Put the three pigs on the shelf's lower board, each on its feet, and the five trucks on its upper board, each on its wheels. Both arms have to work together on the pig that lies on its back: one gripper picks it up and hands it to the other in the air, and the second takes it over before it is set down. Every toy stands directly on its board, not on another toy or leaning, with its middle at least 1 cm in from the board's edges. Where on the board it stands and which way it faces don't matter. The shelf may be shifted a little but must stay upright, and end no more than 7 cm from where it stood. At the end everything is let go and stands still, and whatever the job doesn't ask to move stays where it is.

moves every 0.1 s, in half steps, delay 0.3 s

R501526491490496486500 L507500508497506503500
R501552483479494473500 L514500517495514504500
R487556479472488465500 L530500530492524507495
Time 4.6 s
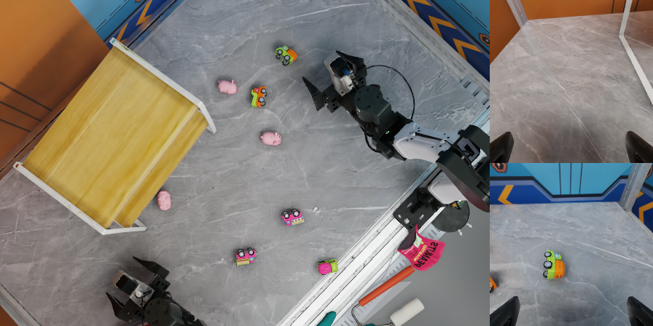C585 R543827337443537573578497563094 L431833218423542548557512581093

R467542483471484461500 L545500543488534508495
R450522482471478461495 L561500554484542509492
R445516479469476459495 L568500558484546509492
R452520473465474454493 L572498557483548512492
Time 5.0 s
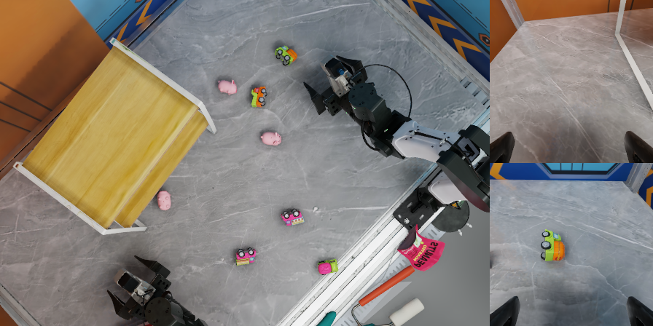C585 R542834336447552567576493565094 L434834220426543552563515577089

R458524467464474452500 L574496557483550512492
R466524458464474451494 L572496557483550512492
R471522454461474449500 L571494560483550512492
R476518451461474449495 L561490563485548511492
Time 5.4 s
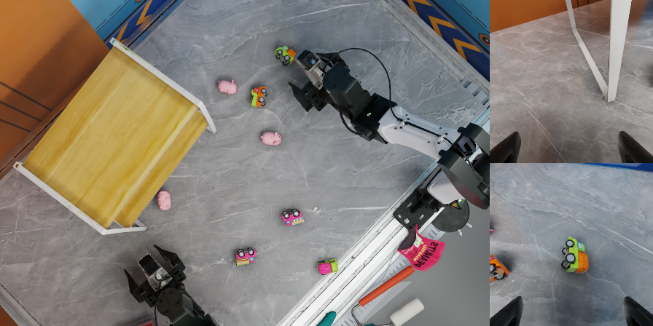C585 R532832336450567554566490574086 L444835229438546564578523559078

R480512450461474449500 L552482566487546512492
R483510447462474451500 L538480562489542512492
R483506447464474451500 L532488555489538512492
R488506447465474454500 L521496548490534509492
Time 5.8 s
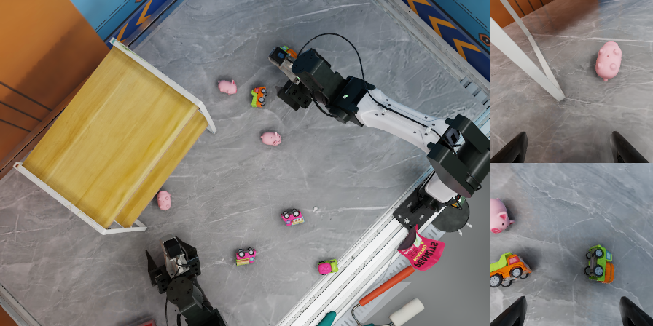C585 R523831333460583538555489583080 L454836238453551572588530537066

R490504449465476456500 L517502543490530507492
R499506448468478458500 L507500537491524505492
R501506449469478459500 L499494536495518506493
R505508450472480463500 L498492526497514505495
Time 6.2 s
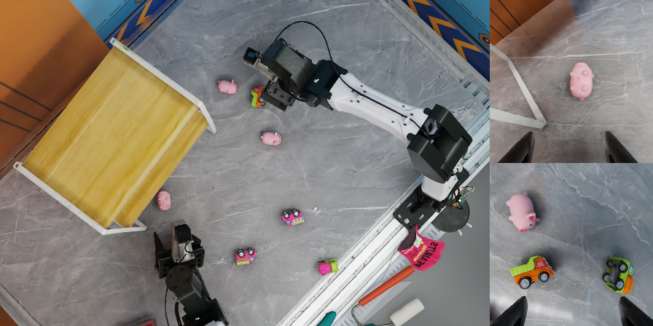C585 R516829329472593522543492590080 L457835244462553576591535521055

R510508451472480465500 L501494516499510503500
R513510454473482467500 L504494511501508502500
R514510456473482467500 L502492512501506502500
R517512459475484468500 L500490513
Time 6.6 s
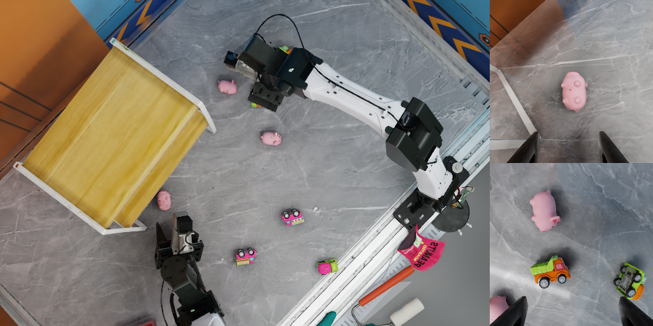C585 R511828326483598512534495594080 L457836248466555576592537514048

R519514461476484470500 L500490513
R520514464480486475500 L500490513
R518512471483490480500 L500490513
R514512477487492485500 L501490510
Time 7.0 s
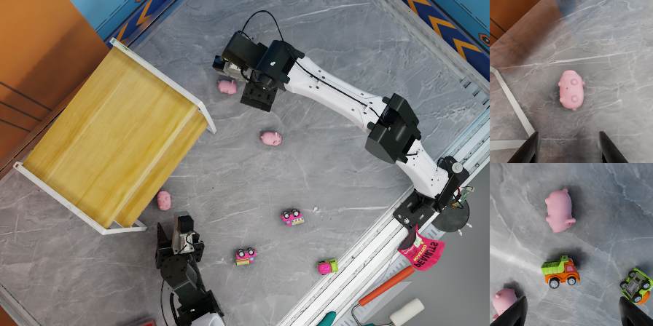C585 R509829325492600504528499596080 L458836248466555576592537513048

R509510481488494489500 L500494508
R509510481490494488500 L500494508
R511510480491494490500 L500494508
R514508479491496490500 L500494508
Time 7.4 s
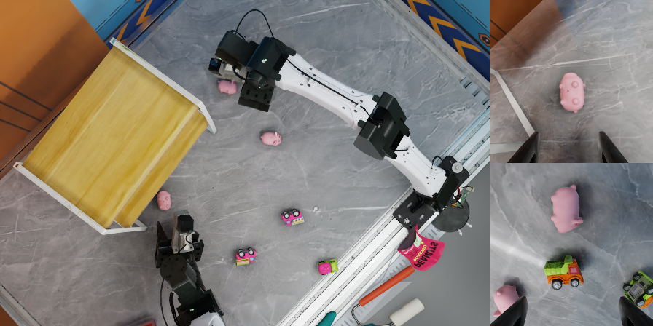C585 R508830325495600501525500597080 L458835248466555577592538513048

R516506478491496490500 L500494508
R516508478491496490500 L500494506
R514506479491496490500 L501496504
R514506479491496490500 L501496502
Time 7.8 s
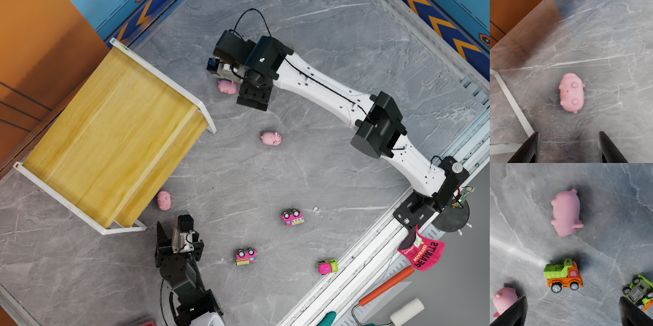C585 R507830325495600501524500597080 L458835249467555577592538513048

R514506479491496490500
R514508479491496490500
R514508479491496490500
R513508481491498492500
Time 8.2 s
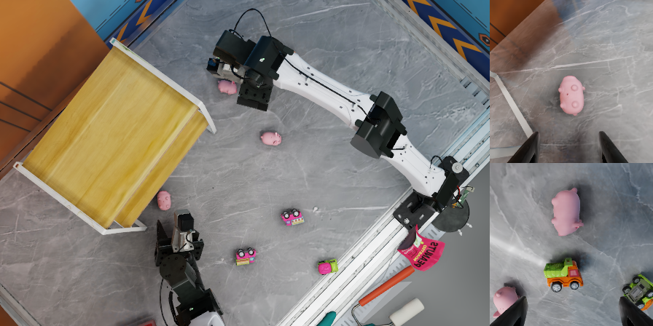C585 R507830325496600501524500597080 L458835249467554577592538512048

R510504484494498494500
R508504485494498494500
R510504484494498494500
R510504486494498494500
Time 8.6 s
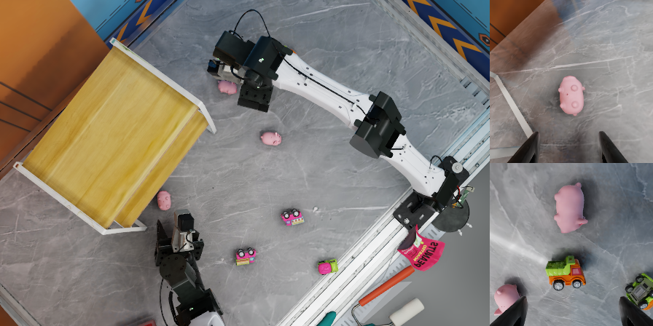C585 R508830324497600499524501597080 L458835249467554577592538512048

R510504486494498494500
R510504486494498494500
R510504486494498494500
R509504487494498495500
R509504487494498495500
R509504487494498495500
R509504487494498495500
R509506487494498495500
R509504489494498495500
R509506489496498495500
R510504491496500495500
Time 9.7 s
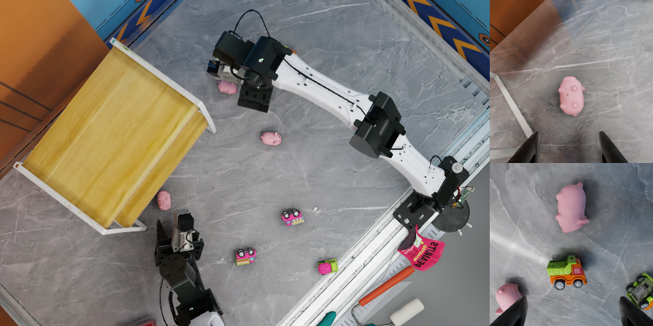C585 R508830323497600499523502597080 L458835249468554577592538512048

R510504491496500495500
R510504491496500495500
R497528497500492500500
R485548498504486505500
R492566494501484504500
R493558492501488504500
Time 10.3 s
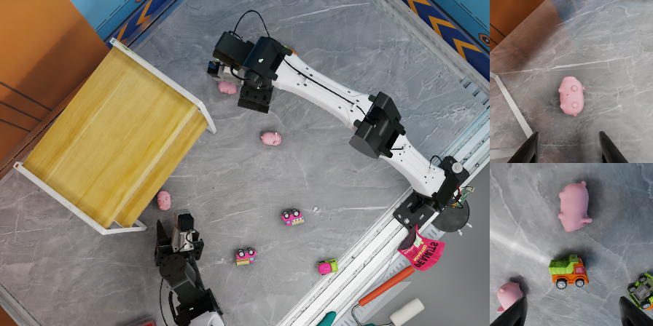C585 R508831323498600498523503597080 L458835249468554577592538512048

R492536496504492505500
R494522500504496507500
R496512499504498505500
R499506498
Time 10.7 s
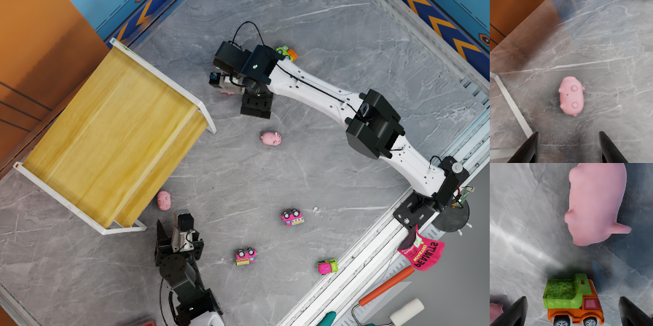C585 R509844321501600496517504599080 L458835249468554577592538512048

R501504497
R503504497
R503504497500498500495
R503504497499498498495
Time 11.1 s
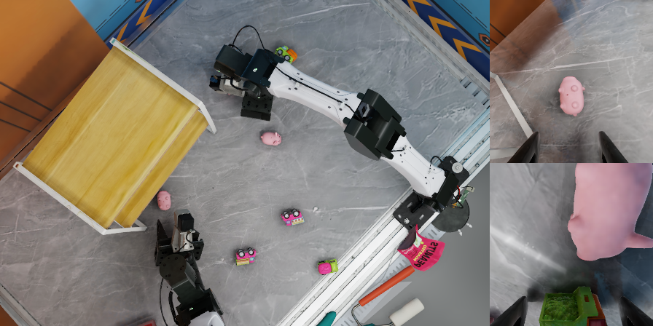C585 R509846321500600497516503599080 L458835249468554577592538512048

R503502495497498499492
R505502494497498499492
R503502495497500499492
R503502495497500499492
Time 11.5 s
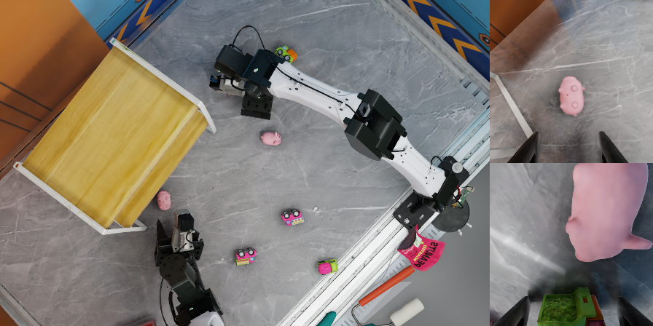C585 R509846321499600498516503599073 L458835249468554577592538512048

R503502495497500499492
R503502497499500498492
R505502496499500498492
R505502496499500498492
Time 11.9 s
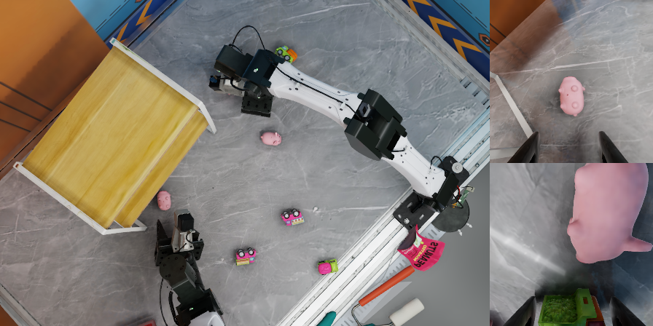C585 R509846321499600497515503599061 L458835249467554577592538512048

R505502496499500498492
R505502496499500498492
R505502496499500498492
R505502496499500498492
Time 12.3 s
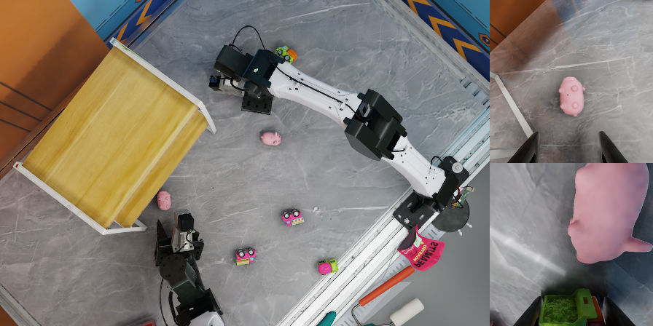C585 R509846321499600497515503599050 L458835249467554577592538512048

R505502496499500498495
R505502496499500498495
R503502497499500498506
R503502497
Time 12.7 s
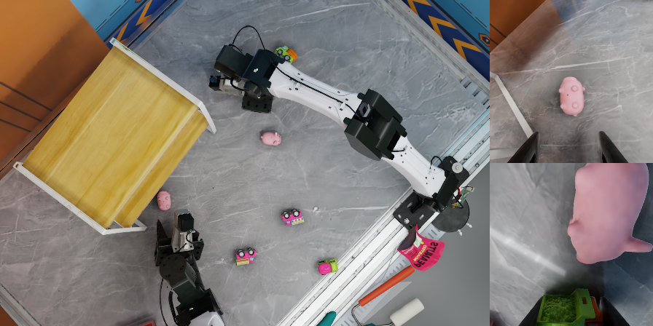C585 R509846321499600497515503599046 L458835249467554577592538512048

R505502496
R503502497
R512502490496500495500
R521502485493500492500
R510472491496502499500
R499442496498506507500
R494400495501508516500
R487358498507512529500
R479318500513514542500
R482346502511512536500
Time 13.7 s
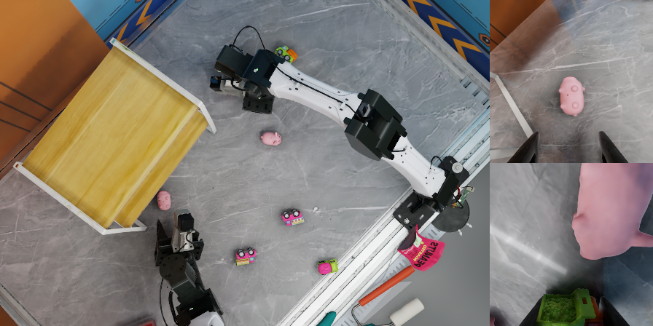C585 R510846320500600495516505599046 L458835249467554577592538512048

R485354498511512534500
R487368493508514533506
R483352493510514539500
R477320488515514548506
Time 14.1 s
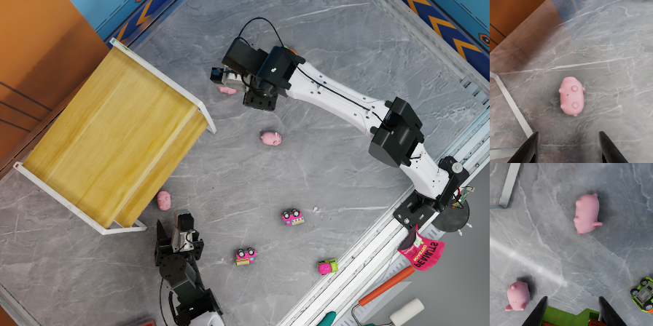C585 R507823320483599502519502598043 L458835249467554577592538512048

R479346492515512541506
R477344488516512543500
R478346484514512544500
R473330481515512550500
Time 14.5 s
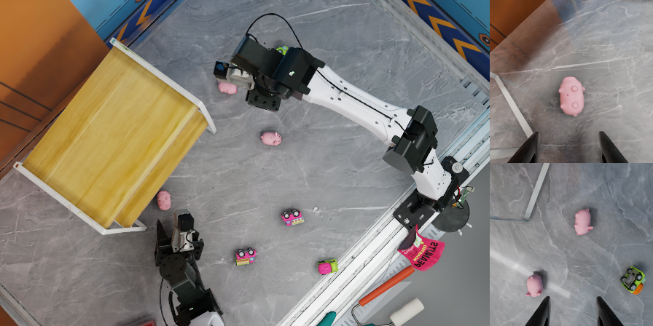C585 R506806318470595507523500597039 L458835249467554577592538512048

R477354488516510543506
R476342484517510549500
R473334481518512553500
R459316477523514562500
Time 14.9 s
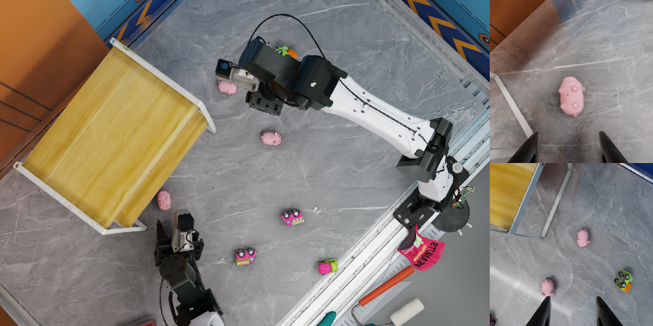C585 R503790314456589513526499597038 L458835249467554577592538512048

R466340485521512554500
R464330486522514558500
R455328489521514562500
R461354495518514553500
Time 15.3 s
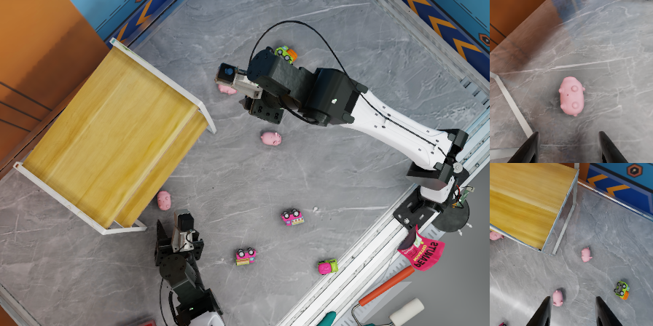C585 R499775308442579518527497596038 L458835249467554577592538512048

R452346486520512559500
R434346483520512563500
R443366492518512557500
R423364488515512562500
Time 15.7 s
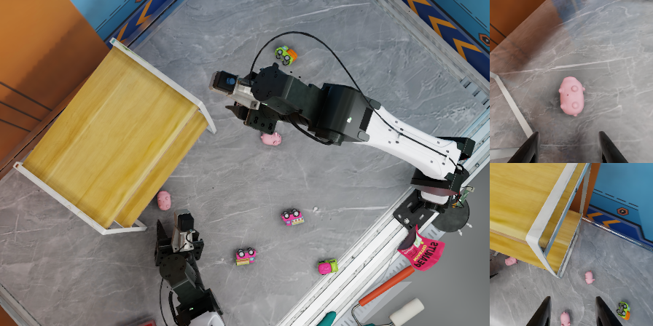C585 R493761304430567524529496596038 L458835249467554577592538512048

R415394495513514557500
R401404497511514557500
R399414492511512555500
R421418501509512550500
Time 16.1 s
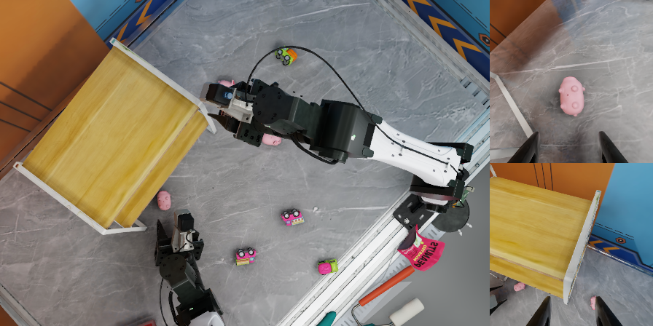C585 R483749299419551529531495595038 L458835249467554577592538512048

R426422504507514550500
R425426502507514550500
R423430501505514551500
R418448500505512549500
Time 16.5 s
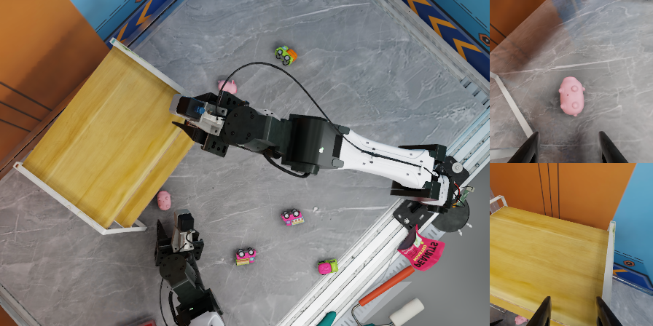C585 R469749296414540531532495595038 L458835249467554577592538512048

R421460503503514545500
R446450508502512541500
R458460513501512537500
R471460515500510534500
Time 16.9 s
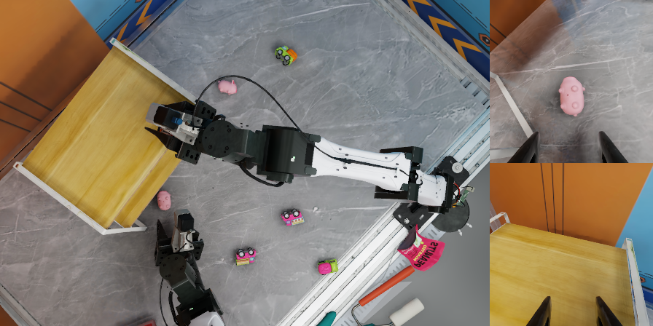C585 R456752293411531534534495594038 L458835249467554577592538512048

R478454517500510534500
R482464516499510530500
R483472518499508525500
R484480517498508521500
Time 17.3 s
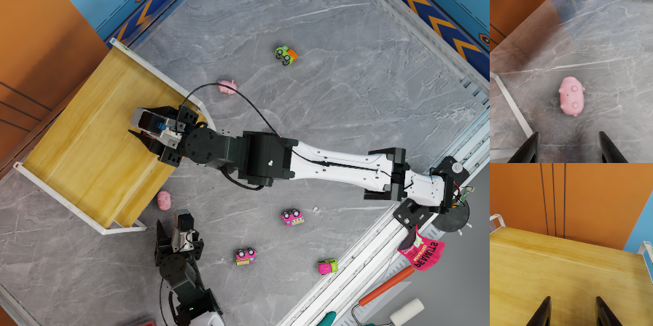C585 R451756293411527536536496593038 L458835249467554577592538512048

R488468516499506523500
R490468516498508521500
R490474516498508520500
R493480517498506515500
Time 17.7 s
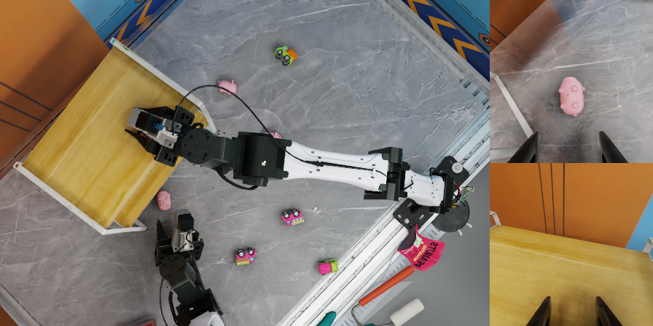C585 R449759294411526537537496593038 L458835249467554577592538512048

R493488517498506513500
R493494517499506511500
R495494516499506509500
R497496516499506509500
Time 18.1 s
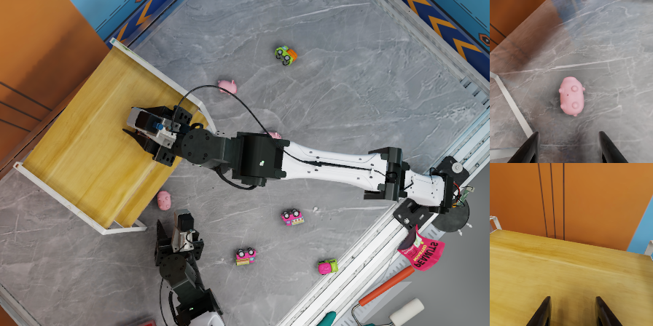C585 R448759294410523537537497593038 L458835249467554577592538512048

R497496516500506506500
R498496513500506506500
R500496515499506504500
R500496515499506504500
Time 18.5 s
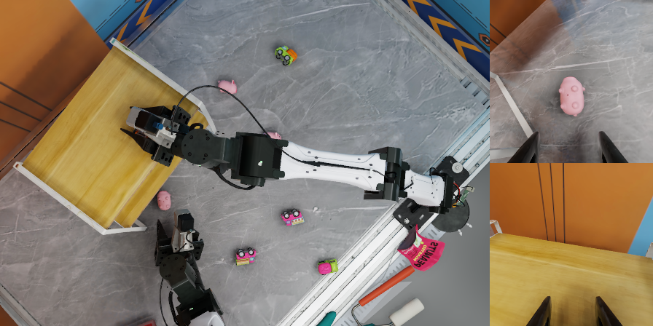C585 R447759294409521537537499593038 L458835249467554577592538512048

R501498516499506503500
R500496515499506503500
R500496515499506503500
R500496515501506502500
R500496515501506502500
R500496515501506502500
R501496516499506503500
R501496516499506504500
R500496513499506504500
R500496513501506502500
R499496511501506502500
R500496513501506502500
R500496513499506504500
R500496513499506504500
R500496513499506504500
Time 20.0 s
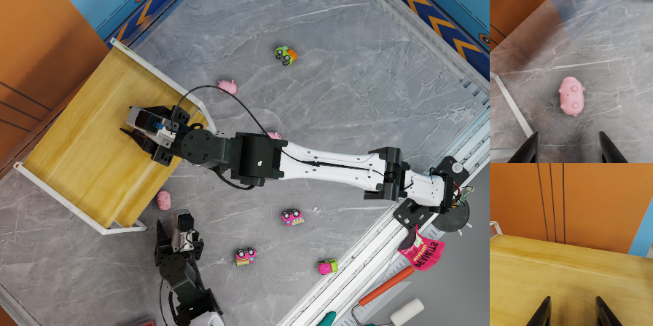C585 R447759294409521537537499593038 L458835249467554577592538512048

R500496513499506504500
R500496513501506504500
R500496513501506504500
R499496511
R499496509
R499496509
R498496507
R497498505
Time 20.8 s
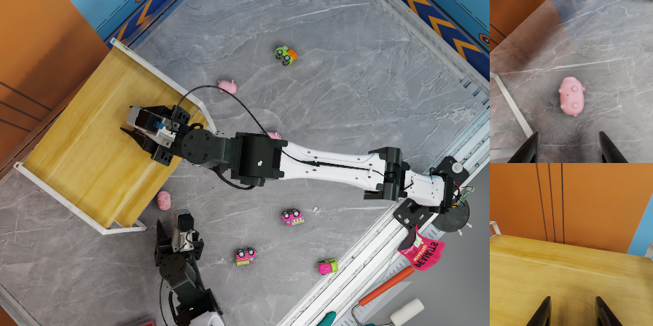C585 R447759295410521538538499592038 L458835249467554577592538512048

R497496505
R497496505
R515496502492504496500 L497500511506496494507
R532494501486508490500 L494500521514492490507
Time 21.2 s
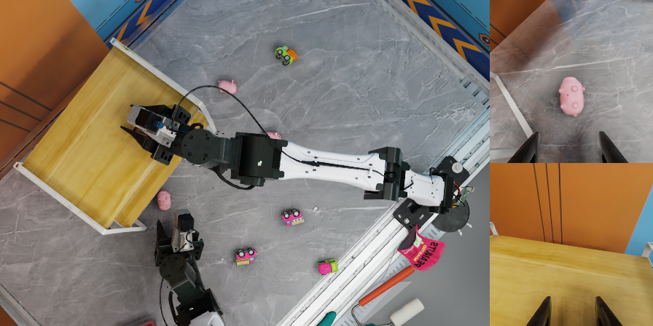C585 R447758295410521539539499592038 L458835249467554577592538512048

R556480491478512490500 L493506525514492490500
R573460479474514491500 L493514525509494489500
R582446475474514496500 L494518521506496492500
R594444458472512496500 L495516518505498494500
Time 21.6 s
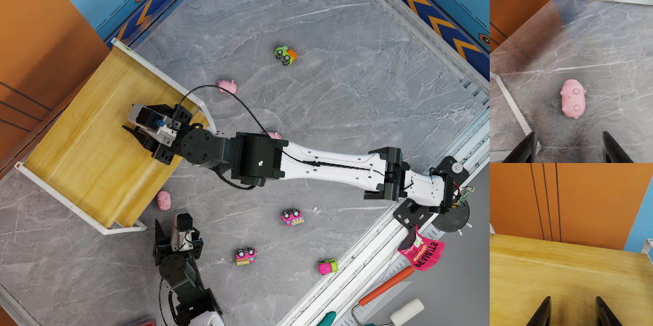C585 R449759296412525541542501591038 L457834251467552579592536515053

R602440450470512499500 L495516518503498495500
R609438445469512501500 L497518518
R584436461475510508500 L498516515
R581454464475510506500 L501514510
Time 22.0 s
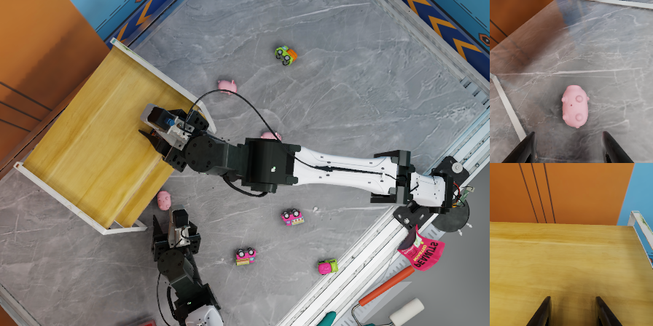C585 R459761291418538542549508587038 L456836252467552579593533517053

R579476463471512503500 L502512506
R579490459470512499500 L502510506
R574498456470512499500 L502510506
R572506461468512499500 L502510506
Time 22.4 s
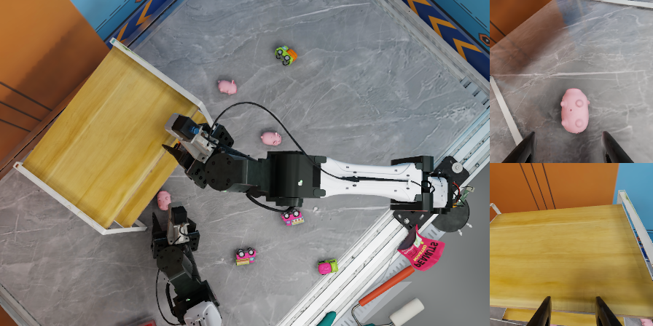C585 R469759285422546541553516583038 L455837254467552579593533517053

R564510470470514499500 L501510504
R554520473470514499500 L501510504
R546526473470514497500 L501506502
R544532474470512497500 L499504503
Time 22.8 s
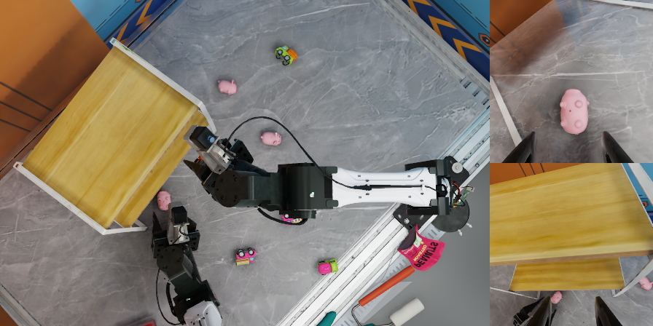C585 R478768279429559538559521578038 L456837254467552579593532517053

R542534472470512497500 L498504501
R541538469467512496500 L498504501
R537536465467512496500 L500504500
R536538466467512496500 L500504500
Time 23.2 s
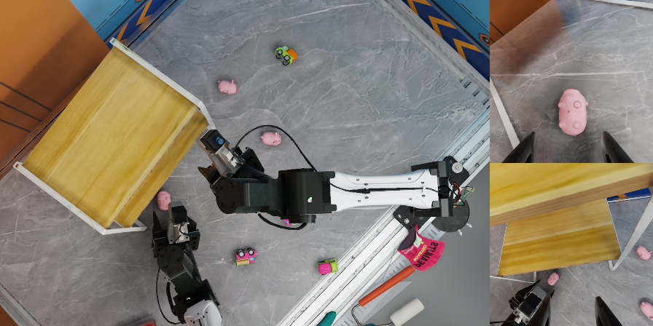C585 R484780276438569536567523570038 L456838254467552579593532518053

R534542467467512496500 L500504500
R534546467469512493500 L500504500
R532544467469514493500 L500504500
R529544466469514493500 L500504500
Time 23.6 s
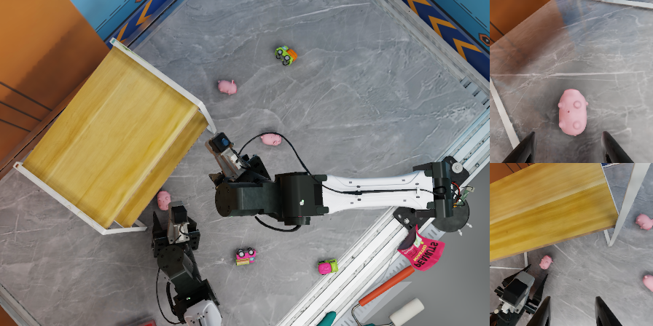C585 R488793273447579531574525562038 L456838254467552579593532518053

R529552466468514491500 L500506500
R529560464467514489500 L500506500
R527564465467514487500 L500504500
R523566466469514487500
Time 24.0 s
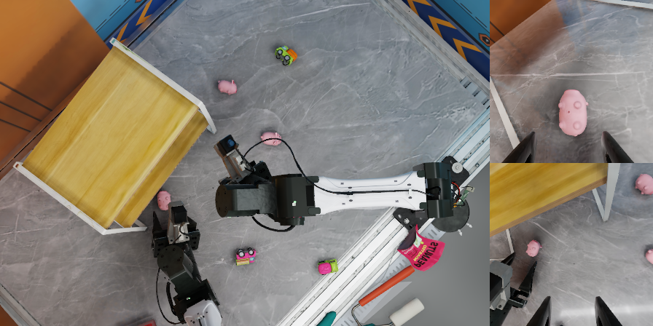C585 R494807269458587523581526552038 L456838254467552579593532518053

R519572467469514487500
R520580469470516484500
R518578471472516484500
R516578476471516482500
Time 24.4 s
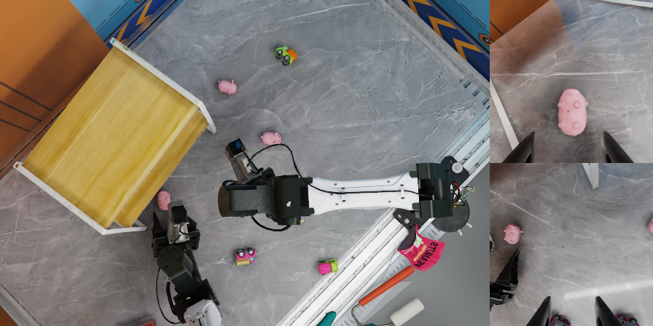C585 R498816266466593516586524545038 L456838254467552579593532518053

R515574481472516484500
R510554486476514489500
R502546493481512491500
R492538496482512497500
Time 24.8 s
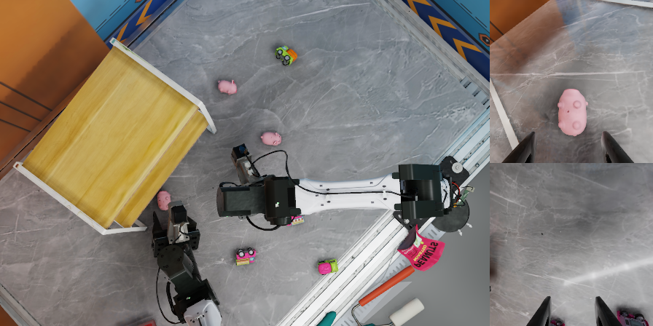C585 R501830263477597507591519536038 L456838254467552579593531518053

R489528499487510500500
R497528497489506499500
R501526496493504498500
R505526494493502498500
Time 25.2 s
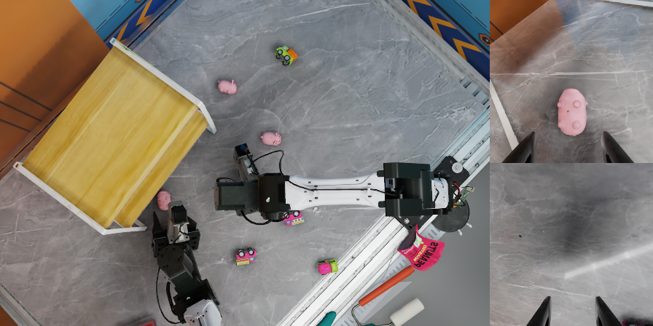C585 R502838263481598502594517530038 L456838254467552579593531518053

R505526496495502497500
R505516496495502497500
R503512495495502497500
R505512496495502497500
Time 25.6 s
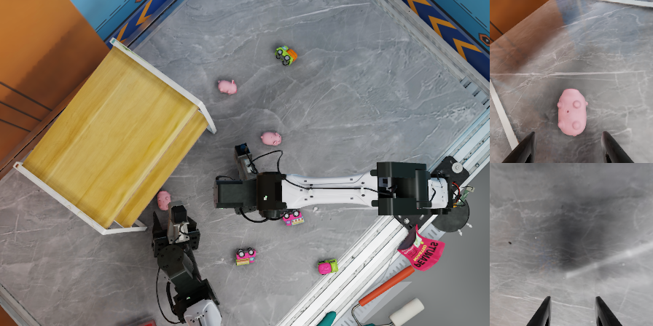C585 R502842263482598501594517529038 L456838254467552579593531518053

R509516495494504495500
R511520496494502494500
R510516497494502495500
R507510496494502495500
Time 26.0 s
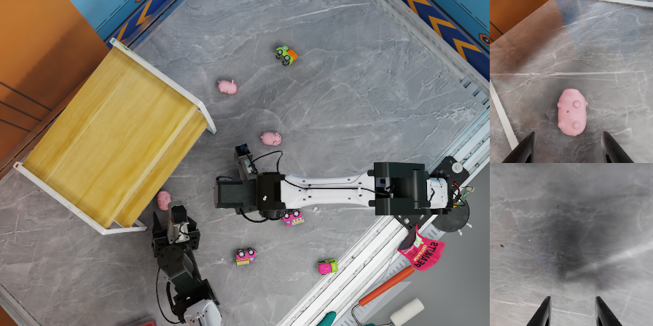C585 R502844263482598501594517529038 L456838254467552579593531518053

R505504496495502497500
R505502496
R505502496
R505502496
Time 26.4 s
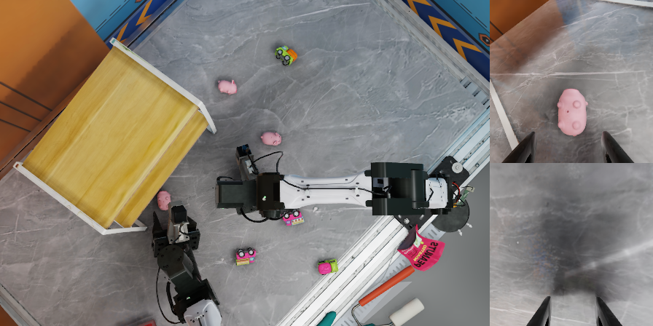C585 R503845263483599501594516529038 L456838254467552579593531518053

R505502496
R505502496
R505502496
R505500488484516497500 L495508516500502500500
R505500482473528494500 L491516532501504502500
R504498480467536494500 L488520537
R503498476464538492500 L492520534
R502498480470532492500 L495512525
R503500484475526493500 L496508520
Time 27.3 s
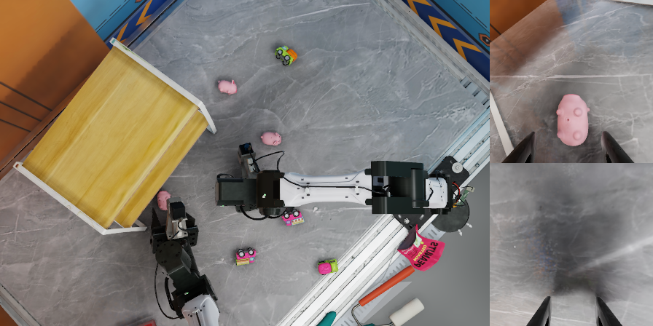C585 R503845263483599496597517518038 L454841258468553579593531517053

R504500486481516493527 L497504511
R503500489487510493527 L499504504
R507502489492504494516 L502504499
R512506492493504492500 L501506497
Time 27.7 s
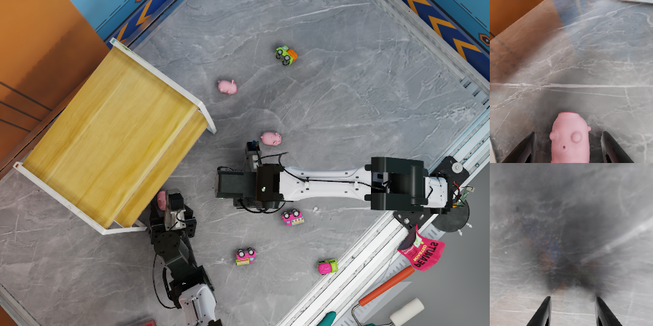C585 R502845262482598488598518503048 L453842262468551580593532517053

R512506492493502492500 L501506497
R514506491495502491500 L501506497
R514506491495502491500 L501504497497502499495
R514506491495502491500 L501506497497502499495
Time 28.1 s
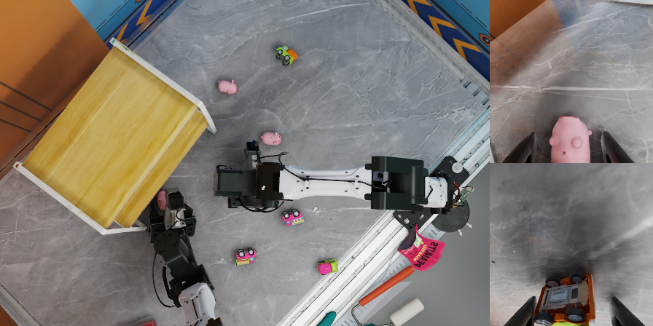C585 R501844261481597487598520501063 L453842262468551580593532517053

R515506493495500491500 L501506497497502499492
R515506493495500491500 L501504497497502499492
R514506491495500491500 L501504497497502499492
R514506491495500491500 L501504497497502499492
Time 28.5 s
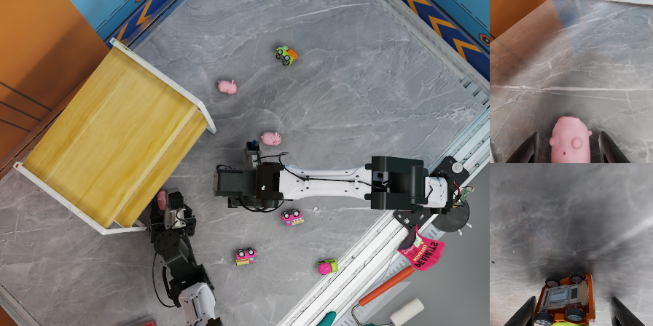C585 R501844261481597487598519501063 L453842262468551580593532517047

R512506492495500491500 L503504497497502499492
R512506492495500491500 L503504497497502499492
R512506492495500491500 L504504499497502499492
R512506492495500491500 L504504499497502499492
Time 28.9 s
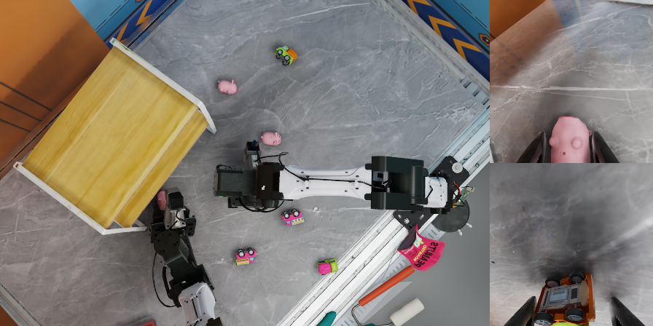C585 R501844261481597487598519501063 L453842262468551580593532517034

R512506492495500491500 L503504497497502499492
R512506492496500493500 L501504497497502499492
R511504495496500495500 L501504497497502499492
R511504495496500495500 L503504497497502499492
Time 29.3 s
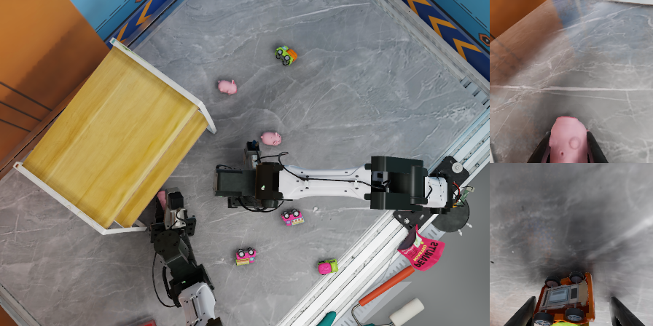C585 R501845261482597487598518501063 L453842262468551580593532517024

R511504495496500495500 L503504497497502499492
R511504495496500495500 L503506497497502499492
R509504495 L503506497497502499495
R510504497 L503506497497502499495
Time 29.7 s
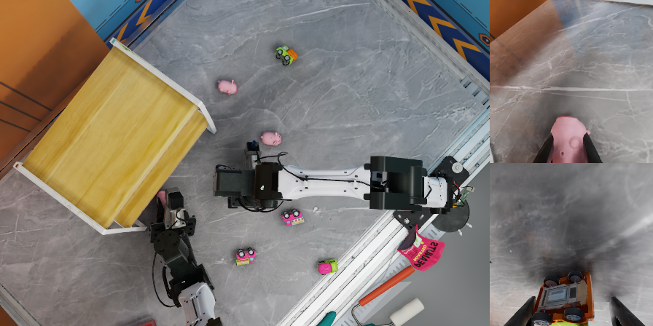C585 R502845261482597486598518501063 L453842262468551580593532517021

R518506497498500492500 L503506497497502499506
R527506498498500488500 L503506497
R533488498498500486500 L506504498
R538470501499500484500 L504504499
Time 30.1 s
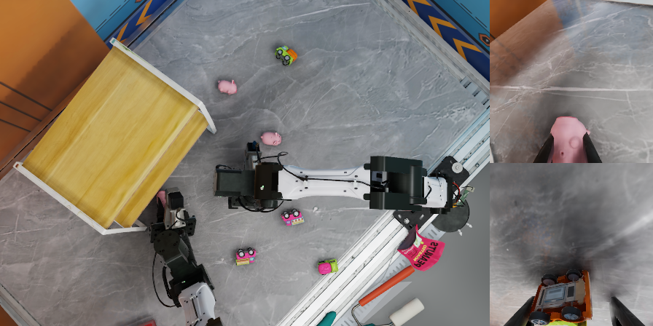C585 R502845261483597485598518501063 L453842262468551580593532517021

R532438503498502488500 L505508496496502499500
R516408505497504497500 L507510496493504498500
R506410506 L507510496493504498500
R514382517496508508506 L510478493502510508500
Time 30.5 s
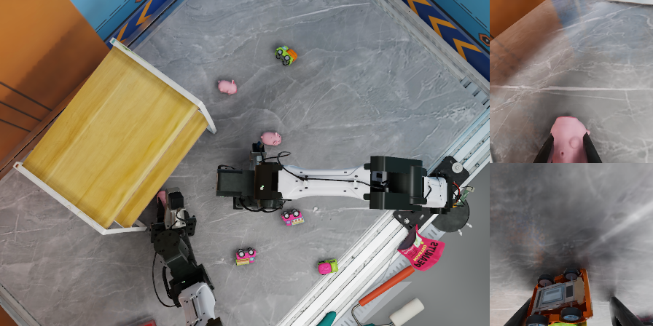C585 R507844260492598484600508501063 L453843262469552580593531516021

R525356526497512511506 L515444489509518516500
R526344530497514516509 L522438489513522521500
R530348528497514518506 L520436492516524524500
R535366525496512514500 L515448495516524524500
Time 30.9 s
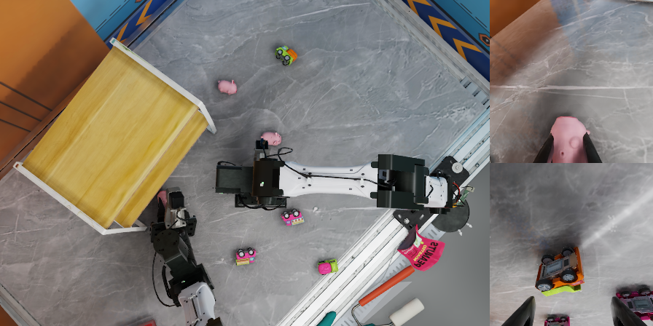C585 R509834262494598482600506497069 L455842262471552580594533513021

R528408514497508509500 L509462495512518519500
R526410517497508509500 L511460496513520521500
R526404517498508513500 L515452502516522524500
R528384523499510517500 L517448501519524528500
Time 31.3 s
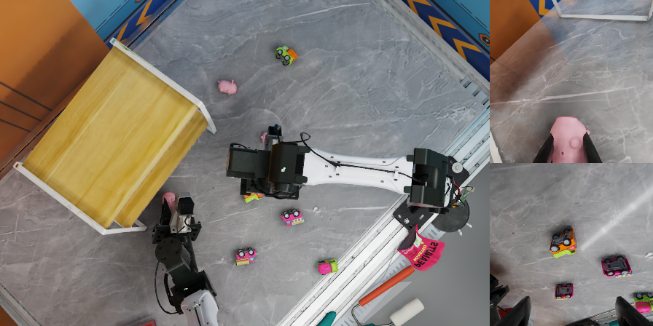C585 R512816266487597481599511490074 L458838261476547585592540504021

R529370527499514523500 L523442506522528531500
R529368527499514525500 L528438508523532535500
R527396519500512521500 L523444507522526531500
R521418514499510517500 L530444508523530533500
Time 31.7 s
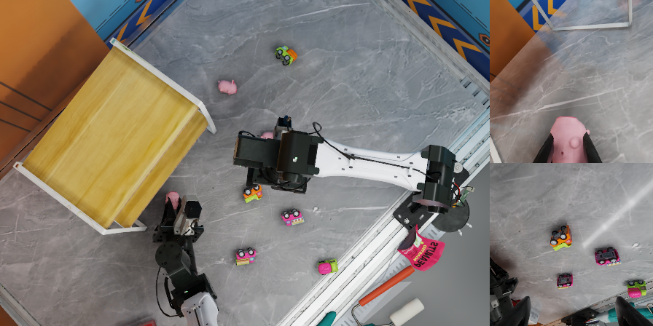C585 R515806270484597480598513485074 L460835262482541589588548496021

R516436512498508515500 L536444508523532535500
R509448510500506515500 L543444510524536538500
R506452506502504514500 L548444512527538540500
R504456501502502514500 L554448511527540540500
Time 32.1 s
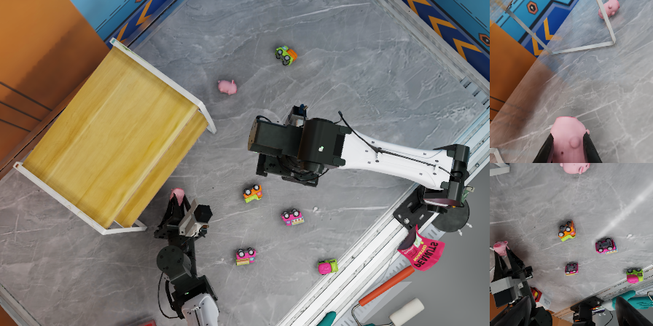C585 R518796273479596480596517479074 L465829265492530595578561487021

R504456501502502514500 L555454510527540540500
R503460501502502514500 L558460511525542540500
R503460501503502516500 L560464511525542540500
R503460501503502516500 L560460511527540540500
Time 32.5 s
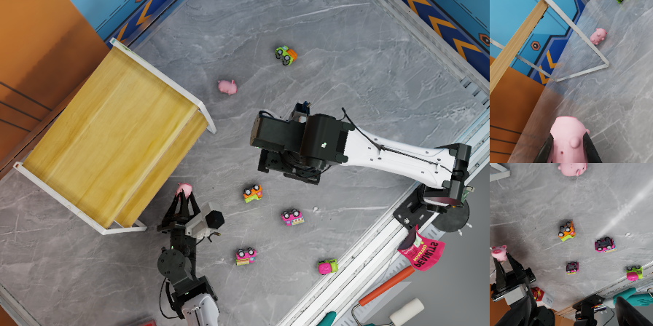C585 R519796274479596480596517478074 L470822267503520598565574483021

R501460502503500516500 L560456511529540539500
R501460502503500516500 L562458510529540539500
R501462502505500515500 L561460508529540539500
R501462504505500515500 L561464506529538539500
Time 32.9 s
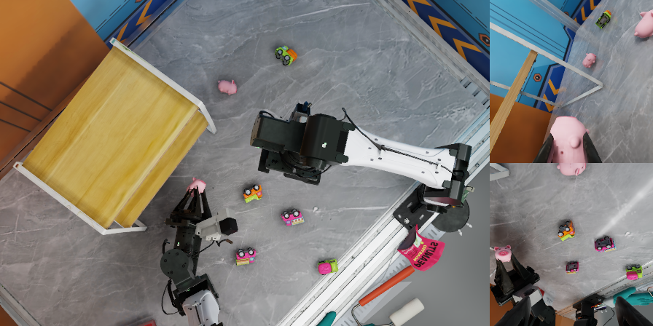C585 R519795273479595479596517478074 L478819268519512597548586480021

R501462504505500515500 L561468502529538539500
R501462502505500515500 L561472500528538537500
R501462502505500515500 L561474500528538537500
R501462504505500515500 L558476499530536535500
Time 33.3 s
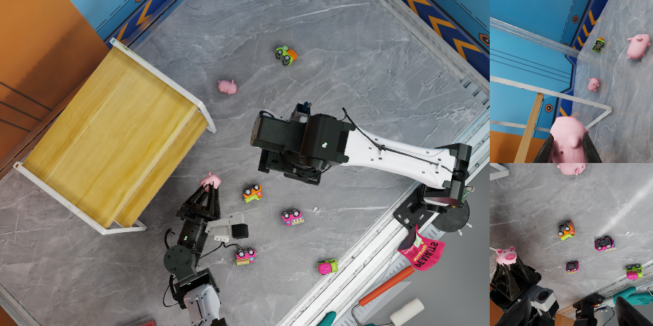C585 R519795273479595479596517478074 L486814270536505593528595484021

R501462502505500515500 L558480499529534533500
R501462504505500515500 L556484497526532530500
R501462504505500515500 L551486497525530528500
R501462502505500515500 L547486496525528526500
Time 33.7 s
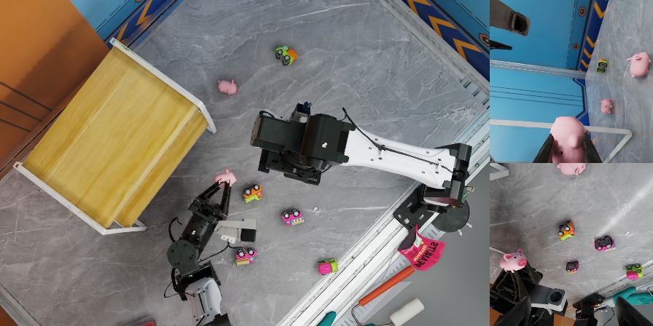C585 R519795273479595479596517478074 L495809271552499585509599495021

R501462502505500515500 L542490495522526523500
R501462504505500515500 L539494496519524521500
R501462504505500515500 L536494495518522517500
R501462504505500515500 L532496496515520516500
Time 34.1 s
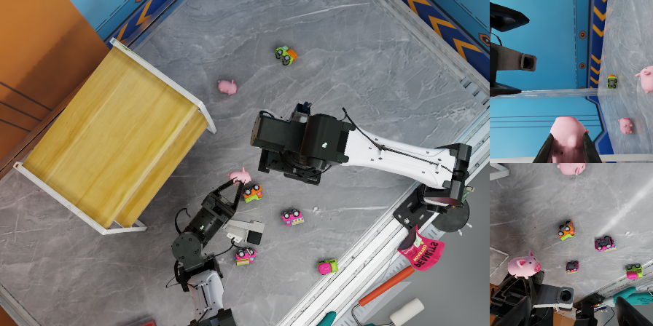C585 R519795273479595479596517478074 L502807272565497576496600508021

R501462502505500515500 L530500497513518515500
R501462504505500515500 L526500496512516513500
R501466502504500513500 L524502497509514510500
R499472503504500511500 L522506497507512508500
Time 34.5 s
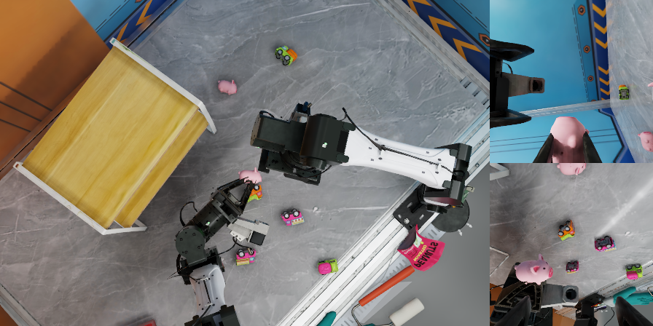C585 R519795273478595479596517478074 L507804271573496568488597519021

R497476503503500510500 L520506498507512508500
R497476503503500510500 L518504498507510508500
R497476503503500510500 L516504499504510507500
R499476503503500510500 L515506500502508506500
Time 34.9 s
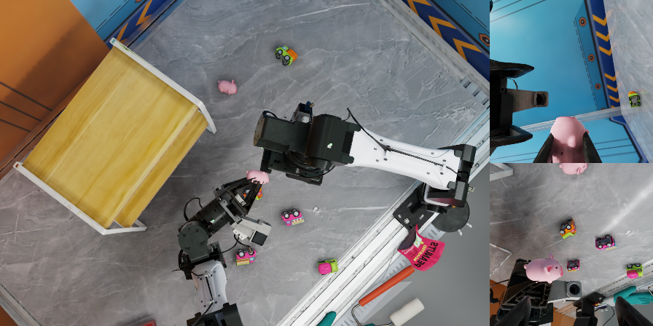C585 R519794273477595480596519478074 L511803271578495562484595527021

R499476503503500510500 L515508500501508504500
R499478503503500510500 L513510502499506503500
R499480503502500508500 L511510503498504501500
R499480503502500508500 L507510502
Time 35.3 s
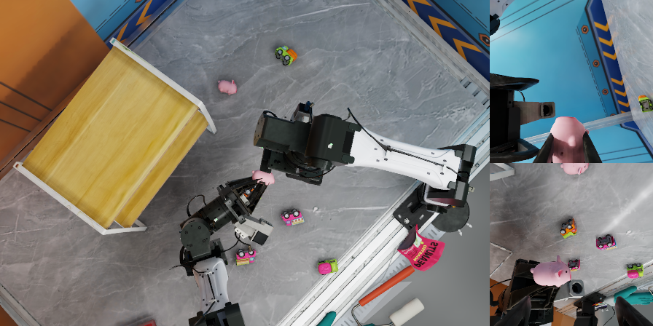C585 R519793273476595480596519478074 L514802271582495558481592534021

R499480503502502508500 L503510503
R501482502502502508500 L501510502
R501482502502500508500 L501508502
R501482504502500508500 L501508502
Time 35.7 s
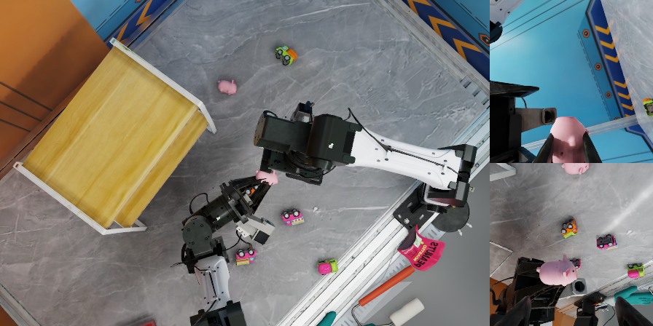C585 R519793273476595480595520478074 L515802271583496556481592535021

R501484502502500508500 L501508502
R501484502502500508500 L501508502
R501484502502500508500 L501508502
R501484502502500508500 L501508502
R499486503502500506500 L501508502
R499486503502500506500 L501508502
R499488503502500506500 L499506503
R499488503502500506500 L499506503
R499488503502500506500 L499504503
R499488503
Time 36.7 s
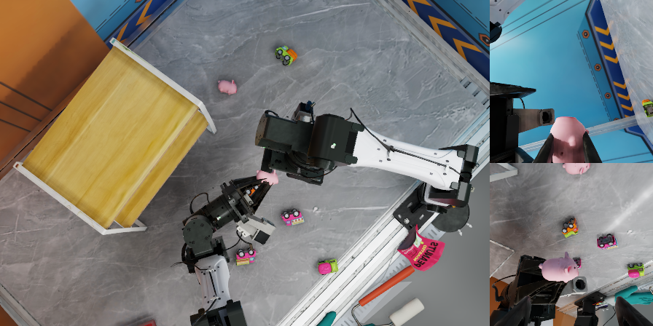C585 R519792273475595480595521478074 L515803271583496555482592534021

R499488503
R499490503
R496494501
R496496501
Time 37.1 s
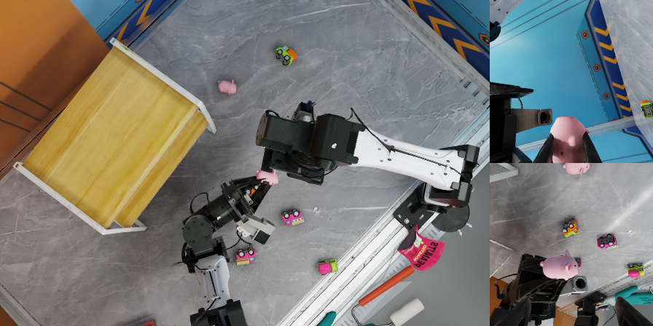C585 R519791274474595480595522478074 L515803271583496556482592534021

R496498501
R496498501
R496498501
R496498501
R496498501
R496498501
R466504504499508517500
R437512505499518530500
R442514503498518526500
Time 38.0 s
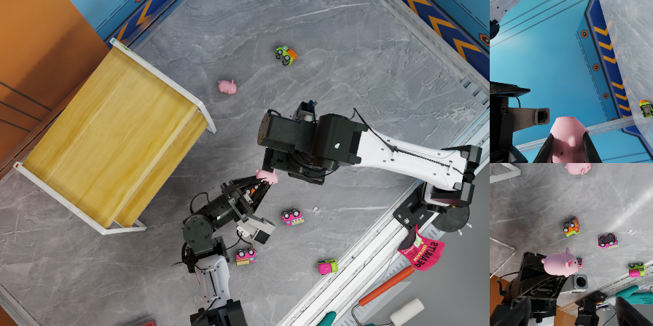C585 R519791274473594481595522478074 L515803271583496556482593533021

R456526499496516520500
R470536497495516516500
R482548489495512510500
R481544487496508508500
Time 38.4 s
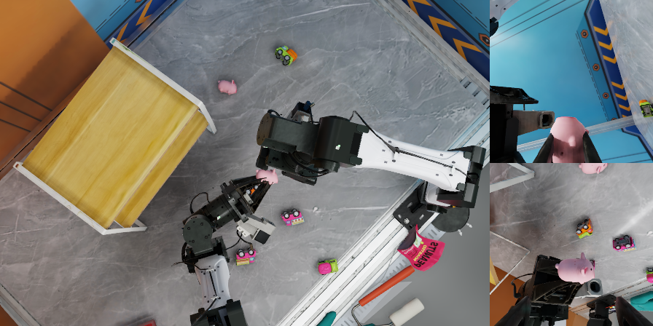C585 R514793275462591483590532471074 L515803271583496556482593533021

R475534487498504507500
R479524488
R484522488
R488524489498500501500
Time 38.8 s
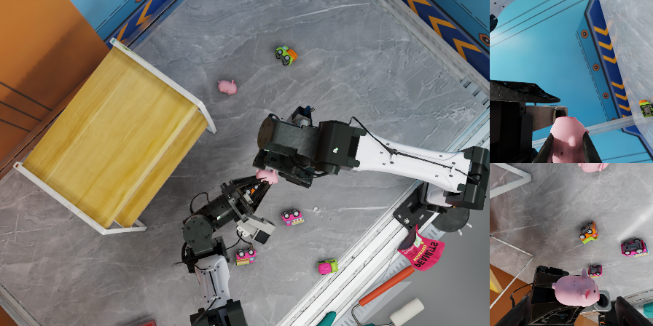C585 R513800274460590483588533465074 L515803271583496556482593533021

R490526488
R492524488
R494528487499498496500
R496532487498498494500
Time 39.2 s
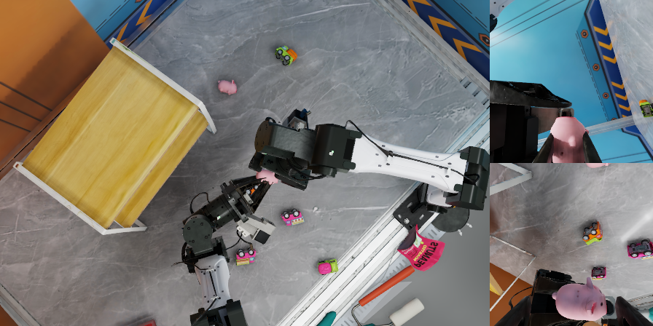C585 R511802274458589483587534465074 L515803271583496556482593533021

R496532489498498494500
R497530490498498494500
R497528490
R497526490498498494495
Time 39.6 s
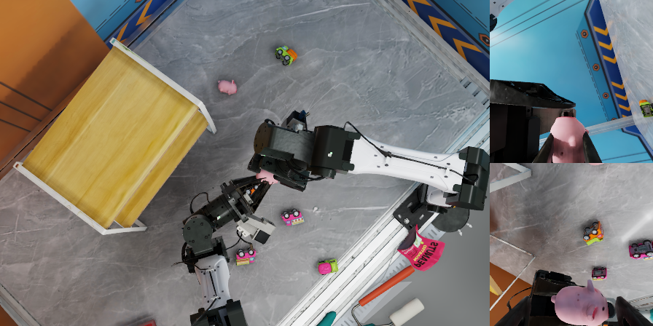C585 R511803273458589483587534465074 L515803271583496556482593533021

R497526490498498494495
R497526490498498494492
R497526490498498494492
R497526490498498494492
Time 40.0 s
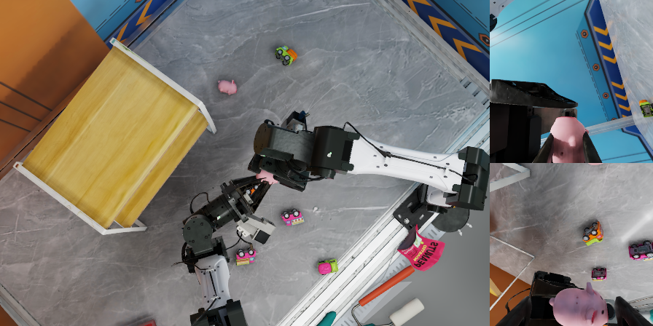C585 R511804273458589483587534465070 L515803271583496556482593533021

R498524492498500494492
R497520497499500496492
R497510499499500498492
R498504501500500500492
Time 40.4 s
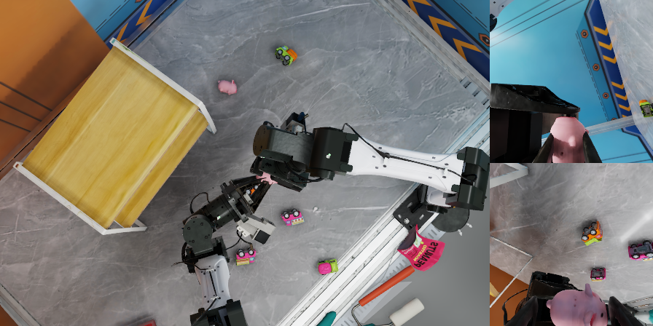C585 R511805272459590482588533466059 L515803271583496556482593533021

R500504500499500498492
R500504500499500498492
R500504500499500498492
R500504500499500498492
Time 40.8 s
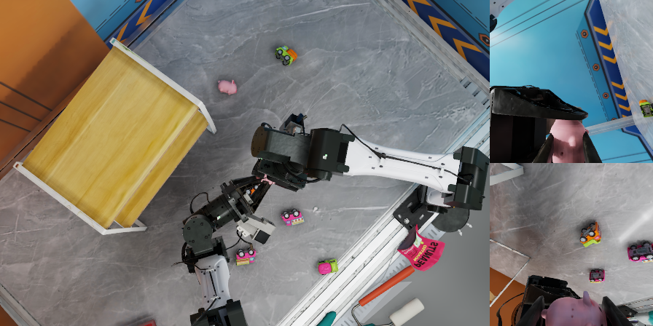C585 R511806272460590482588533466047 L515803271583496556482593533021

R498504501500500500492
R498502501500500500495
R498502501500500500495
R498504501500500500506
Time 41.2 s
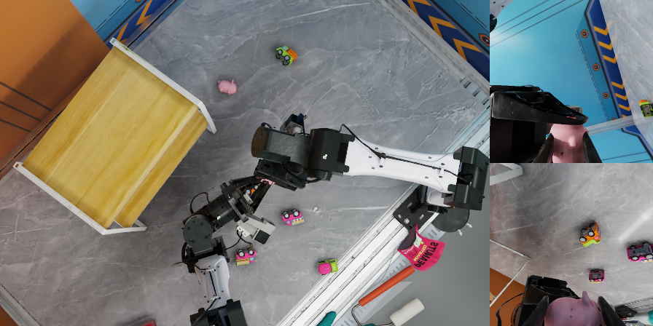C585 R511806272460590482588532466042 L515803271583496556482593533021

hold
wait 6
L499498498500502500523
L499498498500502500523
L499498498500502500514
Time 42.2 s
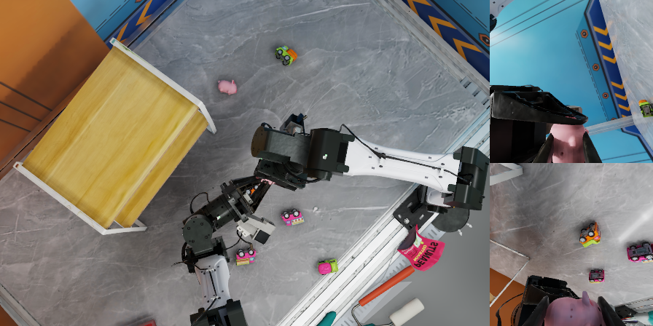C585 R511807272460590482588532466042 L515804271583496556482593533021

R502494499
R504494499
R504494499
R504494499 L505496494503504501500
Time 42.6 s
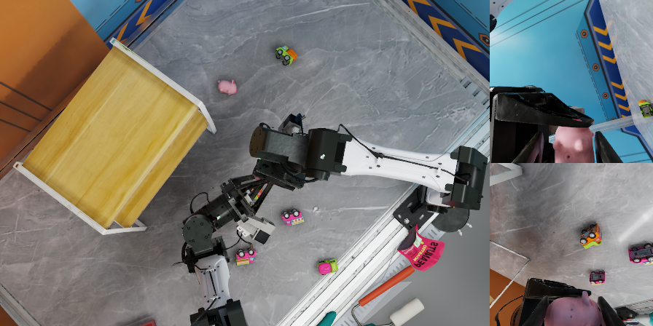C585 R510808272460590482588532466042 L515804271583496556482593533042

R504494499 L506494492503506501500
R510496499501500496500 L492494480503508501500
R517500501502498493500 L473494468501508502500
R516484510510498497500 L449506465491500497500
R512468519518496503500 L428518464481494491500
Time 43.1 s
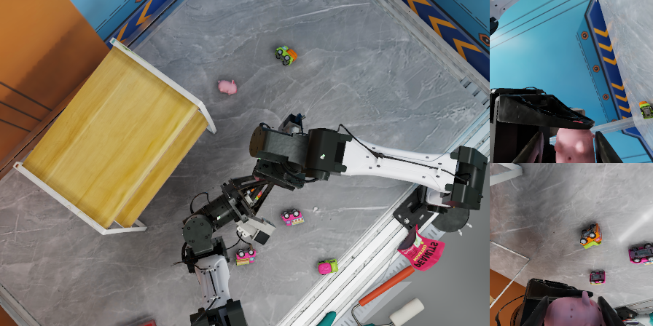C585 R510808272460590482588532466042 L516804270584496554483593533042

R509464522518496505500 L441518470481492491500
R501454523528490510500 L468514470473494487500
R494448523536486516500 L489512470466496483500
R485446519546480519500 L501514464456496478500
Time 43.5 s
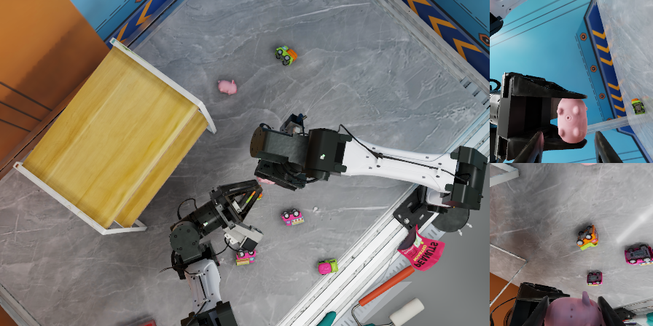C585 R511808273462591484589531467042 L506805266583497556484595528042

R477442520551478522500 L507512462453494477500
R463442524556478525500 L517518459449494476507
R456444526558478526500 L523526459446492475507
R446442527559478528500 L529530460444492475508
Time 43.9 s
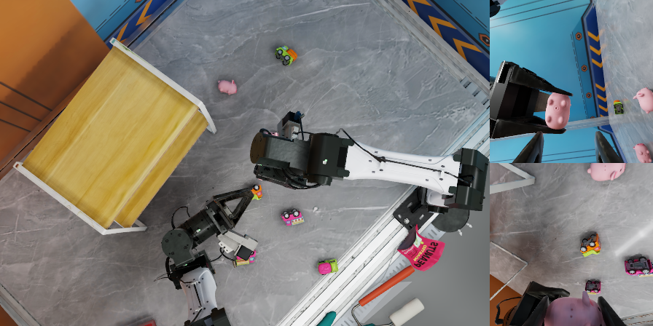C585 R510806273460591494590538480042 L505808262582500558492599511042

R441442525561478527500 L533534458442492476505
R436444524560478525500 L537536457443494478507
R432446523562480523500 L540538454441494479505
R428450524562480523500 L540540452442494480506
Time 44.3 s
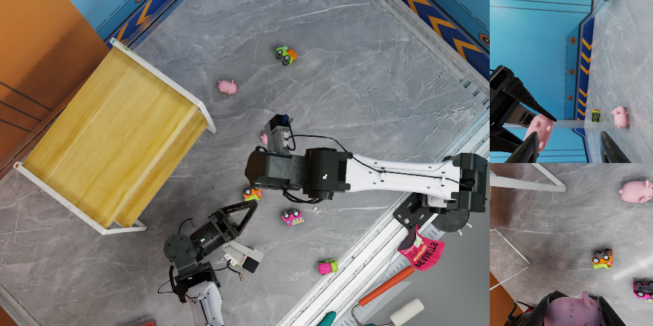C585 R504803274452587510588548502042 L509811256581506559503599486053

R424452524562482523500 L540540448440494481500
R425450521562482523500 L540540446440494483505
R424448517563482522500 L540542441440494483500
R423446515563484520500 L542542439440496483500
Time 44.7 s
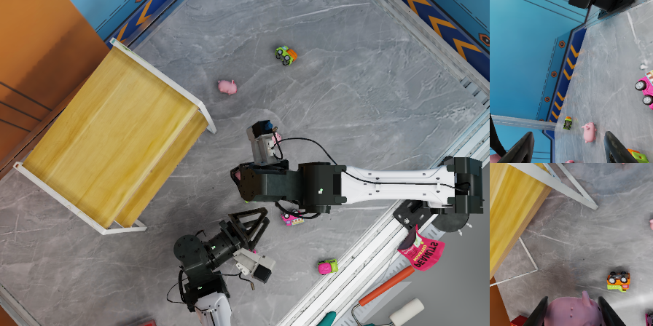C585 R496800274444579524582551525042 L515816250581513558513591461060

R424444513563484520500 L541544437440496483500
R424440511563486520500 L539542436441496485500
R424432511562486523500 L538540434441496487500
R423426509562486525500 L536538432440498487500
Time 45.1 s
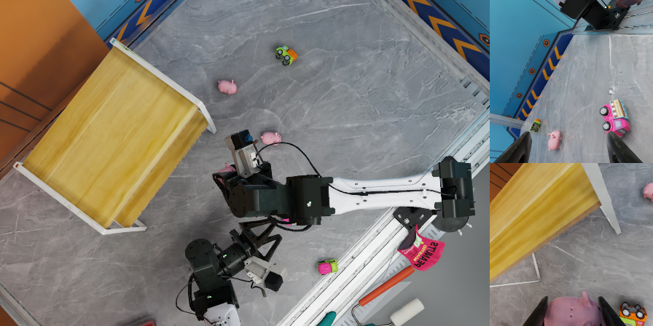C585 R486799273436568536575546548042 L521820243581522554520576439063

R423424507562488525500 L536540432440498489500
R425426507562490523500 L533542431440498489500
R426432506559490521500 L532542429442498489500
R432434511555492521500 L529538432445500490500
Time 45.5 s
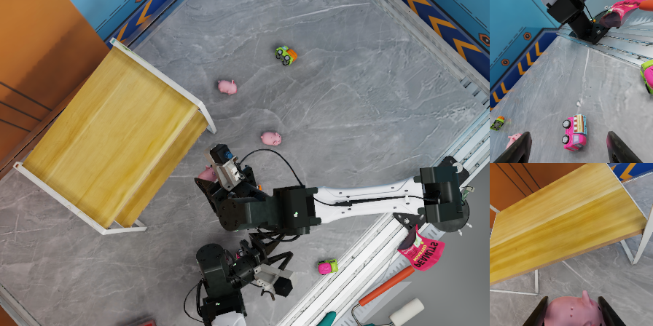C585 R477797272428554544567534566042 L527825235583530548525557421063

R435434514553492521500 L529534437449500491500
R442438516548494521500 L527528446454500493500
R448442516546496521500 L524526451458500494500
R457452517539498519500 L520522456463500495500
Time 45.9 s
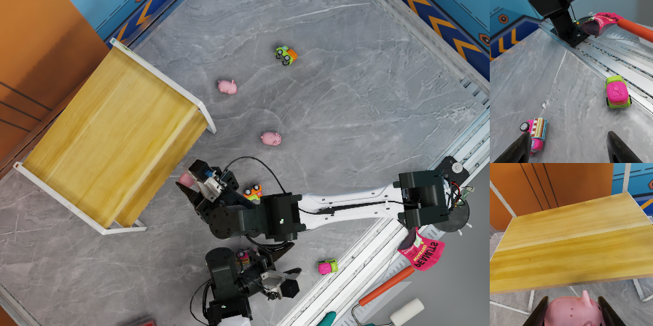C585 R467796272423540549559517579042 L531830227584537539527533410063

R464464519533498517500 L517520461465500494500
R466484525523502514500 L517520466467502496500
R467500529518504509500 L516518472470502497500
R472504532511504509500 L512514477476502497500
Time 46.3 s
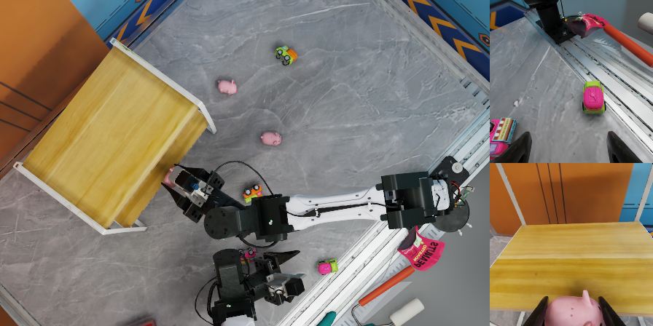C585 R460795272418528550553504584042 L535833223585541532528517405063

R475498533507506510500 L510508486482502497500
R476482530504504513500 L508506491487502498500
R475476527502504514500 L508506493489502499500
R473480527502504512500 L508504493491502499500
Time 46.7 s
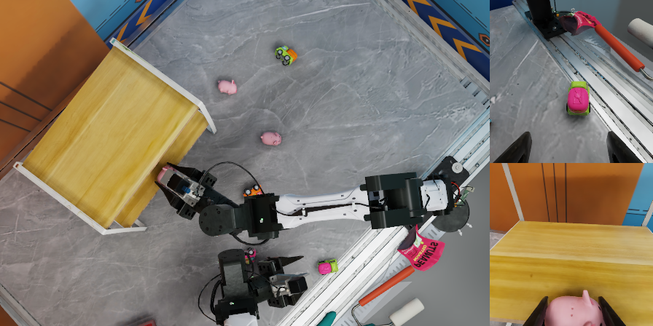C585 R457802274419527552553498585042 L536835220586543527527506404063

R477482528502504512500 L506502492494502500500
R482486529501504510500 L504502492
R482492531502506508500 L502502493
R481496533502506508500 L502502493
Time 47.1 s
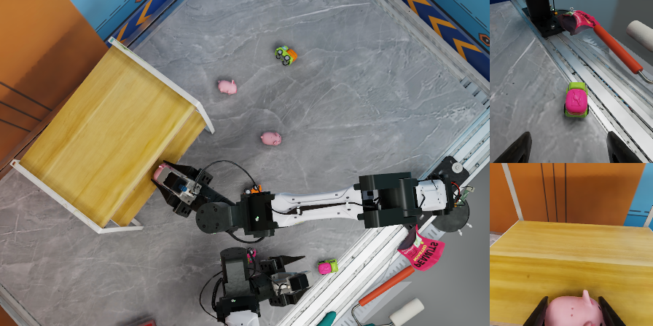C585 R455802275418524551553499585042 L537835220586544525527502404063

R482500535502506506500 L502502493
R485500532501506504500 L502502493
R489500531503506503500 L504502492
R491500530503506501500 L504502492
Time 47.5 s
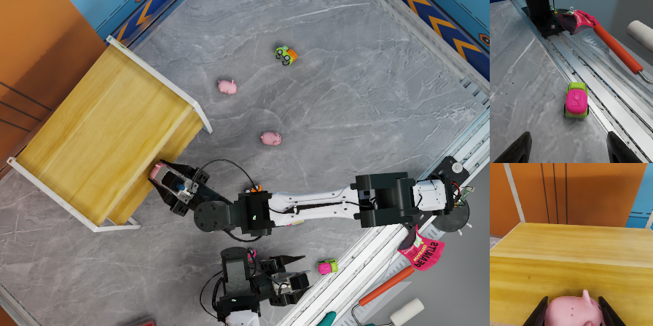C585 R453802275417523552553500585042 L537835220586544525527502404063

R492500530503506501500 L502500493
R494500529503506501500 L502500493
R494500529503506501500 L502500493
R494500529503506501500 L501500496
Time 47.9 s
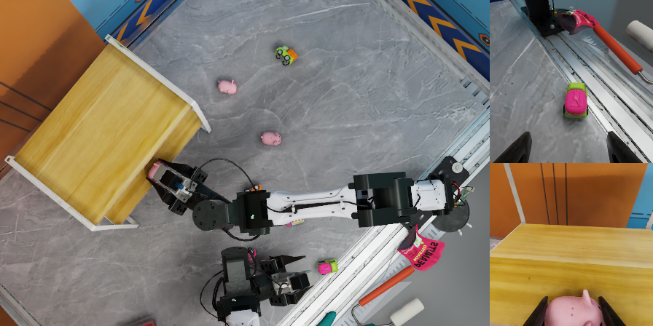C585 R453802275417522552553500585042 L538836220586544525527502404063

R494500529503506501500 L501500496
R494500529503506501500 L501500496
R494500527503506501500 L501500496
R497500524 L501500496
R500504515 L501500496
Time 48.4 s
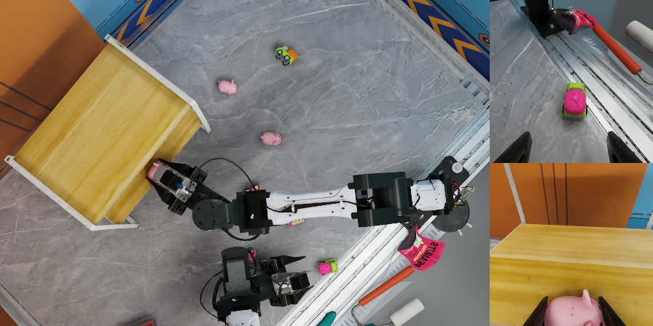C585 R452802276417522552553500585042 L538836220586544524527501404063

hold
R502502493
R502502493
R503502495
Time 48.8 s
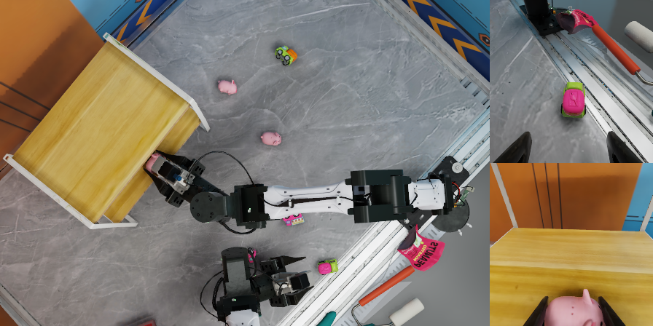C585 R451801280418521553555500584042 L538836220587544524527500404063

R502502493
R503502495
R503500495
R502500493
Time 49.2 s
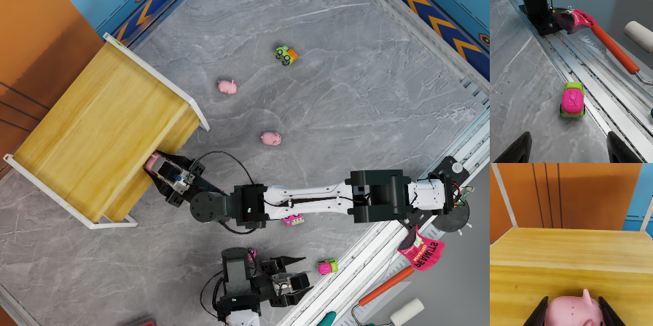C585 R451802280418521553555500584041 L538836219587544524526500404063

R502502493
R502502493
R503502495
R502502493
R502502493
R499498496 L520504517504502499500
R495496497501500497500 L540510536508504500500
R490494501 L557520535506506498500
R487492506500500500500 L559526528502506499500
R489498504 L548524521500500500500
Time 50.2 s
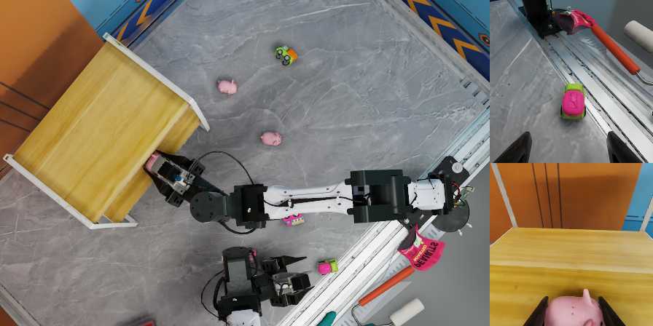C585 R451801280418521554555500584041 L541836220587543522523502403063

R492504500 L539522511498498501500
R494504495 L526520504496496501500
R496504493 L518522498494498502500
R498502492499498498519 L509518501494496502500
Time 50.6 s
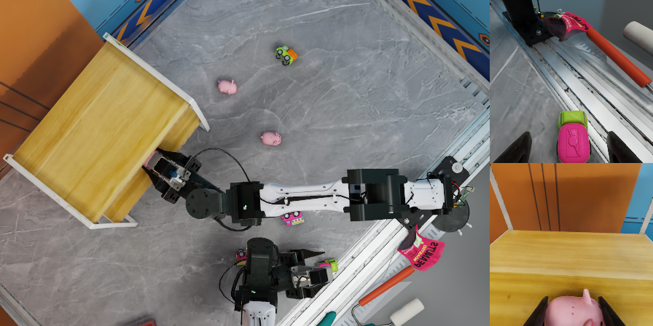C585 R450802282419521555556500583041 L550839222589543517518503402063

R498502492499498498519 L503514501496496501500
R498502492499498498512 L499510503
R498502492 L500510500
R500502492 L499510498
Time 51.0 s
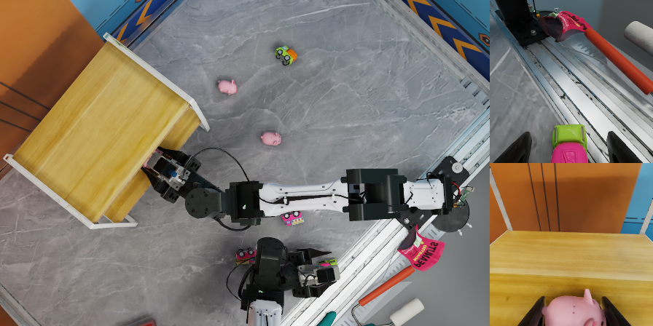C585 R449802282419520555556500583059 L552841222589543516517501401063

R500502492 L499512496
R500500494 L499512496497496503495
R501498496498500501500 L499512496497496503495
R519498486496502499500 L499510496496496501492
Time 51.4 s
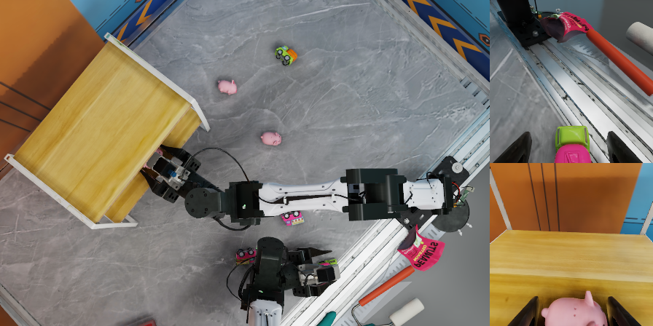C585 R449802282419520555556499583059 L553841223589543517517502402063

R537498476493504498500 L497510499496496501492
R563504461486508494500 L497508499496498501492
R586510452476510491500 L497508499496498501492
R575508452476508491500 L499508498496498501492
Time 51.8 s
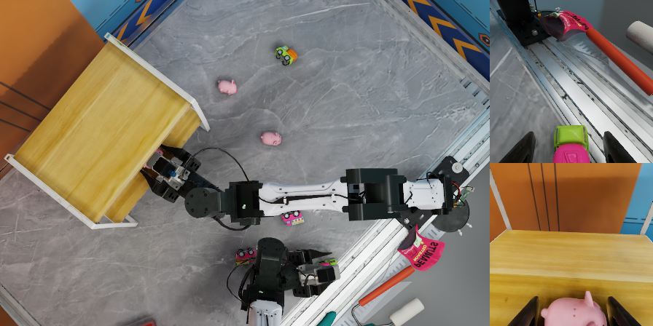C585 R450802283419520555556499583059 L553841222589543517518501402053

R575500460469510495500 L498516482489500504492
R579492471460516498500 L496522466480502504492
R593492488453522496500 L480498477480494502492
R600482498449524499500 L464468492484486501492
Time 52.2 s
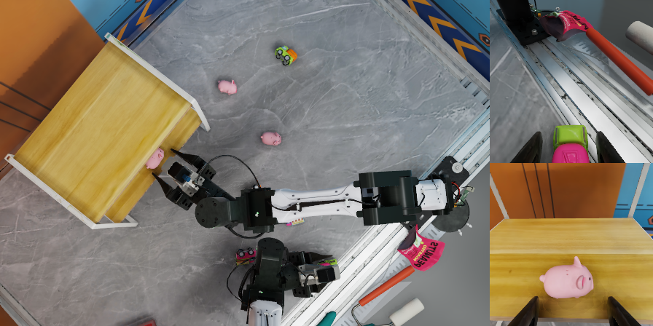C585 R459803278423528557560504580059 L553841222589543516518500402042

R579468499462520506500 L469464501490486501492
R571468505466518506508 L463448516498480501492
R564476511468518504508 L461446523498476501492
R569484519465518501500 L453438531500470500492
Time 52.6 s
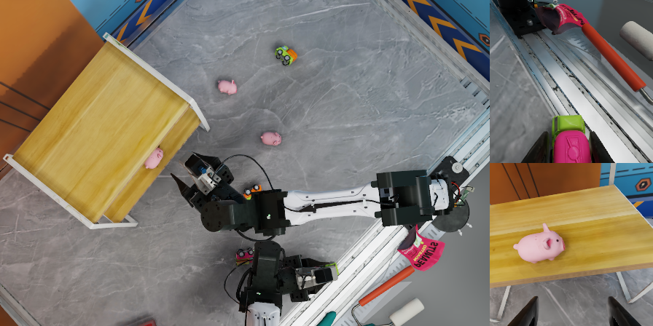C585 R470806279431543558569516571059 L549839220588545517522493403030

R570480524465520502500 L450434541500468500492
R568476525466518504500 L450436547500468500492
R568476523466518504500 L447438552498468501492
R554478513471514503500 L460456540498474501493
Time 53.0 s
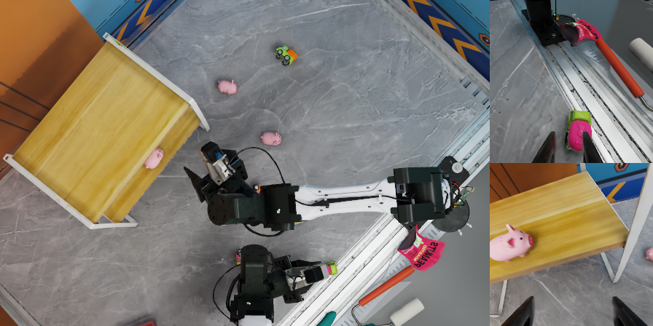C585 R477806283437552558576524561066 L543829224585544528533496406019

R552480511471514503507 L458454540498474501495
R552480513471514503507 L455450543498474501495
R555474521470516503500 L446438555501470502495
R546464515475514508500 L457446545503474503500
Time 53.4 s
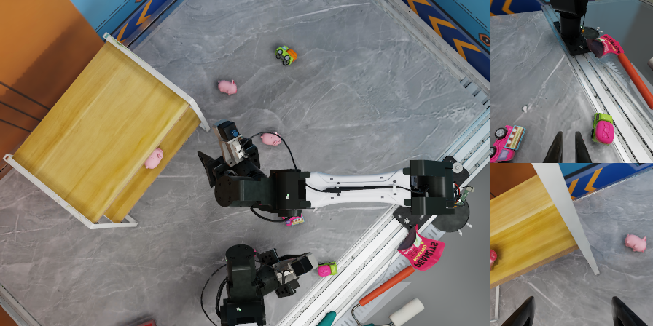C585 R484807289444561556582529550069 L537822230581543539545497411007

R544462514475514508500 L456448541503474501500
R541462512473514508500 L452446540501472502500
R544464520471516507500 L443434551503470501500
R536458516476514510500 L453442544505474503500
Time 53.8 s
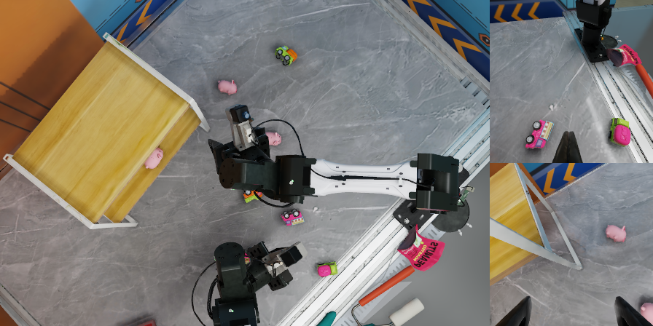C585 R491809295451568554586532539073 L530814236576543548554498416000

R536458514476514510508 L452442540504474501500
R535460512476514510508 L449442539504472501500
R538462520473518508500 L440430548504470501500
R532460515478514509500 L450438541507474502500
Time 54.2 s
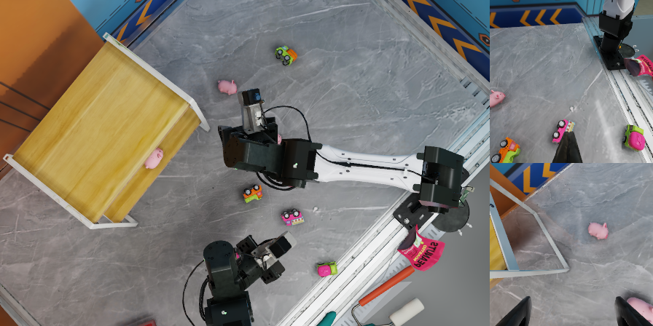C585 R496810301457575550590534526076 L524806243570543557563499423000

R532462515478516509500 L449438539507474502500
R531470513475516508500 L445442540504472501500
R533472519473518506500 L436430545504468501500
R528474514476514505500 L445440540505474503500
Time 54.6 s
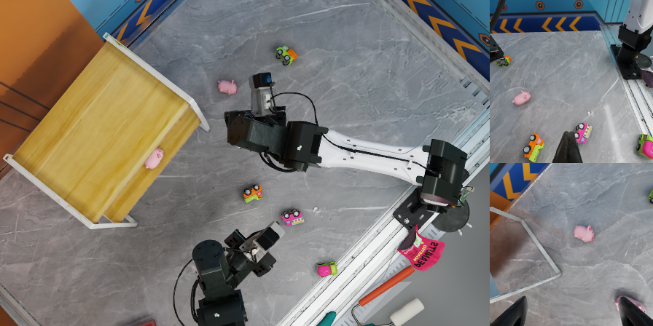C585 R500810307461580545592537514080 L517798248563542565572501430000

R527484513476514503500 L445446540504472501500
R528496510475514501500 L441452539502470499500
R530504516470518499500 L431442547502466499500
R524504511477514499500 L441446539504472501500
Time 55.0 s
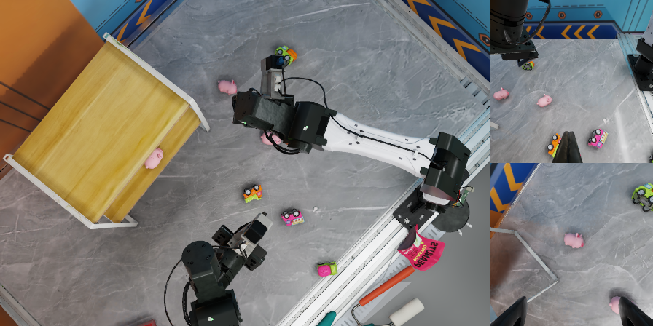C585 R505808314464584541592539501080 L510788253555540573579504438000

R524504511475514499500 L441444539504472501500
R528504510475514499500 L438446538504470499500
R528504516470518499500 L428436543506466498500
R524502511477516499500 L438446536506472500500
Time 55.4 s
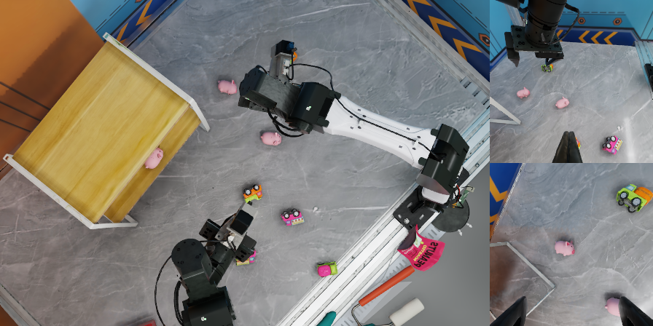C585 R509810320468588535592538488080 L503781258547539579585504448000

R525506507475516499500 L437444534506470500500
R526508504472516498500 L434442537506468498500
R527508513470518499500 L423432543508464498500
R524504509475514499500 L435442535508470500500
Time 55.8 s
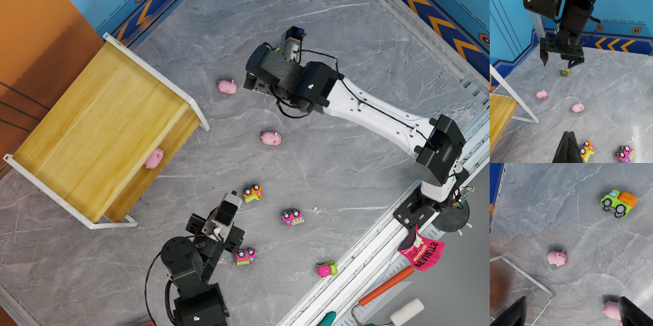C585 R513812327471592528590536475080 L495773263537538585591505458000

R527506506475516499500 L433444533508470500500
R528506502473516500500 L429444535508468500500
R528508508471518501500 L418432540508464500500
R524506503475516499500 L432442530508468500500
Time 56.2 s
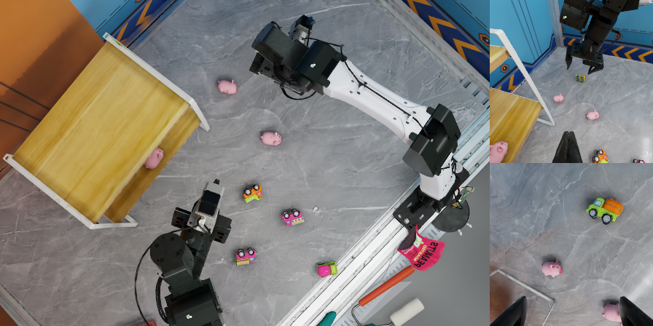C585 R516815333474594520587532463080 L487766268527536589595505469000

R523508501472516498500 L430444530510468499500
R523508499470516499500 L424446532510466499500
R526510502468518499500 L412438540512462498500
R526508496475516499500 L426446531510466499500
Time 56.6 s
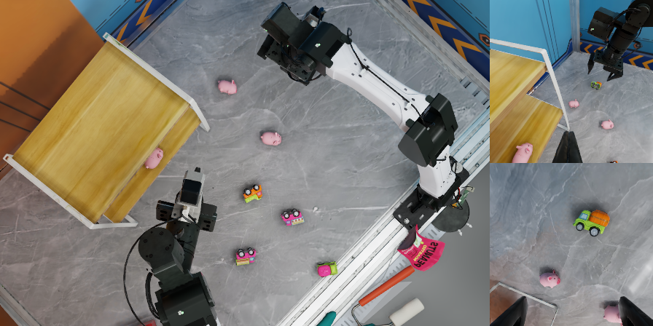C585 R520817338476596513583528452080 L479758272516535592598506480000

R525508494473516500500 L423448528510466499500
R521508493473518500500 L417448530510462499500
R520510502469520501500 L405444538512458498500
R517510495475516499500 L419456529512464498500
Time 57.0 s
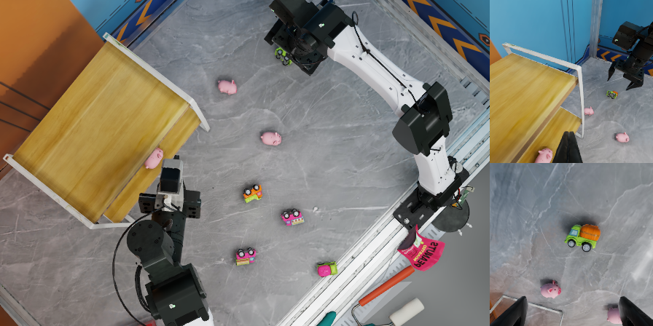C585 R525820343476597506578522441080 L470753278505533594600506493000

R519510492474516498500 L419462529511464496500
R514508485473516500500 L411464530511460496500
R514508490471516501500 L401456537514456498500
R514514490469518501500 L393466541514452498500
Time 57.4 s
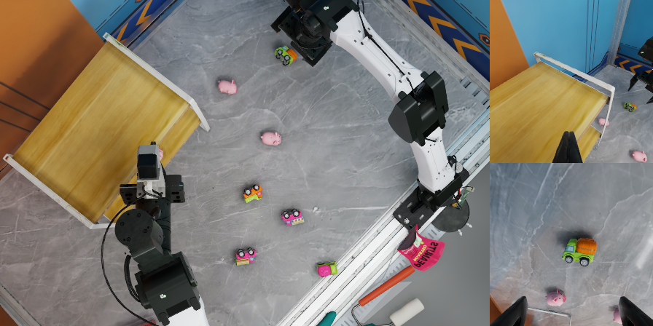C585 R528824348476597499572517432080 L460748283492531595600505507000

R515516489468520499500 L393476541511450496500
R510508478472516498500 L413482529511458496500
R502506472472514498500 L429488526511462496500
R499506469473514500500 L441490527511464496500
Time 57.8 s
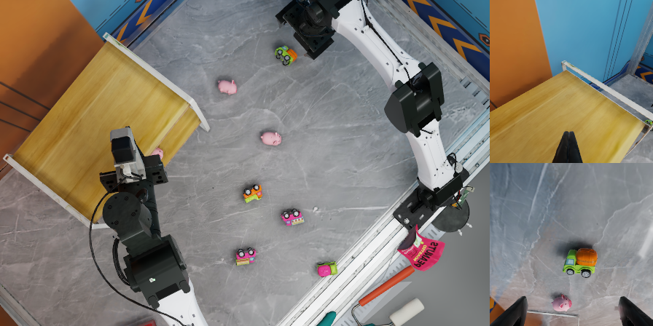C585 R529827353474596492565512425080 L448745290476528593597504524000

R497508471473512500500 L455486531515470500500
R501512475475512499500 L468490531515476500500
R499504475480508498500 L478508524513484500500
R499496469485506498500 L481508519513488502500
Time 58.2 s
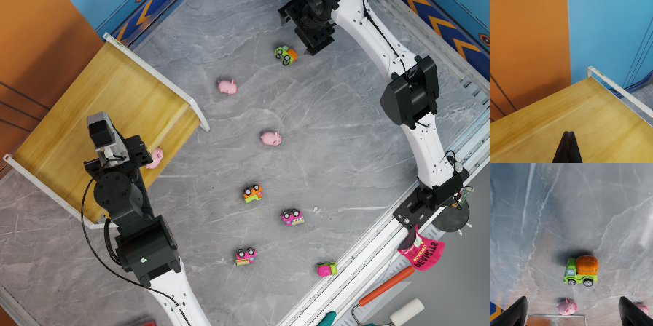C585 R529831353472595486560506420080 L439747295463528589592502538000

R498488467487502498500 L479508515514490504500
R498486467487502498500 L481494508516490503500
R498486467487502498500 L484468503521490506500
R498486467489502497500 L487452500523490507500
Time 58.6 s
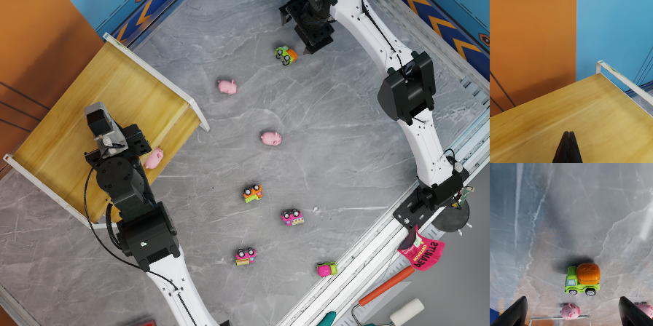C585 R530833354472595484558503418080 L438759299461534586591501541000

R500490466489502497500 L491450497521492508500
R500490466489500497500 L489458493516492505500
R500490466489500497500 L491466492514492504500
R500490466489500497500 L492472494514492504500
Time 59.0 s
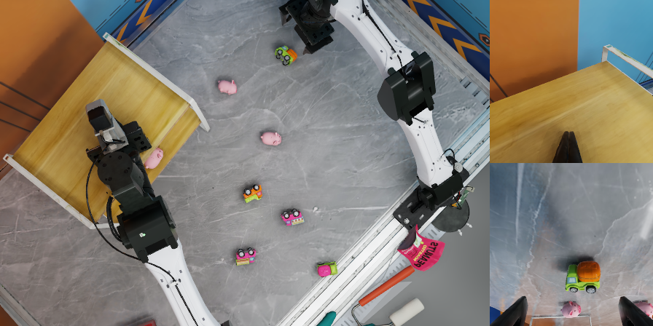C585 R529832354472595484557503418080 L437761300461533586591501541000

R500490466489500497500 L492474494511492503500
R500490466489500497500 L491476492511492503500
R500490466489500497500 L489476493509492503500
R501490470489500499500 L489476493509492503500
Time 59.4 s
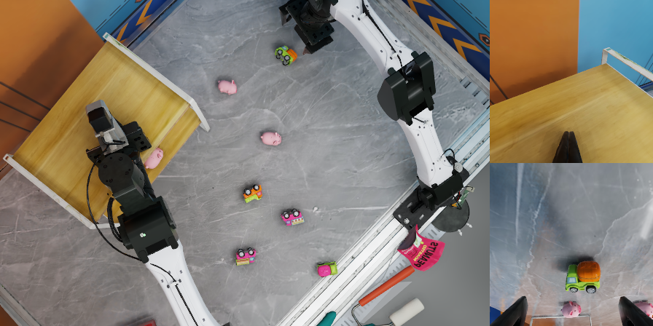C585 R529832354472595484557503418080 L437761300461531587591501541000

R499492477491500499500 L492476494509492501500
R499492484 L492476494509492501500
R498492488 L492476494509492501500
R495492491 L489476493509492501500
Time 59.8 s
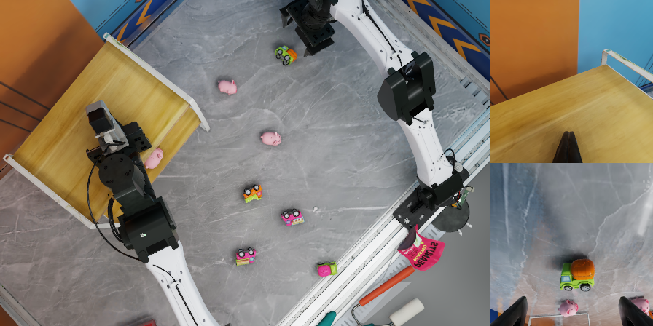C585 R530832352472594480557499418080 L437761300460531587591500541000

R496492493 L491476492509492501500
R494492494 L492478494507492502500
R494492494 L494478494508494504500
R494492494 L492476494508494504500
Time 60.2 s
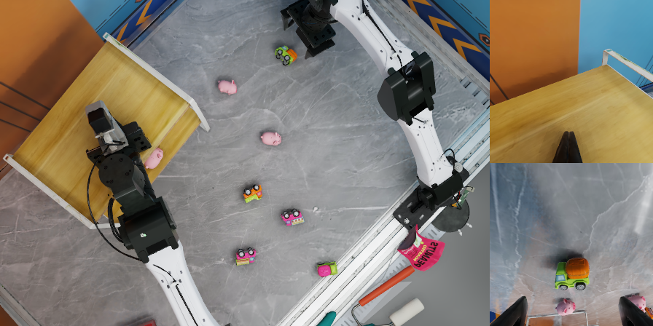C585 R531832351473594479557498418080 L437761300460531586591500542000

R494492495 L494478494508494504500
R494492494 L494478494507494502500
R494492495 L494478494507494502500
R494492495 L494478494507494502500
R494492495 L494478495507494502500
R494492495 L494478494507494502500
R494492495 L496478495507496502500
R492492496 L497478497507496502500
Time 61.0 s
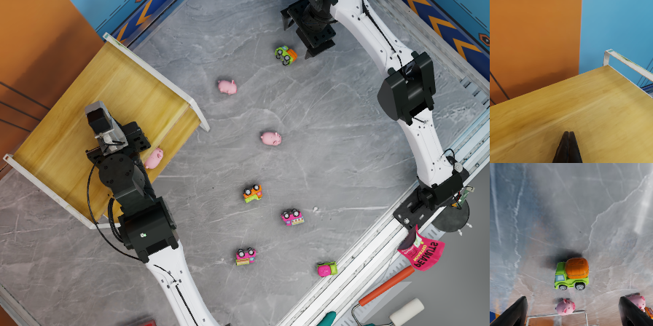C585 R531832351473594479557497418080 L436761300459530586590500543000

R495494497 L497478497507496502500
R496494499 L497478497507498502500
R497496499 L499478496507498502500
R497496499 L499478496507498502500
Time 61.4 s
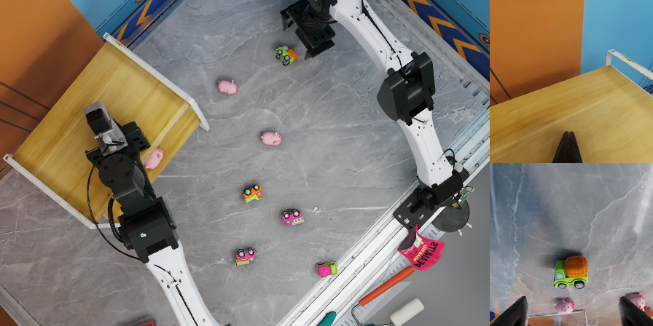C585 R530832351473594478557497418080 L436761300458530586590500544000

R497496499 L499478498507498502500
R497496499 L499478496507498502500
R482516502506498505500 L519474492506508505540
R466538504511498507500 L536470489504520505540
R463552497508496506500 L559460473504530507524
R468550491506496505500 L574450462503536510500
R474532498506498506500 L573444459505534509500
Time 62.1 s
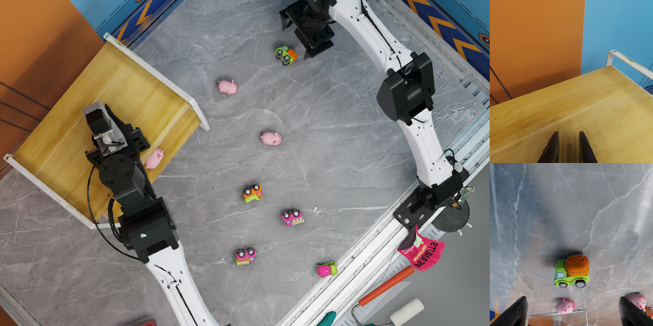C585 R529834350473594478557498418080 L437761299460531586591500542039

R485528500506500505500 L576436455507536510500
R490524501 L579440450507536510500
R491520499503500501500 L583448445507538510500
R492510500 L567456458507530510500
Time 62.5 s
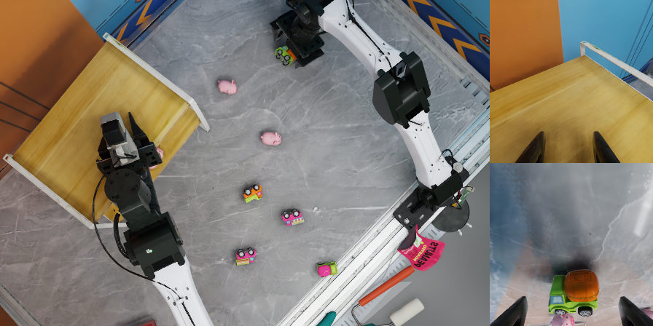C585 R525842347473594478559498419080 L446757294472532591596501529039

R494508500 L566460456507532510508
R497512499 L570468455507534510508
R501516496500500500500 L580478446505538511505
R501514496 L565474459507532510500
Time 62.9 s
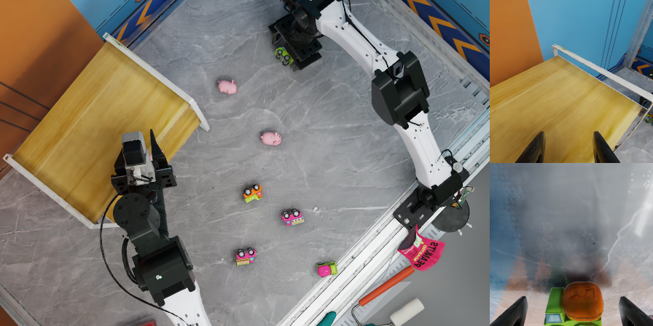C585 R524844347473594478559498419080 L456753286485531594599503515043

R497506499 L566478456507532510505
R497504499 L570492455507536510505
R499506498 L576508449505538509500
R500504500502500499495 L576512449505540509505
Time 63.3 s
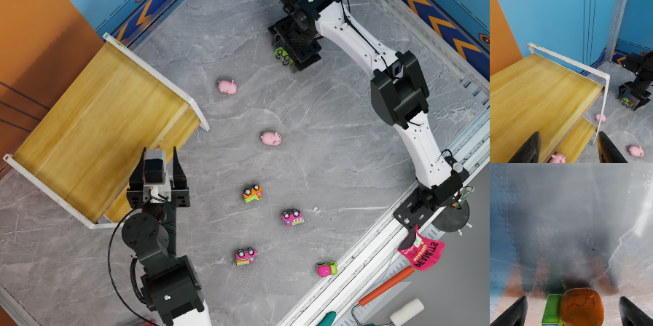C585 R524845346473594478559498419080 L466752279498531595600505501049

R500504500502500499495 L574514450507542510505
R500504500502500499492 L574520450507542510500
R500504500502500499492 L571530453507542508505
R502504499502500499492 L567532454507540508505
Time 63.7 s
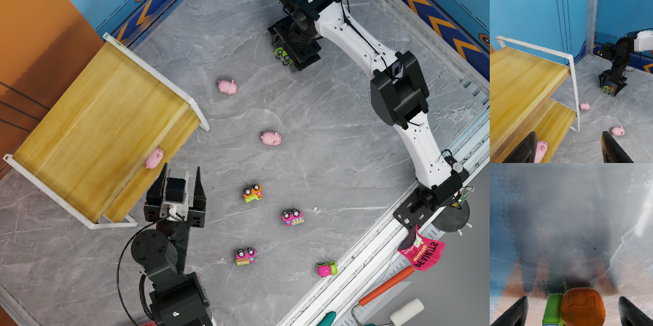C585 R524846346473594478559498419076 L476758271513534593599506484055

R502504499500500500492 L565532455509540508500
R503502501500500500492 L549514468511530507500
R504502499500500500492 L547514471511530507500
R504502499500500500492 L551520468511532507500
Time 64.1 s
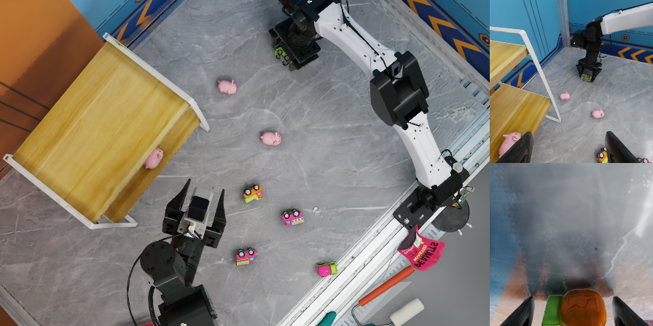C585 R524846346473594478559498419065 L486767263528537588594505468060

R504502499500500500492 L558538459508536506500
R505502496499500498492 L547524469510530505500
R507500496499500498492 L547524469509530503500
R508502493497500497492 L550528466511532503500
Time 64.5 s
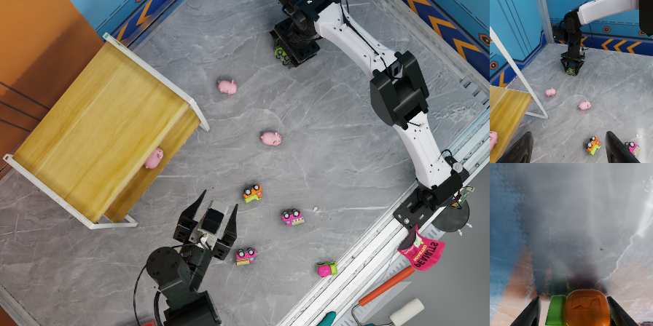C585 R523846347472594479559499419053 L492774258538538584590506457060

R510502493497500497492 L558542459509534503500
R510500493497500497492 L547526469509528503500
R510500493497500497492 L549524470511530503500
R510500493497500497495 L550528466511532501500
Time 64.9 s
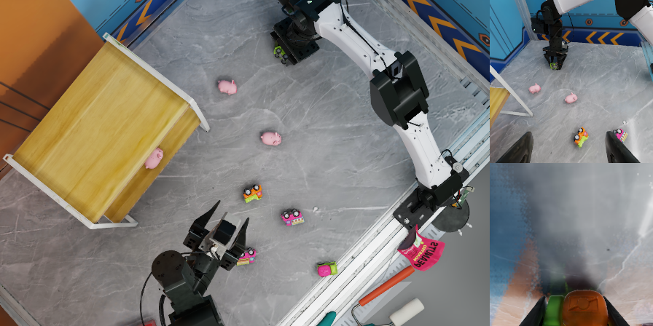C585 R523846347471594479559500419045 L498782252547539579584505447060

R510500493497500497506 L560546456510534499500
R510502493 L546530467510528499500
R508500493 L546530467510528499500
R509500495 L548528466512530498500
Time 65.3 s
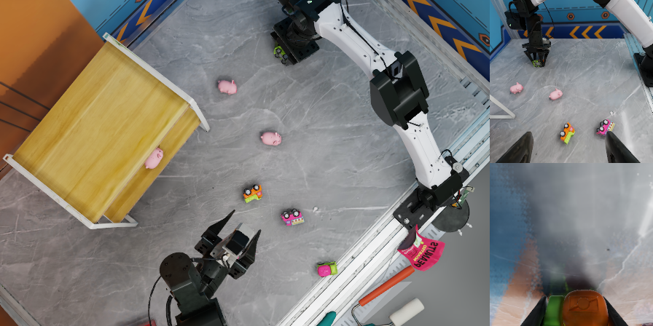C585 R523846347471594479559500419044 L504789247556539573578506437060

R509500495 L558544457510534499500
R509502495 L546530467510528497500
R514502491496498493500 L546530465511528496500
R519502486495498491500 L549532462511530496500
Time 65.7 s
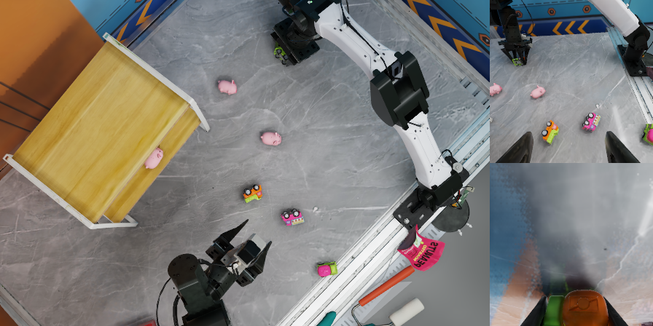C585 R523846347471594479559500419044 L511797242564540566570505429060

R524502482493496490500 L559548453509534495500
R524502484495496489500 L546530465509528495500
R522486497501494491500 L544530465511528495500
R520472511510492491500 L547536462511530495500
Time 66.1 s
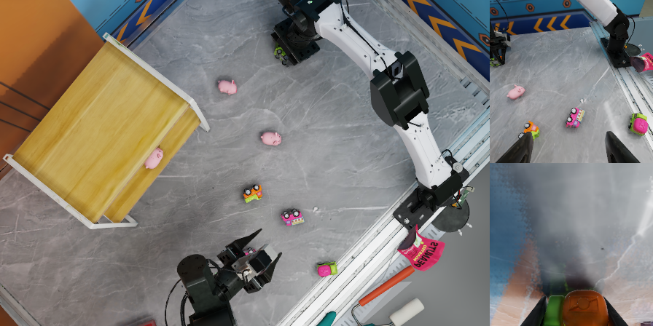C585 R523846346472593478559499419044 L517805236571539559562506422060

R518458524517490493500 L557552453508534491500
R511440528526486496500 L560560450503534491500
R501426529534482500500 L558558451503534491500
R495416525536480501500 L559554453503534491500
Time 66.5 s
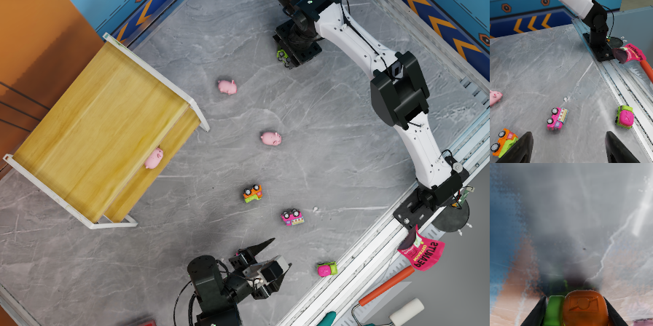C585 R526845345477595477560495420044 L523812231577539551552508415060

R483398518542474502500 L557554455503534489500
R473388515549470502500 L558554459500536487500
R476404516542476502500 L544538467500528487500
R474400517543476503500 L537526478498524488500
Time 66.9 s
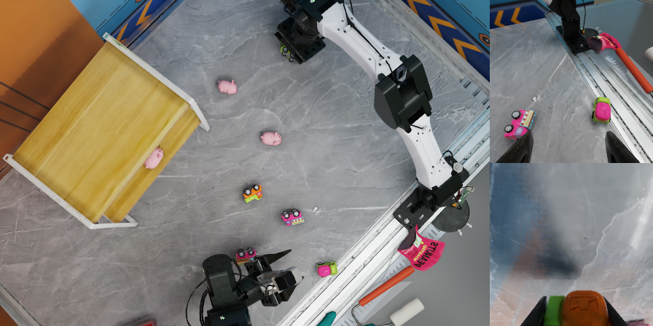C585 R527838347480597486566503425044 L532823224584539538539505408060

R472396519545476505500 L534518481498520486500
R477404520544480505500 L531514484496518487500
R469394514546478507500 L521504487496512487500
R464384513549476508500 L512492492500508487500
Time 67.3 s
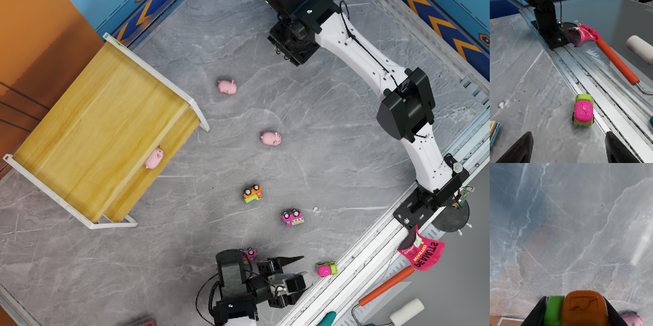C585 R522828346481598499575514435044 L537831220588539526528502404060

R465392515546478507500 L509488495500506487500
R464388513549478508500 L509488495500506487500
R466384511549478510500 L509488495498504488500
R468388512547480510500 L509488495498504488500
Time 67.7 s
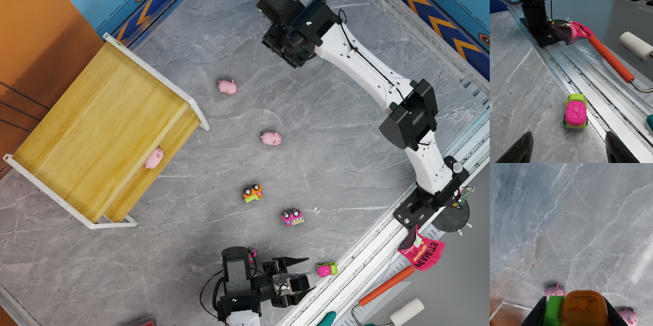C585 R518817344480597512581523446044 L539833220589539523524501403060

R462378512550480512500 L508488493498504488500
R455372512553480515500 L510490493496504489500
R457378511550480514500 L510490491496504489500
R458374507553480515500 L510490491496504489500
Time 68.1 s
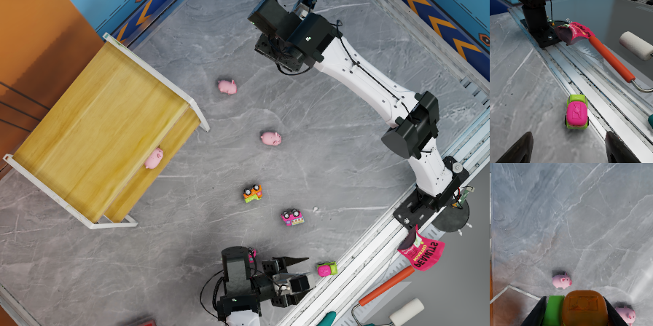C585 R514807341478595523586530459044 L539832220589539523524503403060

R459368509555480516500 L510490491496504489500
R461372510553482517500 L510490491494504487500
R457362509554482519500 L509490489494504487500
R454356508555482521500 L509490489494504487500
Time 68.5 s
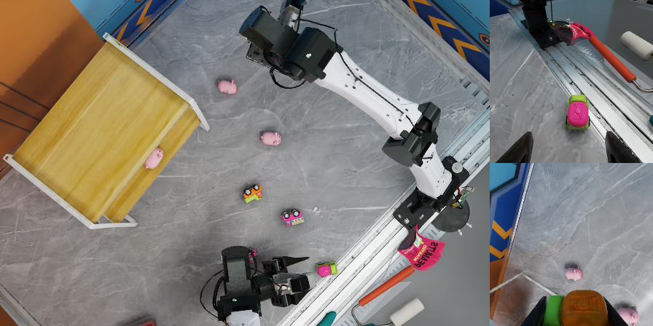C585 R509797338473590535590537475044 L539832220589539524524503403060

R458360507553484521500 L509490489494504487500
R458362500555484521500 L509490489494504487500
R460358498555484521500 L509490489494504487500
R461356497553486523500 L509490489494504487500
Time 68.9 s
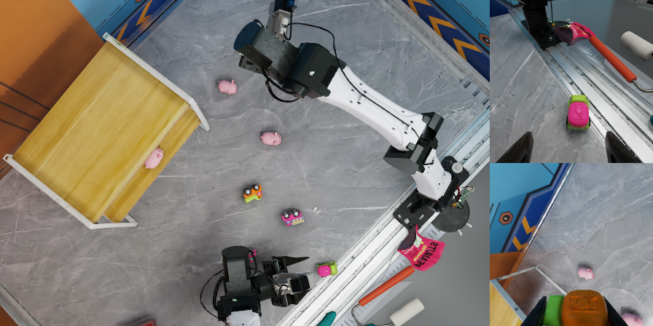C585 R503786335466582547590542492044 L539832220589539524524504403060

R461346495554486525500 L508492491495504489500
R462348493556486525500 L506496492496504493500
R464350492554486525500 L503498495496502495500
R465352488554486525500
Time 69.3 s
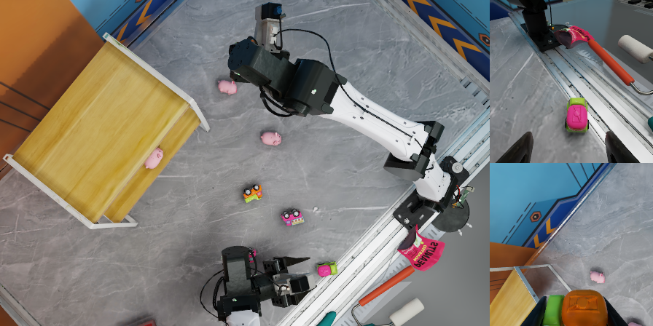C585 R497776331459572555589544508044 L540831220591536522523502403060

R466344483554488527500
R468340485553490530500
R468334478554490532500
R468340477553490530500
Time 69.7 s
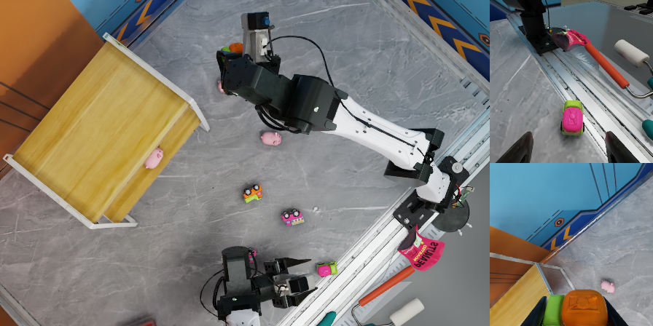C585 R491766326451561562587542526044 L540831219591535521523500403060

R470350478551492528500
R464356471551492528500
R459370469552492526500
R457386469549494523500
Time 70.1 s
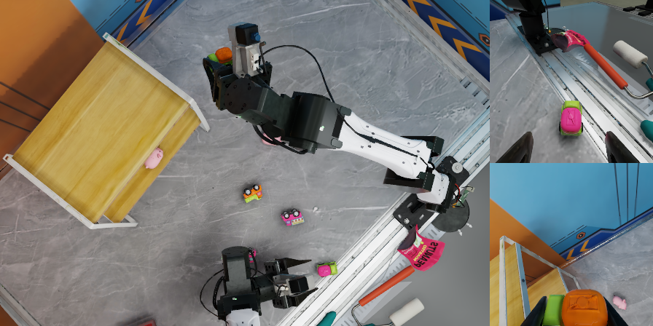C585 R486751320441546567581541542044 L540831219592534521522499403060

R448404462546494519500
R445416456545494517500
R446428460539494517500
R443448459538494513500
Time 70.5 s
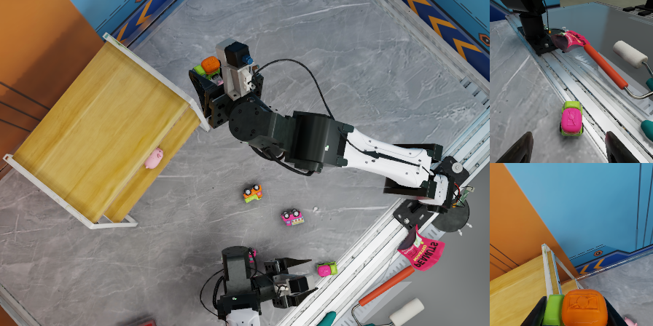C585 R480739312434530569575535557044 L540831219592534521522500403060

R439464460536496510500
R449472472530500509500
R447488472529500506500
R446498475528500504500
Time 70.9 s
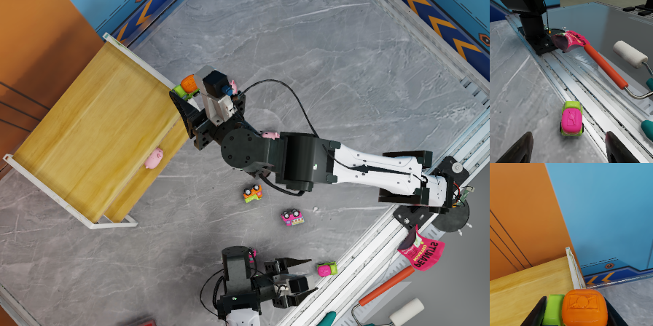C585 R472737303429520567570523567044 L540831219592534521522500403060

R448506481528500502500
R447512483526500502500
R459516496520502504500
R468512506517504507500
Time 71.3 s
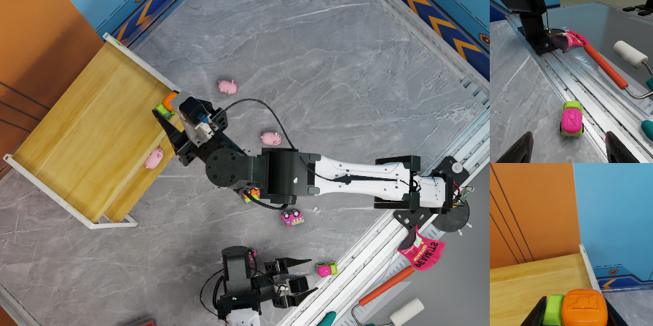C585 R464742297427517566568510572044 L540831219592534521522500403060

R478504511512506513500
R485488513510506518500
R492474515507506523500
R497464516506506525500
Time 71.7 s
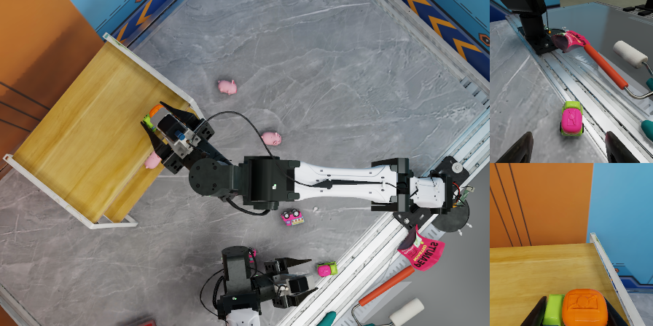C585 R459754296428520566567498574044 L540831219592534521522500403060

R500460515504506526500
R504458513503504524500
R506460513504504520500
R507468515503504516500
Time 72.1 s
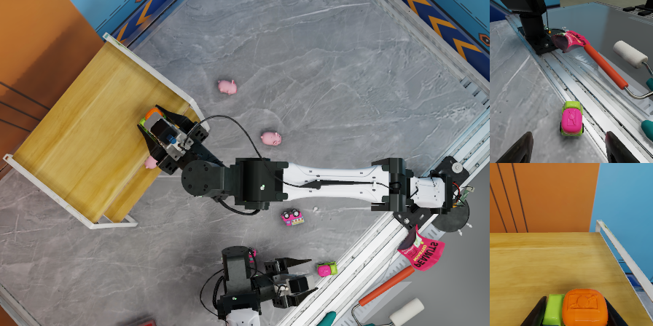C585 R456759296428519566567497574044 L540831219592534521522500403060

R505474515504504511500
R505480515503504510500
R505486515504504507500
R505492517504504505500
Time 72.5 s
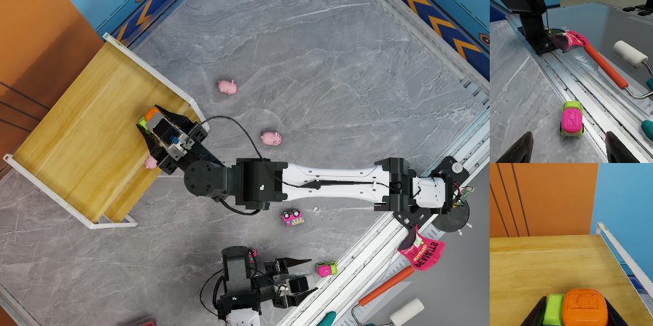C585 R456759296427517566567499574044 L540831219592534521522500403060

R505492517503504503500
R503492518503504503500
R503492518503504501500
R503492518503504501500
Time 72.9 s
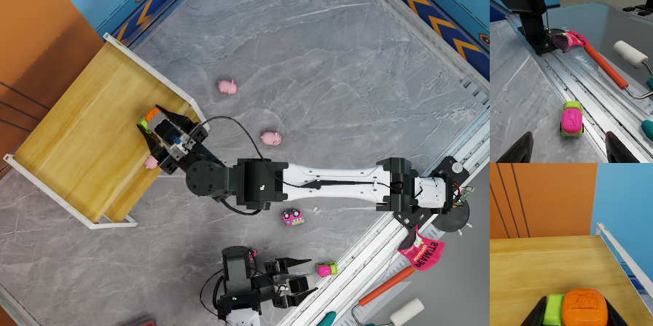C585 R456759296427516566567500574044 L540831219592534521522500403060

R503492516503504501500
R503492516503504503500
R503492518503504503500
R503492516503504503500
R503492518503504501500
R503492518503504501500
R503492518503504501500
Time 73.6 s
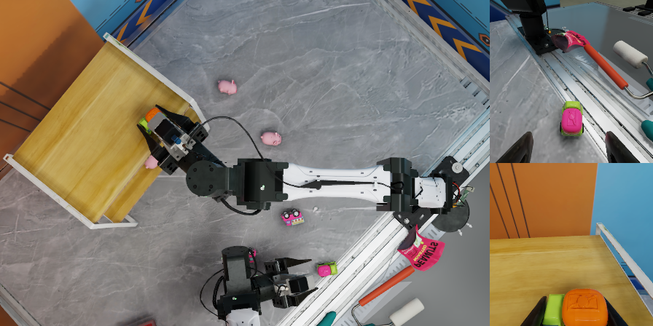C585 R456759296427516566567500574044 L540831219592534521522500403060

R503492518503504501500
R503492516503504501500
R503492518503504501500
R503492516
R503492516
R503492516503504501500
R503492516503504501500
R503492516503504501500
R503492516
R502492514
R502494508
R500494500
R499496496
R499496496
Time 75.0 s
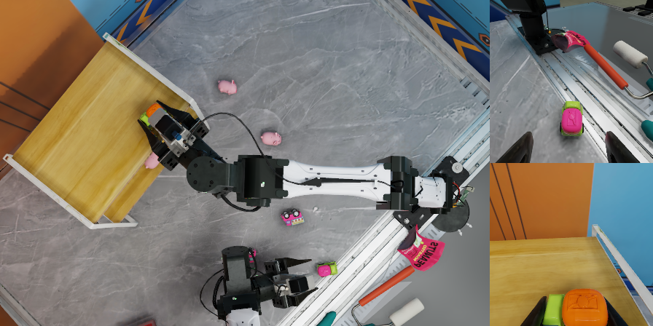C585 R457759298428516567568499573044 L540831219592534521522500403060

R499496496
R499496496501502502518 L517510520507500502500
R499496496501502502518 L533520538513500502500
R499500498500502500512 L546534532511502501500
R501506496499502498500 L545546517503500501500
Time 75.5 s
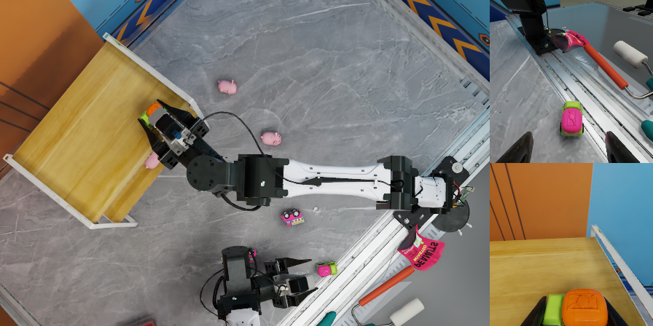C585 R457759299428516568569499573050 L540831219592534521522501402060

R510496486501502496500 L536546510499498504500
R523486478500502494500 L528540508499496504500
R525460465502498499500 L517530507500494506500
R526434454502494508500 L508524504500494506500
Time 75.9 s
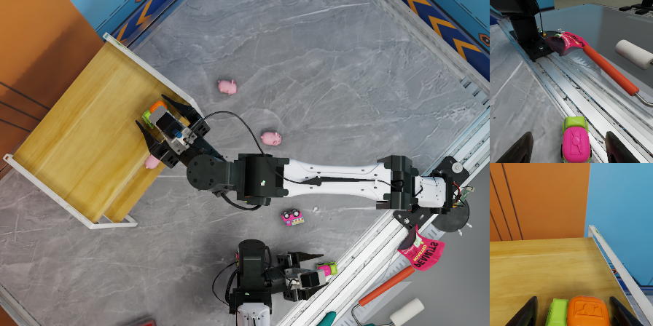C585 R458759299429516569569499572062 L549837221593532516516501401060

R520406443502488518500 L504522501500494506500
R518398444501486525500 L502520499498494507500
R542390441501480529500 L499520498498494507500
R569392439501476529500 L498516501498494507500
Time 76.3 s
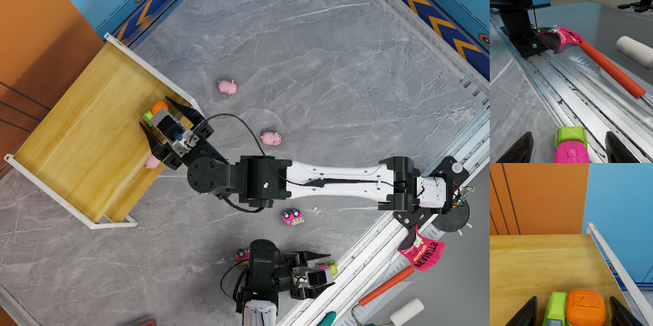C585 R459758296429519568568494573062 L552840221594532515516500401060

R587394435501470529500 L496516501500494506500
R562396443500474534500 L496516499498494507500
R555426447499474532500 L496514499500494506495
R554464452499472525500 L496514499498494507495
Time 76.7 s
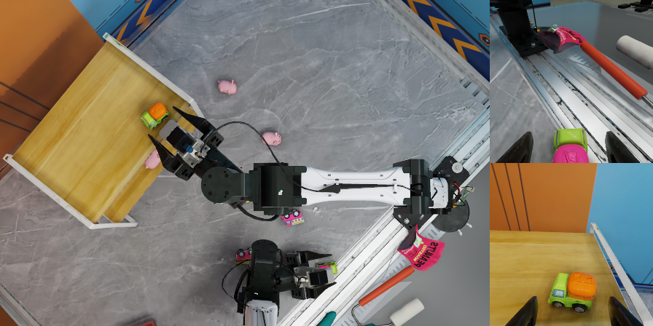C585 R467754291425518563563493577062 L552840221594532515516500401060

R564498451500470519500 L496514499498494507492
R561498460500470521500 L496514499498494507492
R554490471498472526500 L496514499500494506492
R548494479498472528500 L496514499500494506492
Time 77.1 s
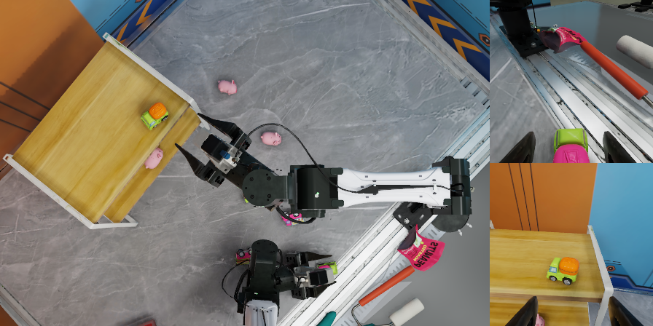C585 R478755287419518556556493583062 L552840221594532515516500401054

R530478482498478528500 L496514499500494506492
R525486486498480526500 L496514499498494507492
R525490486498480526500 L496514499498494507492
R535510491499478523500 L496512499500496506492
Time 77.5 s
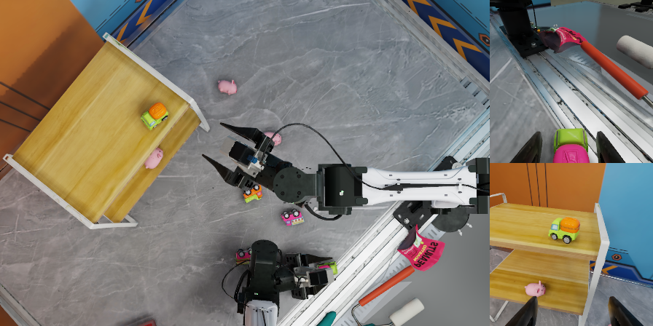C585 R487765287414519548548493588062 L552840221594531515516500401042

R526490490499482523500 L497510499499496504492
R522486489499482525500 L497510499499496504492
R523488487500480527500 L497510499499496504492
R533508492499478525500 L498510501499498504492
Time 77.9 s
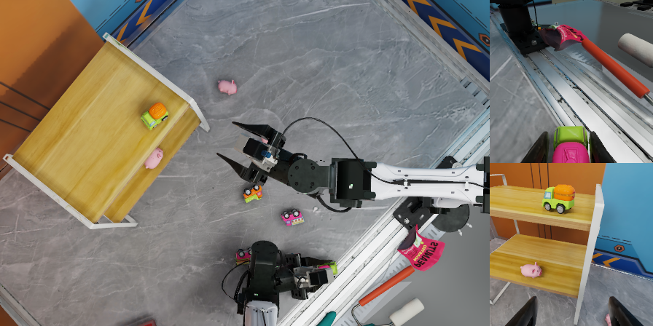C585 R493775288412522543542493590062 L552841221593532516517500401031

R522490491499482523500 L498508501499498504495
R519486486499482525500 L498508501499498504495
R521486485502480527500 L498510501499498504506
R532508490501478525500 L498510501
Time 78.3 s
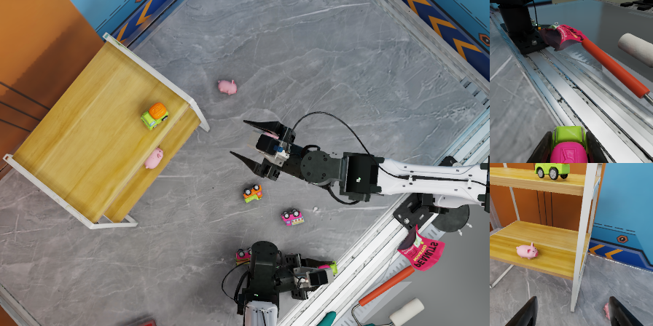C585 R498785290411524538538494592062 L552841221593532516517500401027

R522492489501482525500 L498508501
R521488485503482524500 L498508501
R522486483504480526500 L498508501
R532504488503478524500 L498510501
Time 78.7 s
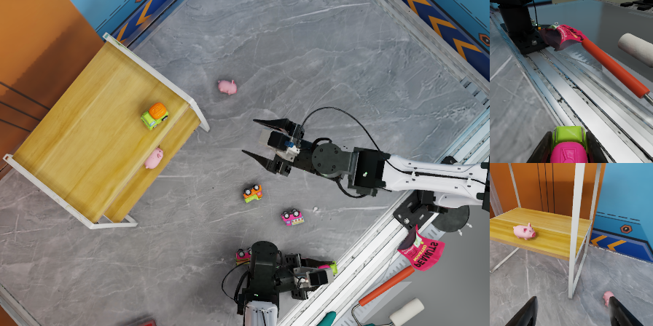C585 R504795292409525534533495594062 L552841221593532516517500401027

R537516491503478522500 L496514489491498505500
R535512485505476524500 L497520478485500505500
R532508482505474524500 L497524470479500507500
R532506482507476523500 L488506476476496505500
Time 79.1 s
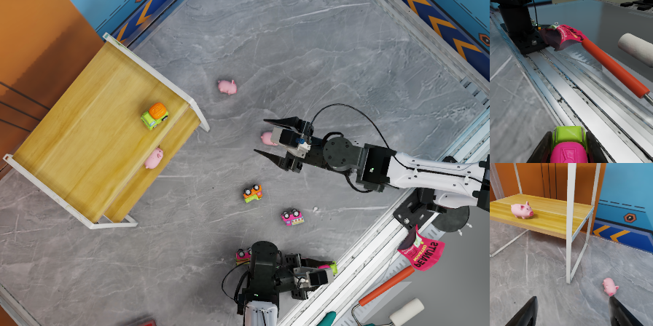C585 R510805294408526529529496596062 L552841221593532516517500401027

R531510484507476521500 L479488486479490507500
R530520482505476517500 L473472494481486506500
R517506482505480517500 L475474501489488505500
R513504481505482515500 L467462516495482504500
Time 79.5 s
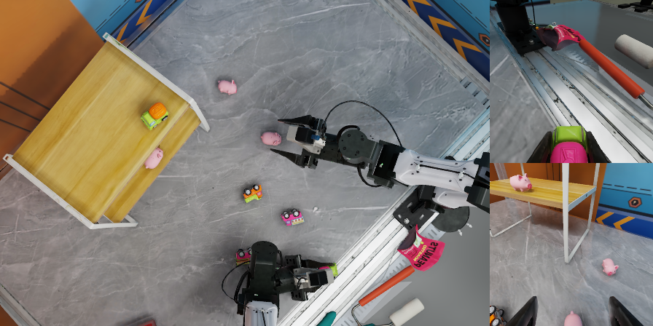C585 R518815295406527523523496597062 L552840219593533514517494402027

R512506484504482513500 L461450529497476505500
R520522490503484510500 L454434540501470504500
R512530492500484506500 L450428549503470503500
R499524490499486504500 L450434553499468504500
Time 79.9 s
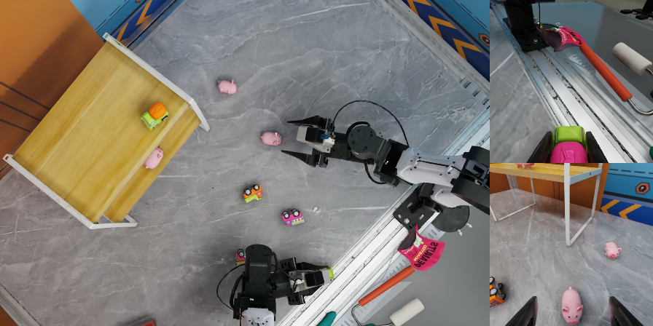C585 R524823295406529518518497598062 L548835219592534519524490403027

R489516491500486506500 L448438554497468505500
R485500492501488510500 L459454542497474505500
R485484492504490513500 L457452543499474504500
R482468491505490517500 L452450546499474504500
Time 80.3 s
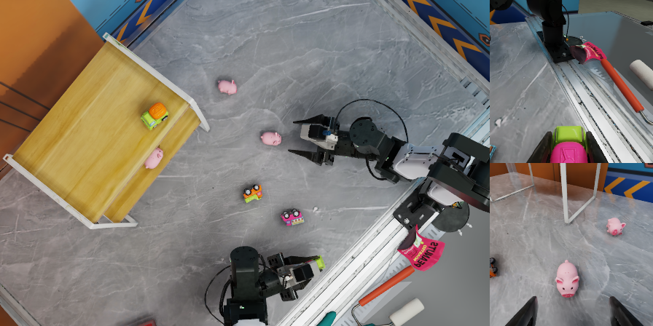C585 R527834296408537515516500599062 L541823227588534533537494408027

R480460489506490519500 L443438553501470504500
R482464491505492517500 L453444546504476505500
R484468490505492515500 L454444541504476505500
R484468490504492513500 L450444543502474506500
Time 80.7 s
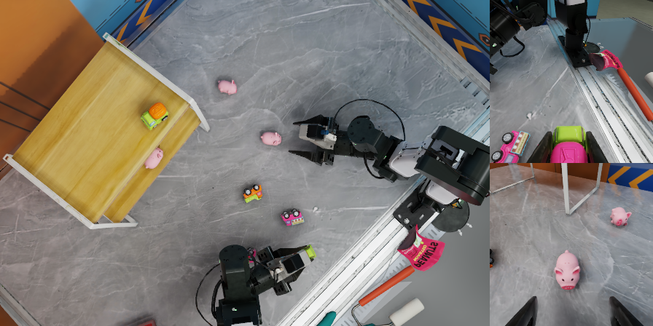C585 R527837296408538514515501599062 L534816234583534543548493412027

R484470490504492513500 L442434549504470505500
R484470490504492513500 L450440543506474505500
R484470490504492513500 L450440541504474505500
R484470490504492513500 L446438542504472505500
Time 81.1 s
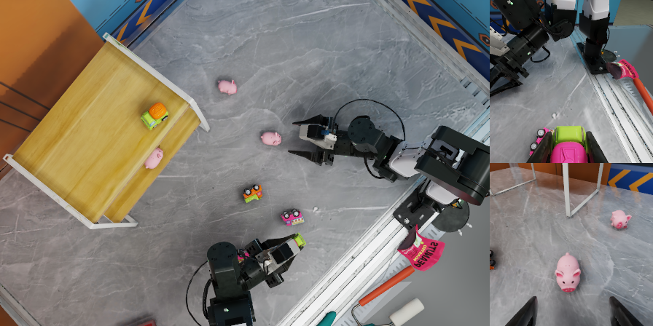C585 R527836296408537514515501599062 L528809240578535552557494418027

R484470490504492513500 L437428547504468505500
R485472492504494513500 L447438539506474506500
R488476495504496511500 L447438537506474505500
R491484499502498508500 L442436537504472505500
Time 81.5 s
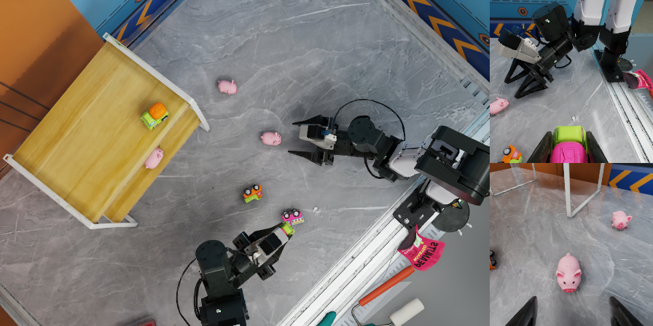C585 R527836296408536513514501599062 L521801246572534560566495425027

R493490498 L434426544506468505500
R495494497 L442438537504472505500
R495496497 L442444537504472505500
R495496497 L438446538501470504500
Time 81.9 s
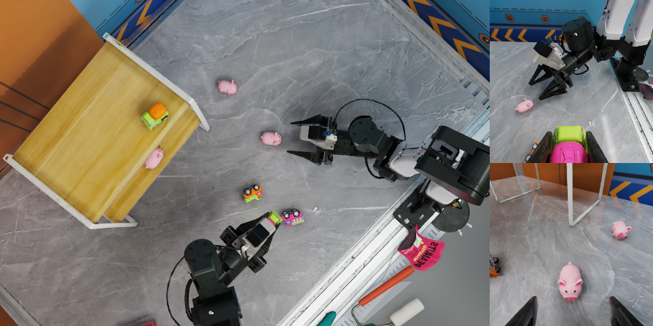C585 R526833296406532512513499599062 L514792252565534568573497432027

R495496497 L430438543501466504500
R495496497 L440444535504472505500
R495496497 L437442534504470505500
R495496497 L433442535503468503500
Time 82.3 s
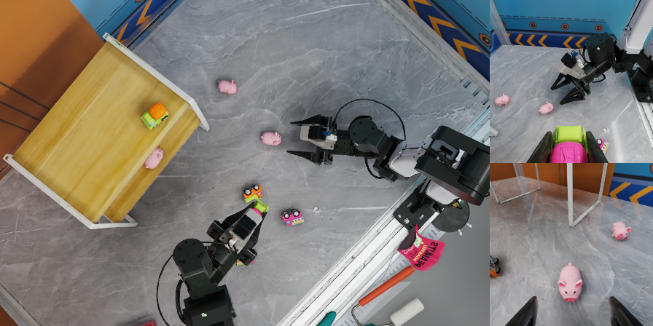C585 R526833296406532512513499599062 L506784257556534575580498441027

R495496497 L425434540503466503500
R495496497 L435442533506470505500
R497496497 L434440531506470505500
L430440532505468503500
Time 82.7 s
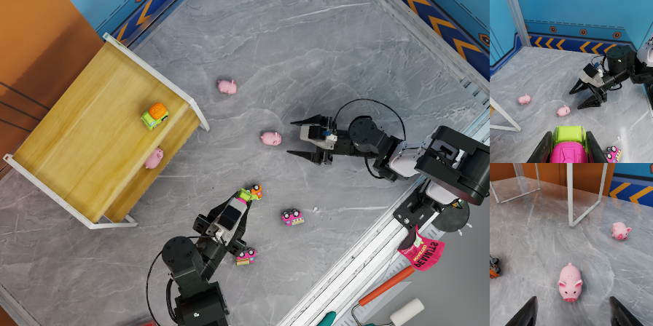C585 R526833296406532512513499599062 L499776262547533581587499450027

L421428537506464505500
L432438530506468505500
L431438528508468504500
L425440529507466502500
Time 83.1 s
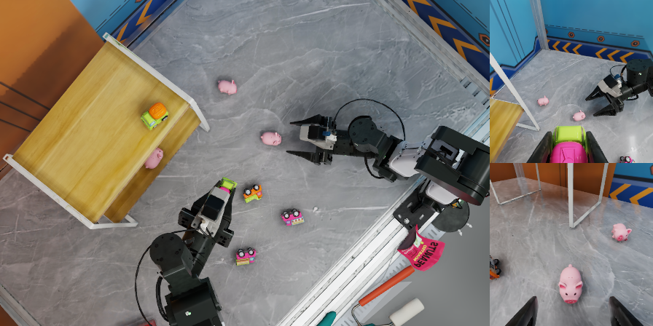C585 R526833296406532512512499599062 L490769267538533587592500460027

L414432533508462504500
L427440527508466504500
L425438523508464504500
L422438524508462504500
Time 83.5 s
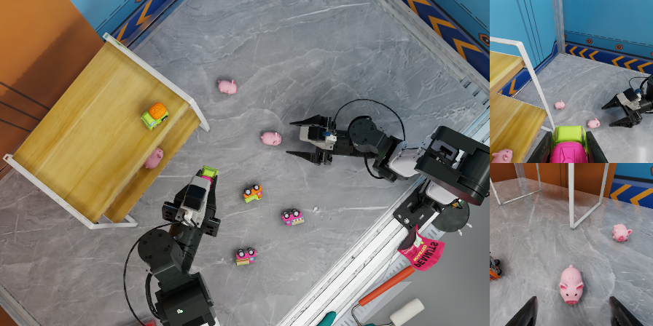C585 R525832295406531512512499599062 L482761272527532591596500472027

L409432530509460503500
L419442523509464503500
L417446522509462503500
L411448523508460504500
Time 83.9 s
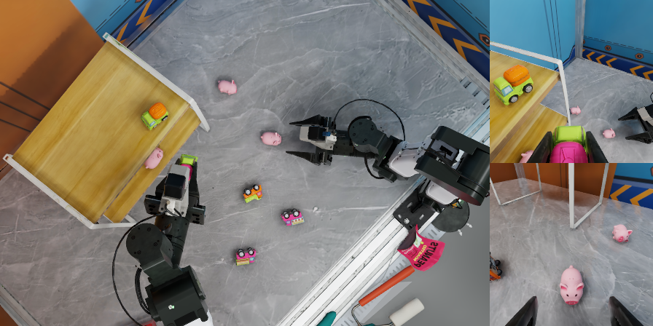C585 R525832295406531512512499599062 L473754277515531594599501484027

L400440529509456503500
L414448520510462505500
L414454518509460503500
L410458520509456503500
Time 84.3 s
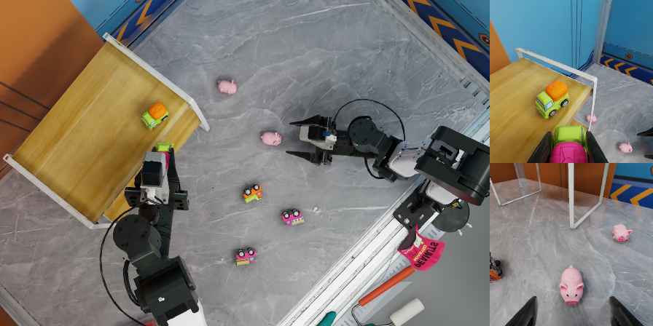C585 R525832295406531512512499599062 L462750282501529596600501498027

L401452524511454503500
L393460527509450503500
L391468526509446501500
L414472514507456502500
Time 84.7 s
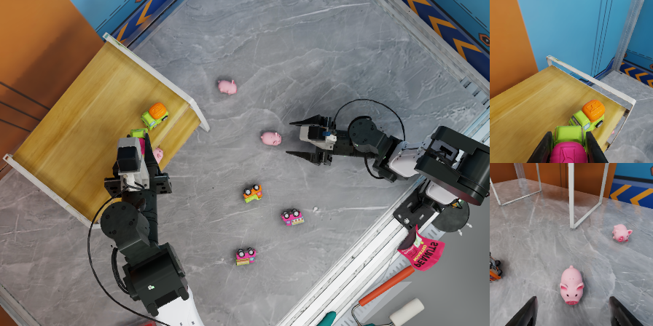C585 R525832295406531512512499599062 L452747287487528595599501514027

L428482512507460502500
L441484512507462502500
L453472519516468505500
L463464524521474508500
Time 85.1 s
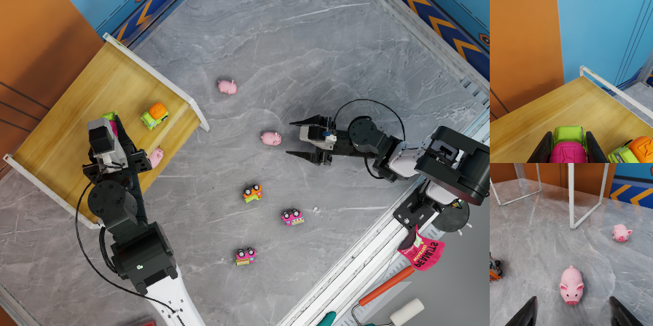C585 R525832295406531512512499599062 L441747293471529591595500530027

L477478520519480509500
L479486515518484509500
L478498509515486508500
L479492500513488507500
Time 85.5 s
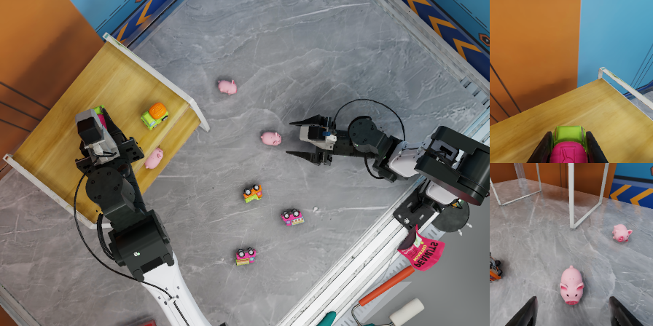C585 R525832295406531512512499599062 L436750297462528588592500539027

L482466495518490509500
L486464488515490508500
L489470485510490505500
L491478484506490505500
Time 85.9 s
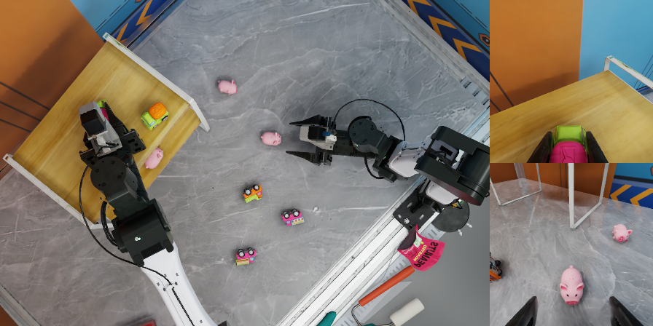C585 R525832295406531512512499599062 L435758300461529588591499541027

L491484484503490503500
L491490484501490502500
L491496484501490502500
L491500484498490501500
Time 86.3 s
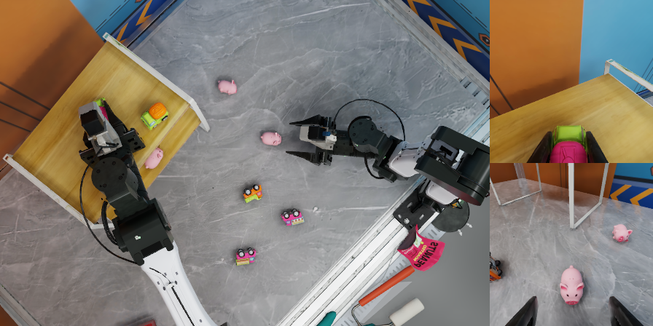C585 R525832295406531512512499599062 L435758300461527588591499541027

L488500483498490501500
L488500483498490501500
L491500484498490501500
L491500484498490501500
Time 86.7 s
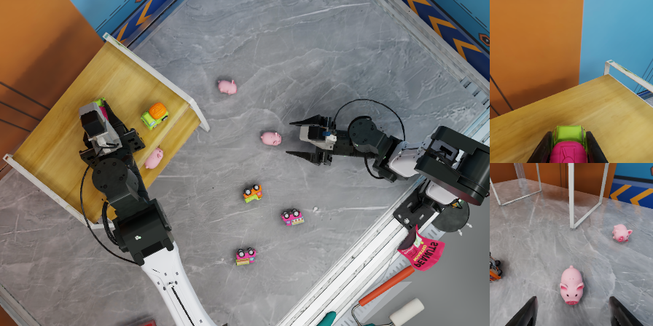C585 R525832295406531512512499599062 L435758300461526588591499541027

L491500484498490501500
L488500483498490501500
L489500485496490501500
L489500485496490501500
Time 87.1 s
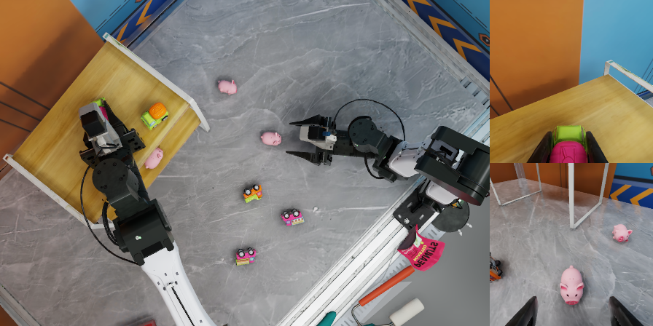C585 R525832295406531512512499599062 L435758300461526588591499541027

L491500484496490501500
L489500485496490501500
L489500485496490501500
L488500483496490501500
L488500483496490501500
L489500485496490501500
L491500484496490501500
L491500484496490501500
L488500483496490501500
L488500483496490501500
L491500484496490501500
L491500484496490501500
L491500484496490501500
L488500483496490501500
L488500483496490501500
L491500484496490501500
L493500485497492499500
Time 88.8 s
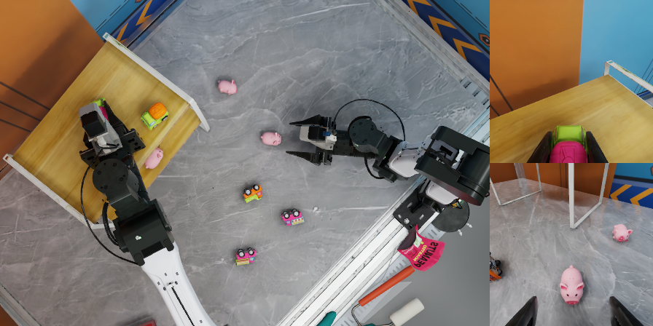C585 R525832295406531512512499599062 L435758300461526588591499541027

L493500485497492499500
R481506506501500504500 L491500486497492499519
R461512510504500507500 L493500485496492499519
R447532510502500506500 L493502485496494499512
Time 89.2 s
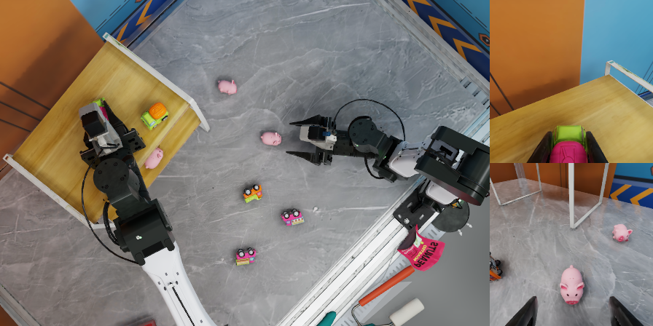C585 R525832295406531512512499599062 L435758300460526588591499542027

R439532513502500506500 L494490487501494502500
R446520515502502508500 L501478475499494503500
R454512514502502508500 L511468461496496501500
R466504513502502508500 L519444446497500509500
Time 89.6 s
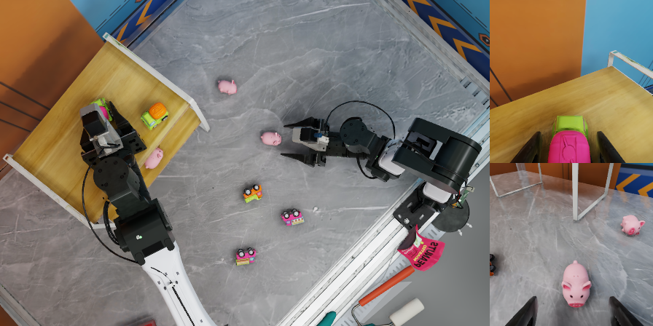C585 R520841295407534509510501599062 L435760299460530587591499542045

R474504510502502506500 L525418438497502518500
R480502508 L525404444503504522500
R483498507 L529398445502510533500
R490500507 L533404444498516542500
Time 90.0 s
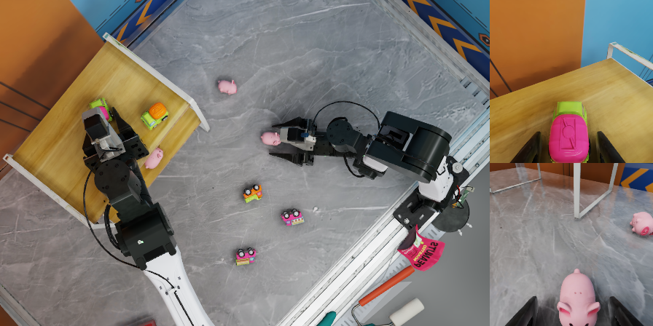C585 R515844296406533509510500600062 L437760294461536585591502541045

R492500507501502502495 L547420443492522549500
R494500506501502502495 L559434446489526552500
R494500506501502502492 L568450450484528551507
R494500506500502500492 L576460455484530551507
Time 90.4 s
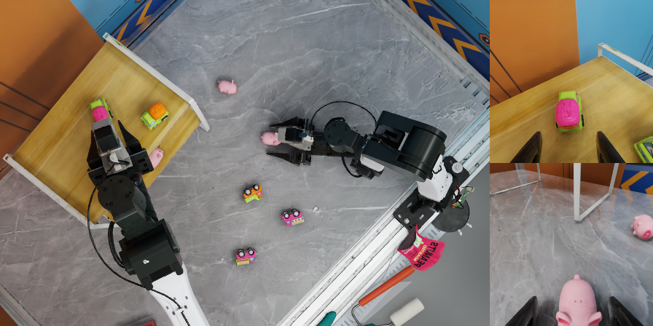C585 R515844296406532510510500600061 L441753288462535586592515535045

R494500506500502500492 L583470457482532550509
R494502506500502500492 L585478457484532549506
R494502506500502500492 L581486458484530549509
R494502506500502500492 L579494459483530547506
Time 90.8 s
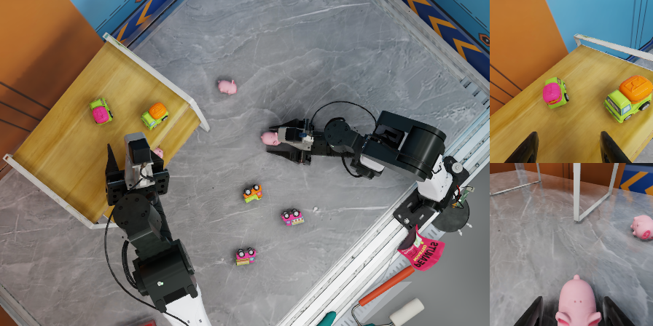C585 R514844296406532510510500599050 L452753281468539586591537518053

R494502506500502500492 L550484472492520536500
R493502504500502500492 L544488472492518536506
R493502504500500500492 L546498471491518538506
R497502503500500500492 L536496474493514531500
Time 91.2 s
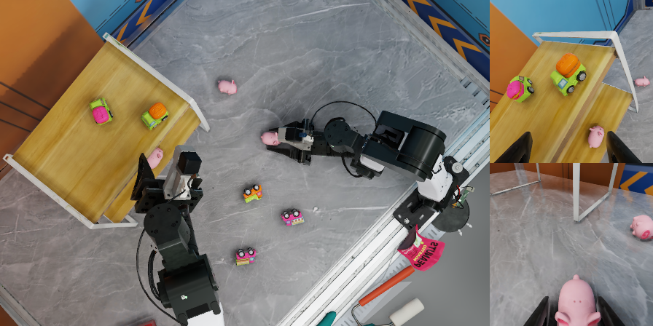C585 R514844296406532510510499599038 L467757277476546586585553495061

R499502503498500501492 L544494474494518533506
R498504501498500501492 L546496471492518536506
R498504501498500501492 L536496474495514531500
R504518499496500493495 L540500473494516533506
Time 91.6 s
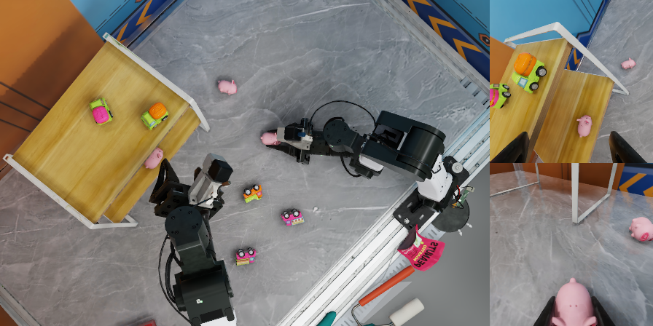C585 R514843296406531510511499599029 L474762274480551584577561481069

R509534495491500486506 L542506472492518534506
R509536495491500484500 L532502475494514529500
R522520497490504482500 L536506474493516531506
R533502498489506478500 L538512474494518533506
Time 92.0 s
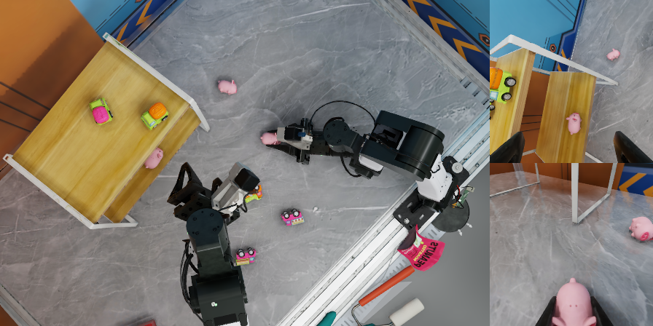C585 R514844296406531510511500599028 L482768270482557580565568466077

R535500498489506478500 L530506476494514529500
R518482498489508485500 L534510475494518529500
R497474499490508488500 L536512474493520531500
R496480501492508488500 L528510477496516528500
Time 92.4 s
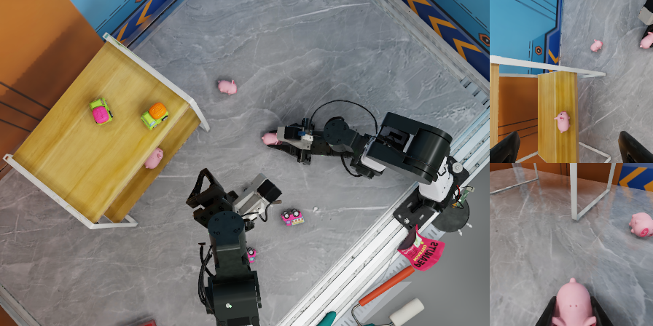C585 R516841296407536511512502599028 L492775266486563576550571451082

R477460501494506494500 L533512477494518529500
R465452502494506495500 L534518475493520531500
R469460501494506495500 L525510478496514528500
R466452500494506495500 L530516476494518529500
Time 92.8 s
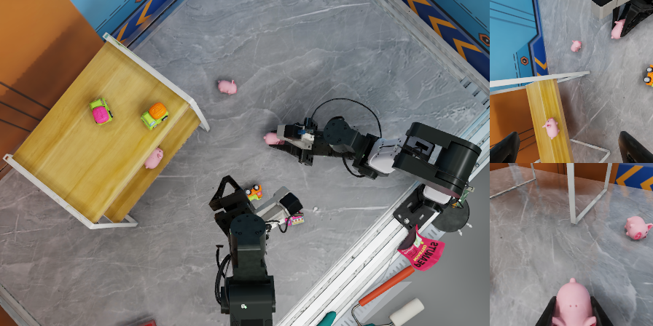C585 R515837296409539512515503599028 L499781263487567573537571441082

R466450500494506494500 L532520475493520531500
R471454501496506495500 L523514478496516526500
R466442500497506499500 L528520477494518527500
R468442497497508497500 L530524476492520530500
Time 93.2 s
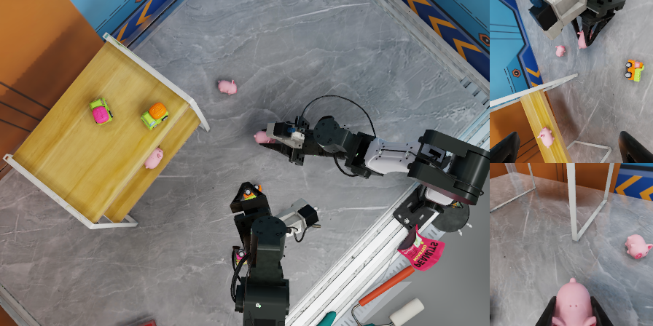C585 R508830295409540513516505599028 L506788259487572568520569431082

R472450498497506497500 L521514479496516526500
R470436499497508499500 L526522477494520527500
R468432499497510499500 L526526477492522530500
R477442499497508499500 L517520482495516525500
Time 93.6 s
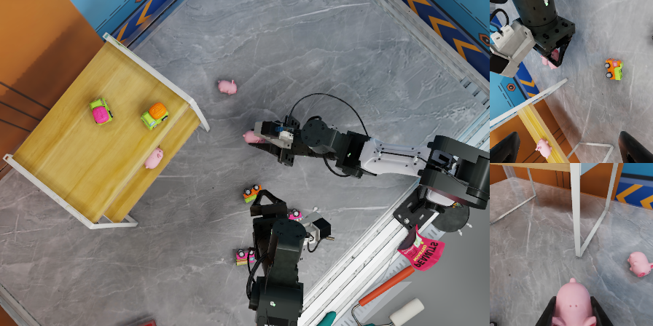C585 R502823294410541514518505598028 L513796254488576563503564423082

R474434498498510501500 L525524480492520528500
R475430499497512499500 L527532479491522530500
R479440500498510501500 L516528485491516526500
R472426496501512504500 L519540481487520527500
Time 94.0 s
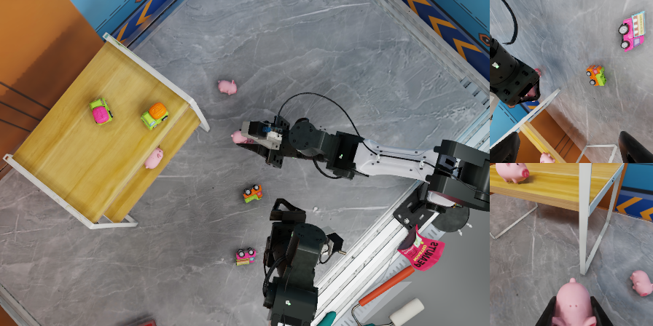C585 R497816293410541516520505598028 L519801250487579560486558420082

R471426494501516504500 L520546483486522529500
R475432493501514504500 L514540485487518527500
R468430491502514508500 L521546485484524528500
R470444491502516506500 L521548485482526531500
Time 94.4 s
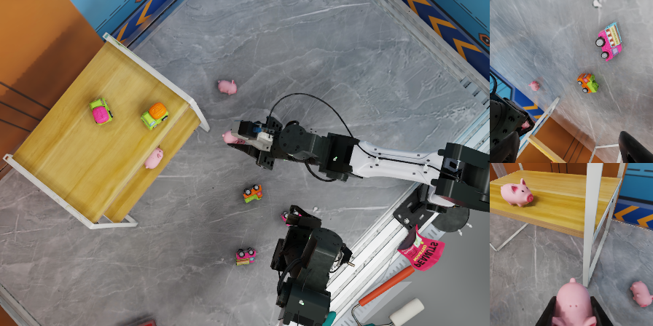C585 R491808292411542520524505597028 L524807247486582556470550419082

R465450488504518505500 L522558485479532534500
R463458488504520505500 L524564484475536535500
R468472499503522503500 L514558491475534533500
R473480506503524501500 L508550500477532532500
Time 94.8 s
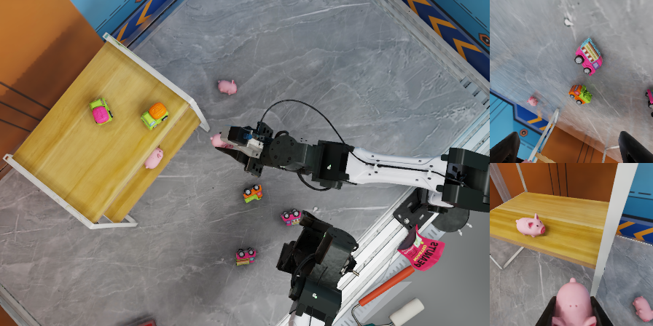C585 R484796287410536525529504596028 L531817243484586548450535421082

R476482512503524503500 L500538508479528527500
R477480513504524505500 L499524517482526524500
R479482515504524505500 L496512522485522519500
R478482515506524506500 L494512523486520517500
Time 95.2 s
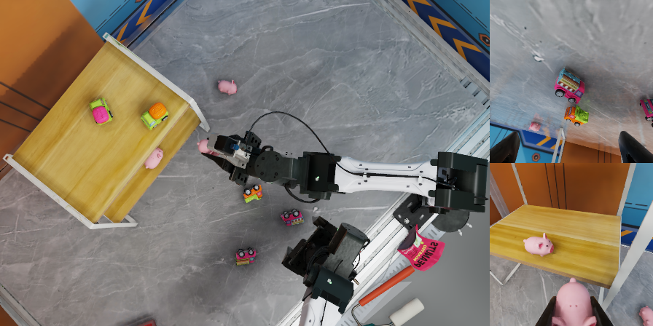C585 R479795286412535533536503593028 L533826242480590539436518425082

R480482517506524506500 L491512519488516514500
R481482519504524507500 L487512519489512512500
R481480520505522509500 L488506514492506509500
R481480520503522510500 L490500509495504506500
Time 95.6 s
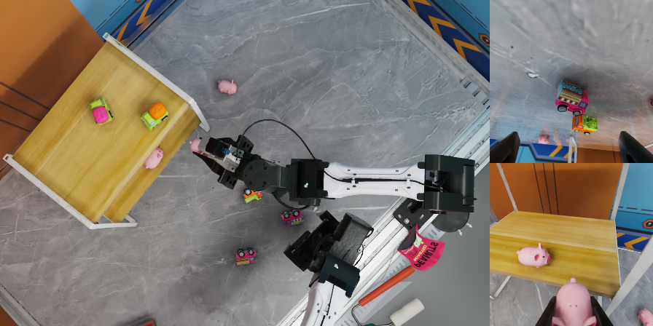C585 R475795287416533543545500589028 L534830245477591534427507432082

R476484518504516511500 L492496507
R471486513504512511500 L493494504
R462498520501508510500 L493494504
R460504527500506508500 L493494504
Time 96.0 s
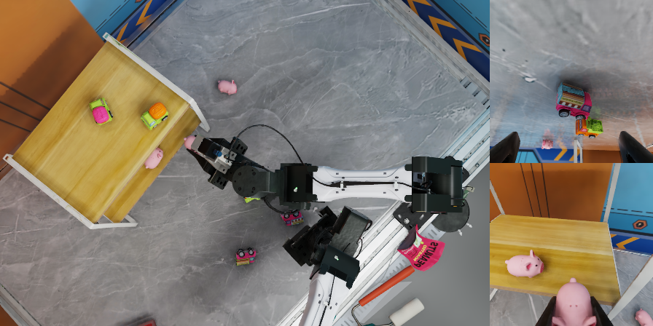C585 R472795288419531549551499586028 L534831246476591533425504434082

R461504531500506508500 L494494506
R468502531500504508500 L494494506
R472496532500504508500 L494494506
R477490526500502508500 L494494506
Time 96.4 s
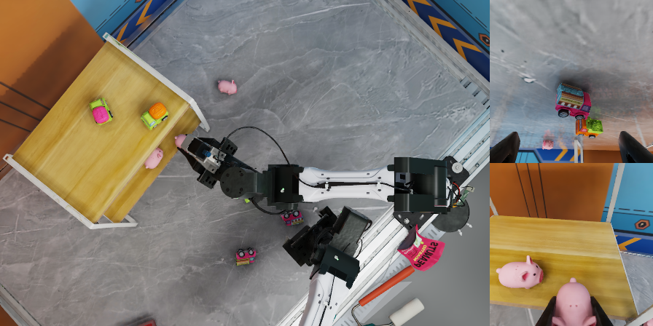C585 R467800289420531551553498585028 L534831246476591533425504434082

R477488522500502508500 L494494506
R483488518502500506500 L493496504
R484492517 L494500502
R485496519 L496502499
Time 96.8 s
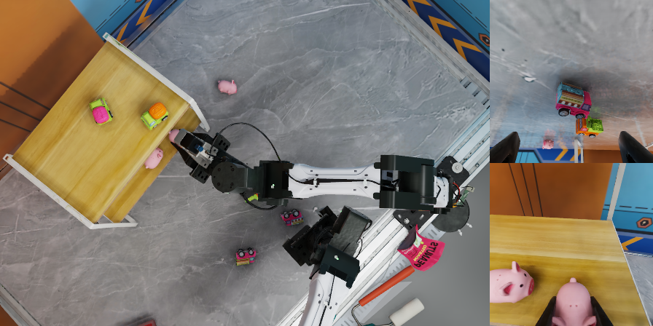C585 R464802292420530552554499584028 L534830246476591533425504434082

R483498520 L496502499
R483500520501502502500 L496502499
R486500517 L496502499
R492500515 L496502499
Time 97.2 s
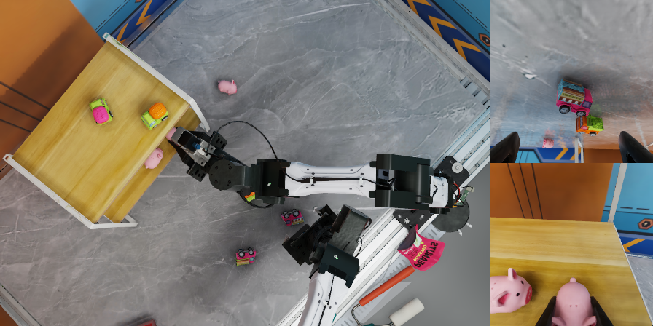C585 R462803294420529552555500584028 L534830246476591533425504434082

R496500514 L496502499
R498498513 L496502499
R498500513 L496502499
R498500513 L496502499
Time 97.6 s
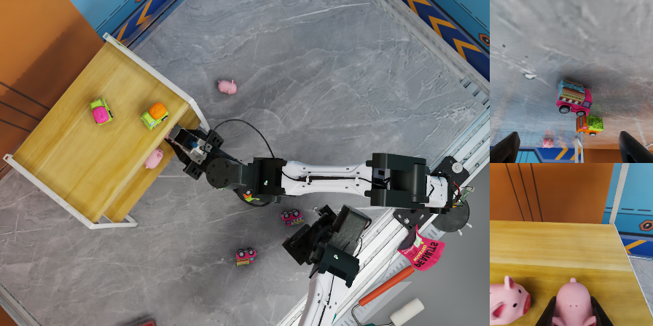C585 R461803294420528553555500584028 L533830246476592532425503434082

R498500513
R498500513
R498500513
R497500511
R499500509
R499500504
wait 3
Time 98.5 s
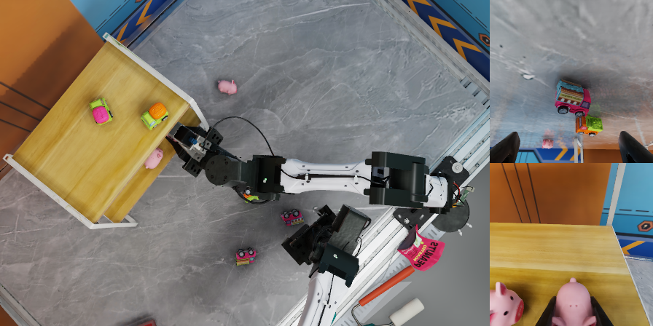C585 R461802296420528553556500583028 L533830246476591532425503434082

R499500498502498499518 L500520515504502499500
R499500498502498499518 L501538529508506498500
R500500500500500500511 L492560528506506498500
R503500501 L487568519502504499500
R517498493500502500500 L488558516
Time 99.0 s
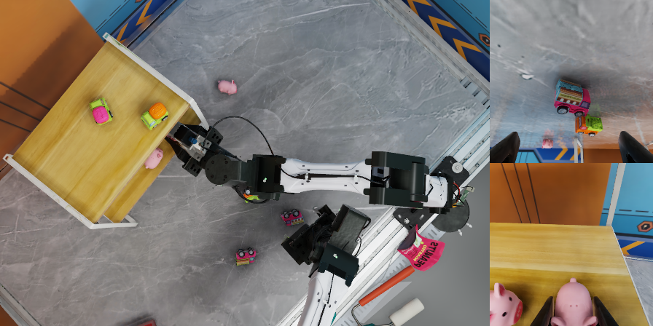C585 R461802296420528553555500583044 L533832247475591533425503434082

R533494484499502498500 L494544514502502499500
R554506464496498489500 L498530513
R574514448493494479500 L498524507501500497500
R570516443493492477500 L497520503
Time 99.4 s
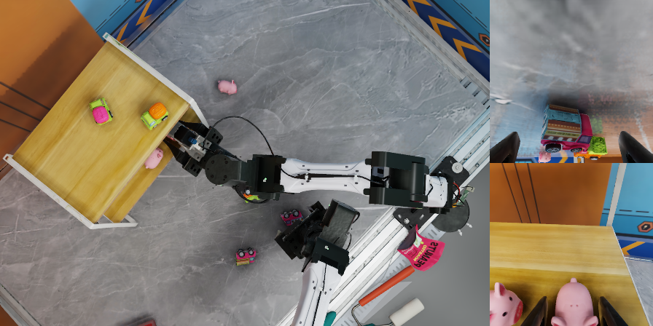C585 R461803296420528553555500583044 L529842249474591532424501435082

R579514444489486472500 L498514501
R589512449486480469500 L502510499
R583510457485480471500 L503508497
R584504480483484474509 L503508497499502498495
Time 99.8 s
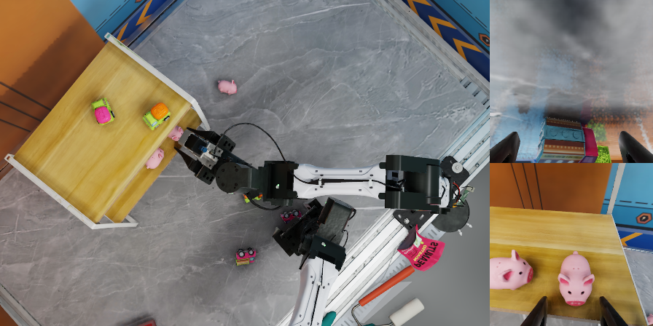C585 R469804290421536550552496585044 L529845250474591532425501434082

R587506502484486476509 L503508497499502498495
R595516515483488472506 L503508497497502499492
R595520531485488471507 L503508495497500499492
R588520535485488471506 L503506497499500498492
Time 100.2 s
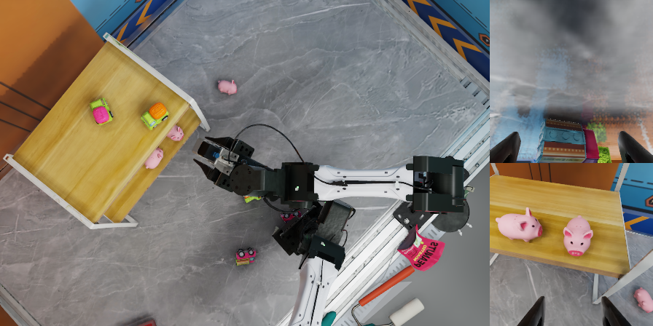C585 R480805286423550540543495590053 L529845250474591532424502435079

R586526534487486471500 L503504497499500498492
R578532541486486469500 L503504497499500498492
R570538543486486467500 L503504497499500498492
R560536544486488469500 L503504497499500498492
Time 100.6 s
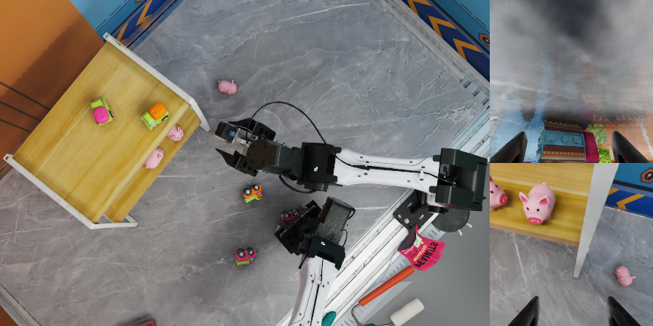C585 R492808296430562534542497591058 L529845250474591532424501435067

R540536546486486469500 L503504497499500498492
R519542547484484469500 L503504497499500498492
R511554541484484469500 L503504497499500498492
R509564537484484467500 L503504497499500498492
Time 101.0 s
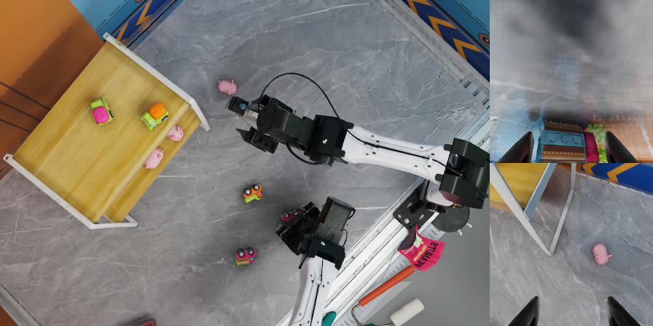C585 R501813307439574530540496592058 L529845250474591532424501435056

R504564534484486467500 L503502497499500498492
R499552530485486473500 L504502499499502498492
R498552528483488474500 L504502499499502498492
R499554523483488474500 L504502499499500498495
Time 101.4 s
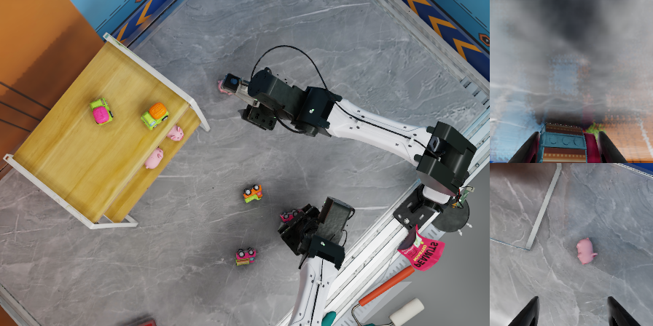C585 R500821318450583522536497593058 L529845250474591532424501435046

R491546518485488479500 L499504490496498499495
R490542509488490483500 L496506480492496500506
R500528494490490486500 L505482484498492494500
R506514486493492492500 L514458490505486488500
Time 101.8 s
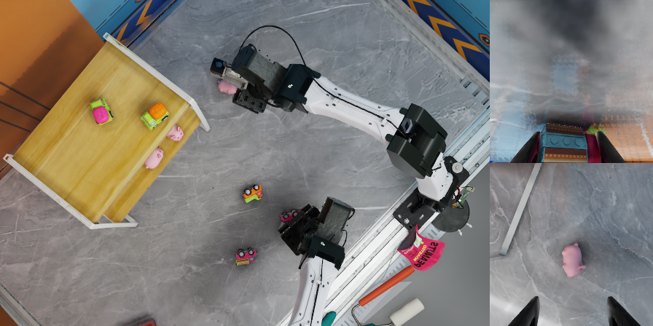C585 R496828326457589517533498594058 L529845250474591532424501435045

R511506482494494494500 L512438490511478480500
R512504484494496495500 L510420497517470474500
R512502484494496495500 L503406510524466470500
R512502484494498495500 L500408513524468470500
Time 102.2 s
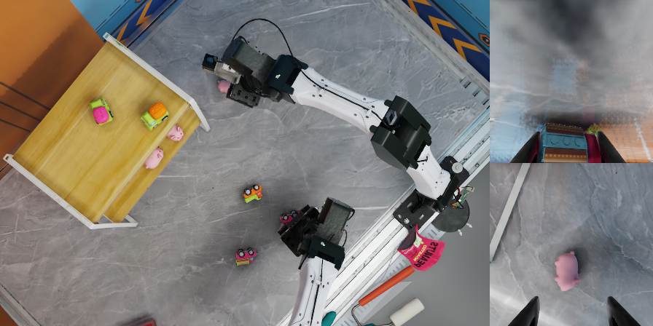C585 R494831328460590514530499595058 L528845248474592530428502431045

R512502484494498495500 L495422516521470475500
R512502484494498495500 L493432517519476480500
R512502484494498495500 L496438520518482484500
R512502484494498495500 L495440518519486486500
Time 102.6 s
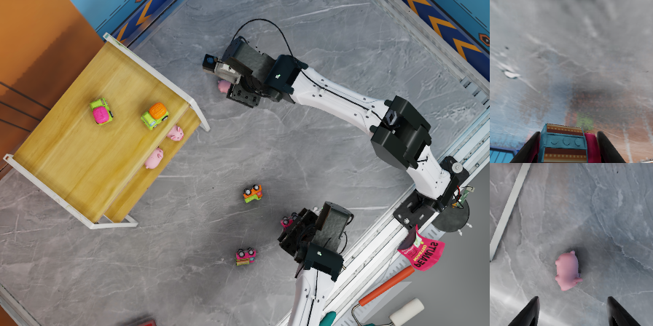C585 R494832327460591514530499595058 L528835248480592534439515422045

R509502487495498497500 L496440520517488486500
R507500489 L498442520517490486500
R504498492 L498444520517492488500
R504498492 L498446520517492488500
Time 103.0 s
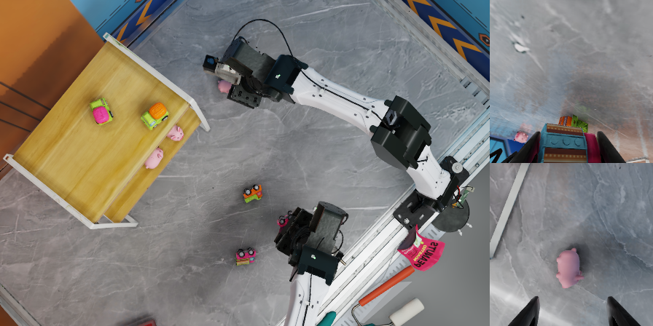C585 R495832327461591512530500595058 L526831249481591536445521419045

R505498494 L498444520517492488500
R505498494 L502448518515492489500
R505498494 L503454518514494491500
R505498494 L505456517512496492500
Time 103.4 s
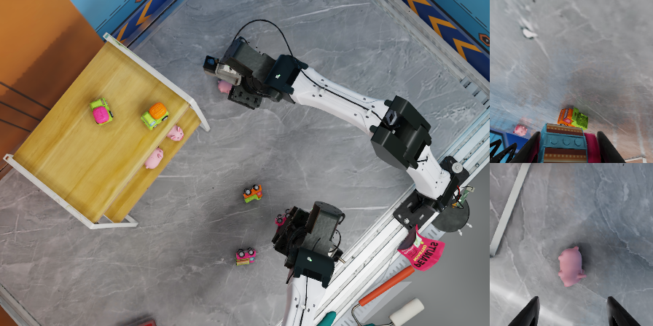C585 R495832326461591512529500596058 L525829250482591538448524418045

R505498494 L505458515512496492500
R505498494 L505458515512496492500
R505498494 L505460515512496492500
R505498494 L505460515513498494500
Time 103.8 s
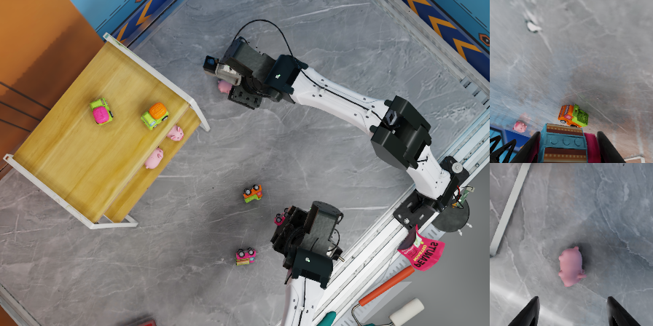C585 R495832326461591512529500596058 L524828250482591539449525417045

R503496495 L505460515513498494500
R501494497 L505460515513498494500
R500492500 L505460515513498494500
R500492500 L505460515513498494500
R499492498 L504464513511498495500
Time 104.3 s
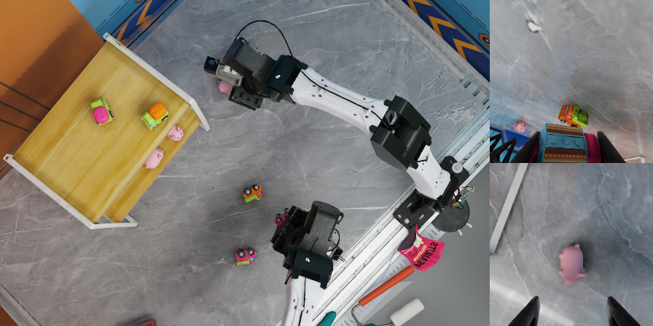C585 R496833326462592511529501596058 L525828250482591538450525417045

R499492498 L503474510509498495500
R500492500 L501490504
R500492500
R500492500
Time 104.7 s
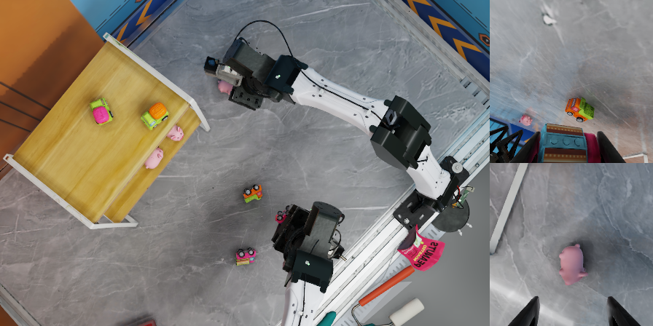C585 R496833326462592511529501596058 L525823252484589543450531419045

R499492498
R500492500
R500490500
R500490500
R498490501
R498490501
R498490501
R498490501
R499492503
R499492503
R499494503
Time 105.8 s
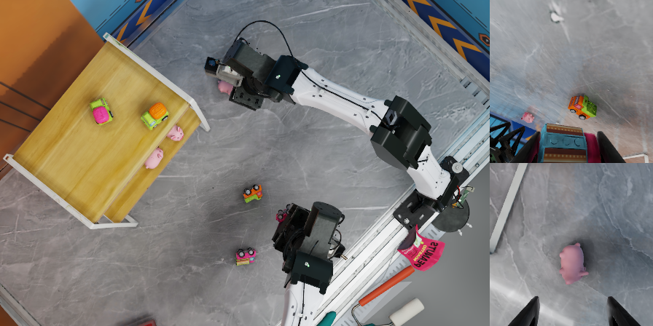C585 R496833326462592511529501596058 L525823252484589544451532419045

R498494501
R498496501
R483512505503500503500 L499492498502490493500
R468528512504502505500 L501482497504482486500
R460546514504502505500 L496464501510474478500
R459566515 L491450505513470475500
R462578512 L481432512518466471500
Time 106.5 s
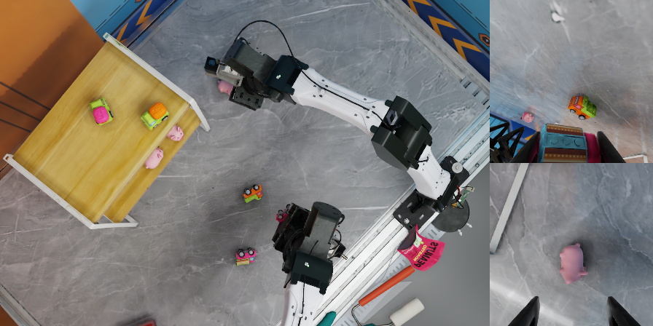C585 R495832326460591512529500596058 L525822252485588545456535417045

R466576511499502498500 L475420520520464471500
R471560509 L469412528524462470500
R474548510500502500500 L466410532524462470500
R476536510 L477434522518474478500
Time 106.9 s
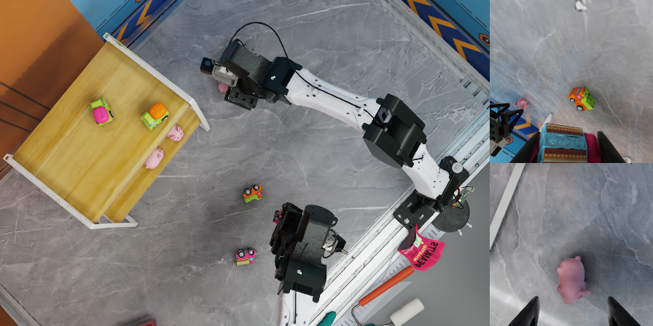C585 R492839327461591511529500596058 L522814253488586549473545415045

R477530507 L475436522518474478500
R481528506 L472432523518474478500
R483528505 L472436523517476480500
R483528505499502498495 L467424527523474478500
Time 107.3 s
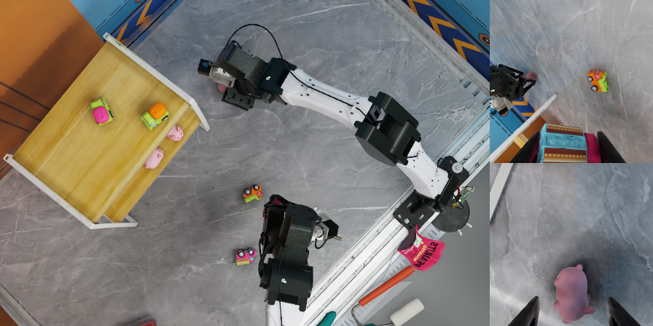C585 R491842327461591511529500596058 L516804257489582556494556417045

R483530505499502498495 L464422526524474476500
R488528502499502498492 L470430524521478479500
R494522500499504498492 L465424528523476478500
R494520502499504498492 L465422528524476476500
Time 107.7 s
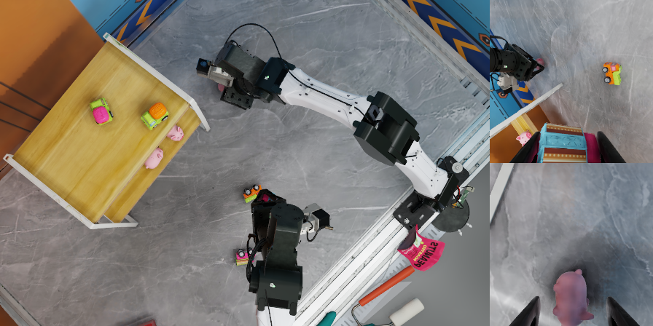C585 R490843328460591511528500596054 L508795261488577562514563424045

R494520502499504498492 L466428525523478478500
R497520503499502498492 L462426526525476478500
R497520503499502498492 L460422527526474477500
R495520504499502498492 L464426526525478480500
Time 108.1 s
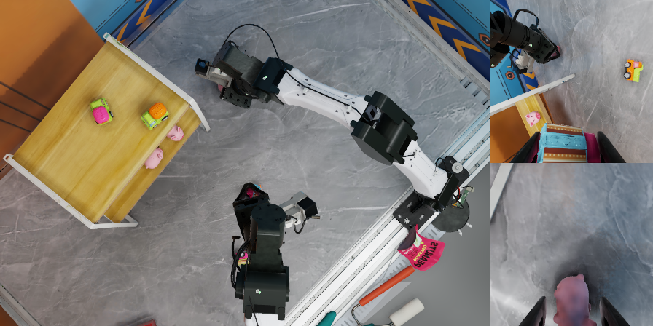C585 R490843328460591511529501596043 L502787263487573567528568432045

R497520503499502498492 L458424528527476479500
R494520502499502498492 L454424529526476477500
R495520504499502498492 L461430529525478480500
R497520503499502498492 L456428533527476479500
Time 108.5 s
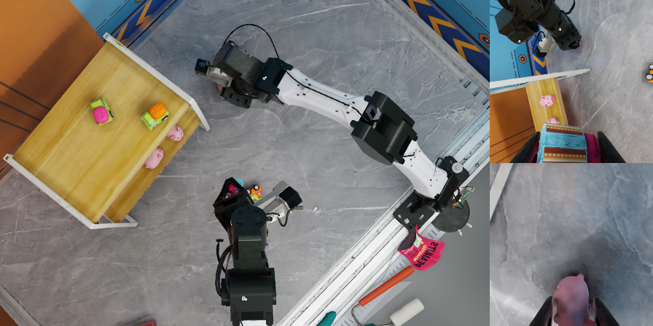C585 R490843328460591511529501596031 L494777266483567573545571445045

R495518504499502498492 L454436535525476478500
R495518504499502498495 L456448535523478478500
R497520503499502498495 L450444534525476478500
R497520503499502498506 L448442535526476477500
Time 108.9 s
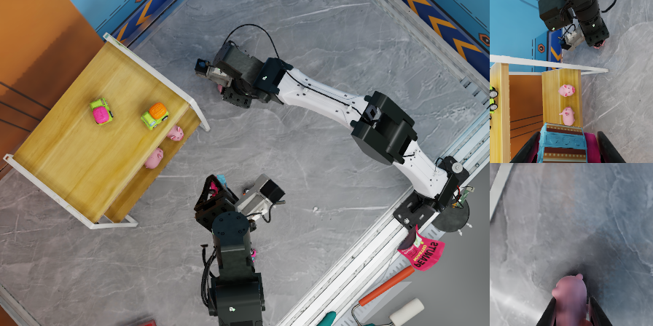C585 R490843328460591511529501596026 L487767267480560577556572459045

R497520503 L452444536525480480500
R500520500 L448440535527478479500
R502522499498504494500 L444438536531476478500
R504522499498504494500 L452444534528480481500
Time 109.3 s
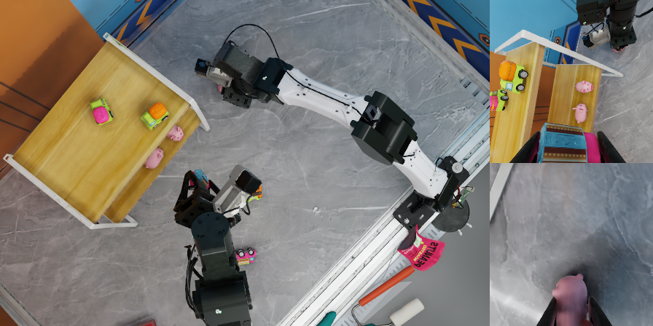C585 R490843328460591511529501596026 L477760269474555580568569475045

R507496502500508500500 L440440535531476480500
R508468506504512505500 L432434538537474478500
R536460495503516503500 L425434540539472477500
R562452485505518503500 L424438538537472478500
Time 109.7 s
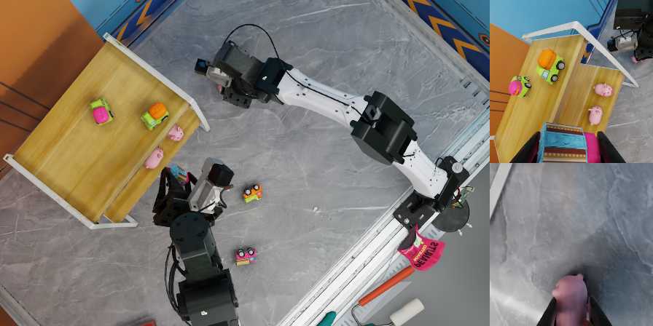C585 R490843328460591511529501596026 L469753271469549581577563491045

R574450481504518501500 L436446537534476481500
R572458482505518503500 L433450535534476481500
R571468484506516505500 L427454535535474479500
R561482487503514503500 L435460533532478482500
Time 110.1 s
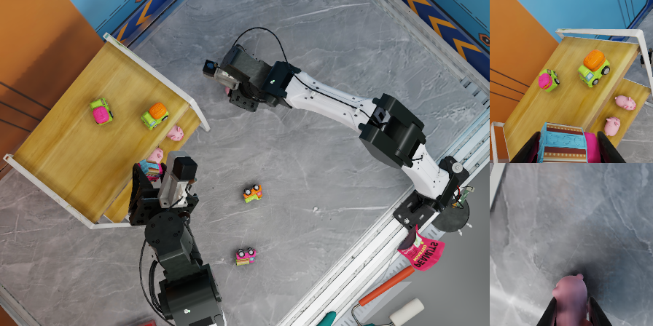C585 R498840324463592513535501594026 L457747273461542582583554512045

R556488491503514503500 L426464531534474481500
R548492493506514505500 L422466531536472481500
R539492498506512505500 L436466528531478486500
R530494503506510505500 L429470526533474484500
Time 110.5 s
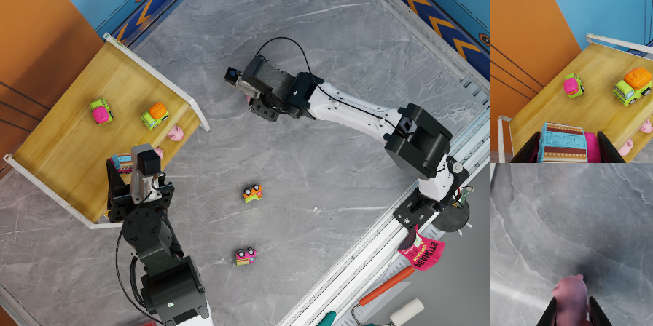C585 R508838319464592514539501592026 L447744276455537581586542528045

R521496508506510506500 L422474526536470481500
R519504509506510505500 L410476526539464477500
R515506508506508505500 L403486524540462475500
R506506513506508505500 L411500523537462476500
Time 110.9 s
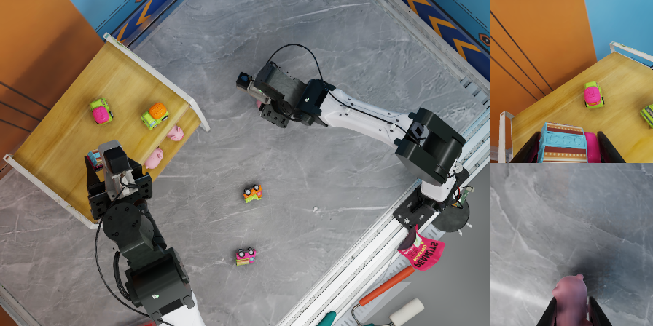C585 R513840317464592515542501591026 L438742278449533580586528543045

R504508513506506505500 L419506523536464474500
R505514511503506503500 L437502526534468481500
R511522507502506499500 L448494527535472485500
R513518507502506499500 L460488527532478494500
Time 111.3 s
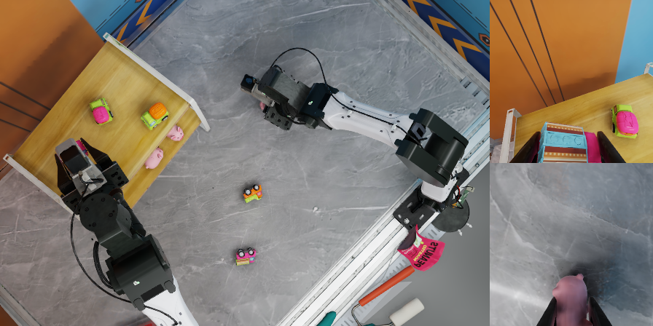C585 R515842317464592516543501590026 L425744280440531574579508561045

R511514507501506497500 L467480529532484501500
R511514507501506497500 L475492527525490505500
R511512507 L477514526516494505500
R511512507 L480536523508494504500
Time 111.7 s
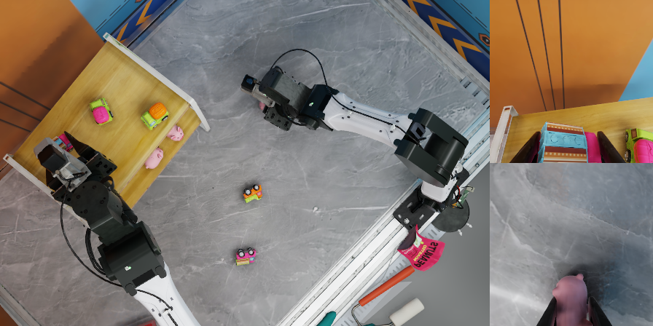C585 R514843317463591516543501590026 L419746282435528570572494569045

R513512507 L486518515506496506500
R513512507 L490486507511496509500
R513512507 L492472502512496511500
R513512507 L494474500511496509500
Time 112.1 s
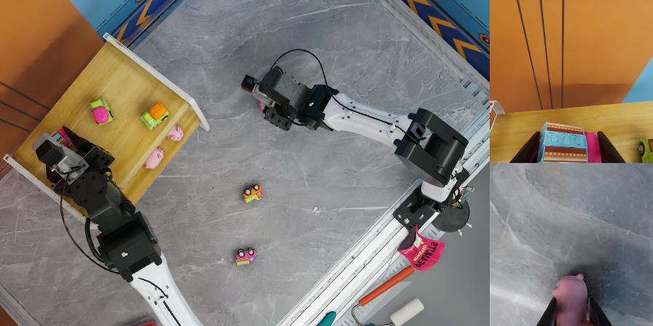C585 R514843317463591516543501590026 L417757286435531569571493570045

R513512507 L495476497509496508500
R511510507 L496478495507496508500
R510508505 L496484495504496507500
R510508505 L496490495502496506500
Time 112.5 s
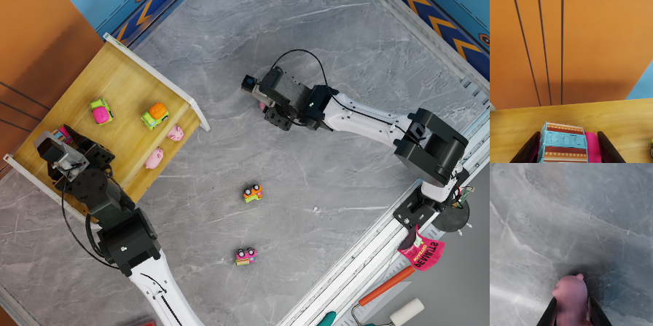C585 R514844317462591517543502590026 L416759287434530569571492570045

R510508505 L494494495501496504500
R510508505 L496494495
R510508505 L496494495
R510508505 L494494495
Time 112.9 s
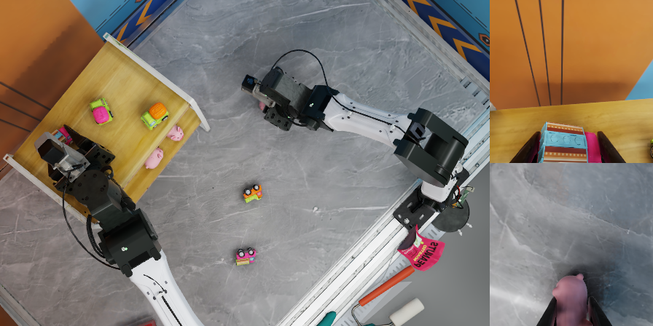C585 R514844317462591517544502590026 L416759287434529570571492570045

R510508505 L494494495
R510508505 L494494495
R510506505 L494494495
R509506503 L494494495
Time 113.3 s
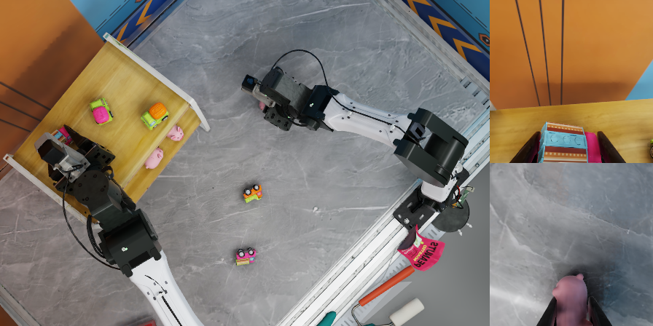C585 R514844317462591517544502590026 L416759287434529569570492570045

R509506503 L496494495
R510506505 L497494497
R509508503 L497494497
R509508503 L497494499
R509506503 L500496500
R509506503 L500494500
R509506503 L500494500
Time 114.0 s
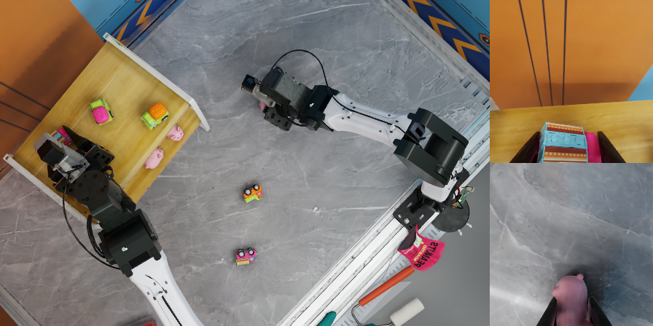C585 R514844317462591517544502590026 L416759286433528569570492571045

R509506503 L500494500
R509506503 L500494500
R509506503 L500494500
R509508503 L500494500
R509506503 L500494500
R509506503 L501494502
R509506503 L501494502
R509506503 L501494502
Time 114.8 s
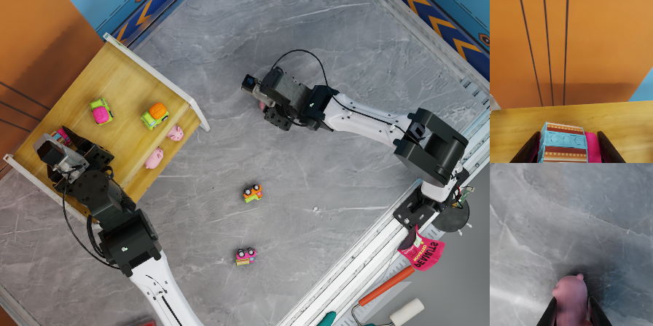C585 R514844317462591517544502590026 L416759286433528568569492572045

R509506503 L501496502
R509506503 L503494501
R509506503 L501496502
R509506503501502496518 L500494500501500502523
R509506503501502496518 L501496502501500502523
R507506502499500496511 L501494502501500502514
R499502496 L503494501
R498502494 L503494501
R498502492 L503496501
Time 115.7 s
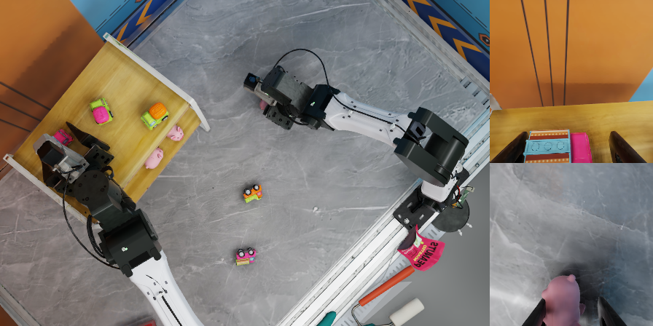C585 R516845318464591518546500589043 L416759286432528568569492572067

R504506486496496495500 L502500499498502501500
R511508482493496492500 L504504499496502499500
R516490478491498492500 L513496488493500498500
R518472478491502492500 L522486476493500498500
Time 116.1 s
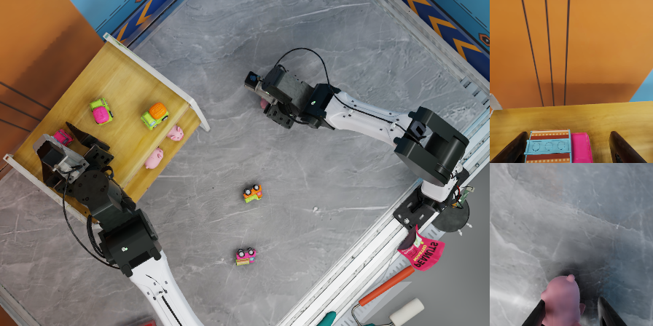C585 R516845319464591519546500589043 L415759286432528568569492572067

R515454481491510497500 L539458469493506504500
R504434486490516503500 L554434464493512511500
R495430491494516506500 L552432471493514513500
R486436496491524505500 L551446476484522517500
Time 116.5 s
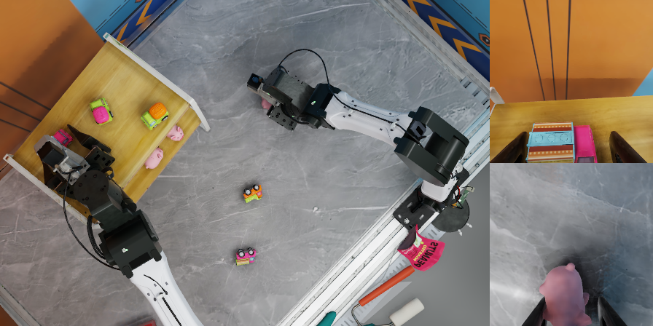C585 R521846317470594516548501588043 L417759284432532566569494573067

R484448497486532502500 L551466482475528520500
R484458497481540500509 L558480484467534523500
R488470495479544498509 L568480483466538525500
R493486492475548493513 L581480483467542527500
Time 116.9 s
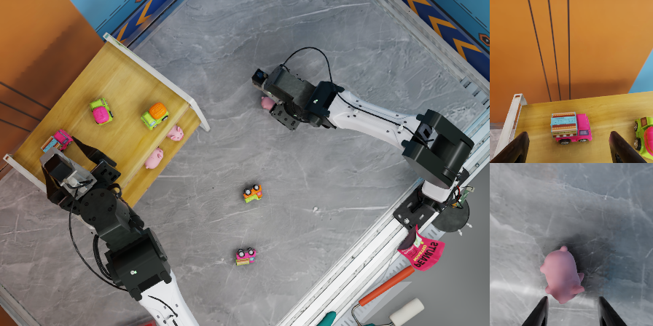C585 R521840317473595515559504581043 L422749277433530568572503569067

R497494490474548491509 L590482485467544527500
R498492492474550491512 L595498487466544525506
R498488492475550493508 L594512492463544524506
R498486492477550493512 L592528492461542523506
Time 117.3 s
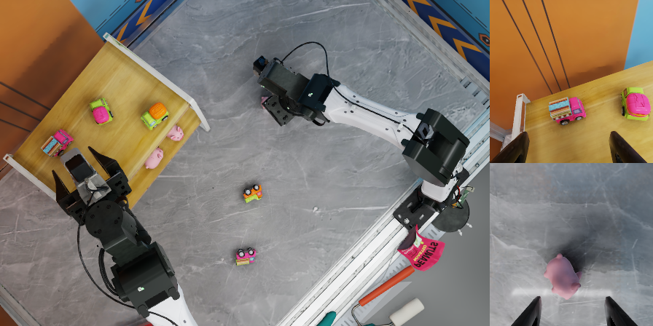C585 R520837318477597513576509565059 L430745273441534573580523555067

R499486490475550493508 L592530492461542523500
R498486486474550491508 L592536492463542524500
R500488485474550491500 L589536491463544524500
R499488484474550491500 L587542492465544523505
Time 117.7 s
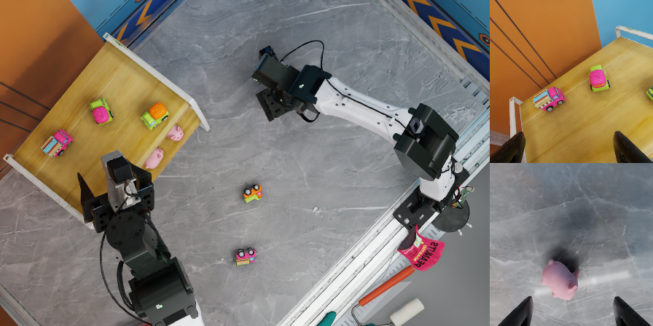C585 R520836319484598510590511543074 L443746271450540577585540534075

R500488481472550492500 L584542493465542523505
R500488479472550492500 L582552495465542521505
R500486479472550492500 L580554496465542521500
R500486479472550492500 L578558495465542521500
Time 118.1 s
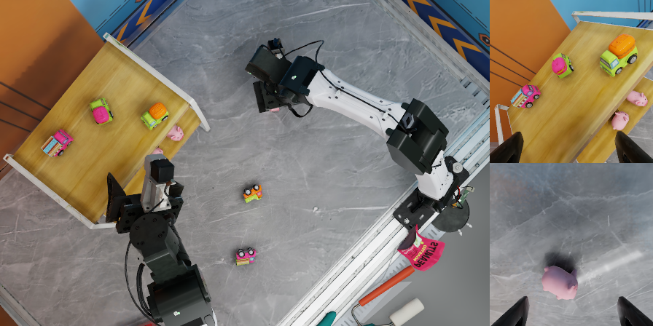C585 R520835320489599505598510517077 L455750269459548578583554510079

R500486479472550490500 L577562493465542521500
R498486480474548489500 L575564493465542521505
R498486480474546491500 L571564493465542521505
R499488477476542491500 L567568494465542521500
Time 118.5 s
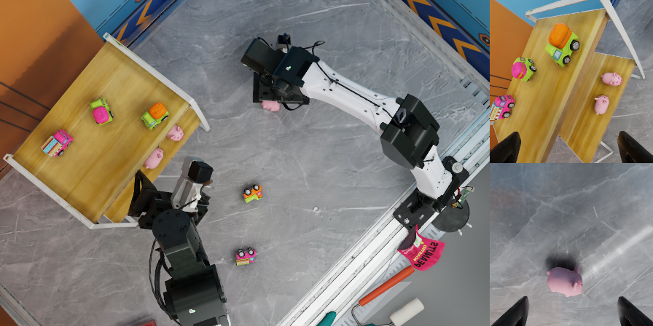C585 R519833321492600498599508491077 L466758268468558575576563484081

R499486477477538493500 L563572493465542521500
R498488480479534492500 L560576492465540521500
R498490480479530494500 L560578492465540523500
R498490480482522495500 L558580490465540523500
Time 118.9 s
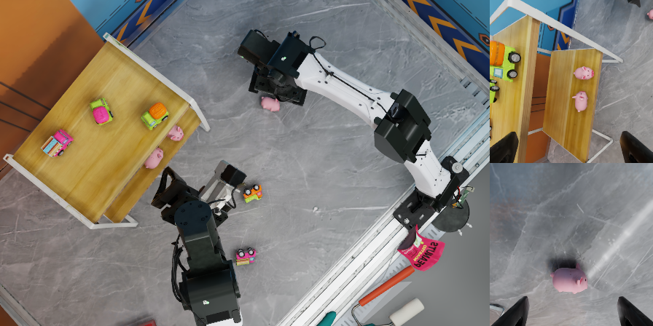C585 R518832322494600493595503469077 L476767268476567570563566459085

R497492482484516497500 L554580492465540523500
R497492482487510498500 L550582491465538521500
R496492480489504497500 L548586492463538522500
R498494480489502497500 L548596492461538523500
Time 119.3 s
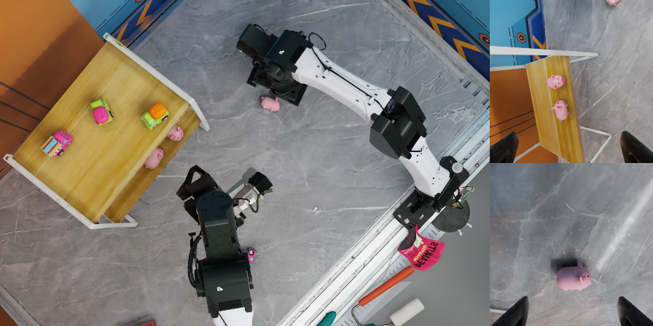C585 R518831323494599489590500456077 L485778267481575564545564438085

R498494480491500499500 L548606493459540523500
R498494480491498499500 L548612492457540522500
R500494479491498499500 L545610490457540522500
R498494480491498499500 L542608487457540524500
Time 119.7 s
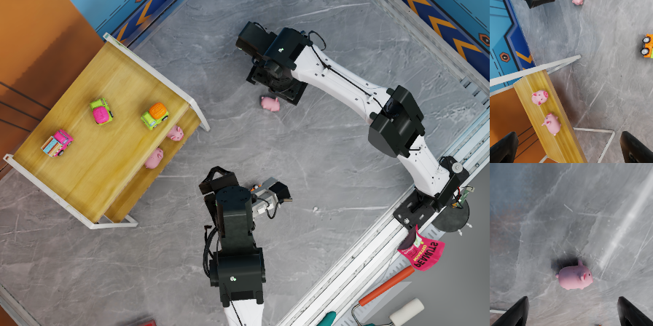C585 R518831323494599489589500454077 L492786266483581557525559423085

R498494480491498499500 L541606483457540524500
R500494479491498499500 L538606482457540524500
R500494479491498499500 L536606481457540524500
R500494479491498499500 L533606477455540524500
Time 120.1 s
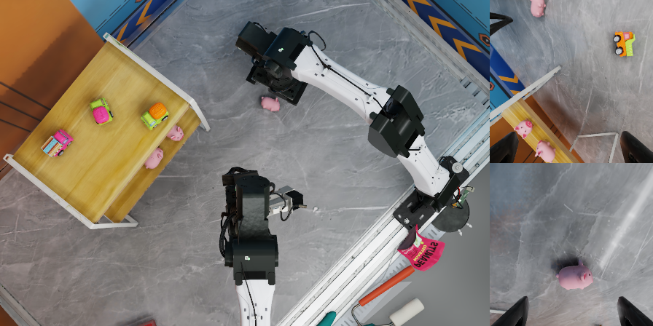C585 R518831323494599489589500454077 L499798265484587546502547412085

R500494479491498499500 L530606476456540526500
R500494479491498499500 L526602475456540526500
R498494482491498499500 L521598475457538524500
R496496487 L513578475465528517500
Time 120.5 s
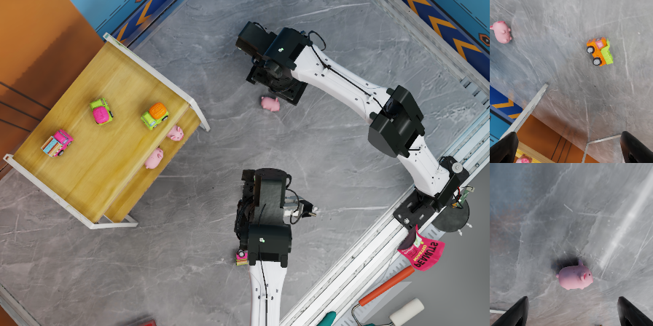C585 R518831323495599488589499454077 L504810264481591536480533408085

R497498490 L509572474467524516500
R498502492 L507566475469522516500
R498502494 L508564479469520514500
R499502496 L506564477470518511500
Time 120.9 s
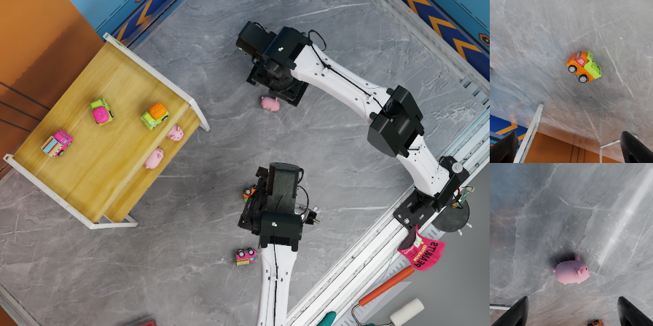C585 R518830322495599485589498454077 L507818264477593529464519409085

R499502496 L504558478472516511500
R499502496 L502550479474516510500
R497502497 L504546478476514510500
R497502497 L504548478475512508500
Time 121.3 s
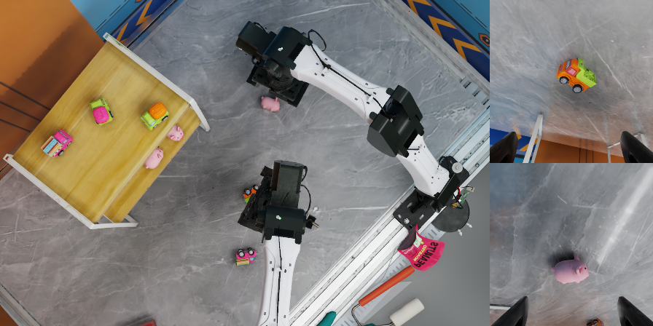C585 R518830321495599485589497454077 L507823263474593525455511411085

R497502497 L504548480475510508500
R497500497 L504548480477508507500
R497500497 L504542480478506505500
L504532480482504503500
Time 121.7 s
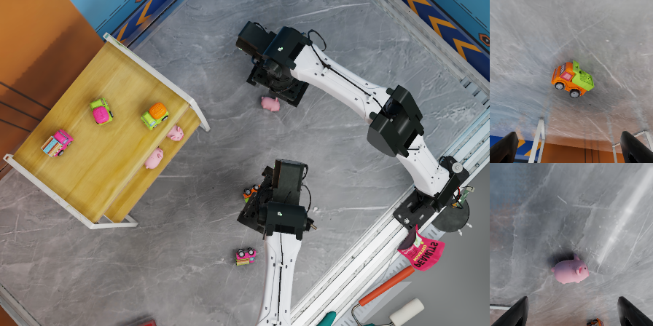C585 R518830321495599485589497454077 L507826263473594522451506413085

R499500496 L504528480484504503500
R499500496 L504528480484502503500
L504528480484502503500
L504528480484502503500
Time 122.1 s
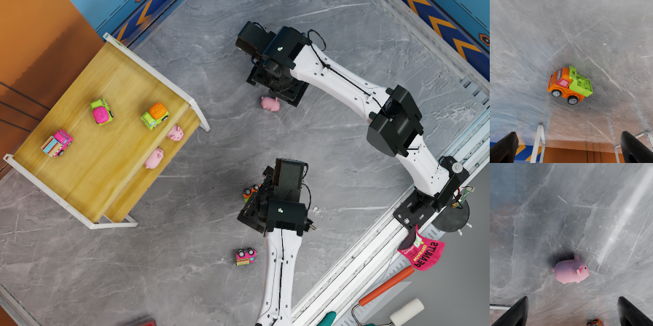C585 R518830321495599485589497454077 L507827263472594521449504414085

L504528480484502503500
L504528480484502503500
L504528480484502501500
L504528480484502501500
L505524484486502502500
L505522484488502502500
L505520484488502502500
L503520484488502502500
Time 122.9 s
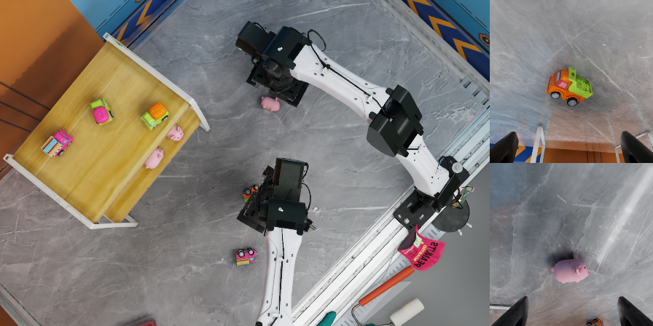C585 R518830321495599484589497454077 L507828263472594520449503414085

L503520484488502502500
L502520485488502502500
L502520485488502502500
L502520485488502502500
L502520485488500502500
L503520484488500502500
L502518485488500502500
L502512487490500501500
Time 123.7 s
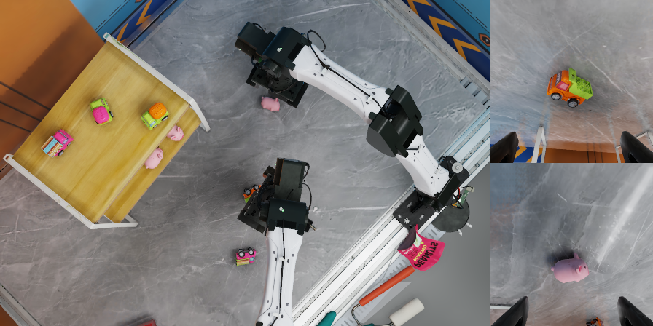C585 R518830321495599484589497454077 L507829263471594520448503414085

L503510489492500500500
L501510489492500500500
L501510491494500500500
L501510491494500500500
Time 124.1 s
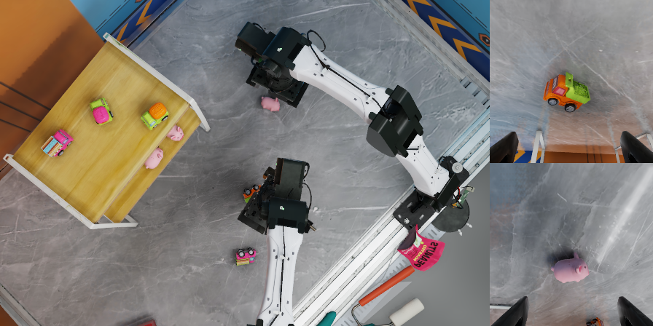C585 R518830321495599484589497454077 L507830262471594518448501414085

L504530507501506504500
L508548525509512508500
L503570518503512510500
L499580511498510507500
L491574505495506506500
L487562500495502504500
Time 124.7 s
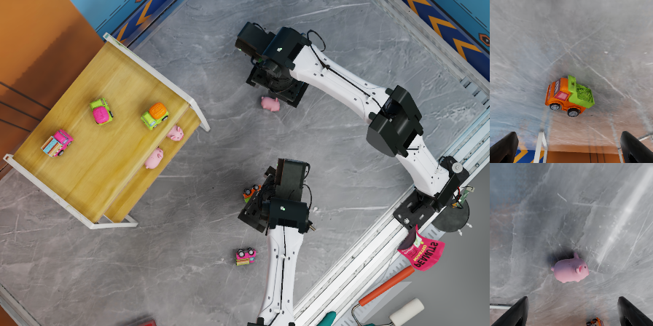C585 R518830321495599484589497454077 L508834264470593522445502416085

L489546497494500502500
L487538493494500502500
L489530491492498502500
L490526486492498502500
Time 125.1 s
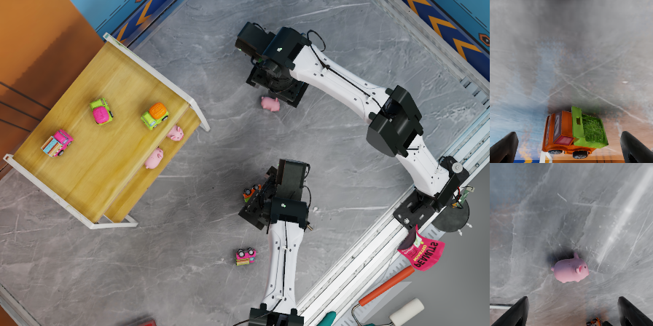C585 R518830321495599484589497454077 L508842265469592522443500418085

L490522488492498502495
L492518488492498500495
L491518486492498500492
L491518486492498500492
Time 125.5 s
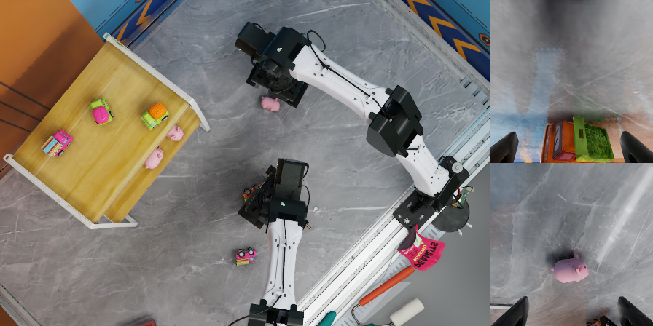C585 R518830321495599484589497454077 L507844265469592522443500418084

L492518488492498500492
L492518488492500500492
L491518486492500500492
L492518488492498500492
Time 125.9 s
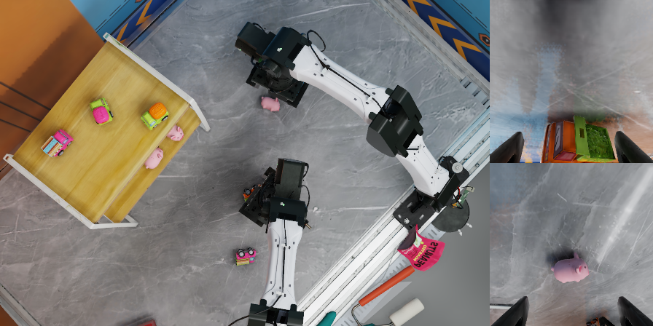C585 R518830321495599484589497454077 L507844265469592522443500418073

L493518485492498500492
L494518487492498500492
L494518487492498500492
L494518487492498500492
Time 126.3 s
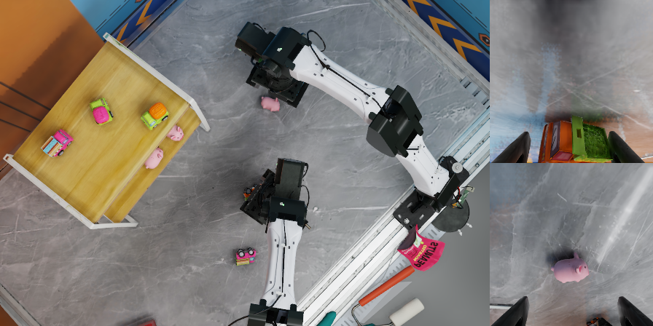C585 R518830321495599484589497454077 L507844265468592522443500418062

L494518487492498500492
L494518487494498500492
L495518489494498500492
L495518489494498500495
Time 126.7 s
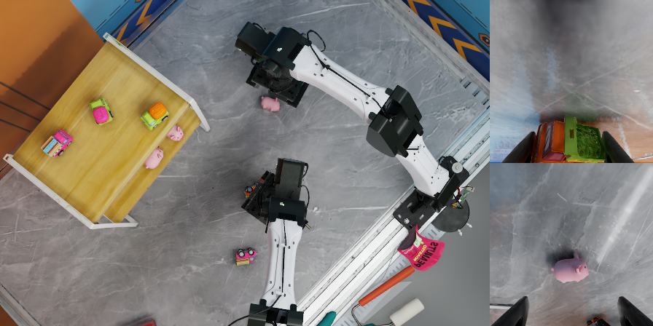C585 R518830321495599484589497454077 L507844265468592522443500418053

L495518489494498500506
L494518481490496501500
L492520473487494500500
L498496480495488497500
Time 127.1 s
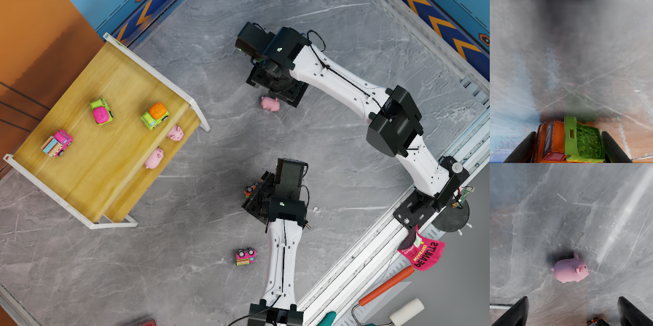C585 R518830321495599484589497454077 L507844265468592522443500418052

L506472486504482492500
L504456486511470488500
L505442490518464484500
L503422495528458481500
L499408503533454477500
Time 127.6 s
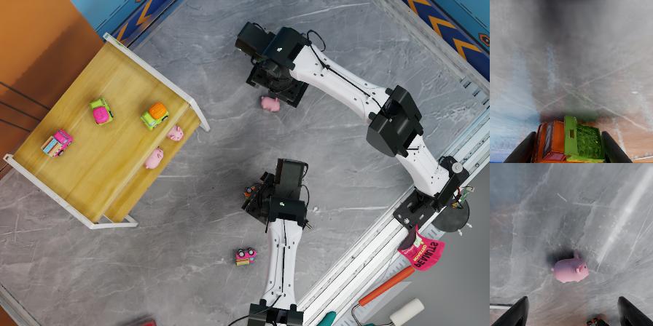C585 R518830321495599484589497454077 L507844264468592520447500415052

L493402504537452476500
L487406506537452476500
L485406507537452476500
L485402511538454476500
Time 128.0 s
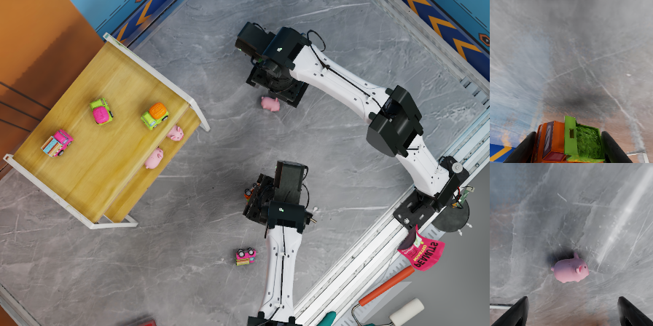C585 R518830321495599484589497454077 L506835264470592525465514407052

L481398512540454475500
L479392515542454474500
L478386515545454476500
L478386515545454476500
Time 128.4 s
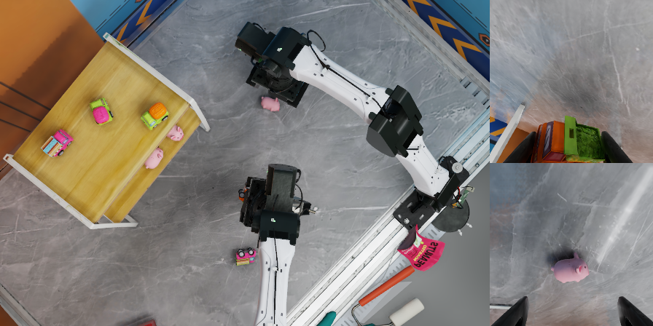C585 R518830321495599484589497454077 L501824265470590532490531405052

L476386516547454475500
L473386515547454475500
L471384513547454475500
L470382511549454474500
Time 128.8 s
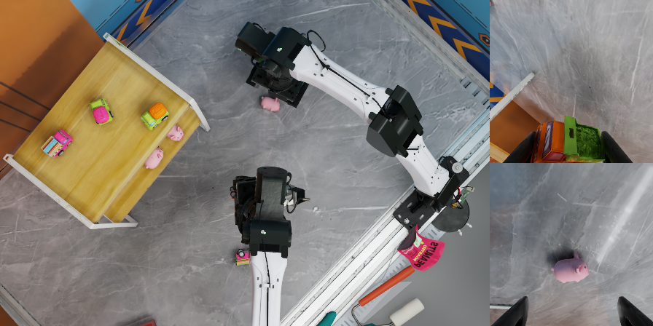C585 R518830321495599484589497454077 L497813266470586540510545411052

L468380510549454476500
L466380506549456476500
L464378507552456478500
L462376506552454478500
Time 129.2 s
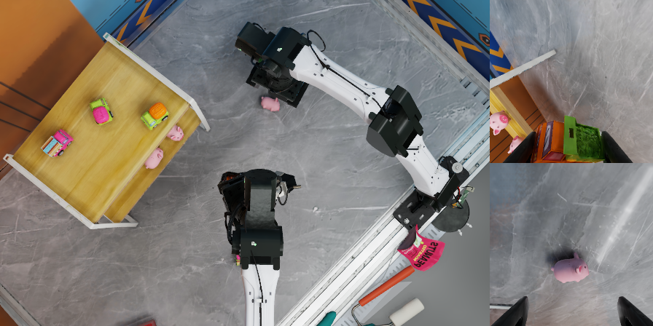C585 R518830321495599484589497454077 L492802268468582547533557425052

L459376504552454480500
L457374503554454479500
L456376499554454479500
L455376497555454481500
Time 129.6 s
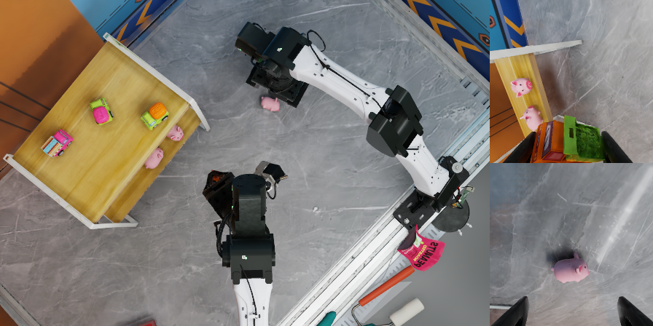C585 R518830321495599484589497454077 L486790269464576554552564444052

L453374496557454480500
L452374494557456480500
L451374492559456480500
L451374492559456482500
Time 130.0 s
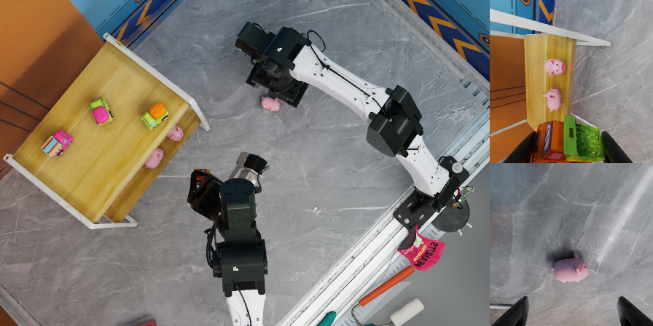C585 R518830321495599484589497454077 L480779269458569559567567468052

L451376490561456481500
L451376490562456483500
L447378491564456482500
L446378494564456482500
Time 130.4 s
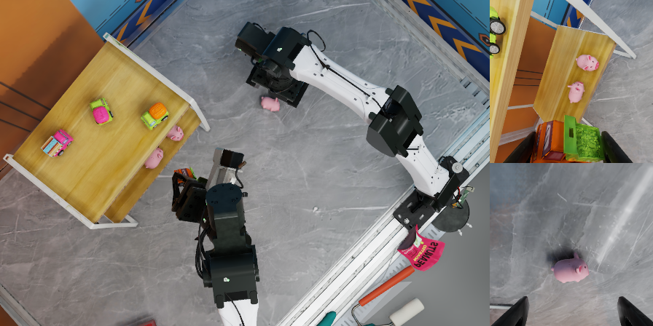C585 R518830321495599484589497454077 L472769269451562561576565495052

L442384497566456484500
L441392499564456484500
L438412502562456483500
L437420505559458482500
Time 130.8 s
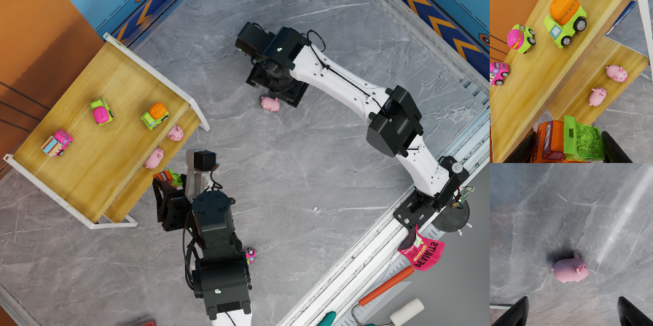C585 R518830321495599484589497454077 L464758267443553563579556524052

L435426506560458484500
L435428506560458484500
L436432503562458485500
L435434501562458485500
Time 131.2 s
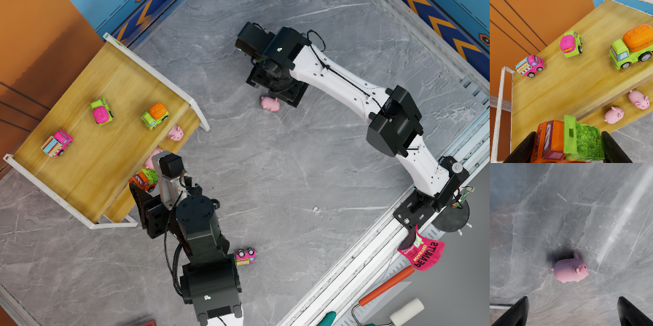C585 R518830321495599484589497454077 L455751267434546560575543550052

L437440499562458485500
L439442500563458487500
L443450499561458487500
L445456498559458488500
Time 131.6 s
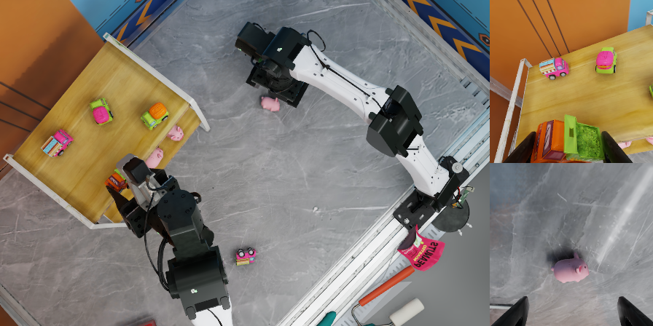C585 R518830321495599484589497454077 L445748267426541554565525571052

L451462498557460489500
L455468497555462489500
L465470501554466492500
L468468504553468494500
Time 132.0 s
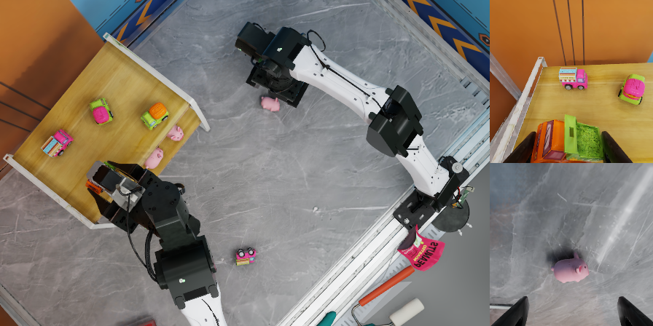C585 R518830321495599484589497454077 L437748268419537546551505586052

L474462510550476499500
L478458515549482504500
L480472510539488505500
L481492506528490504500
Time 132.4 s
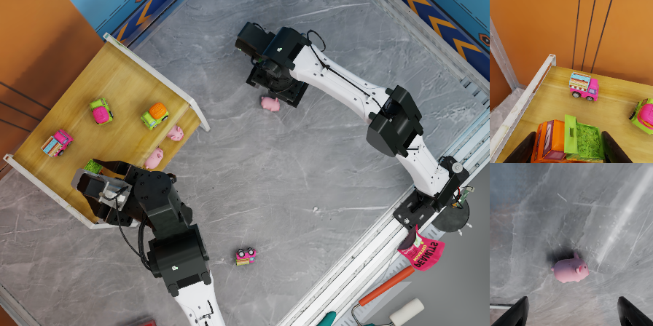C585 R518830321495599484589497454077 L433751269415535540538489592052

L484508501518494503500
L488496495518494505500
L491478492519496507500
L494466487519496507500
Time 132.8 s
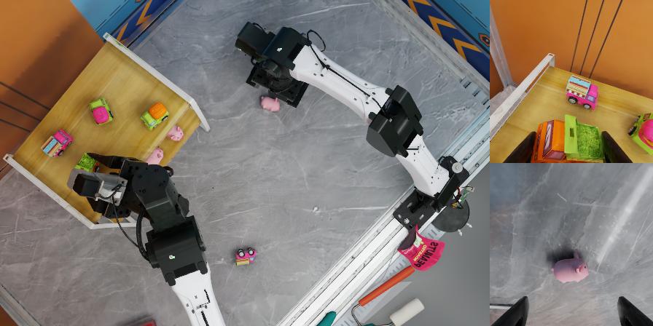C585 R518830321495599484589497454077 L430756272414534538534483592052

L498472486514498504500
L497478484509498503500
L499484484507498502500
L498490482504498501500
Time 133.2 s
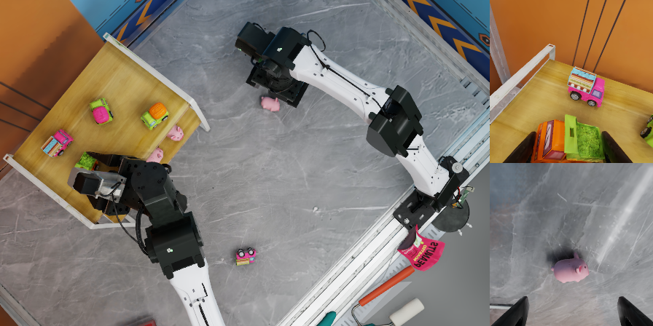C585 R518830321495599484589497454077 L429759272413532538534481592052

L497496482
L497498482502498499500
L497496482
L497496484
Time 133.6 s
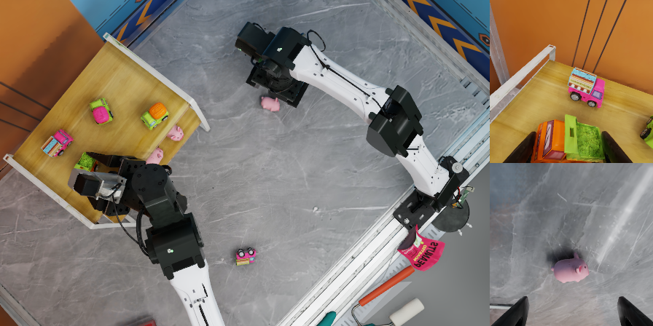C585 R518830321495599484589497454077 L429759272413531539534479592052

L497496484
L497496484
L499496484
L499496484
L500496485
L500496487
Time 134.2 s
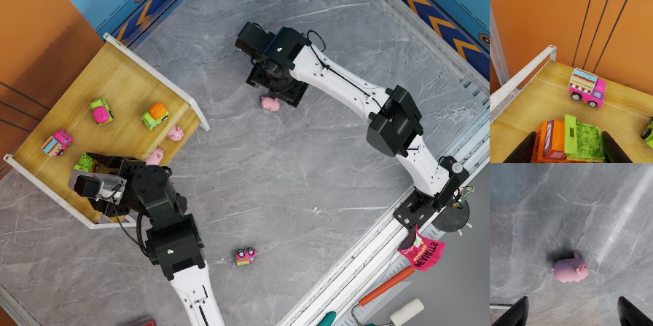C585 R518830321495599484589497454077 L429759272413531539533479592052

L500496487
L500496487
L501496489
L501496489
L501496489
L501496489
L501496489
L501496489
L502496493
L501496497
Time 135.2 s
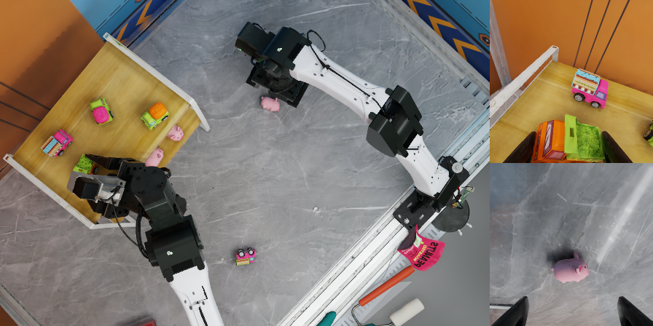C585 R518830321495599484589497454077 L428759271413531538533479592052

L502496499
hold
L502496499
hold
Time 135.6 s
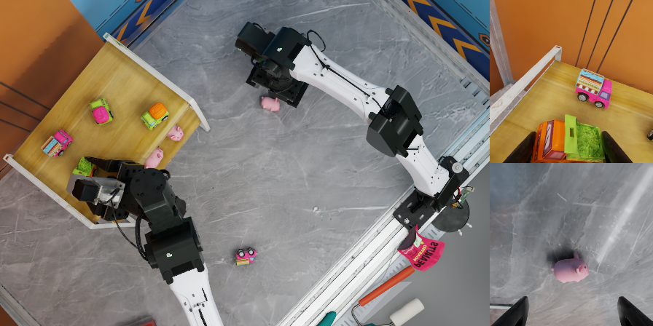C585 R518830321495599484589497454077 L428759270413531538533480592052

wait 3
R487522500504490505500 L502498499500500500518
R475544499507482508500 L502498499500500500518
R474564491506480506500 L501494502502500499512
R479572486503480503500 L501496504
R487566485503486501500 L501496502
R495560489500490500500 L501496502
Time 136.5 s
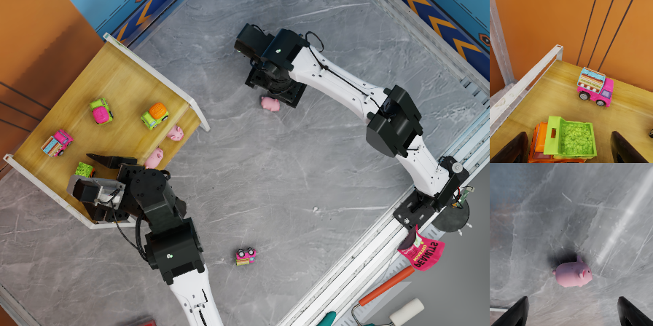C585 R516835320494599485591499458077 L429759269413532537533480593069

R500546494499494498500 L499496504
R501536496 L499496504
R501526496 L500502500500498500500
R502520493 L501506496497496499500
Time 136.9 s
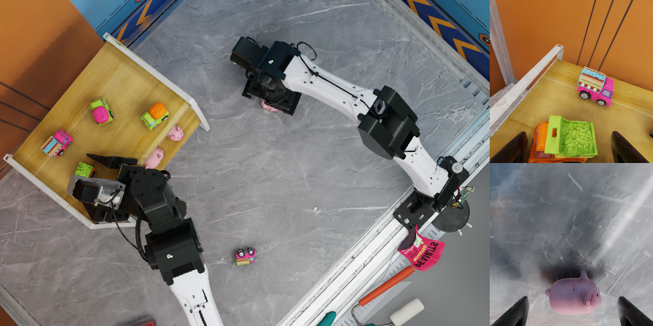C585 R515843318496599484593498462077 L429759269413532537532481593069

R501512496500496500495 L512498486495496497500
R501510496500496500495 L523490478492494496500
R503510495499496498492 L537464491498502501500
R503510495499498498492 L545434505508510504500
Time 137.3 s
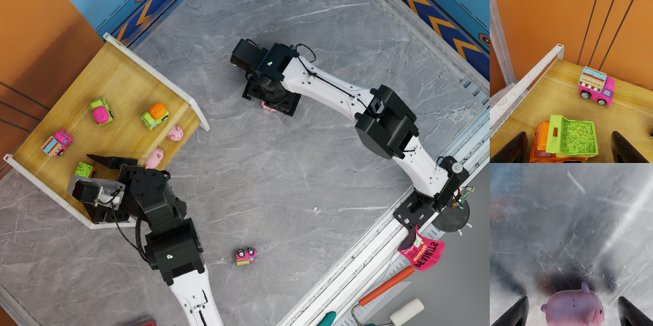C585 R515845317496599484593498463076 L429759268413533536532481593069

R503510495499498498492 L554406519519516509500
R503510495499498498492 L543402518524514509500
R503510495499498498492 L536398493524520509500
R503510495499498498492 L530398470520526511500
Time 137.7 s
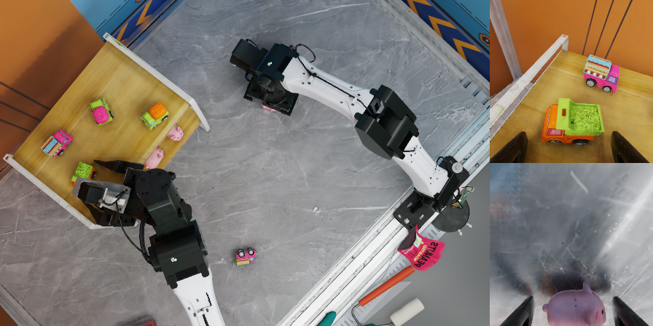C585 R515845317496599484593498463065 L433758267414536536533485593069

R503510497499498498492 L533398456520530511500
R503508497499498498492 L514406443521528512500
R502506499500498500492 L499420442521526512500
R503504501500498500492 L490440447518526511500
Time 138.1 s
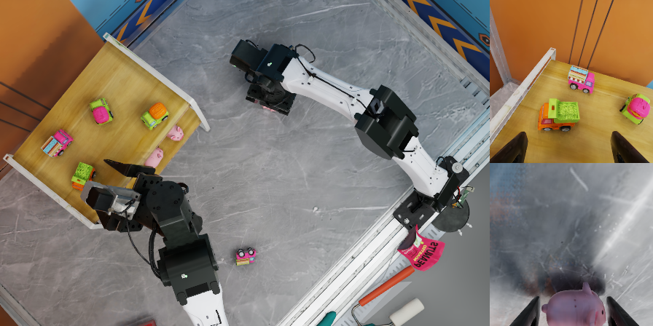C585 R515845317496599484593498463054 L439748263418533546542481589069

R502504499500498500492 L487458450516524512500
R502502499499498498492 L487468452516524512500
R502502499499498498492 L486472448516524512500
R502502499500498500492 L488474447517520514500
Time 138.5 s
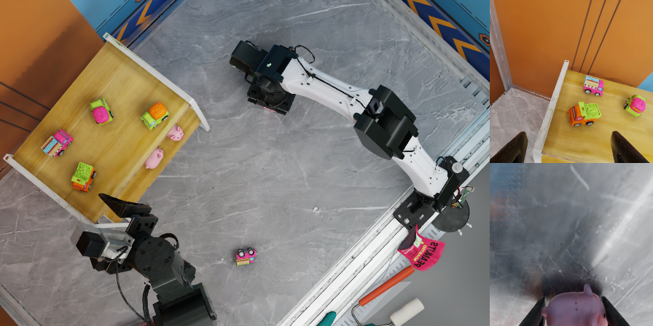C585 R515846317496599484593498463045 L436742249421531553548477585069

R502502499500498500495 L490474449517518516500
R502502499499498498495 L493480452515518516500
R502502499499500498506 L494470473515516516500
R510500497499498496500 L494474473514514517500
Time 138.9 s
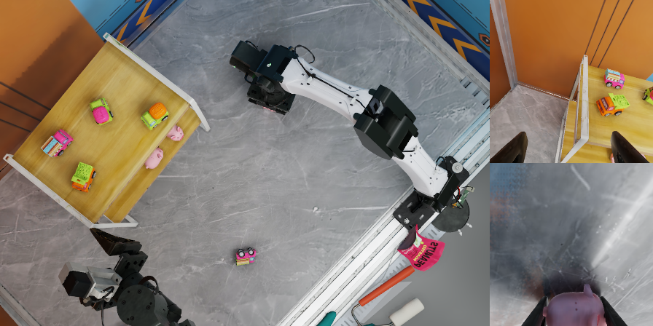C585 R515846317496599484593498464043 L432747234424532556551476583069

R515500495498498494500 L495482470513514515500
R519500492498498492500 L495488464511512515500
R505478511508496498500 L494488462509506514500
R494456527518494505500 L493486464509504516500
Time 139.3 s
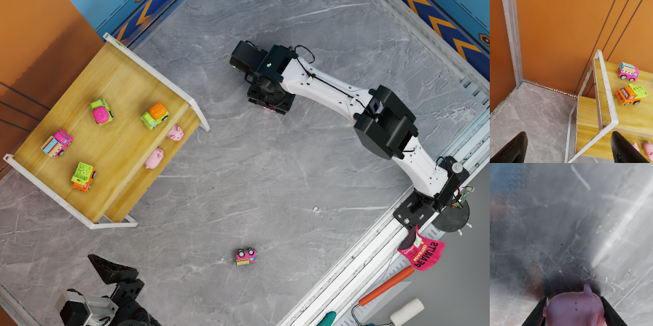C585 R515846317496599484593498464043 L431751224425532558552475581069

R492454530518494505500 L492480481509504516500
R484438524528488510500 L493470498509506516500
R482424516538484515500 L495456516510508518500
R469408501547478523500 L496454520510508518500
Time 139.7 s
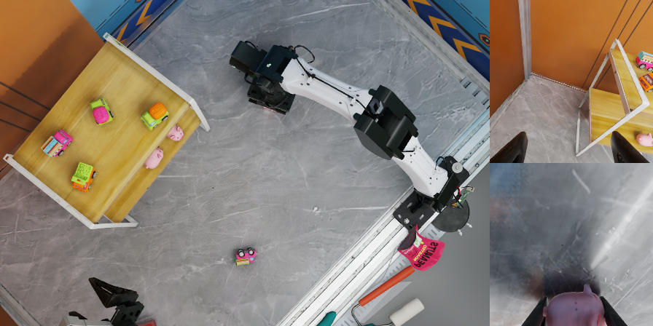C585 R515846318497599487594498465043 L430758214424535555549475583069

R458396494553476530500 L495454518510508518500
R445392490556476533500 L493454519512506517500
R440400489558476532500 L493454517512506517500
R442406480558476530500 L493454517512506517500
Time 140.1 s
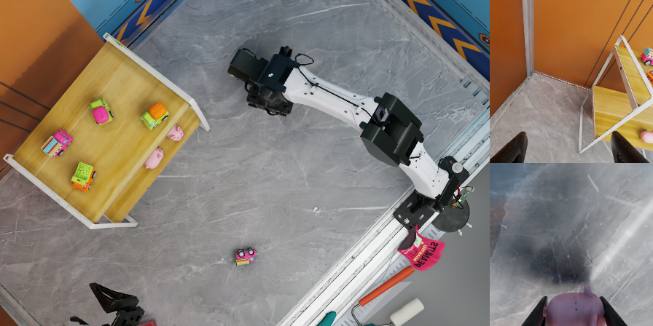C585 R513839316493600501597507475043 L430758214425535556550475583069

R442408474558476530500 L493454517510506518500
R442406470556478531500 L493454517510506518500
R439402471554478532500 L492454515510506518500
R451414490542486529500 L493454517510506518500
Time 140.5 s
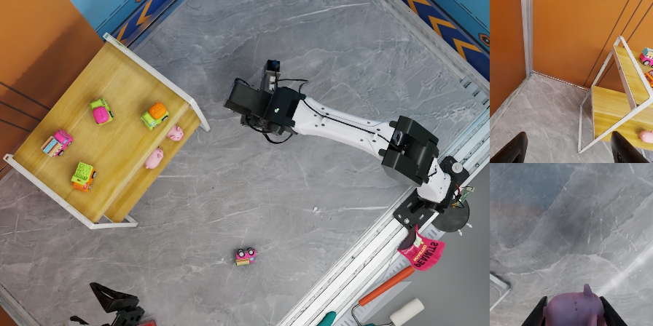C585 R507831308482596521598519494043 L430758214425534557551474582069

R450414488542488527500 L492454515510506518500
R450414480542486529500 L495454516510506518500
R458418486537488526500 L493454517510506518500
R451410471538484528500 L493454517510504518500
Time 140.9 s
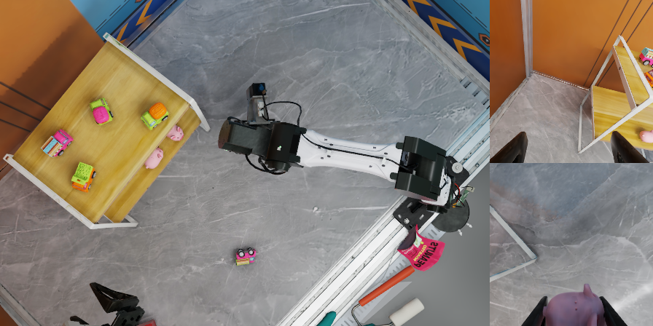C585 R500825299472589535596526511043 L430758214425534557551474582069

R445402471541484531500 L493454517510504518500
R452406479537488531500 L493454517512504517500
R447404472537486531500 L493454517512506517500
R443400472539486530500 L495454516512506517500
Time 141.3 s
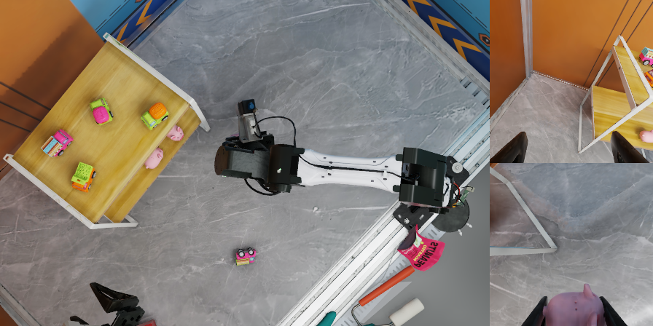C585 R494821293463582544593528525043 L430758214425534557551475582069

R447402477537488531500 L495456516510504518500
R438398469537484531500 L494456514509504516500
R430396469537484532500 L492456515509504516500
R429398474535486531500 L494456514509504516500
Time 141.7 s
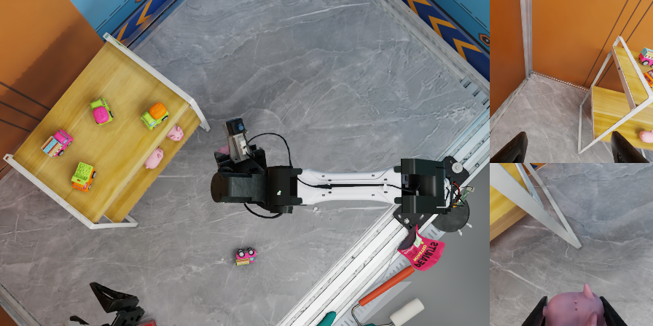C585 R488816284454573551587528540043 L430758214425534557551474582069

R423400469535486531500 L492456515509504516500
R420408466536486529500 L492456515510504518500
R425414467533486525500 L494456514510504518500
R424412463533486525500 L494456514510504518500
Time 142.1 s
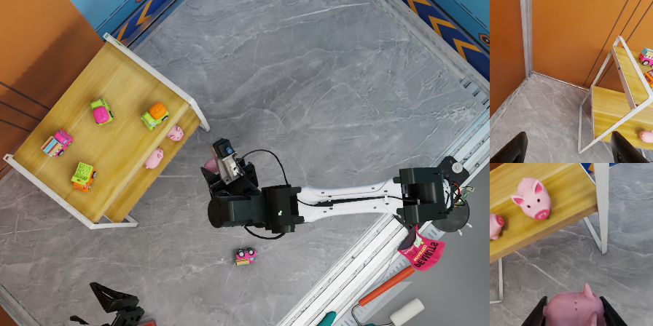C585 R480808277442561554580527554043 L430758214425534557551474582069

R423408461534486527500 L492456515509504516500
R429408466531488526500 L494454514510504518500
R428410464531488526500 L494454514510504518500
R424408465531486526500 L494454514510504518500
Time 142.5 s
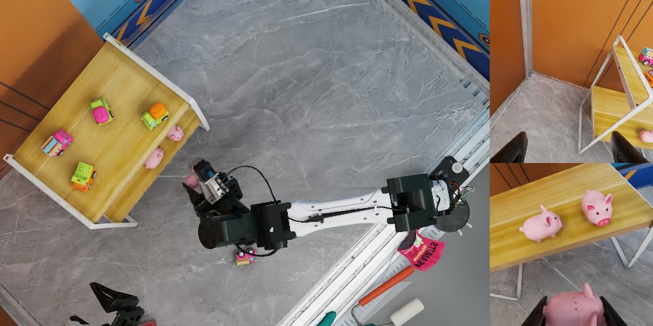C585 R470804269434551555572521567043 L430758214425534557551474582069

R425412467532488528500 L494454514510504518500
R428414470531488526500 L492454515510504518500
R437422480529490525500 L494458514509504516500
R441424487526490523500 L495464512508504512500
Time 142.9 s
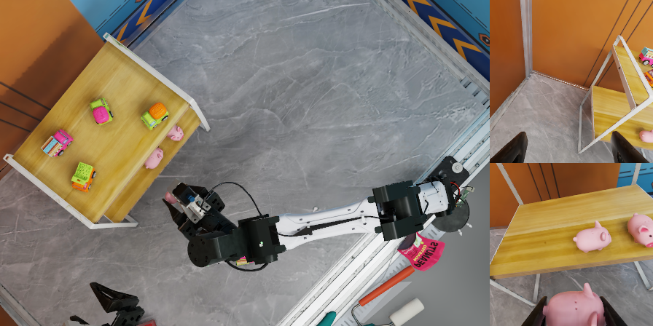C585 R460799262426541554563512576043 L430757214425534557551475582069

R451432496522494523500 L495468512507504510500
R454440500519494521500 L497470511507504510500
R458454507514496519500 L497470511507504510500
R460464514510498518500 L497470511507504510500
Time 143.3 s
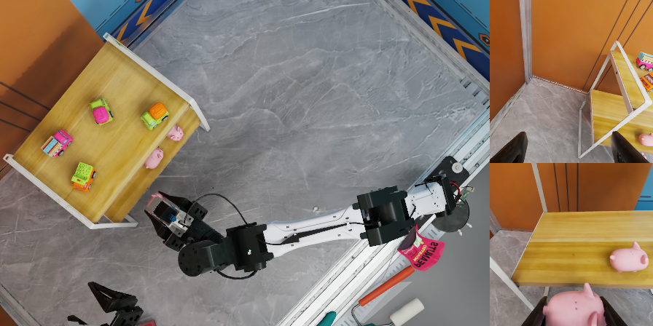C585 R452798258422533553556502583043 L430756215425531558552475582069

R455474524505500517500 L497470511507504510500
R451474532502500518500 L497470511507504510500
R451470538498502521500 L497474509507502508500
R457466536496502522500 L499478509504502507500
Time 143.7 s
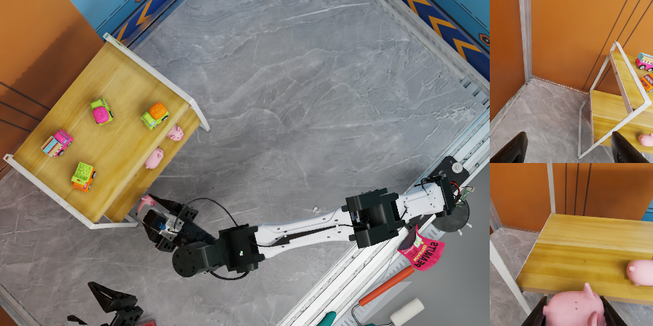C585 R447801257420530553553494584043 L430755215425530558553475581069

R463462530496502522500 L498480507504502505500
R467468529496502520500 L498480507504502505500
R470472532497502518500 L498480507504502505500
R475474533497504516500 L498480507504502505500
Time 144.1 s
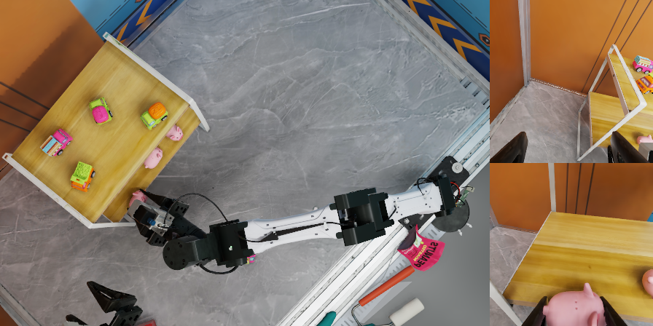C585 R442804260420529553553494584043 L430755215424529559553475581069

R475476535497504516500 L498480507504502505500
R476480539497506516500 L498480507504502505500
R476484539498506513500 L498480507504502505500
R479488540498506513500 L498480507504502505500
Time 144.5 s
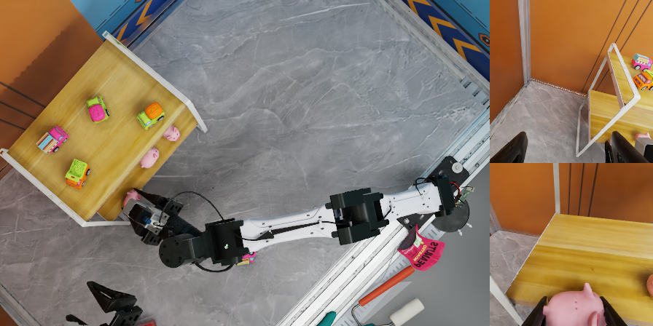C585 R440804260419527552553496585043 L430755215424529559553475581069

R485488532499504511500 L498482507504502505500
R489488526499504509500 L498484507504502505500
R489490526499504509500 L497490505
R489490526499504509500 L497494503
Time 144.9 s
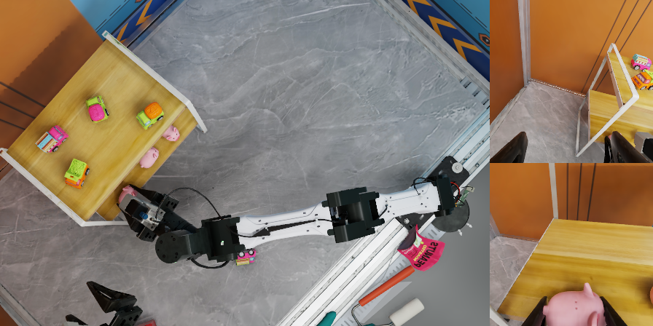C585 R438803262419525553554497584043 L430753215424528559553475581069

R491488524499504509500 L497496503
R491490526499504509500 L499496503
R491488526499504509500 L499496504
R491488526499504509500 L499496503
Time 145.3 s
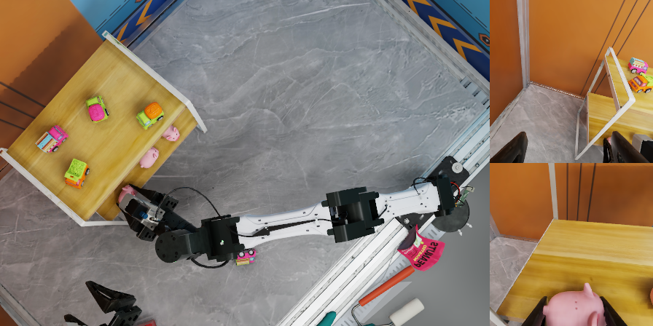C585 R438803262419525553554498584043 L429753216424527559554475580069

R491490524499504509500 L499496503
R491490526499504509500 L497496503
R491490526499504509500 L499496503
R491490526499504509500 L497496503
R491490526499504509500 L499496503
R491488526499504509500 L499496503
R491490524500504506500 L499496503
R492490521500502506500 L499496503
R496490520 L499496503
R498490520 L499496503
R498490520
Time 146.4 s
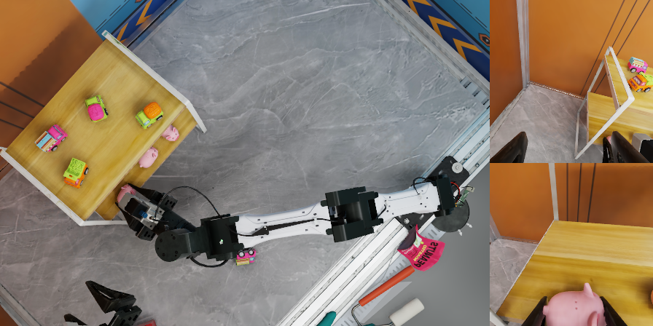C585 R437803263418524553554498584043 L429753216424527559554475580069

R498490520499504504500
R498490520499504504500
R498490520499504504500
R498490520499504504500
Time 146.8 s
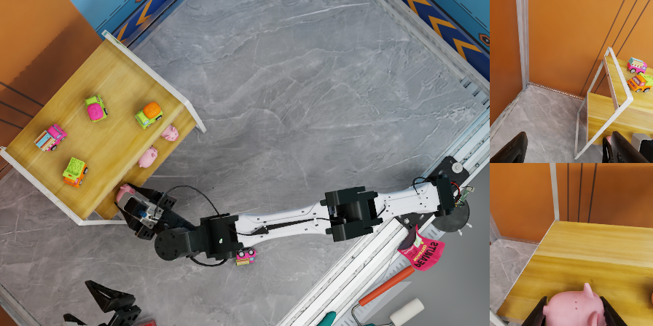C585 R437803263418524552553498585043 L429752216424526560554475580069

R498490520499504504500
R500490519499504504500
R499490517499504504500
R500492515
R502492512
R502492512
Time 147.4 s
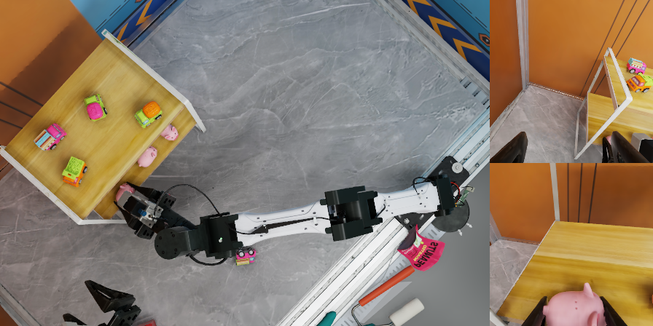C585 R436803263418524552553499585043 L429752216424526560554475580069

R504492511
R503488501501502502500
R504484492500500500500
R502480493
R500476492501498502500
R496478493501496502500
R492480494501492502500
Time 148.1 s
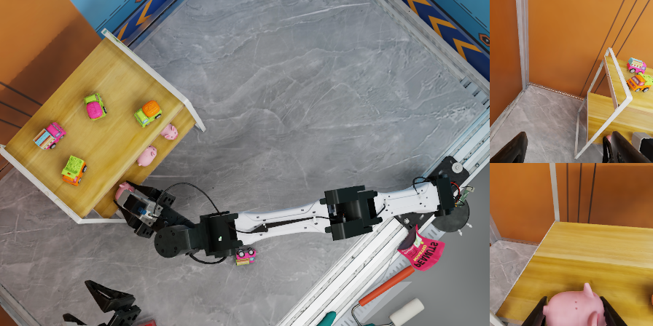C585 R436803264418524552553499585043 L429752216424526560554475580069

R486478490501488502500
R485478484499486503500
R482478483499486504500
R482478483499486504500
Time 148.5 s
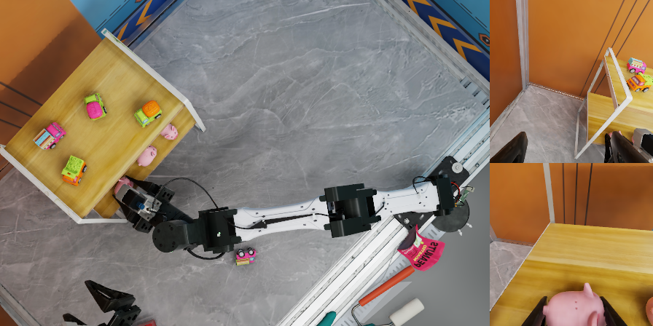C585 R435803267418524552553498585043 L429752216424526560554475580069

R487480477499488504500
R490484476499490504500
R492486475499492504500
R492492475499492504500
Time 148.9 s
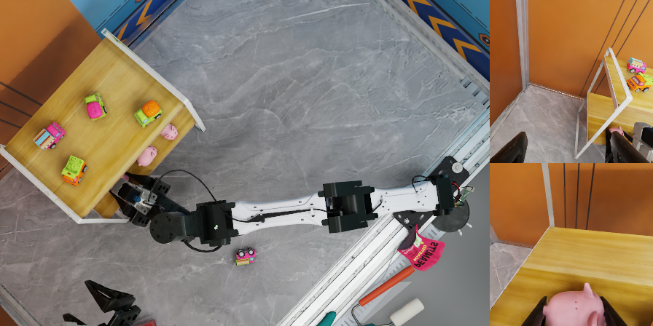C585 R433802270417524550551499586043 L429752216424526560554475580069

R494498475499492504500
R496502474499492503500
R496508474499494503500
R497508471498494501500
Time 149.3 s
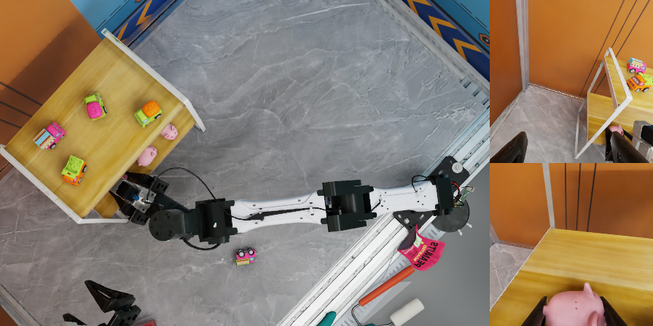C585 R432802270416523549550499586043 L429752216424526560554475580069

R497508471498494501500
R499508471498494501500
R499508471498494501500
R499508471500494500500
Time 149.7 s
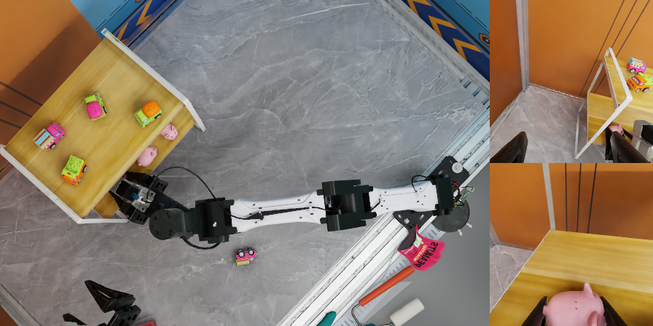C585 R432802270416523549550499587043 L429752216424526560554475580069

R500508473498494501500
R499508471498494501500
R499508471498494501500
R499510471499494498500
R499510471499494498500
R500508473499494498500
R500508473497494499500
R500508473497494499500
R500508473497494499500
R499508471499494498500
R500508473499494498500
R500508473499494498500
R500508473499494498500
R500508473499494498500
R500510473499494498500
R500508479
R500508481
R500508481
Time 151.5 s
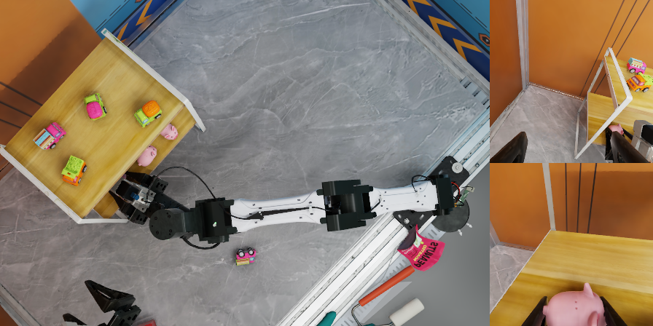C585 R432802270416522549550499587043 L429752216424526560554475580069

R500508481
R500508481
R500508481499496498520
R500508481499496498520
R502508485499498498513
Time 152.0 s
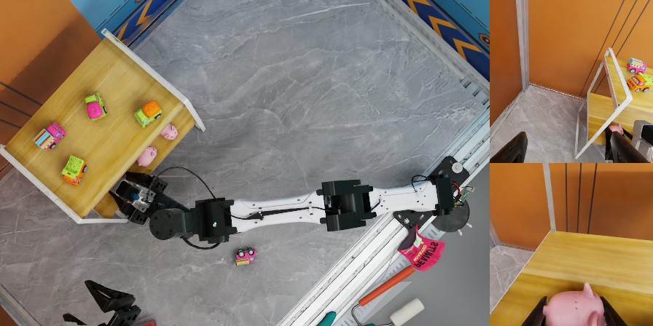C585 R432802270416522549550499587043 L429752216424526560554475580069

R502508493
R503508495
R503508495
R501502497499502503500
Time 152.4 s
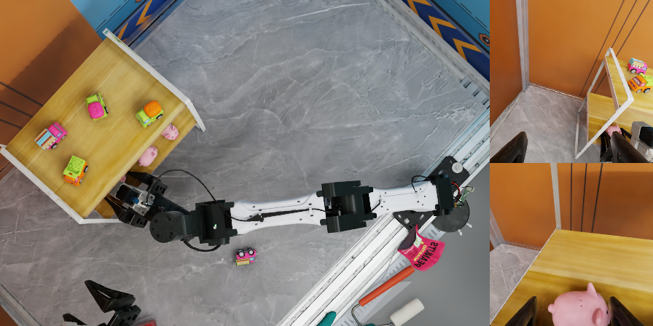C585 R432802268415522547548499588062 L429752216424526560554475580069

R502494499497502505500
R520496490497504503500
R540498481496506499500
R564514472490506488500
R579526465483508478500
R582530466482508474500
R584524468471512473500
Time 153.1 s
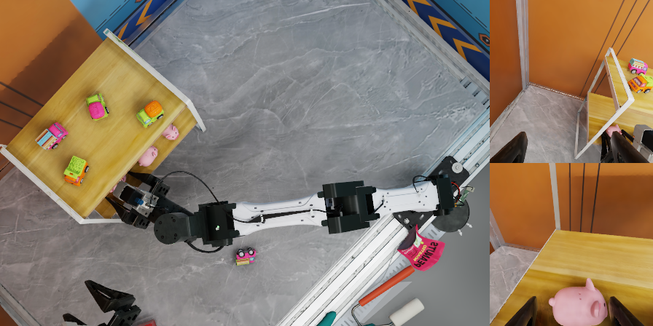C585 R435802266415522548549500587062 L429752216424526560554475580069

R587518469462518472500
R594524467456522467500
R598502465454524472500
R598470465452526481509
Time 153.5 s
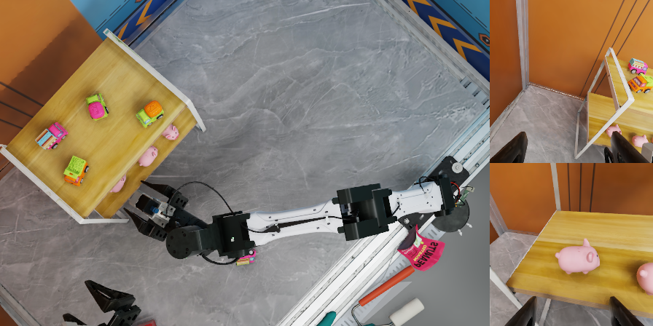C585 R445808260420537547552504586062 L429752216424526560554475580069

R596448464451528490509
R570430476462524499505
R569440474464524499505
R574454469462524493505
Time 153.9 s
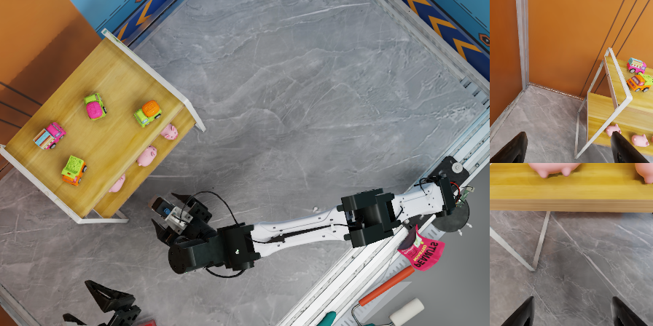C585 R459820254435561545562508578070 L429752216424526560554475580069

R561452475469520495500
R567452467467520494500
R572452463464524492500
R560450471470520497500
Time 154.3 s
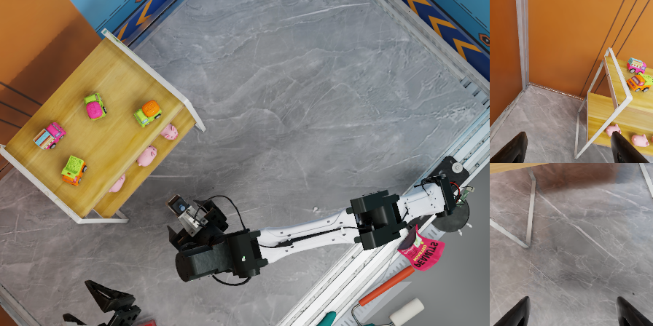C585 R468823250446573541571513569075 L429752216424526560554475580069

R565452465469522493500
R572454461465524490500
R582458454462528485500
R588462447461530481500
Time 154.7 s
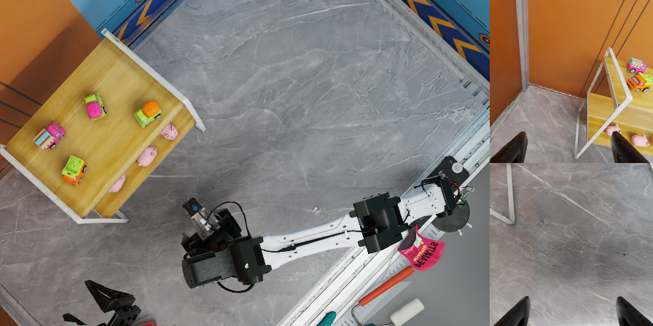C585 R478826245458584535580516558075 L429752216424526560554475580069

R588464447460532479500
R586466448461532476500
R565462465472524484500
R559464467474524483500
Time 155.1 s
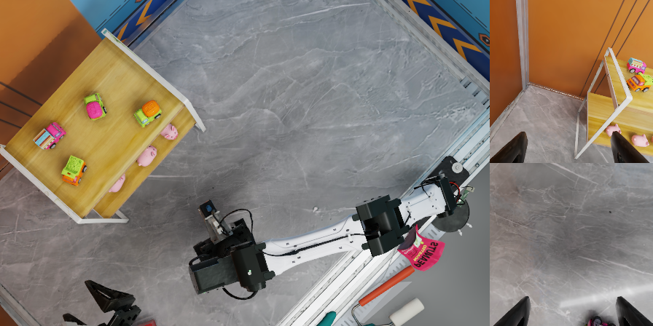C585 R487828238471592525587515546075 L429752216424526560554475580069

R555470468476522482500
R547472471479520486500
R546480473482518483500
R543486476484516482500
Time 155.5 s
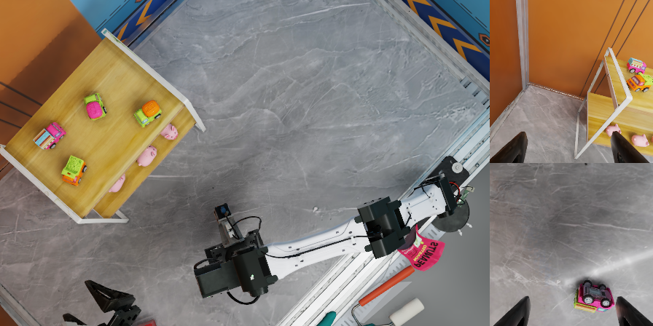C585 R494828233482597514593513533075 L429752216424526560554475580069

R538488480486514483500
R533496486488514483500
R530502489488514483500
R527500492491512484500
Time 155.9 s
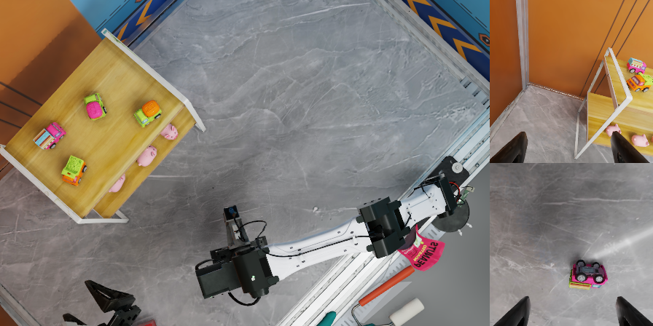C585 R497828229488599506596510525075 L429752216424526560554475580069

R523498499491512486500
R518498503494510487500
R513496509496508489500
R512492511500508492500
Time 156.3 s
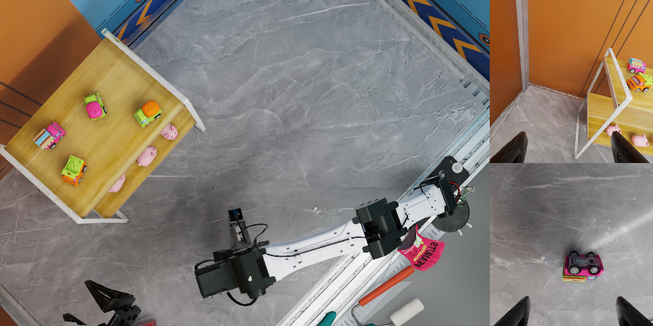C585 R500831226495600500598505520075 L429752216424526560554475580069

R514486510500506494500
R516482510503504495500
R516482510503502495500
R516482510503502495500
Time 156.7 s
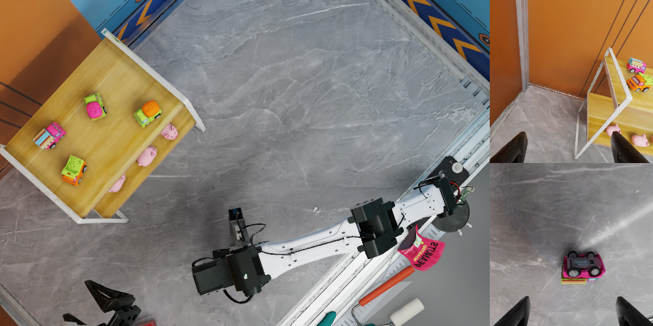C585 R499832226497600498598503517075 L429752216424526560554475580069

R516482510503502495500
R516482510503502495500
R516482510503502495500
R516482510503502495500
R513482509
R509484508
R506488505
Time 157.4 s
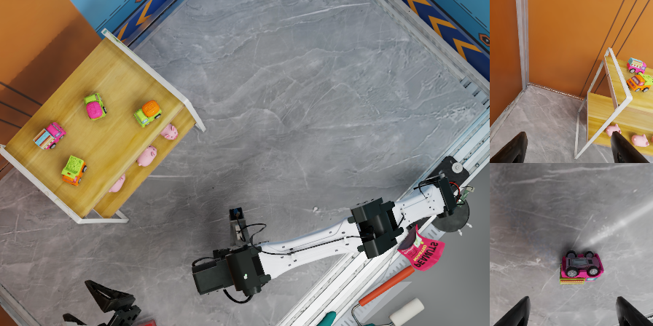C585 R500832227498600498599502517075 L429752216424526560554475580069

R503490503
R500492500
R498492501
R498492501
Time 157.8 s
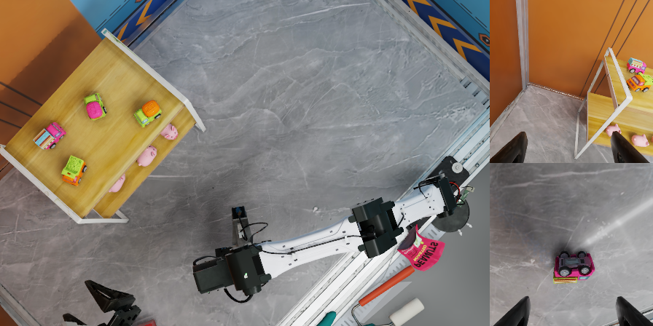C585 R502831228501600499599500516075 L429752216424526560554475580070

R498492501
R497492499
R498492501
R498492501
R498492501
R498492501
R498492501
R498492501
R498492501
R486514496499498509500
R474536491498494513500
R479554494499494511500
R486560494498494507500
R491550497500494506500
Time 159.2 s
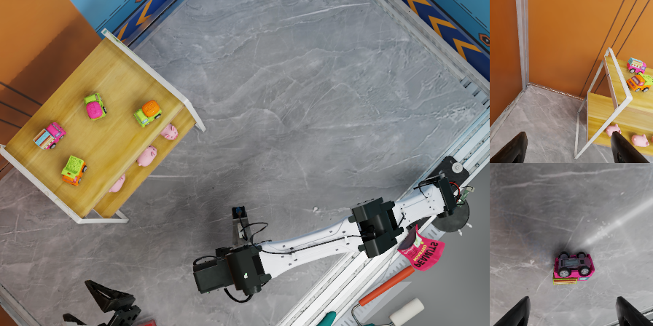C585 R501834227500600499599500516075 L429752216424526560554475580070

R493542498499494504500
R493532498499494504500
R495526497501494502500
R497518499
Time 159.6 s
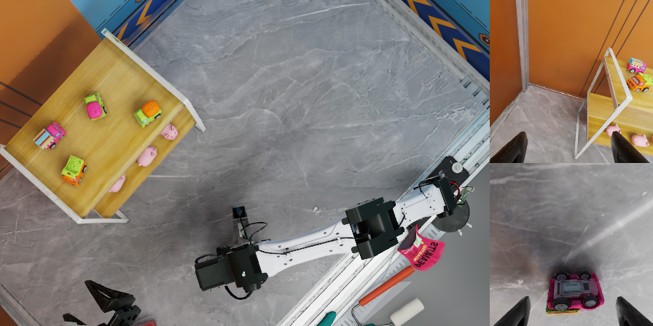C585 R502842228500600499599500516075 L429752216424526560554475580070

R497514499
R500514500502494499495
R500514500502494499495
R502514499502494499492
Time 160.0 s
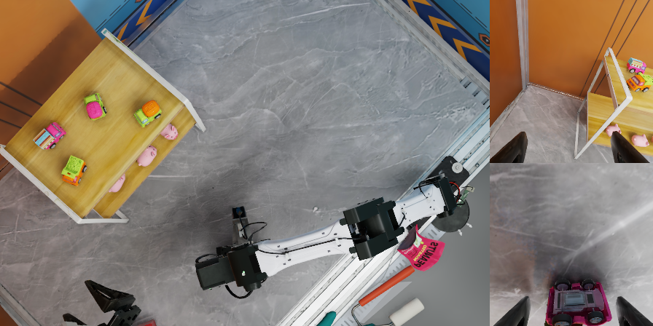C585 R501844227499600499599501516075 L429752216424526560554475580070

R500514500502494499492
R502514499502494499492
R502514499502494499492
R502514499502496499492
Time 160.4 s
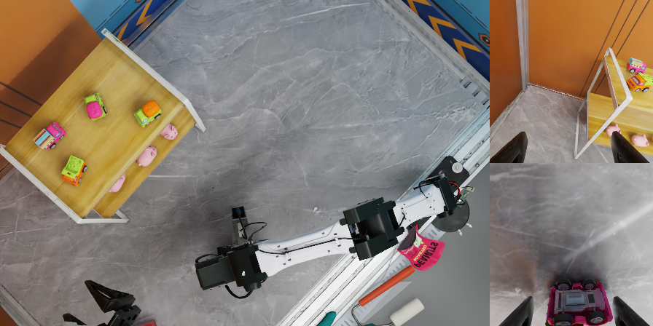C585 R501844227499600499599501517064 L429752216424526560554475580070

R502514499502494499492
R502512499502494499492
R503512501502496499492
R502512499502496499492
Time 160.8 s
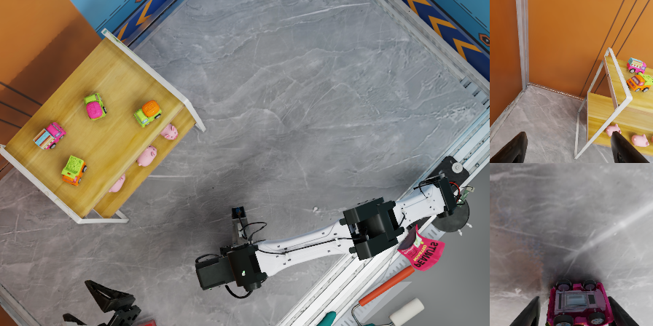C585 R501844227499600499599502517054 L429752216424526560554475580070

R502512499502494499492
R502512499502494499495
R503512501502496499495
R503512501502496499506
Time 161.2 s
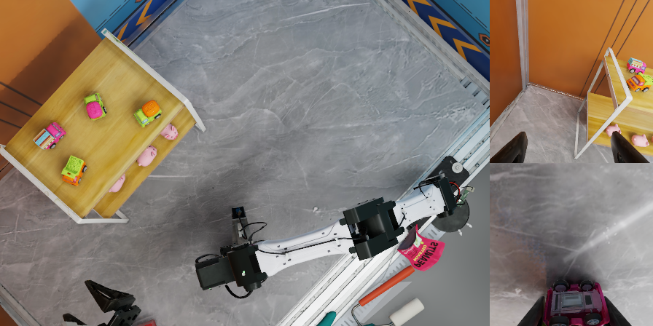C585 R501844227499600499599502517048 L429752216424526560554475580070

R502512499
R503512501
R503512501
R511512503503494495500
R521512506503494491500
R511494503503490495500
R502474499502484499500
R502472499500472500500
R497474499499460504500
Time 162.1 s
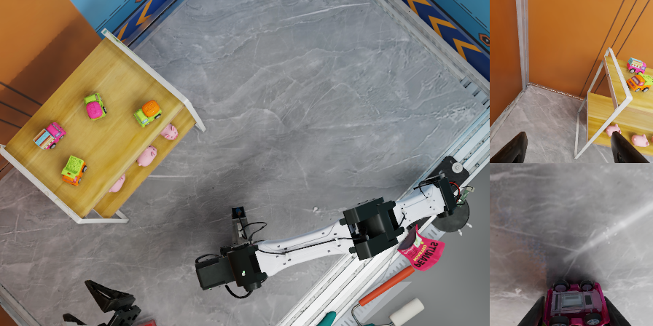C585 R501844227499600499599501517048 L429752216424526560554475580070

R504484501501450502500
R507484502501444502500
R512482505501440502500
R516482505501438502500
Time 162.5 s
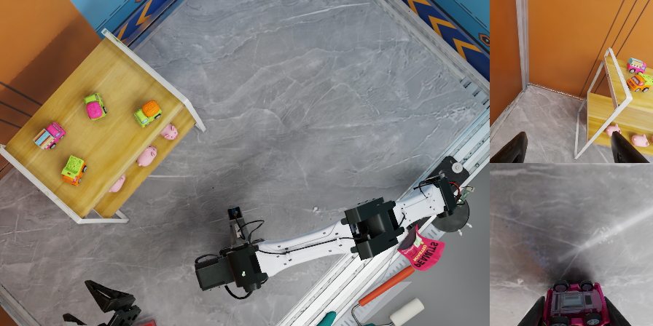C585 R501842227499600499595501530048 L429752216424526560554475580070

R517484507501438502500
R514486506501438502500
R510488505501438504500
R510488505501438504500
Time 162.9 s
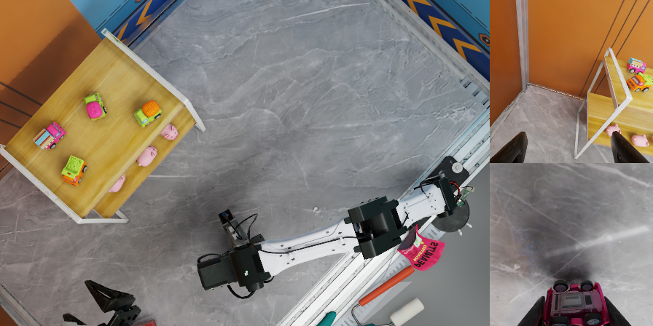C585 R503840228500600499584501554048 L429752216424526560554475580070

R510490505499438504500
R508488506499438504500
R506490506499438504500
R506492505500438506500
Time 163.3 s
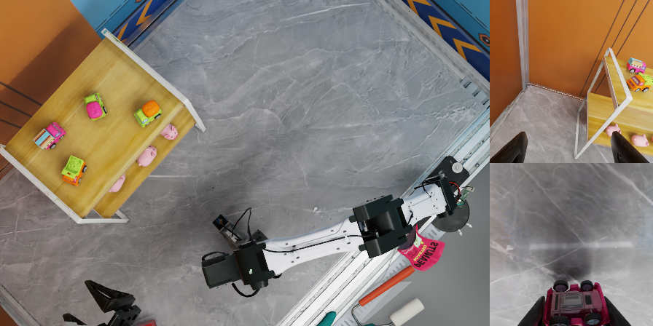C585 R506840229501600499567500575048 L429752216424526560554475580070

R508496504499438504500
R508498504499436504500
R503498503500440506500
R503500503500446506500
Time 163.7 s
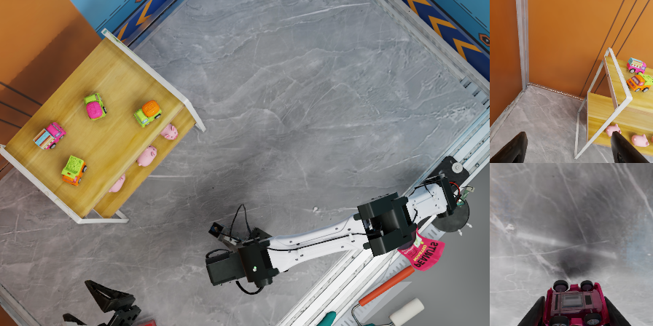C585 R508839230502600499544500590048 L429752216424526560554475580070

R498502501498458507500
R491502499499468509500
R491508499499478509500
R491512499498486507500
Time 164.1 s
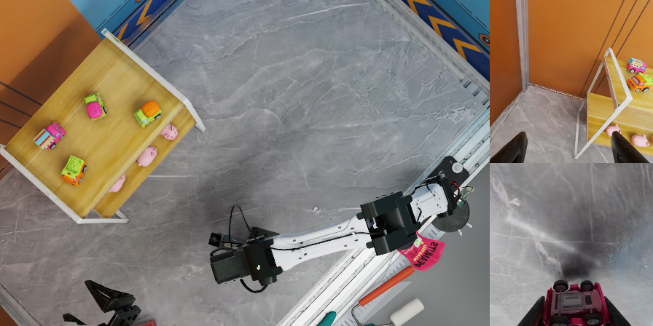C585 R510840231502600499521500598048 L429752216424526560554475580070

R493514498498490507500
R494512500499492504500
R498514501499494503500
R498514501499494503500
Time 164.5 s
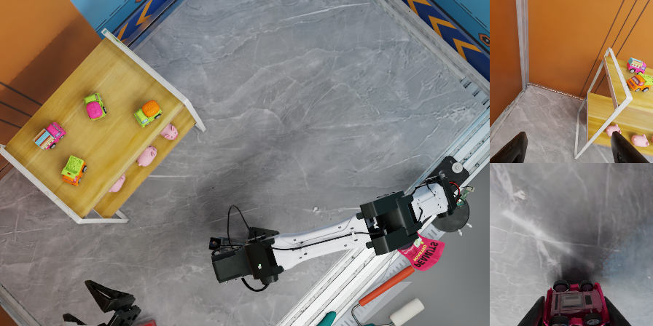C585 R510842231501600499515501599048 L429752216424526560554475580070

R500514500
R497508499
R497504499499494503500
R497504499
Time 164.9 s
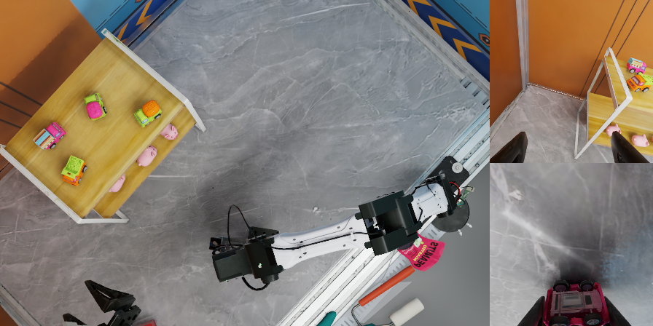C585 R510844231501600499514501599048 L429752216424526560554475580070

R497504499
R497504499
R497504499
R497504499
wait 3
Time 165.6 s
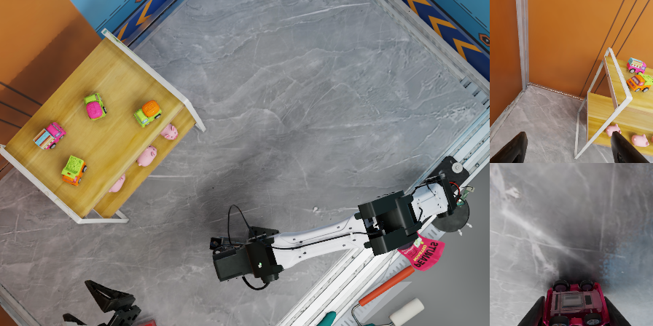C585 R510844231501600499513501599048 L429752216424526560554475580070

hold
hold
hold
hold
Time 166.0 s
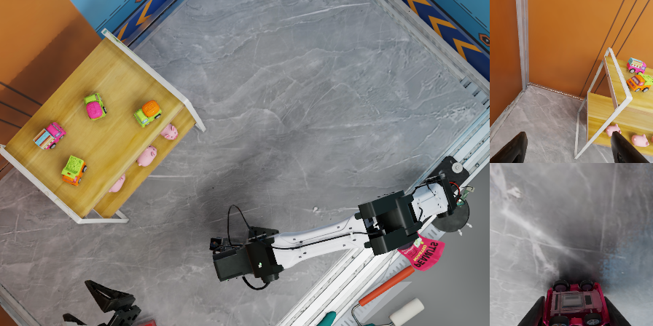C585 R510844231501600499512501599048 L429752216424526560554475580070

hold
hold
R500502500500500500518
R500502500500500500518
R502502499500500500512
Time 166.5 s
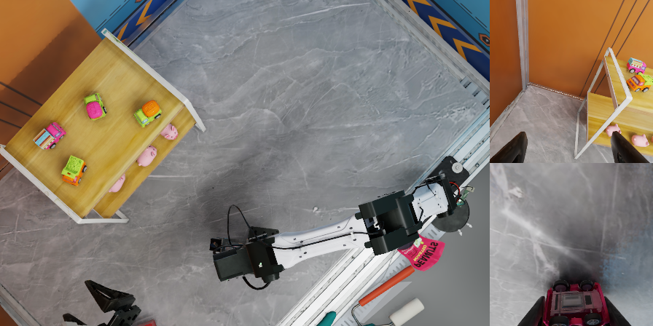C585 R510844231500600499512501599048 L429752216424526560554475580070

hold
hold
R499494498
R499494498 L500502500
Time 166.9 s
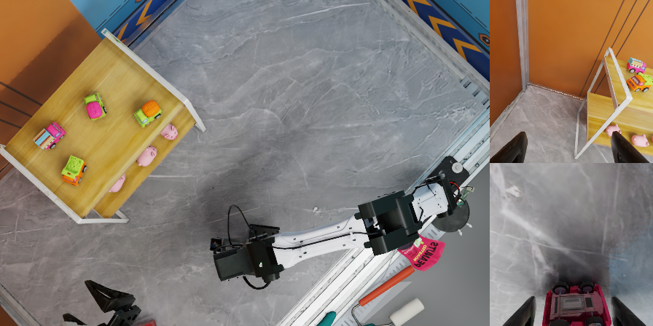C585 R511845231500600499511501599065 L429752216424526560554475580070

R499494498 L500504500496502501500
R497494499 L508510504489506504500
R499494498 L514518506483510505500
R507494502501500496500 L531528513473518508500
R516494503503500491500 L546540519465524509500
R509476503503502495500 L562550525459530511500
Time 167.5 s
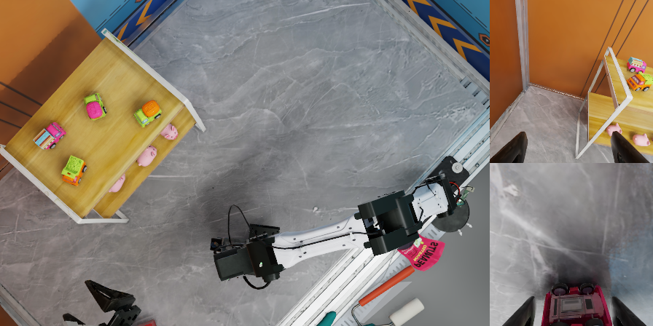C585 R511845231500600499511501599065 L429752216424526560556478580070

R503458501502502499500 L570556522457532511500
R476434497498504515500 L569562520455532512500
R456414493496504528500 L564564516455532512500
R456418495497506530500 L547556509464524507500
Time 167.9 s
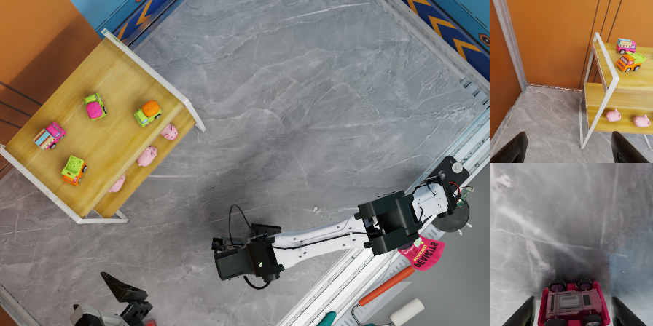C585 R512845232503600500511500599065 L437755221431531566567493574070

R477416513497508532500 L541556504466522506500
R502422533500510534500 L545554505467522508500
R516430545501512531500 L546554507467522508500
R523434556501514531500 L545552505469522508500
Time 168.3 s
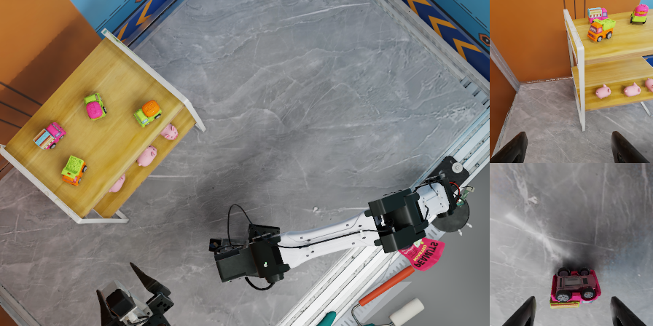C585 R508836231492600498511503599065 L445761224439538569577509563070

R518442557500514534500 L540552500469520508500
R525450561501514531500 L542554500469520508500
R511460543501510525500 L532546496475514506500
R509460543502510527500 L530546495473514506505
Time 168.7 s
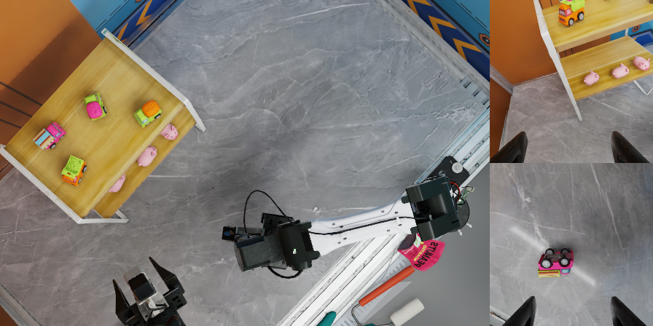C585 R515826240480598498516505599065 L452765228446544572584520550070

R515464548503508529500 L529546493473516506505
R532462561503510529500 L536550495469518509500
R516462545502508527500 L527546494475514506500
R511460543503506529500 L529548493473514506500
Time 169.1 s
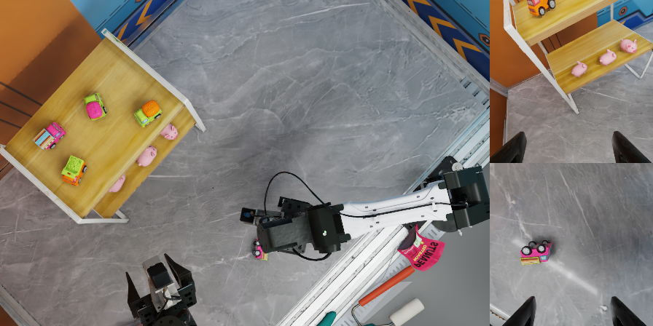C585 R521822248470595500520506598065 L457769229452549572588528539074

R518466545503506530500 L529552493471516507500
R535468558503510530500 L534556496469518508500
R517468543504508526500 L525550494475514506500
R514464540505508530500 L525556492471514507500
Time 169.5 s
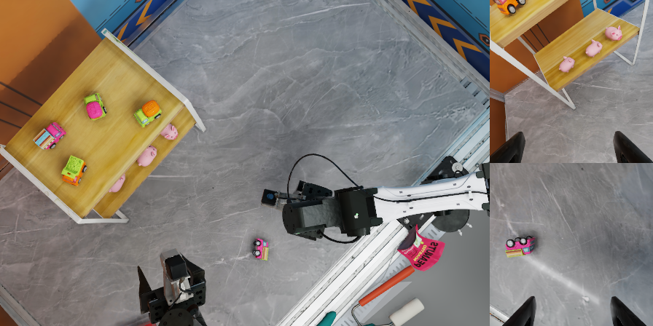C585 R528818256460592502524509597065 L462772231457554572590535528074

R518470545505508530500 L527560494469516508500
R532474551503510530500 L534562496467518508500
R537464558505512536500 L538568494463522509500
R535462552506512540500 L539570492461524510500
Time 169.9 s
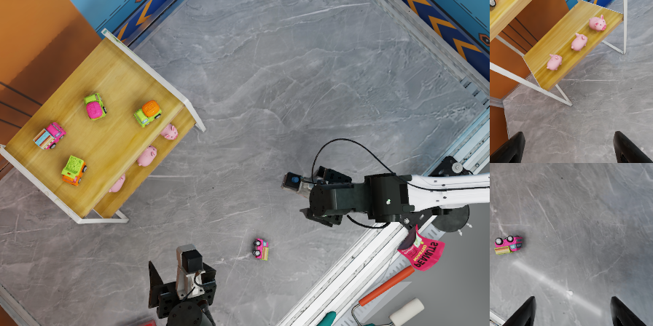C585 R536815263450587505528510596065 L468775232461558572590541515074

R525470540504510534500 L532566490463520509500
R524474538504510534500 L536568489462522512505
R524474538504510534500 L541572489458526513505
R526476538507512536500 L547576490455532516500
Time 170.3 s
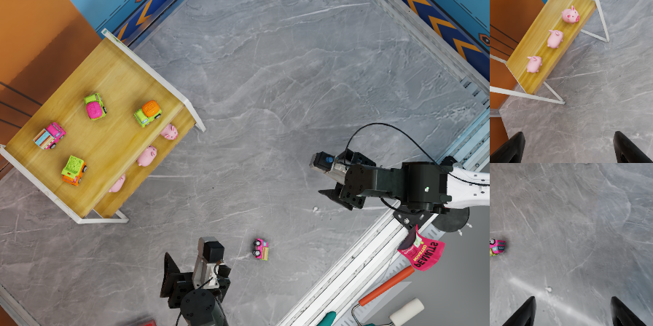C585 R546812274438577513535512593065 L475780234468565569589546497074

R523472533507510536500 L548578487453534517500
R512472526508508531500 L547576483453534519500
R508474525506510525500 L547572481455534518500
R496476514506504519500 L544570480456534520500
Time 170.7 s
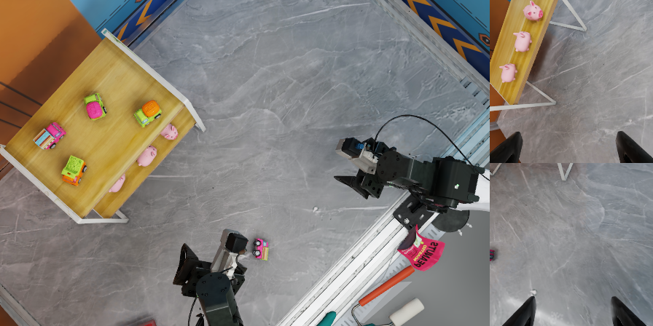C585 R554811280429567521541515590065 L483788235475574563583550475078

R487474506503500516500 L543570478456534520500
R482474502502498512500 L541568477454534521500
R480474502502498512500 L541568477455536522500
R480474502502498512500 L538564476457536522500
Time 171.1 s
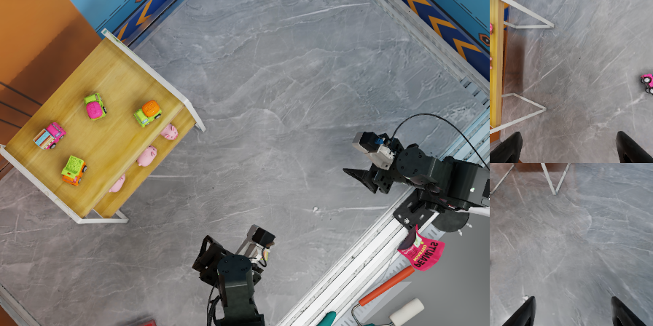C585 R557811283426562526545516588065 L492796236480582554571550450078

R480474502504498511500 L538558476458536521500
R482476502504498511500 L536554474459536523500
R482476503504498511500 L534554475459536523500
R482476503504500511500 L531554472457538524500
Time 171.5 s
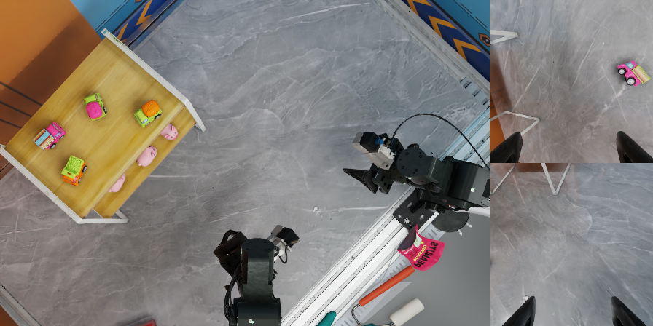C585 R557811283426562526544516588065 L501806236483589542554544428078

R482474503502498512500 L528554470457538524500
R482474503502500512500 L524554470458538526500
R482474503502500512500 L522554468456538526500
R482474503504498511500 L517554466456538526500
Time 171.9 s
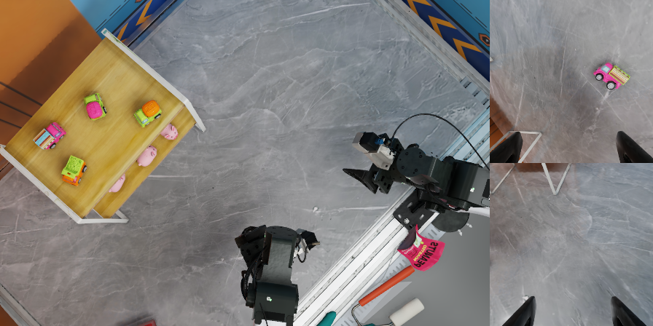C585 R557811283426562526544516588065 L508813236483593531533535413078

R482474503504500511500 L511550467458536526500
R482474503502500512500 L500536466467526521500
R482474503502500512500 L494530466469522520500
R482474503502500512500 L490526468470520520500
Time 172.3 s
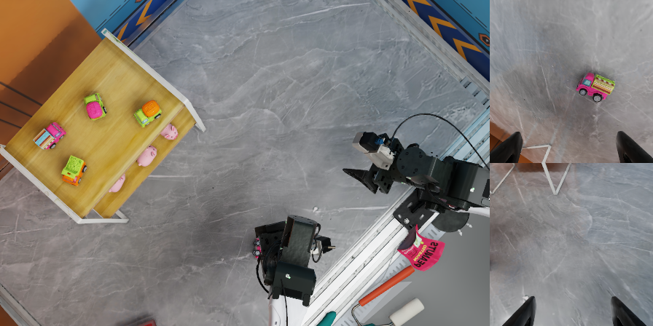C585 R557811283426562526544516588065 L515822236479596520512523403078

R482474502502500512500 L491526469470520520500
R482474503502500512500 L488526468470518520500
R482474503502500512500 L486524467472516519500
R482474503502500512500 L483522465472514519500
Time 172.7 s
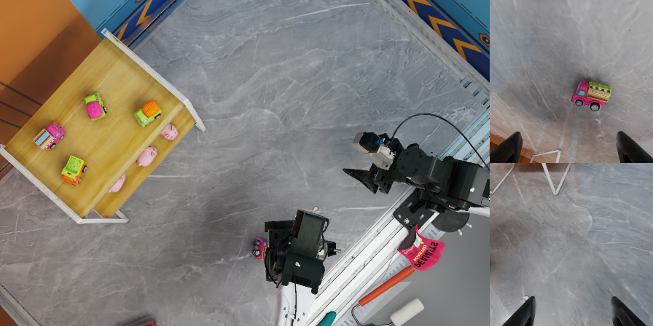C585 R557811283426562526544516588065 L517826236476596516500516401078

R482474503502500512500 L483522465472512517500
R482474503502500512500 L481522466472510517500
R482474503502500512500 L481518466475508514500
R482474503502500512500 L481512464479504513500
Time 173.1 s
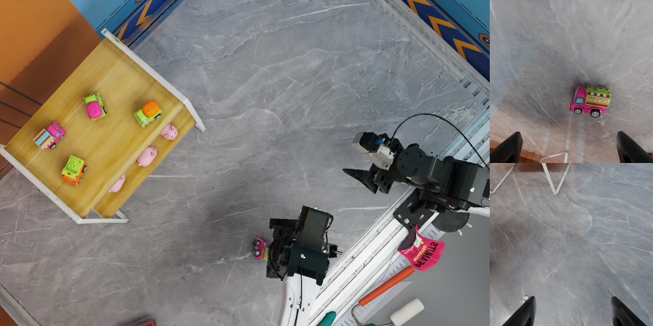C585 R557811283426562526544516588065 L517829236473596512492510401078

R482474503502500512500 L482506464481502512500
R484476503501500510500 L482506464481502512500
R488482502500500508500 L482506464481502512500
R492488500 L482506464481502512500
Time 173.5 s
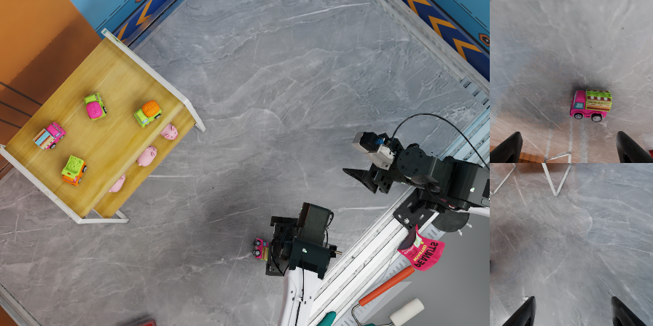C585 R556810283425560526544516588065 L517830237472596510489508401078

R494490500 L482506464483500512500
R496492499 L482506464483500512500
R496494499 L483504465484500509500
R496494499 L484504467484500509500
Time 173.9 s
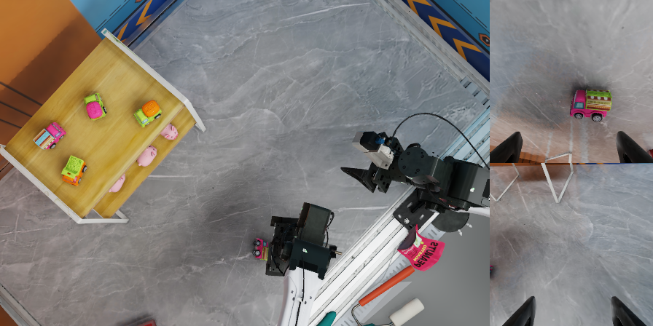C585 R555809283423558527543517589065 L517830236471595510489507401078

R496494499 L484506467483500507500
R496494499 L486506467483500507500
R496494499 L486506469483500507500
R496494499 L486506469485500507500
R496494499 L486506469485500507500
R497494499 L486504469485498507500
R498494501 L486504469485498507500
R498492501 L486504469485498507500
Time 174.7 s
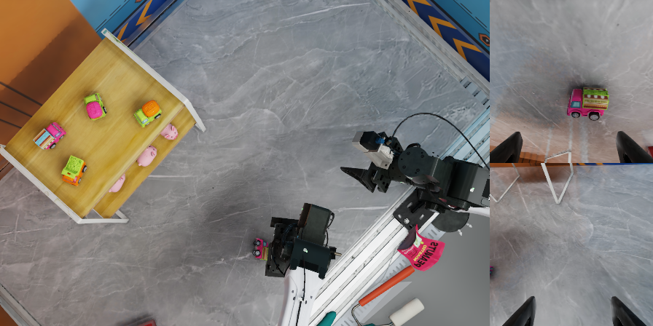C585 R555809283423558527543517588065 L516830236471595509488506401078

R499492503 L486504469485498507500
R501492502 L486504469485498507500
R500492500 L487504473487500506500
R500492500 L490504480489500505500
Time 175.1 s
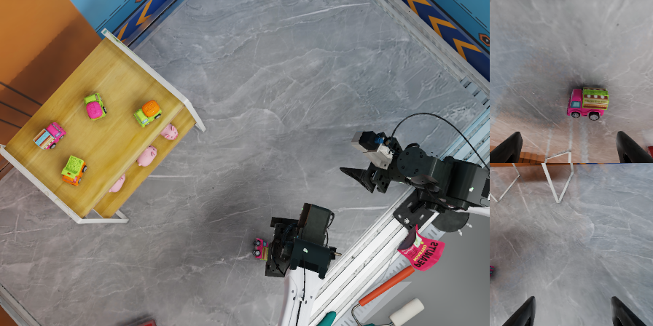C585 R555809283423558526543518588065 L516830235471595508488505401078

R501492502 L491504486493500504500
R501492502 L495504489495500504500
R501492502 L496502493
R500492500 L496502493
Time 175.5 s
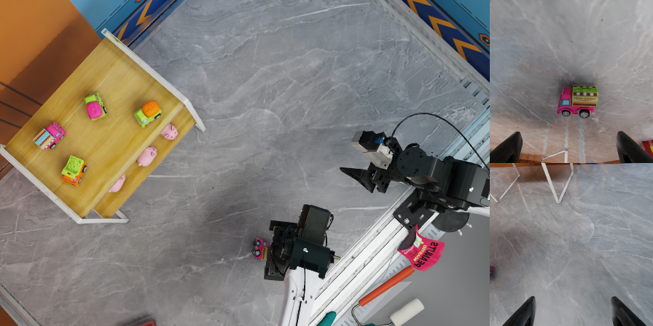C585 R555809283423558526543518588065 L515830233469595504488501401078

R500492500 L492524502503502501500
R500492500 L490548514506506500500
R501492502 L481566506504506501500
R501494502 L477572499501506502500
R501492502 L475560499499502503500
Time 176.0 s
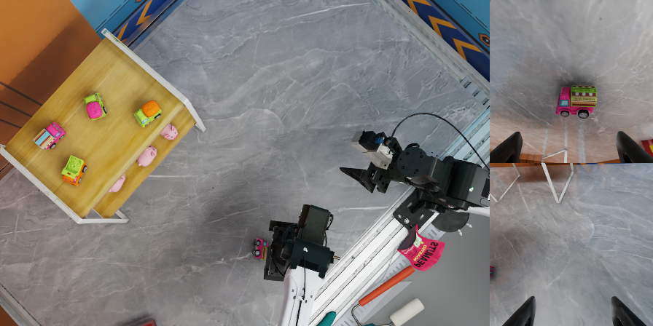C585 R555809283423558526543518588065 L515833233469595505487501401078

R500492500 L479550500
R500492500 L483536499500500500500
R500492500 L484530495498500501500
R500492500 L488520495
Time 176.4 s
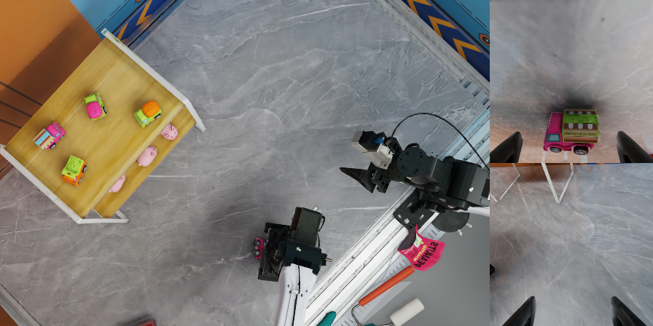C585 R555809283423558526543518588065 L512842232468595504486499401078

R500492500 L490516495
R500494500 L492512494498500501495
R501494502 L491510492498500501495
R501494502 L493510492496500501492
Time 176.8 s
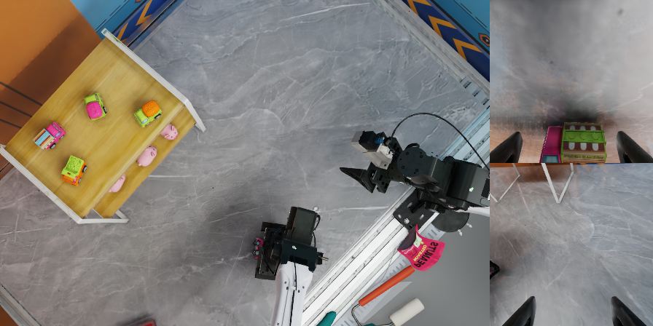C585 R555809283423558526543518588065 L511845232468595504486500401078

R501492502 L493510490496500501492
R500492500 L493508492496500501492
R500492500 L493508492496500501492
R500494500 L493508492496500501492
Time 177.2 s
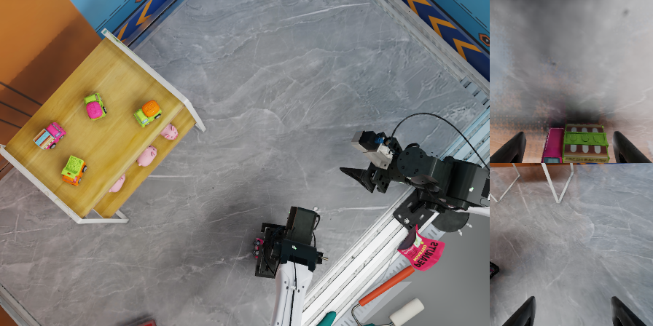C585 R555809283423558526543518588065 L511845232468595505486500401068

R500492500 L493508492496500501492
R500492500 L493508492496500501492
R501492502 L493508492498500501492
R501492502 L494506494498500501492
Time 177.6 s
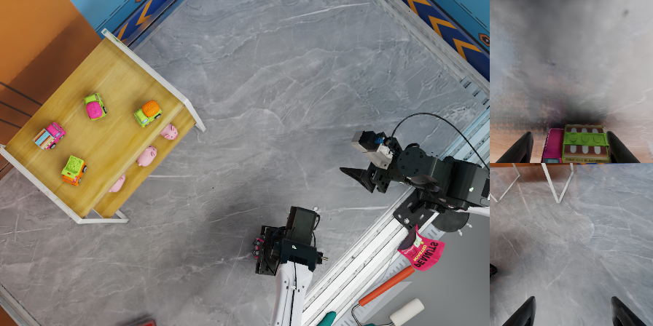C585 R555809283423558526543518588065 L511845232468595504485500401057

R500492500 L496504495498500501492
R500494500 L497500499500500500492
R500492500 L497500499500500500492
R501494502 L497500499500500500495
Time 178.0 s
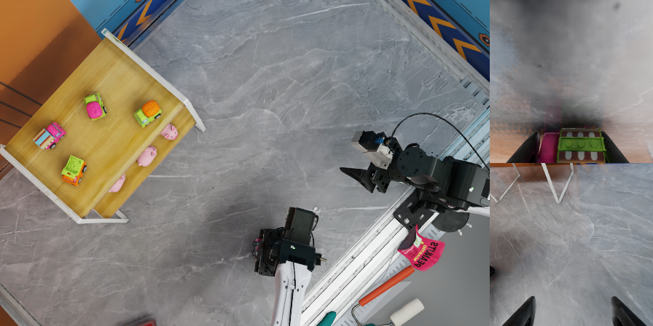C585 R555809283423558526543518588065 L510846231468595503485498401047

R500492500 L499500498500500500495
R500492500 L499500498500500500506
R500492500
R501492502
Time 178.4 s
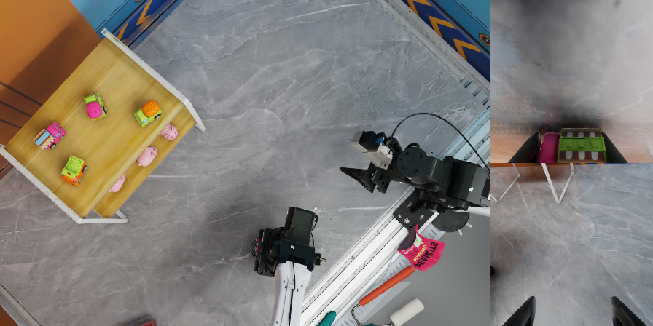C585 R555809283423558526543518588065 L510846231468595503485498401047

R501492502
R500492500 L498500488496498501500
R500494500 L497500478492496502500
R500492500 L507478487499492496500
R500492500 L516456499506488492500
R501492502 L517436507516480485500
R501492502 L519418519527472479500
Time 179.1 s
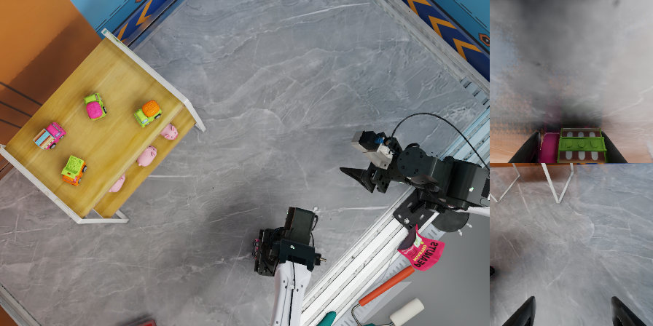C585 R555809283423558526543518588065 L510846231467594502486497401047

R501494502 L509406531536466474500
R500494500 L500404534537462472500
R500492500 L493406540537460472500
R500492500 L491404545539460471500
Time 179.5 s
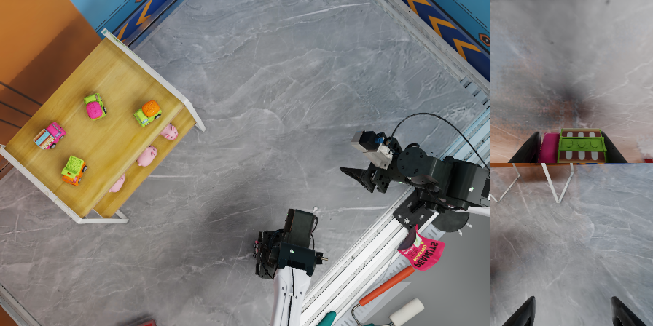C585 R555809283423558526543518588065 L510838232472596507495506400047

R500492500 L488402550541462471500
R500494500 L485398553543462470500
R501494502 L481392554543462470500
R501492502 L482390556545464469500
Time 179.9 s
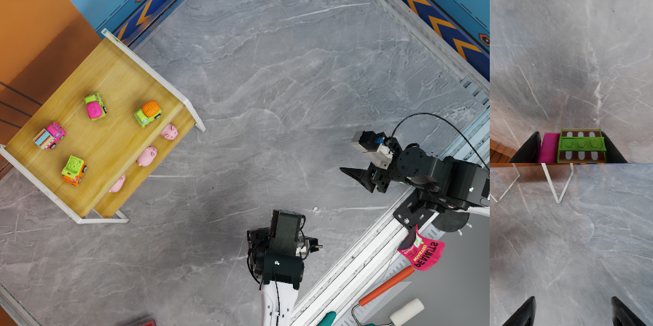C585 R555809283423558526543518588065 L506826237479596518515522404047

R500492500 L479386559547464469500
R500494500 L476384558549464468500
R500494500 L473378561551464469500
R501494502 L473374563554464471500
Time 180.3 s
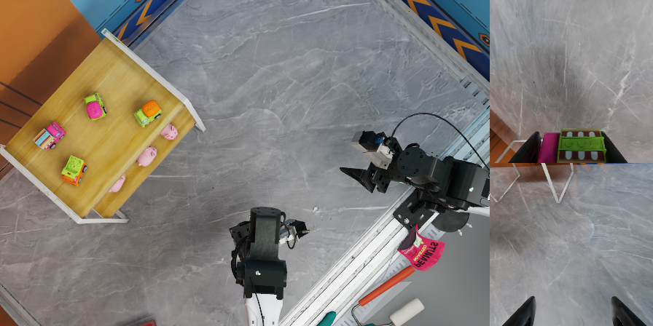C585 R555809283423558526543518588065 L500814243484594530536534413047

R501492502 L472368565556466470500
R500492500 L468364566558466470500
R500494500 L464360566560466471500
R500492500 L461358564563466472500
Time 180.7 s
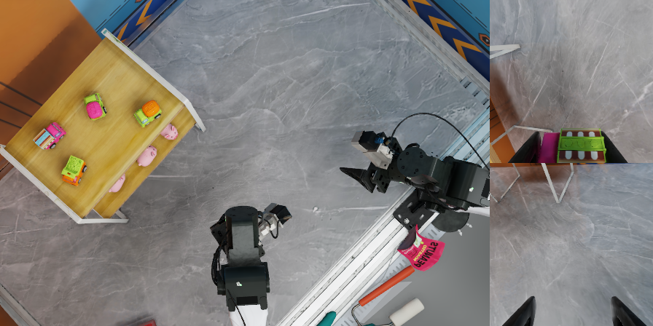C585 R555809283423558526543518588065 L493802250487589543555543428047

R501494502 L461356564563468472500
R501494502 L459350563564468472500
R500492500 L455346564565470474500
R500492500 L452350563565470474500
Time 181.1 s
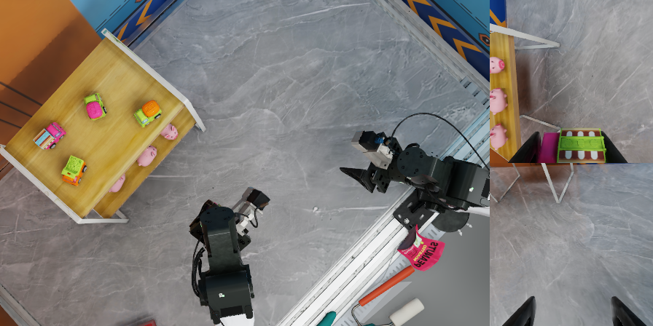C585 R555809283423558526543518588065 L483787257485580559574548453047

R500494500 L451358563563470472500
R501492502 L450362562563472472500
R501494502 L447362560563472474500
R501492502 L444358557566472475500
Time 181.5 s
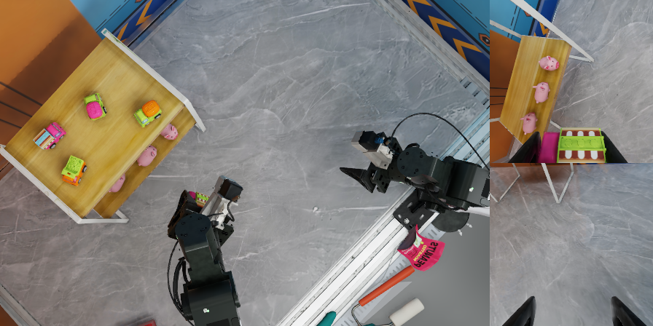C585 R555809283423558526543518588065 L475773262481568570584549475047

R500494500 L442356556568472475500
R500494500 L438356557568472475500
R500494500 L436364556568472475500
R500494500 L435368554568474477500
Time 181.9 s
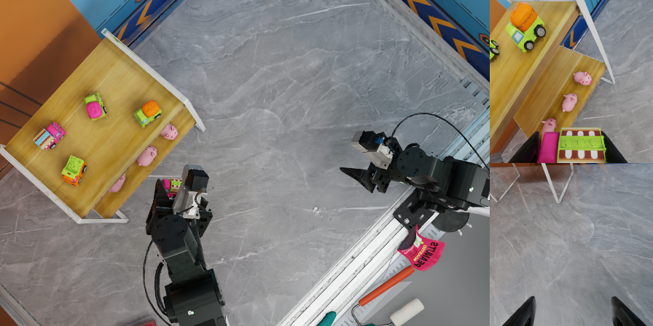C585 R555809283423558526543518588065 L465762268475556579591541500047

R500494500 L436382549566474475500
R500492500 L435388545566474475500
R501492502 L440402544562474477500
R501492502 L445412538558474478500
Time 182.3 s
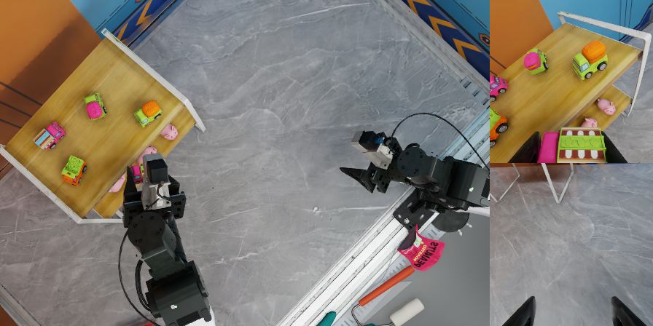C585 R555809283423558526543518588065 L453754274467544583593527523047

R501494502 L463426535551478482500
R500492500 L474434531546484488500
R500494500 L482440529542490495500
R500494500 L487452531536494501500
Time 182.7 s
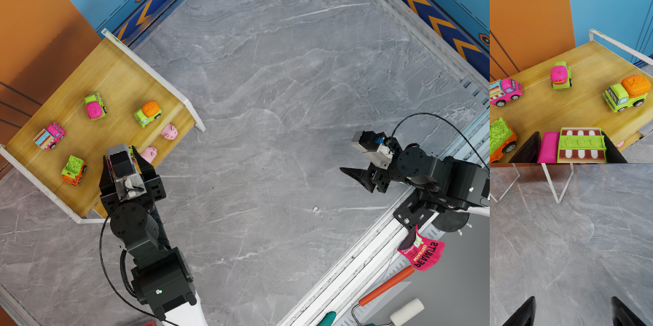C585 R555809283423558526543518588065 L444753280461537584592510539047

R500494500 L490474528528496504500
R500492500 L491482526524498503500
R501492502 L496474520523500506500
R501494502 L499466517523500506500
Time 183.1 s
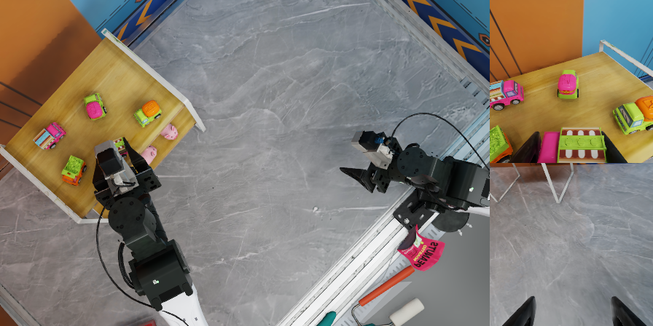C585 R555809283423558526543518588065 L442755283458533585590503544047

R500494500 L500462515523500507500
R500494500 L502468512521500506500
R500494500 L505470509518502503500
R501494502 L508474504513502502500
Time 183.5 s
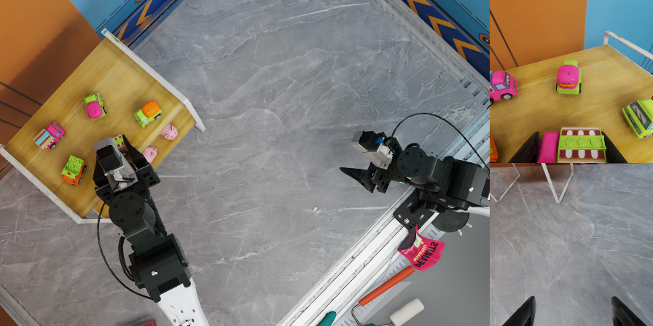C585 R555809283423558526543518588065 L441759284457531585589502545047

R501492502 L509482501511502501500
R500494500 L509488501508502500500
R500494500 L510492499506502498500
R500494500 L511498496
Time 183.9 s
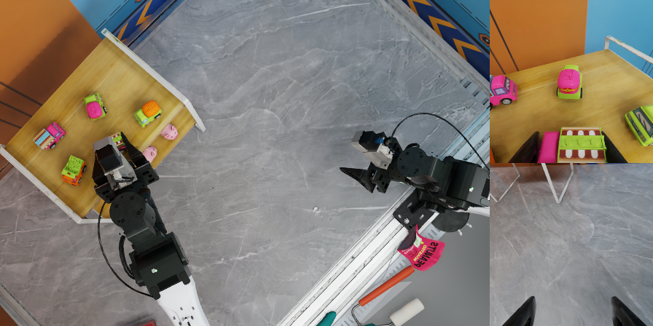C585 R555809283423558526543518588065 L440759285457529585589502545047

R501492502 L511496496
R501494502 L511496496
R500494500 L511496496
R500494500 L511496496
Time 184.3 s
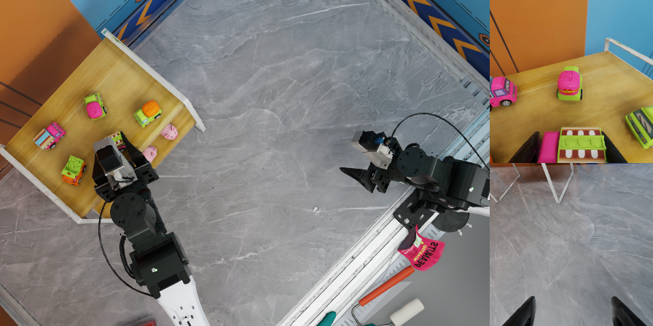C585 R555809283423558526543518588065 L440759285456527586589502545047

R500494500 L511496496
R501494502 L511496496
R501494502 L510496497
R501494502 L508496500
R500494500 L506496500
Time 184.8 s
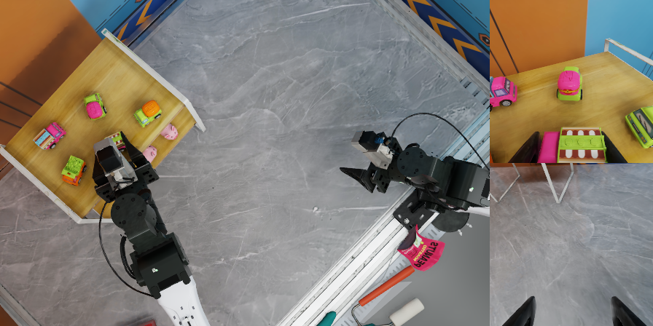C585 R555809283423558526543518588065 L440759285456527586589502545047

R500494500 L506496498
R500492500 L504496499
R500494500 L504496499
R500494500 L504496499
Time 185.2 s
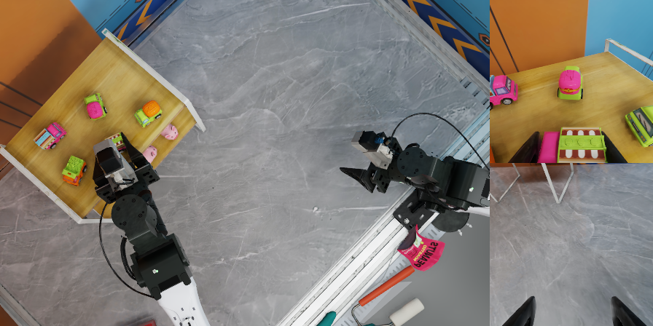C585 R555809283423558526543518588065 L440759285456527586589501545047

R500494500 L504498499
R500494500 L506496498
R500494500 L506496500
R500494500 L504496499
R500494500 L504496499
R500494500 L504496499
R500494500 L504498499
R500494500 L504496499
R500494500 L504496499
R500496500 L504496499
L504496499
L504496499
L504498499
L501496497500500500518
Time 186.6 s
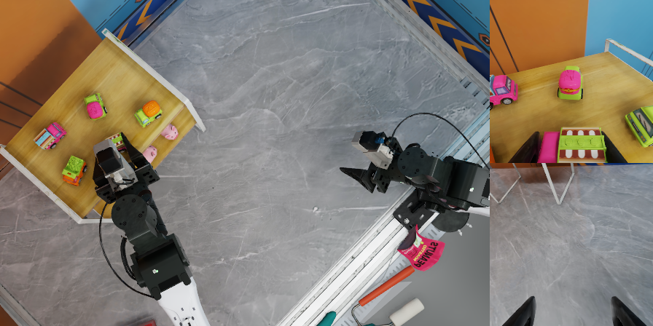C585 R555808283422557526543518588065 L440759285456527586589500545047

L502496499500500500518
L502490499503500501512
L501486502
L501486502
L501486502
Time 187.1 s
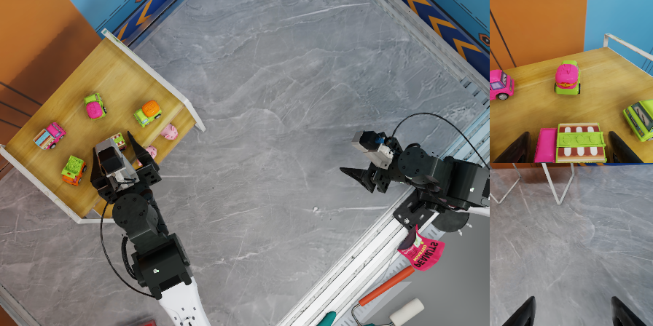C585 R555808283422557526543518588065 L441760285457529585589501545064

L502492499502500499500
L503498497499500498500
L508490485497500497500
L514482472495500497500
L523460453
L530436441497500499500
L532402436507500502500
L532372436515500508500
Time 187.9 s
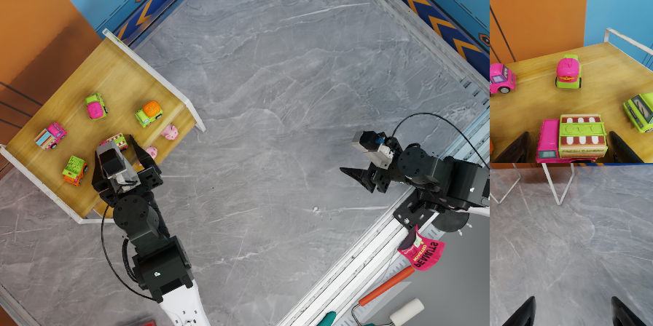C585 R555808283422557526543518588065 L443762282458535584589500545064

L528356447523500512500
L522354456528500514500
L514386472525502513500
L507418487520502511500
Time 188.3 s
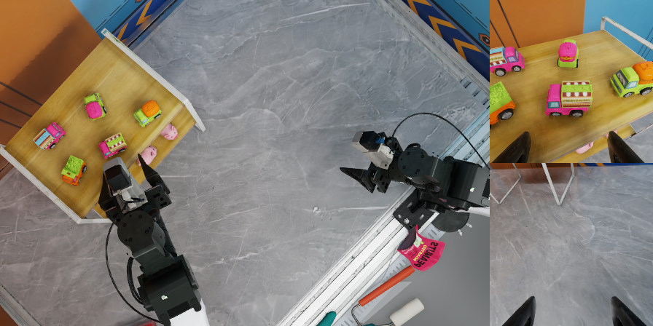C585 R555808283422557526543518588065 L447754272459539582589500545064

L503438497518502509500
L500440500518500509500
L501436502518500511500
L499436503520500511500
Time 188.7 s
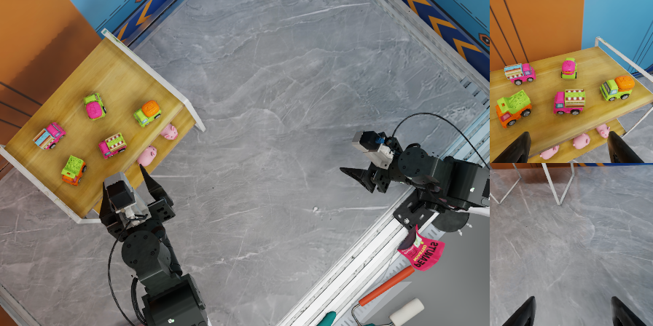C585 R555808283422557526543518588065 L449748268458536583589500545064

L499434503520500511500
L499434503520500511500
L501434502520502511500
L501434502520502511500
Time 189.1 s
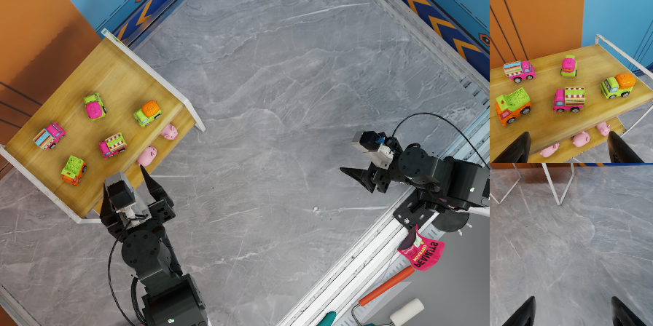C585 R555808283422557526543518588065 L449748268458537583589500545064

L499434503520502511500
L499434503520500511500
L499434503520500511500
L499434503520500511500
L499434503520500511500
L499434503520500511500
L499438503518500511500
L499450503516502510500
L499466503511502507500
L501478502508502504500
L500480500508500504500
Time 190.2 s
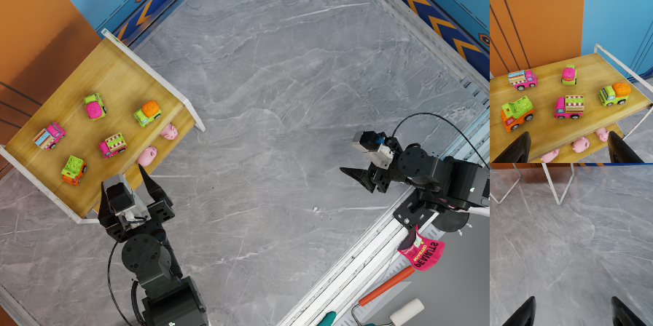C585 R555808283422557526543518588065 L449743269457532585589500545064

L500480500508500504500
L500480500506500505500
L500480500506500505500
L500482500506500505500
L500482500506502505500
L500482500506502505500
L501482502506502505500
L500482500506500505500
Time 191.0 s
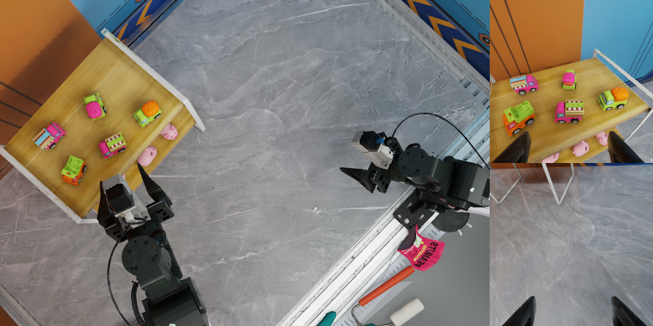C585 R555808283422557526543518588065 L449742269457531585589500545064

L500482500506500505500
L500482500506500505500
L500482500506500505500
L500484500506502505500
L500484500505502503500
L500486500
L500486500
L500486500
L500486500
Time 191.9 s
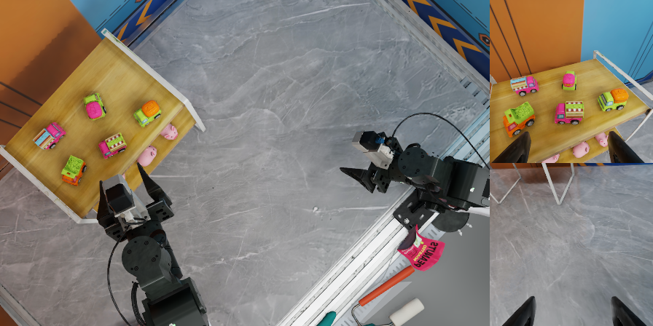C585 R555808283422557526543518588065 L449742269457530585589500545064

done
